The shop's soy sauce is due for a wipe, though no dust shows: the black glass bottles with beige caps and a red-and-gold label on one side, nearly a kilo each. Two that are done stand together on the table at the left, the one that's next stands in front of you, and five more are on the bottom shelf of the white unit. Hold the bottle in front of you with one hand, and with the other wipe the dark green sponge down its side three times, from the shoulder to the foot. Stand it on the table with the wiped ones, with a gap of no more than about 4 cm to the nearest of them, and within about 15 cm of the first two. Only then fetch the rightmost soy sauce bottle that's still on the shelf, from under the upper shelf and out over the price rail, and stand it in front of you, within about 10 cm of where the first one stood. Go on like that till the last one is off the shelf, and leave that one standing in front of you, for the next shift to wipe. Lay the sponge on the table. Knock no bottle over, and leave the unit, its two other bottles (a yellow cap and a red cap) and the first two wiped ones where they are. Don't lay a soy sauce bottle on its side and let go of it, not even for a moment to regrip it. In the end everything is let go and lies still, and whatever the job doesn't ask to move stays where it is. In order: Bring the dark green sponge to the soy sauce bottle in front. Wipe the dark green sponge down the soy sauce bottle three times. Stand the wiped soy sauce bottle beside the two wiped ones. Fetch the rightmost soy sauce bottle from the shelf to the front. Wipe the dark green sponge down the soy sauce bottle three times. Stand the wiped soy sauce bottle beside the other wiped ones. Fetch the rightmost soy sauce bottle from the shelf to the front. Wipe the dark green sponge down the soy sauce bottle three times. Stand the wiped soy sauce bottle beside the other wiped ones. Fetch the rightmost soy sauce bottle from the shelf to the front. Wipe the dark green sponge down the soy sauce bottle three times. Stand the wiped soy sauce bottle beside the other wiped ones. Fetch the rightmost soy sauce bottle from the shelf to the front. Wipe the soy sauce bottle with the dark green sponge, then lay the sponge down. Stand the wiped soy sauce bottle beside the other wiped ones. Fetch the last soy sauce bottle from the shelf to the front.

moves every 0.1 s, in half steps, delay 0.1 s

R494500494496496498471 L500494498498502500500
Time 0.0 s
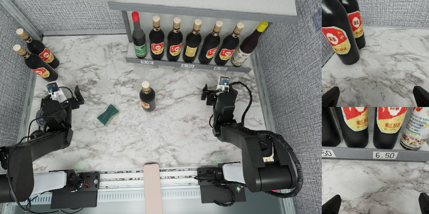C572 R559694340513542590599492490099 L391690333473534590596506527098

R487498485494492496471 L502486494498504498500
R473494471488482491485 L502470490496506498500
R464486458484472489500 L503452488496508496500
R450486448479464485500 L503438484494512496500
R443496439473458483500 L505434482488516493500
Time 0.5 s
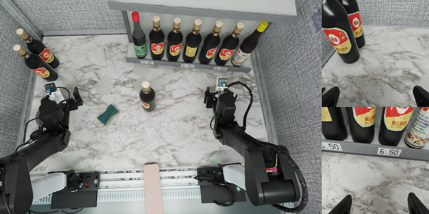C572 R557693337509545589599489496070 L391688331475536590597505525098

R441510431469456479500 L509430478484520493500
R441514429467456479500 L513432473478524493500
R443512429467456477500 L515442469476524493500
R443506433469454477500 L517452467474524493500
R445496437473454477500 L519464469474522495500
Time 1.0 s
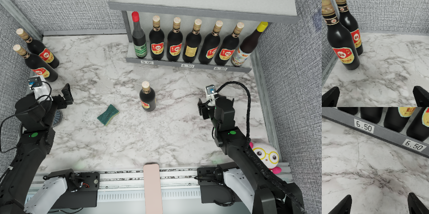C572 R546692324491559580594480526070 L391669327485541590599501515098

R447490438475454477500 L517470473478520495500
R447490436475454475500 L515474477484518497500
R449490436477454475500 L511476480488514497500
R451490436477454475500 L511480486494510500500
R453490434479454475500 L508478494500508500500
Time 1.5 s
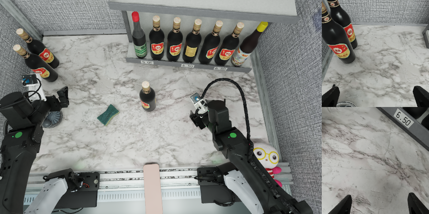C572 R534690313478572566579474555070 L393666323495552585600499507098

R451488438481454475500 L504478498504504502500
R449488440485454477500 L502474500506504502500
R448490444487454477500 L500472502506502502500
R448494448489454477500 L500472502506502504500
R446498452493452476500 L500470502508502504500
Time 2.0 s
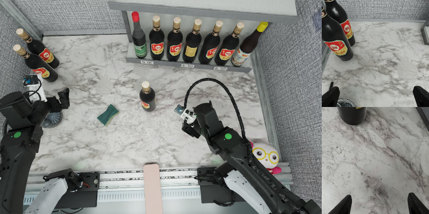C572 R523689301470581550554471579070 L393667322497554584600498505098

R446498458495452478500 L500468504508502504500
R446496462499452478500 L500468504508502504500
R443494467501454480500 L500468504508502504500
R441492467503452480500 L500468504508502504500
R441494469503452480500 L498468504508502504500
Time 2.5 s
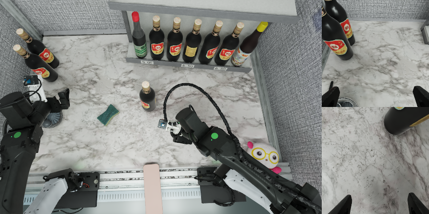C572 R510691292466587536522470593070 L393667322497555584600498505098

R441494469505452482500 L498468504508502504500
R441494469505452482500 L500472504508502502500
R441494467505452482500 L500478504506502502500
R441494467505452482500 L500480502506502502500
R441496469507450482500 L500480504506502502500
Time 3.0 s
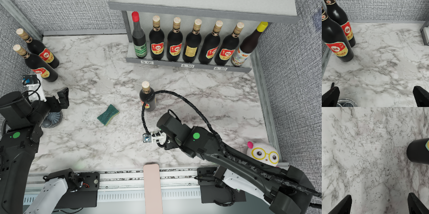C572 R497691285464590526489468594070 L393665322497554584600499505098

R441498469507450482500 L500480502506502502500
R433500481507450482500 L500480502506502502500
R422500493507452482500 L500480502506502502500
R438500499505464486500 L500480504506502502500
R440500509505470488500 L500480504506502500500
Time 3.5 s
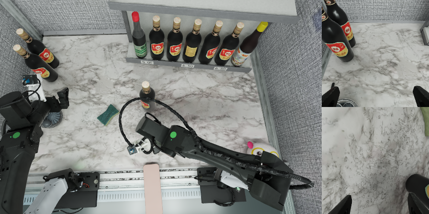C572 R482692282466592519459467585070 L393665322497554584600499505098

R441502517502472490500 L500482504
R427504527502472490500 L498484502
R449504516502478492500 L498484502
R453506520500482490500 L498484504
R451504528500484492500 L500484504
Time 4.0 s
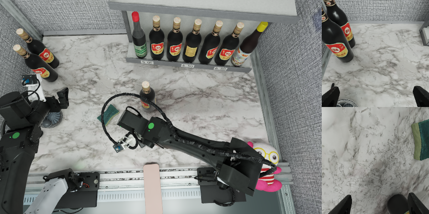C572 R469693287467593517446467577070 L393665322497553585600499504098

R432504541502484492500 L498484504
R455508526500486492500 L500484504
R461510526500488490500 L500484504
R459510532501488488500 L500484504
R444510544500488490500 L498484504
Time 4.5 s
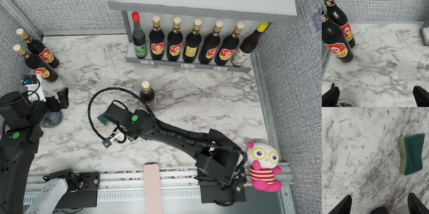C572 R456694293467593517439465571070 L393665322497553585600499504098

R464512534498490490500 L498484504
R477514527499490488500 L500486502
R483510521497490488500 L500490502
R475508521498490490500 L498490502
R481510517496492490500 L498490502
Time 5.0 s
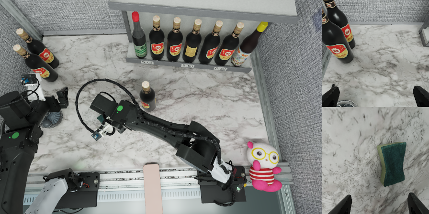C572 R445695301467593517435465567070 L393664322497553585600499504098

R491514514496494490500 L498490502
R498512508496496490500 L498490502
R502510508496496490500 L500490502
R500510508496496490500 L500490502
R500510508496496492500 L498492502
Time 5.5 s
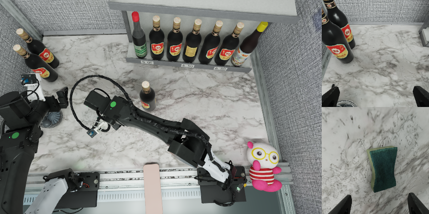C572 R441696304468593517433465565070 L393664322497552585600499504098

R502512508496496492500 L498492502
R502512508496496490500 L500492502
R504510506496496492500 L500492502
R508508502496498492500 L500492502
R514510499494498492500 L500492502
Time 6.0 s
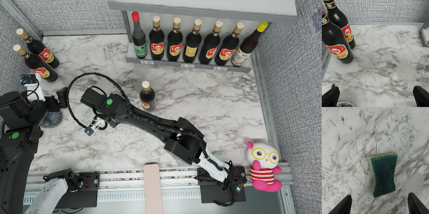C572 R438696306468593517431465564070 L393664322497552585600499504098

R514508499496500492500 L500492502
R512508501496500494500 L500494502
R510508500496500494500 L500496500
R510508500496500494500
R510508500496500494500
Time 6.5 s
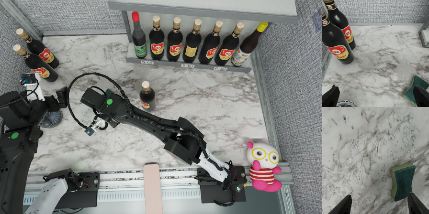C572 R438696305469594517431466564070 L393663322497552585600499504098

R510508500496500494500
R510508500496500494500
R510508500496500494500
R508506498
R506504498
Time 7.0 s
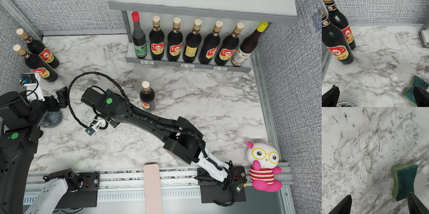C572 R439697306471594516431468564070 L393663322497552586600499504098

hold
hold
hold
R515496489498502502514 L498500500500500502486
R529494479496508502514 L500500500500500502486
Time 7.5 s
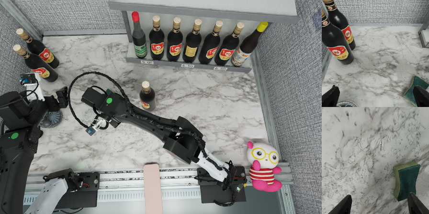C572 R440698305472595515430469564073 L393663322497552586600499504095

R554488464494514504508 L498500502500500500492
R562460457495522512500
R550436458499524520500
R542430460501526524500
R542442458501528524500
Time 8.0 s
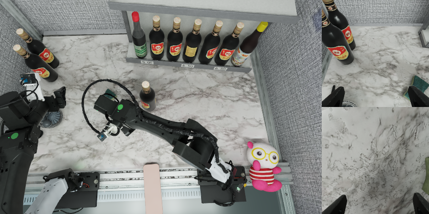C572 R453700298477597512435475572084 L393663322497552586600499504085

R556458452497530520500
R540468462497524516500
R536464462497524516500 L502502502
R540466460497526518500 L506504502496502500500
R560468449495528516500 L508506502
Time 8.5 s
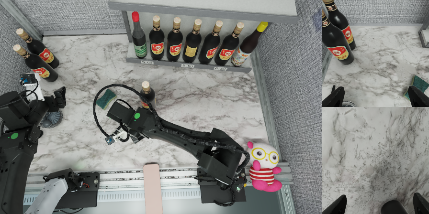C572 R465695291473595514448474581084 L393663322497552586600499504085

R546468460497522514500 L506508502
R543466468497526516500 L510516500490506500500
R553472470495532514500 L514522501486508499500
R572480463493534512500 L520526501484510499500
R579476473493540512500 L530534499478514501500
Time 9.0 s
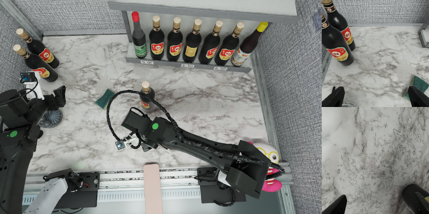C572 R477692283471595514462475589084 L393662323498552585600500502085

R583476486491546512500 L538544498474518501500
R566486493494540508500 L532540495476516499500
R570492507492544506500 L534546494472518501500
R573498515492548506500 L538548494468520501500
R587498524490554504500 L546552496466524502500
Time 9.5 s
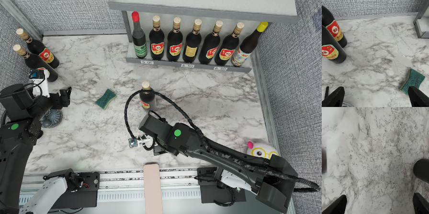C572 R490688282469594517485477596084 L398666325505561579600500493085

R589494526492556506500 L548556492464524502500
R587494526492556506500 L549560488462524504500
R587498524490556506500 L547560488462524504500
R587500522490554506500 L545560486462524506500
R585500520490554508500 L545560484460524508500
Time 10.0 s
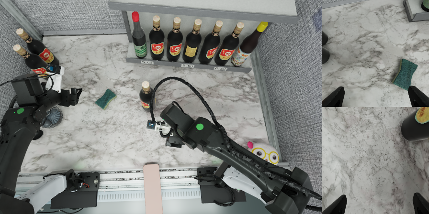C572 R506686289474594523520482596084 L406673328514573567598501479085

R583502518490552508500 L545560482460524510500
R581502520490552508500 L543558482460524510500
R581502524490552508500 L537560478461522512500
R581504526490550508500 L533560475461522514500
R554504512494534506500 L523550473467516513500
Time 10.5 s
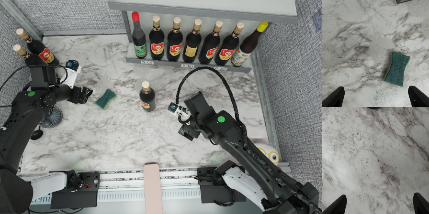C572 R524686297480594526554488584084 L415680330520584551593500463085

R551504514494532506500 L521548473467516515500
R555502520494536508500 L521548473467516515500
R549502520496532506500 L519544473469514513500
R551500526496534506500 L521550471467514515500
R551498534498534506500 L521550469465516516500
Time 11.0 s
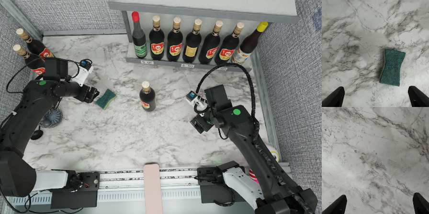C572 R536686302484595526573493568084 L420685331520590539589500454085

R547494534498532508500 L519546473469514515500
R552492542500534506500 L517548469469514517500
R546492542502532508500 L514546465469514517500
R546492540502532506500 L513544469469512517500
R538492538502528506500 L511540468471510515500
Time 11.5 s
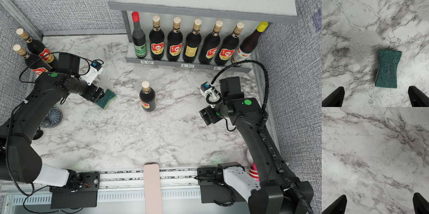C572 R548687309488596526586497551084 L425689332517594529584501446085

R530490535504524506500 L506536464473508515500
R525490531504520504500 L502534462475508513500
R521492527504518504500 L500532462475506513500
R517490525506514504500 L500530464477506511500
R513490521506512504500 L500528464477504511500
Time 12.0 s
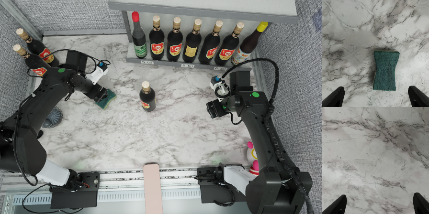C572 R555687313490596525592500539084 L427692332515596523581501442085

R511490521506512502500 L500528464479504511500
R509492520506510502500 L500528464479504511500
R511492521506512502500 L498528464477504511500
R513492521506512502500 L498528466478504509500
R509490518506510502500 L496526466480504509500
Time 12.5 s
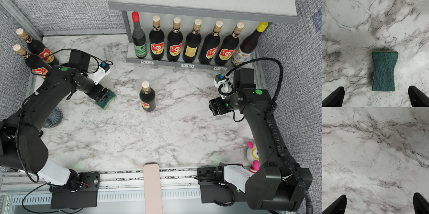C572 R557687315491596525594501533084 L428693332514597521580502440084

R503490516508506502500 L496526464480502509500
R499490514508504502500 L496526462480502509500
R499492512508504502500 L496524464482502509500
R499492512508504500500 L496524464482502507500
R499492512506504500500 L496524464482502507500
R499492512506504500500 L496524464482502507500
R499492512506502500500 L496524464482502507500
R499492512506502500500 L496524464482502507500
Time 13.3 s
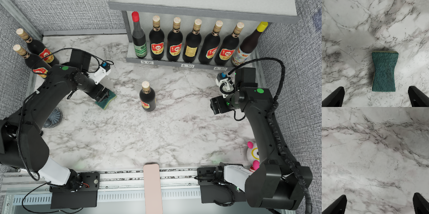C572 R558687316491596525595501531084 L428693332513597520580502440084

R499492512506502500500 L496522466484500507500
R500492510506502500500 L495518474486500505500
R500492510506502500500 L495512482492500504500
R500492510506502500500 L495510486494498502500
R500492510506502500500 L497508488
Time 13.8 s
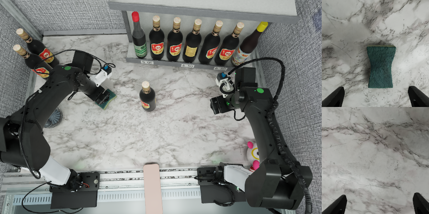C572 R558687316491596525595501531084 L428695330511598514579500439084

R500492510506502500500 L497508488
R500492508506502500500 L497508488
R500494506 L497508488
R498494504 L497508488
R498494502 L497508488
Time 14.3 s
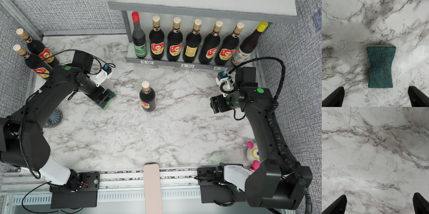C572 R558687317491596527595501530084 L428695330511598514579500439084

R498496502 L496506490
R498496500 L496502494
R498496500
R498496500
R498496500
R498496500
R498496500 L502516500
R500496500 L508534502
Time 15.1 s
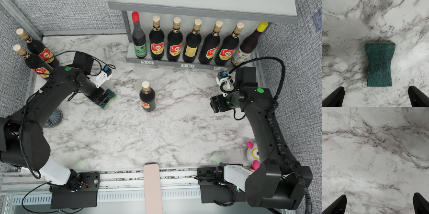C572 R558687317491596527595501530084 L428696328511599512579499439084

R500496500 L510550504
L514556511
L515552515
L513540519
L513532521506500498500
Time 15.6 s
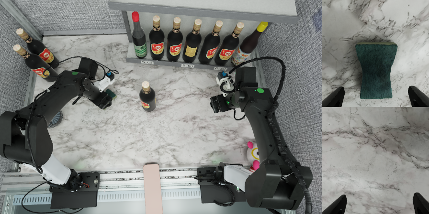C572 R558686317491596527596501530084 L429705326510599510579498439084

L509520518506500500500
L509520514
L508520510
L508522508
L508524508
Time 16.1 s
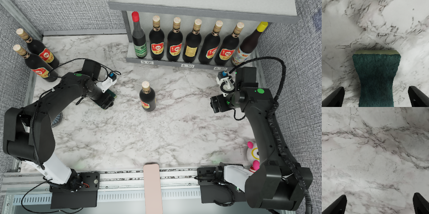C572 R558686317491596528596500530084 L430709328510599511579499439084

L508524510
L508518510
L506512508
L506508508
L506506506
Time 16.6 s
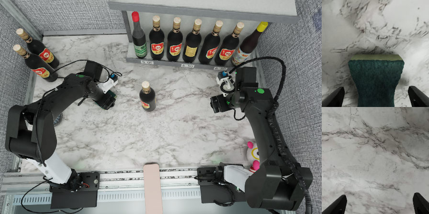C572 R558686317491596528596500530084 L430711328510599511579499439084

L506506506
L504506506
L504506506
L504506504
L504506504
L504506504
L504506506
L504506506
L504506504
L504504504
L504506502
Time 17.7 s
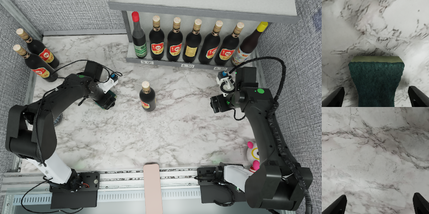C572 R558686317491596528596500530084 L431712328510599512579500439084

L502504502
L502506502
L502506502
L502504504
L502504504
L502504504
L502504504
L502504504
L502504504
L502502504
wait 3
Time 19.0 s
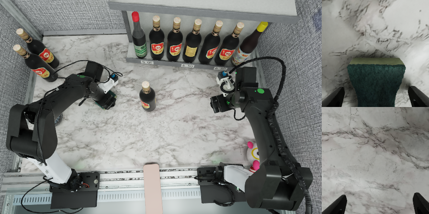C572 R558686317491596528596500530084 L431712329510599512579500439084

L502498502500500498460
L502498500500500498460
L502498500500500498460
L502498500500500498460
L502498500500500498460
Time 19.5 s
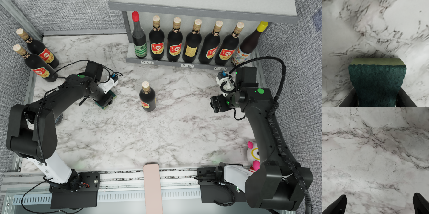C572 R558686317491596528596500530084 L431712329510599512579500439047

L502498500500500498460
L502498500500500498460
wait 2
L500484492500506498490
L501468484500510500490
L502438462500520500490
L501408440500532500490
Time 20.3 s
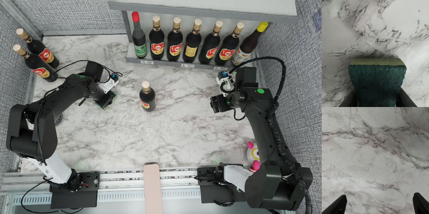C572 R558686317491596528596500530084 L431712328510599511578499438047

L510406420502542498490
L518420411502548498490
L516454419498542500490
L518476417496544502490
L520482415498546502490
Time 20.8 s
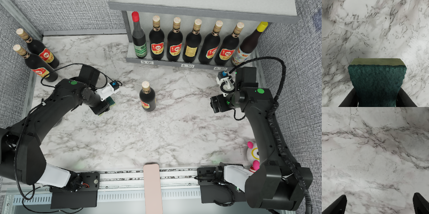C572 R558686317491596528596500530084 L433699316513599510563500422047

L517482429500538500490
L521476429502540498490
L521478427502542498490
L517482435500536498490
L521482427500540498490
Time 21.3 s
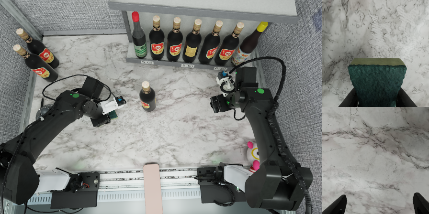C572 R558686317491596528596500530084 L438698302514599506543499410047

L521482423500544498490
L515486431500538500490
L523484427500540498490
L529484427500544498490
L523488439500536500490
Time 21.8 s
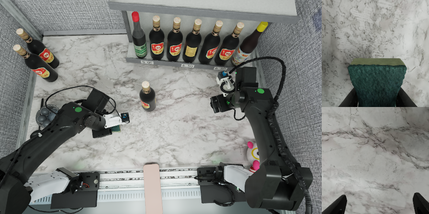C572 R558686317491596528596500530084 L442696290516599503520499402047

L537488444500538500490
L548490448498540500490
L538492460498532500490
L547492470498534500490
L561494483500534500490
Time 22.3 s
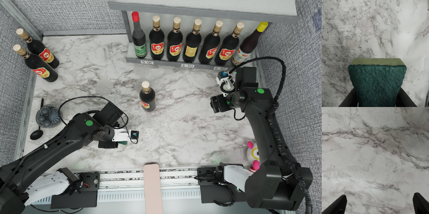C572 R558686317491596528596500530084 L451696279516599498496499400047

L563492487500532498490
L574490491502536496490
L578488497502534496490
L582488502502534496490
L586490498502536496490
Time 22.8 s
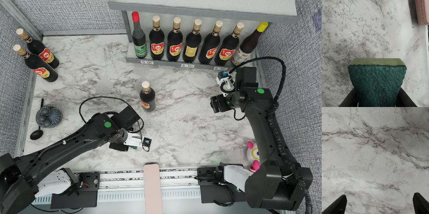C572 R558686317491596528596500530084 L464697277514599494475498403047

L586492498502538496490
L582492498500536496490
L584494502500536498490
L582494506498536498490
L584494508498538498490
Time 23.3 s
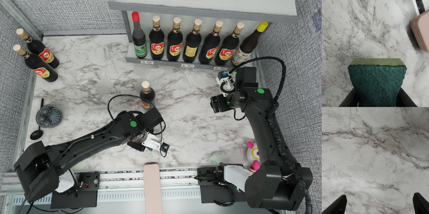C572 R558686317491596528596500530084 L482697278514599492455499411047

L554494502498528500490
L550494508498526500490
L553496516498526502490
L571500527498530502490
L553500516496524502490
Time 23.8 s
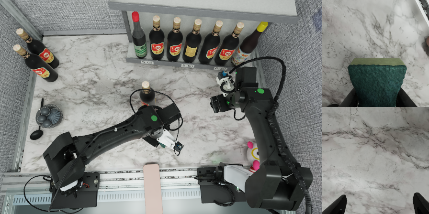C572 R558686317491596528596500530084 L496698282513599491442500419047

L545504516496524502490
L543504520494524504490
L557506531496524502490
L539506520496520502490
L518518507494516506490
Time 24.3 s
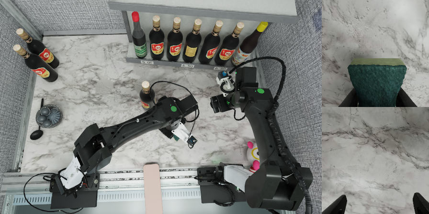C572 R558686317491596528596500530084 L511701290514599490432502427046

L504522498494514506490
L508528502496512504490
L508528502496510502490
L512522503496508500490
L512508503498506498490
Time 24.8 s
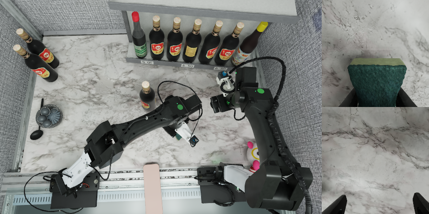C572 R558686317491596528596500530084 L513707291510599488428498431046

L510504500498506498490
L506504500
L506510500
L504514498
L504518498
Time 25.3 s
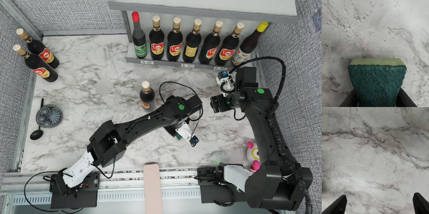C572 R558686317491596528596500530084 L514710291510599488427498431046

L500514496
L496514494
L494512492
L492510492
L492508492
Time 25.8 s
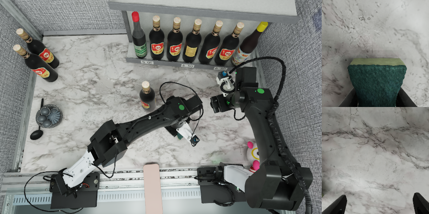C572 R558686317491596528596500530084 L515711292511599488427500431046

L492508492496504502490
L494508492
L494506494
L494504494
L494502494
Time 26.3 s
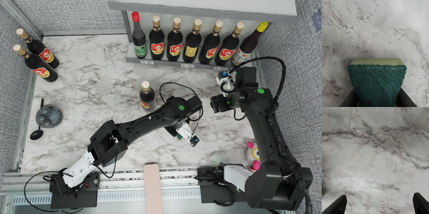C572 R558686317491596528596500530084 L515711292511599488427500431046

L494504492
L494502492
L494502492
L494502494
L494502494
L494502494
L494502492
L494502492496504502490
L494502492
L494502494
L494502494
L494502494
L494502494
L494502494
L496502494
L496502496
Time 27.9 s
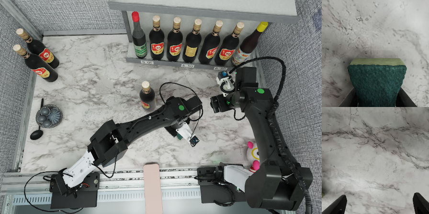C572 R558686317491596528596500530084 L515711292511599488426500432046

L496502496
L496502498
L496502498498500502539
L496502498498500502539
L496502496498500502533
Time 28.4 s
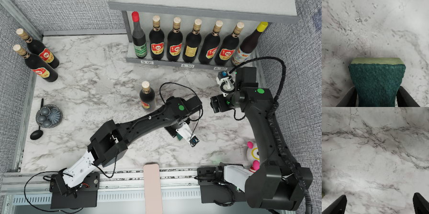C572 R558686317491596528596500530084 L515711292511599487426500433067

L496502498
L496502498
L496502498
L496502498
L494486494
L492468490500496502500
L487442481500490500500
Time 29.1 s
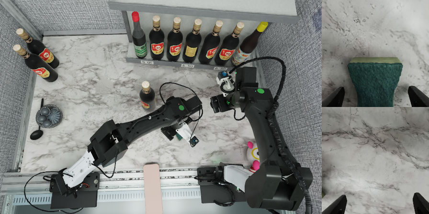C572 R558686317491596528596500530084 L514711291511599486426499433084

L481414479500484496500
L481398479500482494500
L471384475499472486500
L461388472495464482500
L463414476495468486500
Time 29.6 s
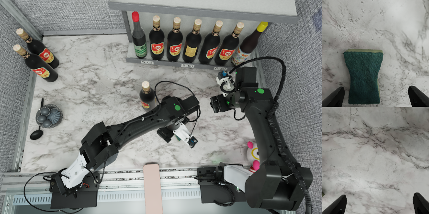C572 R558686317491596528596500530084 L509702287511598484432496427084

L469420483495462480500
L462426488495456476500
L445424484493448474500
L451410486497446468500
L460408490500444464500
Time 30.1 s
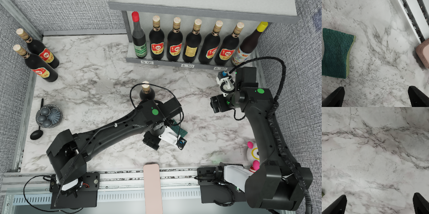C572 R558686317491596528596500530084 L495692279519596481451493413084

L464414492500444464500
R494502496 L466426500500444466500
R488504491500496500500 L470432507500446466500
R481506485498494500500 L475438519502446464500
R471510479496492500500 L481442525504446464500
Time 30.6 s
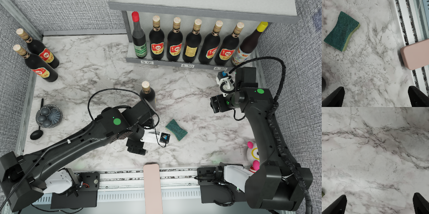C572 R558686317491596528595500530084 L484681276538592488480496402084

R461514472496490500500 L486446535506446462500
R456518464494488498500 L492450544508446462500
R448520458494486498500 L496450552510446462500
R444522457494484498500 L498450556512446462500
R444524455492484498500 L497448560516446461500
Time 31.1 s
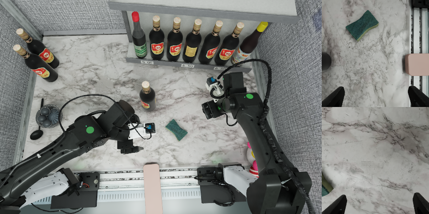C572 R548688312489596525592500540084 L477677279553585503511496401084

R444524455492486496500 L493446564518446463500
R444522457492486496500 L491444568522444463500
R442522455492486496500 L491442570524444463500
R444524455494488496500 L487442569528442465500
R446524456494488496500 L485438573530442465500
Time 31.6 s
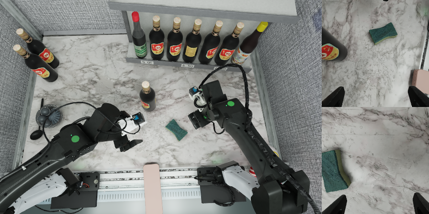C572 R535692303487597519585500553084 L474675285561576522539496408084

R446524458494488496500 L485436575532440465500
R446522462494488496500 L483434577534440465500
R450522464494490496500 L483432577533440467500
R457526466494492494500 L485428577535442468500
R471526473494496494500 L500430580533454471500
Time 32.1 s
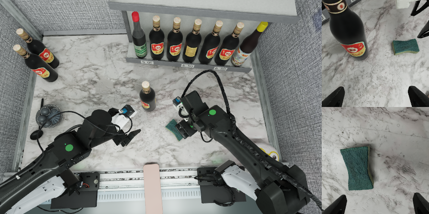C572 R522694295486598515577501564084 L469673294557567548565499424084

R483524481494498494500 L513434575529464473500
R491520488494500494500 L519438571525474477500
R492520490494500496500 L521442563523478479500
R494516490496500496500 L520434555523482481500
R496514492 L520426551525486479500
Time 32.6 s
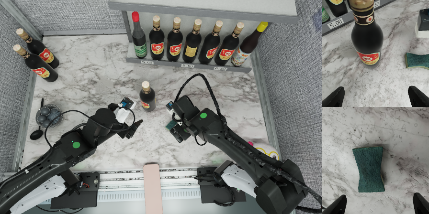C572 R518696292487598513575501567084 L470673301551563558575500434084

R498514492 L522422549525488479500
R500516492496500496500 L522426547523490481500
R500516492496500496500 L524430547521490481500
R500516492496498494500 L522430547521490481500
R500516492496500494500 L518430541521490481500
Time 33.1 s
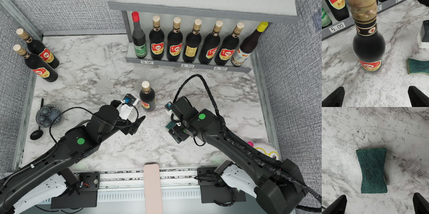C572 R517696291487598514574501567084 L472673305551562560576501435084

R502516492494500494500 L514430537521490481500
R504514494496500496500 L512430535521490483500
R504514496 L511430533521490483500
R504512496 L511432533521490483500
R504512496 L509434530521490483500
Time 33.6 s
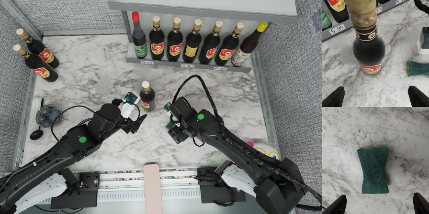C572 R516696291487598513574501567084 L473672306551561560576500435084

R504512496 L511434531521490483500
R504512496 L511434531519490483500
R504512496 L509436530519492483500
R504512496 L509436530519492483500
R504510496 L511436531519492483500
R502506496 L511436529519492483500
R502504498 L511436529519492483500
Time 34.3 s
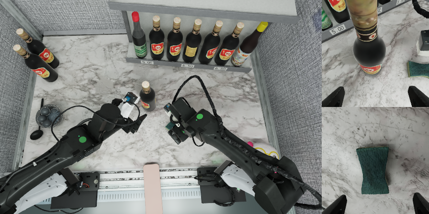C572 R517698290488599512574501567084 L473672306551561561576501435084

R502504498 L511436531519492483500
R502504498 L511436529519492483500
R502504498 L511436531519492483500
L511436531519492483500
L511436531519492483500
L511434529519492483500
L511434529519492483500
L509440526519492485500
L505448524517492487500
L505452522515492487500
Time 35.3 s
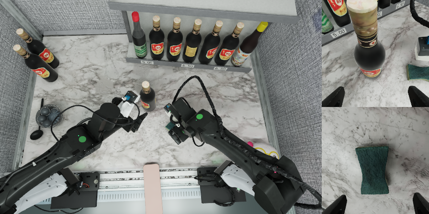C572 R517698290489599512574500567084 L474670307552559562577500436084

L505452522515492487500
L505452522515492487500
L505452522515494487500
R496508500 L513452533515494487507
R494518502 L518450543517494487507
R488534503500498500500 L535448562517494487500
R484542507 L543446572517494487500
R484534509 L539446566517496485500
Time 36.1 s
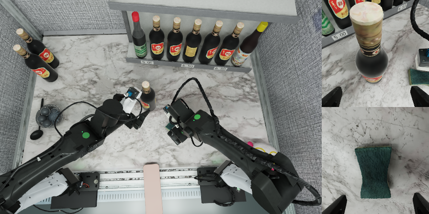C572 R516702290490599510573500568084 L476670311551559563578500437091

R481528513504498504500 L533444560519496485500
R483520515504498504500 L528446551517496487500
R483520513 L530446549517498487500
R488518509 L526448545517498487500
R488514505 L522450539517498489500
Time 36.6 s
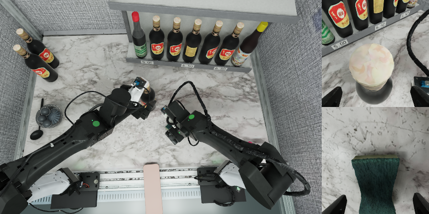C572 R514708291490599510572500569084 L481669319551557564579500438091

R492508506 L519452533517498489500
R492508506 L519452531517498489500
R494510504 L517452533517498489500
R494512504500498502500 L518452535517498489500
R494512502 L518452535517498489500
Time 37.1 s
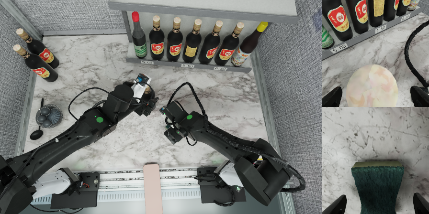C572 R513711292489599511572500569084 L483668322551556565579500438091

R494506504 L515452529515498489500
R496502502 L511452525515498489500
R496500502 L509452520515498489500
L507454520514498491500
L507456518514498491500
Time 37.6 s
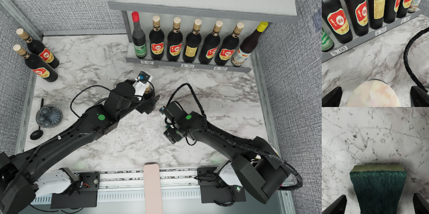C572 R513712292489599511572500569084 L485668324551556565579499438091

L507456518514498491500
L507456518514498491500
L507456518514498491500
L507456518514498491500
L507460518512498491500
L503468514510498492500
L502482508506500496500
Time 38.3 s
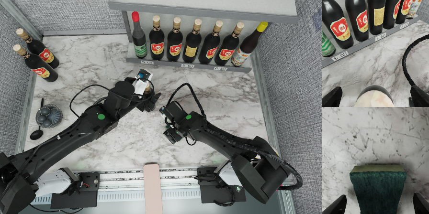C572 R513712292489599511572500570084 L486664325553552567579499438091

L500490504
L500492502
L500492502
L500492502
L500492502
L500494502
L498494502
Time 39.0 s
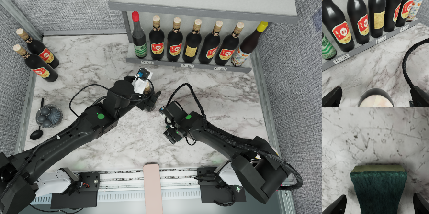C572 R513712292489599511572500570084 L486663326553550568579500438091

L498496500
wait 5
R500498500502500500460 L500496498500500498460
R500498500502500500460 L500498498500500500460
R500500500500500500460 L500498498500500500460
R500500500500500500460 L500498498500498500460
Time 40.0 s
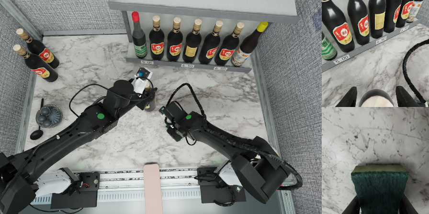C572 R512712292489599511571501570047 L486663326553550568579500438047

R500500500502500500460 L500498498500500500460
R500500500502500500460 L500498498500500498474
R500500500500500500460 L500498498500500498474
L500498498500500498475
L506472504506500494490
L510446510515500489490
R504492500 L513422513521500483490
R506486500 L515398517525500477490
R512472501 L517388517527500475490
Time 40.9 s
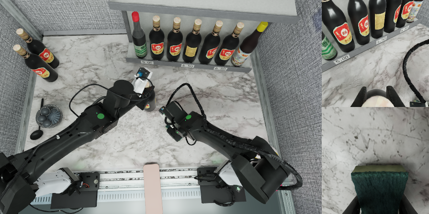C572 R512712292488599511571501570046 L486663326553550568579500438026

R514458499 L517380519529500473490
R520436501504500502490 L517380519529500473490
R520420509508500506490 L517380519529500473490
R517414513512498511490 L517380519529500473490
R515414513513496513490 L517380519529500473490
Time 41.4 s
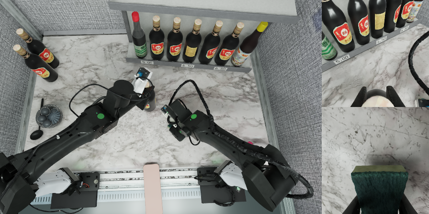C572 R515705292487598513571500570046 L486663326553550568579500438026

R507426512515494515490 L517382519531500473490
R501432512517494517490 L517386519529500473490
R493440516519494521490 L513400515527500475490
R491442520521494523490 L512410511525500477490
R487444523523494525490 L510416510525500477490
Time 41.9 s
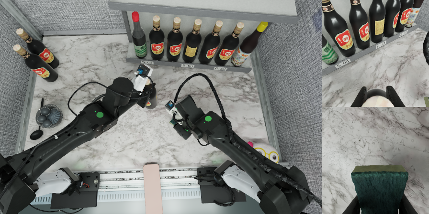C572 R516693294478595521569500572046 L487659327554548569579500438026

R485446525525494525490 L510416510525500477490
R483448525525492527490 L510416510525500477490
R485450525525492527490 L510416510525500477490
R483450525525494527490 L510416510525500477490
R481446527527492529490 L510418510525500477490
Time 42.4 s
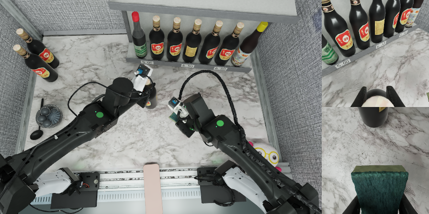C572 R515685298465588531567501574046 L487658327554547569579500438026

R479444527527492529490 L512424511523500479490
R481442529529492531490 L512438511519500483490
R479440527529492531490 L510456510515500487490
R479440527529492531490 L510464510513500489490
R475438527531492533490 L510464510513500489490
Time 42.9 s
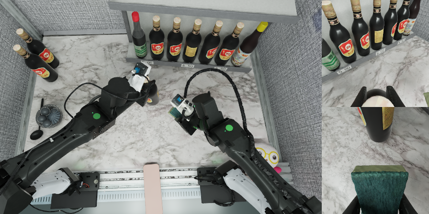C572 R513679301452578539564502577046 L487653328556541572579499438026

R473436529531494533490 L510464510513500489490
R469436529531494533490 L510464510513500489490
R467432531532496535490 L510464510513500489490
R465432530532498535490 L505464512509500486490
R465432528532500535490 L499468514505502484490
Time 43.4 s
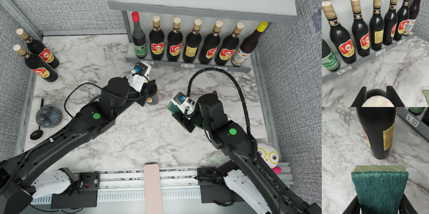C572 R510673304440565546561502579046 L487652328557541572579499438026

R461428530532500537490 L491470518495502482490
R459424528532500539490 L485470519489502479490
R459422528532500539490 L481472519481504477490
R459420526532500539490 L483476515477506477490
R467430521529500533490 L494486504479506483490
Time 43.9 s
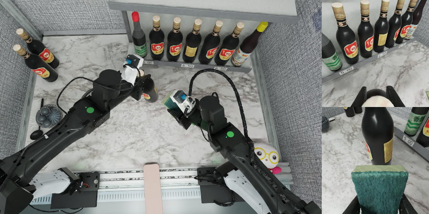C572 R505668308431550553562501579046 L482650332558540571579491440026

R471434519527500531490 L496496498477508485490
R473438517523500527490 L500504496475508485490
R475442517521500527490 L498506496473510485490
R477444515521502525490 L496506500475508487490
R481448513519502523490 L498506500477506487490
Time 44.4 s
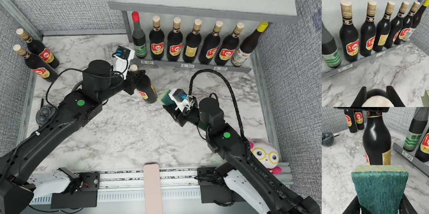C572 R501664311426537556561501579046 L478647334561543566578479441026

R483448511519502523490 L502510500474506489490
R489450514517504519490 L510516496476508489490
R489454512517504519490 L510520496476508491490
R489454512515504517490 L510528496476508491490
R494458510513502515490 L512532497476508493490
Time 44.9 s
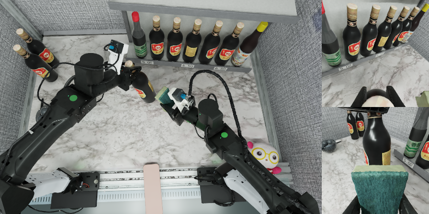C572 R498662311424531557561501579046 L475644336563543564577474442026

R496460510513504515490 L514534497478506493490
R498460508511504513490 L518534495480506495490
R498462508511504513490 L520534495482506495490
R498464508511504513490 L518534495482506495490
R498464508511504513490 L520532495482506495490
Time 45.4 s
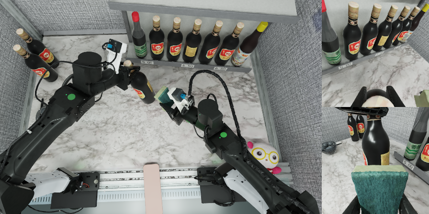C572 R498661312424530558561501580046 L474644336563544563577472443026

R498466506511504513490 L520532497482506495490
R498468506510502510490 L520532497482506495490
R498468506510502510490 L520532497482506495490
R498466506510502510490 L520532497482506495490
R500466508510504510490 L520532497482506495490
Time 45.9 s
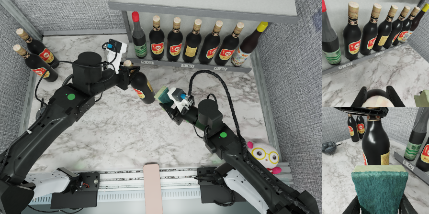C572 R498661312424529558561501580046 L474644336563544563577472443026

R500466508510504510490 L518532495484506495490
R500466506510504510490 L514528495486506495490
R500466506510504510490 L514526495486506495490
R500466508510504510490 L514526495488506497490
R500466506510504510490 L512526497488504497490
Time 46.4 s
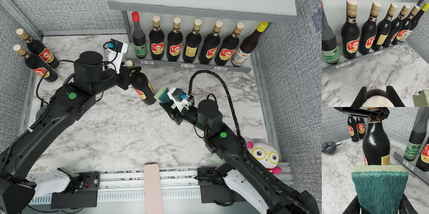C572 R498661312424529558561501580046 L475645336564545562576470443026

R500466506510504510490 L512526497488504497490
R500466506510504510490 L512526497488504497490
R500466506510504510490 L512526497488504497490
R500466506510502510490 L512526497488504497490
R498466506510502510490 L512526497488504497490
R498470504510502508490 L512524497488504497490
R500474504508502506490 L508518496490504498490
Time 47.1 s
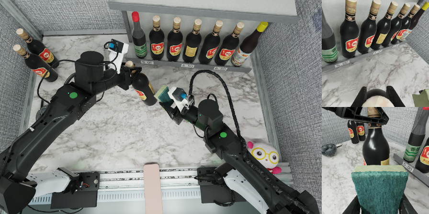C572 R498660312424527558561501579046 L475647336565546561576468443026

R500478502508502506490 L506510494494502498490
R500478502506502506490 L504502494
R500480502506500506490 L502500496
R500480502506500506490 L502500496
R500480502506500506490 L502500496
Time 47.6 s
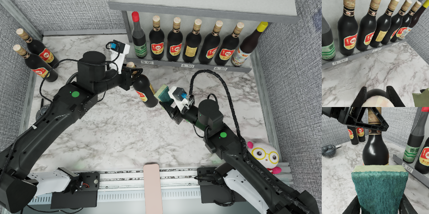C572 R498659312424526559561501579046 L476648336565547559575466444026

R475476517508500506490 L502500496
R451470532508500506490 L502500496
R428464547508502506490 L502500496
R440450545510504508490 L502500496
R444438554514506511490 L502500496
R443442560513506513490
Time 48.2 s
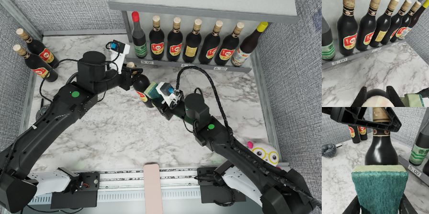C572 R488661317423529557560502580046 L476648336566547559575466444026

R450452550512504511490
R462480538510504510490
R475498529512504511490
R487524517510502508490 L504500496
R502550506508502506490 L510500490
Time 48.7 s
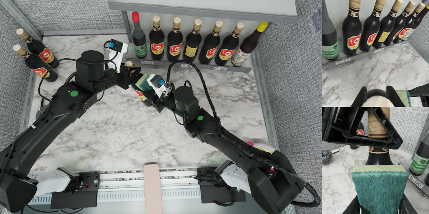C572 R480661324423525558561501580046 L474649337563548561577467446026

R512562495 L519498485498510498490
R520582491 L519494485500510496490
R523590489 L521490487502510494490
R525600487 L523486489502510494490
R518580491494502496490 L522484491504510492490
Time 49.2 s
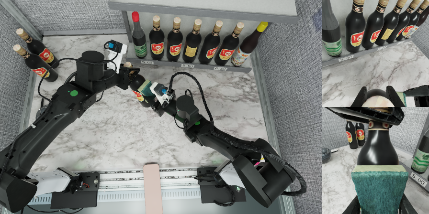C572 R482671322422519559560499580046 L473650337562551561579468447026

R520584491494502496490 L522484491504510492490
R524588491494502496490 L521482489502508492490
R531604487494502496490 L521482489502508492490
R537608484494502496490 L523482489502508492490
R539600482494502496490 L523480489502508490490
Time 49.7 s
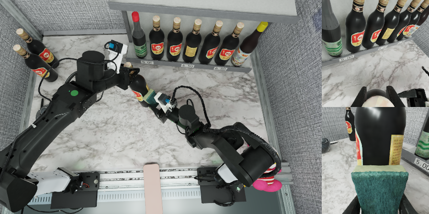C572 R485686318422520559560500580046 L473651337561551561579469447026

R529562487 L523480489502508490490
R531496483 L523480489502508490490
R535442478508500506490 L520480491502508490490
R523392487510500506490 L516482493502506490490
R502364504508500504490 L508482498504504494490
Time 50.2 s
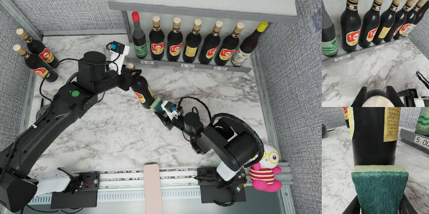C572 R493694314423524559562501579046 L475651335564551558576466445026

R479364517 L502482506506500496490
R467384527492500494490 L498484508508498498490
R463412528483500487490 L498484508508498498490
R463426528481500483490 L498484508508498498490
R461446532483502485490 L498484508508498498490
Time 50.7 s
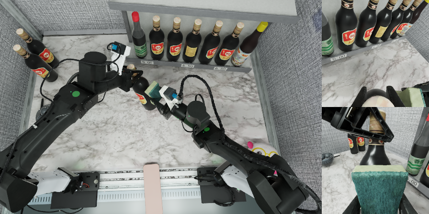C572 R487661319421514560561498579046 L476651334566550556575465444026

R456458536486502489490 L498484508508498498490
R463506530490502492490 L498484508508498498490
R471548529490504492490 L498484508506498498490
R493578512492504494490 L498486506506498498490
R506592500494504496490 L506484500504502496490
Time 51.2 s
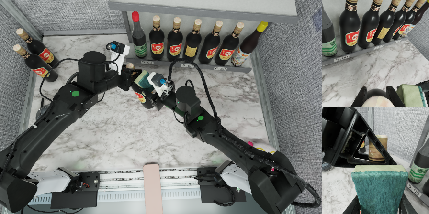C572 R480656324422519559560499580046 L474650336563550559577467446026

R516592491494502496490 L514484493502506494490
R521594489494502496490 L516484491502508492490
R522590491 L518484491502508492490
R525604487 L518484491502508492490
R519584489494502496490 L518484491502508492490
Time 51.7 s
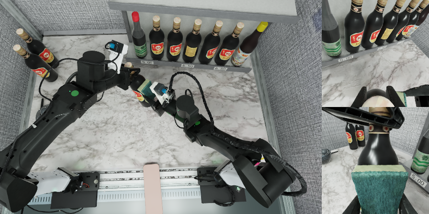C572 R482668322422519560560499580046 L473651337562551560578468446026

R523590489492502494490 L519484489500508490490
R525590489494502496490 L521482489500508490490
R529600487 L519484489500508490490
R533602483 L519484489500508490490
R537596482 L519482489500508490490
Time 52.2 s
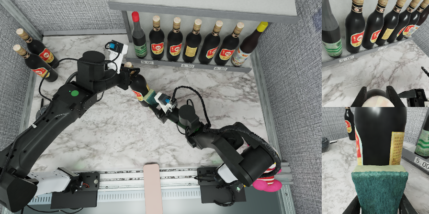C572 R486687318422520559560500580046 L473651337561551561579469446026

R527560487 L519484489500508490490
R531498481 L519484489500508490490
R535440478508500504490 L519484489500508490490
R523388489510500506490 L516484493500506492490
R502362504508500504490 L508486498502502494490
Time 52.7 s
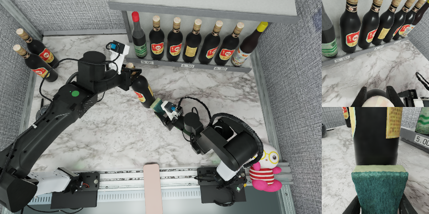C572 R493694314424524560562501579046 L475650335565550558576466444026

R479366517 L498490504
R469388527492498492490 L494490508504496500490
R465414530485500487490 L492490510506496500490
R461424526481500485490 L492492508506496500490
R457446530483500485490 L492490508506496500490
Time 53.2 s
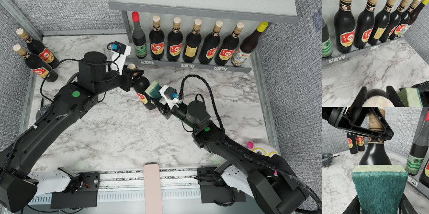C572 R488662319422514561561499579046 L477650334567549556574464443026

R454454536488502489490 L492492508504496500490
R465502532490502492490 L492492508504496500490
R471548529490504492490 L492492508504496500490
R491576512494502494490 L496492506
R506594500494502496490 L504492498
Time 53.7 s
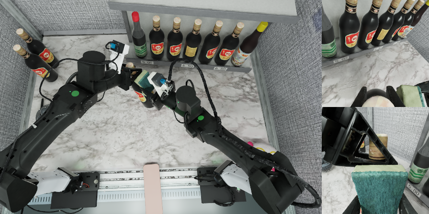C572 R480655324422518560560499580046 L474650336564549559577466445026

R516600491492502494490 L512488493502506496490
R521608489492502494490 L516488491500506494490
R523604487492502494490 L517488489500506494490
R525614485492502494490 L517486489500506494490
R519592489492502494490 L517486489500508492490
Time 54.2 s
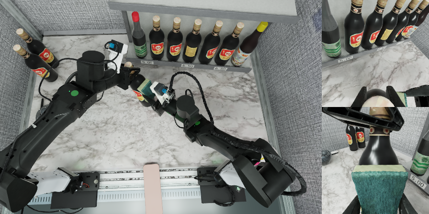C572 R482669322422517560560499580046 L473650337562550560578468446026

R521590489492502494490 L519486489500508492490
R525594489492502494490 L519484489502508492490
R531610485492502494490 L519484489502508492490
R535612482492502494490 L519484489500508492490
R537600480494502494490 L519484489500508492490
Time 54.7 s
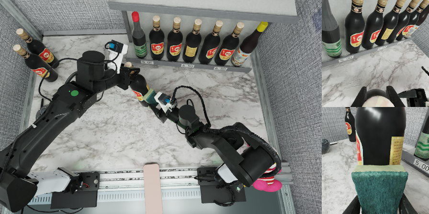C572 R485686319422519559560500580046 L473651337562550561578469446026

R529566487 L519484489500508490490
R529514485 L519484489500508490490
R527474485508500504490 L519484489500506490490
R531464483508500506490 L514486493500504492490
R521462489510500506490 L508486496502502494490
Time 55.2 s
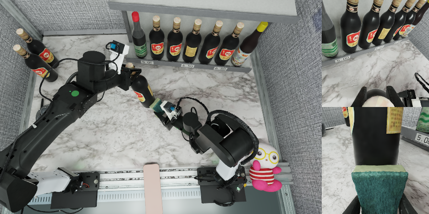C572 R492698314424526559562502579046 L475650336564550558576467444026

R523450489508498504490 L500490502
R527440483508498504490 L496490506
R523448487508498504490 L494492506
R510478490 L494492506
R504514494494498494490 L494492506
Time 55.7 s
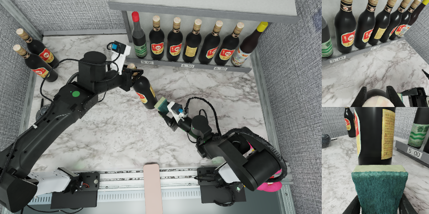C572 R496687311423518561562500578046 L476650335566549557574465443026

R504518496494498494490 L494492506
R504512496496498494490 L494492506
R504504498 L494492506
L494492506
R502496500 L494492506
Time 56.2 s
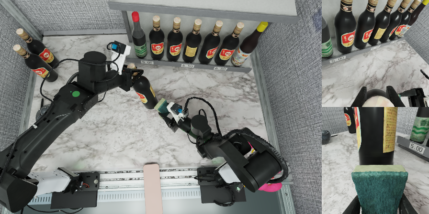C572 R497690311423523560562502579046 L476650335566549557574465443026

R502494500 L494492506
R502492502 L496492506
R502492502 L498492504
R502492502 L498492504
R502492502 L498492504
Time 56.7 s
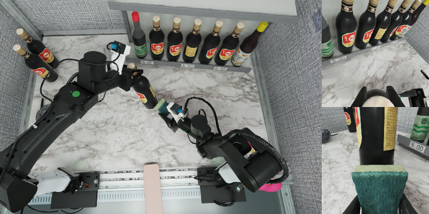C572 R497690311423524559562502579046 L476650335566549557575465444026

R502492502 L498492502
R502492502 L500492502
R502492502 L500492502
R502494500 L498492502
L498492502
L500492502
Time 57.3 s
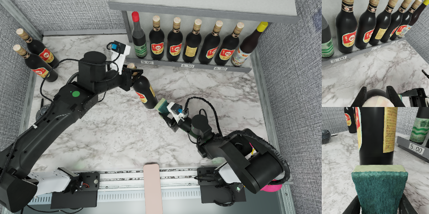C572 R497689311423523560561501579046 L476650335566549557575465444026

L500492502
L498492502
R512500493 L477488513508492500490
R523500483 L457486522510486502490
R531502481496502496490 L434484533514478505490
R531504485492504492490 L414484542516470507490
R527506489490504490490 L408490546516468509490
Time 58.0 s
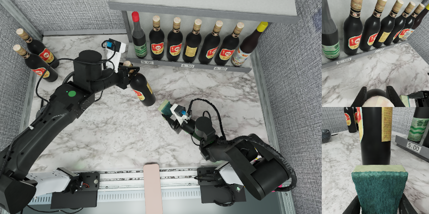C572 R501688309424523561562500578046 L471647337563547562578466447026

R522520495485506483490 L408500546514466511490
R520536499477506477490 L410506544511468513490
R518540507473508475490 L410508544509468514490
R513528513479508479490 L430506533509476512490
R511522517481510479490 L428504537509474512490
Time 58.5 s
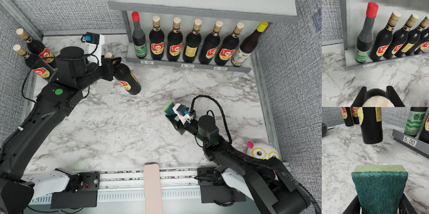C572 R504688308427532561564500577046 L455646346547546576588473462026

R515524519479512479490 L424504541509472512490
R515520523479512477490 L414502546509470512490
R513512521483510481490 L426502543509474512490
R513512519483510481490 L424502547509472514490
R515514517481512479490 L424502551507472516490
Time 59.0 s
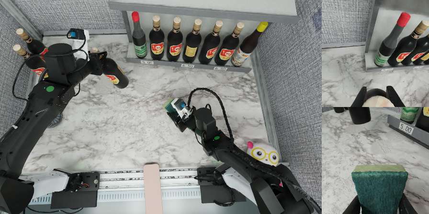C572 R506691311435546560568501573046 L441646351532546583594478476026

R515512521479512479490 L417502558507468516490
R513506519485510483490 L427502557507472514490
R515510517483510481490 L423504559505470516490
R517516515479512479490 L417506560503470518490
R517516519477512477490 L409504564503468518490
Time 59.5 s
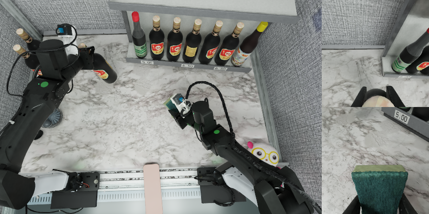C572 R508691314443558558572501570046 L429647356517547587598482490026

R515516517481510481490 L422504553501472516490
R517520515479512481490 L416508548499470518490
R519522513477512479490 L412512548497468520490
R517518517475512477490 L404516552495466520490
R515512515481510483490 L420520540495470518490
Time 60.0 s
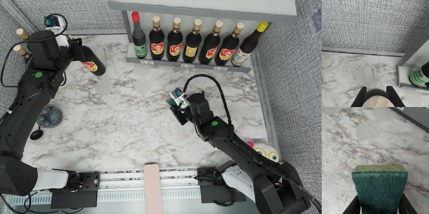C572 R510693317452569554575501566046 L416646364502546589599487505026

R517516513479512483490 L410522536491468520490
R520520511475512481490 L406524534489466520490
R519518515473514479490 L396522541489462522490
R518514511479512483490 L415520530491468520490
R520516507477512483490 L409520528489466520490
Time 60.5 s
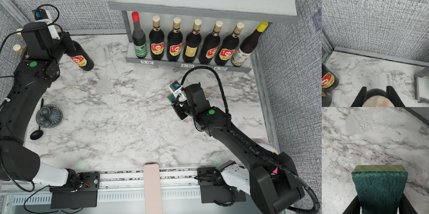C572 R512693320461579548578500562046 L403647371486548587597492521026

R522520507475514481490 L403520528487464519490
R522520511471516479490 L394520535487460521490
R518516507477514485490 L411520526489466520490
R522518503475514483490 L407526524487466519490
R524520503471514481490 L405530528485466517490
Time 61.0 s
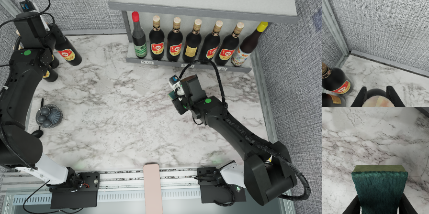C572 R514694323470586541581500558046 L390647377470548583593497536026

R524520509469514481490 L404532538485466517490
R526520509467516479490 L408540550487472515490
R528524503463518476490 L414548552485478515490
R526522497465516478490 L430548543485482513490
R526538495465516478490 L444550538487486513490
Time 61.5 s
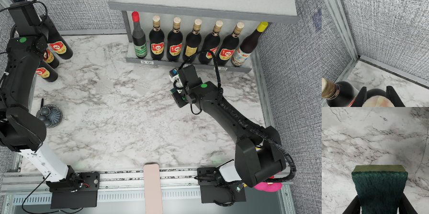C572 R516695327479593531584501554046 L379648387461548579589499545026

R530550491465514480490 L456550534489490514490
R527574489469512483490 L465554524491492514490
R523590487475510485490 L467558517491492514490
R517580485483508487490 L470556507493492514490
R513570487488506491490 L470556505497492514490
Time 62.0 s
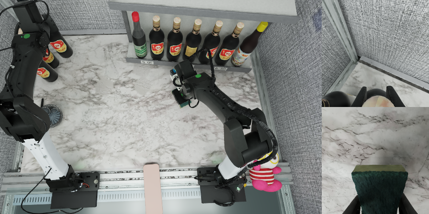C572 R518704329489598518588502548046 L374655394460549577589499547026

R511548488492506494490 L472572497489492512490
R508534490492504494490 L474584489479494511490
R508526490492504494490 L474568489479492511490
R511526486490504494490 L475572487477492511490
R511526484490504494490 L475580483473492511490
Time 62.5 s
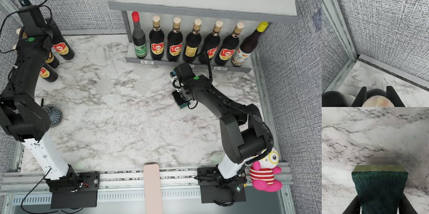C572 R518708329489598518588501548046 L374661394460549577589499546026

R511526482490504492490 L475588481471492511490
R513526483488504491490 L475586479471494511490
R513526483488504491490 L475588477469494511490
R513526481488504491490 L477588475469494511490
R513526481488504491490 L477592475467494511490
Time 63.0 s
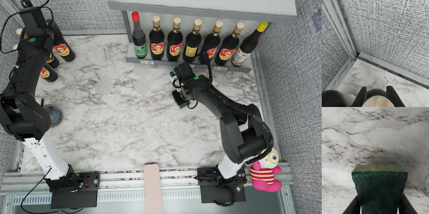C572 R518708330489598518588501548046 L374663394460551577589500546026

R513526481488504491490 L477598473466494510490
R513526481488504491490 L477604471464494510490
R511526480488504493490 L477610471462494510490
R511522482488504493490 L477612469462494510490
R509514484492502496490 L477610469462494510490
R509510486494502496490 L477610469462494510490
R507508486494502496490 L477610469462494510490
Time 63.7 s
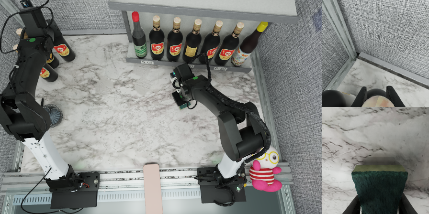C572 R519710329491598516589501546046 L374663394460551577589500546026

R507508488494502496490 L477610469462494510490
R507506488494500496490 L477610469462494510490
R505506488494500496490 L477610471462494510490
R505506488494500496490 L479608469464494508490
R505506488494500496490 L481606469464494506490
R505508488494500496490 L483608467462494504490
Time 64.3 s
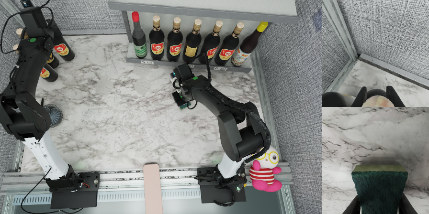C572 R519711329491598516589501546046 L374663395459549577589501546026

R505508488494500498490 L483606467462494504490
R505506488 L483606467462494504490
R502506490 L483606467462494504490
R502506490 L483606467462494504490
R502506490 L483606467462494504490
R502506490 L485606467462494504490
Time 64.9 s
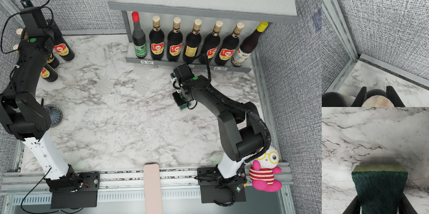C572 R519711329491598516589500546046 L373663395459549577588502547026

R502506490 L488604465462496502490
R502506490 L492604464462498500490
R502504492 L496604464460500500490
R502504494 L496604464460500500490
R502504496 L496604464460500500490
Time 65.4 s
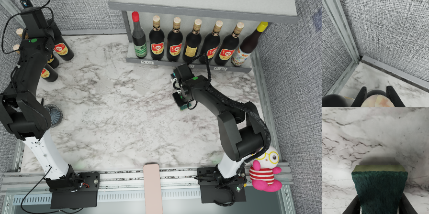C572 R520711328492599515589500546046 L372663395456547577587503548026

R500504496 L496604462460500498490
R500504496 L496604462460500498490
R500502496 L496604462460500498490
R500502496 L496604462460500498490
R500502496 L496604462460500498490
R500502496498500498530 L493574470470498501540
R500502496498500498530 L491544478480498503540
R500502498498500500526 L491524484486498501531
R502486500 L509498488494502496500
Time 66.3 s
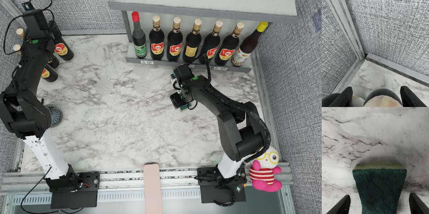C572 R520711327492599514589500546074 L369667394452549573586509551064

R500470500 L520486493498504492500
R502440504504502502500 L525484485500504492500
R503410514510502504500 L529484477500504490500
R503404518514504505500 L531484473500504490500
R517394527524508511500 L544480454500504490500
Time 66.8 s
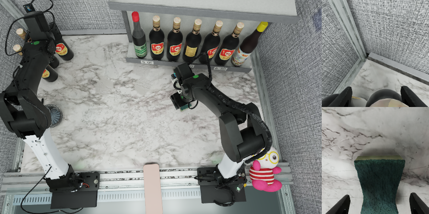C572 R521707326493599512589501546075 L368669394451548573586511551065

R531396531531512513500 L553474436500504490500
R529420525526510511500 L551472442499504488500
R531434525529512513500 L555466436503504488500
R531448529533512513500 L565460431507504488500
R529458527531510513500 L563460431507504486500
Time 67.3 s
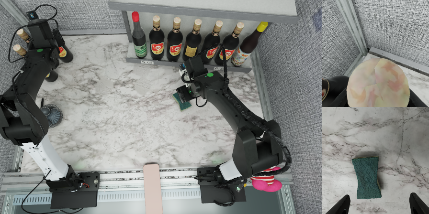C572 R526694330489596525592500539075 L372670386451549572585512551065

R528444541539512516500 L567454431509508486500
R526434551545512516500 L571446433515512485500
R520440547541510516500 L567448437515512485500
R524434549545512516500 L575442439517518485500
R526432551547512516500 L577442439517524485500
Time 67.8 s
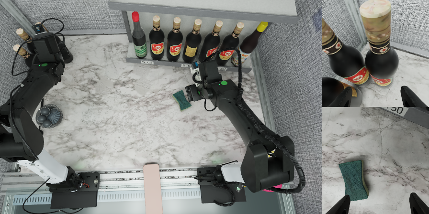C572 R534689333487591540595499531075 L380670372452550572587512548065

R522436547543510514500 L571454443513524483500
R526426551549512514500 L577456439511532482500
R528422555553512514500 L583458438509538482500
R524428549548510512500 L579466445507536484500
R528420553552512512500 L583464444505540484500
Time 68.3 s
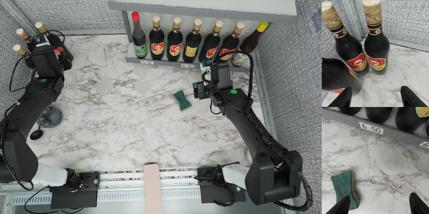C572 R541685337487581557597499523075 L387668360461549578591510540065

R529414557556512512500 L587466440505544484500
R526422547550510510500 L579476445503540484500
R530412551554512510500 L583474440503542484500
R532406553558514509500 L589478434501546484500
R528412547552512508500 L581484440499540484500
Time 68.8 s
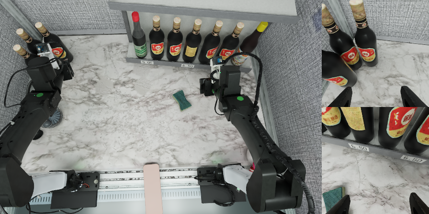C572 R547680342490569572599499515075 L394665351474548584597508525065

R534406550556512506500 L585482434499544484500
R538398552562514505500 L587488426497546484500
R532406543556512504500 L579500429493542486500
R536398546558514503500 L583498424491544486500
R542388548564516503500 L590498420491546486500
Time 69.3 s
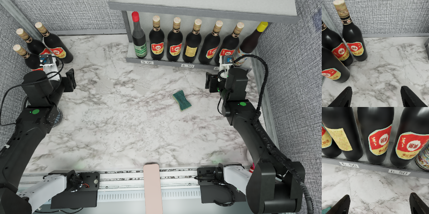C572 R553675347494554584600500507075 L401662340489547588599507508065

R538396542558514503500 L581504428491540486500
R540400540556514500500 L579504425491540484500
R536402538554514500500 L575506429489540483500
R538408536552514500500 L575510425487540485500
R531422527544512500500 L567506439489534485500
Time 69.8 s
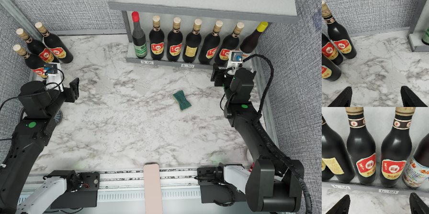C572 R560667353500535594600499500075 L409661331503548588599507492065

R527422523542510500500 L563508443489530485500
R525424521540510498500 L560510447489528485500
R527426521540510498500 L559510445489528485500
R525430517538510498500 L554506448491526484500
R523432515536510498500 L552506450491524484500
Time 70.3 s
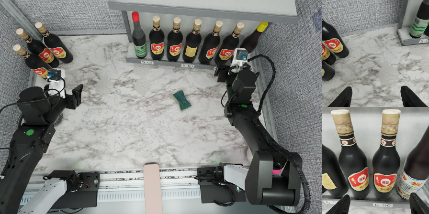C572 R563663356505524597600499495075 L413661326511549587598508483065

R518434511532508499500 L548508456489522483500
R520434509530506499500 L548508456489522485500
R520436509530506499500 L548508456489522485500
R522438511530508499500 L550504454491522486500
R514444509528506499500 L546504458491520484500
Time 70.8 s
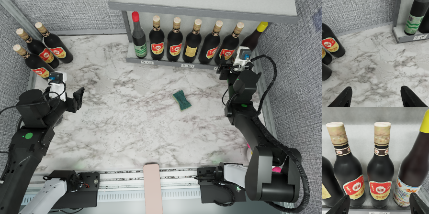C572 R566660358508517598600499492075 L415661323515550585597507478065

R512444507526504499500 L544506462491518484500
R510444502524504499500 L540508466491516484500
R510446502522504499500 L540508466491516484500
R510450502522504499500 L539506468491516484500
R508450502522504499500 L537504468491516486500
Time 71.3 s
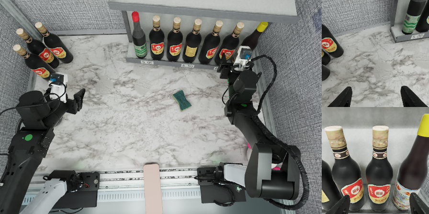C572 R566660358509515599600499491075 L416661322517550585597507477065

R508450502520504499500 L537504468491516486500
R508452500520504499500 L537504468493516486500
R508452500520504499500 L537502470493514484500
R508452500520504499500 L537502470493514484500
R508452500520502499500 L537502470493514484500
R508452500520502499500 L537502470493514484500
R506454500520502499500 L537502470493514484500
R506452500520502499500 L537502470493514484500
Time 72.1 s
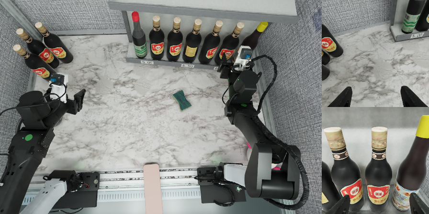C572 R567659358509514599600499491075 L416661322517550585597507476065

R506452500520502499500 L533502473493514486500
R506452502520502499500 L525506481493510488500
R506452502520502499500 L517508489492506492500
R506452502520502499500 L510506492494504494500
R506452502520502499500 L510504494496504496500
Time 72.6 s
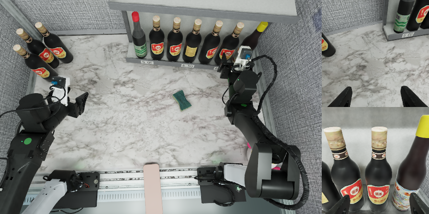C572 R567659358509514599600499491075 L419661319523551583596502472065

R506452500520502499500 L508502496498504496500
R506456500518502499500 L508502496
R504462500516502499500 L508502496
R504468500514502499500 L506502496
R504470500512502499500 L506500496
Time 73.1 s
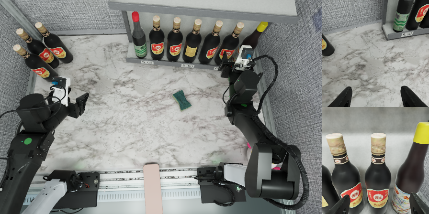C572 R567657359510511599600499490075 L420661319524551582596502471065

R504472500512502501500 L506500496
R504474500510502500500 L506500496
R504474500510502500500 L506500496
R505472514514502499500 L506500496
R505472530518502499500 L506500496
R507470558524502497500 L506500496
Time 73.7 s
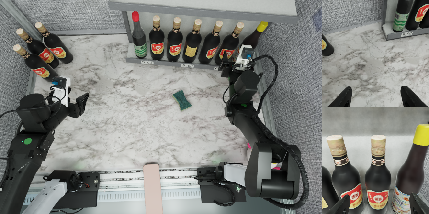C572 R567657359510510599600499490075 L420661319524551582596502471065

R509456576532502497500 L506502496
R509436572536502498500 L504502498
R509424560540502496500
R508422548540502496500
R508428544538502496500
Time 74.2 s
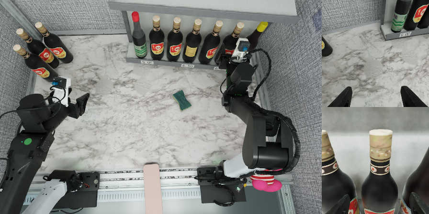C572 R568661372510504599600499490075 L420661318526551582595500470065

R508438536534502498500
R509440530530502497500
R507440524528502497500
R507440520526502497500
R505446520526502497500
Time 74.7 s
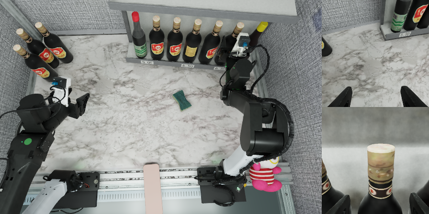C572 R569658378510494599600500490075 L420661318526551582595500470065

R505450520524502497500
R507454520524502497500
R505454512520502497500
R506452506518502497500
R504452502518502497500
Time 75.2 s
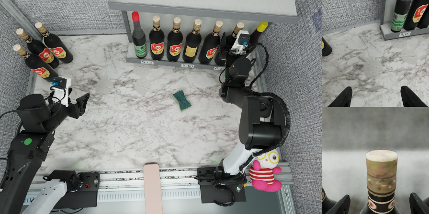C572 R569657381510489599600500490075 L420661318526551582595500470065

R504454504516502497500
R504456504516502497500
R504458504514502497500
R506460502514502497500
R504460504514502497500
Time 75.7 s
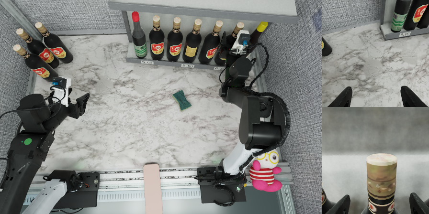C572 R569657381510488599600500490075 L420661318526551582595500470065

R504460504514502497500
R504460504514502497500
R504460504514502497500
R504460504514502497500
R504466502512502497500
R504480500508502498500
R504492498
R502498500
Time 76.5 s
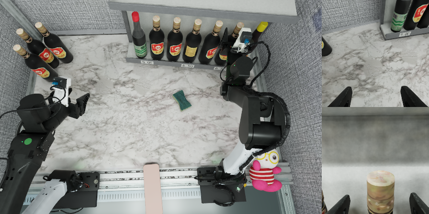C572 R569652382510481598599500490075 L420662318526551582595500470065

hold
hold
hold
R502502500500500500460
R500502500500500500460
R500502500500500500460
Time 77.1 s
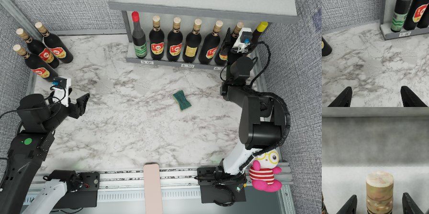C572 R569651382510481598599500489046 L420662318526551582595500470065

R500502500500500500464
R500502500498500500473
R500502500498500500474
R500502500498500500474
R500472494508500498490
R498442490518500499490
R499418484526500497490
R497394478534500498490
R497386476536500498490
R497376472540500498490
R497378472540500498490
R497378472540500498490
R497378472540500498490
R497378472540500498490
R497378472540500498490
R497380474538500498490
R497380474538500498490
R497382474538500498490
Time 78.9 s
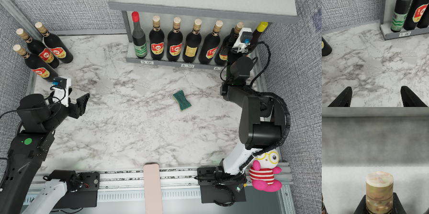C572 R569651382510481598599500489027 L420662318526551582595500470065

R497382474538500498490
R497382474538500498490
R497382474540500498490
R497382474540500498490
R497382474540500496490
R497382474540500496490
R497382474540500498490
R497382474540500498490
R497382474540500496490
R497382474540500496490
R497382474540498498490
R497382474540498498490
R497382474540500498490
R497382474540500498490
R497382474540500498490
R497382474540500498490
R497382474540498498490
R495386474538498496490
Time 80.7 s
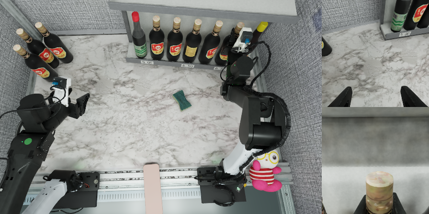C572 R570651382511481598599500489027 L420662318526551582595500470065

R495394476536498498490
R495412478532498497490
R497426480530498497490
R497432480528498497490
R497432480528498497490
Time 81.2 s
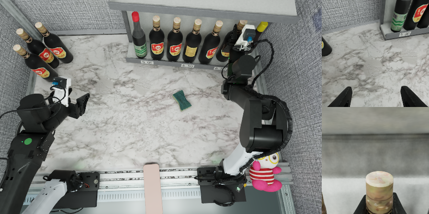C572 R570645381511477597599500489027 L420662318526551582595500470065

R497432480528498497490
R493420476532498497490
R491408470536496496490
R490402466538494496490
R486394461540494494490
R484394453540494494490
R484400447538494494490
R481416423532494495490
R478438399528496497490
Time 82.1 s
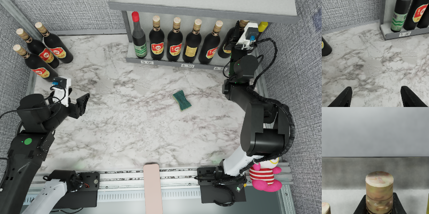C572 R569637378510470595599499489027 L420662318526551582595500470065

R480458411522496497490
R480472413518496499490
R482480411514498499490
R484482413514498499490
R482478409514498501490
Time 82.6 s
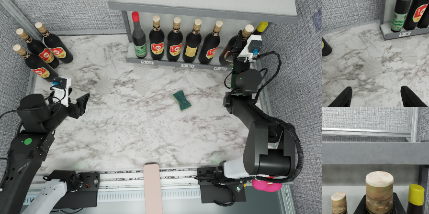C572 R568634363510469594599499489027 L420662318526551582595500470065

R482482409512498501490
R483494423508498500490
R463510436504494500490
R442522449498488502490
R438534459494486502490
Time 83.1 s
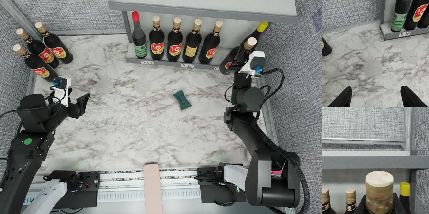C572 R565630349510465593599500489027 L420662318526551582595500470065

R425538473494482502490
R421534484498482500490
R414536490498480500490
R432532491500484500490
R430528491500484502490
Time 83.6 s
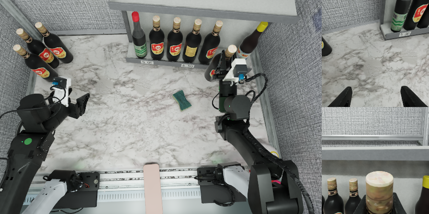C572 R549633344498468595600500502027 L420662318526551582595500470065

R426530493502484502490
R416532492502482502490
R432530495502484500490
R428524493504482502490 L502500500
R426514493508482502490 L504500500
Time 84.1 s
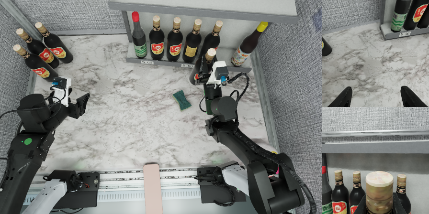C572 R533637343486471595599500514027 L420662318526551582595500470065

R414514492508480502490 L508500498
R428508495510482504490 L506500500
R422498493512480507490 L504500500500500500500
R420484492514480509490 L504500500500500500500
R410476490518478511490 L508500500
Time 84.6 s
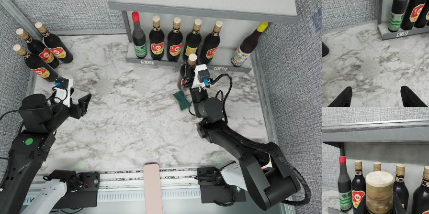C572 R519643342476477594597499525027 L422662318528551581595500468065

R426474491518482511490 L508500500500502500500
R422482489516480511490 L510502500
R420488488514480509490 L510502500500502502500
R410492488512478509490 L516500501500504502500
R426492489512482509490 L510500500
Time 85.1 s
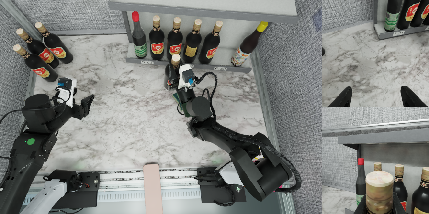C572 R505642341466475591594500535027 L425662317530552580594499465065

R429492487512480509490 L510500500502502500500
R431494487512480509490 L512496501
R421496486512478509490 L516498501502502500500
R417498486510476508490 L518498503502502500500
R407502480510474508490 L520498503502504502500
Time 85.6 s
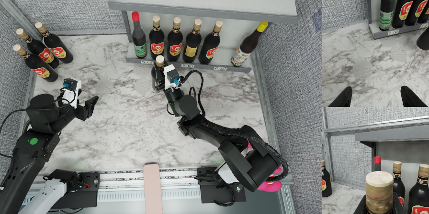C572 R491644340457476587590499544027 L429663317534552578592499461065

R399504477508470508490 L526498503504504502500
R397510477506470506490 L530496503504506500500
R427508483506476506490 L518492505506502500500
R439514483508478508490 L522492507506504500500
R447524484508480510490 L534492506506506500500
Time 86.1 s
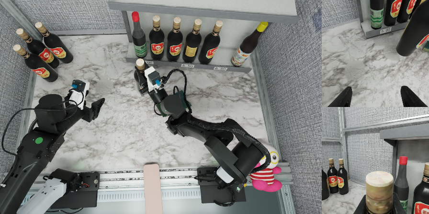C572 R475646337445476580583499556027 L435664315538554575590499456065

R455540484508482510490 L548494504506510500500
R467548483508486510490 L550492504506510498500
R481542477507488512490 L548488506508510498500
R491526474511490517490 L546484508508508498500
R499514472511490517490 L544482508508508498500
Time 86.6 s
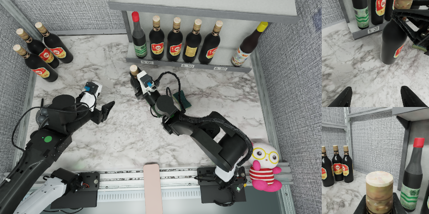C572 R469659338440485579580497560027 L445666314545555570585499447065

R505510474509492514490 L542480510510508496500
R505526474506492510490 L536478512510506496500
R505542476500492504490 L532480511510504496500
R503542476500492504490 L519478513508502496500
R501556478494494500490 L515478513508500496500
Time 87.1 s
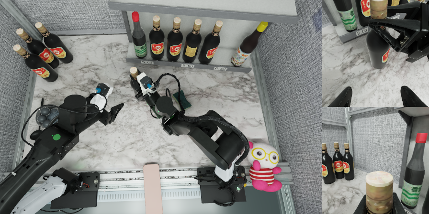C572 R468661338440485578579497561027 L454667313550555567580499440065

R499568480490494496490 L511478513508498496500
R499576482488494491490 L514480511508500496500
R499576482488494491490 L509480512508498498500
R499584482486494489490 L505480514508498498500
R499590484485494487490 L503480512508498496500
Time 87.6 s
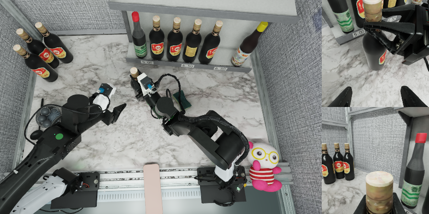C572 R469661338440485578579497561027 L456667313552555566579499439065

R497596484483494485490 L503480512508498496500
R497602484481494483490 L504482510508498496500
R497608484479494483490 L506482510506498498500
R497612484477494481490 L506484510506498498500
R497612484477494481490 L504484510506498498500
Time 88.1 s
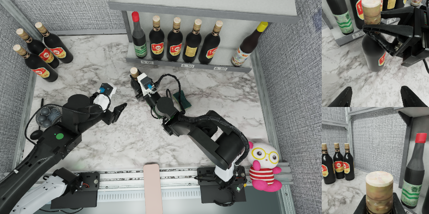C572 R469661338440485578579497561027 L457666313552554566579499438065

R497612484477494481490 L500484510506498498500
R497612484477494481490 L500484510506498498500
R497612484477494481490 L500484510506498498500
R497610486479494481490 L500484510506498498500
R493608488477494479490 L500484510506498498500
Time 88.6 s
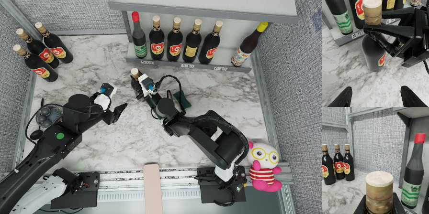C572 R469661337440483578579498561027 L457666313552554566579499438065

R490606492475494477490 L500484510506496498500
R488606493475494475490 L500484510506498498500
R488606493475494475490 L500488508506498498500
R488606493475494475490 L500490506
R488606493475494473490 L500492506
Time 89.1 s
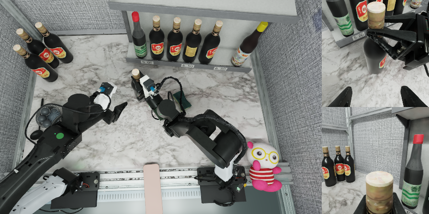C572 R470661336440481578579499561027 L457665314552553567579499438065

R488606493475494473490 L498494506
R488606493475494473490 L498494506
R488606493475494473490 L500494504
R488606493475494473490 L500496504
R488606493475494473490 L500496504
R488604495475494473490 L498496504
R488604497473496473490 L498496504
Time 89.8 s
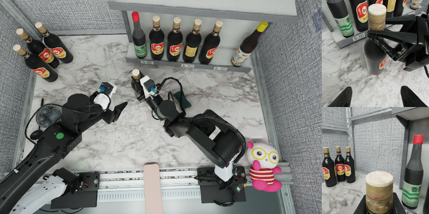C572 R470661336440480577579499561027 L457665314553552567579499438065

R488604497473496473490 L498496504
R488604499473496473490 L498496504
R488604499473496471490 L498496504
R488604497473496471490 L500496504
R488604499473496471490 L500496504
R488604499473496471490 L500496504
R488604499473496471490 L498496504
R488574497481496479540 L498496504
R488542497489496487540 L498496504
R490522498494498494540 L498496504
R512498493494504496516 L498496504
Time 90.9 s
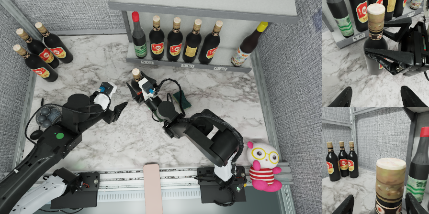C572 R468665334436484575576499564067 L457665314553552567579499438065

R531494485490506492510 L498496504
R552494466483508485500
R564482455479508483500
R560482457479510483500
R566504463471512477500
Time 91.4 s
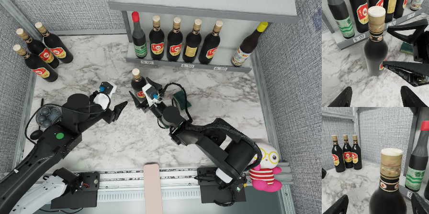C572 R474665326434493575575499566079 L457664314553551568579500439065

R572534467461514466500
R563544481465514468500
R562554493462516464500
R564572505456516460500
R570580509450518456500 L504502502
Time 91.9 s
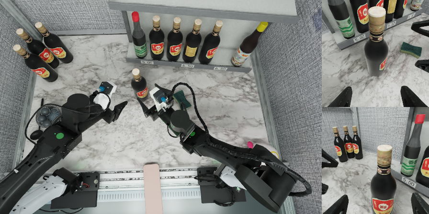C572 R482664318435512575576501565079 L457664314553551568579500439065

R573566515450518456500 L506500506
R571554517450516460500 L510500510
R571552513450514460500 L513500517
R574556505448512460500 L519496523
R574556499448512460500 L525494525
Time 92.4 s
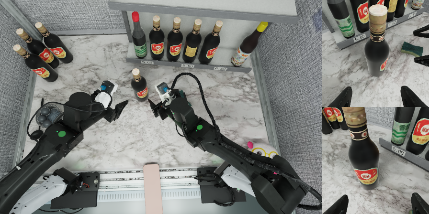C572 R492675321447546571580502559079 L458665316552552568579500439065

R574554497448512460500 L527492529
R576558495446510460500 L529492531
R578562493444510457500 L529492531
R581560490444510457500 L527492527
R581556486446508460500 L523492523
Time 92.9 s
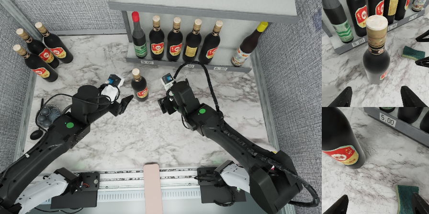C572 R502684324462573556585503553079 L463665321552552567579501438065

R581552484446506460500 L519494521
R581548482448506462500 L515494517
R575540479452504464500 L512496511
R567530473457502468500 L510496506
R561522471461500472500 L508496504
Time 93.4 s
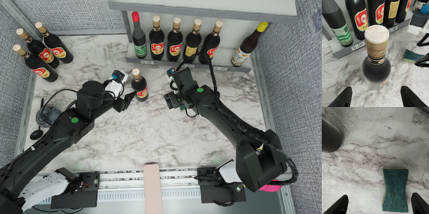C572 R510693327477590537588503548079 L465665324552552568579501439065

R555516472467500475500 L508498504
R551510474471500479500 L506498502
R549508476473500479500 L506498502
R547506476475500481500 L506498502
R547504478475500481500 L506498502
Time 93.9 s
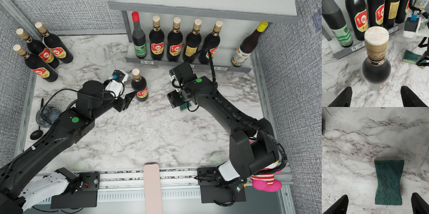C572 R516697326486596522589503546079 L465665325552552568579501439065

R547506476475500481500 L506498502
R543502478477498483500 L506498502
R537498476481498485500 L506498502
R533494473485498487500 L506498502
R531490475487498487500
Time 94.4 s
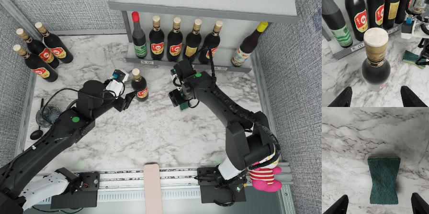C572 R518699327489598516589503545079 L466665325552552568579500439065

R531490477489498487500
R531490477489498487500
R531490477489498487500
R531490477489498487500
R531490477489498487500
R529490479489498487500
R529490479489498487500
R529492479488498489500
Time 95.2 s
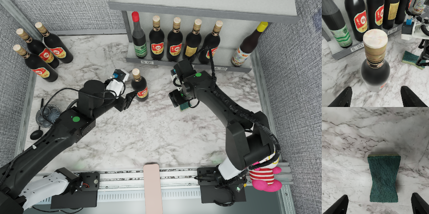C572 R518699326490598515589502545079 L466665325553552568579500439065

R529496477488498489500
R527496477488498489500
R527496479490500490500
R527496479490500490500
R525496479490500490500
R525496479490500490500
R525496479490500490500
R525496479490500490500
R525496479490500490500
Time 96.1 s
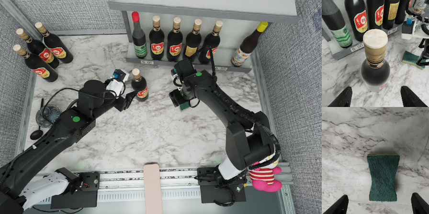C572 R519699326490598514589502545079 L466664325553552568579500439065

R523496481490500492500
R519496485492498494500
R513496489494498496500
R508496490
R506496492
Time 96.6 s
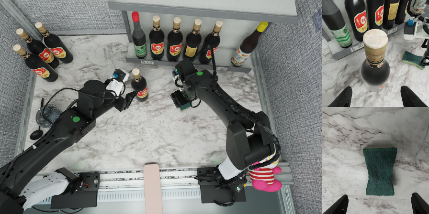C572 R521699324493599511589501546079 L466664325553552568579500439065

R506496494
R506496494
R502510500500500498505 L509500512500500500527
R502526504500500498505 L521500527500500500527
R500542508502500500500 L530498539500500500515
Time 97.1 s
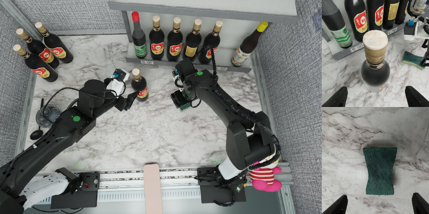C572 R521699324493599511589501546083 L467665326553552568579500439084

R498554508 L530498541
R500556504 L526498537
R500550504500500500500 L521498529
R500540504 L517498523
R502530498 L509500514
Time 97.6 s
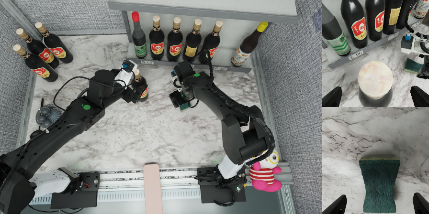C572 R520705327492599513589501546084 L473665334553552567579500438091

R502528498 L507500512
R504530496 L507500512
R504534494 L509500514
R504534492 L509502514
R504534492498500498500 L509502514
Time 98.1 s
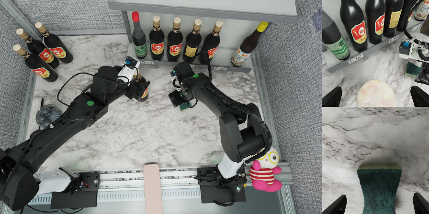C572 R519708329492599515589501546084 L475664337553551568579500438091

R506528490 L506504510
R507524488 L504502506
R506518490
R507518488
R507518488
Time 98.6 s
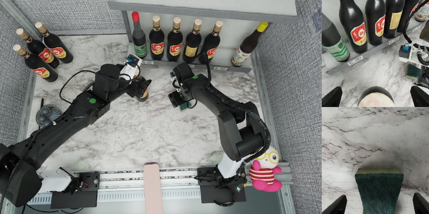C572 R519710329491598516589500546084 L476664338553551568579500438091

R507518486494500498500
R507518486494500498500
R507518486494500498500
R507518486494500498500
R507518486494500498500
R507516486494500498500
R507516486
R504510490
R504506494
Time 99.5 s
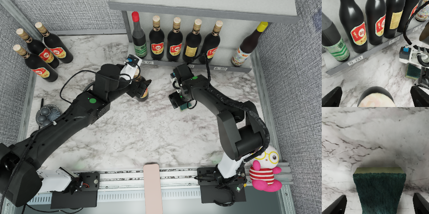C572 R519711328492599515589501546084 L476665338553552568579500439091

R502506494
R502506494
R502506494
R504506494
R502506494
R502504494
R502504496
R502504496
R502504496
R502504496
R502504496
R502504496
R502502498
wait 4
R500500498500500500460 L500500498500500500460
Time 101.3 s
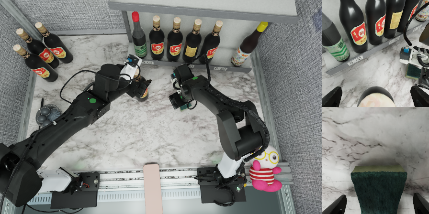C572 R520712328492599514589501546084 L476665338553552568579500439091

R500500498500500500460 L500500498500500500460
R500500498500500500460 L500500500500500500460
R500500500500500500460 L500500500500500500460
R500500500500500500460 L498500500500500500460
R500498500500500500460 L498500500500500500473
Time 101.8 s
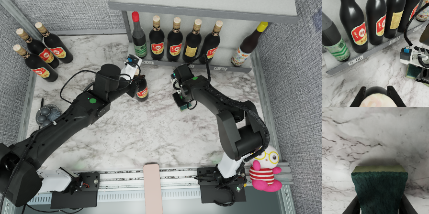C572 R520712328492599514589501546046 L476665338552552568579500439028

R500500500500500500460 L498500500500500500474
L498500500500500500474
R500490500 L504472506508500494490
R500482500 L507446512516500491490
R500464500 L511422517523500485490
R498446500 L513396521529500481490
R494420500506498502490 L515388523531500479490
R490398504512496505490 L515380523535500478490
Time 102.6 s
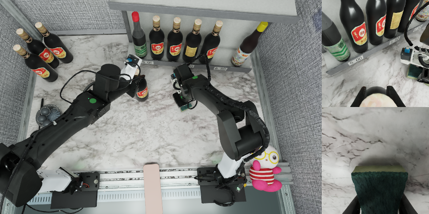C572 R520711327493599511589501546046 L476665339552552568579500439027

R482390505520494511490 L515380523535500478490
R474390505525492513490 L515380523535500478490
R468408501529490515490 L515380523535502478490
R466424498531488517490 L515380523535502480490
R462440494531486519490 L515382523535500480490
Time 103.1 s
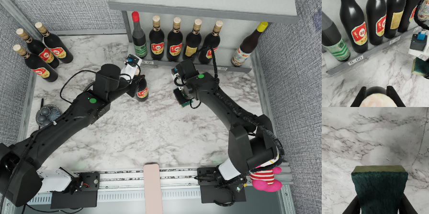C572 R519697327488597522588500548046 L476665339552552568579500439027

R460444498533484521490 L515382523533500477490
R454440506535484524490 L515382523535500478490
R450434510539484526490 L515382523535502478490
R447430512541484528490 L515382523535502478490
R449428512541486528490 L515380523535502478490
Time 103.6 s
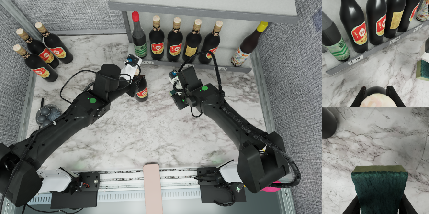C572 R515692324478592533584500555046 L476665339552552568579500439027

R447426514541486530490 L515382523535502478490
R447426514541484530490 L515382523535502478490
R447424512541484532490 L515382523535502478490
R445422512541484532490 L517382521535502478490
R443418511541484534490 L517382521535502478490
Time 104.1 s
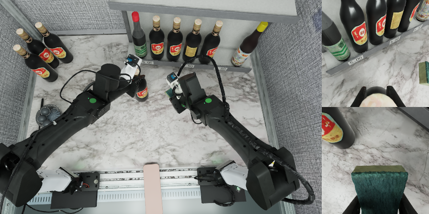C572 R510687323466582545580500560046 L476665339552552568579500439027

R443416511542484536490 L517384521533502477490
R445414512542484536490 L515386521533502479490
R446412510542484536490 L515386521533502479490
R444406509542484538490 L515390519533502479490
R444404509542482538490 L513392519533502479490
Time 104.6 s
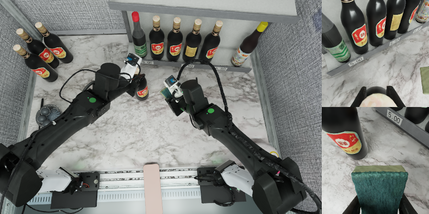C572 R504682322452570553575501566046 L476663339552551568579500439027

R444402508542482540490 L513394519533500479490
R446400506542482540490 L513394519533500479490
R446398504542484540490 L513394517529502477490
R446394502542484542490 L511394517525502475490
R456402504536488536490 L511394517525502475490
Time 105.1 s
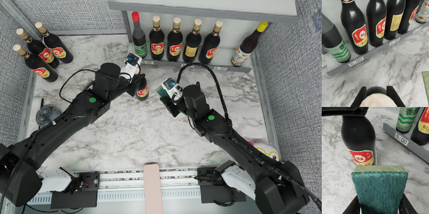C572 R498677322439554558569502572046 L476663339552551568579500439027

R460402502534488536490 L513392513519504471490
R462404502533488533490 L513392513515504469490
R464408498531490533490 L513392513513504467490
R464412496529490531490 L511394513510502466490
R466414496529490531490 L510398510506502466490
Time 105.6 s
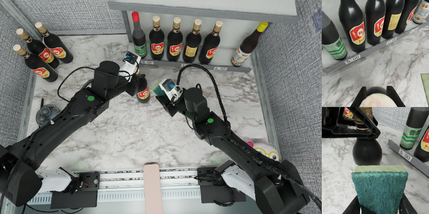C572 R494672322432543559566501575046 L476663338554553565579493439027

R472418497525492529490 L510400508507504468490
R474422499523492527490 L512406507504504466490
R476428497521492525490 L512410505500504466490
R478432497519494523490 L512412503496504466490
R480440497517494521490 L514414503496504466490
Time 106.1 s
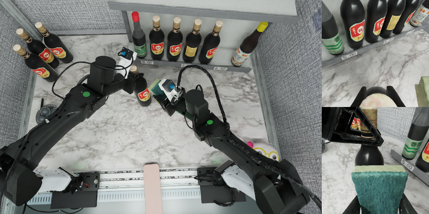C572 R492668322427534560564500577046 L475661338556556561580482443027

R482444497515496519490 L516418503497506468490
R484448497513496517490 L518426503499506470490
R484450497513496515490 L518432505505506474490
R486450497513496515490 L518436505509506476490
R486450497513496515490 L520438507511506478490
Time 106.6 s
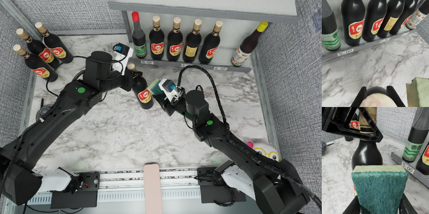C572 R491667322426531560563500578046 L474658337559558556579471447027

R486450497511496515490 L520436509513506479490
R486452497511496515490 L520434509513506479490
R486450497513496515490 L520434511513506479490
R486450497513496515490 L520434511513506479490
R486450497513496515490 L520432511515506479490
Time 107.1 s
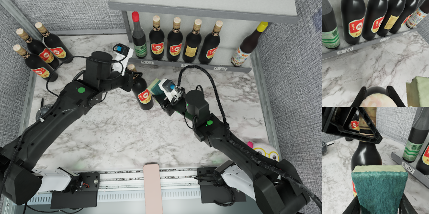C572 R491667322426531560563500578046 L474658337559559555579470447027

R486450497513496515490 L520432511515506479490
R486450497513496515490 L520432511515506479490
R488454497511498515490 L520430511515506479490
R490460500509498512490 L520432509515506479490
R496470500508500508490 L520432511515506479490
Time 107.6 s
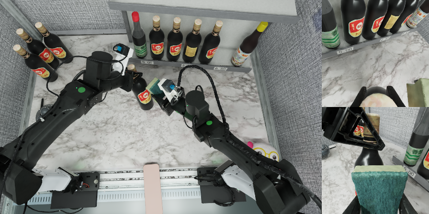C572 R490664321424527560562501579046 L474658337559559555579470447027

R498476500506500506490 L520432511515506479490
R498478500506500504490 L520432511515506479490
R500480500504500504490 L520430511515506479490
R500480500504500504490 L520432511515506479490
R500480500504500504490 L520436509515506479490
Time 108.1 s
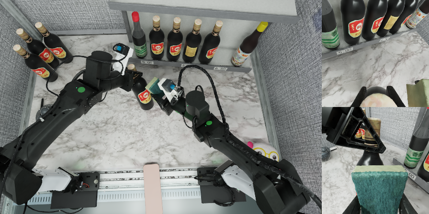C572 R489663321424525560562501579046 L475658337560558555579469447027

R500480500504500504490 L516442509515506481490
R500480500506500504490 L516444509515506483490
R500482500 L516444509515506483490
R500484502 L516444509515504483490
R500490502 L516444509515504483490
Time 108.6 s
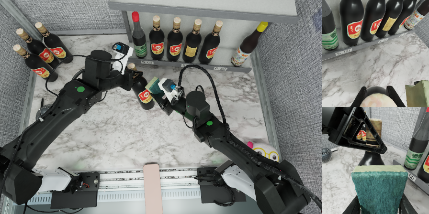C572 R489662321423524560562501579046 L475657337560558555578468447027

R500490502 L516444509515504483490
R500490502 L516444509515504483490
R500492502 L516444509515506483490
R500492502 L514444509515506483490
R500492502 L512448511515504485490
R500492502 L510450510515502487490
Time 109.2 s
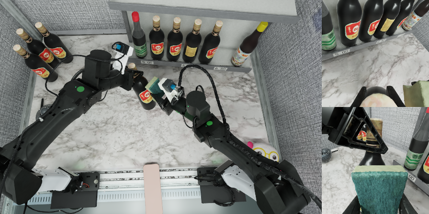C572 R489662321423524560561500579046 L476656337562556554577466446026

R500492502 L510452510515502489490
R500492502 L510452508515502489490
R500494502 L510454508515502489490
R500494500 L510454508515502489490
R500494500 L510454508515502489490
R500494500 L510454508514502491490
R500496502 L510454508514502491490
R500496502 L510456508514502491490
L510456508514502491490
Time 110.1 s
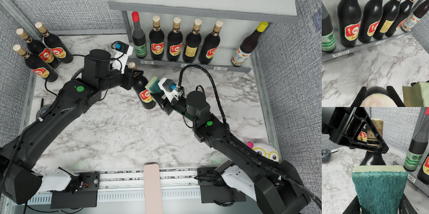C572 R489661321423523560561500579046 L476655337563556554577466446026

L508458508514502491490
L508458508514502491490
R475486515 L508452508514502491490
R451476528 L508448508514502491490
R434470537 L508444506512502491490
R448506538 L508448506512502491490
R467546531494506496490 L506458504510502492490
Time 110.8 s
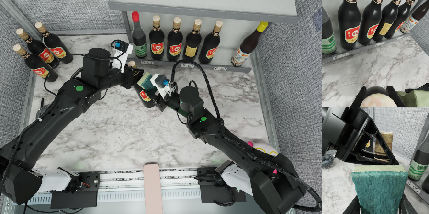C572 R481656324421520558559499581046 L476653338563554555577466445026

R491582514492506496490 L504470500506502494490
R506604500492506494490 L508470498506504494490
R516608491490506492490 L516468495508506492490
R519610487492504492490 L518466495510506492490
R519610485492504494490 L518464497510506492490
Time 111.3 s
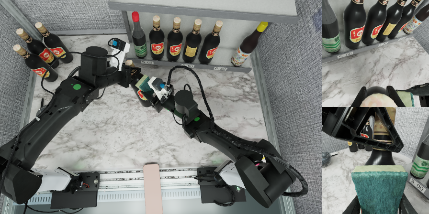C572 R480665324421519559560499580046 L474654339561556556578466448026

R521620481492504494490 L518464497510506492490
R519600485492504492490 L520464495510506490490
R519600483490504492490 L522462497510508490490
R519598481492502494490 L522462497511508488490
R523612477492502494490 L522464495508508490490
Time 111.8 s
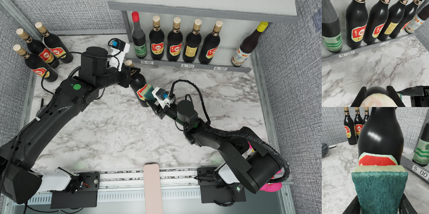C572 R483680321422519560561499580046 L473654339560557556579467448026

R527618473492502494490 L522464495508508490490
R531612469492502494490 L522466495508506490490
R525578477494502494490 L522464495509506488490
R535522476 L522466495507506488490
R543470474 L522466495507506488490
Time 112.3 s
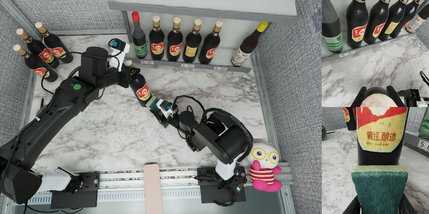C572 R487698316423523559561501579046 L473655339560557556579468448026

R537464478 L522466495507508488490
R520452495 L518468497508506490490
R506464506492500494490 L516470499508504492490
R500462510488500489490 L514470501508504492490
R497476514488502489490 L514470501508504492490
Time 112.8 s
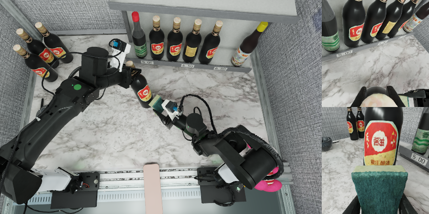C572 R491683313422516560561499579046 L474654338561557555578466448026

R495482518485502487490 L514472501508504492490
R493490520481502483490 L514472501508504494490
R489472524483502485490 L514474501508504494490
R491474520488502489490 L514474501508504494490
R489476522489502487490 L512476501506504494490
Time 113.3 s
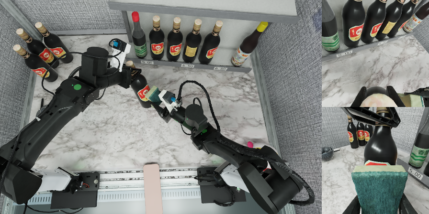C572 R488671317422516560561499579046 L474654338561557555578466448026

R487478521485502485490 L512476499506504494490
R483458527487502487490 L512478499506504494490
R487464519490502492490 L512478499506504494490
R479478525490502492490 L512480499506504494490
R469496533488502489490 L512482499506504494490
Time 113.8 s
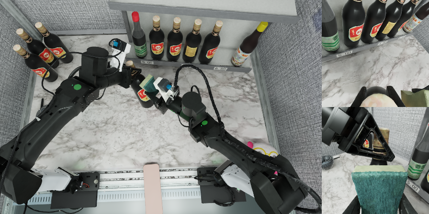C572 R484657322422517560561499579046 L474654338561557555578466448026

R464524536490502490490 L512484499504504496490
R467558531490502490490 L510484498504504496490
R490596510490504490490 L510486498504504496490
R504602496494504494490 L510486498504504496490
R515600489494504494490 L514484497504504496490
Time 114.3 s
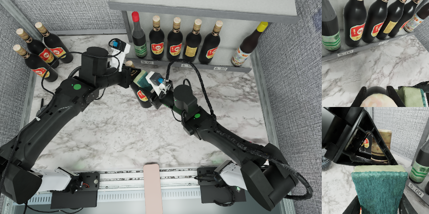C572 R479660326422519559560500580046 L473655338561557555579466448026

R519610487492504494490 L516482497504504494490
R521610487494504494490 L516482497504506494490
R523616483494504494490 L518482495504506494490
R519592487494504494490 L518480495504506492490
R519590487494504494490 L518480495504506492490
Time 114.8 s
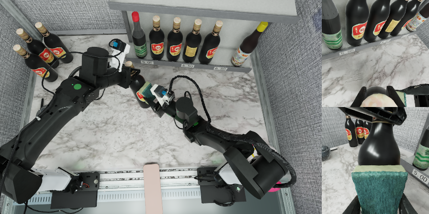C572 R482676322422519559560500580046 L473656338559559555580467449026

R521592485494504494490 L520478495504506492490
R525606479494504494490 L520480493504506492490
R531614475494504494490 L520480493504506492490
R533608471494504494490 L520480493504508492490
R527574481496504496490 L520480493504508492490
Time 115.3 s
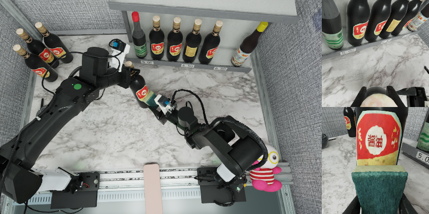C572 R485692318422521559560500580046 L472656338558559556580468450026

R535518480 L522478493504508490490
R543468478 L522478493504508490490
R537462480 L520480493504506492490
R520448497 L518480497504506492490
R506458508494500494490 L514480499506504494490
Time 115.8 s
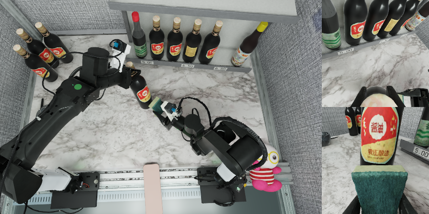C572 R491690313422518560561499579046 L473656338560559555579467449026

R501458512488500489490 L514480499506504494490
R499476512488500489490 L512480499506504494490
R495486516485502485490 L512480499506504494490
R493494518481502483490 L512480499506504494490
R487472523483502485490 L514480499506504494490
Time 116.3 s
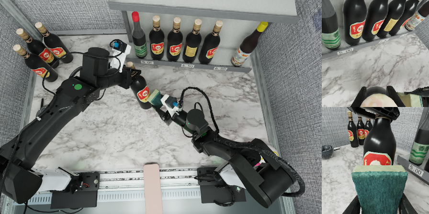C572 R489675315422515560561499579046 L473656338560559554579467449026

R491472520489502487490 L512480499506504494490
R489474520487502487490 L512480499506504494490
R487478521485502485490 L512480501506504494490
R481462527487502487490 L510480500506504494490
R487468521490502492490 L510480500506504494490
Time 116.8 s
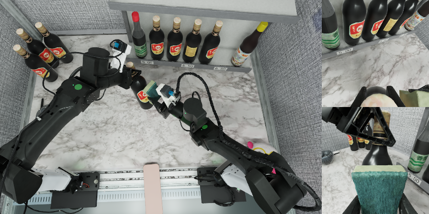C572 R486665319422518560561500579046 L474656337560559554579467448026

R479480525490502492490 L510480500506504494490
R469492533490502490490 L510480500506502494490
R464520534490502490490 L510480500506502494490
R467554531490502490490 L510482502506502494490
R489598512490504490490 L510480502506502494490
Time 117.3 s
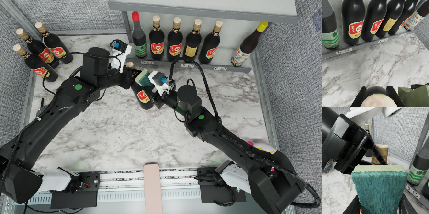C572 R480655325422518559560500580046 L474656337561558554579466448026

R506604498494504494490 L508482502506502494490
R515604489494504494490 L512480501506504494490
R519618485490504490490 L514480499506504494490
R519618485492504492490 L516480497504506492490
R523622481492504492490 L516480497504506492490
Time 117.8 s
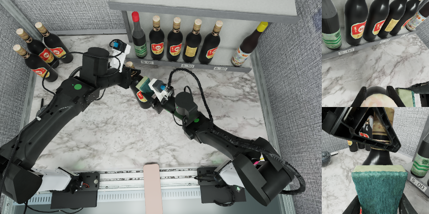C572 R480668324421518559560500580046 L473656338559559555580467449026

R519600487492504492490 L516480497504506492490
R521598485492504492490 L516480497504506492490
R521598485492504492490 L518480495504506492490
R525612479492504492490 L516480495504506492490
R531618475492504492490 L516480495504506492490
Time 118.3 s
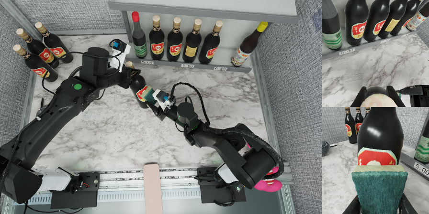C572 R483683320421518559560500580046 L473656338559559555580468449026

R533612473494504492490 L516480495502504492490
R527582479494504494490 L516480495502504490490
R533536479498504496490 L516480495502504490490
R535500482 L516480495502504490490
R539488480 L516480497504504492490
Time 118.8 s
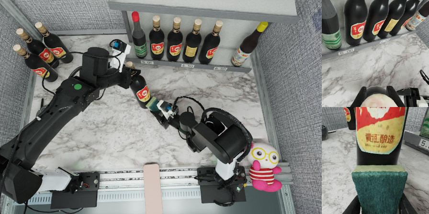C572 R487698315422523558560501580046 L473656338560559555579468448026

R529484487 L510482500504502494490
R524484493 L504484504506500496490
R518492491 L498488506
R520496491 L496488506
R520502491494500494490 L496490506
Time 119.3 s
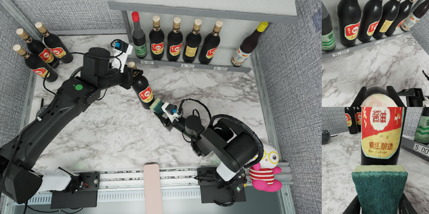C572 R492692312422519560561500579046 L476654337563557553577465447026

R520510491492500492490 L496490504
R521518489490500490490 L496492504
R519520487490500490490 L496492504
R517526489490500490490 L496492504
R514530493490500490490 L496492504
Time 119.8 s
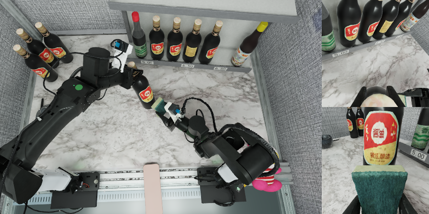C572 R494688311422517560561500579046 L476654337563556553577465446026

R512534495490502490490 L496492504
R512532497492502490490 L496492504
R510530496492502492490 L496494504
R510528496492502492490 L496494504
R510528496492502492490 L496494504
R510528496492502492490 L496494502
R510528496492502492490 L496494504
R510528496492502492490 L496494502
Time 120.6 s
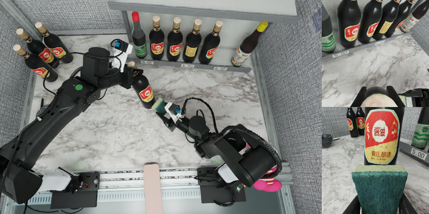C572 R494688311422518560561500579046 L476654337563556554577465446026

R510526496494502492490 L496494502
R508518498496502494490 L496494502
R504512500 L496496502
R504508502 L494496502
R502508502 L496494502
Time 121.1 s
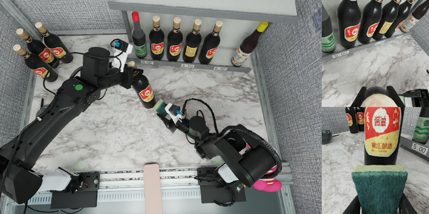C572 R495691310422522559561501579046 L476654337563556554577465446026

R502508502 L496494502
R502508502 L496496502
R502506502 L496496502
R502506502 L494496502
R502506502 L496496502
R502506502 L496496502
R502506502 L494496502
R502506502 L494496502
R502506502 L496496502
R502506502 L496496502
R516506491 L475490511506492502490
R531506481498502496490 L455486522512488505490
R539504484494504490490 L431482531516480507490
R534494492495504488490 L408480540518474509490
R528498497491504486490 L398480542520472511490
R524522501481504477490 L394484539519472515490
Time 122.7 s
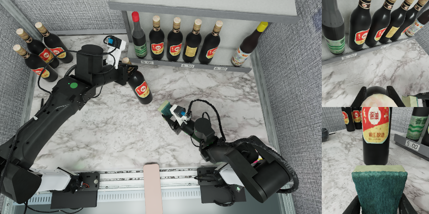C572 R501689309425524562564500577046 L469652342559554559580467450026

R520538507471506473490 L396492535517472517490
R515534515469508471490 L396498533517472517490
R511524515477508477490 L419500522513478515490
R515524515477510475490 L419498526513478517490
R519526515475510473490 L417494530513478517490
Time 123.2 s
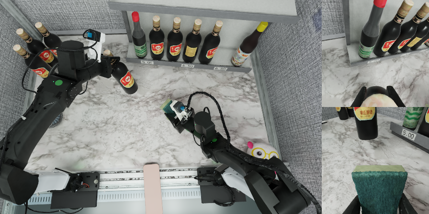C572 R504691310432540561567501574046 L453651349547553570588473461026

R521516523475512473490 L406490538515474519490
R517508519483510479490 L416490534513478517490
R517510517481510479490 L412490538515476519490
R519514515479510477490 L412488542515476519490
R519506521477512477490 L404488550515472521490
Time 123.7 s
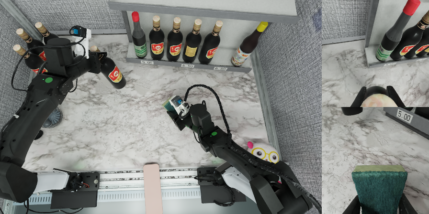C572 R507694313442556559571501570046 L440651354537553576593479470026

R517504519483510481490 L418488544513476519490
R519514515479510479490 L414490550513474521490
R521522513473510477490 L409490556513474523490
R521518519471512475490 L401490560513472523490
R517510515479510479490 L414490552513474523490
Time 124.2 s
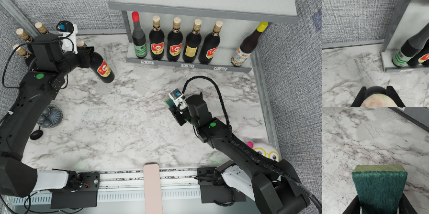C572 R509694317452569555576501565046 L427651360525553581597484481026

R520512511477510481490 L408486550513474525490
R524516509473510479490 L404484550511472525490
R523516515469512477490 L396482553511470525490
R520512511477510481490 L408484544509474522490
R522514507475512481490 L402490540507472524490
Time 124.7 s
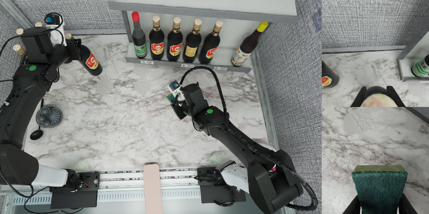C572 R511694321463580548579500561046 L413650367512551585599490492026

R526516505471512481490 L398494540505470526490
R526514511467514479490 L390494545505468526490
R522512507475512483490 L406496536503472526490
R526514503469514481490 L410502542505474524490
R530518503461516476490 L416508554505476524490
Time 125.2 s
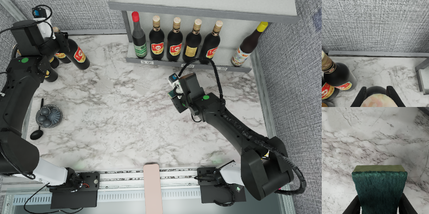C572 R514695324473588539582500557046 L400650374498551586600496504026

R528514507465516480490 L430508551505480522490
R530522503463516478490 L442516547507484520490
R534532494459516478490 L454520538507486520490
R528558493463514480490 L461524530507488518490
R527582489469512483490 L463528524507488518490
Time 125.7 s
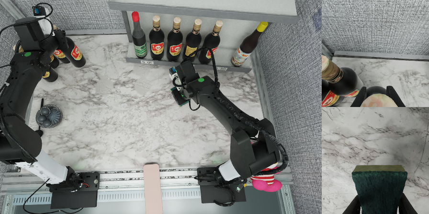C572 R516697329485596525587501550046 L394657381493552585600498509026

R523572479475508487490 L465518514507488518490
R517562481482506489490 L466526506505488518490
R515554485488504493490 L466542500501488518490
R513544487492504496490 L468562493493490516490
R511536486490504496490 L469574485485490515490
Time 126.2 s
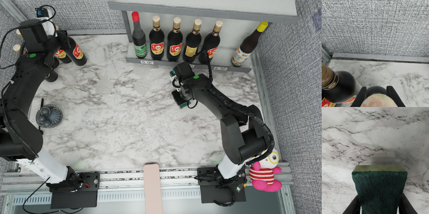C572 R518707329490598517588501547046 L394660383493550586600498509026

R511524488492504496490 L469562487485490515490
R508518490492504496490 L469560485485490515490
R511518488490502496490 L469560483483490515490
R511520486490502494490 L469570479479490515490
R511520484490502494490 L469570479479490515490
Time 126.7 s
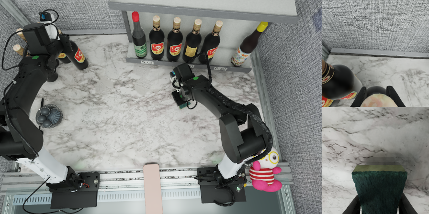C572 R518709329490598518588501547046 L394665382493552585600498509026

R511520484490502494490 L469578477475490515490
R511518484490502496490 L469584475473490515490
R511518484490502496490 L471588473471490515490
R511518484490502496490 L471594471469490515490
R511518484490502496490 L471600469467490515490
R511518484490502496490 L471606467465492514490
R509518484490502496490 L471606467465492514490
R509514484490502496490 L471606467465492514490
R507510486492502496490 L471606467465492514490
R505504488494502498490 L471606467465490514490
R504504490 L471604467467490513490
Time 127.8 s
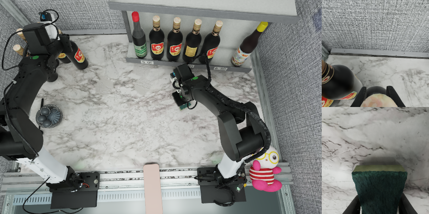C572 R519711329491598516589501546046 L394665382493552585600499509026

R504504490 L471604467467490513490
R504504490 L471604467465490512490
R504504490 L471604467467490513490
R504504490 L471604467467490513490
R504504492 L471604467467490513490
R502502494 L471604467467490513490
R502502496 L471604467467490513490
L473604467465490512490
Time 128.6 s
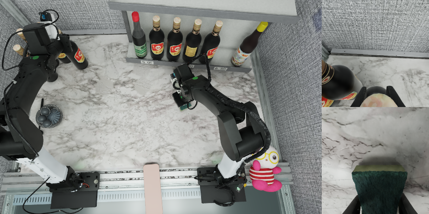C572 R520711328492599514589501546046 L394665382493552585600499509026

L476602465465492512490
L476600465464492510490
L478600465464492510490
R500500500500500498530 L475572473473492511539
R500500500500500500530 L475542483483492511539
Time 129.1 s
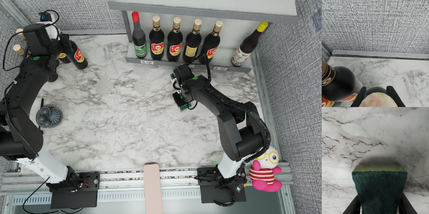C572 R520711327492599514589501546047 L393665383492551586600500509029

R500500500500500500526 L476526489490490510532
R500484500 L488514491492494504500
R500468500 L496516492492496500500
R502438504504500500500 L501522482490498498500
R499408514510502504500 L505524474488500497500
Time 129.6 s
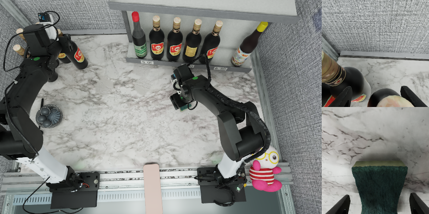C572 R520711326493599511589501546075 L390665383486549586599506513064

R499402520514502507500 L505526472486500495500
R507394530526506511500 L510520458488500495500
R512396535531510513500 L512508446490500494500
R520404541539514516500 L517506425492502494500
R522414547545518518500 L520502413490502492500
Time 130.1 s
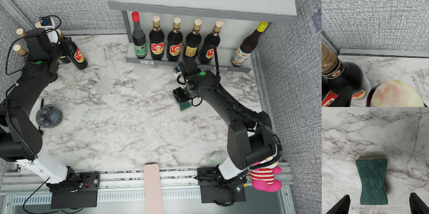C572 R522697330490597520591501542075 L391667380486549586599506512064

R524426551549518518500 L522496405492504492500
R521430557551518518500 L526490405496504490500
R519424565557518519500 L530486405498506490500
R519416571561520519500 L536486408499510488500
R519410573563520517500 L544488412497514488500
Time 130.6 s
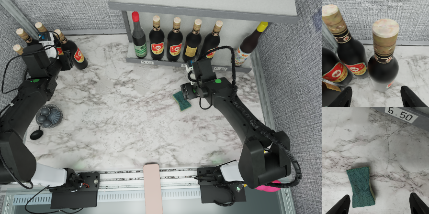C572 R529689335486590542595501531075 L393667363488550586599505511065

R519406577565520517500 L550494412496516490500
R521404577567520515500 L556500410492520490500
R523400575567520513500 L558504410490522492500
R525394575569520513500 L566506413490526492500
R525388575572520511500 L568514411486528493500
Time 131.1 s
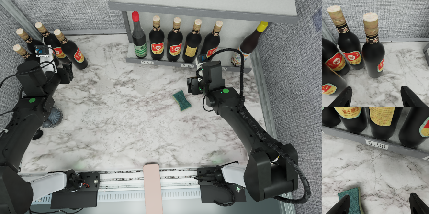C572 R534682343488575565598499519075 L399662349496545589600503504065

R527384573574522511500 L570522407482530493500
R527380573576522509500 L568526405480530495500
R529374571576522507500 L568530403478530495500
R531372567576522507500 L566532407478530495500
R524386553564516507500 L551538426476524495500
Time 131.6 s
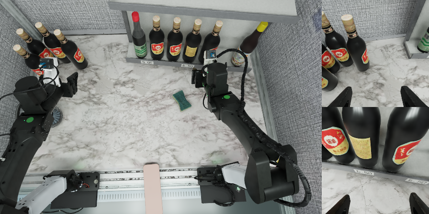C572 R540674353495552585600498507075 L409658335509543590599504488065

R522396549558516505500 L547540432476522495500
R520406545554516502500 L543544436476520495500
R520412541552516502500 L543544434476518495500
R522416535550514502500 L539538440476516495500
R521416529546512500500 L532538447478514495500
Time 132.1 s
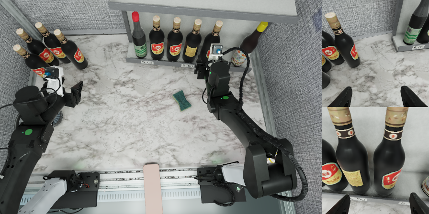C572 R544666360502532595600498498075 L415657327518543588598504479065

R517418525544510500500 L528542451476512495500
R513422521540508500500 L526542453476512497500
R511430517536508500500 L526540457478510497500
R513432515534508500500 L524538457478510495500
R513434515534508498500 L524538457478510495500
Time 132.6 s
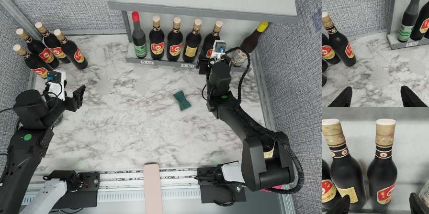C572 R546661364507520598600499493075 L418657324521544587597504474065

R511436513532508497500 L520540459478510495500
R508440508528506499500 L520540463478508495500
R506444504524504499500 L517542467478508495500
R504444502524502501500 L515540469478506495500
R504448502522502501500 L515540469478506495500
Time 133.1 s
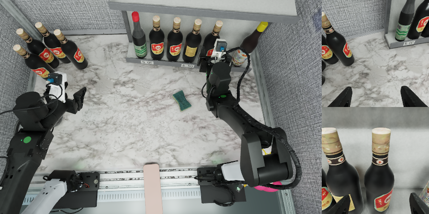C572 R547659365509515598600498491075 L419657322523544587596504473065

R504448502522502501500 L515540469480506497500
R502452502520502501500 L515538471480506497500
R502452502520502501500 L513538471480506495500
R502452502520502501500 L511536472480504495500
R502452502520502501500 L511536472480504495500
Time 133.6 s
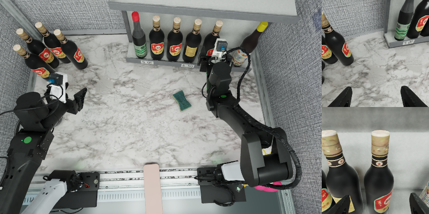C572 R547659365510514599600498491075 L419657322523545586596504472065

R502452502520502501500 L513536473480504495500
R502452502520502501500 L511536472480504495500
R502456500518502501500 L511536472480504495500
R502464500514502501500 L511536472480504495500
R500472500510500500500 L511536472480504495500
R500478500508500500500 L511536472480504495500
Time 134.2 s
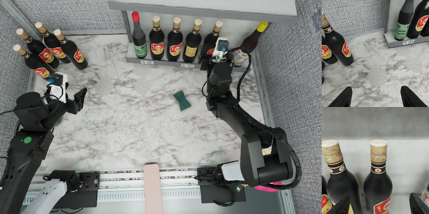C572 R548656366511509599599499490075 L419657322523545586596504472065

R498478500508500500500 L511534472480504495500
R498478500508500500500 L509530478484504497500
R498478500508500500500 L507524484486502497500
R498480500508500500500 L505520488490500498500
R498480500508500500500 L503518488490500498500
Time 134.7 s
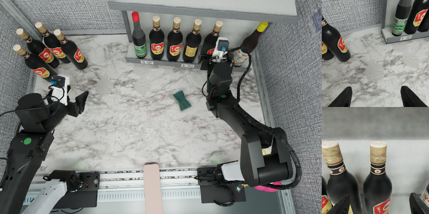C572 R548655366511509599599499489075 L420659320525548584595502470065

R498480500506500500500 L502516490490500498500
R498482500506498500500 L500514490492500498500
R498484500506498500500 L500512492492500498500
R498484500 L500512492492500498500
R498484500 L500512492492500498500
R500482510510498500500 L500512492492500498500
R499482522514498501500 L500512492492500498500
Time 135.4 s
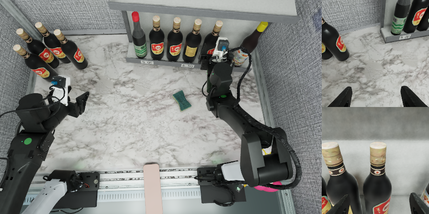C572 R548655366511508599599498489075 L421660319526549583595501470065

R502484544522498499500 L500512492492500500500
R501482558528498497500 L500512492492498500500
R500468554530498499500 L500512492492498500500
R496450548532496499500 L498512492492498500500
R494438540534496500500 L498512494492498500500
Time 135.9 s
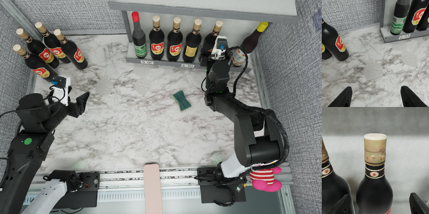C572 R550660373513502599599497487075 L421660319526549583595501469065

R496440538532496499500 L498512494492498500500
R497456532526496499500 L498510494494498500500
R497464526520496501500 L498510494494498500500
R495464520518496501500 L498512494494498500500
R493464520516496501500 L496512494492498500500
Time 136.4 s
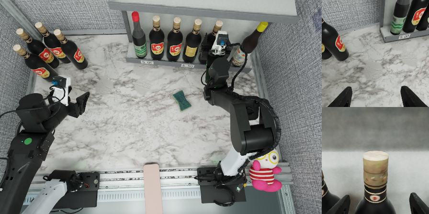C572 R550656379512490599599498488075 L421660319526549583595501469065

R495468520516496499500 L498512494494498500500
R495472524516496499500 L498512494494498500500
R497476520514496499500 L498512494494498500500
R495476514512496501500 L496510494494498500500
R494474508510496500500 L496510494494498500500
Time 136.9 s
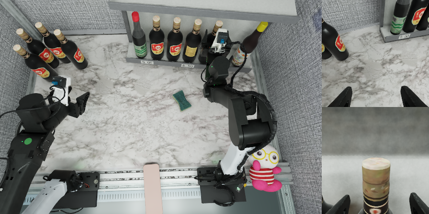C572 R551655382512485598599499488075 L421660319526549583595501469065

R494472506510496500500 L498510494494498500500
R494474506508498500500 L498510494494498500500
R494476508508498500500 L498510494494498500500
R494478508508498500500 L498510494494498500500
R494478508508498500500 L498510494494498500500
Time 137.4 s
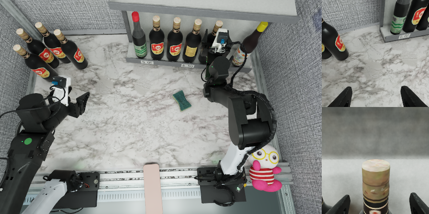C572 R551655382512484598599499488075 L421660319526549583595501469065

R494480506506498500500 L496508496
R494480506506498500500 L496506496
R494480506506496500500 L498502498
R492480506506496500500
R494480506506498500500
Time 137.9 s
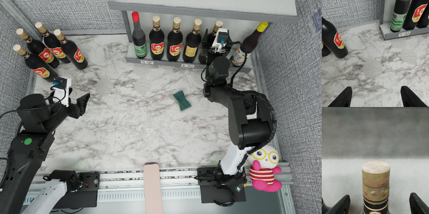C572 R551654382512484598599499488075 L421662318526551582595500469065

R494480506506498500500
R494480506506498500500
R494480506506498500500
R494480506506498500500
R494482506506496500500
R494480506506496500500
R494480506506498500500
R494480506506498500500
R494480506506498500500
R494482506506498500500
R494480506506498500500
R494480506506496500500
R492480506506496500500
R494480506506498500460
R494480506506498500460
R494480506506498500460
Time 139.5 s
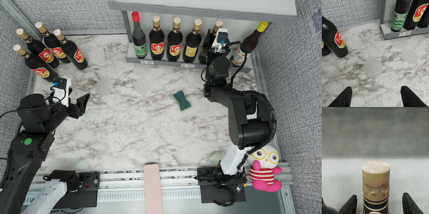C572 R550654382511484598599499489046 L420662318526552582595500470065

R496482506506498500464
R498482506506500500468
R498480506506500500469
R500482506506500500469
R504462498512502503490
R506442490518502503490
R509418484526502503490
R509394480534502504490
R509386478538502504490
R509376474540502504490
R509376476540502504490
R509378476540502504490
R509378476540502506490
R507376476540502506490
R509378476540502506490
R509378476540502506490
R509378476540502506490
R509378476540502504490
R509378476540502506490
R507378476540502506490
R507380476540502504490
R509380476540502504490
R509378476540502506490
R509378476540502506490
R509378476540502504490
R509378476540502506490
R509378476540502506490
R509380476540502506490
R509380476540502504490
R507378476540502504490
R507380476540502504490
R509378476540502506490
R509380476540502506490
R509378476540502506490
R509378476540502504490
R509378476540502506490
R509380476540502506490
R507380476540502506490
R509380476540502506490
R509378476540502506490
R509378476540502506490
R507378476540502504490
R507378476540502506490
R509378476540502506490
R509378476540502506490
R509380476540502506490
R509380476540502506490
R509378476540502506490
R509380476540502506490
R507380476540502506490
R507378476540502506490
R509380476540502504490
R509380476540502506490
R507378476540502506490
R509380476540502506490
R509380476540502506490
R507380476540502506490
R509380476540502506490
R509380476540502506490
R509380476540502506490
R507380476540502506490
R507380476540502506490
R509380476538502506490
R509380476538502504490
R507382476538502504490
R507380476538502506490
R507380476538502506490
R507380476538502506490
R507380476538502506490
R507380476540502506490
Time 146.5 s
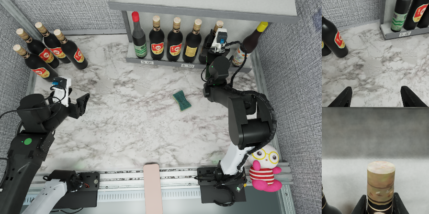C572 R550654382510484598599498489032 L421662318526551582595500470065

R505382476540502504490
R501388478540500504490
R497394480538498504490
R493396480538496506490
R493396480538496506490
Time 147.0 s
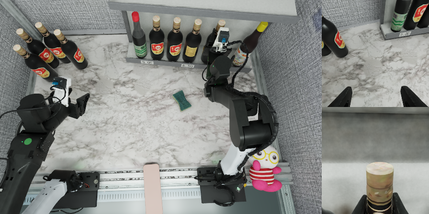C572 R552652382513483598599498487031 L420662318526551582595500470065

R493396480538496506490
R493396480538496506490
R493396480538496506490
R491396480538494504490
R491400482536494504490
R493410484534496504490
R493420486532496503490
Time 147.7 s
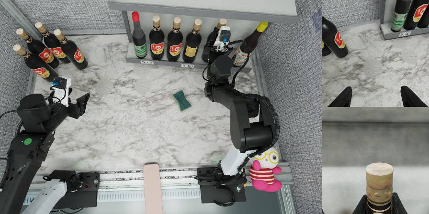C572 R552649381513481597599498486029 L420662318526551582595500470065

R493428488530496503490
R493428488530496503490
R493428488530496503490
R485412483536494504490
R477396479540490502490
R469384477544488502490
R465374474548486500490
R465378468548486500490
R466386464544488500490
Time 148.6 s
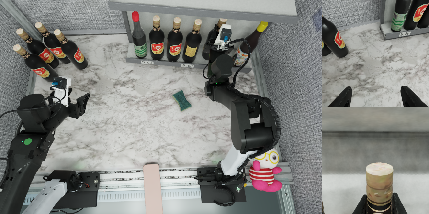C572 R551645381512477597599499487029 L420662318526551582595500470065

R469404441538490502490
R474422419532492503490
R479438397528494503490
R485454387522496505490
R488464411520498505490
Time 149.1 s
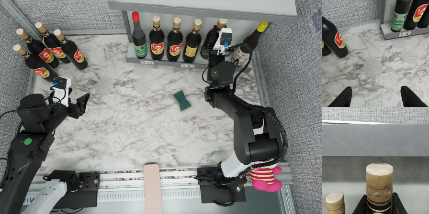C572 R547637371508471595600499491029 L420662318526551582595500470065

R490472413518500505490
R490480411514500505490
R491484424514500503490
R477488423512496503490
R465494426508492502490
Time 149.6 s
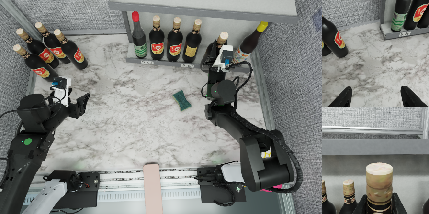C572 R546636356510471595599500489029 L420662318526551582595500470065

R465500436506490502490
R444506453506482502490
R427512475506478502490
R411524480502472502490
R427524483504476502490
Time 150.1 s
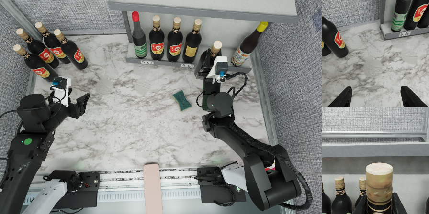C572 R538635346504470595600501496029 L420662318526551582595500470065

R425522487504474502490 L502500500
R418522488506472502490 L504500500
R404524488506470502490 L506500500500502500500
R414522490506472502490 L506500500
R414518490506470504490 L506502500
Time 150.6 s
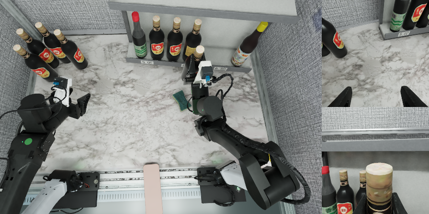C572 R524638344490473596600500510029 L421662318526551582595500469065

R420508490510472506490 L508502500500502500500
R416506492510472506490 L508502500
R410504492510470508490 L508502500500502500500
R396494487512466509490 L514502501
R389486485513462513490 L516502501500504500500
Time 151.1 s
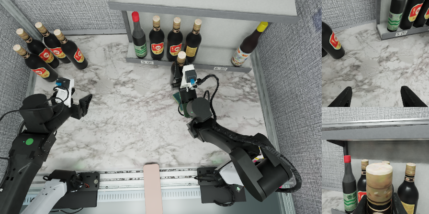C572 R510644342477477595597498523029 L423662318528551581594500467065

R387484483513462513490 L518502501
R411484486513468513490 L510504502
R413490484511470513490 L514504503500502500500
R411496484512470511490 L518504503500504500500
R399498483510468510490 L524504503500506500500
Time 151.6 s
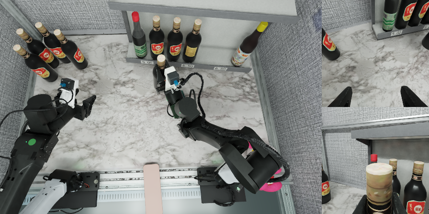C572 R493645340461478589592499540029 L427662317531552580593500463065

R417496484510472510490 L518504505
R413498478510470510490 L522504505500504500500
R411504480508470510490 L526502505502504498500
R409510482506470510490 L530502505502506498500
R417518480508472510490 L538502506502508498500
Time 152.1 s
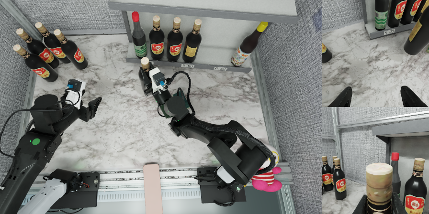C572 R479648338449478583585498552029 L433662316536552577591500458065

R431520479509474512490 L544504504502510500500
R453528482509480512490 L550504502502512500500
R471530483511486515490 L550502504504510500500
R485524483513490517490 L550500506504510498500
R493516482515492521490 L550498506504510498500
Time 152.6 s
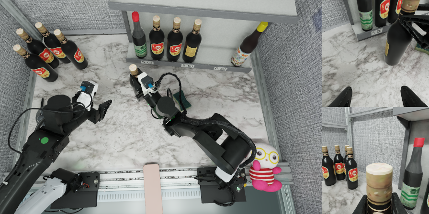C572 R469659337440486579580497561029 L443664314544553573586500449065

R497506478513492521490 L546496508504508498500
R499510476511492517490 L542494508504508498500
R499528476504492508490 L536494510504506498500
R499546476500494502490 L532494509504506498500
R499560478494494498490 L526496509
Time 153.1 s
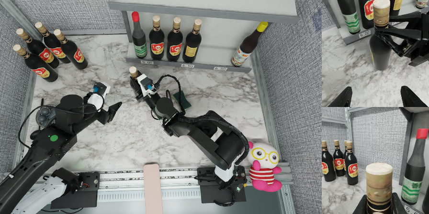C572 R469663337439487579579497561029 L452665313550553569581499442065

R497572480490494494490 L522494509504502498500
R497582482486494489490 L516496509
R495582482486494489490 L510496510
R495590482485494487490 L506496510
R495596484483494485490 L504496510
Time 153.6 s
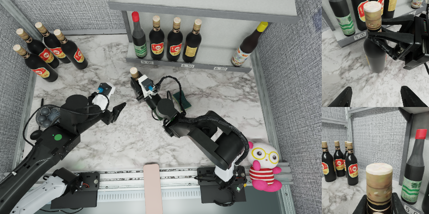C572 R469663336440486578579498561029 L456665313552553567579500439065

R495602484481494483490 L506496510502500498500
R493608484479494481490 L506496510
R493614484477494479490 L506498510
R495618484477494477490 L506498508
R495618484477494477490 L506498508
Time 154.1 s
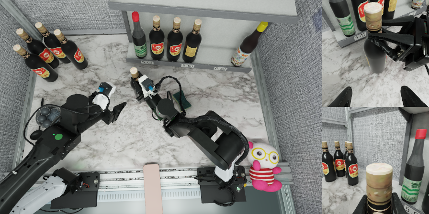C572 R469663336440486578579498561029 L456665313552553568580500439065

R495618484477494477490 L506498506
R495618484477494477490 L506498506
R495618484477494477490 L506498506
R493616486477494477490 L504498508
R491614488475494477490 L504498508
R488612491475494475490 L504498506
R486612493473494475490 L502496506
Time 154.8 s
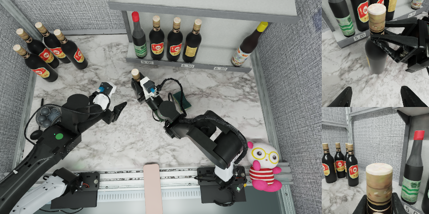C572 R470663335440484578579498561029 L456665314552552567579500439065

R486612493473494475490 L502498504
R486612493473494475490 L502498504
R486612493473494475490 L502498504
R486612493473494475490 L502498504
R486612493473494475490 L502498504
R486612493473494473490 L502498504
R486612493473494473490 L502498504
R486610493473494471490
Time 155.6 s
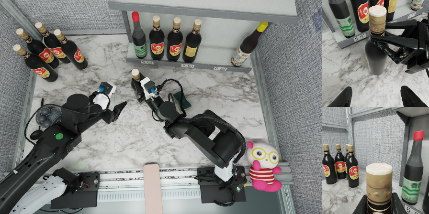C572 R471663335440482578579499561029 L457664314552552568579500439065

R486610493473494471490
R486610493471494471490
R486610495471496469490
R486578495479496477540
R486548495487494485540
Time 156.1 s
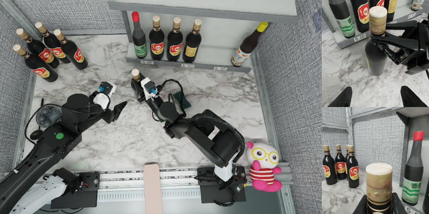C572 R470663335440482578579499561032 L457664314552552568579500439065

R486530495492496492540
R510516492490502492514
R531514485486506489509
R552514466481506483500
R564500455477508481500
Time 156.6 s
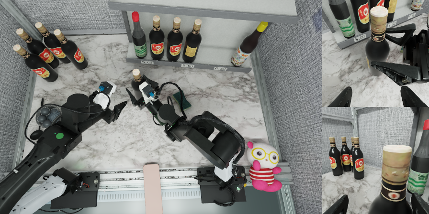C572 R470669330435490575576499565079 L457664314552552568579500439065

R562496457477508481500
R568514461469512475500
R576542467459514466500
R563556481463514466500
R560568495458514462500
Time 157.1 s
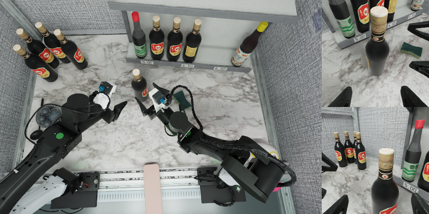C572 R480662319435502576576501565079 L457664314552552568579500439065

R562586507452516456500
R568590511446516452500 L502500504
R571574517448516456500 L506500506
R569564517448514458500 L510500510
R572566509446514458500 L513500513
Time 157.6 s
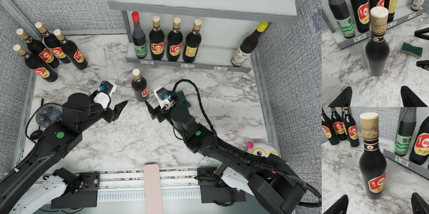C572 R489672319442532575579501561079 L457664315552552568579499439065

R572568503444512457500 L515500519
R574564499446512458500 L517498523
R576562497446510460500 L521498527
R576568493444510457500 L523496527
R578572491440510457500 L523496527
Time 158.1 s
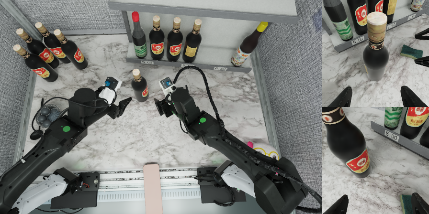C572 R498679323455561565583502555079 L461665319553552567579499439065

R579570487440508457500 L519496525
R581564484442506457500 L515498521
R583560480442506457500 L513498519
R581556476442504459500 L509498512
R577550473446504464500 L508498510
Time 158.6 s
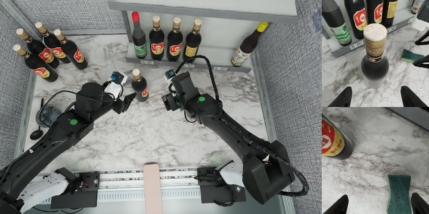C572 R508689326472585545587503549079 L465665323553552567579499439065

R569542469451502468500 L504500506
R562534467457502472500 L502500504
R555526468463500474500
R553520470467500477500
R551516470469500479500
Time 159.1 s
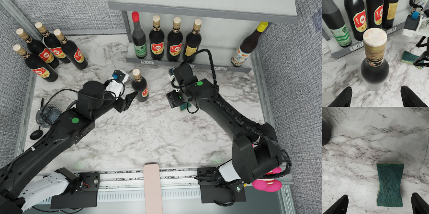C572 R514695327483595527589502546079 L466664324553552567579499439065

R547514472471500481500
R547514472471500481500
R547514472471500481500
R543510470473500481500
R539506470477500483500
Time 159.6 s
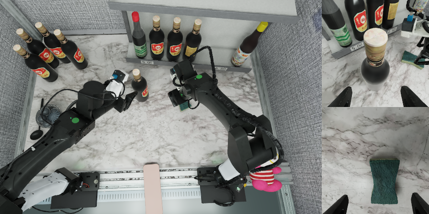C572 R517697327488597519589502545079 L466664324553552568579499439065

R535504470481498485500
R535502472483498487500
R535502472485498487500
R535502474485500487500
R533502471485500487500
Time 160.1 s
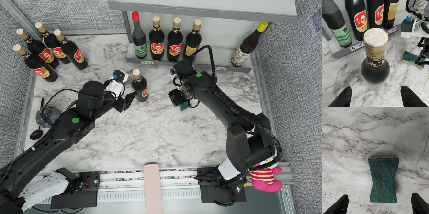C572 R518698327489598517589502545079 L466664324552552568579499439065

R533502471485500487500
R533502473485500487500
R533502471485500487500
R533502471485500487500
R533502473485500487500
R533502473485500487500
R533502473485500487500
R533502471485500487500
R533502471485500487500
R531502473484500489500
R529500475486498489500
R527500477486500489500
R527500477486498489500
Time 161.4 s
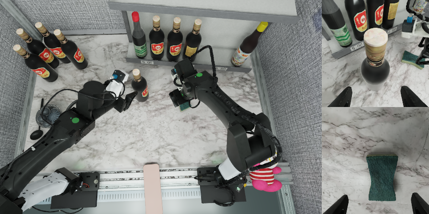C572 R519698326490598516589502545079 L466664324552552568579499439065

R525500477486500489500
R525502477486500489500
R525502477486500489500
R525502477486500489500
R525502477486500489500
R525502477486500489500
R523518479488500489505 L511500515500500500527
R519534485488500491505 L521500529500500500527
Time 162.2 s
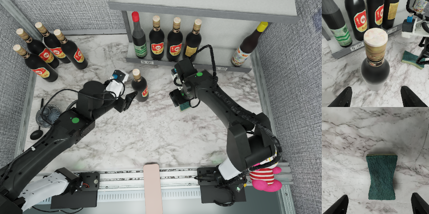C572 R519698326490598515589502545080 L466664324552552568579499439071

R515548489492498494500 L532500541500500500515
R510556492494498494500 L532498543
R510552492494498496500 L528496537
R508546494496500496500 L523496531
R508538494 L517496525
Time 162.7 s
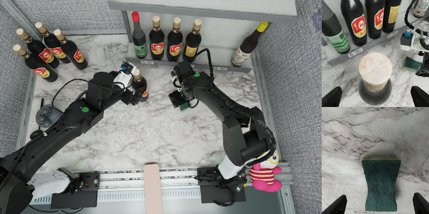C572 R519704327491599514589502545084 L472665332553552567579499439092

R511530488 L511498517
R511526486496500496500 L509498514
R511526484494500496500 L509498512
R511530484494500494500 L509498514
R511532484494500494500 L509500514
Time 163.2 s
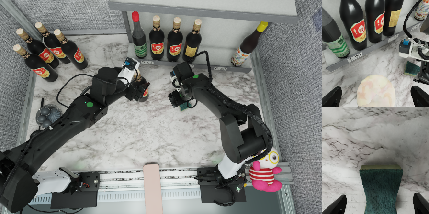C572 R518708329490598516589501546084 L475665336553552567579499439092

R513532483492500494500 L509502514
R513528481492500494500 L507500512
R513522481492500494500 L504500506
R513518481492500496500
R513516479492500494500
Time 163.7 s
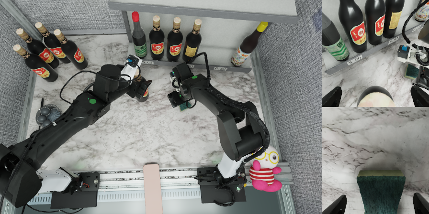C572 R518710329490598516589501546084 L476665338553552567579499439092

R513516477492500494500
R513516477492500494500
R513516477492500494500
R515516477492500494500
R515516477492500494500
R515516477492500494500
R515516477492500494500
R515516477492500494500
R513512479492500496500
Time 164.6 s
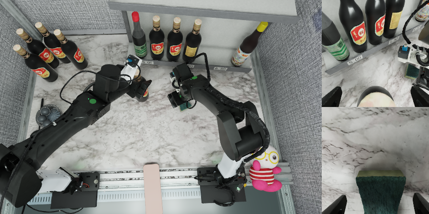C572 R518711329491598516589501545084 L476665338552552568579499439092

R509508482494500496500
R509508484494500496500
R509508482494500496500
R509508484494500496500
R509508484494500496500
R509508484494500496500
R509508484494500496500
R509508484494500496500
R509508484494500496500
R509506484494498496500
R505504488
R504502492
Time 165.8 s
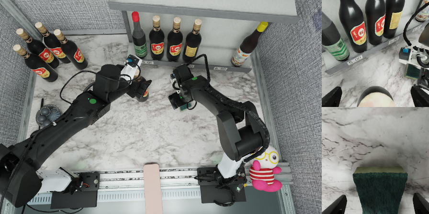C572 R519712328492599514589501545084 L476664338552552568579499439092

R504502492
R502502492
R502502492496500498460 L500500500500500500460
R502502492496500498460 L500500500500500500460
R502502494498500500460 L500500500500500500460
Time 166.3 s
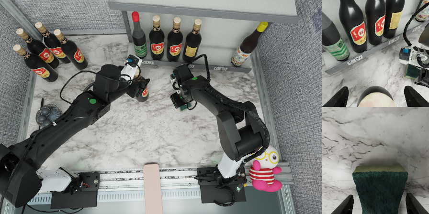C572 R519712327492599514589500546056 L476664338552552568579499439063

R502502494498500500460 L500502500500500500460
R502502494498500500460 L500502500500500500460
R502502494498500500460 L500502500500500500473
R500502494498500500460 L500500500500500500474
R500502494 L502500500500502500474
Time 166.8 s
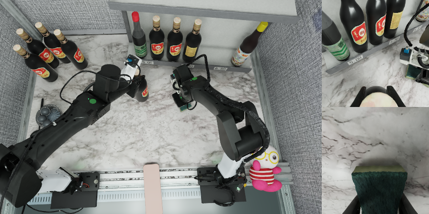C572 R520712327493599514589500546046 L476664338552552568580499439027

R502492494 L506474506508502496490
R500484494 L509446512516500491490
R500466494 L511420517523500485490
R500448494 L513396521529500481490
R496422496502498502490 L515388521531502479490
R490398500510496506490 L515380523535502478490
R480390505520494511490 L515380523535500478490
R474392505525490515490 L515380523535500478490
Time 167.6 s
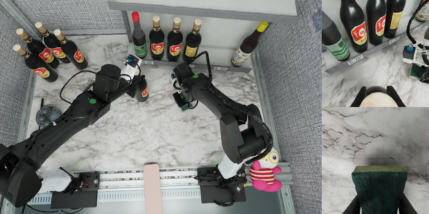C572 R520706326493599512589500546046 L476664338552552568580499440027

R472412503529488517490 L515380523535500478490
R466428500531486517490 L515380523535502478490
R464442496531486519490 L515380523535502478490
R460444502533484521490 L515382523535500478490
R456440508535484526490 L515382523535500478490
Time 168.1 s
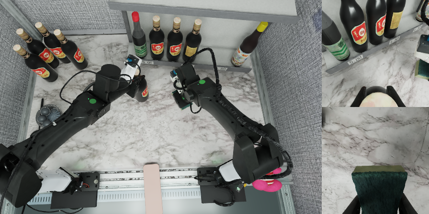C572 R517694324486596525586499550046 L476664338552552568580499440027

R453436514539484528490 L515382523535500478490
R449432514541484528490 L515382523535502478490
R449432514541484530490 L515382523535502478490
R449428516541484530490 L515382523535502478490
R449428518541484532490 L515386521533502479490
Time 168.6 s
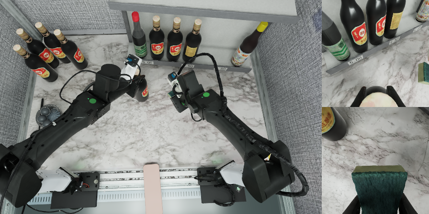C572 R513689322474589538582500557046 L476664338552552568580500440027

R447424516541484532490 L515386521533502479490
R447424514541484532490 L515388521533502479490
R445420514543484534490 L515390521533500477490
R447416516542484536490 L515390521533500477490
R447414516542484536490 L515390521533502477490
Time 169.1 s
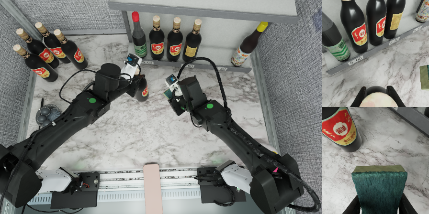C572 R508684321460578548578501563046 L476663338552552568580499440027

R445410516542484536490 L515390521535502478490
R445408512542482538490 L513390521535502478490
R446406510544482538490 L513390521533502479490
R448404510544482538490 L513390521533502479490
R446400508544482540490 L513390521533502477490
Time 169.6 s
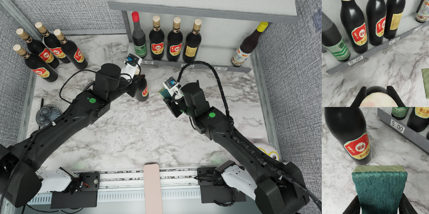C572 R502679321447564555573502568046 L476664338552552568580499440027

R446396508544482542490 L513390521529502475490
R448396506544482542490 L513390519527502473490
R458402506538486536490 L515388519527502473490
R460402506537488534490 L515390515521504469490
R464402504535488534490 L515390515517504467490
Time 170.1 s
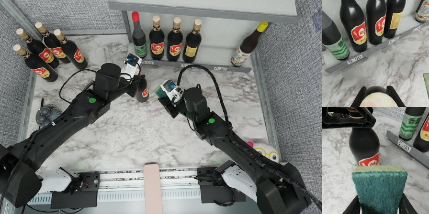C572 R497674321435549559568502574046 L476664338552553567580497440027

R466408502533488533490 L515390515515504467490
R468412501531490531490 L511392515512504466490
R470414499529490531490 L509394514508504464490
R472418499527492529490 L509398512508504466490
R476422499525492527490 L510404510504504466490
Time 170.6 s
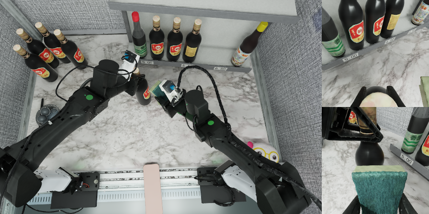C572 R493670321429537560565501576046 L476662337555555563580487441027

R476426499523492525490 L512410507500504466490
R480432501519494523490 L512412505498504464490
R482438499517494519490 L514416505496504466490
R486444499515496517490 L516420505499506468490
R486446499515496517490 L516424507501506470490
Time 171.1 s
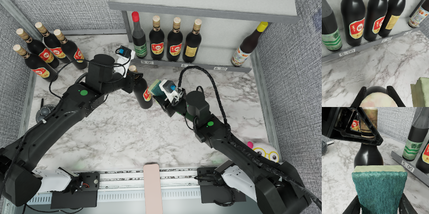C572 R492667321426532560563501577046 L475659337557558558580474446027

R486448499515496517490 L518428509507506472490
R486448499515496517490 L518432509509506474490
R486448499513496515490 L520434511513506477490
R486448499513496515490 L520432511513508477490
R486448499513496515490 L519432513515508477490
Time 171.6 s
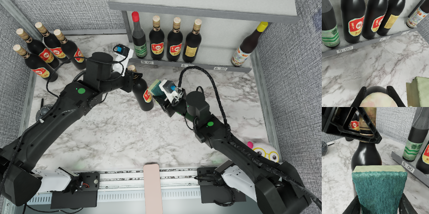C572 R492666321426531560563501577046 L474658336559559555580470448027

R488450501513496515490 L519430513515508477490
R488448501513496515490 L519430513517506477490
R488448501513496515490 L519430513517506479490
R488450501513496515490 L519430513517506479490
R488448501513496515490 L519430513517506477490
R488450501513496515490 L519430515517506479490
R488450501513496515490 L519430515517506477490
R488448501513496515490 L519430513517506477490
R488450501513496515490 L519430513517506477490
R488448501513498515490 L519430515517506479490
R490450502513498515490 L519430515517506479490
R488448501513498515490 L519430515517506477490
R490448504513498515490 L519430515517506477490
R490448504513498515490 L519430513517506477490
R490448504513498515490 L519430515517506479490
R490450502513498515490 L519430515517506479490
R490448502513498515490 L519430515517506477490
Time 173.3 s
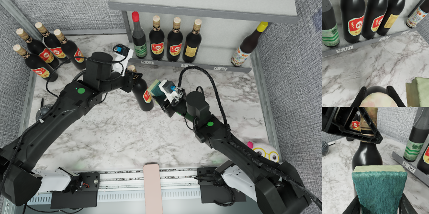C572 R491666320426531559563501578046 L474658336559559555580469448027

R490450502513498513490 L519430515517506477490
R490454502513498513490 L519432515517506479490
R490454502513498513490 L519432515517506479490
R490454502513498513490 L519432515517506479490
R490456502513498513490 L519432515517506477490
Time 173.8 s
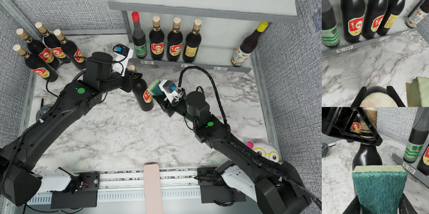C572 R491666321425530560563501578046 L474658336559559555580469448027

R492456502512498511490 L519430515517506477490
R494462502512498511490 L519432513517506479490
R494466502510498508490 L519434515517506479490
R494466502510498508490 L519434515517506481490
R494466500510498508490 L517436513517506481490
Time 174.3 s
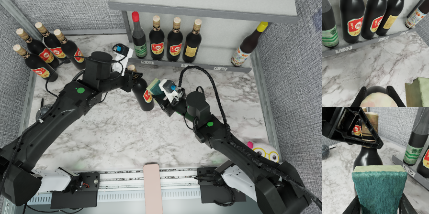C572 R491664321425527560563501578046 L475658336560559555579468448027

R494468500510498508490 L517438513517506481490
R494468500510498508490 L517442513515506481490
R494468500508498508490 L517442513515506481490
R494470500508498506490 L517442513515506481490
R496470500508498506490 L515442513517506481490
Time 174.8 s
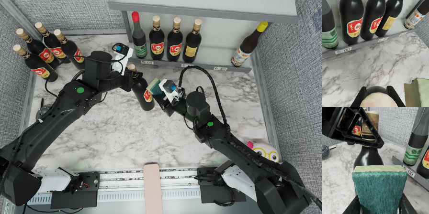C572 R491664321425527560563501578046 L475657336560558555579468447027

R494470500508498506490 L515442513517506481490
R496470500508498506490 L515444513517504483490
R494470500508498506490 L515446513517504485490
R494470500508498506490 L515446513517504485490
R494470500508498506490 L515446513517504485490
R496470500508498506490 L515446513517504485490
R496470500508498506490 L515446513517504485490
R496470500508498506490 L515446513517504485490
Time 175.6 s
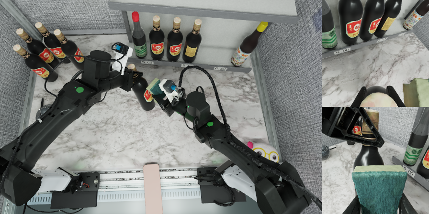C572 R491664321425527560563501578046 L475656336561558554578467447027

R496470500508498506490 L513448513517502485490
R496470500508498506490 L511456513515502487490
R496472502508498506490 L508466508512500491490
R496474502508498506490 L504472506510500494490
R496482502504500504490 L502476504508500494490
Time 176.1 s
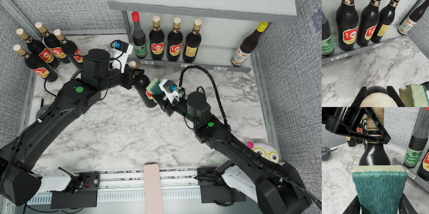C572 R490662320424525560562501579046 L477653337565553555576465445027

R473476517 L502474504508500496490
R449468530 L502472504508500496490
R436466539 L502470504508500496490
R452510538 L500476502506500496490
R473552531496506496490 L498484500
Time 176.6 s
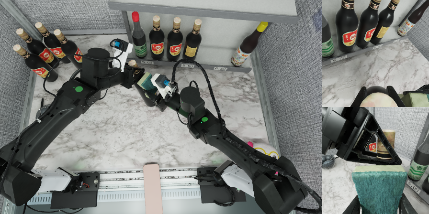C572 R482655323421520558559500581046 L477651337565552556575465444027

R493586516494508496490 L500488498
R508608500494506494490 L504488496
R518612491490506492490 L512488491502504498490
R521618485490504492490 L517486489502506496490
R521616485492504494490 L517486489502506496490
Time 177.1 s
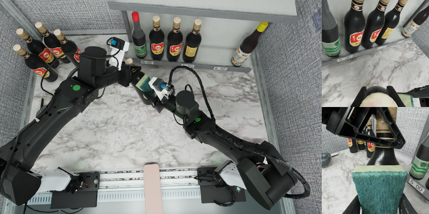C572 R481665324421518559560499580046 L474652339562553558578466447027

R523622481492504494490 L517484489504506496490
R521602485490504492490 L518480491504506494490
R521602483490504492490 L520478491504506492490
R523604481490504494490 L522478491504506492490
R527618477490504494490 L522478491504506492490
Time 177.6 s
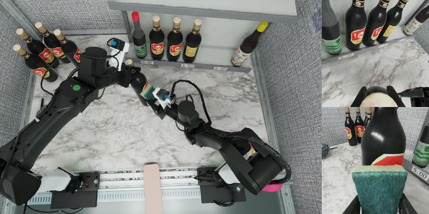C572 R484678321422517560560499580046 L473653339561555558579467448027

R523596481490504492490 L520478491504506492490
R527592479490502492490 L523480489504508492490
R529590475492502494490 L523480489504508492490
R527580477492502494490 L523480489504508492490
R535534472494502494490 L523480489504508492490
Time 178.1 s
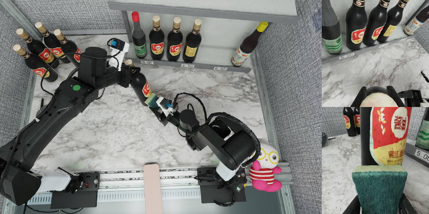C572 R487694317422520560561500579046 L473653339561555558579467448027

R545480468 L523482489502508492490
R539468476 L520482491502506492490
R522454493 L514484495504504494490
R508464506492502494490 L504486500
R502462510486502489490 L500488504506498500490
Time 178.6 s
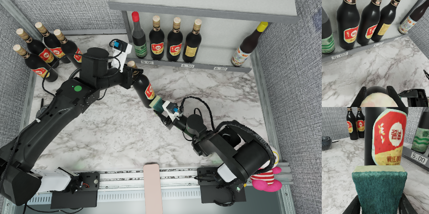C572 R492687313422515560561499579046 L476653337564554554576464446027

R501476512486502489490 L500490504506498500490
R499484516485502487490 L498490504
R495496518481502483490 L498490504
R491478524481502485490 L498492504
R493476520487504487490 L498492504
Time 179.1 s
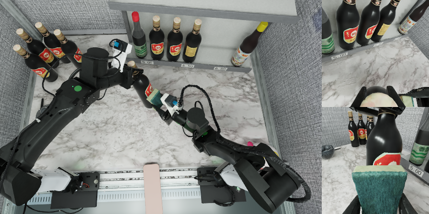C572 R489672315421515560560499580046 L476652337564554554576464446027

R491474520487504487490 L498492504
R489480522485504487490 L498492504
R485464527487502487490 L498494504
R491474522490504490490 L498494504
R483482527490504492490 L498498502502498502490
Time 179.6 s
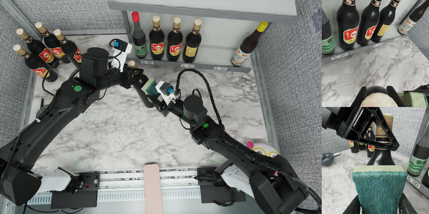C572 R485659320421517559560499580046 L476652337565553555576464445027

R471494533488504489490
R466522537490504490490 L496502500
R469556531490504492490 L496504500
R491598512488504489490 L496504500
R506616498490504492490 L498504498
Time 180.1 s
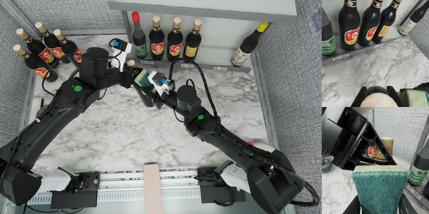C572 R480655325421516559560499580046 L475652338563553556577465446027

R517626489488504489490 L504502492
R521632483486504489490 L509502488
R521624481490504492490 L511504486496506498490
R523626479490504492490 L511504486496506498490
R519606485488504489490 L511504486496506498490
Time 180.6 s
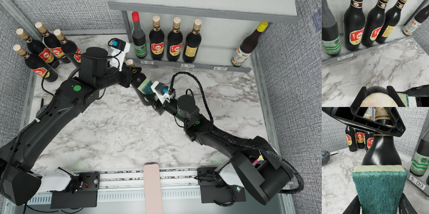C572 R482670323421516560560499580046 L474653339561554558579467447027

R519608483488504489490 L513502487496506496490
R521610479488502491490 L513500487496506496490
R525626473488502491490 L513502487496506496490
R521606479488502489490 L513502487496506496490
R525598477488502491490 L515500487496506496490
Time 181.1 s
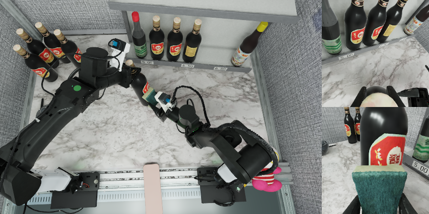C572 R485685320422517560561499579046 L474653339560555558579468448027

R531594473490502492490 L515500487496506494490
R527582475492502494490 L515500487496506494490
R537534472492502494490 L515500487496506494490
R545480470 L515500487496506494490
R539470474 L515500487496506496490
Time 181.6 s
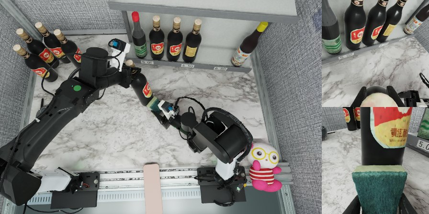C572 R489696314422522559561500580046 L474653338561555557578468447026

R522456493 L506502492
R506468504490502492490
R502462510486502489490 L492504504
R501476512488502489490 L490504506
R497488514485502487490 L490504506
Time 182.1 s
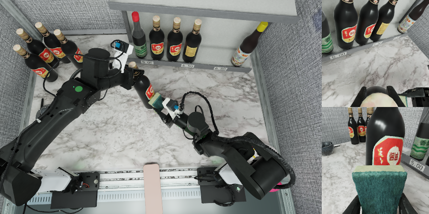C572 R491678314421513560560498580046 L477653336565554554575464445026

R495498518481504483490 L490504506
R491474524483504485490 L490504506
R493472520488504489490 L490504506
R491472520488502489490 L492504504
R489480522485502485490 L494504504
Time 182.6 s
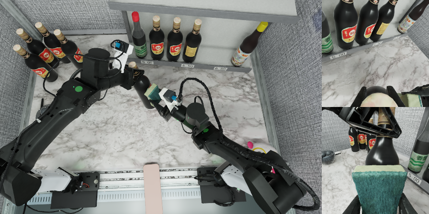C572 R488666317421514560560499580046 L477653336565554554575464445026

R483464527485504487490 L494504502
R489470522490504490490 L494504502
R481482527490504492490 L496504502
R470498535488504489490 L494504502
R466526535488504489490 L494504502
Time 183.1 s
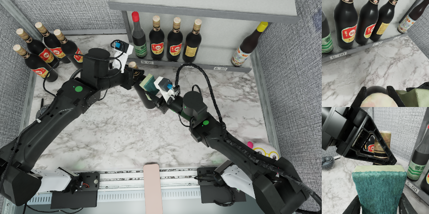C572 R484655322421516559560499580046 L477653336565554554575464445026

R469558531490504490490 L494504502
R491596512490504490490 L496504502
R506616498490504492490
R517622489488504489490 L508500492
R521622483488504489490 L513500489498504498490
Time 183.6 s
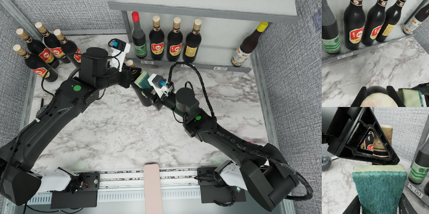C572 R480661325421517559560499580046 L474653338561555557579467447026

R521614483492504492490 L513500489496504496490
R523620481492504494490 L513500489496504496490
R519600487492504492490 L513500489496504496490
R519602483490504492490 L513498489498506496490
R523606481490504492490 L515498489498506496490
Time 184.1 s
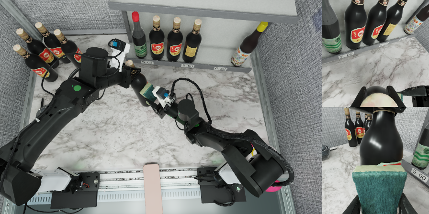C572 R483676322422517560560499580046 L473653338560556557579468448026

R527622475490504492490 L515498489498506496490
R521600481490504492490 L515498489498506496490
R525596477490502492490 L515498489498506496490
R527586475492502494490 L517498489496506494490
R527580477492502494490 L515498489496506494490
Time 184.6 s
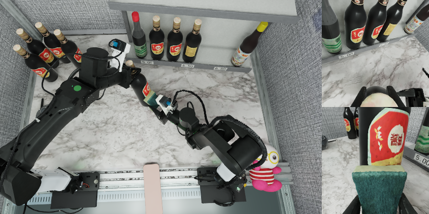C572 R486690318422518560561499579046 L474654338560556557579468448026

R535552474492504494490 L512498491496506494490
R539514474494502496490 L512498491496506494490
R539498474 L510498492498504496490
R531492483 L506498496
R525496489
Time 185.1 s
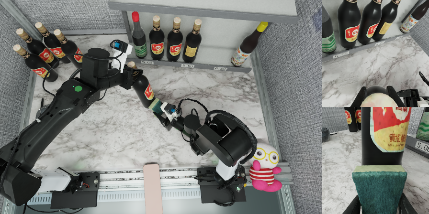C572 R491695313422520559561500580046 L476653336563555554577465446026

R523506487494502494490 L494500506
R525508487494502494490 L492500508
R523510489492502492490 L492500508
R523514489490502492490 L492500508
R523516489490502492490 L492500508
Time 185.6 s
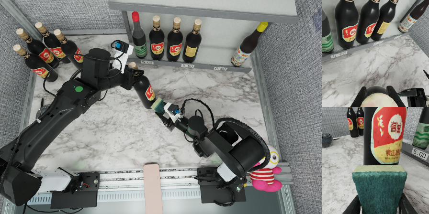C572 R493689312421517560560499580046 L477653336564555554576465445026

R525520487490502492490 L492500508
R520528491488502489490 L492500506
R516530493488502489490 L494500506
R514530495490502490490 L494500504
R514532495490504492490 L494500504
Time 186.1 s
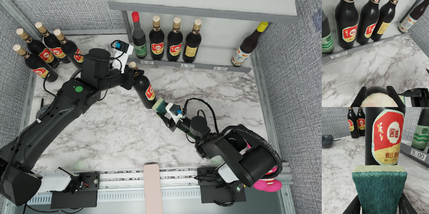C572 R495687310421517559560500580046 L477653336564555554576465445026

R512530497492504492490 L496502504
R512528497492504492490 L496502502
R512528497492502492490 L496500502
R512528497492502492490 L494500504
R512528497492504492490 L494502504
R512528497492504492490 L494502504
R512528497492504492490 L496502502
R512528497492502492490 L496502502
R512528497492502492490 L496502502
R512524497494502494490 L494502504
R512522499496504494490 L494502504
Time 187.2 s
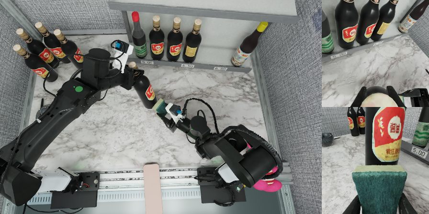C572 R495689310422519559560501580046 L477653336564555554576465445026

R510520498496504494490 L496502502
R510518500496502494490 L496502502
R508518500496502494490 L496502502
R508518500496502494490 L494502504
R510518500496504494490 L496502504
R510518500496502494490 L496502502
R510518500496502494490 L496502502
R508516500496502494490 L496502502
R508516500496502494490 L496502502
R508516500496502494490 L496502502
R508514500 L496502504
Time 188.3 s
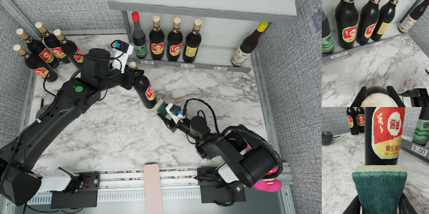C572 R495690310422520559560501580046 L477653336564555554576465445026

R508512500 L496502502
R508512500
R520512491 L476496507504494502490
R535512482498504494490 L455492512508488502490
R543512482494506490490 L427490517512480505490
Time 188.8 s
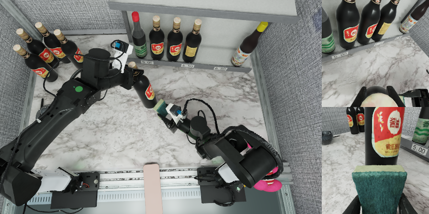C572 R496690309422521559561501579046 L476653337563555555577465446026

R541512488491506486490 L405488520516474507490
R534516494489506483490 L401482520516474509490
R532534497479506477490 L403482522516474511490
R528550501471508471490 L405484520516476511490
R526552509467510467490 L405490518513476513490
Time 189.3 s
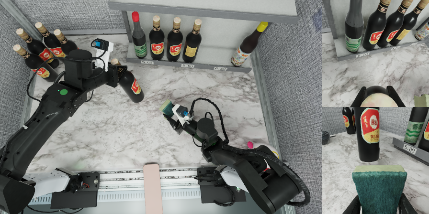C572 R502687308426524562564500577046 L459652340552553567585471457026

R518542511475508473490 L427494513512482511490
R521542513473510473490 L427496513510480510490
R525546513471512471490 L421496513509480512490
R527536519473514469490 L409494514509476512490
R523524517479512475490 L423490515511480513490
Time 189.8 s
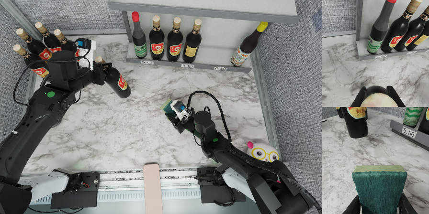C572 R504690310432542561567502574046 L445652343540553575592476468026

R525528515477512475490 L419490514511480515490
R527530513475512473490 L417492514509480514490
R527526517475512471490 L409492514509476514490
R523522513479510477490 L423492513509480514490
R528528511477510475490 L421492513509478516490
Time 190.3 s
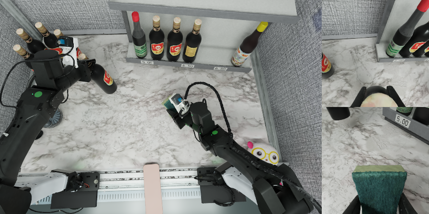C572 R506690314441555560572501570046 L429651346527553581596482480026

R530534509473512473490 L419492516509478516490
R529532513469512471490 L407492520509476516490
R526528511475510477490 L419492518507480516490
R528530507475510477490 L415492520507478518490
R532534505471512475490 L415492522507478518490
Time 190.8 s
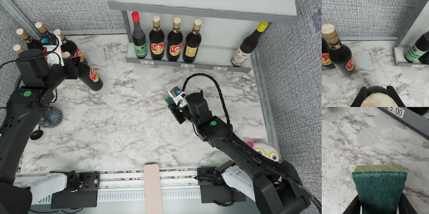C572 R508691317450566556575501566046 L415651348513552584599487493026

R532532509469512473490 L407492528507476518490
R528526509475510477490 L419492526505478518490
R530528503473512477490 L414492532505476518490
R532530501469512477490 L410492536505476520490
R532528507467514475490 L400486542505474520490
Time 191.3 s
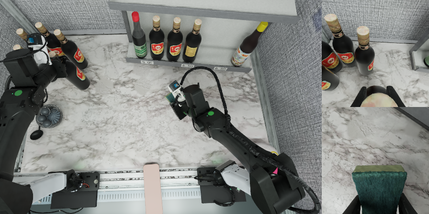C572 R510692320460577550579500562046 L401652349500553585600492505026

R530526503471512479490 L412480538507478520490
R532528499469512479490 L410474542507476520490
R536530496465514476490 L408476546509476520490
R536530502463514476490 L402480554507476520490
R538528504459516474490 L411494568507480520490
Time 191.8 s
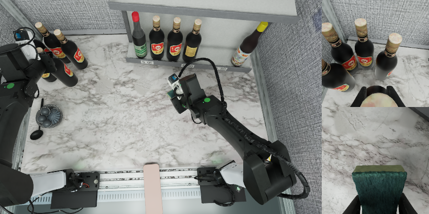C572 R512693325470586542582500558046 L387653354487553584598496517026

R540530500455518472490 L422504581505484520490
R540530494459516474490 L443502576505488518490
R541542486459514474490 L459504570507492514490
R545554482455514474490 L465504561507494514490
R539578484461512476490 L470510547507496512490
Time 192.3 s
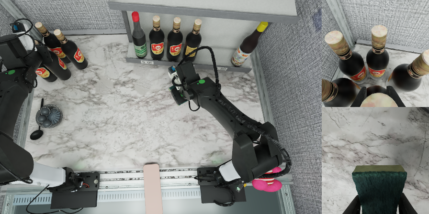C572 R515694330482594529586501551046 L378658365480553582597500524026

R537596480467512481490 L474520535505496512490
R531578471475508485490 L477510523505496512490
R527568473480506489490 L477518513503494512490
R523562479484504491490 L478534507501494512490
R523554479486504491490 L480554499494496510490
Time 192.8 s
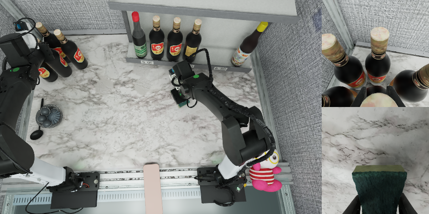C572 R517705330488597520588501548046 L377661369480551584597500524026

R523546477486504491490 L484570489484496507490
R523534477486504491490 L482560491484496507490
R523530477486504491490 L482558489482496507490
R523528477484504491490 L485564485480496507490
R523530475484504489490 L485574481476496507490
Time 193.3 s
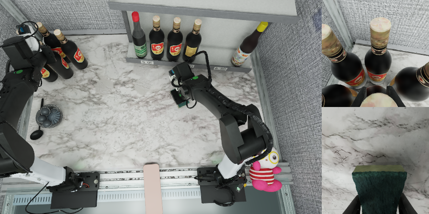C572 R517707331488597520588501547046 L377664368480552583597500524026

R523530475484502489490 L485574481476496507490
R523530475484502489490 L485580477474496507490
R523530475484502491490 L487586475472496505490
R523528475484502491490 L487592473470496505490
R523530475484502489490 L487596471468496505490
R523530475484502489490 L487602469464496504490
R523530475484502491490 L487606467464496504490
R523528475484502491490 L489604467464496504490
R523528475484502491490 L489606467464496504490
R521530473484502491490 L489604467464496504490
R521528473484502491490 L489606467464498502490
R521528473484502491490 L489606467464498502490
R521528475484502491490 L489604467464496504490
R521528475484502491490 L487604467464496504490
R521528475484502491490 L489604467464496504490
R521528473484502491490 L489604467464496504490
R521528475484502491490 L489606467464496504490
R521526475484502491490 L489606467464498502490
R519524475486502491490 L489604467464498502490
R519522475486502491490 L489604467464496504490
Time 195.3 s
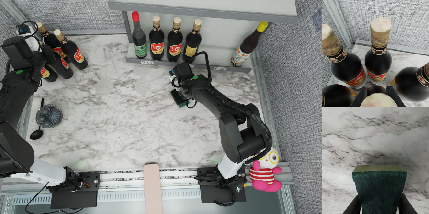C572 R517708331488597520588501547046 L377664368480552583597500524026

R519522475486502491490 L487604467464496504490
R519522475486502491490 L487604467464496504490
R519522475486502491490 L489606467464496504490
R519522475486502491490 L489604467464496504490
R519520475486502491490 L489604467464498502490
R517518477488502493490 L489606467464498502490
R513512483492502496490 L489604467464496504490
R511508488494502496490 L489604467464496504490
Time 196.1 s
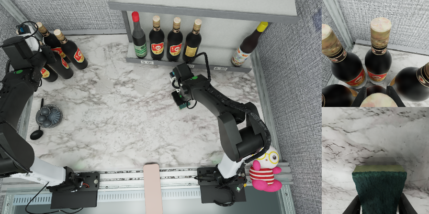C572 R518710329491598516589501546046 L377664368480552583597500524026

R511508488494500496490 L489606467464496504490
R508508490494500496490 L489606467464496504490
R508508490 L489606467464498502490
R508506490 L491606468464498502490
R506506492 L489604467464498504490
R506504492 L489606467464496504490
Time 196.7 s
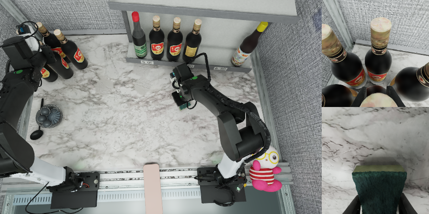C572 R519710328491598515589501546046 L377664368480552583597500524026

R506504492 L489604467464496504490
R506504492 L489606467464496504490
R506504492 L489606467464496504490
R506504492 L489604467464496502490
R506504494 L489606467464498502490
R504504496 L489606467464498502490
R502504498 L489604467464496504490
L489604467464496504490
L489606467464496504490
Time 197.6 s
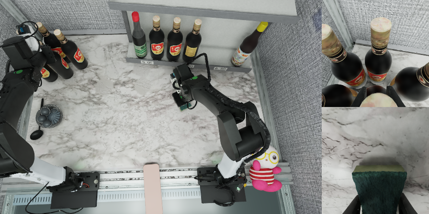C572 R520711328492599514589500546046 L377664368480552583597500524026

L489604467464496504490
L489604467464498502490
L491606468464498502490
L489604467464498504490
L489606467464496504490
L489604467464496504490
L489604467464496504490
L489604467464496504490
L489604467464498502490
L491606468464498502490
L489606467464496502490
L489604467464496504490
L489604467464496504490
L489604467464496504490
L489604467464496504490
L491604468464498502490
L491604468464498502490
L491604468464498502490
L491604468464498502490
L491604468464498502490
L491604468464498502490
R500498500502500502530 L493594472468498503539
R500498500500500500530 L493586472470498503539
R500482500500500500526 L497584470470498499532
R500466500 L501556472476498495500
R500438506504502502500 L505538470482498493500
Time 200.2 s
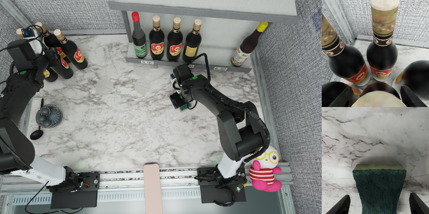C572 R520711327493599513589500546074 L376670368478555580597505523064

R500414508510504504500 L508534464482498493500
R502412508510504506500 L508534462482498493500
R505404516520508511500 L512522452486498493500
R507404526527512513500 L517506443492498494500
R508414534535518518500 L521490427496498494500
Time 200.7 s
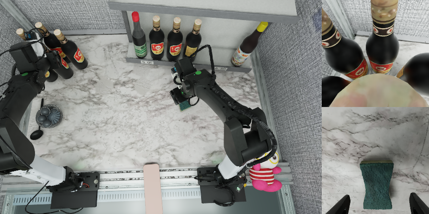C572 R520699330491598517589500545075 L376673366478557579597506523064

R508420542543520520500 L526482415498498492500
R508430548547522520500 L530476411500498492500
R508438552549522520500 L534472411502500492500
R503434560553524520500 L542476412502504490500
R503430564557524521500 L548482414502506490500
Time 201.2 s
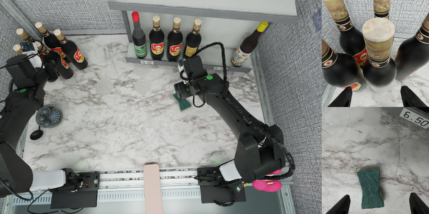C572 R522689335486591538594499535075 L379668352477552582597505523065

R505422568559524519500 L558490418498512490500
R505416568561524519500 L569496423497520488500
R507412570563524519500 L581504430493526488500
R507410568563524517500 L587514432488530489500
R507406568565524517500 L591524434484534489500
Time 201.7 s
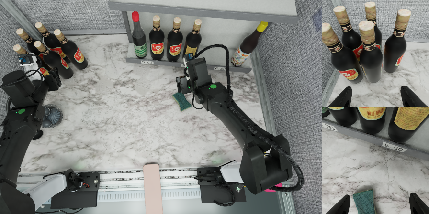C572 R523682344487577562597498523075 L387660340483544588599504517065

R507400568567524517500 L591534432480536491500
R507396566569524515500 L591536430478536491500
R507390564571524515500 L593538430476538491500
R509388562571524513500 L591538430476538493500
R505392558569522513500 L585540430476536493500
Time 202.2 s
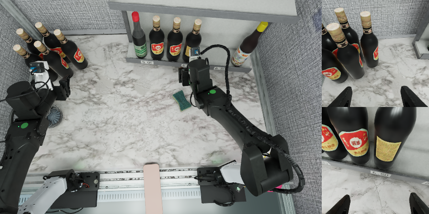C572 R527674354495555583599495509075 L402657332501542591600504497065

R502410544556516510500 L567544439474526493500
R502422540552516508500 L559544443474524493500
R504428534548514506500 L552544446474522493500
R503432532548514504500 L550546446476520493500
R503440520538510506500 L540544454476516493500
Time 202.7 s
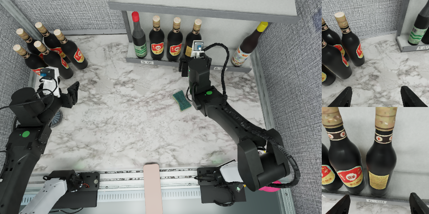C572 R528665361502535594600497499075 L411657327513543589598505483065

R501440516536508506500 L536544458476514493500
R501442514534508506500 L532542459476512493500
R501446514534508504500 L534540457476512493500
R499450512532508503500 L532538457478512495500
R500450510530506503500 L528540459476512495500
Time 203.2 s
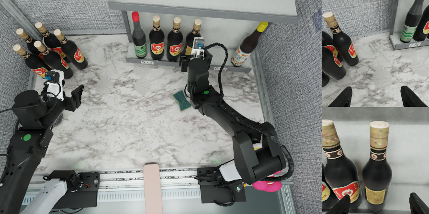C572 R529660366508521597600496493075 L416656324519543588597505477065

R500446508530506503500 L528542461476512495500
R500446508530506503500 L528544459476512495500
R500450506528504505500 L526542461476510495500
R498454504524502505500 L522540463478508493500
R496454500522502507500 L517542467478506493500
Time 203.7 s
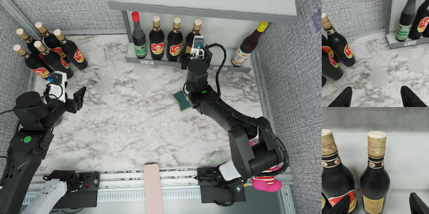C572 R529658368511514598599495490075 L418656322522544587596505473065

R496458498520502507500 L515542467478506493500
R496460498518500507500 L515540469478506493500
R494464498516500505500 L515536469478506493500
R494464498516500505500 L515536469478506493500
R494464498516500505500 L515536471478506495500
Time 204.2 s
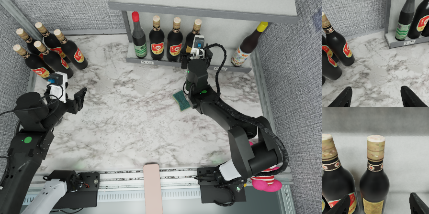C572 R530657368512512599599495489075 L419657322523544587596505472065

R494464498516500507500 L513536471478506495500
R494464498516500507500 L513536471478504495500
R494464498516500507500 L513536471478504493500
R494464498516500507500 L513536471478504493500
R494464498516500507500 L513536471478504493500
R496466498516500507500 L513536471478504493500
R498472500512500505500 L513536471478504493500
R500480500510500502500 L513534473480504495500
R500486498506500502500 L509530476482502495500
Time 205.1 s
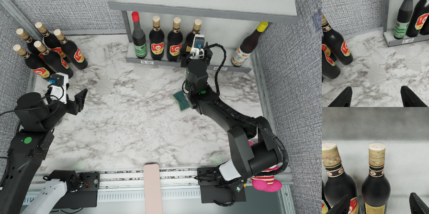C572 R529655368511508599599498489075 L420658321524546586596503471065

R500488498 L505526482486502497500
R500492498 L501524484486500497500
R500492498 L501522486488500497500
R500492498 L501522486488500497500
R500492498 L501520488490500500500
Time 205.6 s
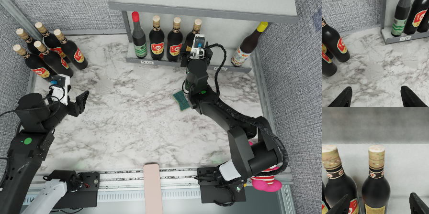C572 R529654368512507599599498488075 L420659320526548584595502470065

R500492498 L499520488490500500500
R500492498 L499520488490500500500
R500494498 L499520488490500500500
L501520488490500500500
L501520488490500500500
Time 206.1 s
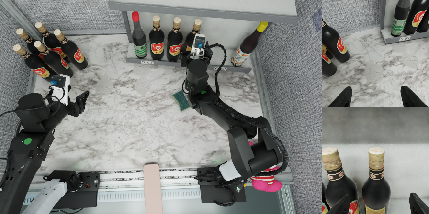C572 R529653368512506599599499488075 L421659320526548584595501470065

L498518490490500500500
L498516492492500500500
L498516492492500500500
L500514492492500500500
L500514492492498500500
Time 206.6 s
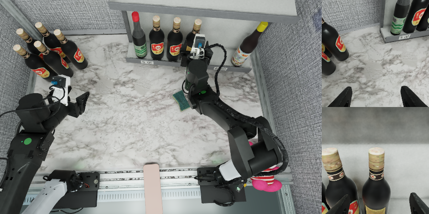C572 R529653368512506599599499488075 L421660319526549583595501469065

R500498510504500498500 L500514494494498500500
R499498520510498498500 L498512494494498500500
R500498544518500499500 L498512494494498500500
R499502560522498497500 L496512494494498500500
R499496558520498497500 L498512494494498500500
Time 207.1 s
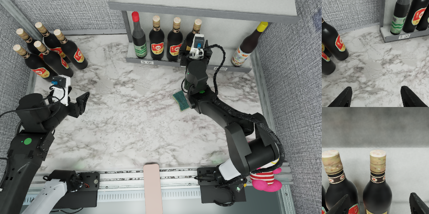C572 R528654370511501599599499489075 L421660319526549583595501469065

R506478552524498499500 L498512494494498500500
R504462544526498501500 L498512494494498500500
R502464542524498501500 L498512494494498500500
R502478538520498499500 L498512494494498500500
R502486534516498499500 L496512494
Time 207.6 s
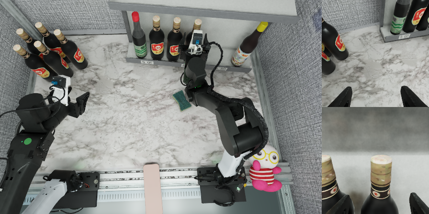C572 R528654378511491599599498488075 L421660319526550583595500470065

R503488528512498499500 L498510496
R503488528510498498500 L498506498
R503486528510498500500 L498504498
R505490532512498501500 L498504500
R505496528508500498500 L498504500
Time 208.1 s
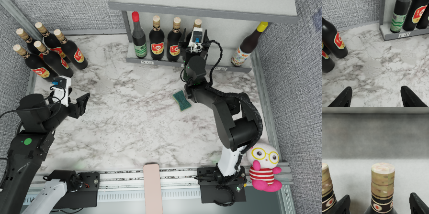C572 R529653381511485598599499489075 L421661318526551582595500470065

R503500522 L498504500
R501498516
R503494514 L498504500
R501496514
R501498514
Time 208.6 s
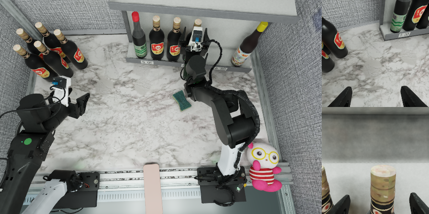C572 R529653383511482598599499488075 L421661318526551582595500470065

R501498514
R501498514
R501498514
R503500512
R504504508
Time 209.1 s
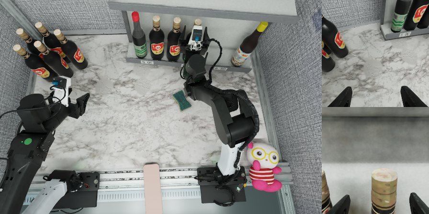C572 R529652384511481598599499488075 L420661318526551582595500470065

R502504504
hold
hold
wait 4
R500502500500500500460
R500502500500500500460
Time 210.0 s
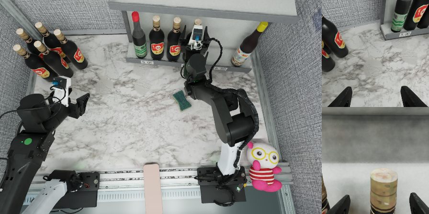C572 R529652385511481598599499489065 L420662318526551582595500470065

R502502500500500500460
R500500500500500500464
R496500500500498500472
R496500500500498500473
R496500500500498500473
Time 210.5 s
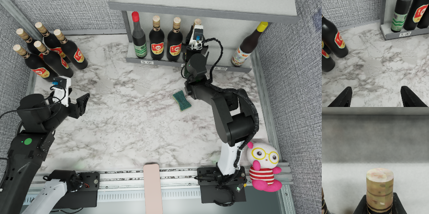C572 R530652385511481598599499488028 L420662318526551582595500470065

R496472494508498502490
R498442490518498505490
R499418484524498505490
R501394478532498507490
R501386476534498508490
R503378474538498510490
R503378474538498510490
R503378474538498510490
R503378474538498510490
R503378474538498510490
R503380474536500510490
R505382474536500510490
R507384472536500512490
R507384472535500514490
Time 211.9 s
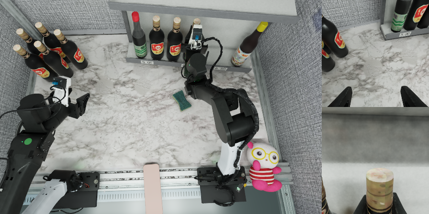C572 R529652385510481598599496489028 L420662318526551582595500470065

R507384472535500514490
R507384472535500514490
R507384472535500514490
R507384472535500514490
R507384472535500514490
R507388472535500514490
R505400476533500513490
R505426480528500511490
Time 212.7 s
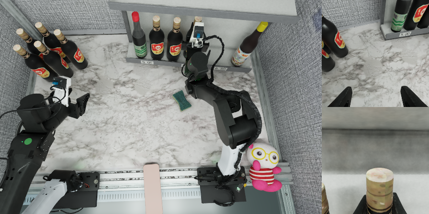C572 R529645384510477597599498489028 L420662318526551582595500470065

R505454484522500509490
R505472486518500509490
R503474488516500507490
R503474488516500509490
R503474488516500509490
R503474488516500509490
R503474488516500509490
R503474488518500507490
R503474488516500507490
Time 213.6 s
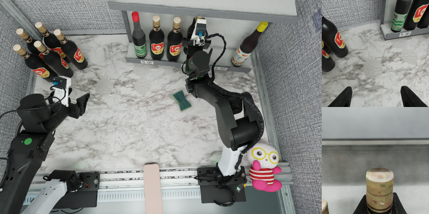C572 R530641383511473596599500488028 L420662318526551582595500470065

R503474488516498507490
R503476488516498507490
R503476488516498507490
R501476488516498507490
R501476488516498507490
R501476488516498507490
R501476488516498507490
R495470478520496505490
R491464470522494501490
R490468446520494501490
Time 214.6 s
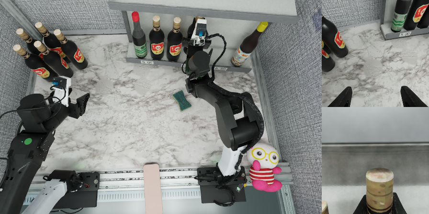C572 R530640383511472595599500488028 L420662318526551582595500470065

R489474425516496501490
R488482403512498503490
R489482393510500504490
R498480412512500507490
R506482412512502507490
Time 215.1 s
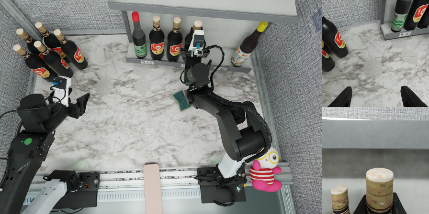C572 R526639371508471595600499491028 L420662318526551582595500470065

R508488410510504506490
R512498420506506504490
R501506422504502502490
R486510419502496502490
R483516431502494502490
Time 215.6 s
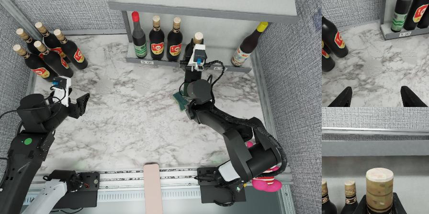C572 R525636356509470595600500490028 L420662318526551582595500470065

R462522446500486502490 L502500500
R444528463500478502490 L506500498500502500500
R433536469498472500490 L508500498
R429542473496468498490 L510500498500504500500
R427544479496466500490 L512500499
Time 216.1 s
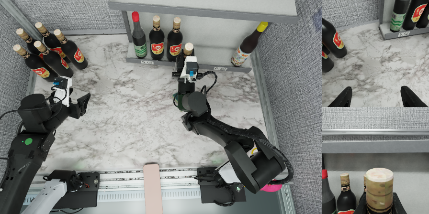C572 R516637347500471596600500500028 L422662318527551582595500469065

R425546483494466500490 L512500499
R423552485494466498490 L514500499500504500500
R419558486492464496490 L512502501
R416566490490464494490 L512502501500502500500
R414570494488466493490 L516500501500504500500
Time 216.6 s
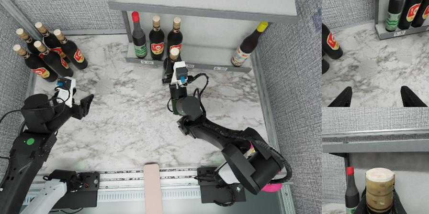C572 R504638343483470594598501518028 L425662317530552580594499466065

R412572494488466493490 L514500501
R402568492488462493490 L522498501502504500500
R396562491490460496490 L526498501502506500500
R394554489492460498490 L528498501504506500500
R393550485494458500490 L534496502504508500500
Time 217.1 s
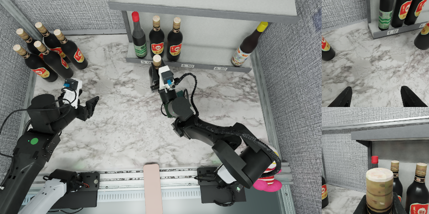C572 R489645340464476590593499537028 L430663316534553578592499461065

R395550481494458500490 L540494504506508500500
R413548484494466500490 L534492506506506500500
R433552487496472502490 L538490508506508500500
R446556488498478504490 L542488506508508500500
R466564492500484504490 L552486506508512498500
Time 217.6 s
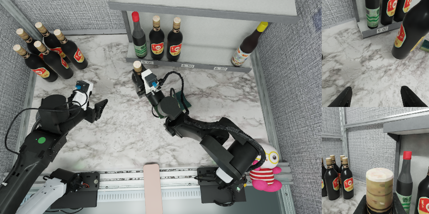C572 R472650337444479580582499557028 L439665315540555574588499453065

R480564491502490506490 L556482506510512498500
R496550490506494510490 L552480508510510496500
R507532486509498516490 L550478510510510496500
R511524484509498514490 L542474512510508496500
R513540487502500508490 L539470514510506496500
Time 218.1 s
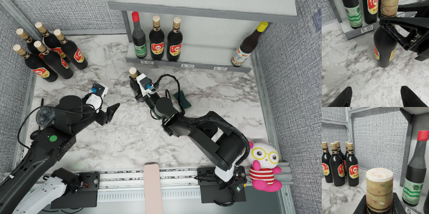C572 R468662337439486578579498561028 L450668313548556568582498443065

R513540487502500506490 L525466515512502495500
R513554487496500500490 L521460519514500495500
R511566488492500498490 L517458521514500495500
R511576488488500493490 L517460519512500495500
R511576488488500493490 L513460519512500495500
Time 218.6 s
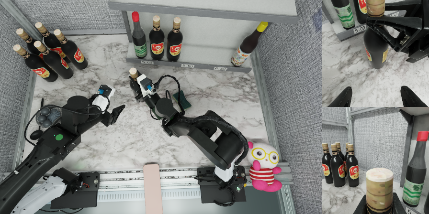C572 R468662337439485578579498561028 L454669312550556565580499440065

R508584490486500489490 L511458519512500495500
R508590490485500487490 L511458519512500495500
R508596490483500485490 L511460519512500495500
R506602492481500483490 L511460517512500495500
R506608492479500481490 L511460517512500495500
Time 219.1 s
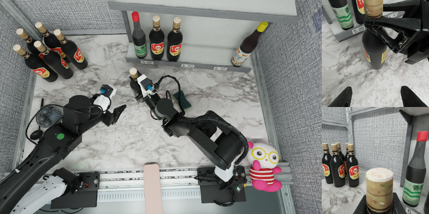C572 R468662336439485578579498561028 L455669312551556565579498439065

R506612492477500479490 L511460517512500495500
R506612492477500479490 L509460516512498495500
R506612492477500479490 L507460516512498495500
R506612492477500481490 L507460518512498495500
R506612492477500479490 L505460518512498495500
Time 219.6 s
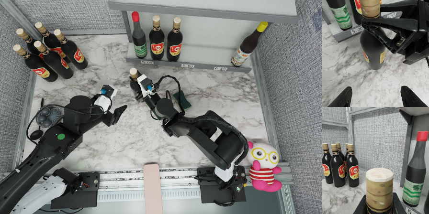C572 R468662336439485578579498561028 L456669312552556565579498439065

R506610494477500479490 L505460518512498495500
R504610494477500479490 L505460518512498495500
R504610494477500479490 L505460518512498495500
R504610494477500479490 L505460518512498495500
R504610494477500479490 L505466516510498496500
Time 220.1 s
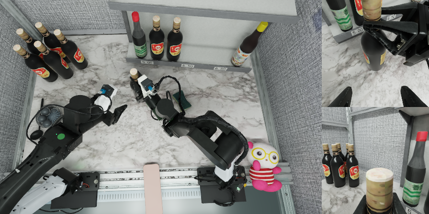C572 R469662336439484578579498561028 L456668313552555565579499439065

R504610494477500479490 L502478510506498498500
R502608496477500479490 L500492506
R500606498475500477490
R496604500475500475490
R494604502475500473490
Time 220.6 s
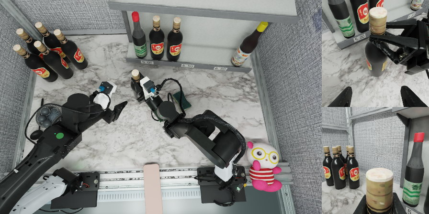C572 R470662335440481578579500561028 L457664314552552568579500439065

R494604502475500473490
R494604502475500473490
R494604502473500473490
R494604502473500471490
R496604502473500471490
R494604502473500471490
R494604502473500471490
R496604502473500471490
R494604502473500471490
R494604502473500471490
R494604502473500471490
R494584502479500477540
R494564502485500483540
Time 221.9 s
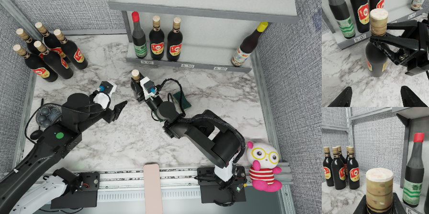C572 R470662335440481578579500561031 L457664314552552568579500439065

R505560488481500479540
R519548479479500479515
R540536460473502477510
R552510448473502477500
R552502446473502479500
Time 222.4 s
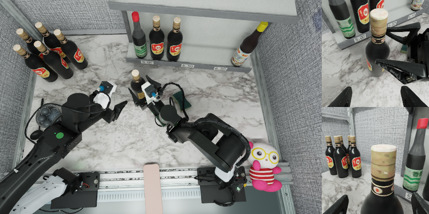C572 R473667329438491578578500563079 L457664314552552568579500439065

R560520453465506472500
R568552457456508462500
R557570471456508460500
R555588484452508456500
R556608496446510450500
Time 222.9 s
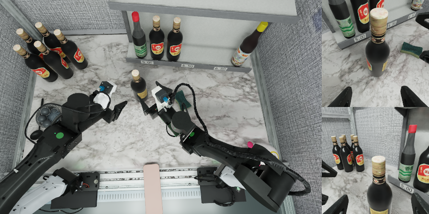C572 R482659319437503578578503563079 L457664314552552568579500439065

R562618503440510445500 L502500502
R568600507440510449500 L506500504
R566584507442510453500 L512500509
R566584499440508453500 L516500511
R568586493438506453500 L519498517
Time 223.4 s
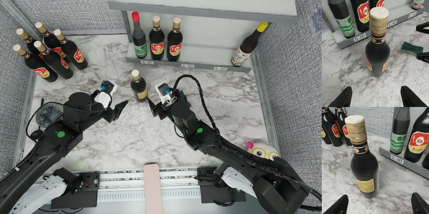C572 R491670321446537575581502558079 L458665315552553567579500439065

R573586489438506455500 L523494521
R575586485436506455500 L527490525504500496500
R575590481434506455500 L531486527506500494500
R577592475434504455500 L531484527508498494500
R579586471434504455500 L529484527508498494500
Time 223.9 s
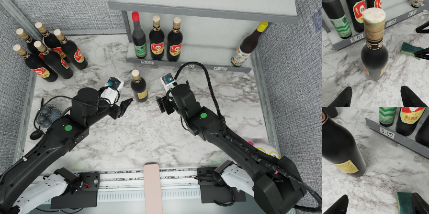C572 R500679325459566563585503553079 L462666318552555566579500438065

R579582469434502455500 L525484525506498494500
R580576468434502457500 L519484523506498494500
R580572464436502459500 L515484519506498494500
R576564457438500461500 L513486513506500496500
R568554453445500468500 L512486511506500496500
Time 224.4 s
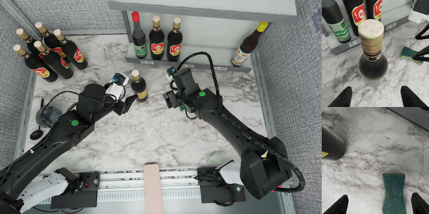C572 R510689328476587543588502547079 L466666322552554566579500439065

R560544451449498472500 L510488508506500496500
R556536450455498474500 L508488506506500496500
R550530454459498476500 L506490506504500496500
R548528456461498478500 L506490504504500496500
R546526456463498480500 L506490504504500496500
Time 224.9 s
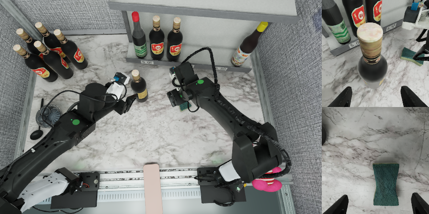C572 R515694328485595528589501546079 L466666322552554567579500439065

R548524456463498480500 L506490504504500496500
R546524456463498480500 L506490504504500496500
R542520456465498482500 L504490504504500496500
R538518454469498485500 L504492504
R534512451473498485500 L504494504
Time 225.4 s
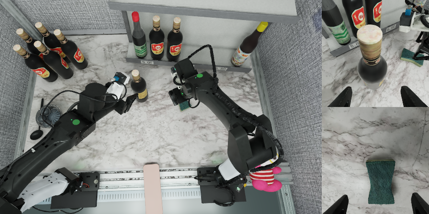C572 R518697328489597521589500545079 L467665322552553567579500439065

R532510453475498487500 L502494502
R532510455475498487500 L502496502
R532508457477498487500 L502496502
R530508457477498487500 L502496502
R530508457477496487500 L502496502
R530508457477496487500 L502496502
R530508457477498487500 L502496502
R530508457476498489500
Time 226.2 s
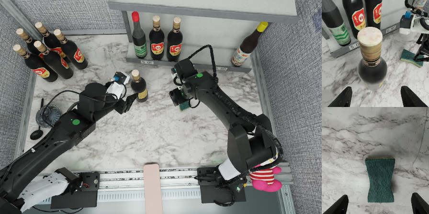C572 R519697327490598519589500545079 L467665323552552567579500439065

R530508459476498489500
R530508459476498489500
R530508457476498489500
R530508457477498487500
R530508457477498487500
R530508457476498489500
R530508459476498489500
R530508459476498489500
R530508459476498489500
R530508457476498489500
R530508459476498489500
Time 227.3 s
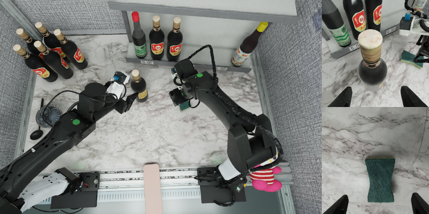C572 R519697327490598519589500545079 L467664323552552568579500439065

R528510459476498489500
R526510459478498489500
R524510459478498489500
R524510459478498489500
R524510459478498489500
R522524463480498489500 L509502514500500500527
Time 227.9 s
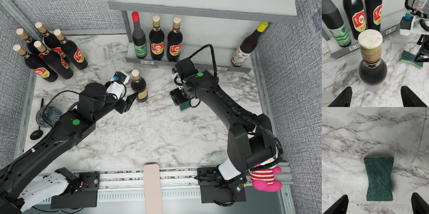C572 R519697327491598518589500545079 L467664323552552568579500439065

R519540469480498491500 L519500529500500500527
R517554473482498491500 L528500543500500500515
R515562473482496491500 L528494545
R517562471482496491500 L526492541
R517554471482496491500 L521492533
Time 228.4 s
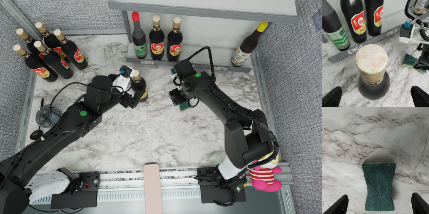C572 R519702329491598518589500545079 L471665329552553567579500439092

R517546469484498491500 L517494527
R518536465484498491500 L511494519
R520536463482498491500 L509494514
R520536463482498491500 L507496514
R520540461480498491500 L509496516
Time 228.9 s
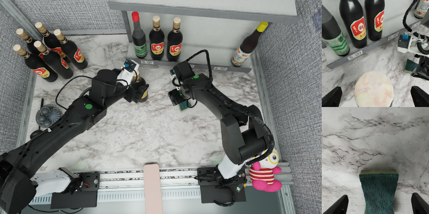C572 R518706331490597520589500545079 L474665334552552567579500439092

R522540459480498489500 L509498516
R520540459480498489500 L509498518
R522536459480498489500 L507496512
R522530457480498489500 L504496508
R524526455478498489500 L500498504
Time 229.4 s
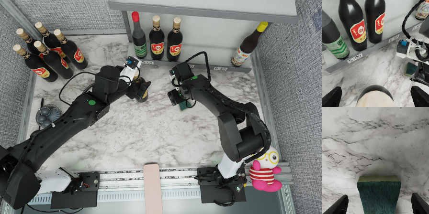C572 R517709332489597521589500545079 L476665337552552567579500439092

R524526453478498489500
R524526453478498489500
R524524453478498489500
R524524453478498489500
R524524453478498489500
R524524453478498489500
R524524453478498489500
R522524453478498489500
R520518459482498491500
R515510469486498493500
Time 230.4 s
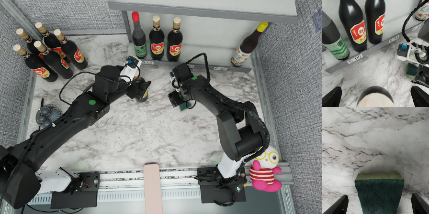C572 R518711330491598517589500546079 L476665337552552568579500439092

R513506477490498496500
R511504478490498496500
R511504478490500496500
R511502480490500496500
R511502480490500496500
R511502480490500496500
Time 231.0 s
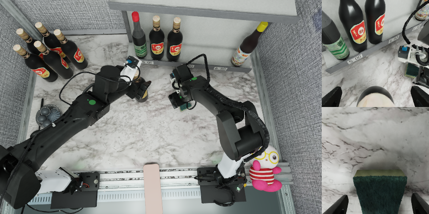C572 R519712329492598516589500546079 L476665337552552568579500439092

R511502480492500496500
R509502482492500496500
R509502484494500496500
R507502486494500498500
R507502486494500498500
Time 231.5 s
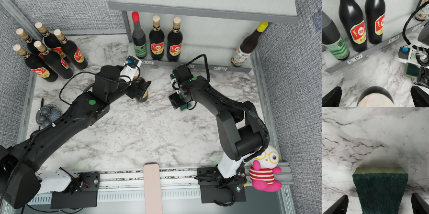C572 R519712328492599515589500546079 L476665337552552568579500439092

R507502486494500498500
R507502488494500498500
R507502486494500498460 L500500500500500500460
R507502486494500498460 L500498500500500500460
R507502486494500498460 L500500500500500500460
R507502488494500498460 L500500500500500500460
R507502488494500498460 L500502500500500500460
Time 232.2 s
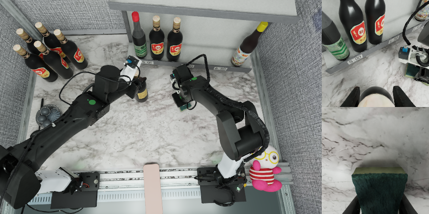C572 R519712328492599514589500546046 L476664337552552568579500439036

R507500488494500498460 L500502498500500500473
R507500488 L500502498500500500474
R507500488 L500502498500500500474
R506500490
R504492490 L504474506508500494490
R504482490 L507448512514500491490
R504464492 L511424517523500485490
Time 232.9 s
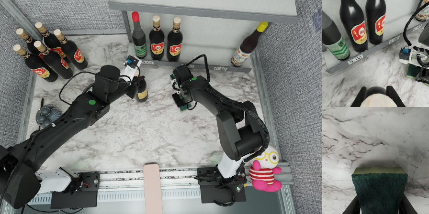C572 R520712327493599513589500546046 L476664337552552568579500439026

R502446494 L513398521529502481490
R498422496504498502490 L515390521531502479490
R490400504512496507490 L515380523533502477490
R482392505522494511490 L517382521533502477490
R474394507527492515490 L517382521533502477490
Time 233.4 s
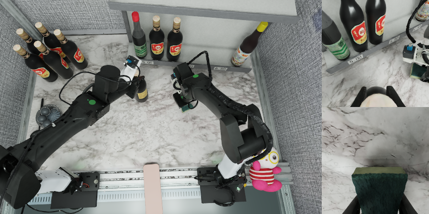C572 R520705325494599511588500547046 L476664337552552568579500439026

R470414503529490517490 L519382519533502477490
R466430498531488517490 L519382519533502477490
R464446496531486519490 L517382521533502479490
R462448502535486522490 L517382521533502479490
R458442510537488524490 L517382521533502477490
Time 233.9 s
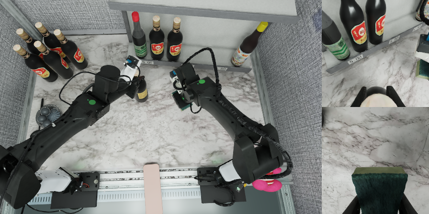C572 R517694323485596524586500552046 L476664337552552568579500439026

R453436516541488526490 L517382521533502477490
R451432518541486528490 L517382521533502477490
R453434518541486528490 L517382521533502477490
R453432518541486530490 L517382521533502477490
R451430516543486530490 L517382521533502479490
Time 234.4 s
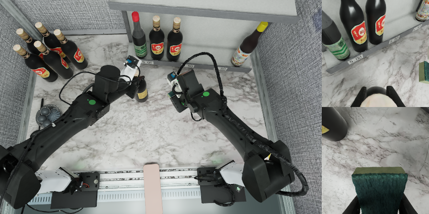C572 R512689322473589537582501558046 L476664337552552568579500439026

R449426516543486532490 L517382521533502479490
R447422516545486532490 L517382521533502477490
R447420518545486534490 L517382521533502477490
R447418518543486534490 L517382521533502477490
R449416518542486536490 L517382521533502477490
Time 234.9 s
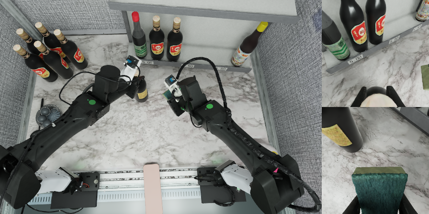C572 R507684321459578547577501564046 L476664337552552568579500439026

R447414516544486536490 L517382521533502479490
R449412514544486538490 L517382521533502479490
R447408512544486538490 L517384521533502479490
R447402514544486540490 L517384521533502477490
R447398512544486540490 L517382521535502478490
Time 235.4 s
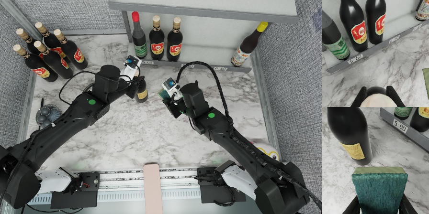C572 R501679320446564554572502569046 L476664337552552568579500439026

R450398510544486542490 L517384519529502475490
R450396508544486542490 L517384519525502473490
R460404508538490536490 L517384519527502473490
R462404508536490536490 L517384515521504469490
R466404506534492536490 L515384515517504467490
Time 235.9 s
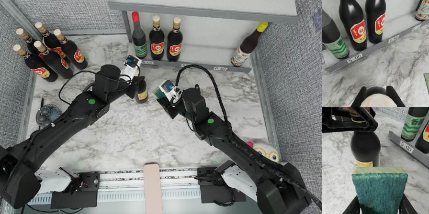C572 R495674320434549558567501575046 L476664337552553567580498439026

R468410505533492533490 L515384515515504467490
R470414503529492531490 L515386513512504466490
R472414503529494531490 L515386513508504464490
R476420503527494529490 L515386513510504464490
R478426501523494527490 L516390511506504462490
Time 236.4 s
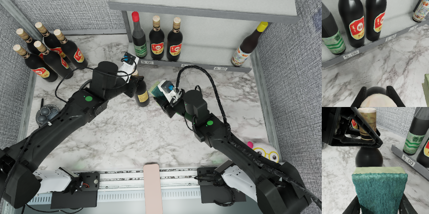C572 R492669320428537559564501577046 L475663336555556562580487441026

R480430501523496525490 L516394509502504462490
R482436501519496523490 L518398507500504464490
R484442501517498521490 L520400507498504464490
R488446501515498519490 L522402505502506466490
R488448501515498517490 L520406505505506468490
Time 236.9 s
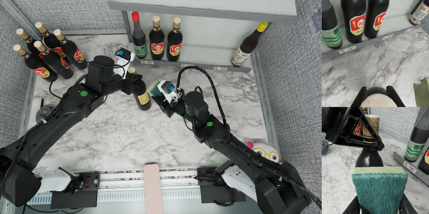C572 R490666320426531559562501578046 L474661336557559557580474446026

R490452502513498517490 L520410505509506470490
R490450502513500517490 L522410507513506473490
R490452504513500517490 L522410509517506475490
R490452504513500515490 L524406511519506475490
R490452504513500515490 L523406513521506475490
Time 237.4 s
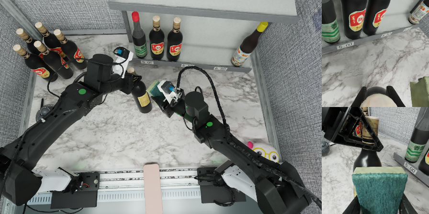C572 R490666320425531559562501578046 L474662335558561554580470448026

R490452504513500515490 L523406513521506475490
R490452504513500515490 L523406513521506475490
R492452504513500515490 L523406513521506475490
R492452504513500515490 L523406513521506475490
R492454504513500515490 L522410511519506475490
R492456504513500513490 L518424509519506479490
R494458504511500513490 L512440507517504485490
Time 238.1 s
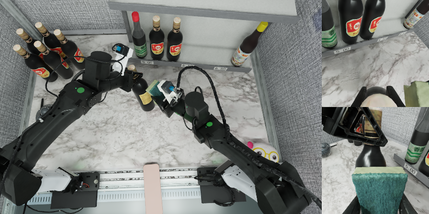C572 R490665320425529559562501579046 L475657336562557554578466447026

R494460504511500513490 L508452504515502489490
R494460504511500513490 L506454504514502491490
R494460504511500513490 L506454504514502491490
R494460504511500513490 L506454506514502491490
R494462504512500511490 L506454504514502491490
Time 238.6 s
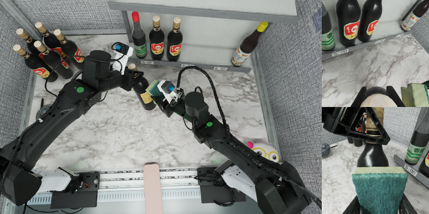C572 R490664320425528559562501579046 L476656336563556554577465446026

R496466502510500510490 L506454506514502491490
R496468502510500508490 L504454506514502491490
R496468502510500508490 L506454504514502491490
R496470502510500508490 L506456504514502491490
R496470502510500508490 L506456504514502491490
R496470502510500508490 L506456504514502491490
R496470502508500508490 L506456504514502491490
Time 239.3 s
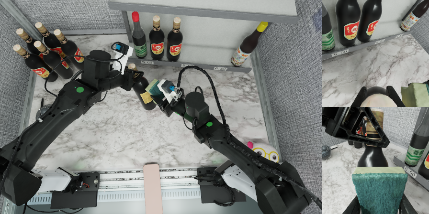C572 R489663320424527559562501579046 L476656336563556554577465446026

R496472502508500508490 L506456504514502491490
R496474500508500506490 L506456504514502491490
R498476500508500506490 L504456504514500491490
R498478500506500506490 L504460504514500493490
R475468517506500506490 L500460502510500494490
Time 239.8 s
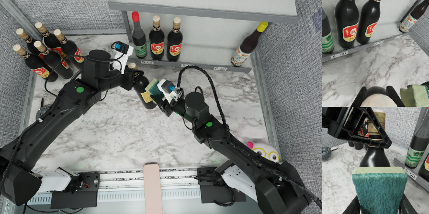C572 R489663320424526560562501579046 L477654337564554554576465445026

R451458530506500504490 L500460500508500496490
R436450541506500504490 L498460498506500496490
R446470540508502504490 L498466498
R467504533506506504490 L496478494
R487542513504504504490 L501488488
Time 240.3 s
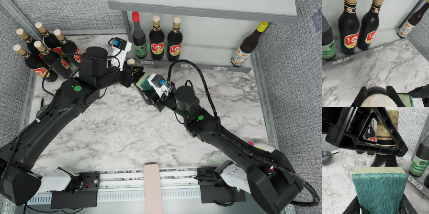C572 R481660324422524558560500580046 L476651339564551557576466445026

R502564498 L507488484500502500490
R514574491 L515484481500506498490
R517586485496504498490 L517482481500508496490
R517588485 L519480483502508496490
R521600481494504498490 L521476485504508494490
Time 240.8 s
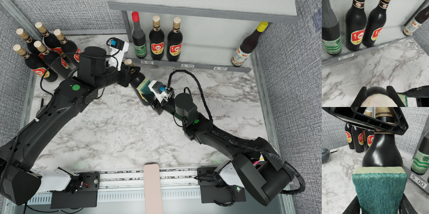C572 R481670323422520559560499580046 L473653339561554557578467448026

R515580485494502498490 L521474487504508494490
R515576483494502498490 L523472487504508492490
R515574483 L523474485504508492490
R517586479 L523474485504508492490
R521586475 L523476485504508492490
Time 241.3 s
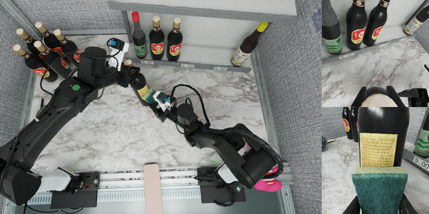C572 R485686319423522560561500579046 L473653339561555557579467448026

R525580473 L521478485502506492490
R517544481 L523478485502506492490
R523486483506500506490 L523478485502506492490
R533432483510502508490 L521480485500506494490
R529432485510500508490 L519480487502506494490
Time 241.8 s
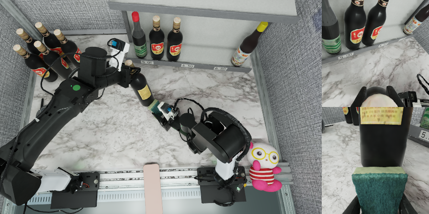C572 R490700313424527559561501579046 L474653338562555556578467447026

R512422501508500506490 L510482492502504496490
R497434514 L506486494
R493428518 L504488496
R493442520 L504488496
R491450522494502496490 L504490496
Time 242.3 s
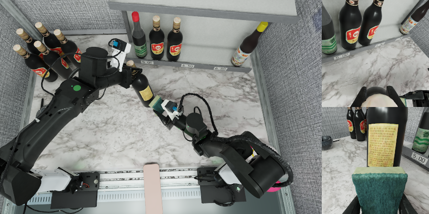C572 R491684312422519560561499579046 L475652337564554555577465446026

R489462524488502491490 L504490494
R485438529490502494490 L504492494
R487436525 L504492494
R487436525 L504492496
R485442525494502494490 L504494496502500500490
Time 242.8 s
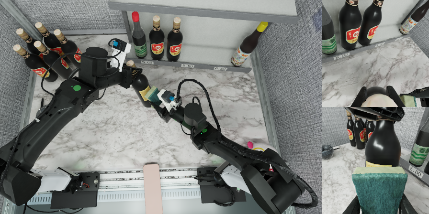C572 R488670317422520560561500579046 L475652337564554555577465446026

R479426529496502496490 L504494494
R485430523 L504494494
R477440527 L504496494
R466452535 L504498494500500500490
R464482536 L502500494
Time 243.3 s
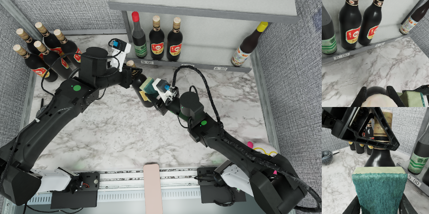C572 R484660322422522559561500579046 L475652337564554555577465446026

R467516533 L502500494
R489558512 L502502494498500502490
R504574498 L504502494
R515584489496504498490 L513500489
R517590485496504496490 L517500487498506498490
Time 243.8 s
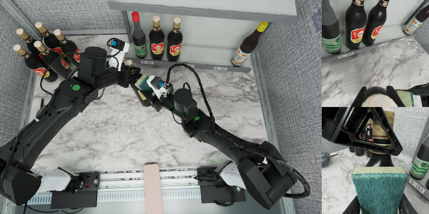C572 R480665324422520559560499580046 L473653338561555557579466448026

R517588483 L517498487498506498490
R519596481 L519498487498508498490
R515578485494502496490 L519496487500508498490
R515574485 L519496487498508496490
R515574485 L521496487498508496490
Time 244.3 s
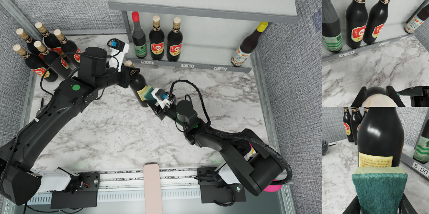C572 R483680321423522560561500579046 L473654338560556557579467448026

R519588481 L521498487498506496490
R523588477 L521498487498506496490
R527580473 L521498487496506496490
R519544483 L521498487496508496490
R525484485508502506490 L521498487496508494490
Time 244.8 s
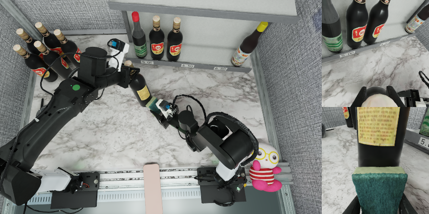C572 R488700315424528558561501579046 L473654338560556557579468448026

R533432485512502511490 L521498487496506496490
R529432487510502508490 L519498489498506496490
R512422503508500506490 L512500493
R497430514 L508500494
R495426518 L508500496
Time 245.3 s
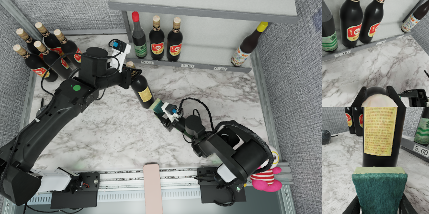C572 R492690311423521560561500579046 L474654337563556554577465447026

R493442520 L506500498
R491452522494502494490 L506500498
R489462524488502491490 L506500496
R485440527492502494490 L506500498
R487436525 L506500498
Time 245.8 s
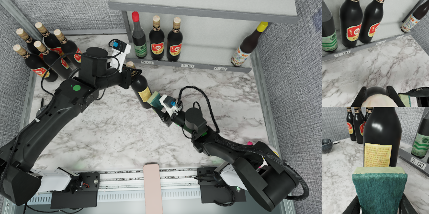C572 R489677315422521559561500580046 L474654337563556554577465447026

R485436525 L506500498
R483438525494502496490 L506500496
R479422531496502496490 L506500498
R485430523 L506500498
R479440529 L506500498
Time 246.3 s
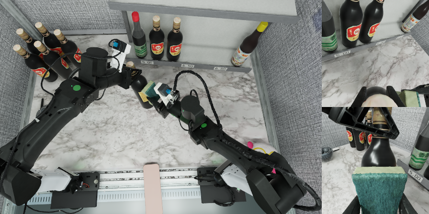C572 R485664320422522559561500580046 L474653337563556554577465447026

R468456535 L506500498
R464484536 L506500498
R465518530 L506500498
R488558509 L504500498
R502572496 L504500498
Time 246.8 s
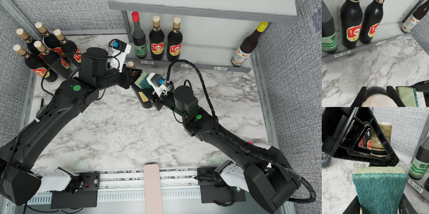C572 R480660325422521559560500580046 L474654337562556555578466447026

R513584487 L512500493
R517594483494502496490 L514500491496504496490
R517594483496504496490 L515500489496504496490
R519602481494502496490 L515500489496506496490
R515582485494502496490 L515498489496506496490
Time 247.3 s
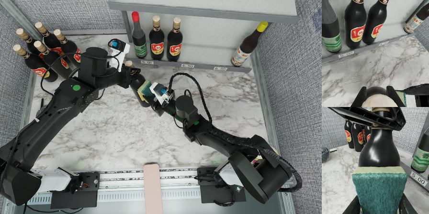C572 R482673322422519560561499579046 L473654338560556557579468448026

R515580485494502496490 L517498489496506496490
R517580483 L517498489496506496490
R519592479 L517498489496506494490
R523592475 L517498489496506494490
R525580475 L517498489496506494490
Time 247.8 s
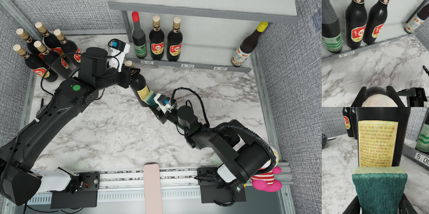C572 R485690318423523559561500579046 L473654338560556557579468448026

R519550483 L517498489496506494490
R523502485506502504490 L517498489496506494490
R525466487510502508490 L515498489496506494490
R529456485508502508490 L508498494
R518458491508500506490 L502500500
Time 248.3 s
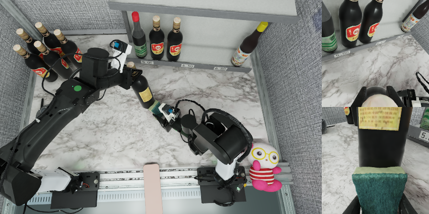C572 R491700312424527558561501579046 L475653336563556554577465446026

R514456499508500506490 L494502506
R512464501506500504490 L490504508502496504490
R514474497 L488506507502494504490
R514482497 L488506509502494506490
R514486497 L485506511502494506490
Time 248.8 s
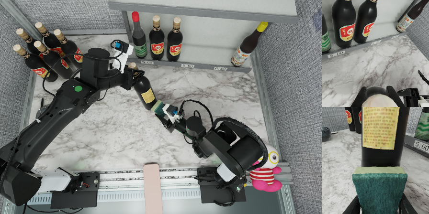C572 R493694310423522559561500579046 L477653335566555552575463445026

R514486497 L483506511502494506490
R514484497 L483506511502494506490
R510488498 L483506511502494506490
R506496500 L483506511504494506490
R506502502 L483506513504494506490
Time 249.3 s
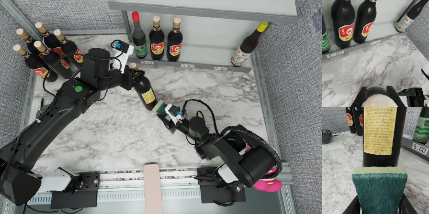C572 R495691309423522559561501579046 L477653335566554552574462445026

R504502502 L483506511504494506490
R504500502 L483506511504494506490
R504498502 L483506511504494506490
R504498502 L483506511504494506490
R504498502 L485506511504494506490
R504498502 L488506509504494506490
R504498502 L488506507502494506490
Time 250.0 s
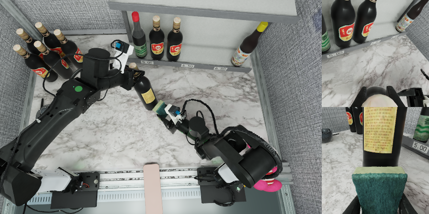C572 R495691309423523559561501579046 L477653335566554552574462445026

R504498502 L490506508502496506490
R504498502 L490506508502496506490
R504498502 L490506508502496506490
R504498502 L490506508502496506490
R504498502 L490506508502496506490
R504498502 L490506508502496506490
R504496502 L490506506502496506490
R502496502 L492506506
R502496502 L494504504
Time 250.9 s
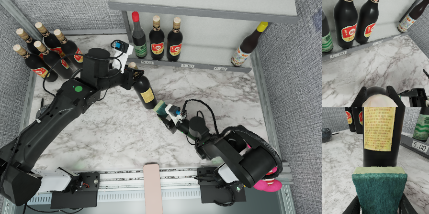C572 R495691309423523559561501579046 L477653336564555553576465445026

R500496502 L496504502
R500496502 L496504500
R500496502 L496504500
R500496502 L496504500
R500496502 L496504500
R500496502 L496504500
R512496493 L476500505502494502490
R523496485 L456496508506488502490
R531496483498502496490 L428492509510480504490
R531494487496504492490 L406490506514474507490
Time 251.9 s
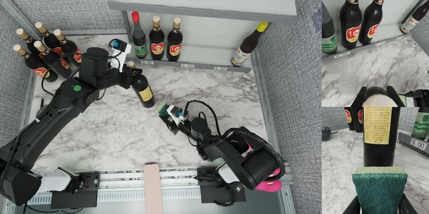C572 R498692308424524560562501579046 L474653338562555556578466447026

R526496491494504490490 L406490500514474507490
R524512499487506483490 L408492500514474509490
R522530505479506477490 L412496500512474509490
R520534511475508475490 L408502500512474509490
R511524513481506481490 L432504499510480506490
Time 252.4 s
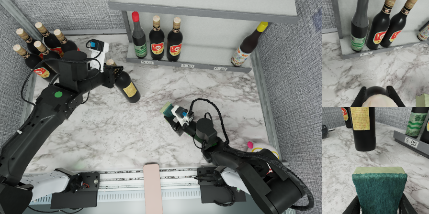C572 R503689307427530561564500577046 L456651339549554568587472460026

R511520517481508481490 L430506501508480508490
R513520519479510477490 L426506501508478510490
R515512525479512477490 L412508498508476510490
R511504521487510481490 L426508497506480510490
R515512519485510481490 L422510497505478512490
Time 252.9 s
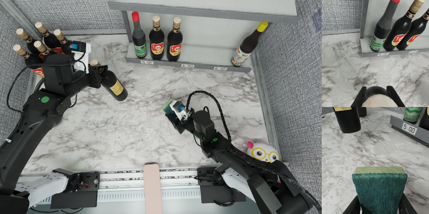C572 R504691310433544560567501574046 L441650339537554576593477471026

R517516517481512479490 L422514495503478512490
R517508525481512477490 L410520490501476512490
R513500523487510483490 L426520493499480512490
R515504519485510481490 L424518493499478514490
R519510517481510479490 L422518493499478514490
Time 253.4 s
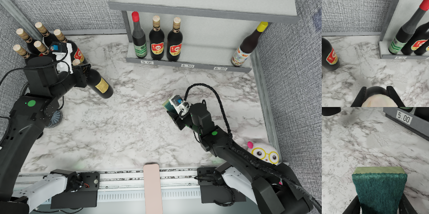C572 R506692313441555559571501570046 L428650340525553581597481483026

R519508521477512477490 L410520490499474514490
R515508519483510481490 L426520489499480514490
R517514515481510481490 L422518491499478516490
R520520511477510479490 L420518492499478514490
R521514519475512477490 L410516494499474514490
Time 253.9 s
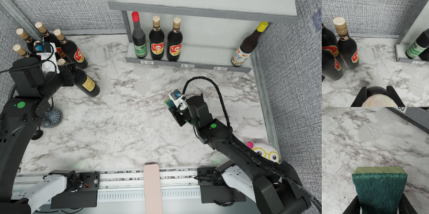C572 R509693315450567555575501566046 L413649340510553584599486497026

R515508517483510483490 L428516493499478514490
R517510513481510483490 L426512495499478516490
R520514511479510481490 L422508499501478514490
R521512517475512479490 L410504502501474514490
R517508513481510483490 L424504505501478514490
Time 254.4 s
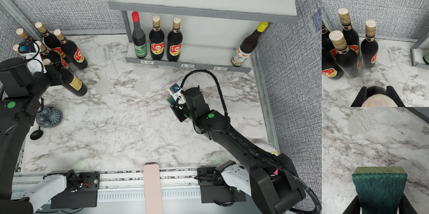C572 R511694319460577549578500563046 L399650340496553585599490510026

R520510509479510483490 L424502509501478516490
R522514507475512483490 L419500514503478518490
R521512513473514481490 L405496520503474518490
R520510509479512485490 L419494520503478516490
R520512505477512483490 L413486522505476518490
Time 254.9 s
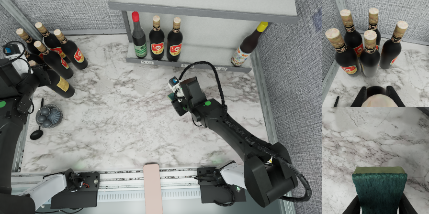C572 R513695323469585542581500559046 L384651339483555582597494524026

R524514503473512483490 L409482524507476520490
R524512511471514481490 L399482526507474520490
R522510505477512485490 L417484524505478518490
R524514501473512483490 L421504525503482518490
R526516499467514481490 L427524527501486516490
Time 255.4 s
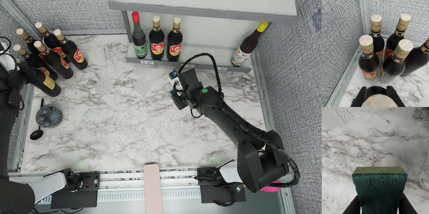C572 R515695326477591534584501555046 L370652341470554579593499536026

R524514505469514481490 L435530529501490514490
R526528501469514481490 L447542528501494512490
R528544493467514481490 L461548522502498510490
R526568491471512483490 L477552517504500510490
R523582489477510485490 L486562509500500508490
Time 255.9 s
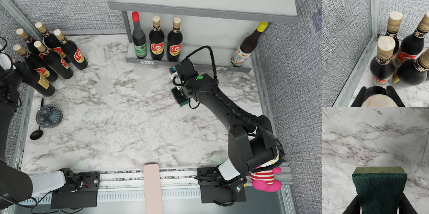C572 R517699329486596522587501549046 L361658344466554577591501540026

R519562487484506489490 L490558504498500508490
R515552489490504492490 L490556502496500508490
R513546489492504494490 L488552501498498508490
R510540490492504494490 L490552498496498508490
R513532489492504494490 L492556492490498506490
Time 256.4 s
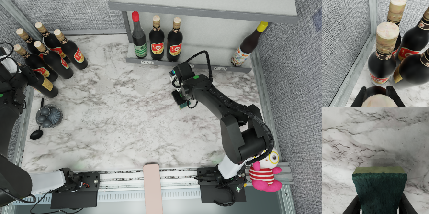C572 R518707329489598518588501548046 L362664344467554577592500539026

R513524489492504494490 L495562484484498503490
R513520487492504494490 L495570480480498501490
R513518487490504494490 L497576478478498499490
R513520485490504494490 L497576478478498499490
R513520485490504494490 L499582474474498499490
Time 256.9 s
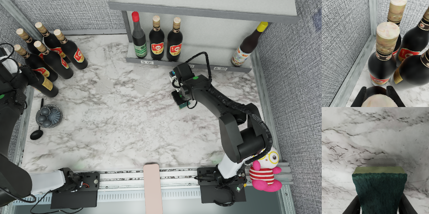C572 R518709330489598518588501548046 L361664345467553578592500539026

R513520485490504494490 L499588472472498499490
R513520485490504494490 L501594470470498497490
R515520485490504494490 L501598468468498497490
R513518485490504494490 L502602466466498496490
R513514485492502494490 L502602466466498496490
R509508486492502496490 L502600466466498496490
R509508486494502496490 L502600466468498497490
R509508486494502496490 L502602466466498496490
R509508486494502496490 L502602466466498496490
R507506486494500496490 L502600466468498497490
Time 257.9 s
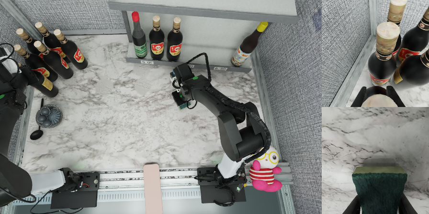C572 R519710329490598517589501546046 L361664345467553578592500539026

R507506488494500496490 L502600466466498496490
R507506488494500496490 L502600466466498496490
R507506488494500496490 L502600466466498496490
R507506488494500496490 L502600466466498496490
R507506488494500496490 L502600466466498496490
R507506488494500496490 L504600466468498495490
R504504490 L504598466468498495490
R502504494 L506598466466498494490
L506598464466498492490
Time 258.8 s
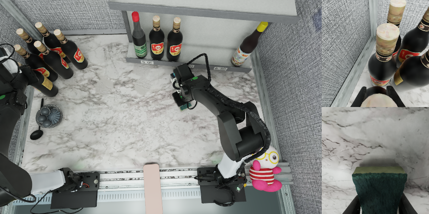C572 R520711328492599515589500546046 L361664345466552578592501539026

L506598464466498492490
L506598464466498492490
L506598464466498492490
R500500498500500500530 L501572474474498497540
R498498500500500500530 L497548484484498499540
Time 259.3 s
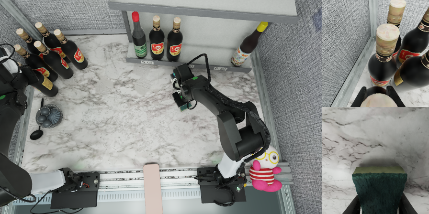C572 R520711328492599514589500546047 L361664345466552579592501539029

R498482500500500500526 L499546484484498499531
R498468500 L501546482484498495500
R496438506504502502500 L505550472482496493500
R493408514510502506500 L510552464482496493500
R491406518512502507500 L512552462482496491500
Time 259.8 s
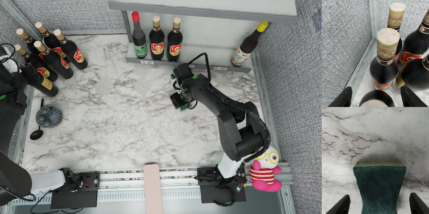C572 R520709327494599512589500546075 L360664346465550579592504539065

R489396526522508511500 L520544447484498491500
R488398534529512515500 L527530435488498493500
R486406539537516518500 L536520416490498494500
R484410551545518520500 L542516408492498494500
R481418559551520520500 L550520404492500492500
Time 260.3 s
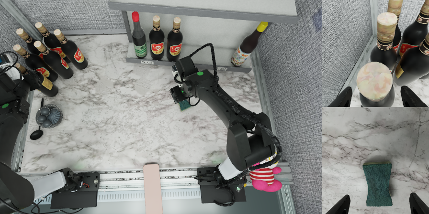C572 R519695331489597524591500541075 L363664338464549579592504539065

R479426559553522520500 L556528402490504490500
R482442549541516516500 L545540426485504487500
R480434553545516516500 L557548434483510487500
R475426559549516518500 L573556439479516485500
R480432547543514516500 L569566445477516485500
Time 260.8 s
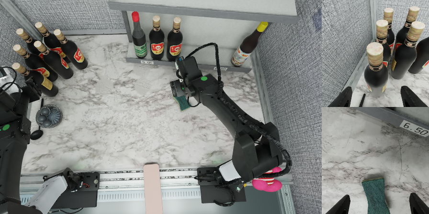C572 R518689338487589544595499530075 L370657326465542584593503538065

R478422553549514516500 L574560457477522487500
R477416559553516516500 L580560468475528487500
R477410563559520517500 L593566470472534489500
R477400569565522519500 L599564470472536489500
R477394569567522519500 L597564470474536491500
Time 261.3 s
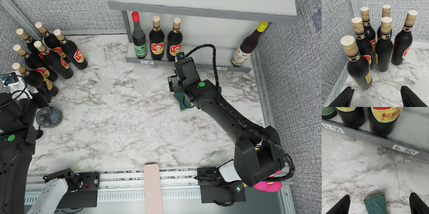C572 R516684344488579560597497523075 L381656323476541588597503525065

R479388571569522517500 L595564470472538491500
R479382571571522517500 L593566470472538491500
R481384569571524515500 L593562470472538493500
R483390567569524515500 L595560470474538493500
R485400563565524513500 L592558468474536495500
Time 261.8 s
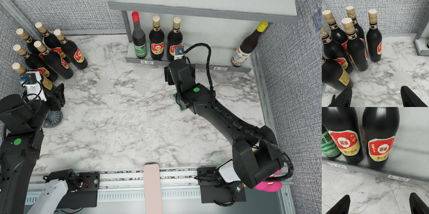C572 R512673355494554584599495510075 L399655323499542591600503500065

R490420548552518510500 L565558469474526495500
R492422542550518508500 L557558471474522495500
R492418538550516506500 L551556470474520495500
R490420536548514506500 L553554470474522497500
R491428526540510506500 L539554472474516497500
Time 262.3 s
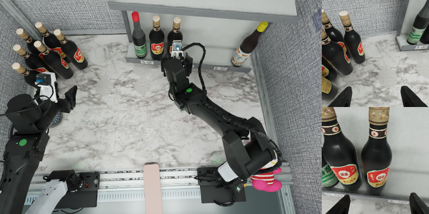C572 R510666363503533594600495499075 L411655322514542590599503483065

R493426524538510508500 L533552473474514497500
R493424522538508508500 L531550475476512497500
R491426522536508508500 L531548475476512497500
R489428522534508508500 L529546477476512497500
R489426518534506508500 L525546477476510497500
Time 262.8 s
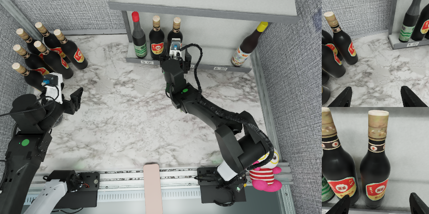C572 R510664366508522597600494494075 L416656321520543588597504477065

R487422519534506510500 L525546477476510497500
R487420517536506510500 L527546477476512497500
R489424516532506509500 L523546479476510497500
R490430510528504509500 L517546479476508497500
R492434508524502509500 L513544479476506497500
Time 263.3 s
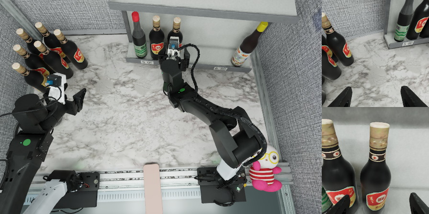C572 R509661368511515598599493490075 L419656321523543587596503472065

R492436506522502511500 L511542478478504499500
R492440506520500511500 L511542480478504499500
R492442506520500511500 L511542480478504499500
R492442506520500511500 L509542480478502497500
R490442506520500511500 L509542480478502497500
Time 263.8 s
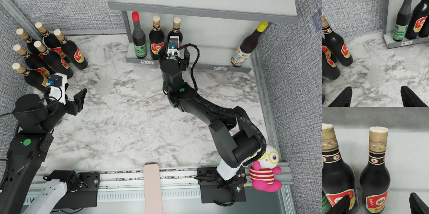C572 R509660369511513598599493489075 L419656321524543587596503471065

R492442506520500511500 L507544480478502497500
R492444506520500511500 L507542480478502497500
R492444504520500511500 L507542480478502497500
R492444504520500509500 L507544480478502497500
R492446504518500509500 L507542480478502497500
R492446504518500509500 L507544480476502497500
R492446504518500509500 L507542480478502497500
R492446504518500509500 L507544480478502497500
R492446504518500509500 L507542480478502497500
R492446504518500509500 L507542480478502497500
R492446504518500511500 L507544480478502497500
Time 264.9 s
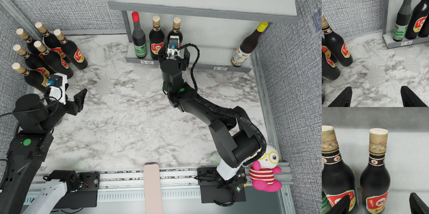C572 R509660369511512599599493489075 L419656321524543587596503471065

R492450504516500509500 L507544480478502497500
R494460502514500509500 L507542480478502497500
R498470500510500506500 L507542480478502497500
R498474500510500504500 L507542480478502497500
R498476500508500504500 L507542480478502497500
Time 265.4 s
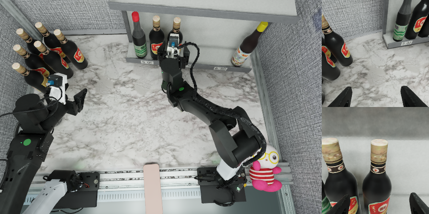C572 R508656369511509599599496489075 L419656321524543587596503471065

R498476500508500504500 L507542480478502497500
R498476500508500504500 L507542480478502497500
R498476500508500504500 L507536484480502497500
R498478500508500504500 L505528486484502499500
R498478500508500504500 L504520490488500499500
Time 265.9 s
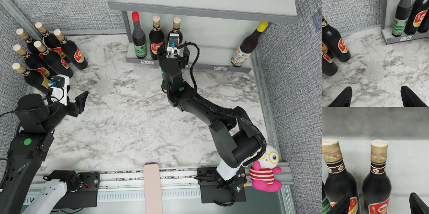C572 R508656369511508599599496489075 L420659319525548584596502470065

R498476500508500504500 L502514490492500498500
R498476500508500504500 L502512492492500498500
R498478500508500504500 L500512492492500498500
R498478500508500506500 L500512492492500498500
R499476512512500505500 L500512492492500498500
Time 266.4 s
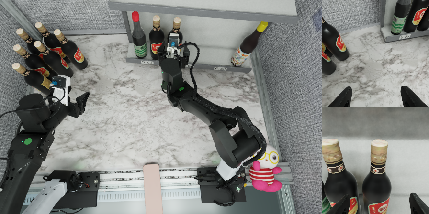C572 R508656369511508599599496489075 L421660319526549583595501470065

R501476522516500505500 L500510492492500500500
R502476544526500503500 L498512494492498500500
R502478556530498501500 L498508494
R508474552528498501500 L498506496
R510466544528498503500 L498506496
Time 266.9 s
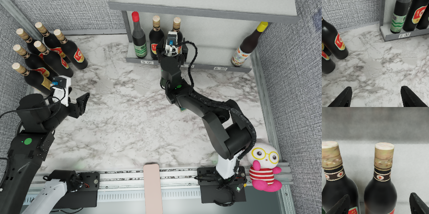C572 R508658375512502599599495489075 L421661319526550582595501469065

R504452536530496505500 L498504498
R500452534530496505500 L498504498
R501464528524496503500 L498504498
R503472524520496501500 L498506498
R503472516516496501500 L498506498
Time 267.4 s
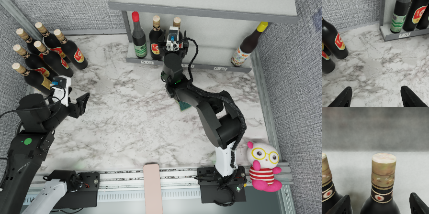C572 R509656382512491599599497488075 L421661319526550582595500469065

R503472516516496503500 L498506498
R503472518516496503500 L498504498
R503474520518496503500 L498504498
R503480516514498501500 L498502498
R504482510512498501500
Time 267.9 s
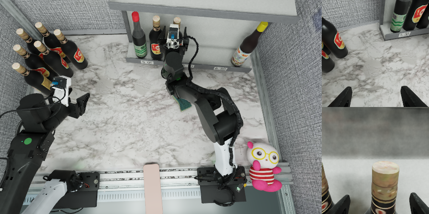C572 R509654386511486598599497488075 L421661318526551582595500470065

R504480504510498502500
R502478504510496502500
R502480504510496502500
R504480504508498502500
R504482504508498502500
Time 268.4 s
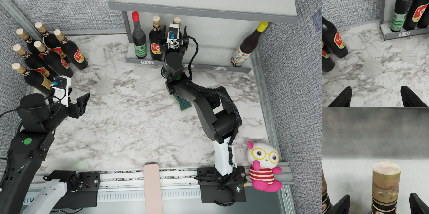C572 R509654386511484598599497488075 L421661318526552582595500470065

R504482502508498502500
R504484502508498502500
R504484502508498502500
R504484502506498502500
R504486504506498502500
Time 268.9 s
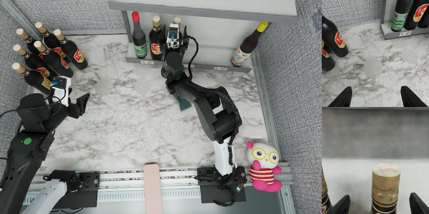C572 R509653386511484598599497488075 L420662318525552582596500471065

R504486504506498502500
R504486504506498502500
R504486504506498502500
R504486504506498502500
R504488502506498502500
R502492502
R500496500
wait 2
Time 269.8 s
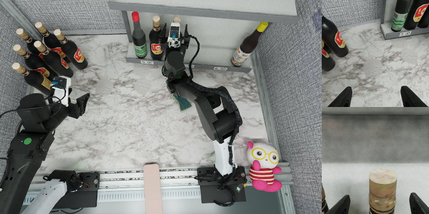C572 R510652387511482598599498489075 L420662318525552582596500470065

R498498500502498500460
R498500500500498500460
R500500500500500500460
R500500500500500500464
R496500498500500500473
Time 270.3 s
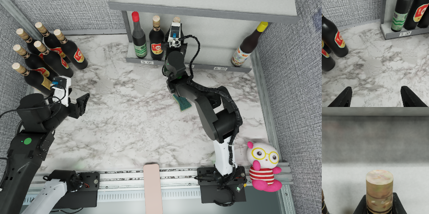C572 R510652387511481598599499489028 L420662318525552582596500470065

R496500498500500498474
R496502498500500498474
R498474494508500502490
R500446490514500505490
R503420484522500507490
R505398480528500511490
R507388478530500511490
R507380474534500512490
R507380474532500511490
R507382476532500511490
R507382474532500511490
R507382476532500511490
R507382476532500511490
R507382474532500511490
R507382474532500511490
R507382476532500511490
R507382476532500511490
R507382476532500511490
R507382476532500511490
R507380474532500511490
R507384476531500513490
R507386476531498515490
R507386474531498515490
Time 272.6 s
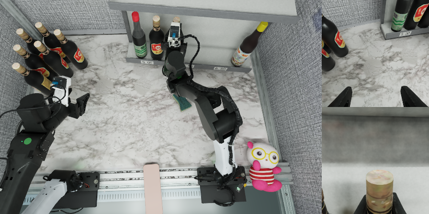C572 R510652387511481598599497488027 L420662318525552582596500470065

R507386474531498515490
R507386474531498515490
R507386474531498515490
R507386476531498515490
R507386474531498515490
R507388476531498517490
R507388476531498517490
R507388476531498517490
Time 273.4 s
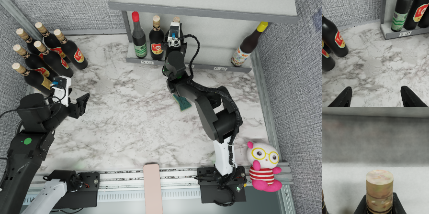C572 R510651387511481598599496488027 L420662318525552582596500470065

R507388476531498517490
R507388474531498519490
R507388474531498519490
R509390476531498519490
R509394476531498517490
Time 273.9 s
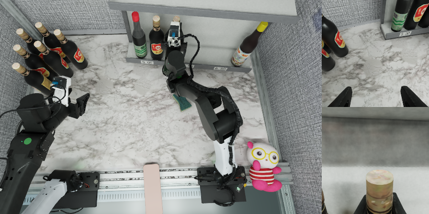C572 R510650387511480597599496488027 L420662318525552582596500470065

R507400476529498517490
R507404476529498517490
R507402476529498517490
R507402476529498517490
R507402476529498519490
R507402476529498519490
R507404476529498519490
R509402476529498519490
R507402476529498519490
R507402476529498519490
R507404476529498519490
R507402476529498519490
R507402476529498519490
R509402476529498519490
R509402476529498519490
R507402476529498519490
R507402476529498519490
R507402476529498519490
R507402476529498519490
R507402476529498519490
R509408478529498517490
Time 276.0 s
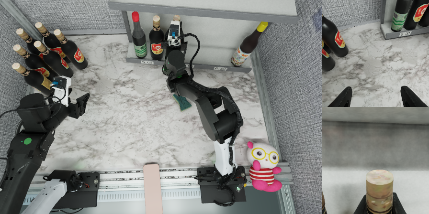C572 R510648387511479597599496488027 L420662318525552582596500470065

R509422480525498517490
R507446484521498513490
R504472490514498511490
R502490494510498506490
R500494494508498506490
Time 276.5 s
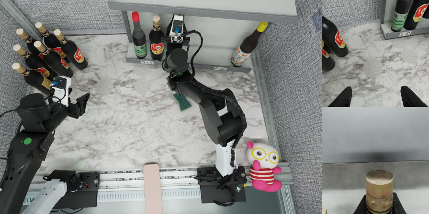C572 R511638385512471595599502488027 L420662318525552582596500470065

R500494494508498506490
R496496492508496502490
R493500488510494498490
R487498471510494498490
R486496457510494496490
R487504431506496498490
R484510409
R489508425
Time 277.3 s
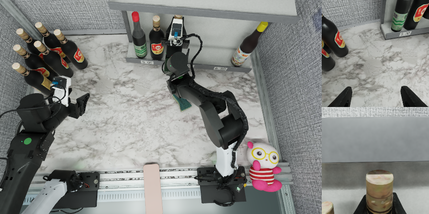C572 R510637380511470595599500489027 L420662318525552582596500470065

R493510424502498502490
R500514420
R507522432
R505526430498504500490
R497532426496502498490
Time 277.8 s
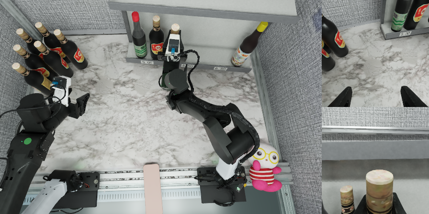C572 R507635365510470595599501490027 L420662318525552582596500470065

R495538434494500496490
R477540433494488496490
R465544436496480498490
R446556444494468496490 L504500500502502500500
R432564455492458496490 L510502498
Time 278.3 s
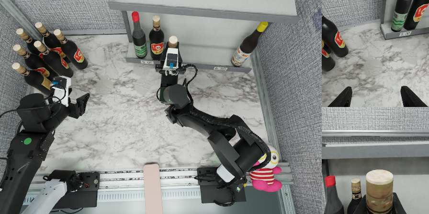C572 R504635351507471595600502493027 L420662318525552582596500470065

R416570464490448494490 L518502499500506500500
R405576466490440494490 L522504497500506500500
R399586467486438489490 L526504497500508500500
R395598467483438487490 L532506497500508500500
R419592474485452487490 L522506499
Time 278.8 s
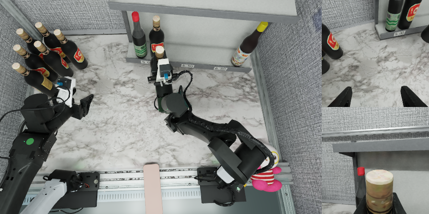C572 R491638345482472594598502519027 L425661317530552580594500465065

R421598472485452487490 L526506501500504500500
R421604472483452487490 L530510501500506500500
R417606472484450489490 L544512500500510500500
R413610472484450489490 L548512500500510502500
R427622475486458489490 L552514498498510502500
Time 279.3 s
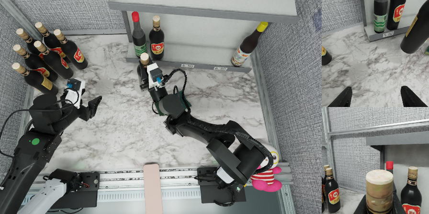C572 R478642340457474586589501545027 L434661316538551577590499456065

R443628475486466491490 L550514500498510502500
R467618481490478496490 L550512502500510500500
R487600483496486502490 L548506504502510500500
R501584484500492506490 L548502504502508500500
R509570484504496508490 L544502504502508500500
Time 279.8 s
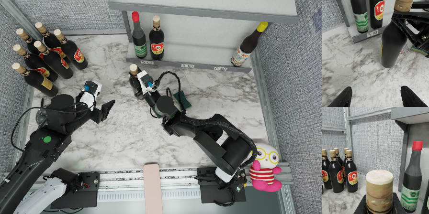C572 R469657337441485579580499560027 L446664314547552571584499446065

R513560487502498508490 L540498506504506500500
R515554487500500506490 L534496508504504500500
R515566489494500500490 L526494509504502500500
R515576489490500496490 L518494511504500500500
R512584491488500491490 L512494511
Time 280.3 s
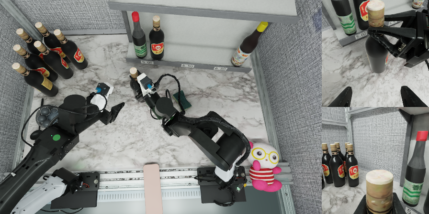C572 R468661337440486578579499561027 L455665313552553567580499440065

R510586492488500491490 L506496510
R510592492486500489490 L504496510502498500500
R510598492485500487490 L501496512
R508604494481500485490 L502498510
R508610494479500483490 L504498508
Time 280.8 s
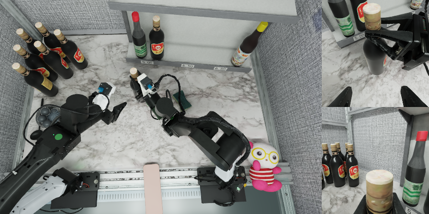C572 R468661337439486578579499561027 L456664313553552567579499439065

R508616494477500481490 L504498508
R508616494477500481490 L502498508
R508616494477500481490 L500498510
R508616494477500481490 L498498510
R508616494479500481490 L498498510
R506614494479500481490 L498498510
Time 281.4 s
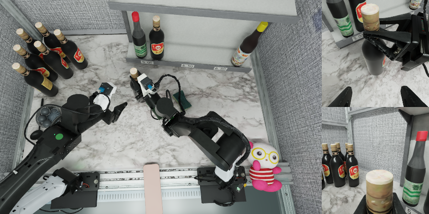C572 R469661337439486578579499561027 L457664313553552567579499438065

R504612496477500479490 L498498510
R502612498477500479490 L498498508
R502612500477500479490 L498498508
R502612500477500479490 L500498506
R502612500477500477490 L500498504
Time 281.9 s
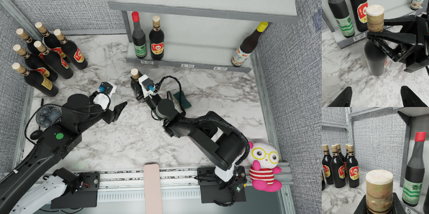C572 R469661336440484578579499561027 L457664314552552568579500439065

R500612500477500477490
R500612500477500477490
R500612500477500477490
R502612500477500477490
R502612500477500477490
R500610500475500477490
R498610500475500477490
R500612502475500477490
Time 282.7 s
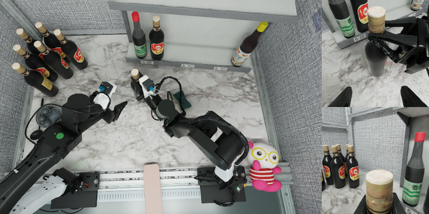C572 R470661336440483578579500561027 L457664314552552568579500439065

R500610502475502477490
R500610502475502477490
R500610502475500477490
R500610502475502477490
R500610502475502477490
R500610502475502477490
R500610502475502477490
R500610502475502477490
R500608502475500475490
R500608502473500475490
R498606504473500473490
R496606504473500473490
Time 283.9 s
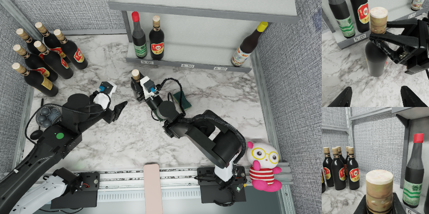C572 R470662335440481578579500561027 L457664314552552568580500439065

R496606504471500473490
R496596504475500475540
R496584506477500477540
R506578492475500475540
R519550477479500477516
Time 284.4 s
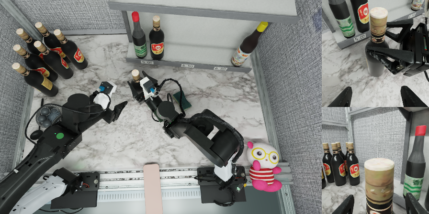C572 R470666335439486578579501561067 L457664314552552568580500439065

R536524456477500477510
R547494442479502481500
R549480442481502483500
R556500448473504475500
R566532453462506464500
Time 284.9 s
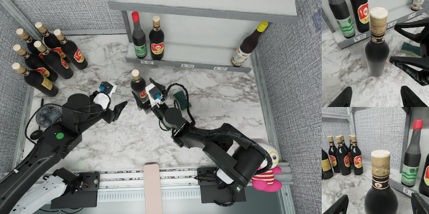C572 R477663325438495578578502563079 L457664314552552568580500439065

R558550463462506462500
R557572479456506458500
R556598492448508452500
R560612499440508447500 L502500502
R564596501440508449500 L506500506
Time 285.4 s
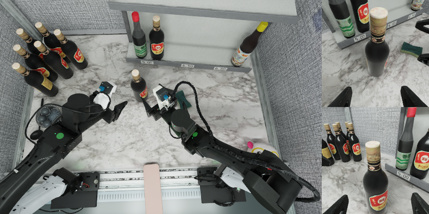C572 R486665320440518578580503560079 L457664314552552568580500439065

R562578499444506453500 L510500510
R564574495444504455500 L511500515
R567578489442502455500 L515498519
R569576485440502455500 L519496521
R569576481440502455500 L521496525
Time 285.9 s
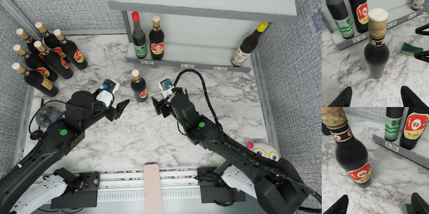C572 R496675323452551572584503554079 L459665317552553567579500439065

R569580477438500455500 L523496527
R573584473436500455500 L521496527
R575580469436500455500 L521496525
R574574467436498457500 L517494521
R574570463436498459500 L513496519
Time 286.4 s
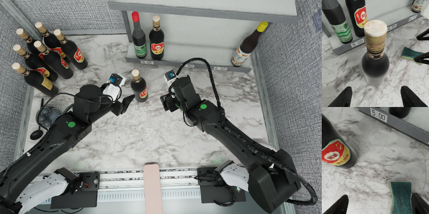C572 R505684326467577555587503548079 L464665322552553567579500439065

R574564459436498461500 L509496514
R572558455440496463500 L506498510
R562546453447496468500 L504500506
R556538450451494472500
R550530450457494476500
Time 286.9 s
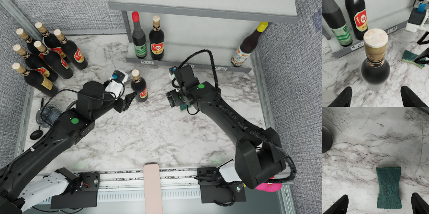C572 R514693328482593533589501545079 L466664324552552568579500439065

R548524454461494478500
R544522454463496480500
R540518456465494482500
R540518458465494482500
R540518458465496482500
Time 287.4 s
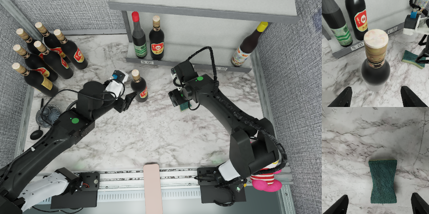C572 R518696327489597523590500544079 L466664324552552568579500439065

R538514456467496485500
R534510453471494487500
R530506453475494487500
R526504455476494489500
R524502457478494489500
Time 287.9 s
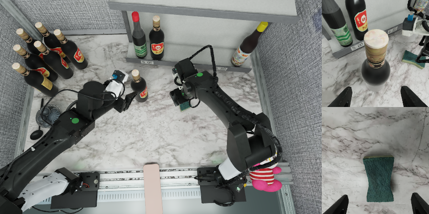C572 R520698327491598518590500543079 L466664324552552568580500439065

R524502459478494489500
R524502459478494489500
R524502459478494489500
R524504457478494489500
R524504457478494489500
R524504459478494491500
R524504461480494491500
R522504463480496491500
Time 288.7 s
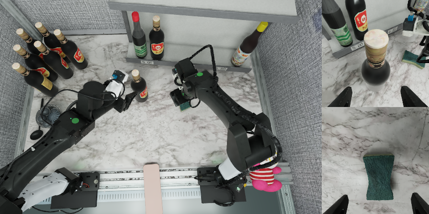C572 R520698327492598517590500544079 L466664324552552568580500439065

R522504463480496491500
R522504463480496491500
R522506461480496491500
R522506461480496491500
R522506461480496491500
R522506461480498491500
R522506461480498491500
R522506461480498491500
R522506461480498491500
R522506461480498491500
R522506465482498491500
R517504469484498493500
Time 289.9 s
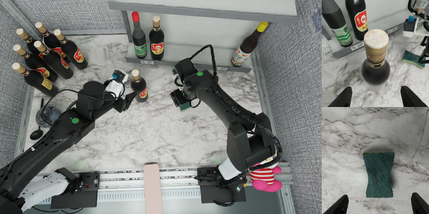C572 R521698325493599514590500545079 L466664324552552568580500439065

R513504475486498495500
R511502478490498496500
R509502480490498498500
R509502480490498498500
R509502480490498498500
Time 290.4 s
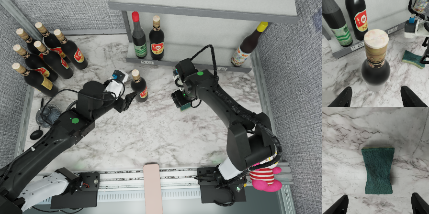C572 R522698324494599512589500545079 L466664324552552568580500439065

R509502480490498496500
R507502480492498496500
R507502482492500498500
R505518488494500498505 L511500513500502500527
R502532494494498498505 L521500527500502500527
R498548500496498500500 L532498541502502500515
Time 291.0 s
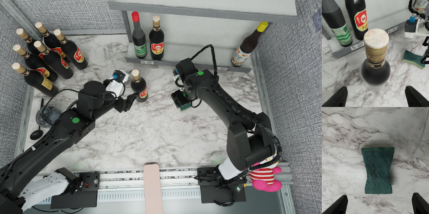C572 R522698324494599512589500545081 L466665324552552568580500439077

R498556500498498500500 L534490544
R500554496 L530484539
R500544496498498500500 L525484533
R500536496 L521486529
R502528490 L513490519
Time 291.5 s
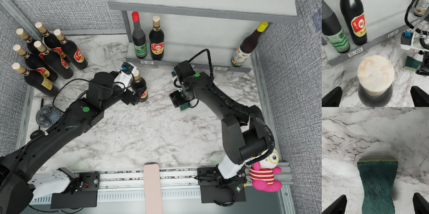C572 R520706328493599514589500545084 L472666332552553567579500439091

R503528486496498500500 L511490517
R505528484 L509490516
R505530484 L513490519
R505532484494498498500 L513492519
R505532484 L513492517
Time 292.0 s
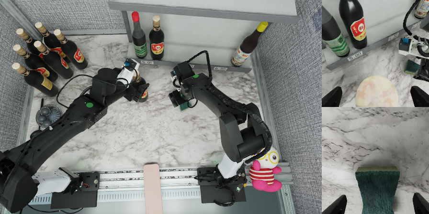C572 R519708330492598516589500546084 L474666335552552567579500438091

R505528482494498498500 L509492514
R505522480494498498500 L506490510
R507518478494498498500 L502492506
R507516476492498498500 L502492504
R507514476492498498500 L502492504
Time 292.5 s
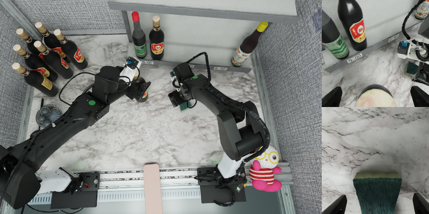C572 R519710330491598517589500546084 L476666337553552567579500438091

R507514476492498496500 L502492504
R507514476492498496500 L502492504
R507514476492498496500 L502492504
R507514476492498496500 L502494504
R507514476492498496500 L500496502
R509512478492500498500
R507508484494500498500
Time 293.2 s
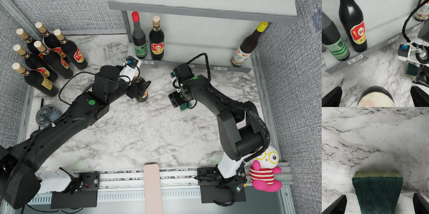C572 R519711329492598516589500546084 L476665337553552568579500439091

R505504488
R502502490
R502502490
R502502490
R502502490
R504502490
R504502490
R502502492
R502500492
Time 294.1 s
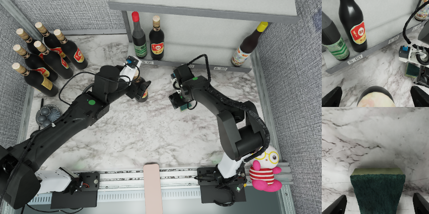C572 R520712328492599515589500546084 L476665337553552568579500439091

R502500492
R502500492
R502500492
R502500492
R502500494
R500498496
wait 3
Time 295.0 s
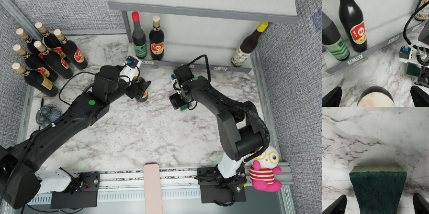C572 R520712327493599514589500546084 L476665337553552568579500439091

hold
R500498502500500500460 L500500500500500500460
R500498502500500500460 L500502500500500500460
R500498502500500500460 L500500500500500500460
R498498502502500500460 L500502500500500500460
R498498504502500500460 L500502500500500500460
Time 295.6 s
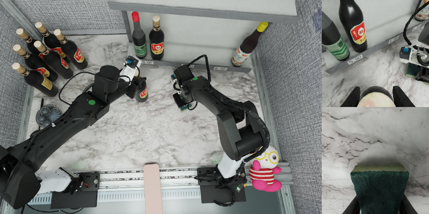C572 R520712327493599513589500546046 L476665337552552568579500439035

R500498504502500500460 L500502500500500500473
R500498504502500500460 L500502500498500500474
R500498504 L500502500500500500474
R500488504 L504472506508500494490
R500480504 L509446512516500491490
R498462504 L511420517523500485490
R498444506 L513398521529500481490
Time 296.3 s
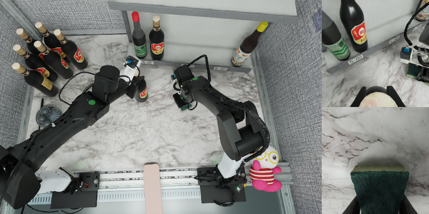C572 R521712327493599512589500546046 L476665337552552568579500439027

R494420508508498504490 L515388521531500479490
R487400511514496507490 L515380523535502478490
R480394509522494511490 L515380523533500477490
R476400507525492513490 L515380523533500477490
R470420503529490515490 L517380521535502478490
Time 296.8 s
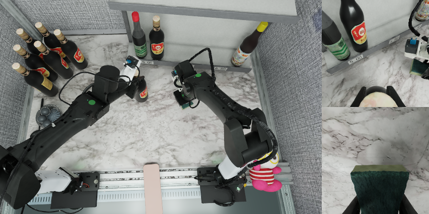C572 R520701327492598516588500547046 L476665337552552568579500439027

R466436500529488517490 L515380523533500477490
R466450498531488519490 L517380521533502477490
R462452504533486521490 L517380521535502478490
R457448512537486524490 L517380521535502480490
R453440518539486526490 L517380521533502477490
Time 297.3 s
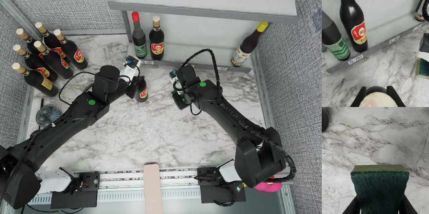C572 R516693323483595527585500553046 L476665337552552568579500439027

R453438520541486528490 L515380523533500477490
R453436520541486530490 L515380523533500477490
R451436518541488530490 L517380521533502479490
R449434520541486530490 L517380521535502480490
R447430520543486532490 L517380521533502477490
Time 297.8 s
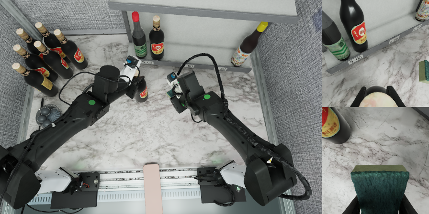C572 R511688322470587540581501559046 L476665337552552568579500439027

R449428520543486532490 L515380523533500477490
R449426520543486534490 L515380523533500477490
R447422520543486534490 L517380521533502477490
R447420520542486536490 L517380521533502479490
R447416518542486536490 L517380521535502480490
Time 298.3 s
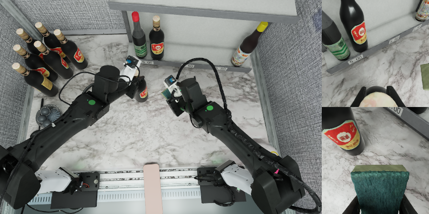C572 R505683321457575549576501565046 L476665337552552568579500439027

R449414516544486538490 L517380521533502477490
R447410516544486538490 L515380523533500477490
R447408514544486538490 L515380523533500477490
R447404514544486540490 L517380521533502479490
R449402512544486542490 L515380521529502475490
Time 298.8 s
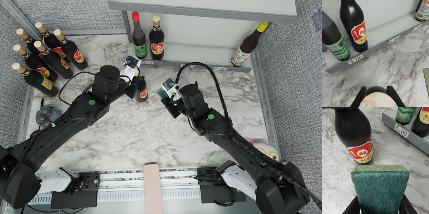C572 R499678320444561556571502570046 L476665337552552568579500439027

R452400510542486542490 L515380519525502473490
R460406510536490536490 L517380519525502473490
R462406510534490536490 L517382515519504469490
R466408508534492536490 L517382515515504467490
R470414507531492533490 L517382513513504467490
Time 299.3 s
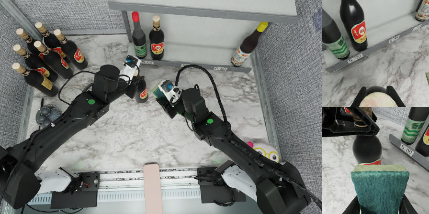C572 R494673320433547558566501575046 L475664337552553567580498440027

R470418505529492531490 L518382511510504464490
R472416505529492531490 L520384509508506462490
R474424503527494529490 L520384511508506462490
R478430503523494527490 L520384509506506462490
R480432503523496525490 L520384509502506462490
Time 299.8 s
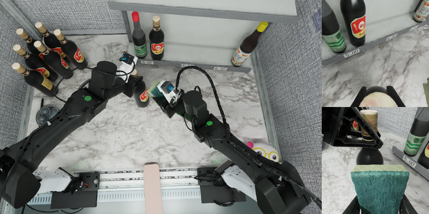C572 R491669320428536559563501577046 L474664336554557562580486442027

R482436505519496523490 L522384507502506460490
R486444505517498521490 L522382507502506460490
R488448505515498519490 L524382507506506462490
R488450505515498517490 L526378511512506464490
R490452504513498515490 L527380513517506467490
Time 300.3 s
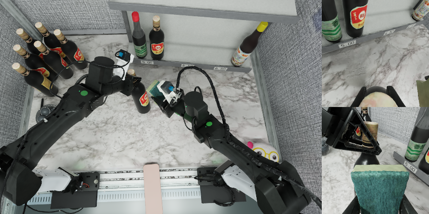C572 R490667320426532559562501578046 L473665335556563554581473448027

R490454506513498515490 L527380515521506469490
R490454506513498515490 L527378515525508469490
R490454506513500515490 L527378517527508469490
R490454506513500515490 L529376519527508469490
R490454506513500515490 L529376519527508469490
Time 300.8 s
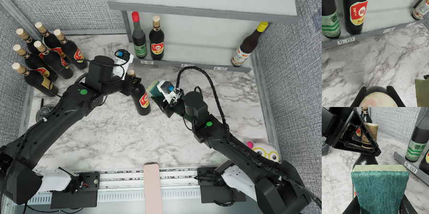C572 R490666320425531559562501579046 L473665334556564552581470449027

R492454506513500515490 L529376519527508469490
R492454508513500515490 L529374517527508469490
R492454506513500515490 L527376517527506469490
R492454506513500515490 L527376517527506469490
R492454508513500515490 L527376517527506469490
R492454508513500515490 L527376517529508469490
R492454506513500515490 L529376517529508469490
R492454506513500515490 L527380517529508471490
R492454508513500515490 L525386515527506473490
R492454508513500515490 L523390515527506473490
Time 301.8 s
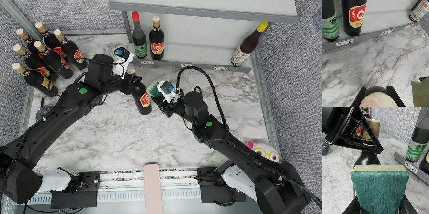C572 R490666320425531558562501579046 L473664335558563552580469449027

R492454506513500515490 L523390515527506473490
R492454508513500515490 L523392515527506475490
R492454508513500515490 L523392515527506475490
R492454506513500515490 L523392515527506475490
R492454506513500515490 L523394515527506475490
R492454508513500515490 L521394515527506475490
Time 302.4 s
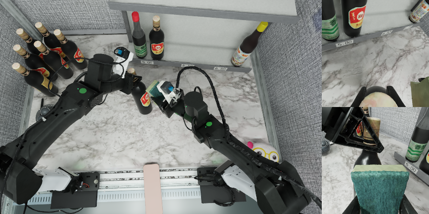C572 R490666320425531558562501579046 L474663335558562552580468449027

R492454508513500515490 L519400513527506477490
R492454506513500515490 L517408513525506477490
R492454506513500515490 L516412511525504479490
R492454508513500515490 L515412513525504479490
R492454506513500515490 L515412513525504479490
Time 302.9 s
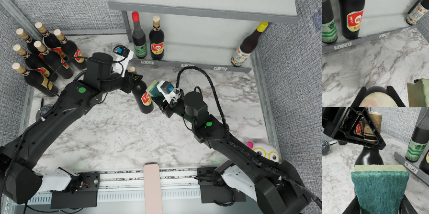C572 R490666320425531558562501579046 L474661335560561552579467448027

R492454506513500515490 L515412513525504479490
R492454508513500515490 L515412513525504479490
R492454506513500515490 L515412513525504479490
R492454506513500515490 L515412513525504479490
R492454508513500515490 L516414511525504481490
R492454508513500515490 L514420511525504483490
R492454508513500515490 L510432508521502487490
R492454506513500515490 L508450508516502491490
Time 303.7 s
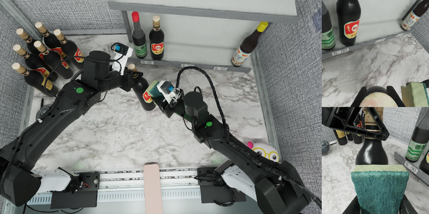C572 R490666320425531558562501579046 L476655336564555554576465446027

R492454506513500515490 L506464508512500493490
R492456506513500515490 L504470508512500495490
R492458506513500513490 L504470508512500495490
R492460506513500513490 L504470508512500495490
R494462506511500513490 L504470508512500495490
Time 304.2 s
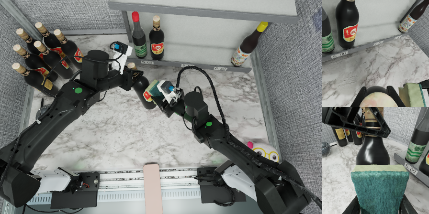C572 R490666320425530559562501579046 L476654336564554554576465445027

R494462506511500513490 L504470508512500495490
R494464506511500513490 L504472508512500495490
R469452519512500511490 L504472506510500496490
R444442534510500510490 L502478504506500496490
R434434541510500510490 L500484502
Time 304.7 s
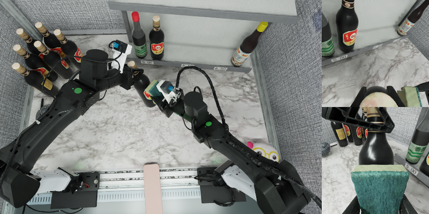C572 R488666320424530558561501579046 L476652337565551556575465444027

R446454542512504511490 L500488500
R465486532512504511490 L500490500
R483520517510504510490 L506492496
R498542504508504510490 L510492492
R508554492504504506490 L519492487500506498490
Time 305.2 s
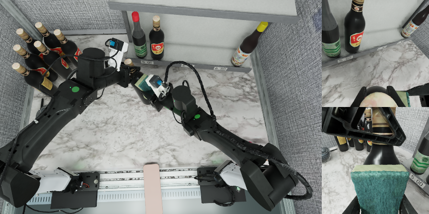C572 R480665325423526558560500580046 L473652339563551559578467446027

R515572487 L521492485500508498490
R517580483 L521490485500508496490
R519590481 L523488487500508496490
R513566487 L523486489502508494490
R513556487 L523486487502508494490
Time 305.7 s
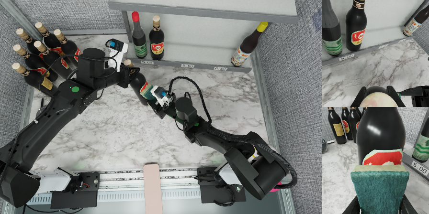C572 R484680321424526559561500579046 L472653339561553558578468447027

R513554487504502506490 L525484487500508492490
R517568483506502506490 L525486487500508492490
R510540490506502508490 L525486487500508492490
R513528489508502508490 L525486487500508492490
R517522489511502513490 L525488487498506492490
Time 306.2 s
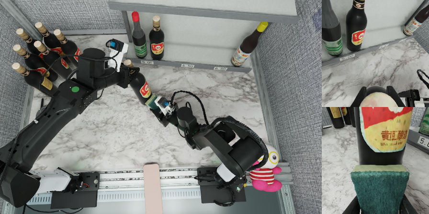C572 R487697317425531558561501579046 L472653339561553558578469446027

R512512491511502513490 L525488487498506492490
R523470487511500513490 L523488489498506494490
R531424481511500513490 L521490489498506494490
R527426483512500511490 L518490491500506494490
R508412502512500511490 L512494493
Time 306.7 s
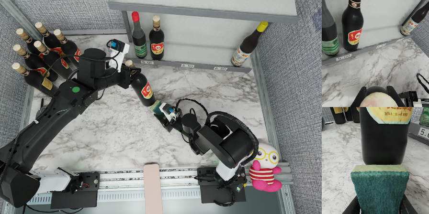C572 R492699312424529558561501579046 L474652338564552557577466445027

R491416514506500506490 L510496496
R489406520 L508496496
R489418522504500504490 L508498496
R485428523 L508500494500502500490
R485440523 L508500494
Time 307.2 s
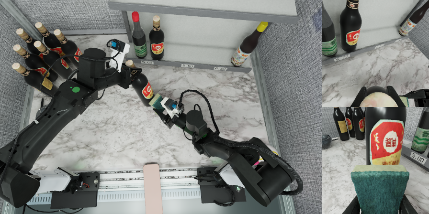C572 R491682313423523559561500579046 L474652337564552556576465445027

R481420529 L508500494
R483414525504502504490 L508502494
R479412525506502504490 L508502494
R479418525 L506502494
R475402533 L504502496
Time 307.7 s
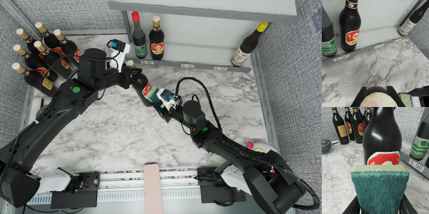C572 R488673317424527558561501579046 L475652337565552556576465445027

R481408527506502506490 L504502496
R471416531508502506490 L504504496498500500490
R460430536506502506490 L504504496
R456462536506502506490 L504506496
R460496534506502506490 L504506496
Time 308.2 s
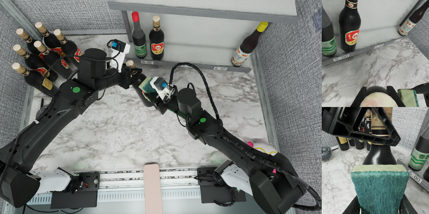C572 R482662323423528558561501580046 L475652337565552556576465445027

R485536513506504506490 L504508496498500502490
R500556500506504506490 L506508492
R512566491 L515506489496506498490
R517576487 L517504487496508498490
R517578487 L519502487496508496490
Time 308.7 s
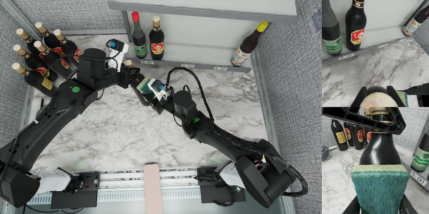C572 R481670324423524559560499580046 L473653338561554558578467447027

R519588483 L519502487496508496490
R515566489 L521500489496508496490
R515560489 L521500487496508494490
R515556489 L523500487496508494490
R519572485 L521500487496508494490
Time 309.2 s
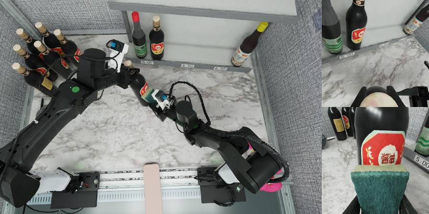C572 R484685320423526559561500579046 L472653338561554558579468447027

R514546491504502504490 L521500487496508494490
R517538489506502506490 L521500487494506494490
R519528487510502510490 L521500487494506494490
R514516491510502510490 L521500487494506494490
R523472487512502511490 L521500487494506494490
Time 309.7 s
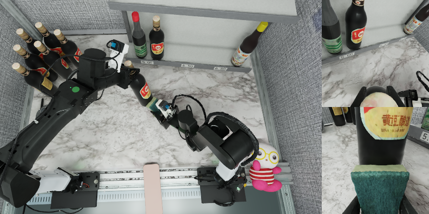C572 R488701315424531558561501579046 L473653338561554558579468447027

R533426483511502513490 L521500487496506494490
R529428487512502511490 L516500491496506496490
R510410504512500511490 L510502494
R493412516508500506490 L506502498
R489404520 L504502500
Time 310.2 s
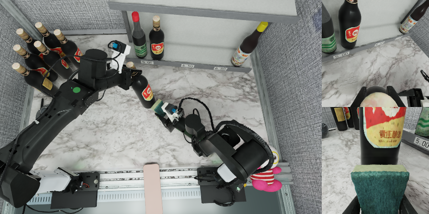C572 R493694311424527559561500579046 L475653336564554555576465445027

R489418522504500504490 L504502500
R485430523 L504502500
R485438523 L504502500
R479418529 L504502500
R481416525504502504490 L504502500
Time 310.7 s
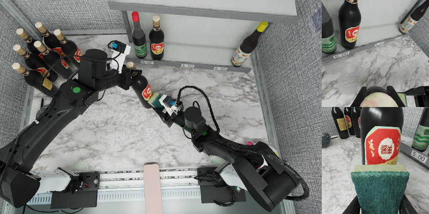C572 R490680315424527559561501579046 L475653336564554555576465445027

R481414525504502504490 L504502500
R479418525 L504504500
R475400531 L504506500
R481408527508502506490 L502506500
R471418531508502506490 L502506500
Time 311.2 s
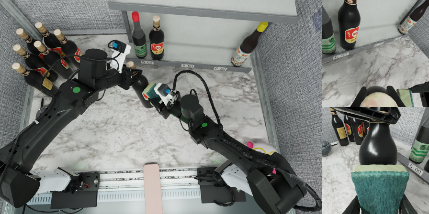C572 R486668320424528558561501579046 L475652336564553555576465445027

R460434536506502506490 L502506500
R456462536506502506490 L502506500
R461496532508502506490 L502506500
R485532513506504506490 L500508500
R500554500506504506490 L506506498
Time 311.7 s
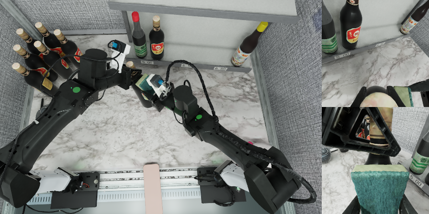C572 R480663325423526558560500580046 L474653337563554556577466446027

R510566490 L512502493498506496490
R515580487 L516502491498506496490
R517584487 L516500491498506496490
R519594483 L516500491498506494490
R515576487 L516500491498506494490
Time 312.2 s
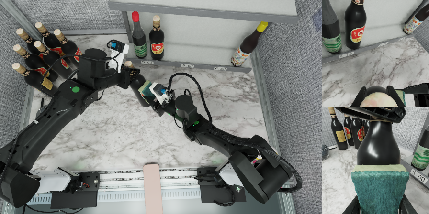C572 R482675322423522559561499580046 L473653338561555557579468448027

R517570487 L518500491498508494490
R517566487 L519500489496508494490
R521578483 L519500489496508494490
R514550491 L521500489496508494490
R517538489504502506490 L519500489496508492490
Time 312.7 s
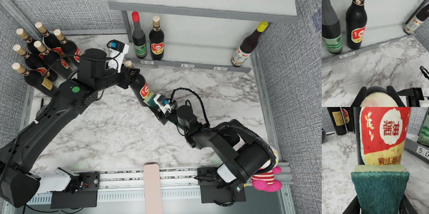C572 R486693318424528558561501580046 L473653338560555558579469447027

R519528489508502508490 L519500489496508492490
R516520491510502508490 L519500489496506492490
R521490487510502510490 L518500491496506494490
R523454489513502513490 L516500491496506494490
R529450487512502511490 L512500495498504494490
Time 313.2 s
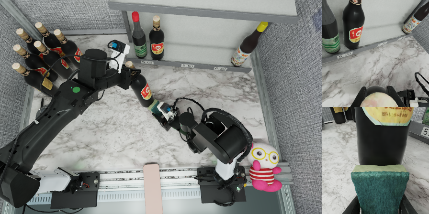C572 R490703313424530558561501579046 L474653337562555556578467446027

R520450493512502511490 L506502498
R512450499512500511490 L500502504
R508452500510500508490 L498504504
R510452500508500508490 L496506504
R510454500508500508490 L496508502
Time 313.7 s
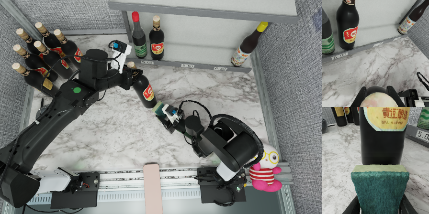C572 R494698310424528558561501579046 L476652336565553555576465445027

R510462500508500506490 L496508502
R510468498506500504490 L496508502
R508466498506500504490 L496508502
R506468500508500504490 L496508502
R504474502508500504490 L496508502
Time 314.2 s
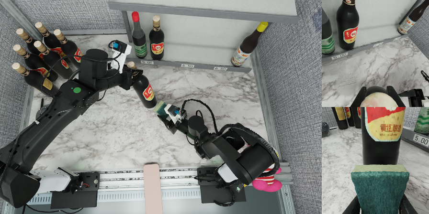C572 R496695309424528559561502579046 L476652336565553555576465445027

R502482504506500504490 L496508502
R502480504508500504490 L496510502
R502476506508500506490 L496510502
R502476506508500506490 L498510502
R500476506510500506490 L498510500
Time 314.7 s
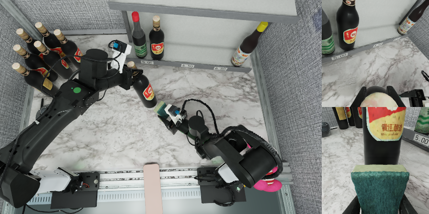C572 R496695309424528558561502579046 L476652336565553555576465445027

R500476506510500506490 L498510500
R500476506510502506490 L496510502
R500476506510500506490 L496510502
R500474506510500506490 L496510500
R500474506510500506490 L498510500
R500474508510502506490 L498510500
R500474508510502506490 L496510502
R500474508510502506490 L496510502
R500474508510502506490 L496510502
R500474508510502506490 L498510500
R500474508510502506490 L498510500
R500476506510502506490 L498510500
R500480506508500504490 L496510502
R500486504 L496510502
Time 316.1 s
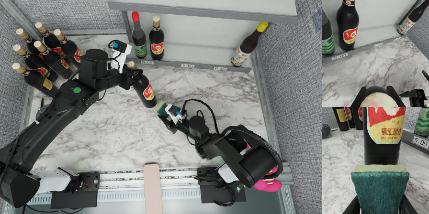C572 R496693309423526558561501579046 L476652336565553555576465445027

R500490504 L498510500
R500490502 L498510500
R500490502 L498510500
R500492502 L498510500
R500496502 L498510500
L498510500
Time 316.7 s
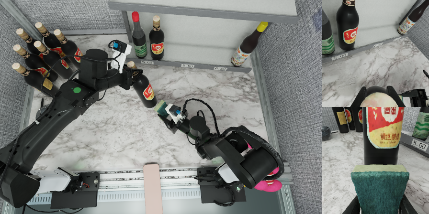C572 R496692310423525559561501579046 L476652336565553555576465445027

L498510500
R514496493 L476506505502494504490
R529498483500502498490 L454500510506486504490
R537498482496504494490 L429498511510480508490
R533500487491504488490 L403490514516472511490
R526510493485504483490 L397482515518468511490
R524532499475504475490 L395480515519468513490
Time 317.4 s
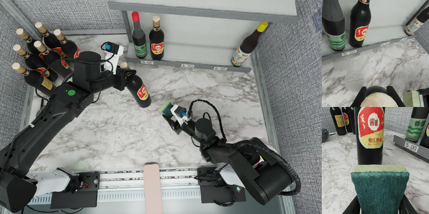C572 R501688308425523563564499577046 L467654337559554560581467451027

R520546505467506471490 L399484516517470515490
R517546513465508468490 L397490515515470517490
R514538509471508475490 L421496515511476515490
R518538509471510473490 L417500512509474516490
R522536511469510471490 L414502508507474518490
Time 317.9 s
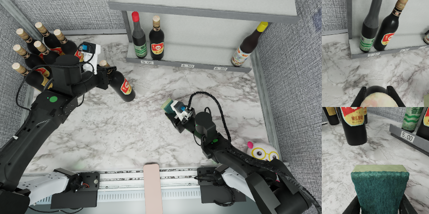C572 R504690310431539562567500574046 L450651339545552573589474463027

R521526517469512471490 L400504506507470518490
R517518515477510477490 L414502506507474518490
R520524509475510477490 L410504504505474520490
R524526507471510475490 L408508502503474522490
R523520515471512473490 L396512499501470522490
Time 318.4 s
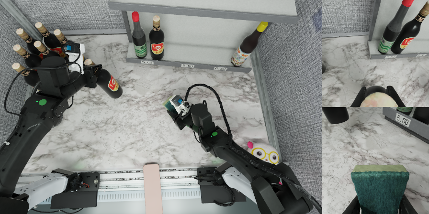C572 R507692313441555560572500570046 L436651340532551580595480476027

R518518511477510477490 L412514498499474522490
R522528507473510477490 L410514498497474522490
R526534503467510475490 L406514498497472524490
R526526511465512472490 L396514497497470524490
R520518507473508479490 L412512496497474522490
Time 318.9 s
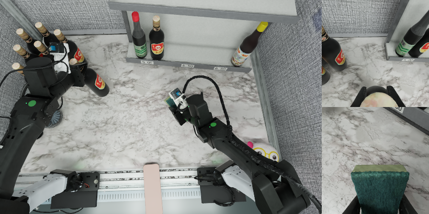C572 R509693317452568556576500565046 L422651341517552583598485489027

R522522503471510479490 L408510498497472524490
R526528499467510477490 L406510498495472524490
R526526505463512474490 L396508501495470524490
R522520501471510481490 L412508500495474524490
R524520497469510481490 L406504506495472524490
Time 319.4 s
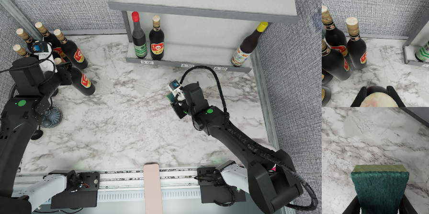C572 R511693322463579549579499561046 L407652342502553585600491504027

R528524493465512478490 L403502512495472526490
R528522501463514476490 L393500517497470524490
R524520495469512481490 L409500518497474524490
R528522491465514478490 L413514528497478522490
R532524491459516476490 L418524538499484520490
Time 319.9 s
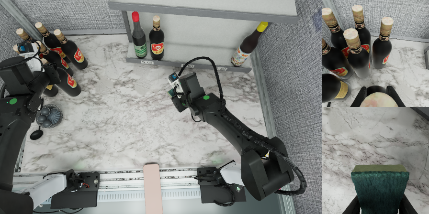C572 R513694325472587541582499557046 L393654342487555583598497518027

R532522497459516478490 L424526545501486518490
R534528496457516476490 L434532543501492518490
R539538488453518474490 L448536538503496516490
R533564481457514478490 L465536528503498514490
R531586475461512480490 L473542521503498514490
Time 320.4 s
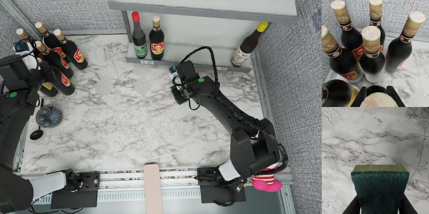C572 R516697331484595528586500550046 L383660347482555581597499523027

R527576467469510485490 L479542511499498514490
R521566469476506489490 L480546507497498512490
R517556473484506491490 L480546505495496514490
R515546475486504493490 L480550499491496512490
R515538475484504493490 L480556491485496511490
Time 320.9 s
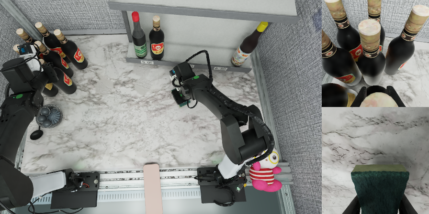C572 R518707330489597520588500548046 L383664349483553583598498521027

R513528475484504493490 L481566485478496509490
R513522475486504493490 L481566485478496509490
R515522475484504493490 L483572481474496509490
R515522473484504493490 L483578477472496509490
R515522473484502493490 L483582475470496509490
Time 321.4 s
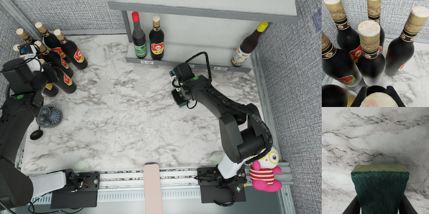C572 R518708331489597520588500547046 L383664349483552584598499521027

R515522473484504493490 L483588471468496507490
R515522473484502493490 L483594469464496506490
R515522473484502493490 L485600467462496506490
R515522471484502493490 L483598467462496506490
R515522471484504493490 L483598467462496506490
R515524471484504493490 L483598467462496506490
R515522471484502493490 L483598467462494506490
R515524471484502493490 L483598467462494506490
R515524471484502493490 L485598467464496504490
R515524471484504493490 L485598467464496504490
R515524469482504493490 L485598467464496504490
R515522469482502493490 L485598467462496504490
R515524469482502491490 L485598467464496504490
R515524469482502491490 L485598467464496504490
R515522469482502493490 L485598467462494504490
R515522469482502493490 L485598467462494504490
R515522469482502493490 L485598467462496504490
R515522469482502491490 L485596467464496504490
R515524469482502491490 L485598467464496504490
R515520471484502493490 L485598467462496504490
R513516473486502493490 L485598467462494504490
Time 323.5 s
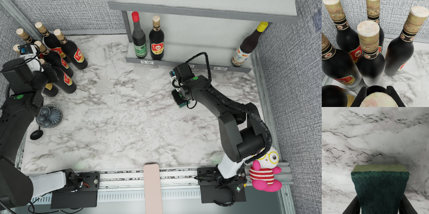C572 R518709331490598519588500547046 L383664349483552584598499520027

R513516473486502493490 L485598467464494504490
R513516473486502493490 L485598467464496504490
R513514473486502493490 L485598467462496504490
R513516473486502493490 L485596467464494504490
R513516473486502493490 L485598467462494504490
R513516473486502493490 L485598467462494504490
R513516473486502493490 L485596467464494504490
R513516473486502493530 L487592467464496504539
R513514477488502493530 L487588469466496504539
R509496480490502496525 L487590469466496504532
R507476486494502498500 L490598464462494502500
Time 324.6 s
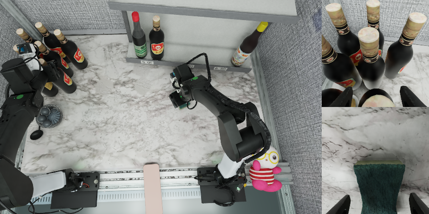C572 R519710328491598516588500547074 L383663350483549586598499520063

R502446496498502500500 L492604456458494502500
R496414508506504502500 L494606448458494500500
R489404518512504505500 L494608446456494500500
R481396527522508511500 L499604434458494500500
R475398533529512513500 L501602422460494500500
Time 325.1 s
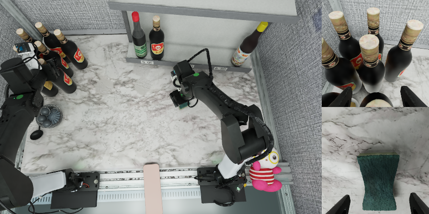C572 R519704328492599514589500545075 L383661351483546587598500520064

R477420527524510511500 L501604424458494498500
R472424537531512513500 L504598418462496498500
R462426548539514516500 L508596410462496498500
R453420558549516520500 L513598394464496496500
R449416564555518520500 L515588389466496496500
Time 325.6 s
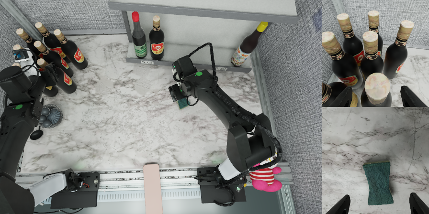C572 R517694333489595528593500537075 L384658343482542589598500520064

R453418566557520521500 L523588391466500494500
R453418568559522521500 L531594395464504494500
R455414570559522521500 L542606406458510494500
R465422557547518516500 L533626429450508494500
R476432543537512514500 L520638449444504494500
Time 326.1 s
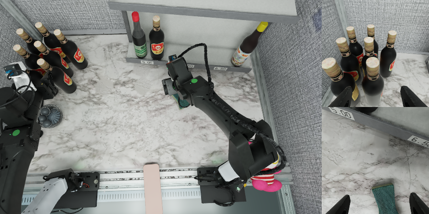C572 R509687341487584552596498527075 L389648329485530594599499516064

R487442529528508511500 L510650462442502493500
R489450522522504509500 L506650464442500493500
R489452518518502509500 L504646466444498494500
R489454516518502509500 L502646466444498496500
R487454513518502509500 L500646466444496496500
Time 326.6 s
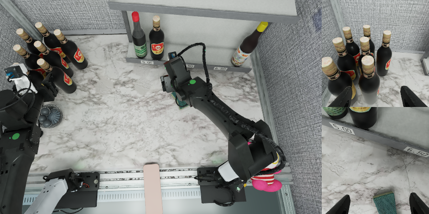C572 R508685344488581558597497524075 L391648328487530595599498514064

R487454513518502509500 L500646464444496496500
R487454513518500509500 L502646464444496496500
R487454513516500509500 L502646466444498496500
R487454511516500509500 L500644466444498496500
R487456511516500509500 L500644466444496496500
R487456511516500509500 L500644466444496496500
R500500500500500500500 L500500500500500500500
hold
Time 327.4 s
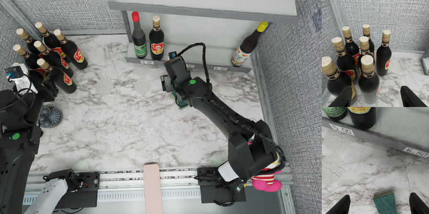C572 R508685344488580558597498523075 L391647328488530595599498513064

L500508498
R494496500 L498548496480498497500
R494496502 L496584498468496497500
R494494504 L494600498462496494500
R496496502 L492602498460496496500
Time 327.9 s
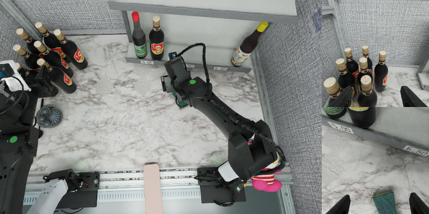C572 R509685344489581558597497523075 L392635329489513599599498511064

R500498502500500500500 L492604498460496496500
R502500500 L494604498460496496500
L494604498460496494500
R498498502 L494606498458494494500
R498498502 L492606498458494496500
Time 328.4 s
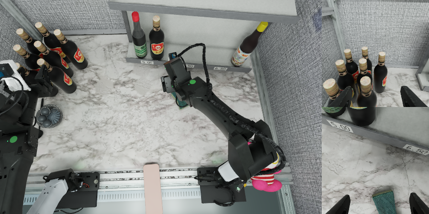C572 R509685343489581557597497523075 L393635329490513599599498510064

R498496502 L492606496458494496500
R498496502 L490606496458494496500
R498496504 L490606496458494496500
R496496504 L490606496458494496500
R496496504 L492606496458494496500
R496496504 L492606498458494496500
R496496504 L492606496458494494500
R496496504 L492604496460494494500
R496496504 L492604496460496494500
R496496504 L492604496460496496500
R496496504 L492602496460494496500
R496496504 L494604496460494496500
R498496504 L492604496460494496500
R498496504 L492602496460494494500
R498496504 L492604496460494494500
R498496504 L492604496460496494500
R496496504 L492604496460496496500
R498496504 L492604496460494496500
R498496502 L494604496460494496500
R498496502 L492602496460494496500
L492604496460494494500
L492604496460496494500
L492602496460496496500
L494576498470496497500
L500526500490498498500
L500500500500500500500
L498508500
L498528500488498497500
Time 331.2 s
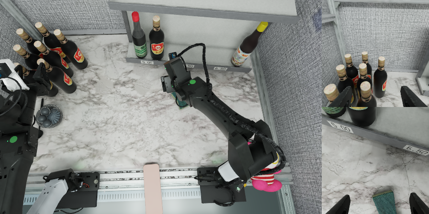C572 R509685344489581557597497523075 L393630329490506599599499510064

L498552502478498497500
L496566504472498495500
L494570504472496495500
L496572504472498495500
L496572504470496495500
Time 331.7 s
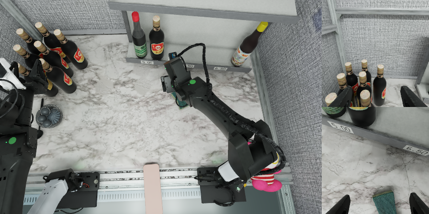C572 R509685344489581557597497523075 L393626329491500600600499509064

L494574504470496495500
L494576504470496495500
L494576504470496495500
L494576504470496495500
L494576504470496495500
L494576504470496497500
L494576504470496497500
L494576504470496497500
L494576504470496495500
L494576504470496495500
L494574504470498495500
L494574504470498495500
L496572504472498495500
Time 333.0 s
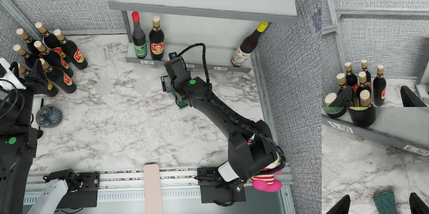C572 R509685344489581557597497523075 L393626329491500600600499509064

L496570504472498495500
L496570504472496497500
L496570504472496497500
L496570504472498495500
L496570504472498495500
L496570504472498495500
R496492504504500502500 L496600498460498494500
R492484508508502502500 L496630492448496494500
R490478510510502504500 L499646486442496493500
R491472514514502505500 L501662480436496493500
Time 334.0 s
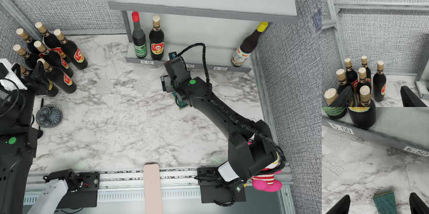C572 R508685344488580558597498523075 L393629328491506599600498510064

R494474510512502505500 L501646482444498496500
R491470512514504505500 L501654476442498495500
R494468510514504505500 L501650474442498497500
R493464512516504505500 L501664468436498497500
R496466510514504503500 L501644472444498498500
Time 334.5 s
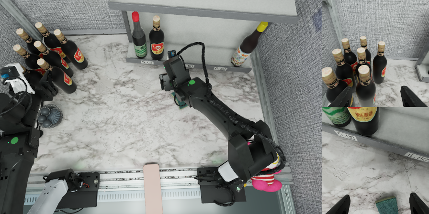C572 R507683346486577562597499523075 L393642327491523597599498510064

R496464510516506505500 L503654468440498495500
R496466510516506505500 L504654466440498495500
R485454523528510505500 L524636463446508498500
R478446537538516508500 L542612460454516500500
R472438545546520508500 L558590461462524502500
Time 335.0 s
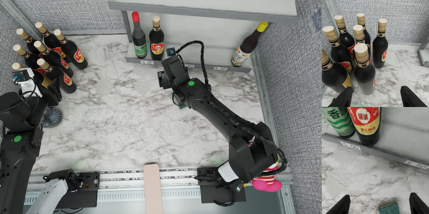C572 R504678348485571569598499522075 L395653325492537592600498509064

R472438551550524508500 L564576461466528502500
R476444555550528506500 L564572463468530503500
R477450559550530504500 L566574463468530503500
R477454561550530504500 L566572465468530503500
R475442563552530504500 L566566463470532503500
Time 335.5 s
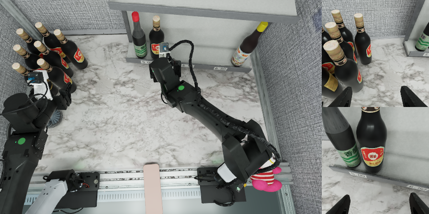C572 R497669356491549586599498512075 L406654324507540591600500493064

R475428561554528504500 L556564464470528503500
R478424555552526504500 L546562466472524503500
R484434545544522502500 L537558470474520503500
R490444536538520502500 L529556471474516503500
R493454530532516499500 L523554471474512503500
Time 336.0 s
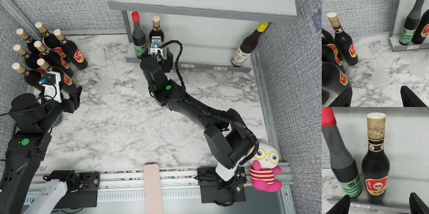C572 R491661365501525597600498499075 L416655322520542589598501478064

R493462524526514499500 L519554473474510505500
R491468520522512499500 L517552473476510505500
R491474518518512499500 L515550475476508505500
R491478516518510499500 L513548475476508503500
R491480516516510499500 L513548475476508503500
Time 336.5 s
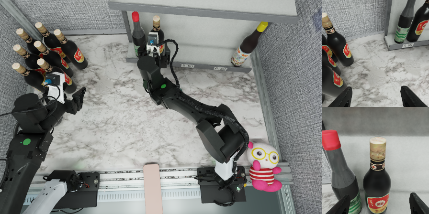C572 R489655369507512599600498494075 L419656321523542588596501474064

R493486512514510499500 L511548476476508503500
R496488510510508498500 L509548476476506503500
R498492506506506500500 L507548476476506503500
R498496504504504500500 L505548476476504503500
R498498504 L505548478476504505500
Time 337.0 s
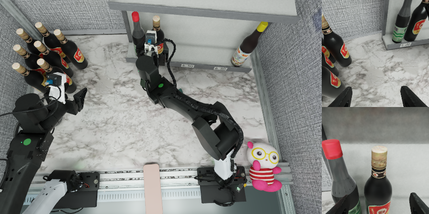C572 R489653371509507599600498491075 L420656321525542587596501472064

L505548478476504505500
L503548478478504505500
L501548478476502503500
L501548478476502503500
L501548478476502503500
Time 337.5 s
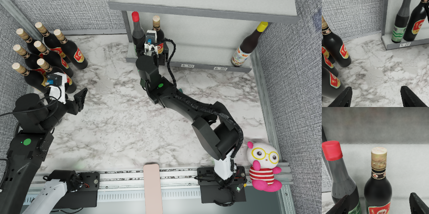C572 R489653371510506599600499490075 L420656321526542587596501471064

R498504502 L501548478476502503500
L501548478476502503500
L501548478476502503500
L501546480478502503500
L501540482482502503500
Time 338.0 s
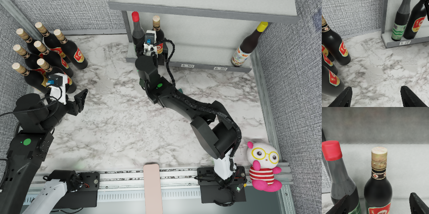C572 R488653371511505599599498489075 L420657320526545586596501471064

L503532486484502503500
L503528488486502501500
L501526488488502501500
L500526490488500501500
L500526490488500501500
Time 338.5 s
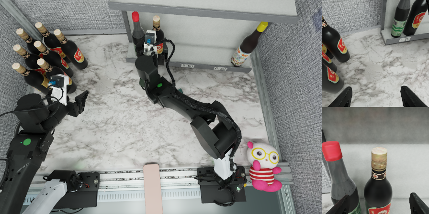C572 R488653371511505599599498489075 L420658319526547584596501470064

L500526490488500501500
L500526490488500501500
L500526490488500501500
L498522492490500502500
L498518494492500500500
L498510496
L498506498
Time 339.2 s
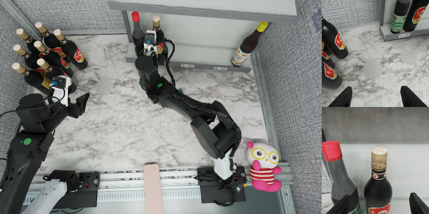C572 R488653371511505599599498489075 L421661318526551582595500470064

L498506500
L498504500
L500504500
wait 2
R502500510504500498500
R503500522510500498500
R506498544518500497500
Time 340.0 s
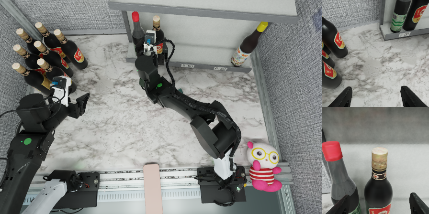C572 R488653372511504599599498489075 L421661318526551582595500470064

R506496554522498497500
R512490553522500499500
R516480547522500499500
R510474538522498501500
R506472534522496501500
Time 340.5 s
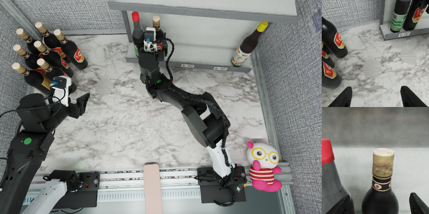C572 R488656380512494599599497488075 L421661318526551582595499470064

R507480528518496499500
R507486524514498499500
R507488518510498498500
R505488518510498498500
R507490520510498498500
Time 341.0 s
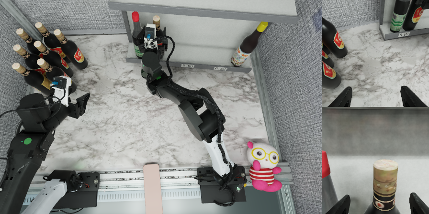C572 R488654385511486598599498488075 L421661318526551582595499470064

R509494522510498498500
R509498518508498498500
R509498512
R506494508
R506492506
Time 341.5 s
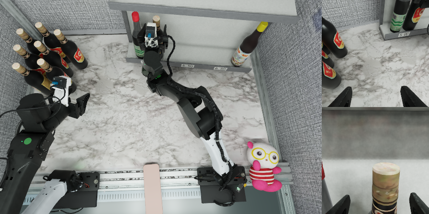C572 R489654388511482598599498488075 L421661318526551582595499470064

R506494506
R506496506
R506498506
R506498506
R506498506
R506498506
R506498506
R506498504
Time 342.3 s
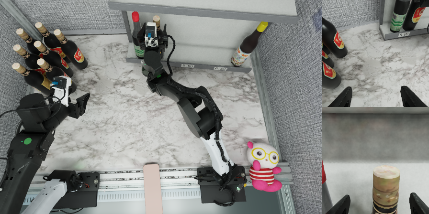C572 R489653388511481598599499489075 L421661318526551582595499470064

R504500504
hold
hold
hold
R500500500500500500460
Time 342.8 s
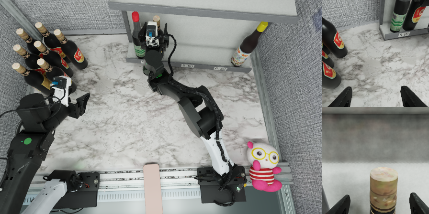C572 R490653388510481598599498489075 L421661318526551582595499470064

R500500500500500500460
R500500500500500500460
R500500500500500500464
R494502498498498500471
R494500498498498500472
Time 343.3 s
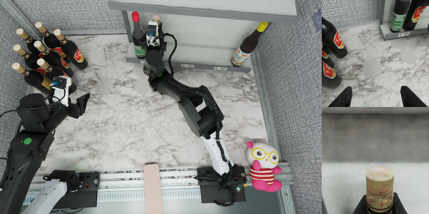C572 R490652389511480597599498489029 L421661318526551582595499470064

R494500498498498500472
R496472494506498504490
R500444490514498507490
R503420484520498511490
R505394478525498513490
R507386476527498515490
R507378474529498515490
R507378474529498515490
R507380474529498515490
R507380474529498515490
R507380476529498515490
R507380474529498515490
R507380474529498517490
R509380474529498517490
R509380474529498517490
R509380474529498517490
R509380474529498517490
R509380474529498517490
R509382476529498517490
R511382476529498517490
R511384476529498517490
R511386476529498519490
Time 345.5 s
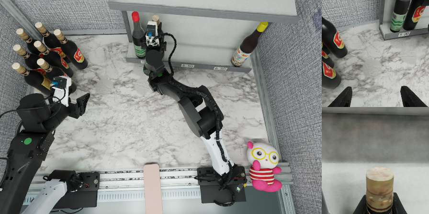C572 R490652389510480597599496489028 L421661318526551582595499470064

R511384476529498521490
R511386476529498521490
R511386476529496521490
R511386476529498521490
R511386476529498523490
R511386476529496523490
R513386479529498523490
R513386479529498523490
R511386476529496523490
R513386477529498523490
R513386477529498523490
R513386477529496523490
R513386479529498523490
R511386476529496523490
R511386476529496523490
R511386476529496523490
R511386476529496523490
R511386476529496523490
R511388476529496523490
R511392478527498521490
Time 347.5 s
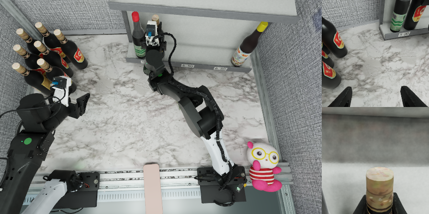C572 R490651388510479597599496489028 L421661318526551582595499470064

R509408480525498519490
R509434484521498517490
R507458488515498513490
R504470490512498511490
R504472490512498511490
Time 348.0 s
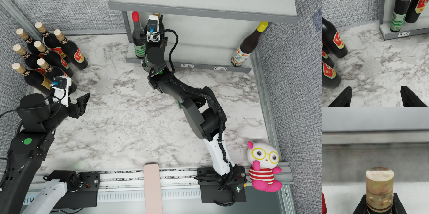C572 R491641387511474596599501489028 L421661318526551582595499470064

R504472492512498511490
R505464486516496509490
R503454480520496507490
R497450472522494505490
R494446466524492503490
R494454446520494503490
R491464426516494503490
R490478403510496504490
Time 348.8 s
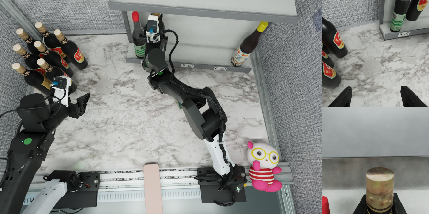C572 R490638384510469595599500490028 L421661318526551582595499470064

R491486393508498506490
R500492414506500508490
R508498418506504508490
R512504416504506506490
R519510431502508504490
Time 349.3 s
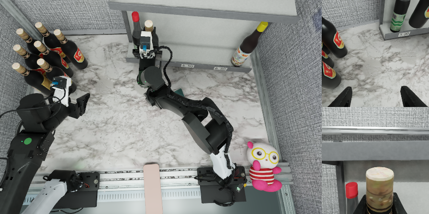C572 R485635367506468595600501494028 L421661318526551582595499470064

R515516427500504504490
R508518420498498504490
R503520432
R489526443498482502490
R480532457500470502490
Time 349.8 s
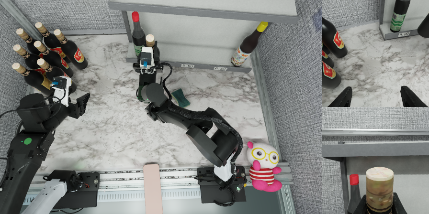C572 R486635353507470595600502493028 L421661318526551582595499470064

R472546459498458498490
R462552462496448498490
R450556464494440498490
R445558466494436496490
R447560466494436496490
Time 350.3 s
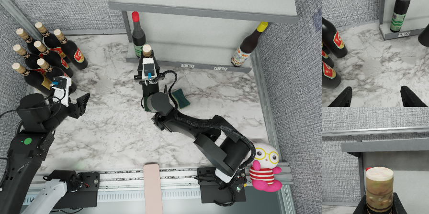C572 R482638345485471595599502516028 L421661318526551582595499470064

R453560466494438498490
R463554466494444500490
R471544467498448502490
R479546469500458504490
R489550473502468506490
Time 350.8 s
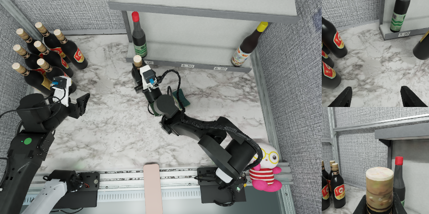C572 R473646340452476585587500549028 L421661318526551582595499470064

R499556480502480508490
R505564486504488510490
R510572494502496510490
R518576499502500510490
R524564499502504510490
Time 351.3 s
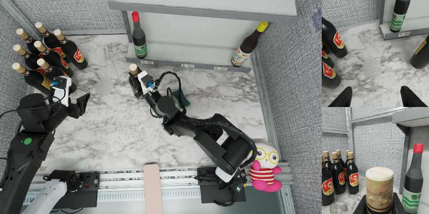C572 R469657337439483578579499561028 L421661318526551582595499470064

R528544499503506512490
R526534499504508510490
R526548499498508506490
R524562501494508502490
R524572503492508498490
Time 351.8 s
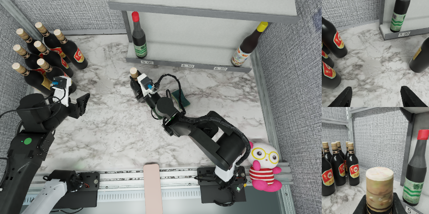C572 R469662337438487578579498562028 L421661318526551582595499470064

R522580503488508493490
R522580503488508493490
R522586505486508491490
R522594505484508489490
R520598505483508487490
R520604505481508485490
R520610505479508485490
R520612505479508485490
R520612505479508483490
R520610505479508483490
R520612507479508483490
R520612507479508483490
R520612505479508485490
R520612505479508485490
R520612505479508483490
R520612505479508483490
R520612505479508483490
R520612505479508485490
R520610505479508485490
R518610507479506483490
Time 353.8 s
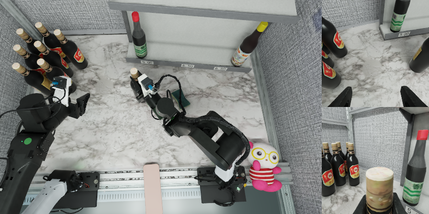C572 R469662337439486578579499562028 L421661318526551582595499470064

R516610507479506483490
R516610507479506483490
R516610507479506481490
R516610507479506481490
R516610507479506481490
R516610507479506481490
R516610507479506481490
R516610507479506481490
R512608507479506481490
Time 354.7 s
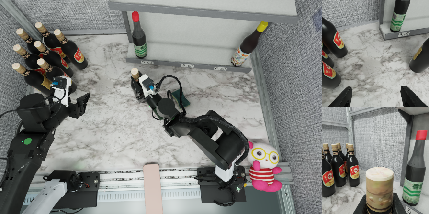C572 R470662336439484578579499562028 L421661318526551582595499470064

R508606508477506479490
R506604508475506477490
R504604508475504475490
R504604508475504475490
R504604508475504475490
R504604508475506475490
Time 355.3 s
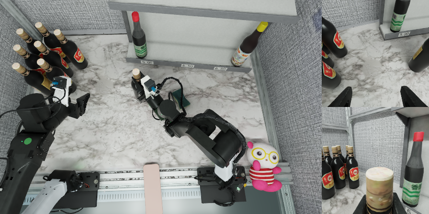C572 R470662336440482577579500562028 L421661318526551582595499470064

R504604508473504475490
R504594508477504477540
R504584508479504481540
R510578498477504479540
R515574487475504477520
R528560465471502475514
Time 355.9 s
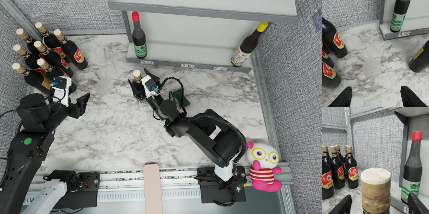C572 R471663336440483578579500561075 L421661318526551582595499470064

R538536448469502473505
R528532457473500477500
R528538455469500475500
R524564451463500468500
R531576443458500462500
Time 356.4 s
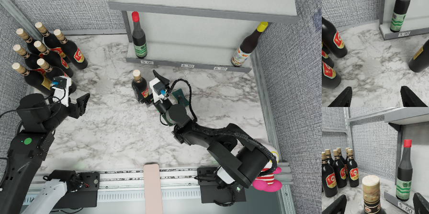C572 R479655329440486579580502560084 L421661318526551582595499470064

R520572459465500466500
R517578469465500468500
R515596473464500464500
R515596469464500464500
R515582469469500469500
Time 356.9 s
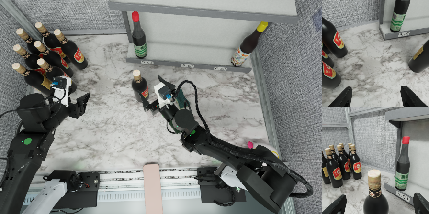C572 R484652321439495579579503561084 L421661318526551582595499470064

R513580473471500471500
R511588480471500471500
R509590482471500469500
R509586480473500471500
R509580478473500471500
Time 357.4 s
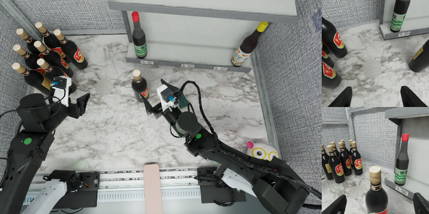C572 R486651318439499579579503561084 L421661318526551582595499470064

R511576476475500473500
R507580482475500473500
R505582488477502475500
R502588492477502475500
R502586492479500475500
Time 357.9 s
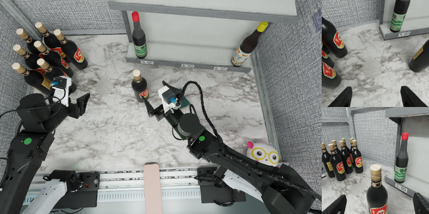C572 R488650316439502579579503561084 L421661318526551582595499470064

R502584492479500475500
R500582492479500475500
R500580492479500475500
R500580492479500475500
R500578492479500475500
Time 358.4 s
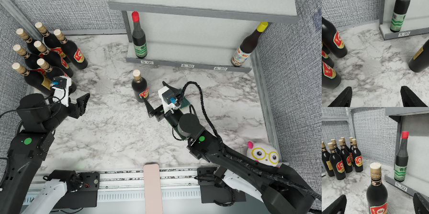C572 R488651316439503579579503561084 L421661318526551582595499470064

R500576492481500477500
R500576492481500477500
R500574492481500477500
R500574492481500477500
R500574492481500477500
R500574492481500477500
R500574492481500477500
R502570494483500479500
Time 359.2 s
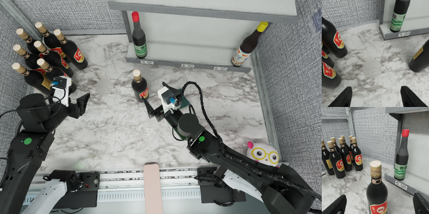C572 R487652316439505579579503561084 L421661318526551582595499470064

R502562496485500481500
R502548498487502485500
R500540500489502487500
R500536500491500488500
R500534500490500490500
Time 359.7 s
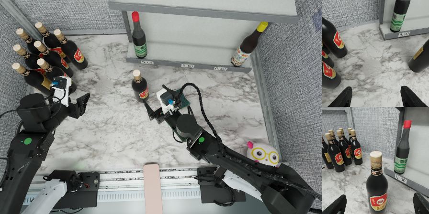C572 R488656315439510579579502561084 L421661318526551582595499470064

R500532500492500490500
R500532500492500490500
R500532500492500490500
R500532500492500490500
R500532500492500490500
R500530500492500490500
R502522500494500492500
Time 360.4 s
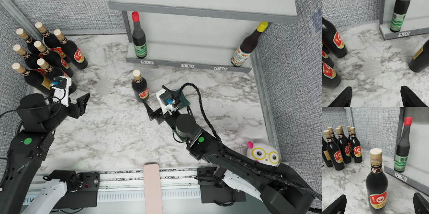C572 R488658315439513579579501561084 L421661318526551582595499470064

R502512500
R502506500
hold
hold
hold
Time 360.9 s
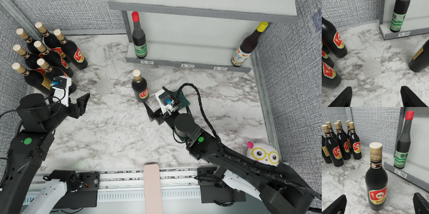C572 R488660315440516578579500561084 L421661318526551582595499470064

hold
hold
hold
hold
hold
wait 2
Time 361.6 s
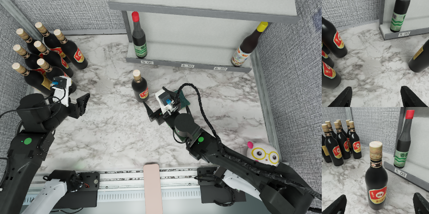C572 R488661315440516578579500561084 L421661318526551582595499470064

hold
hold
hold
hold
hold
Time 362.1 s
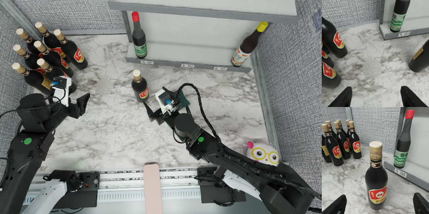C572 R488661315440516578579500561084 L421661318526551582595499470064

done
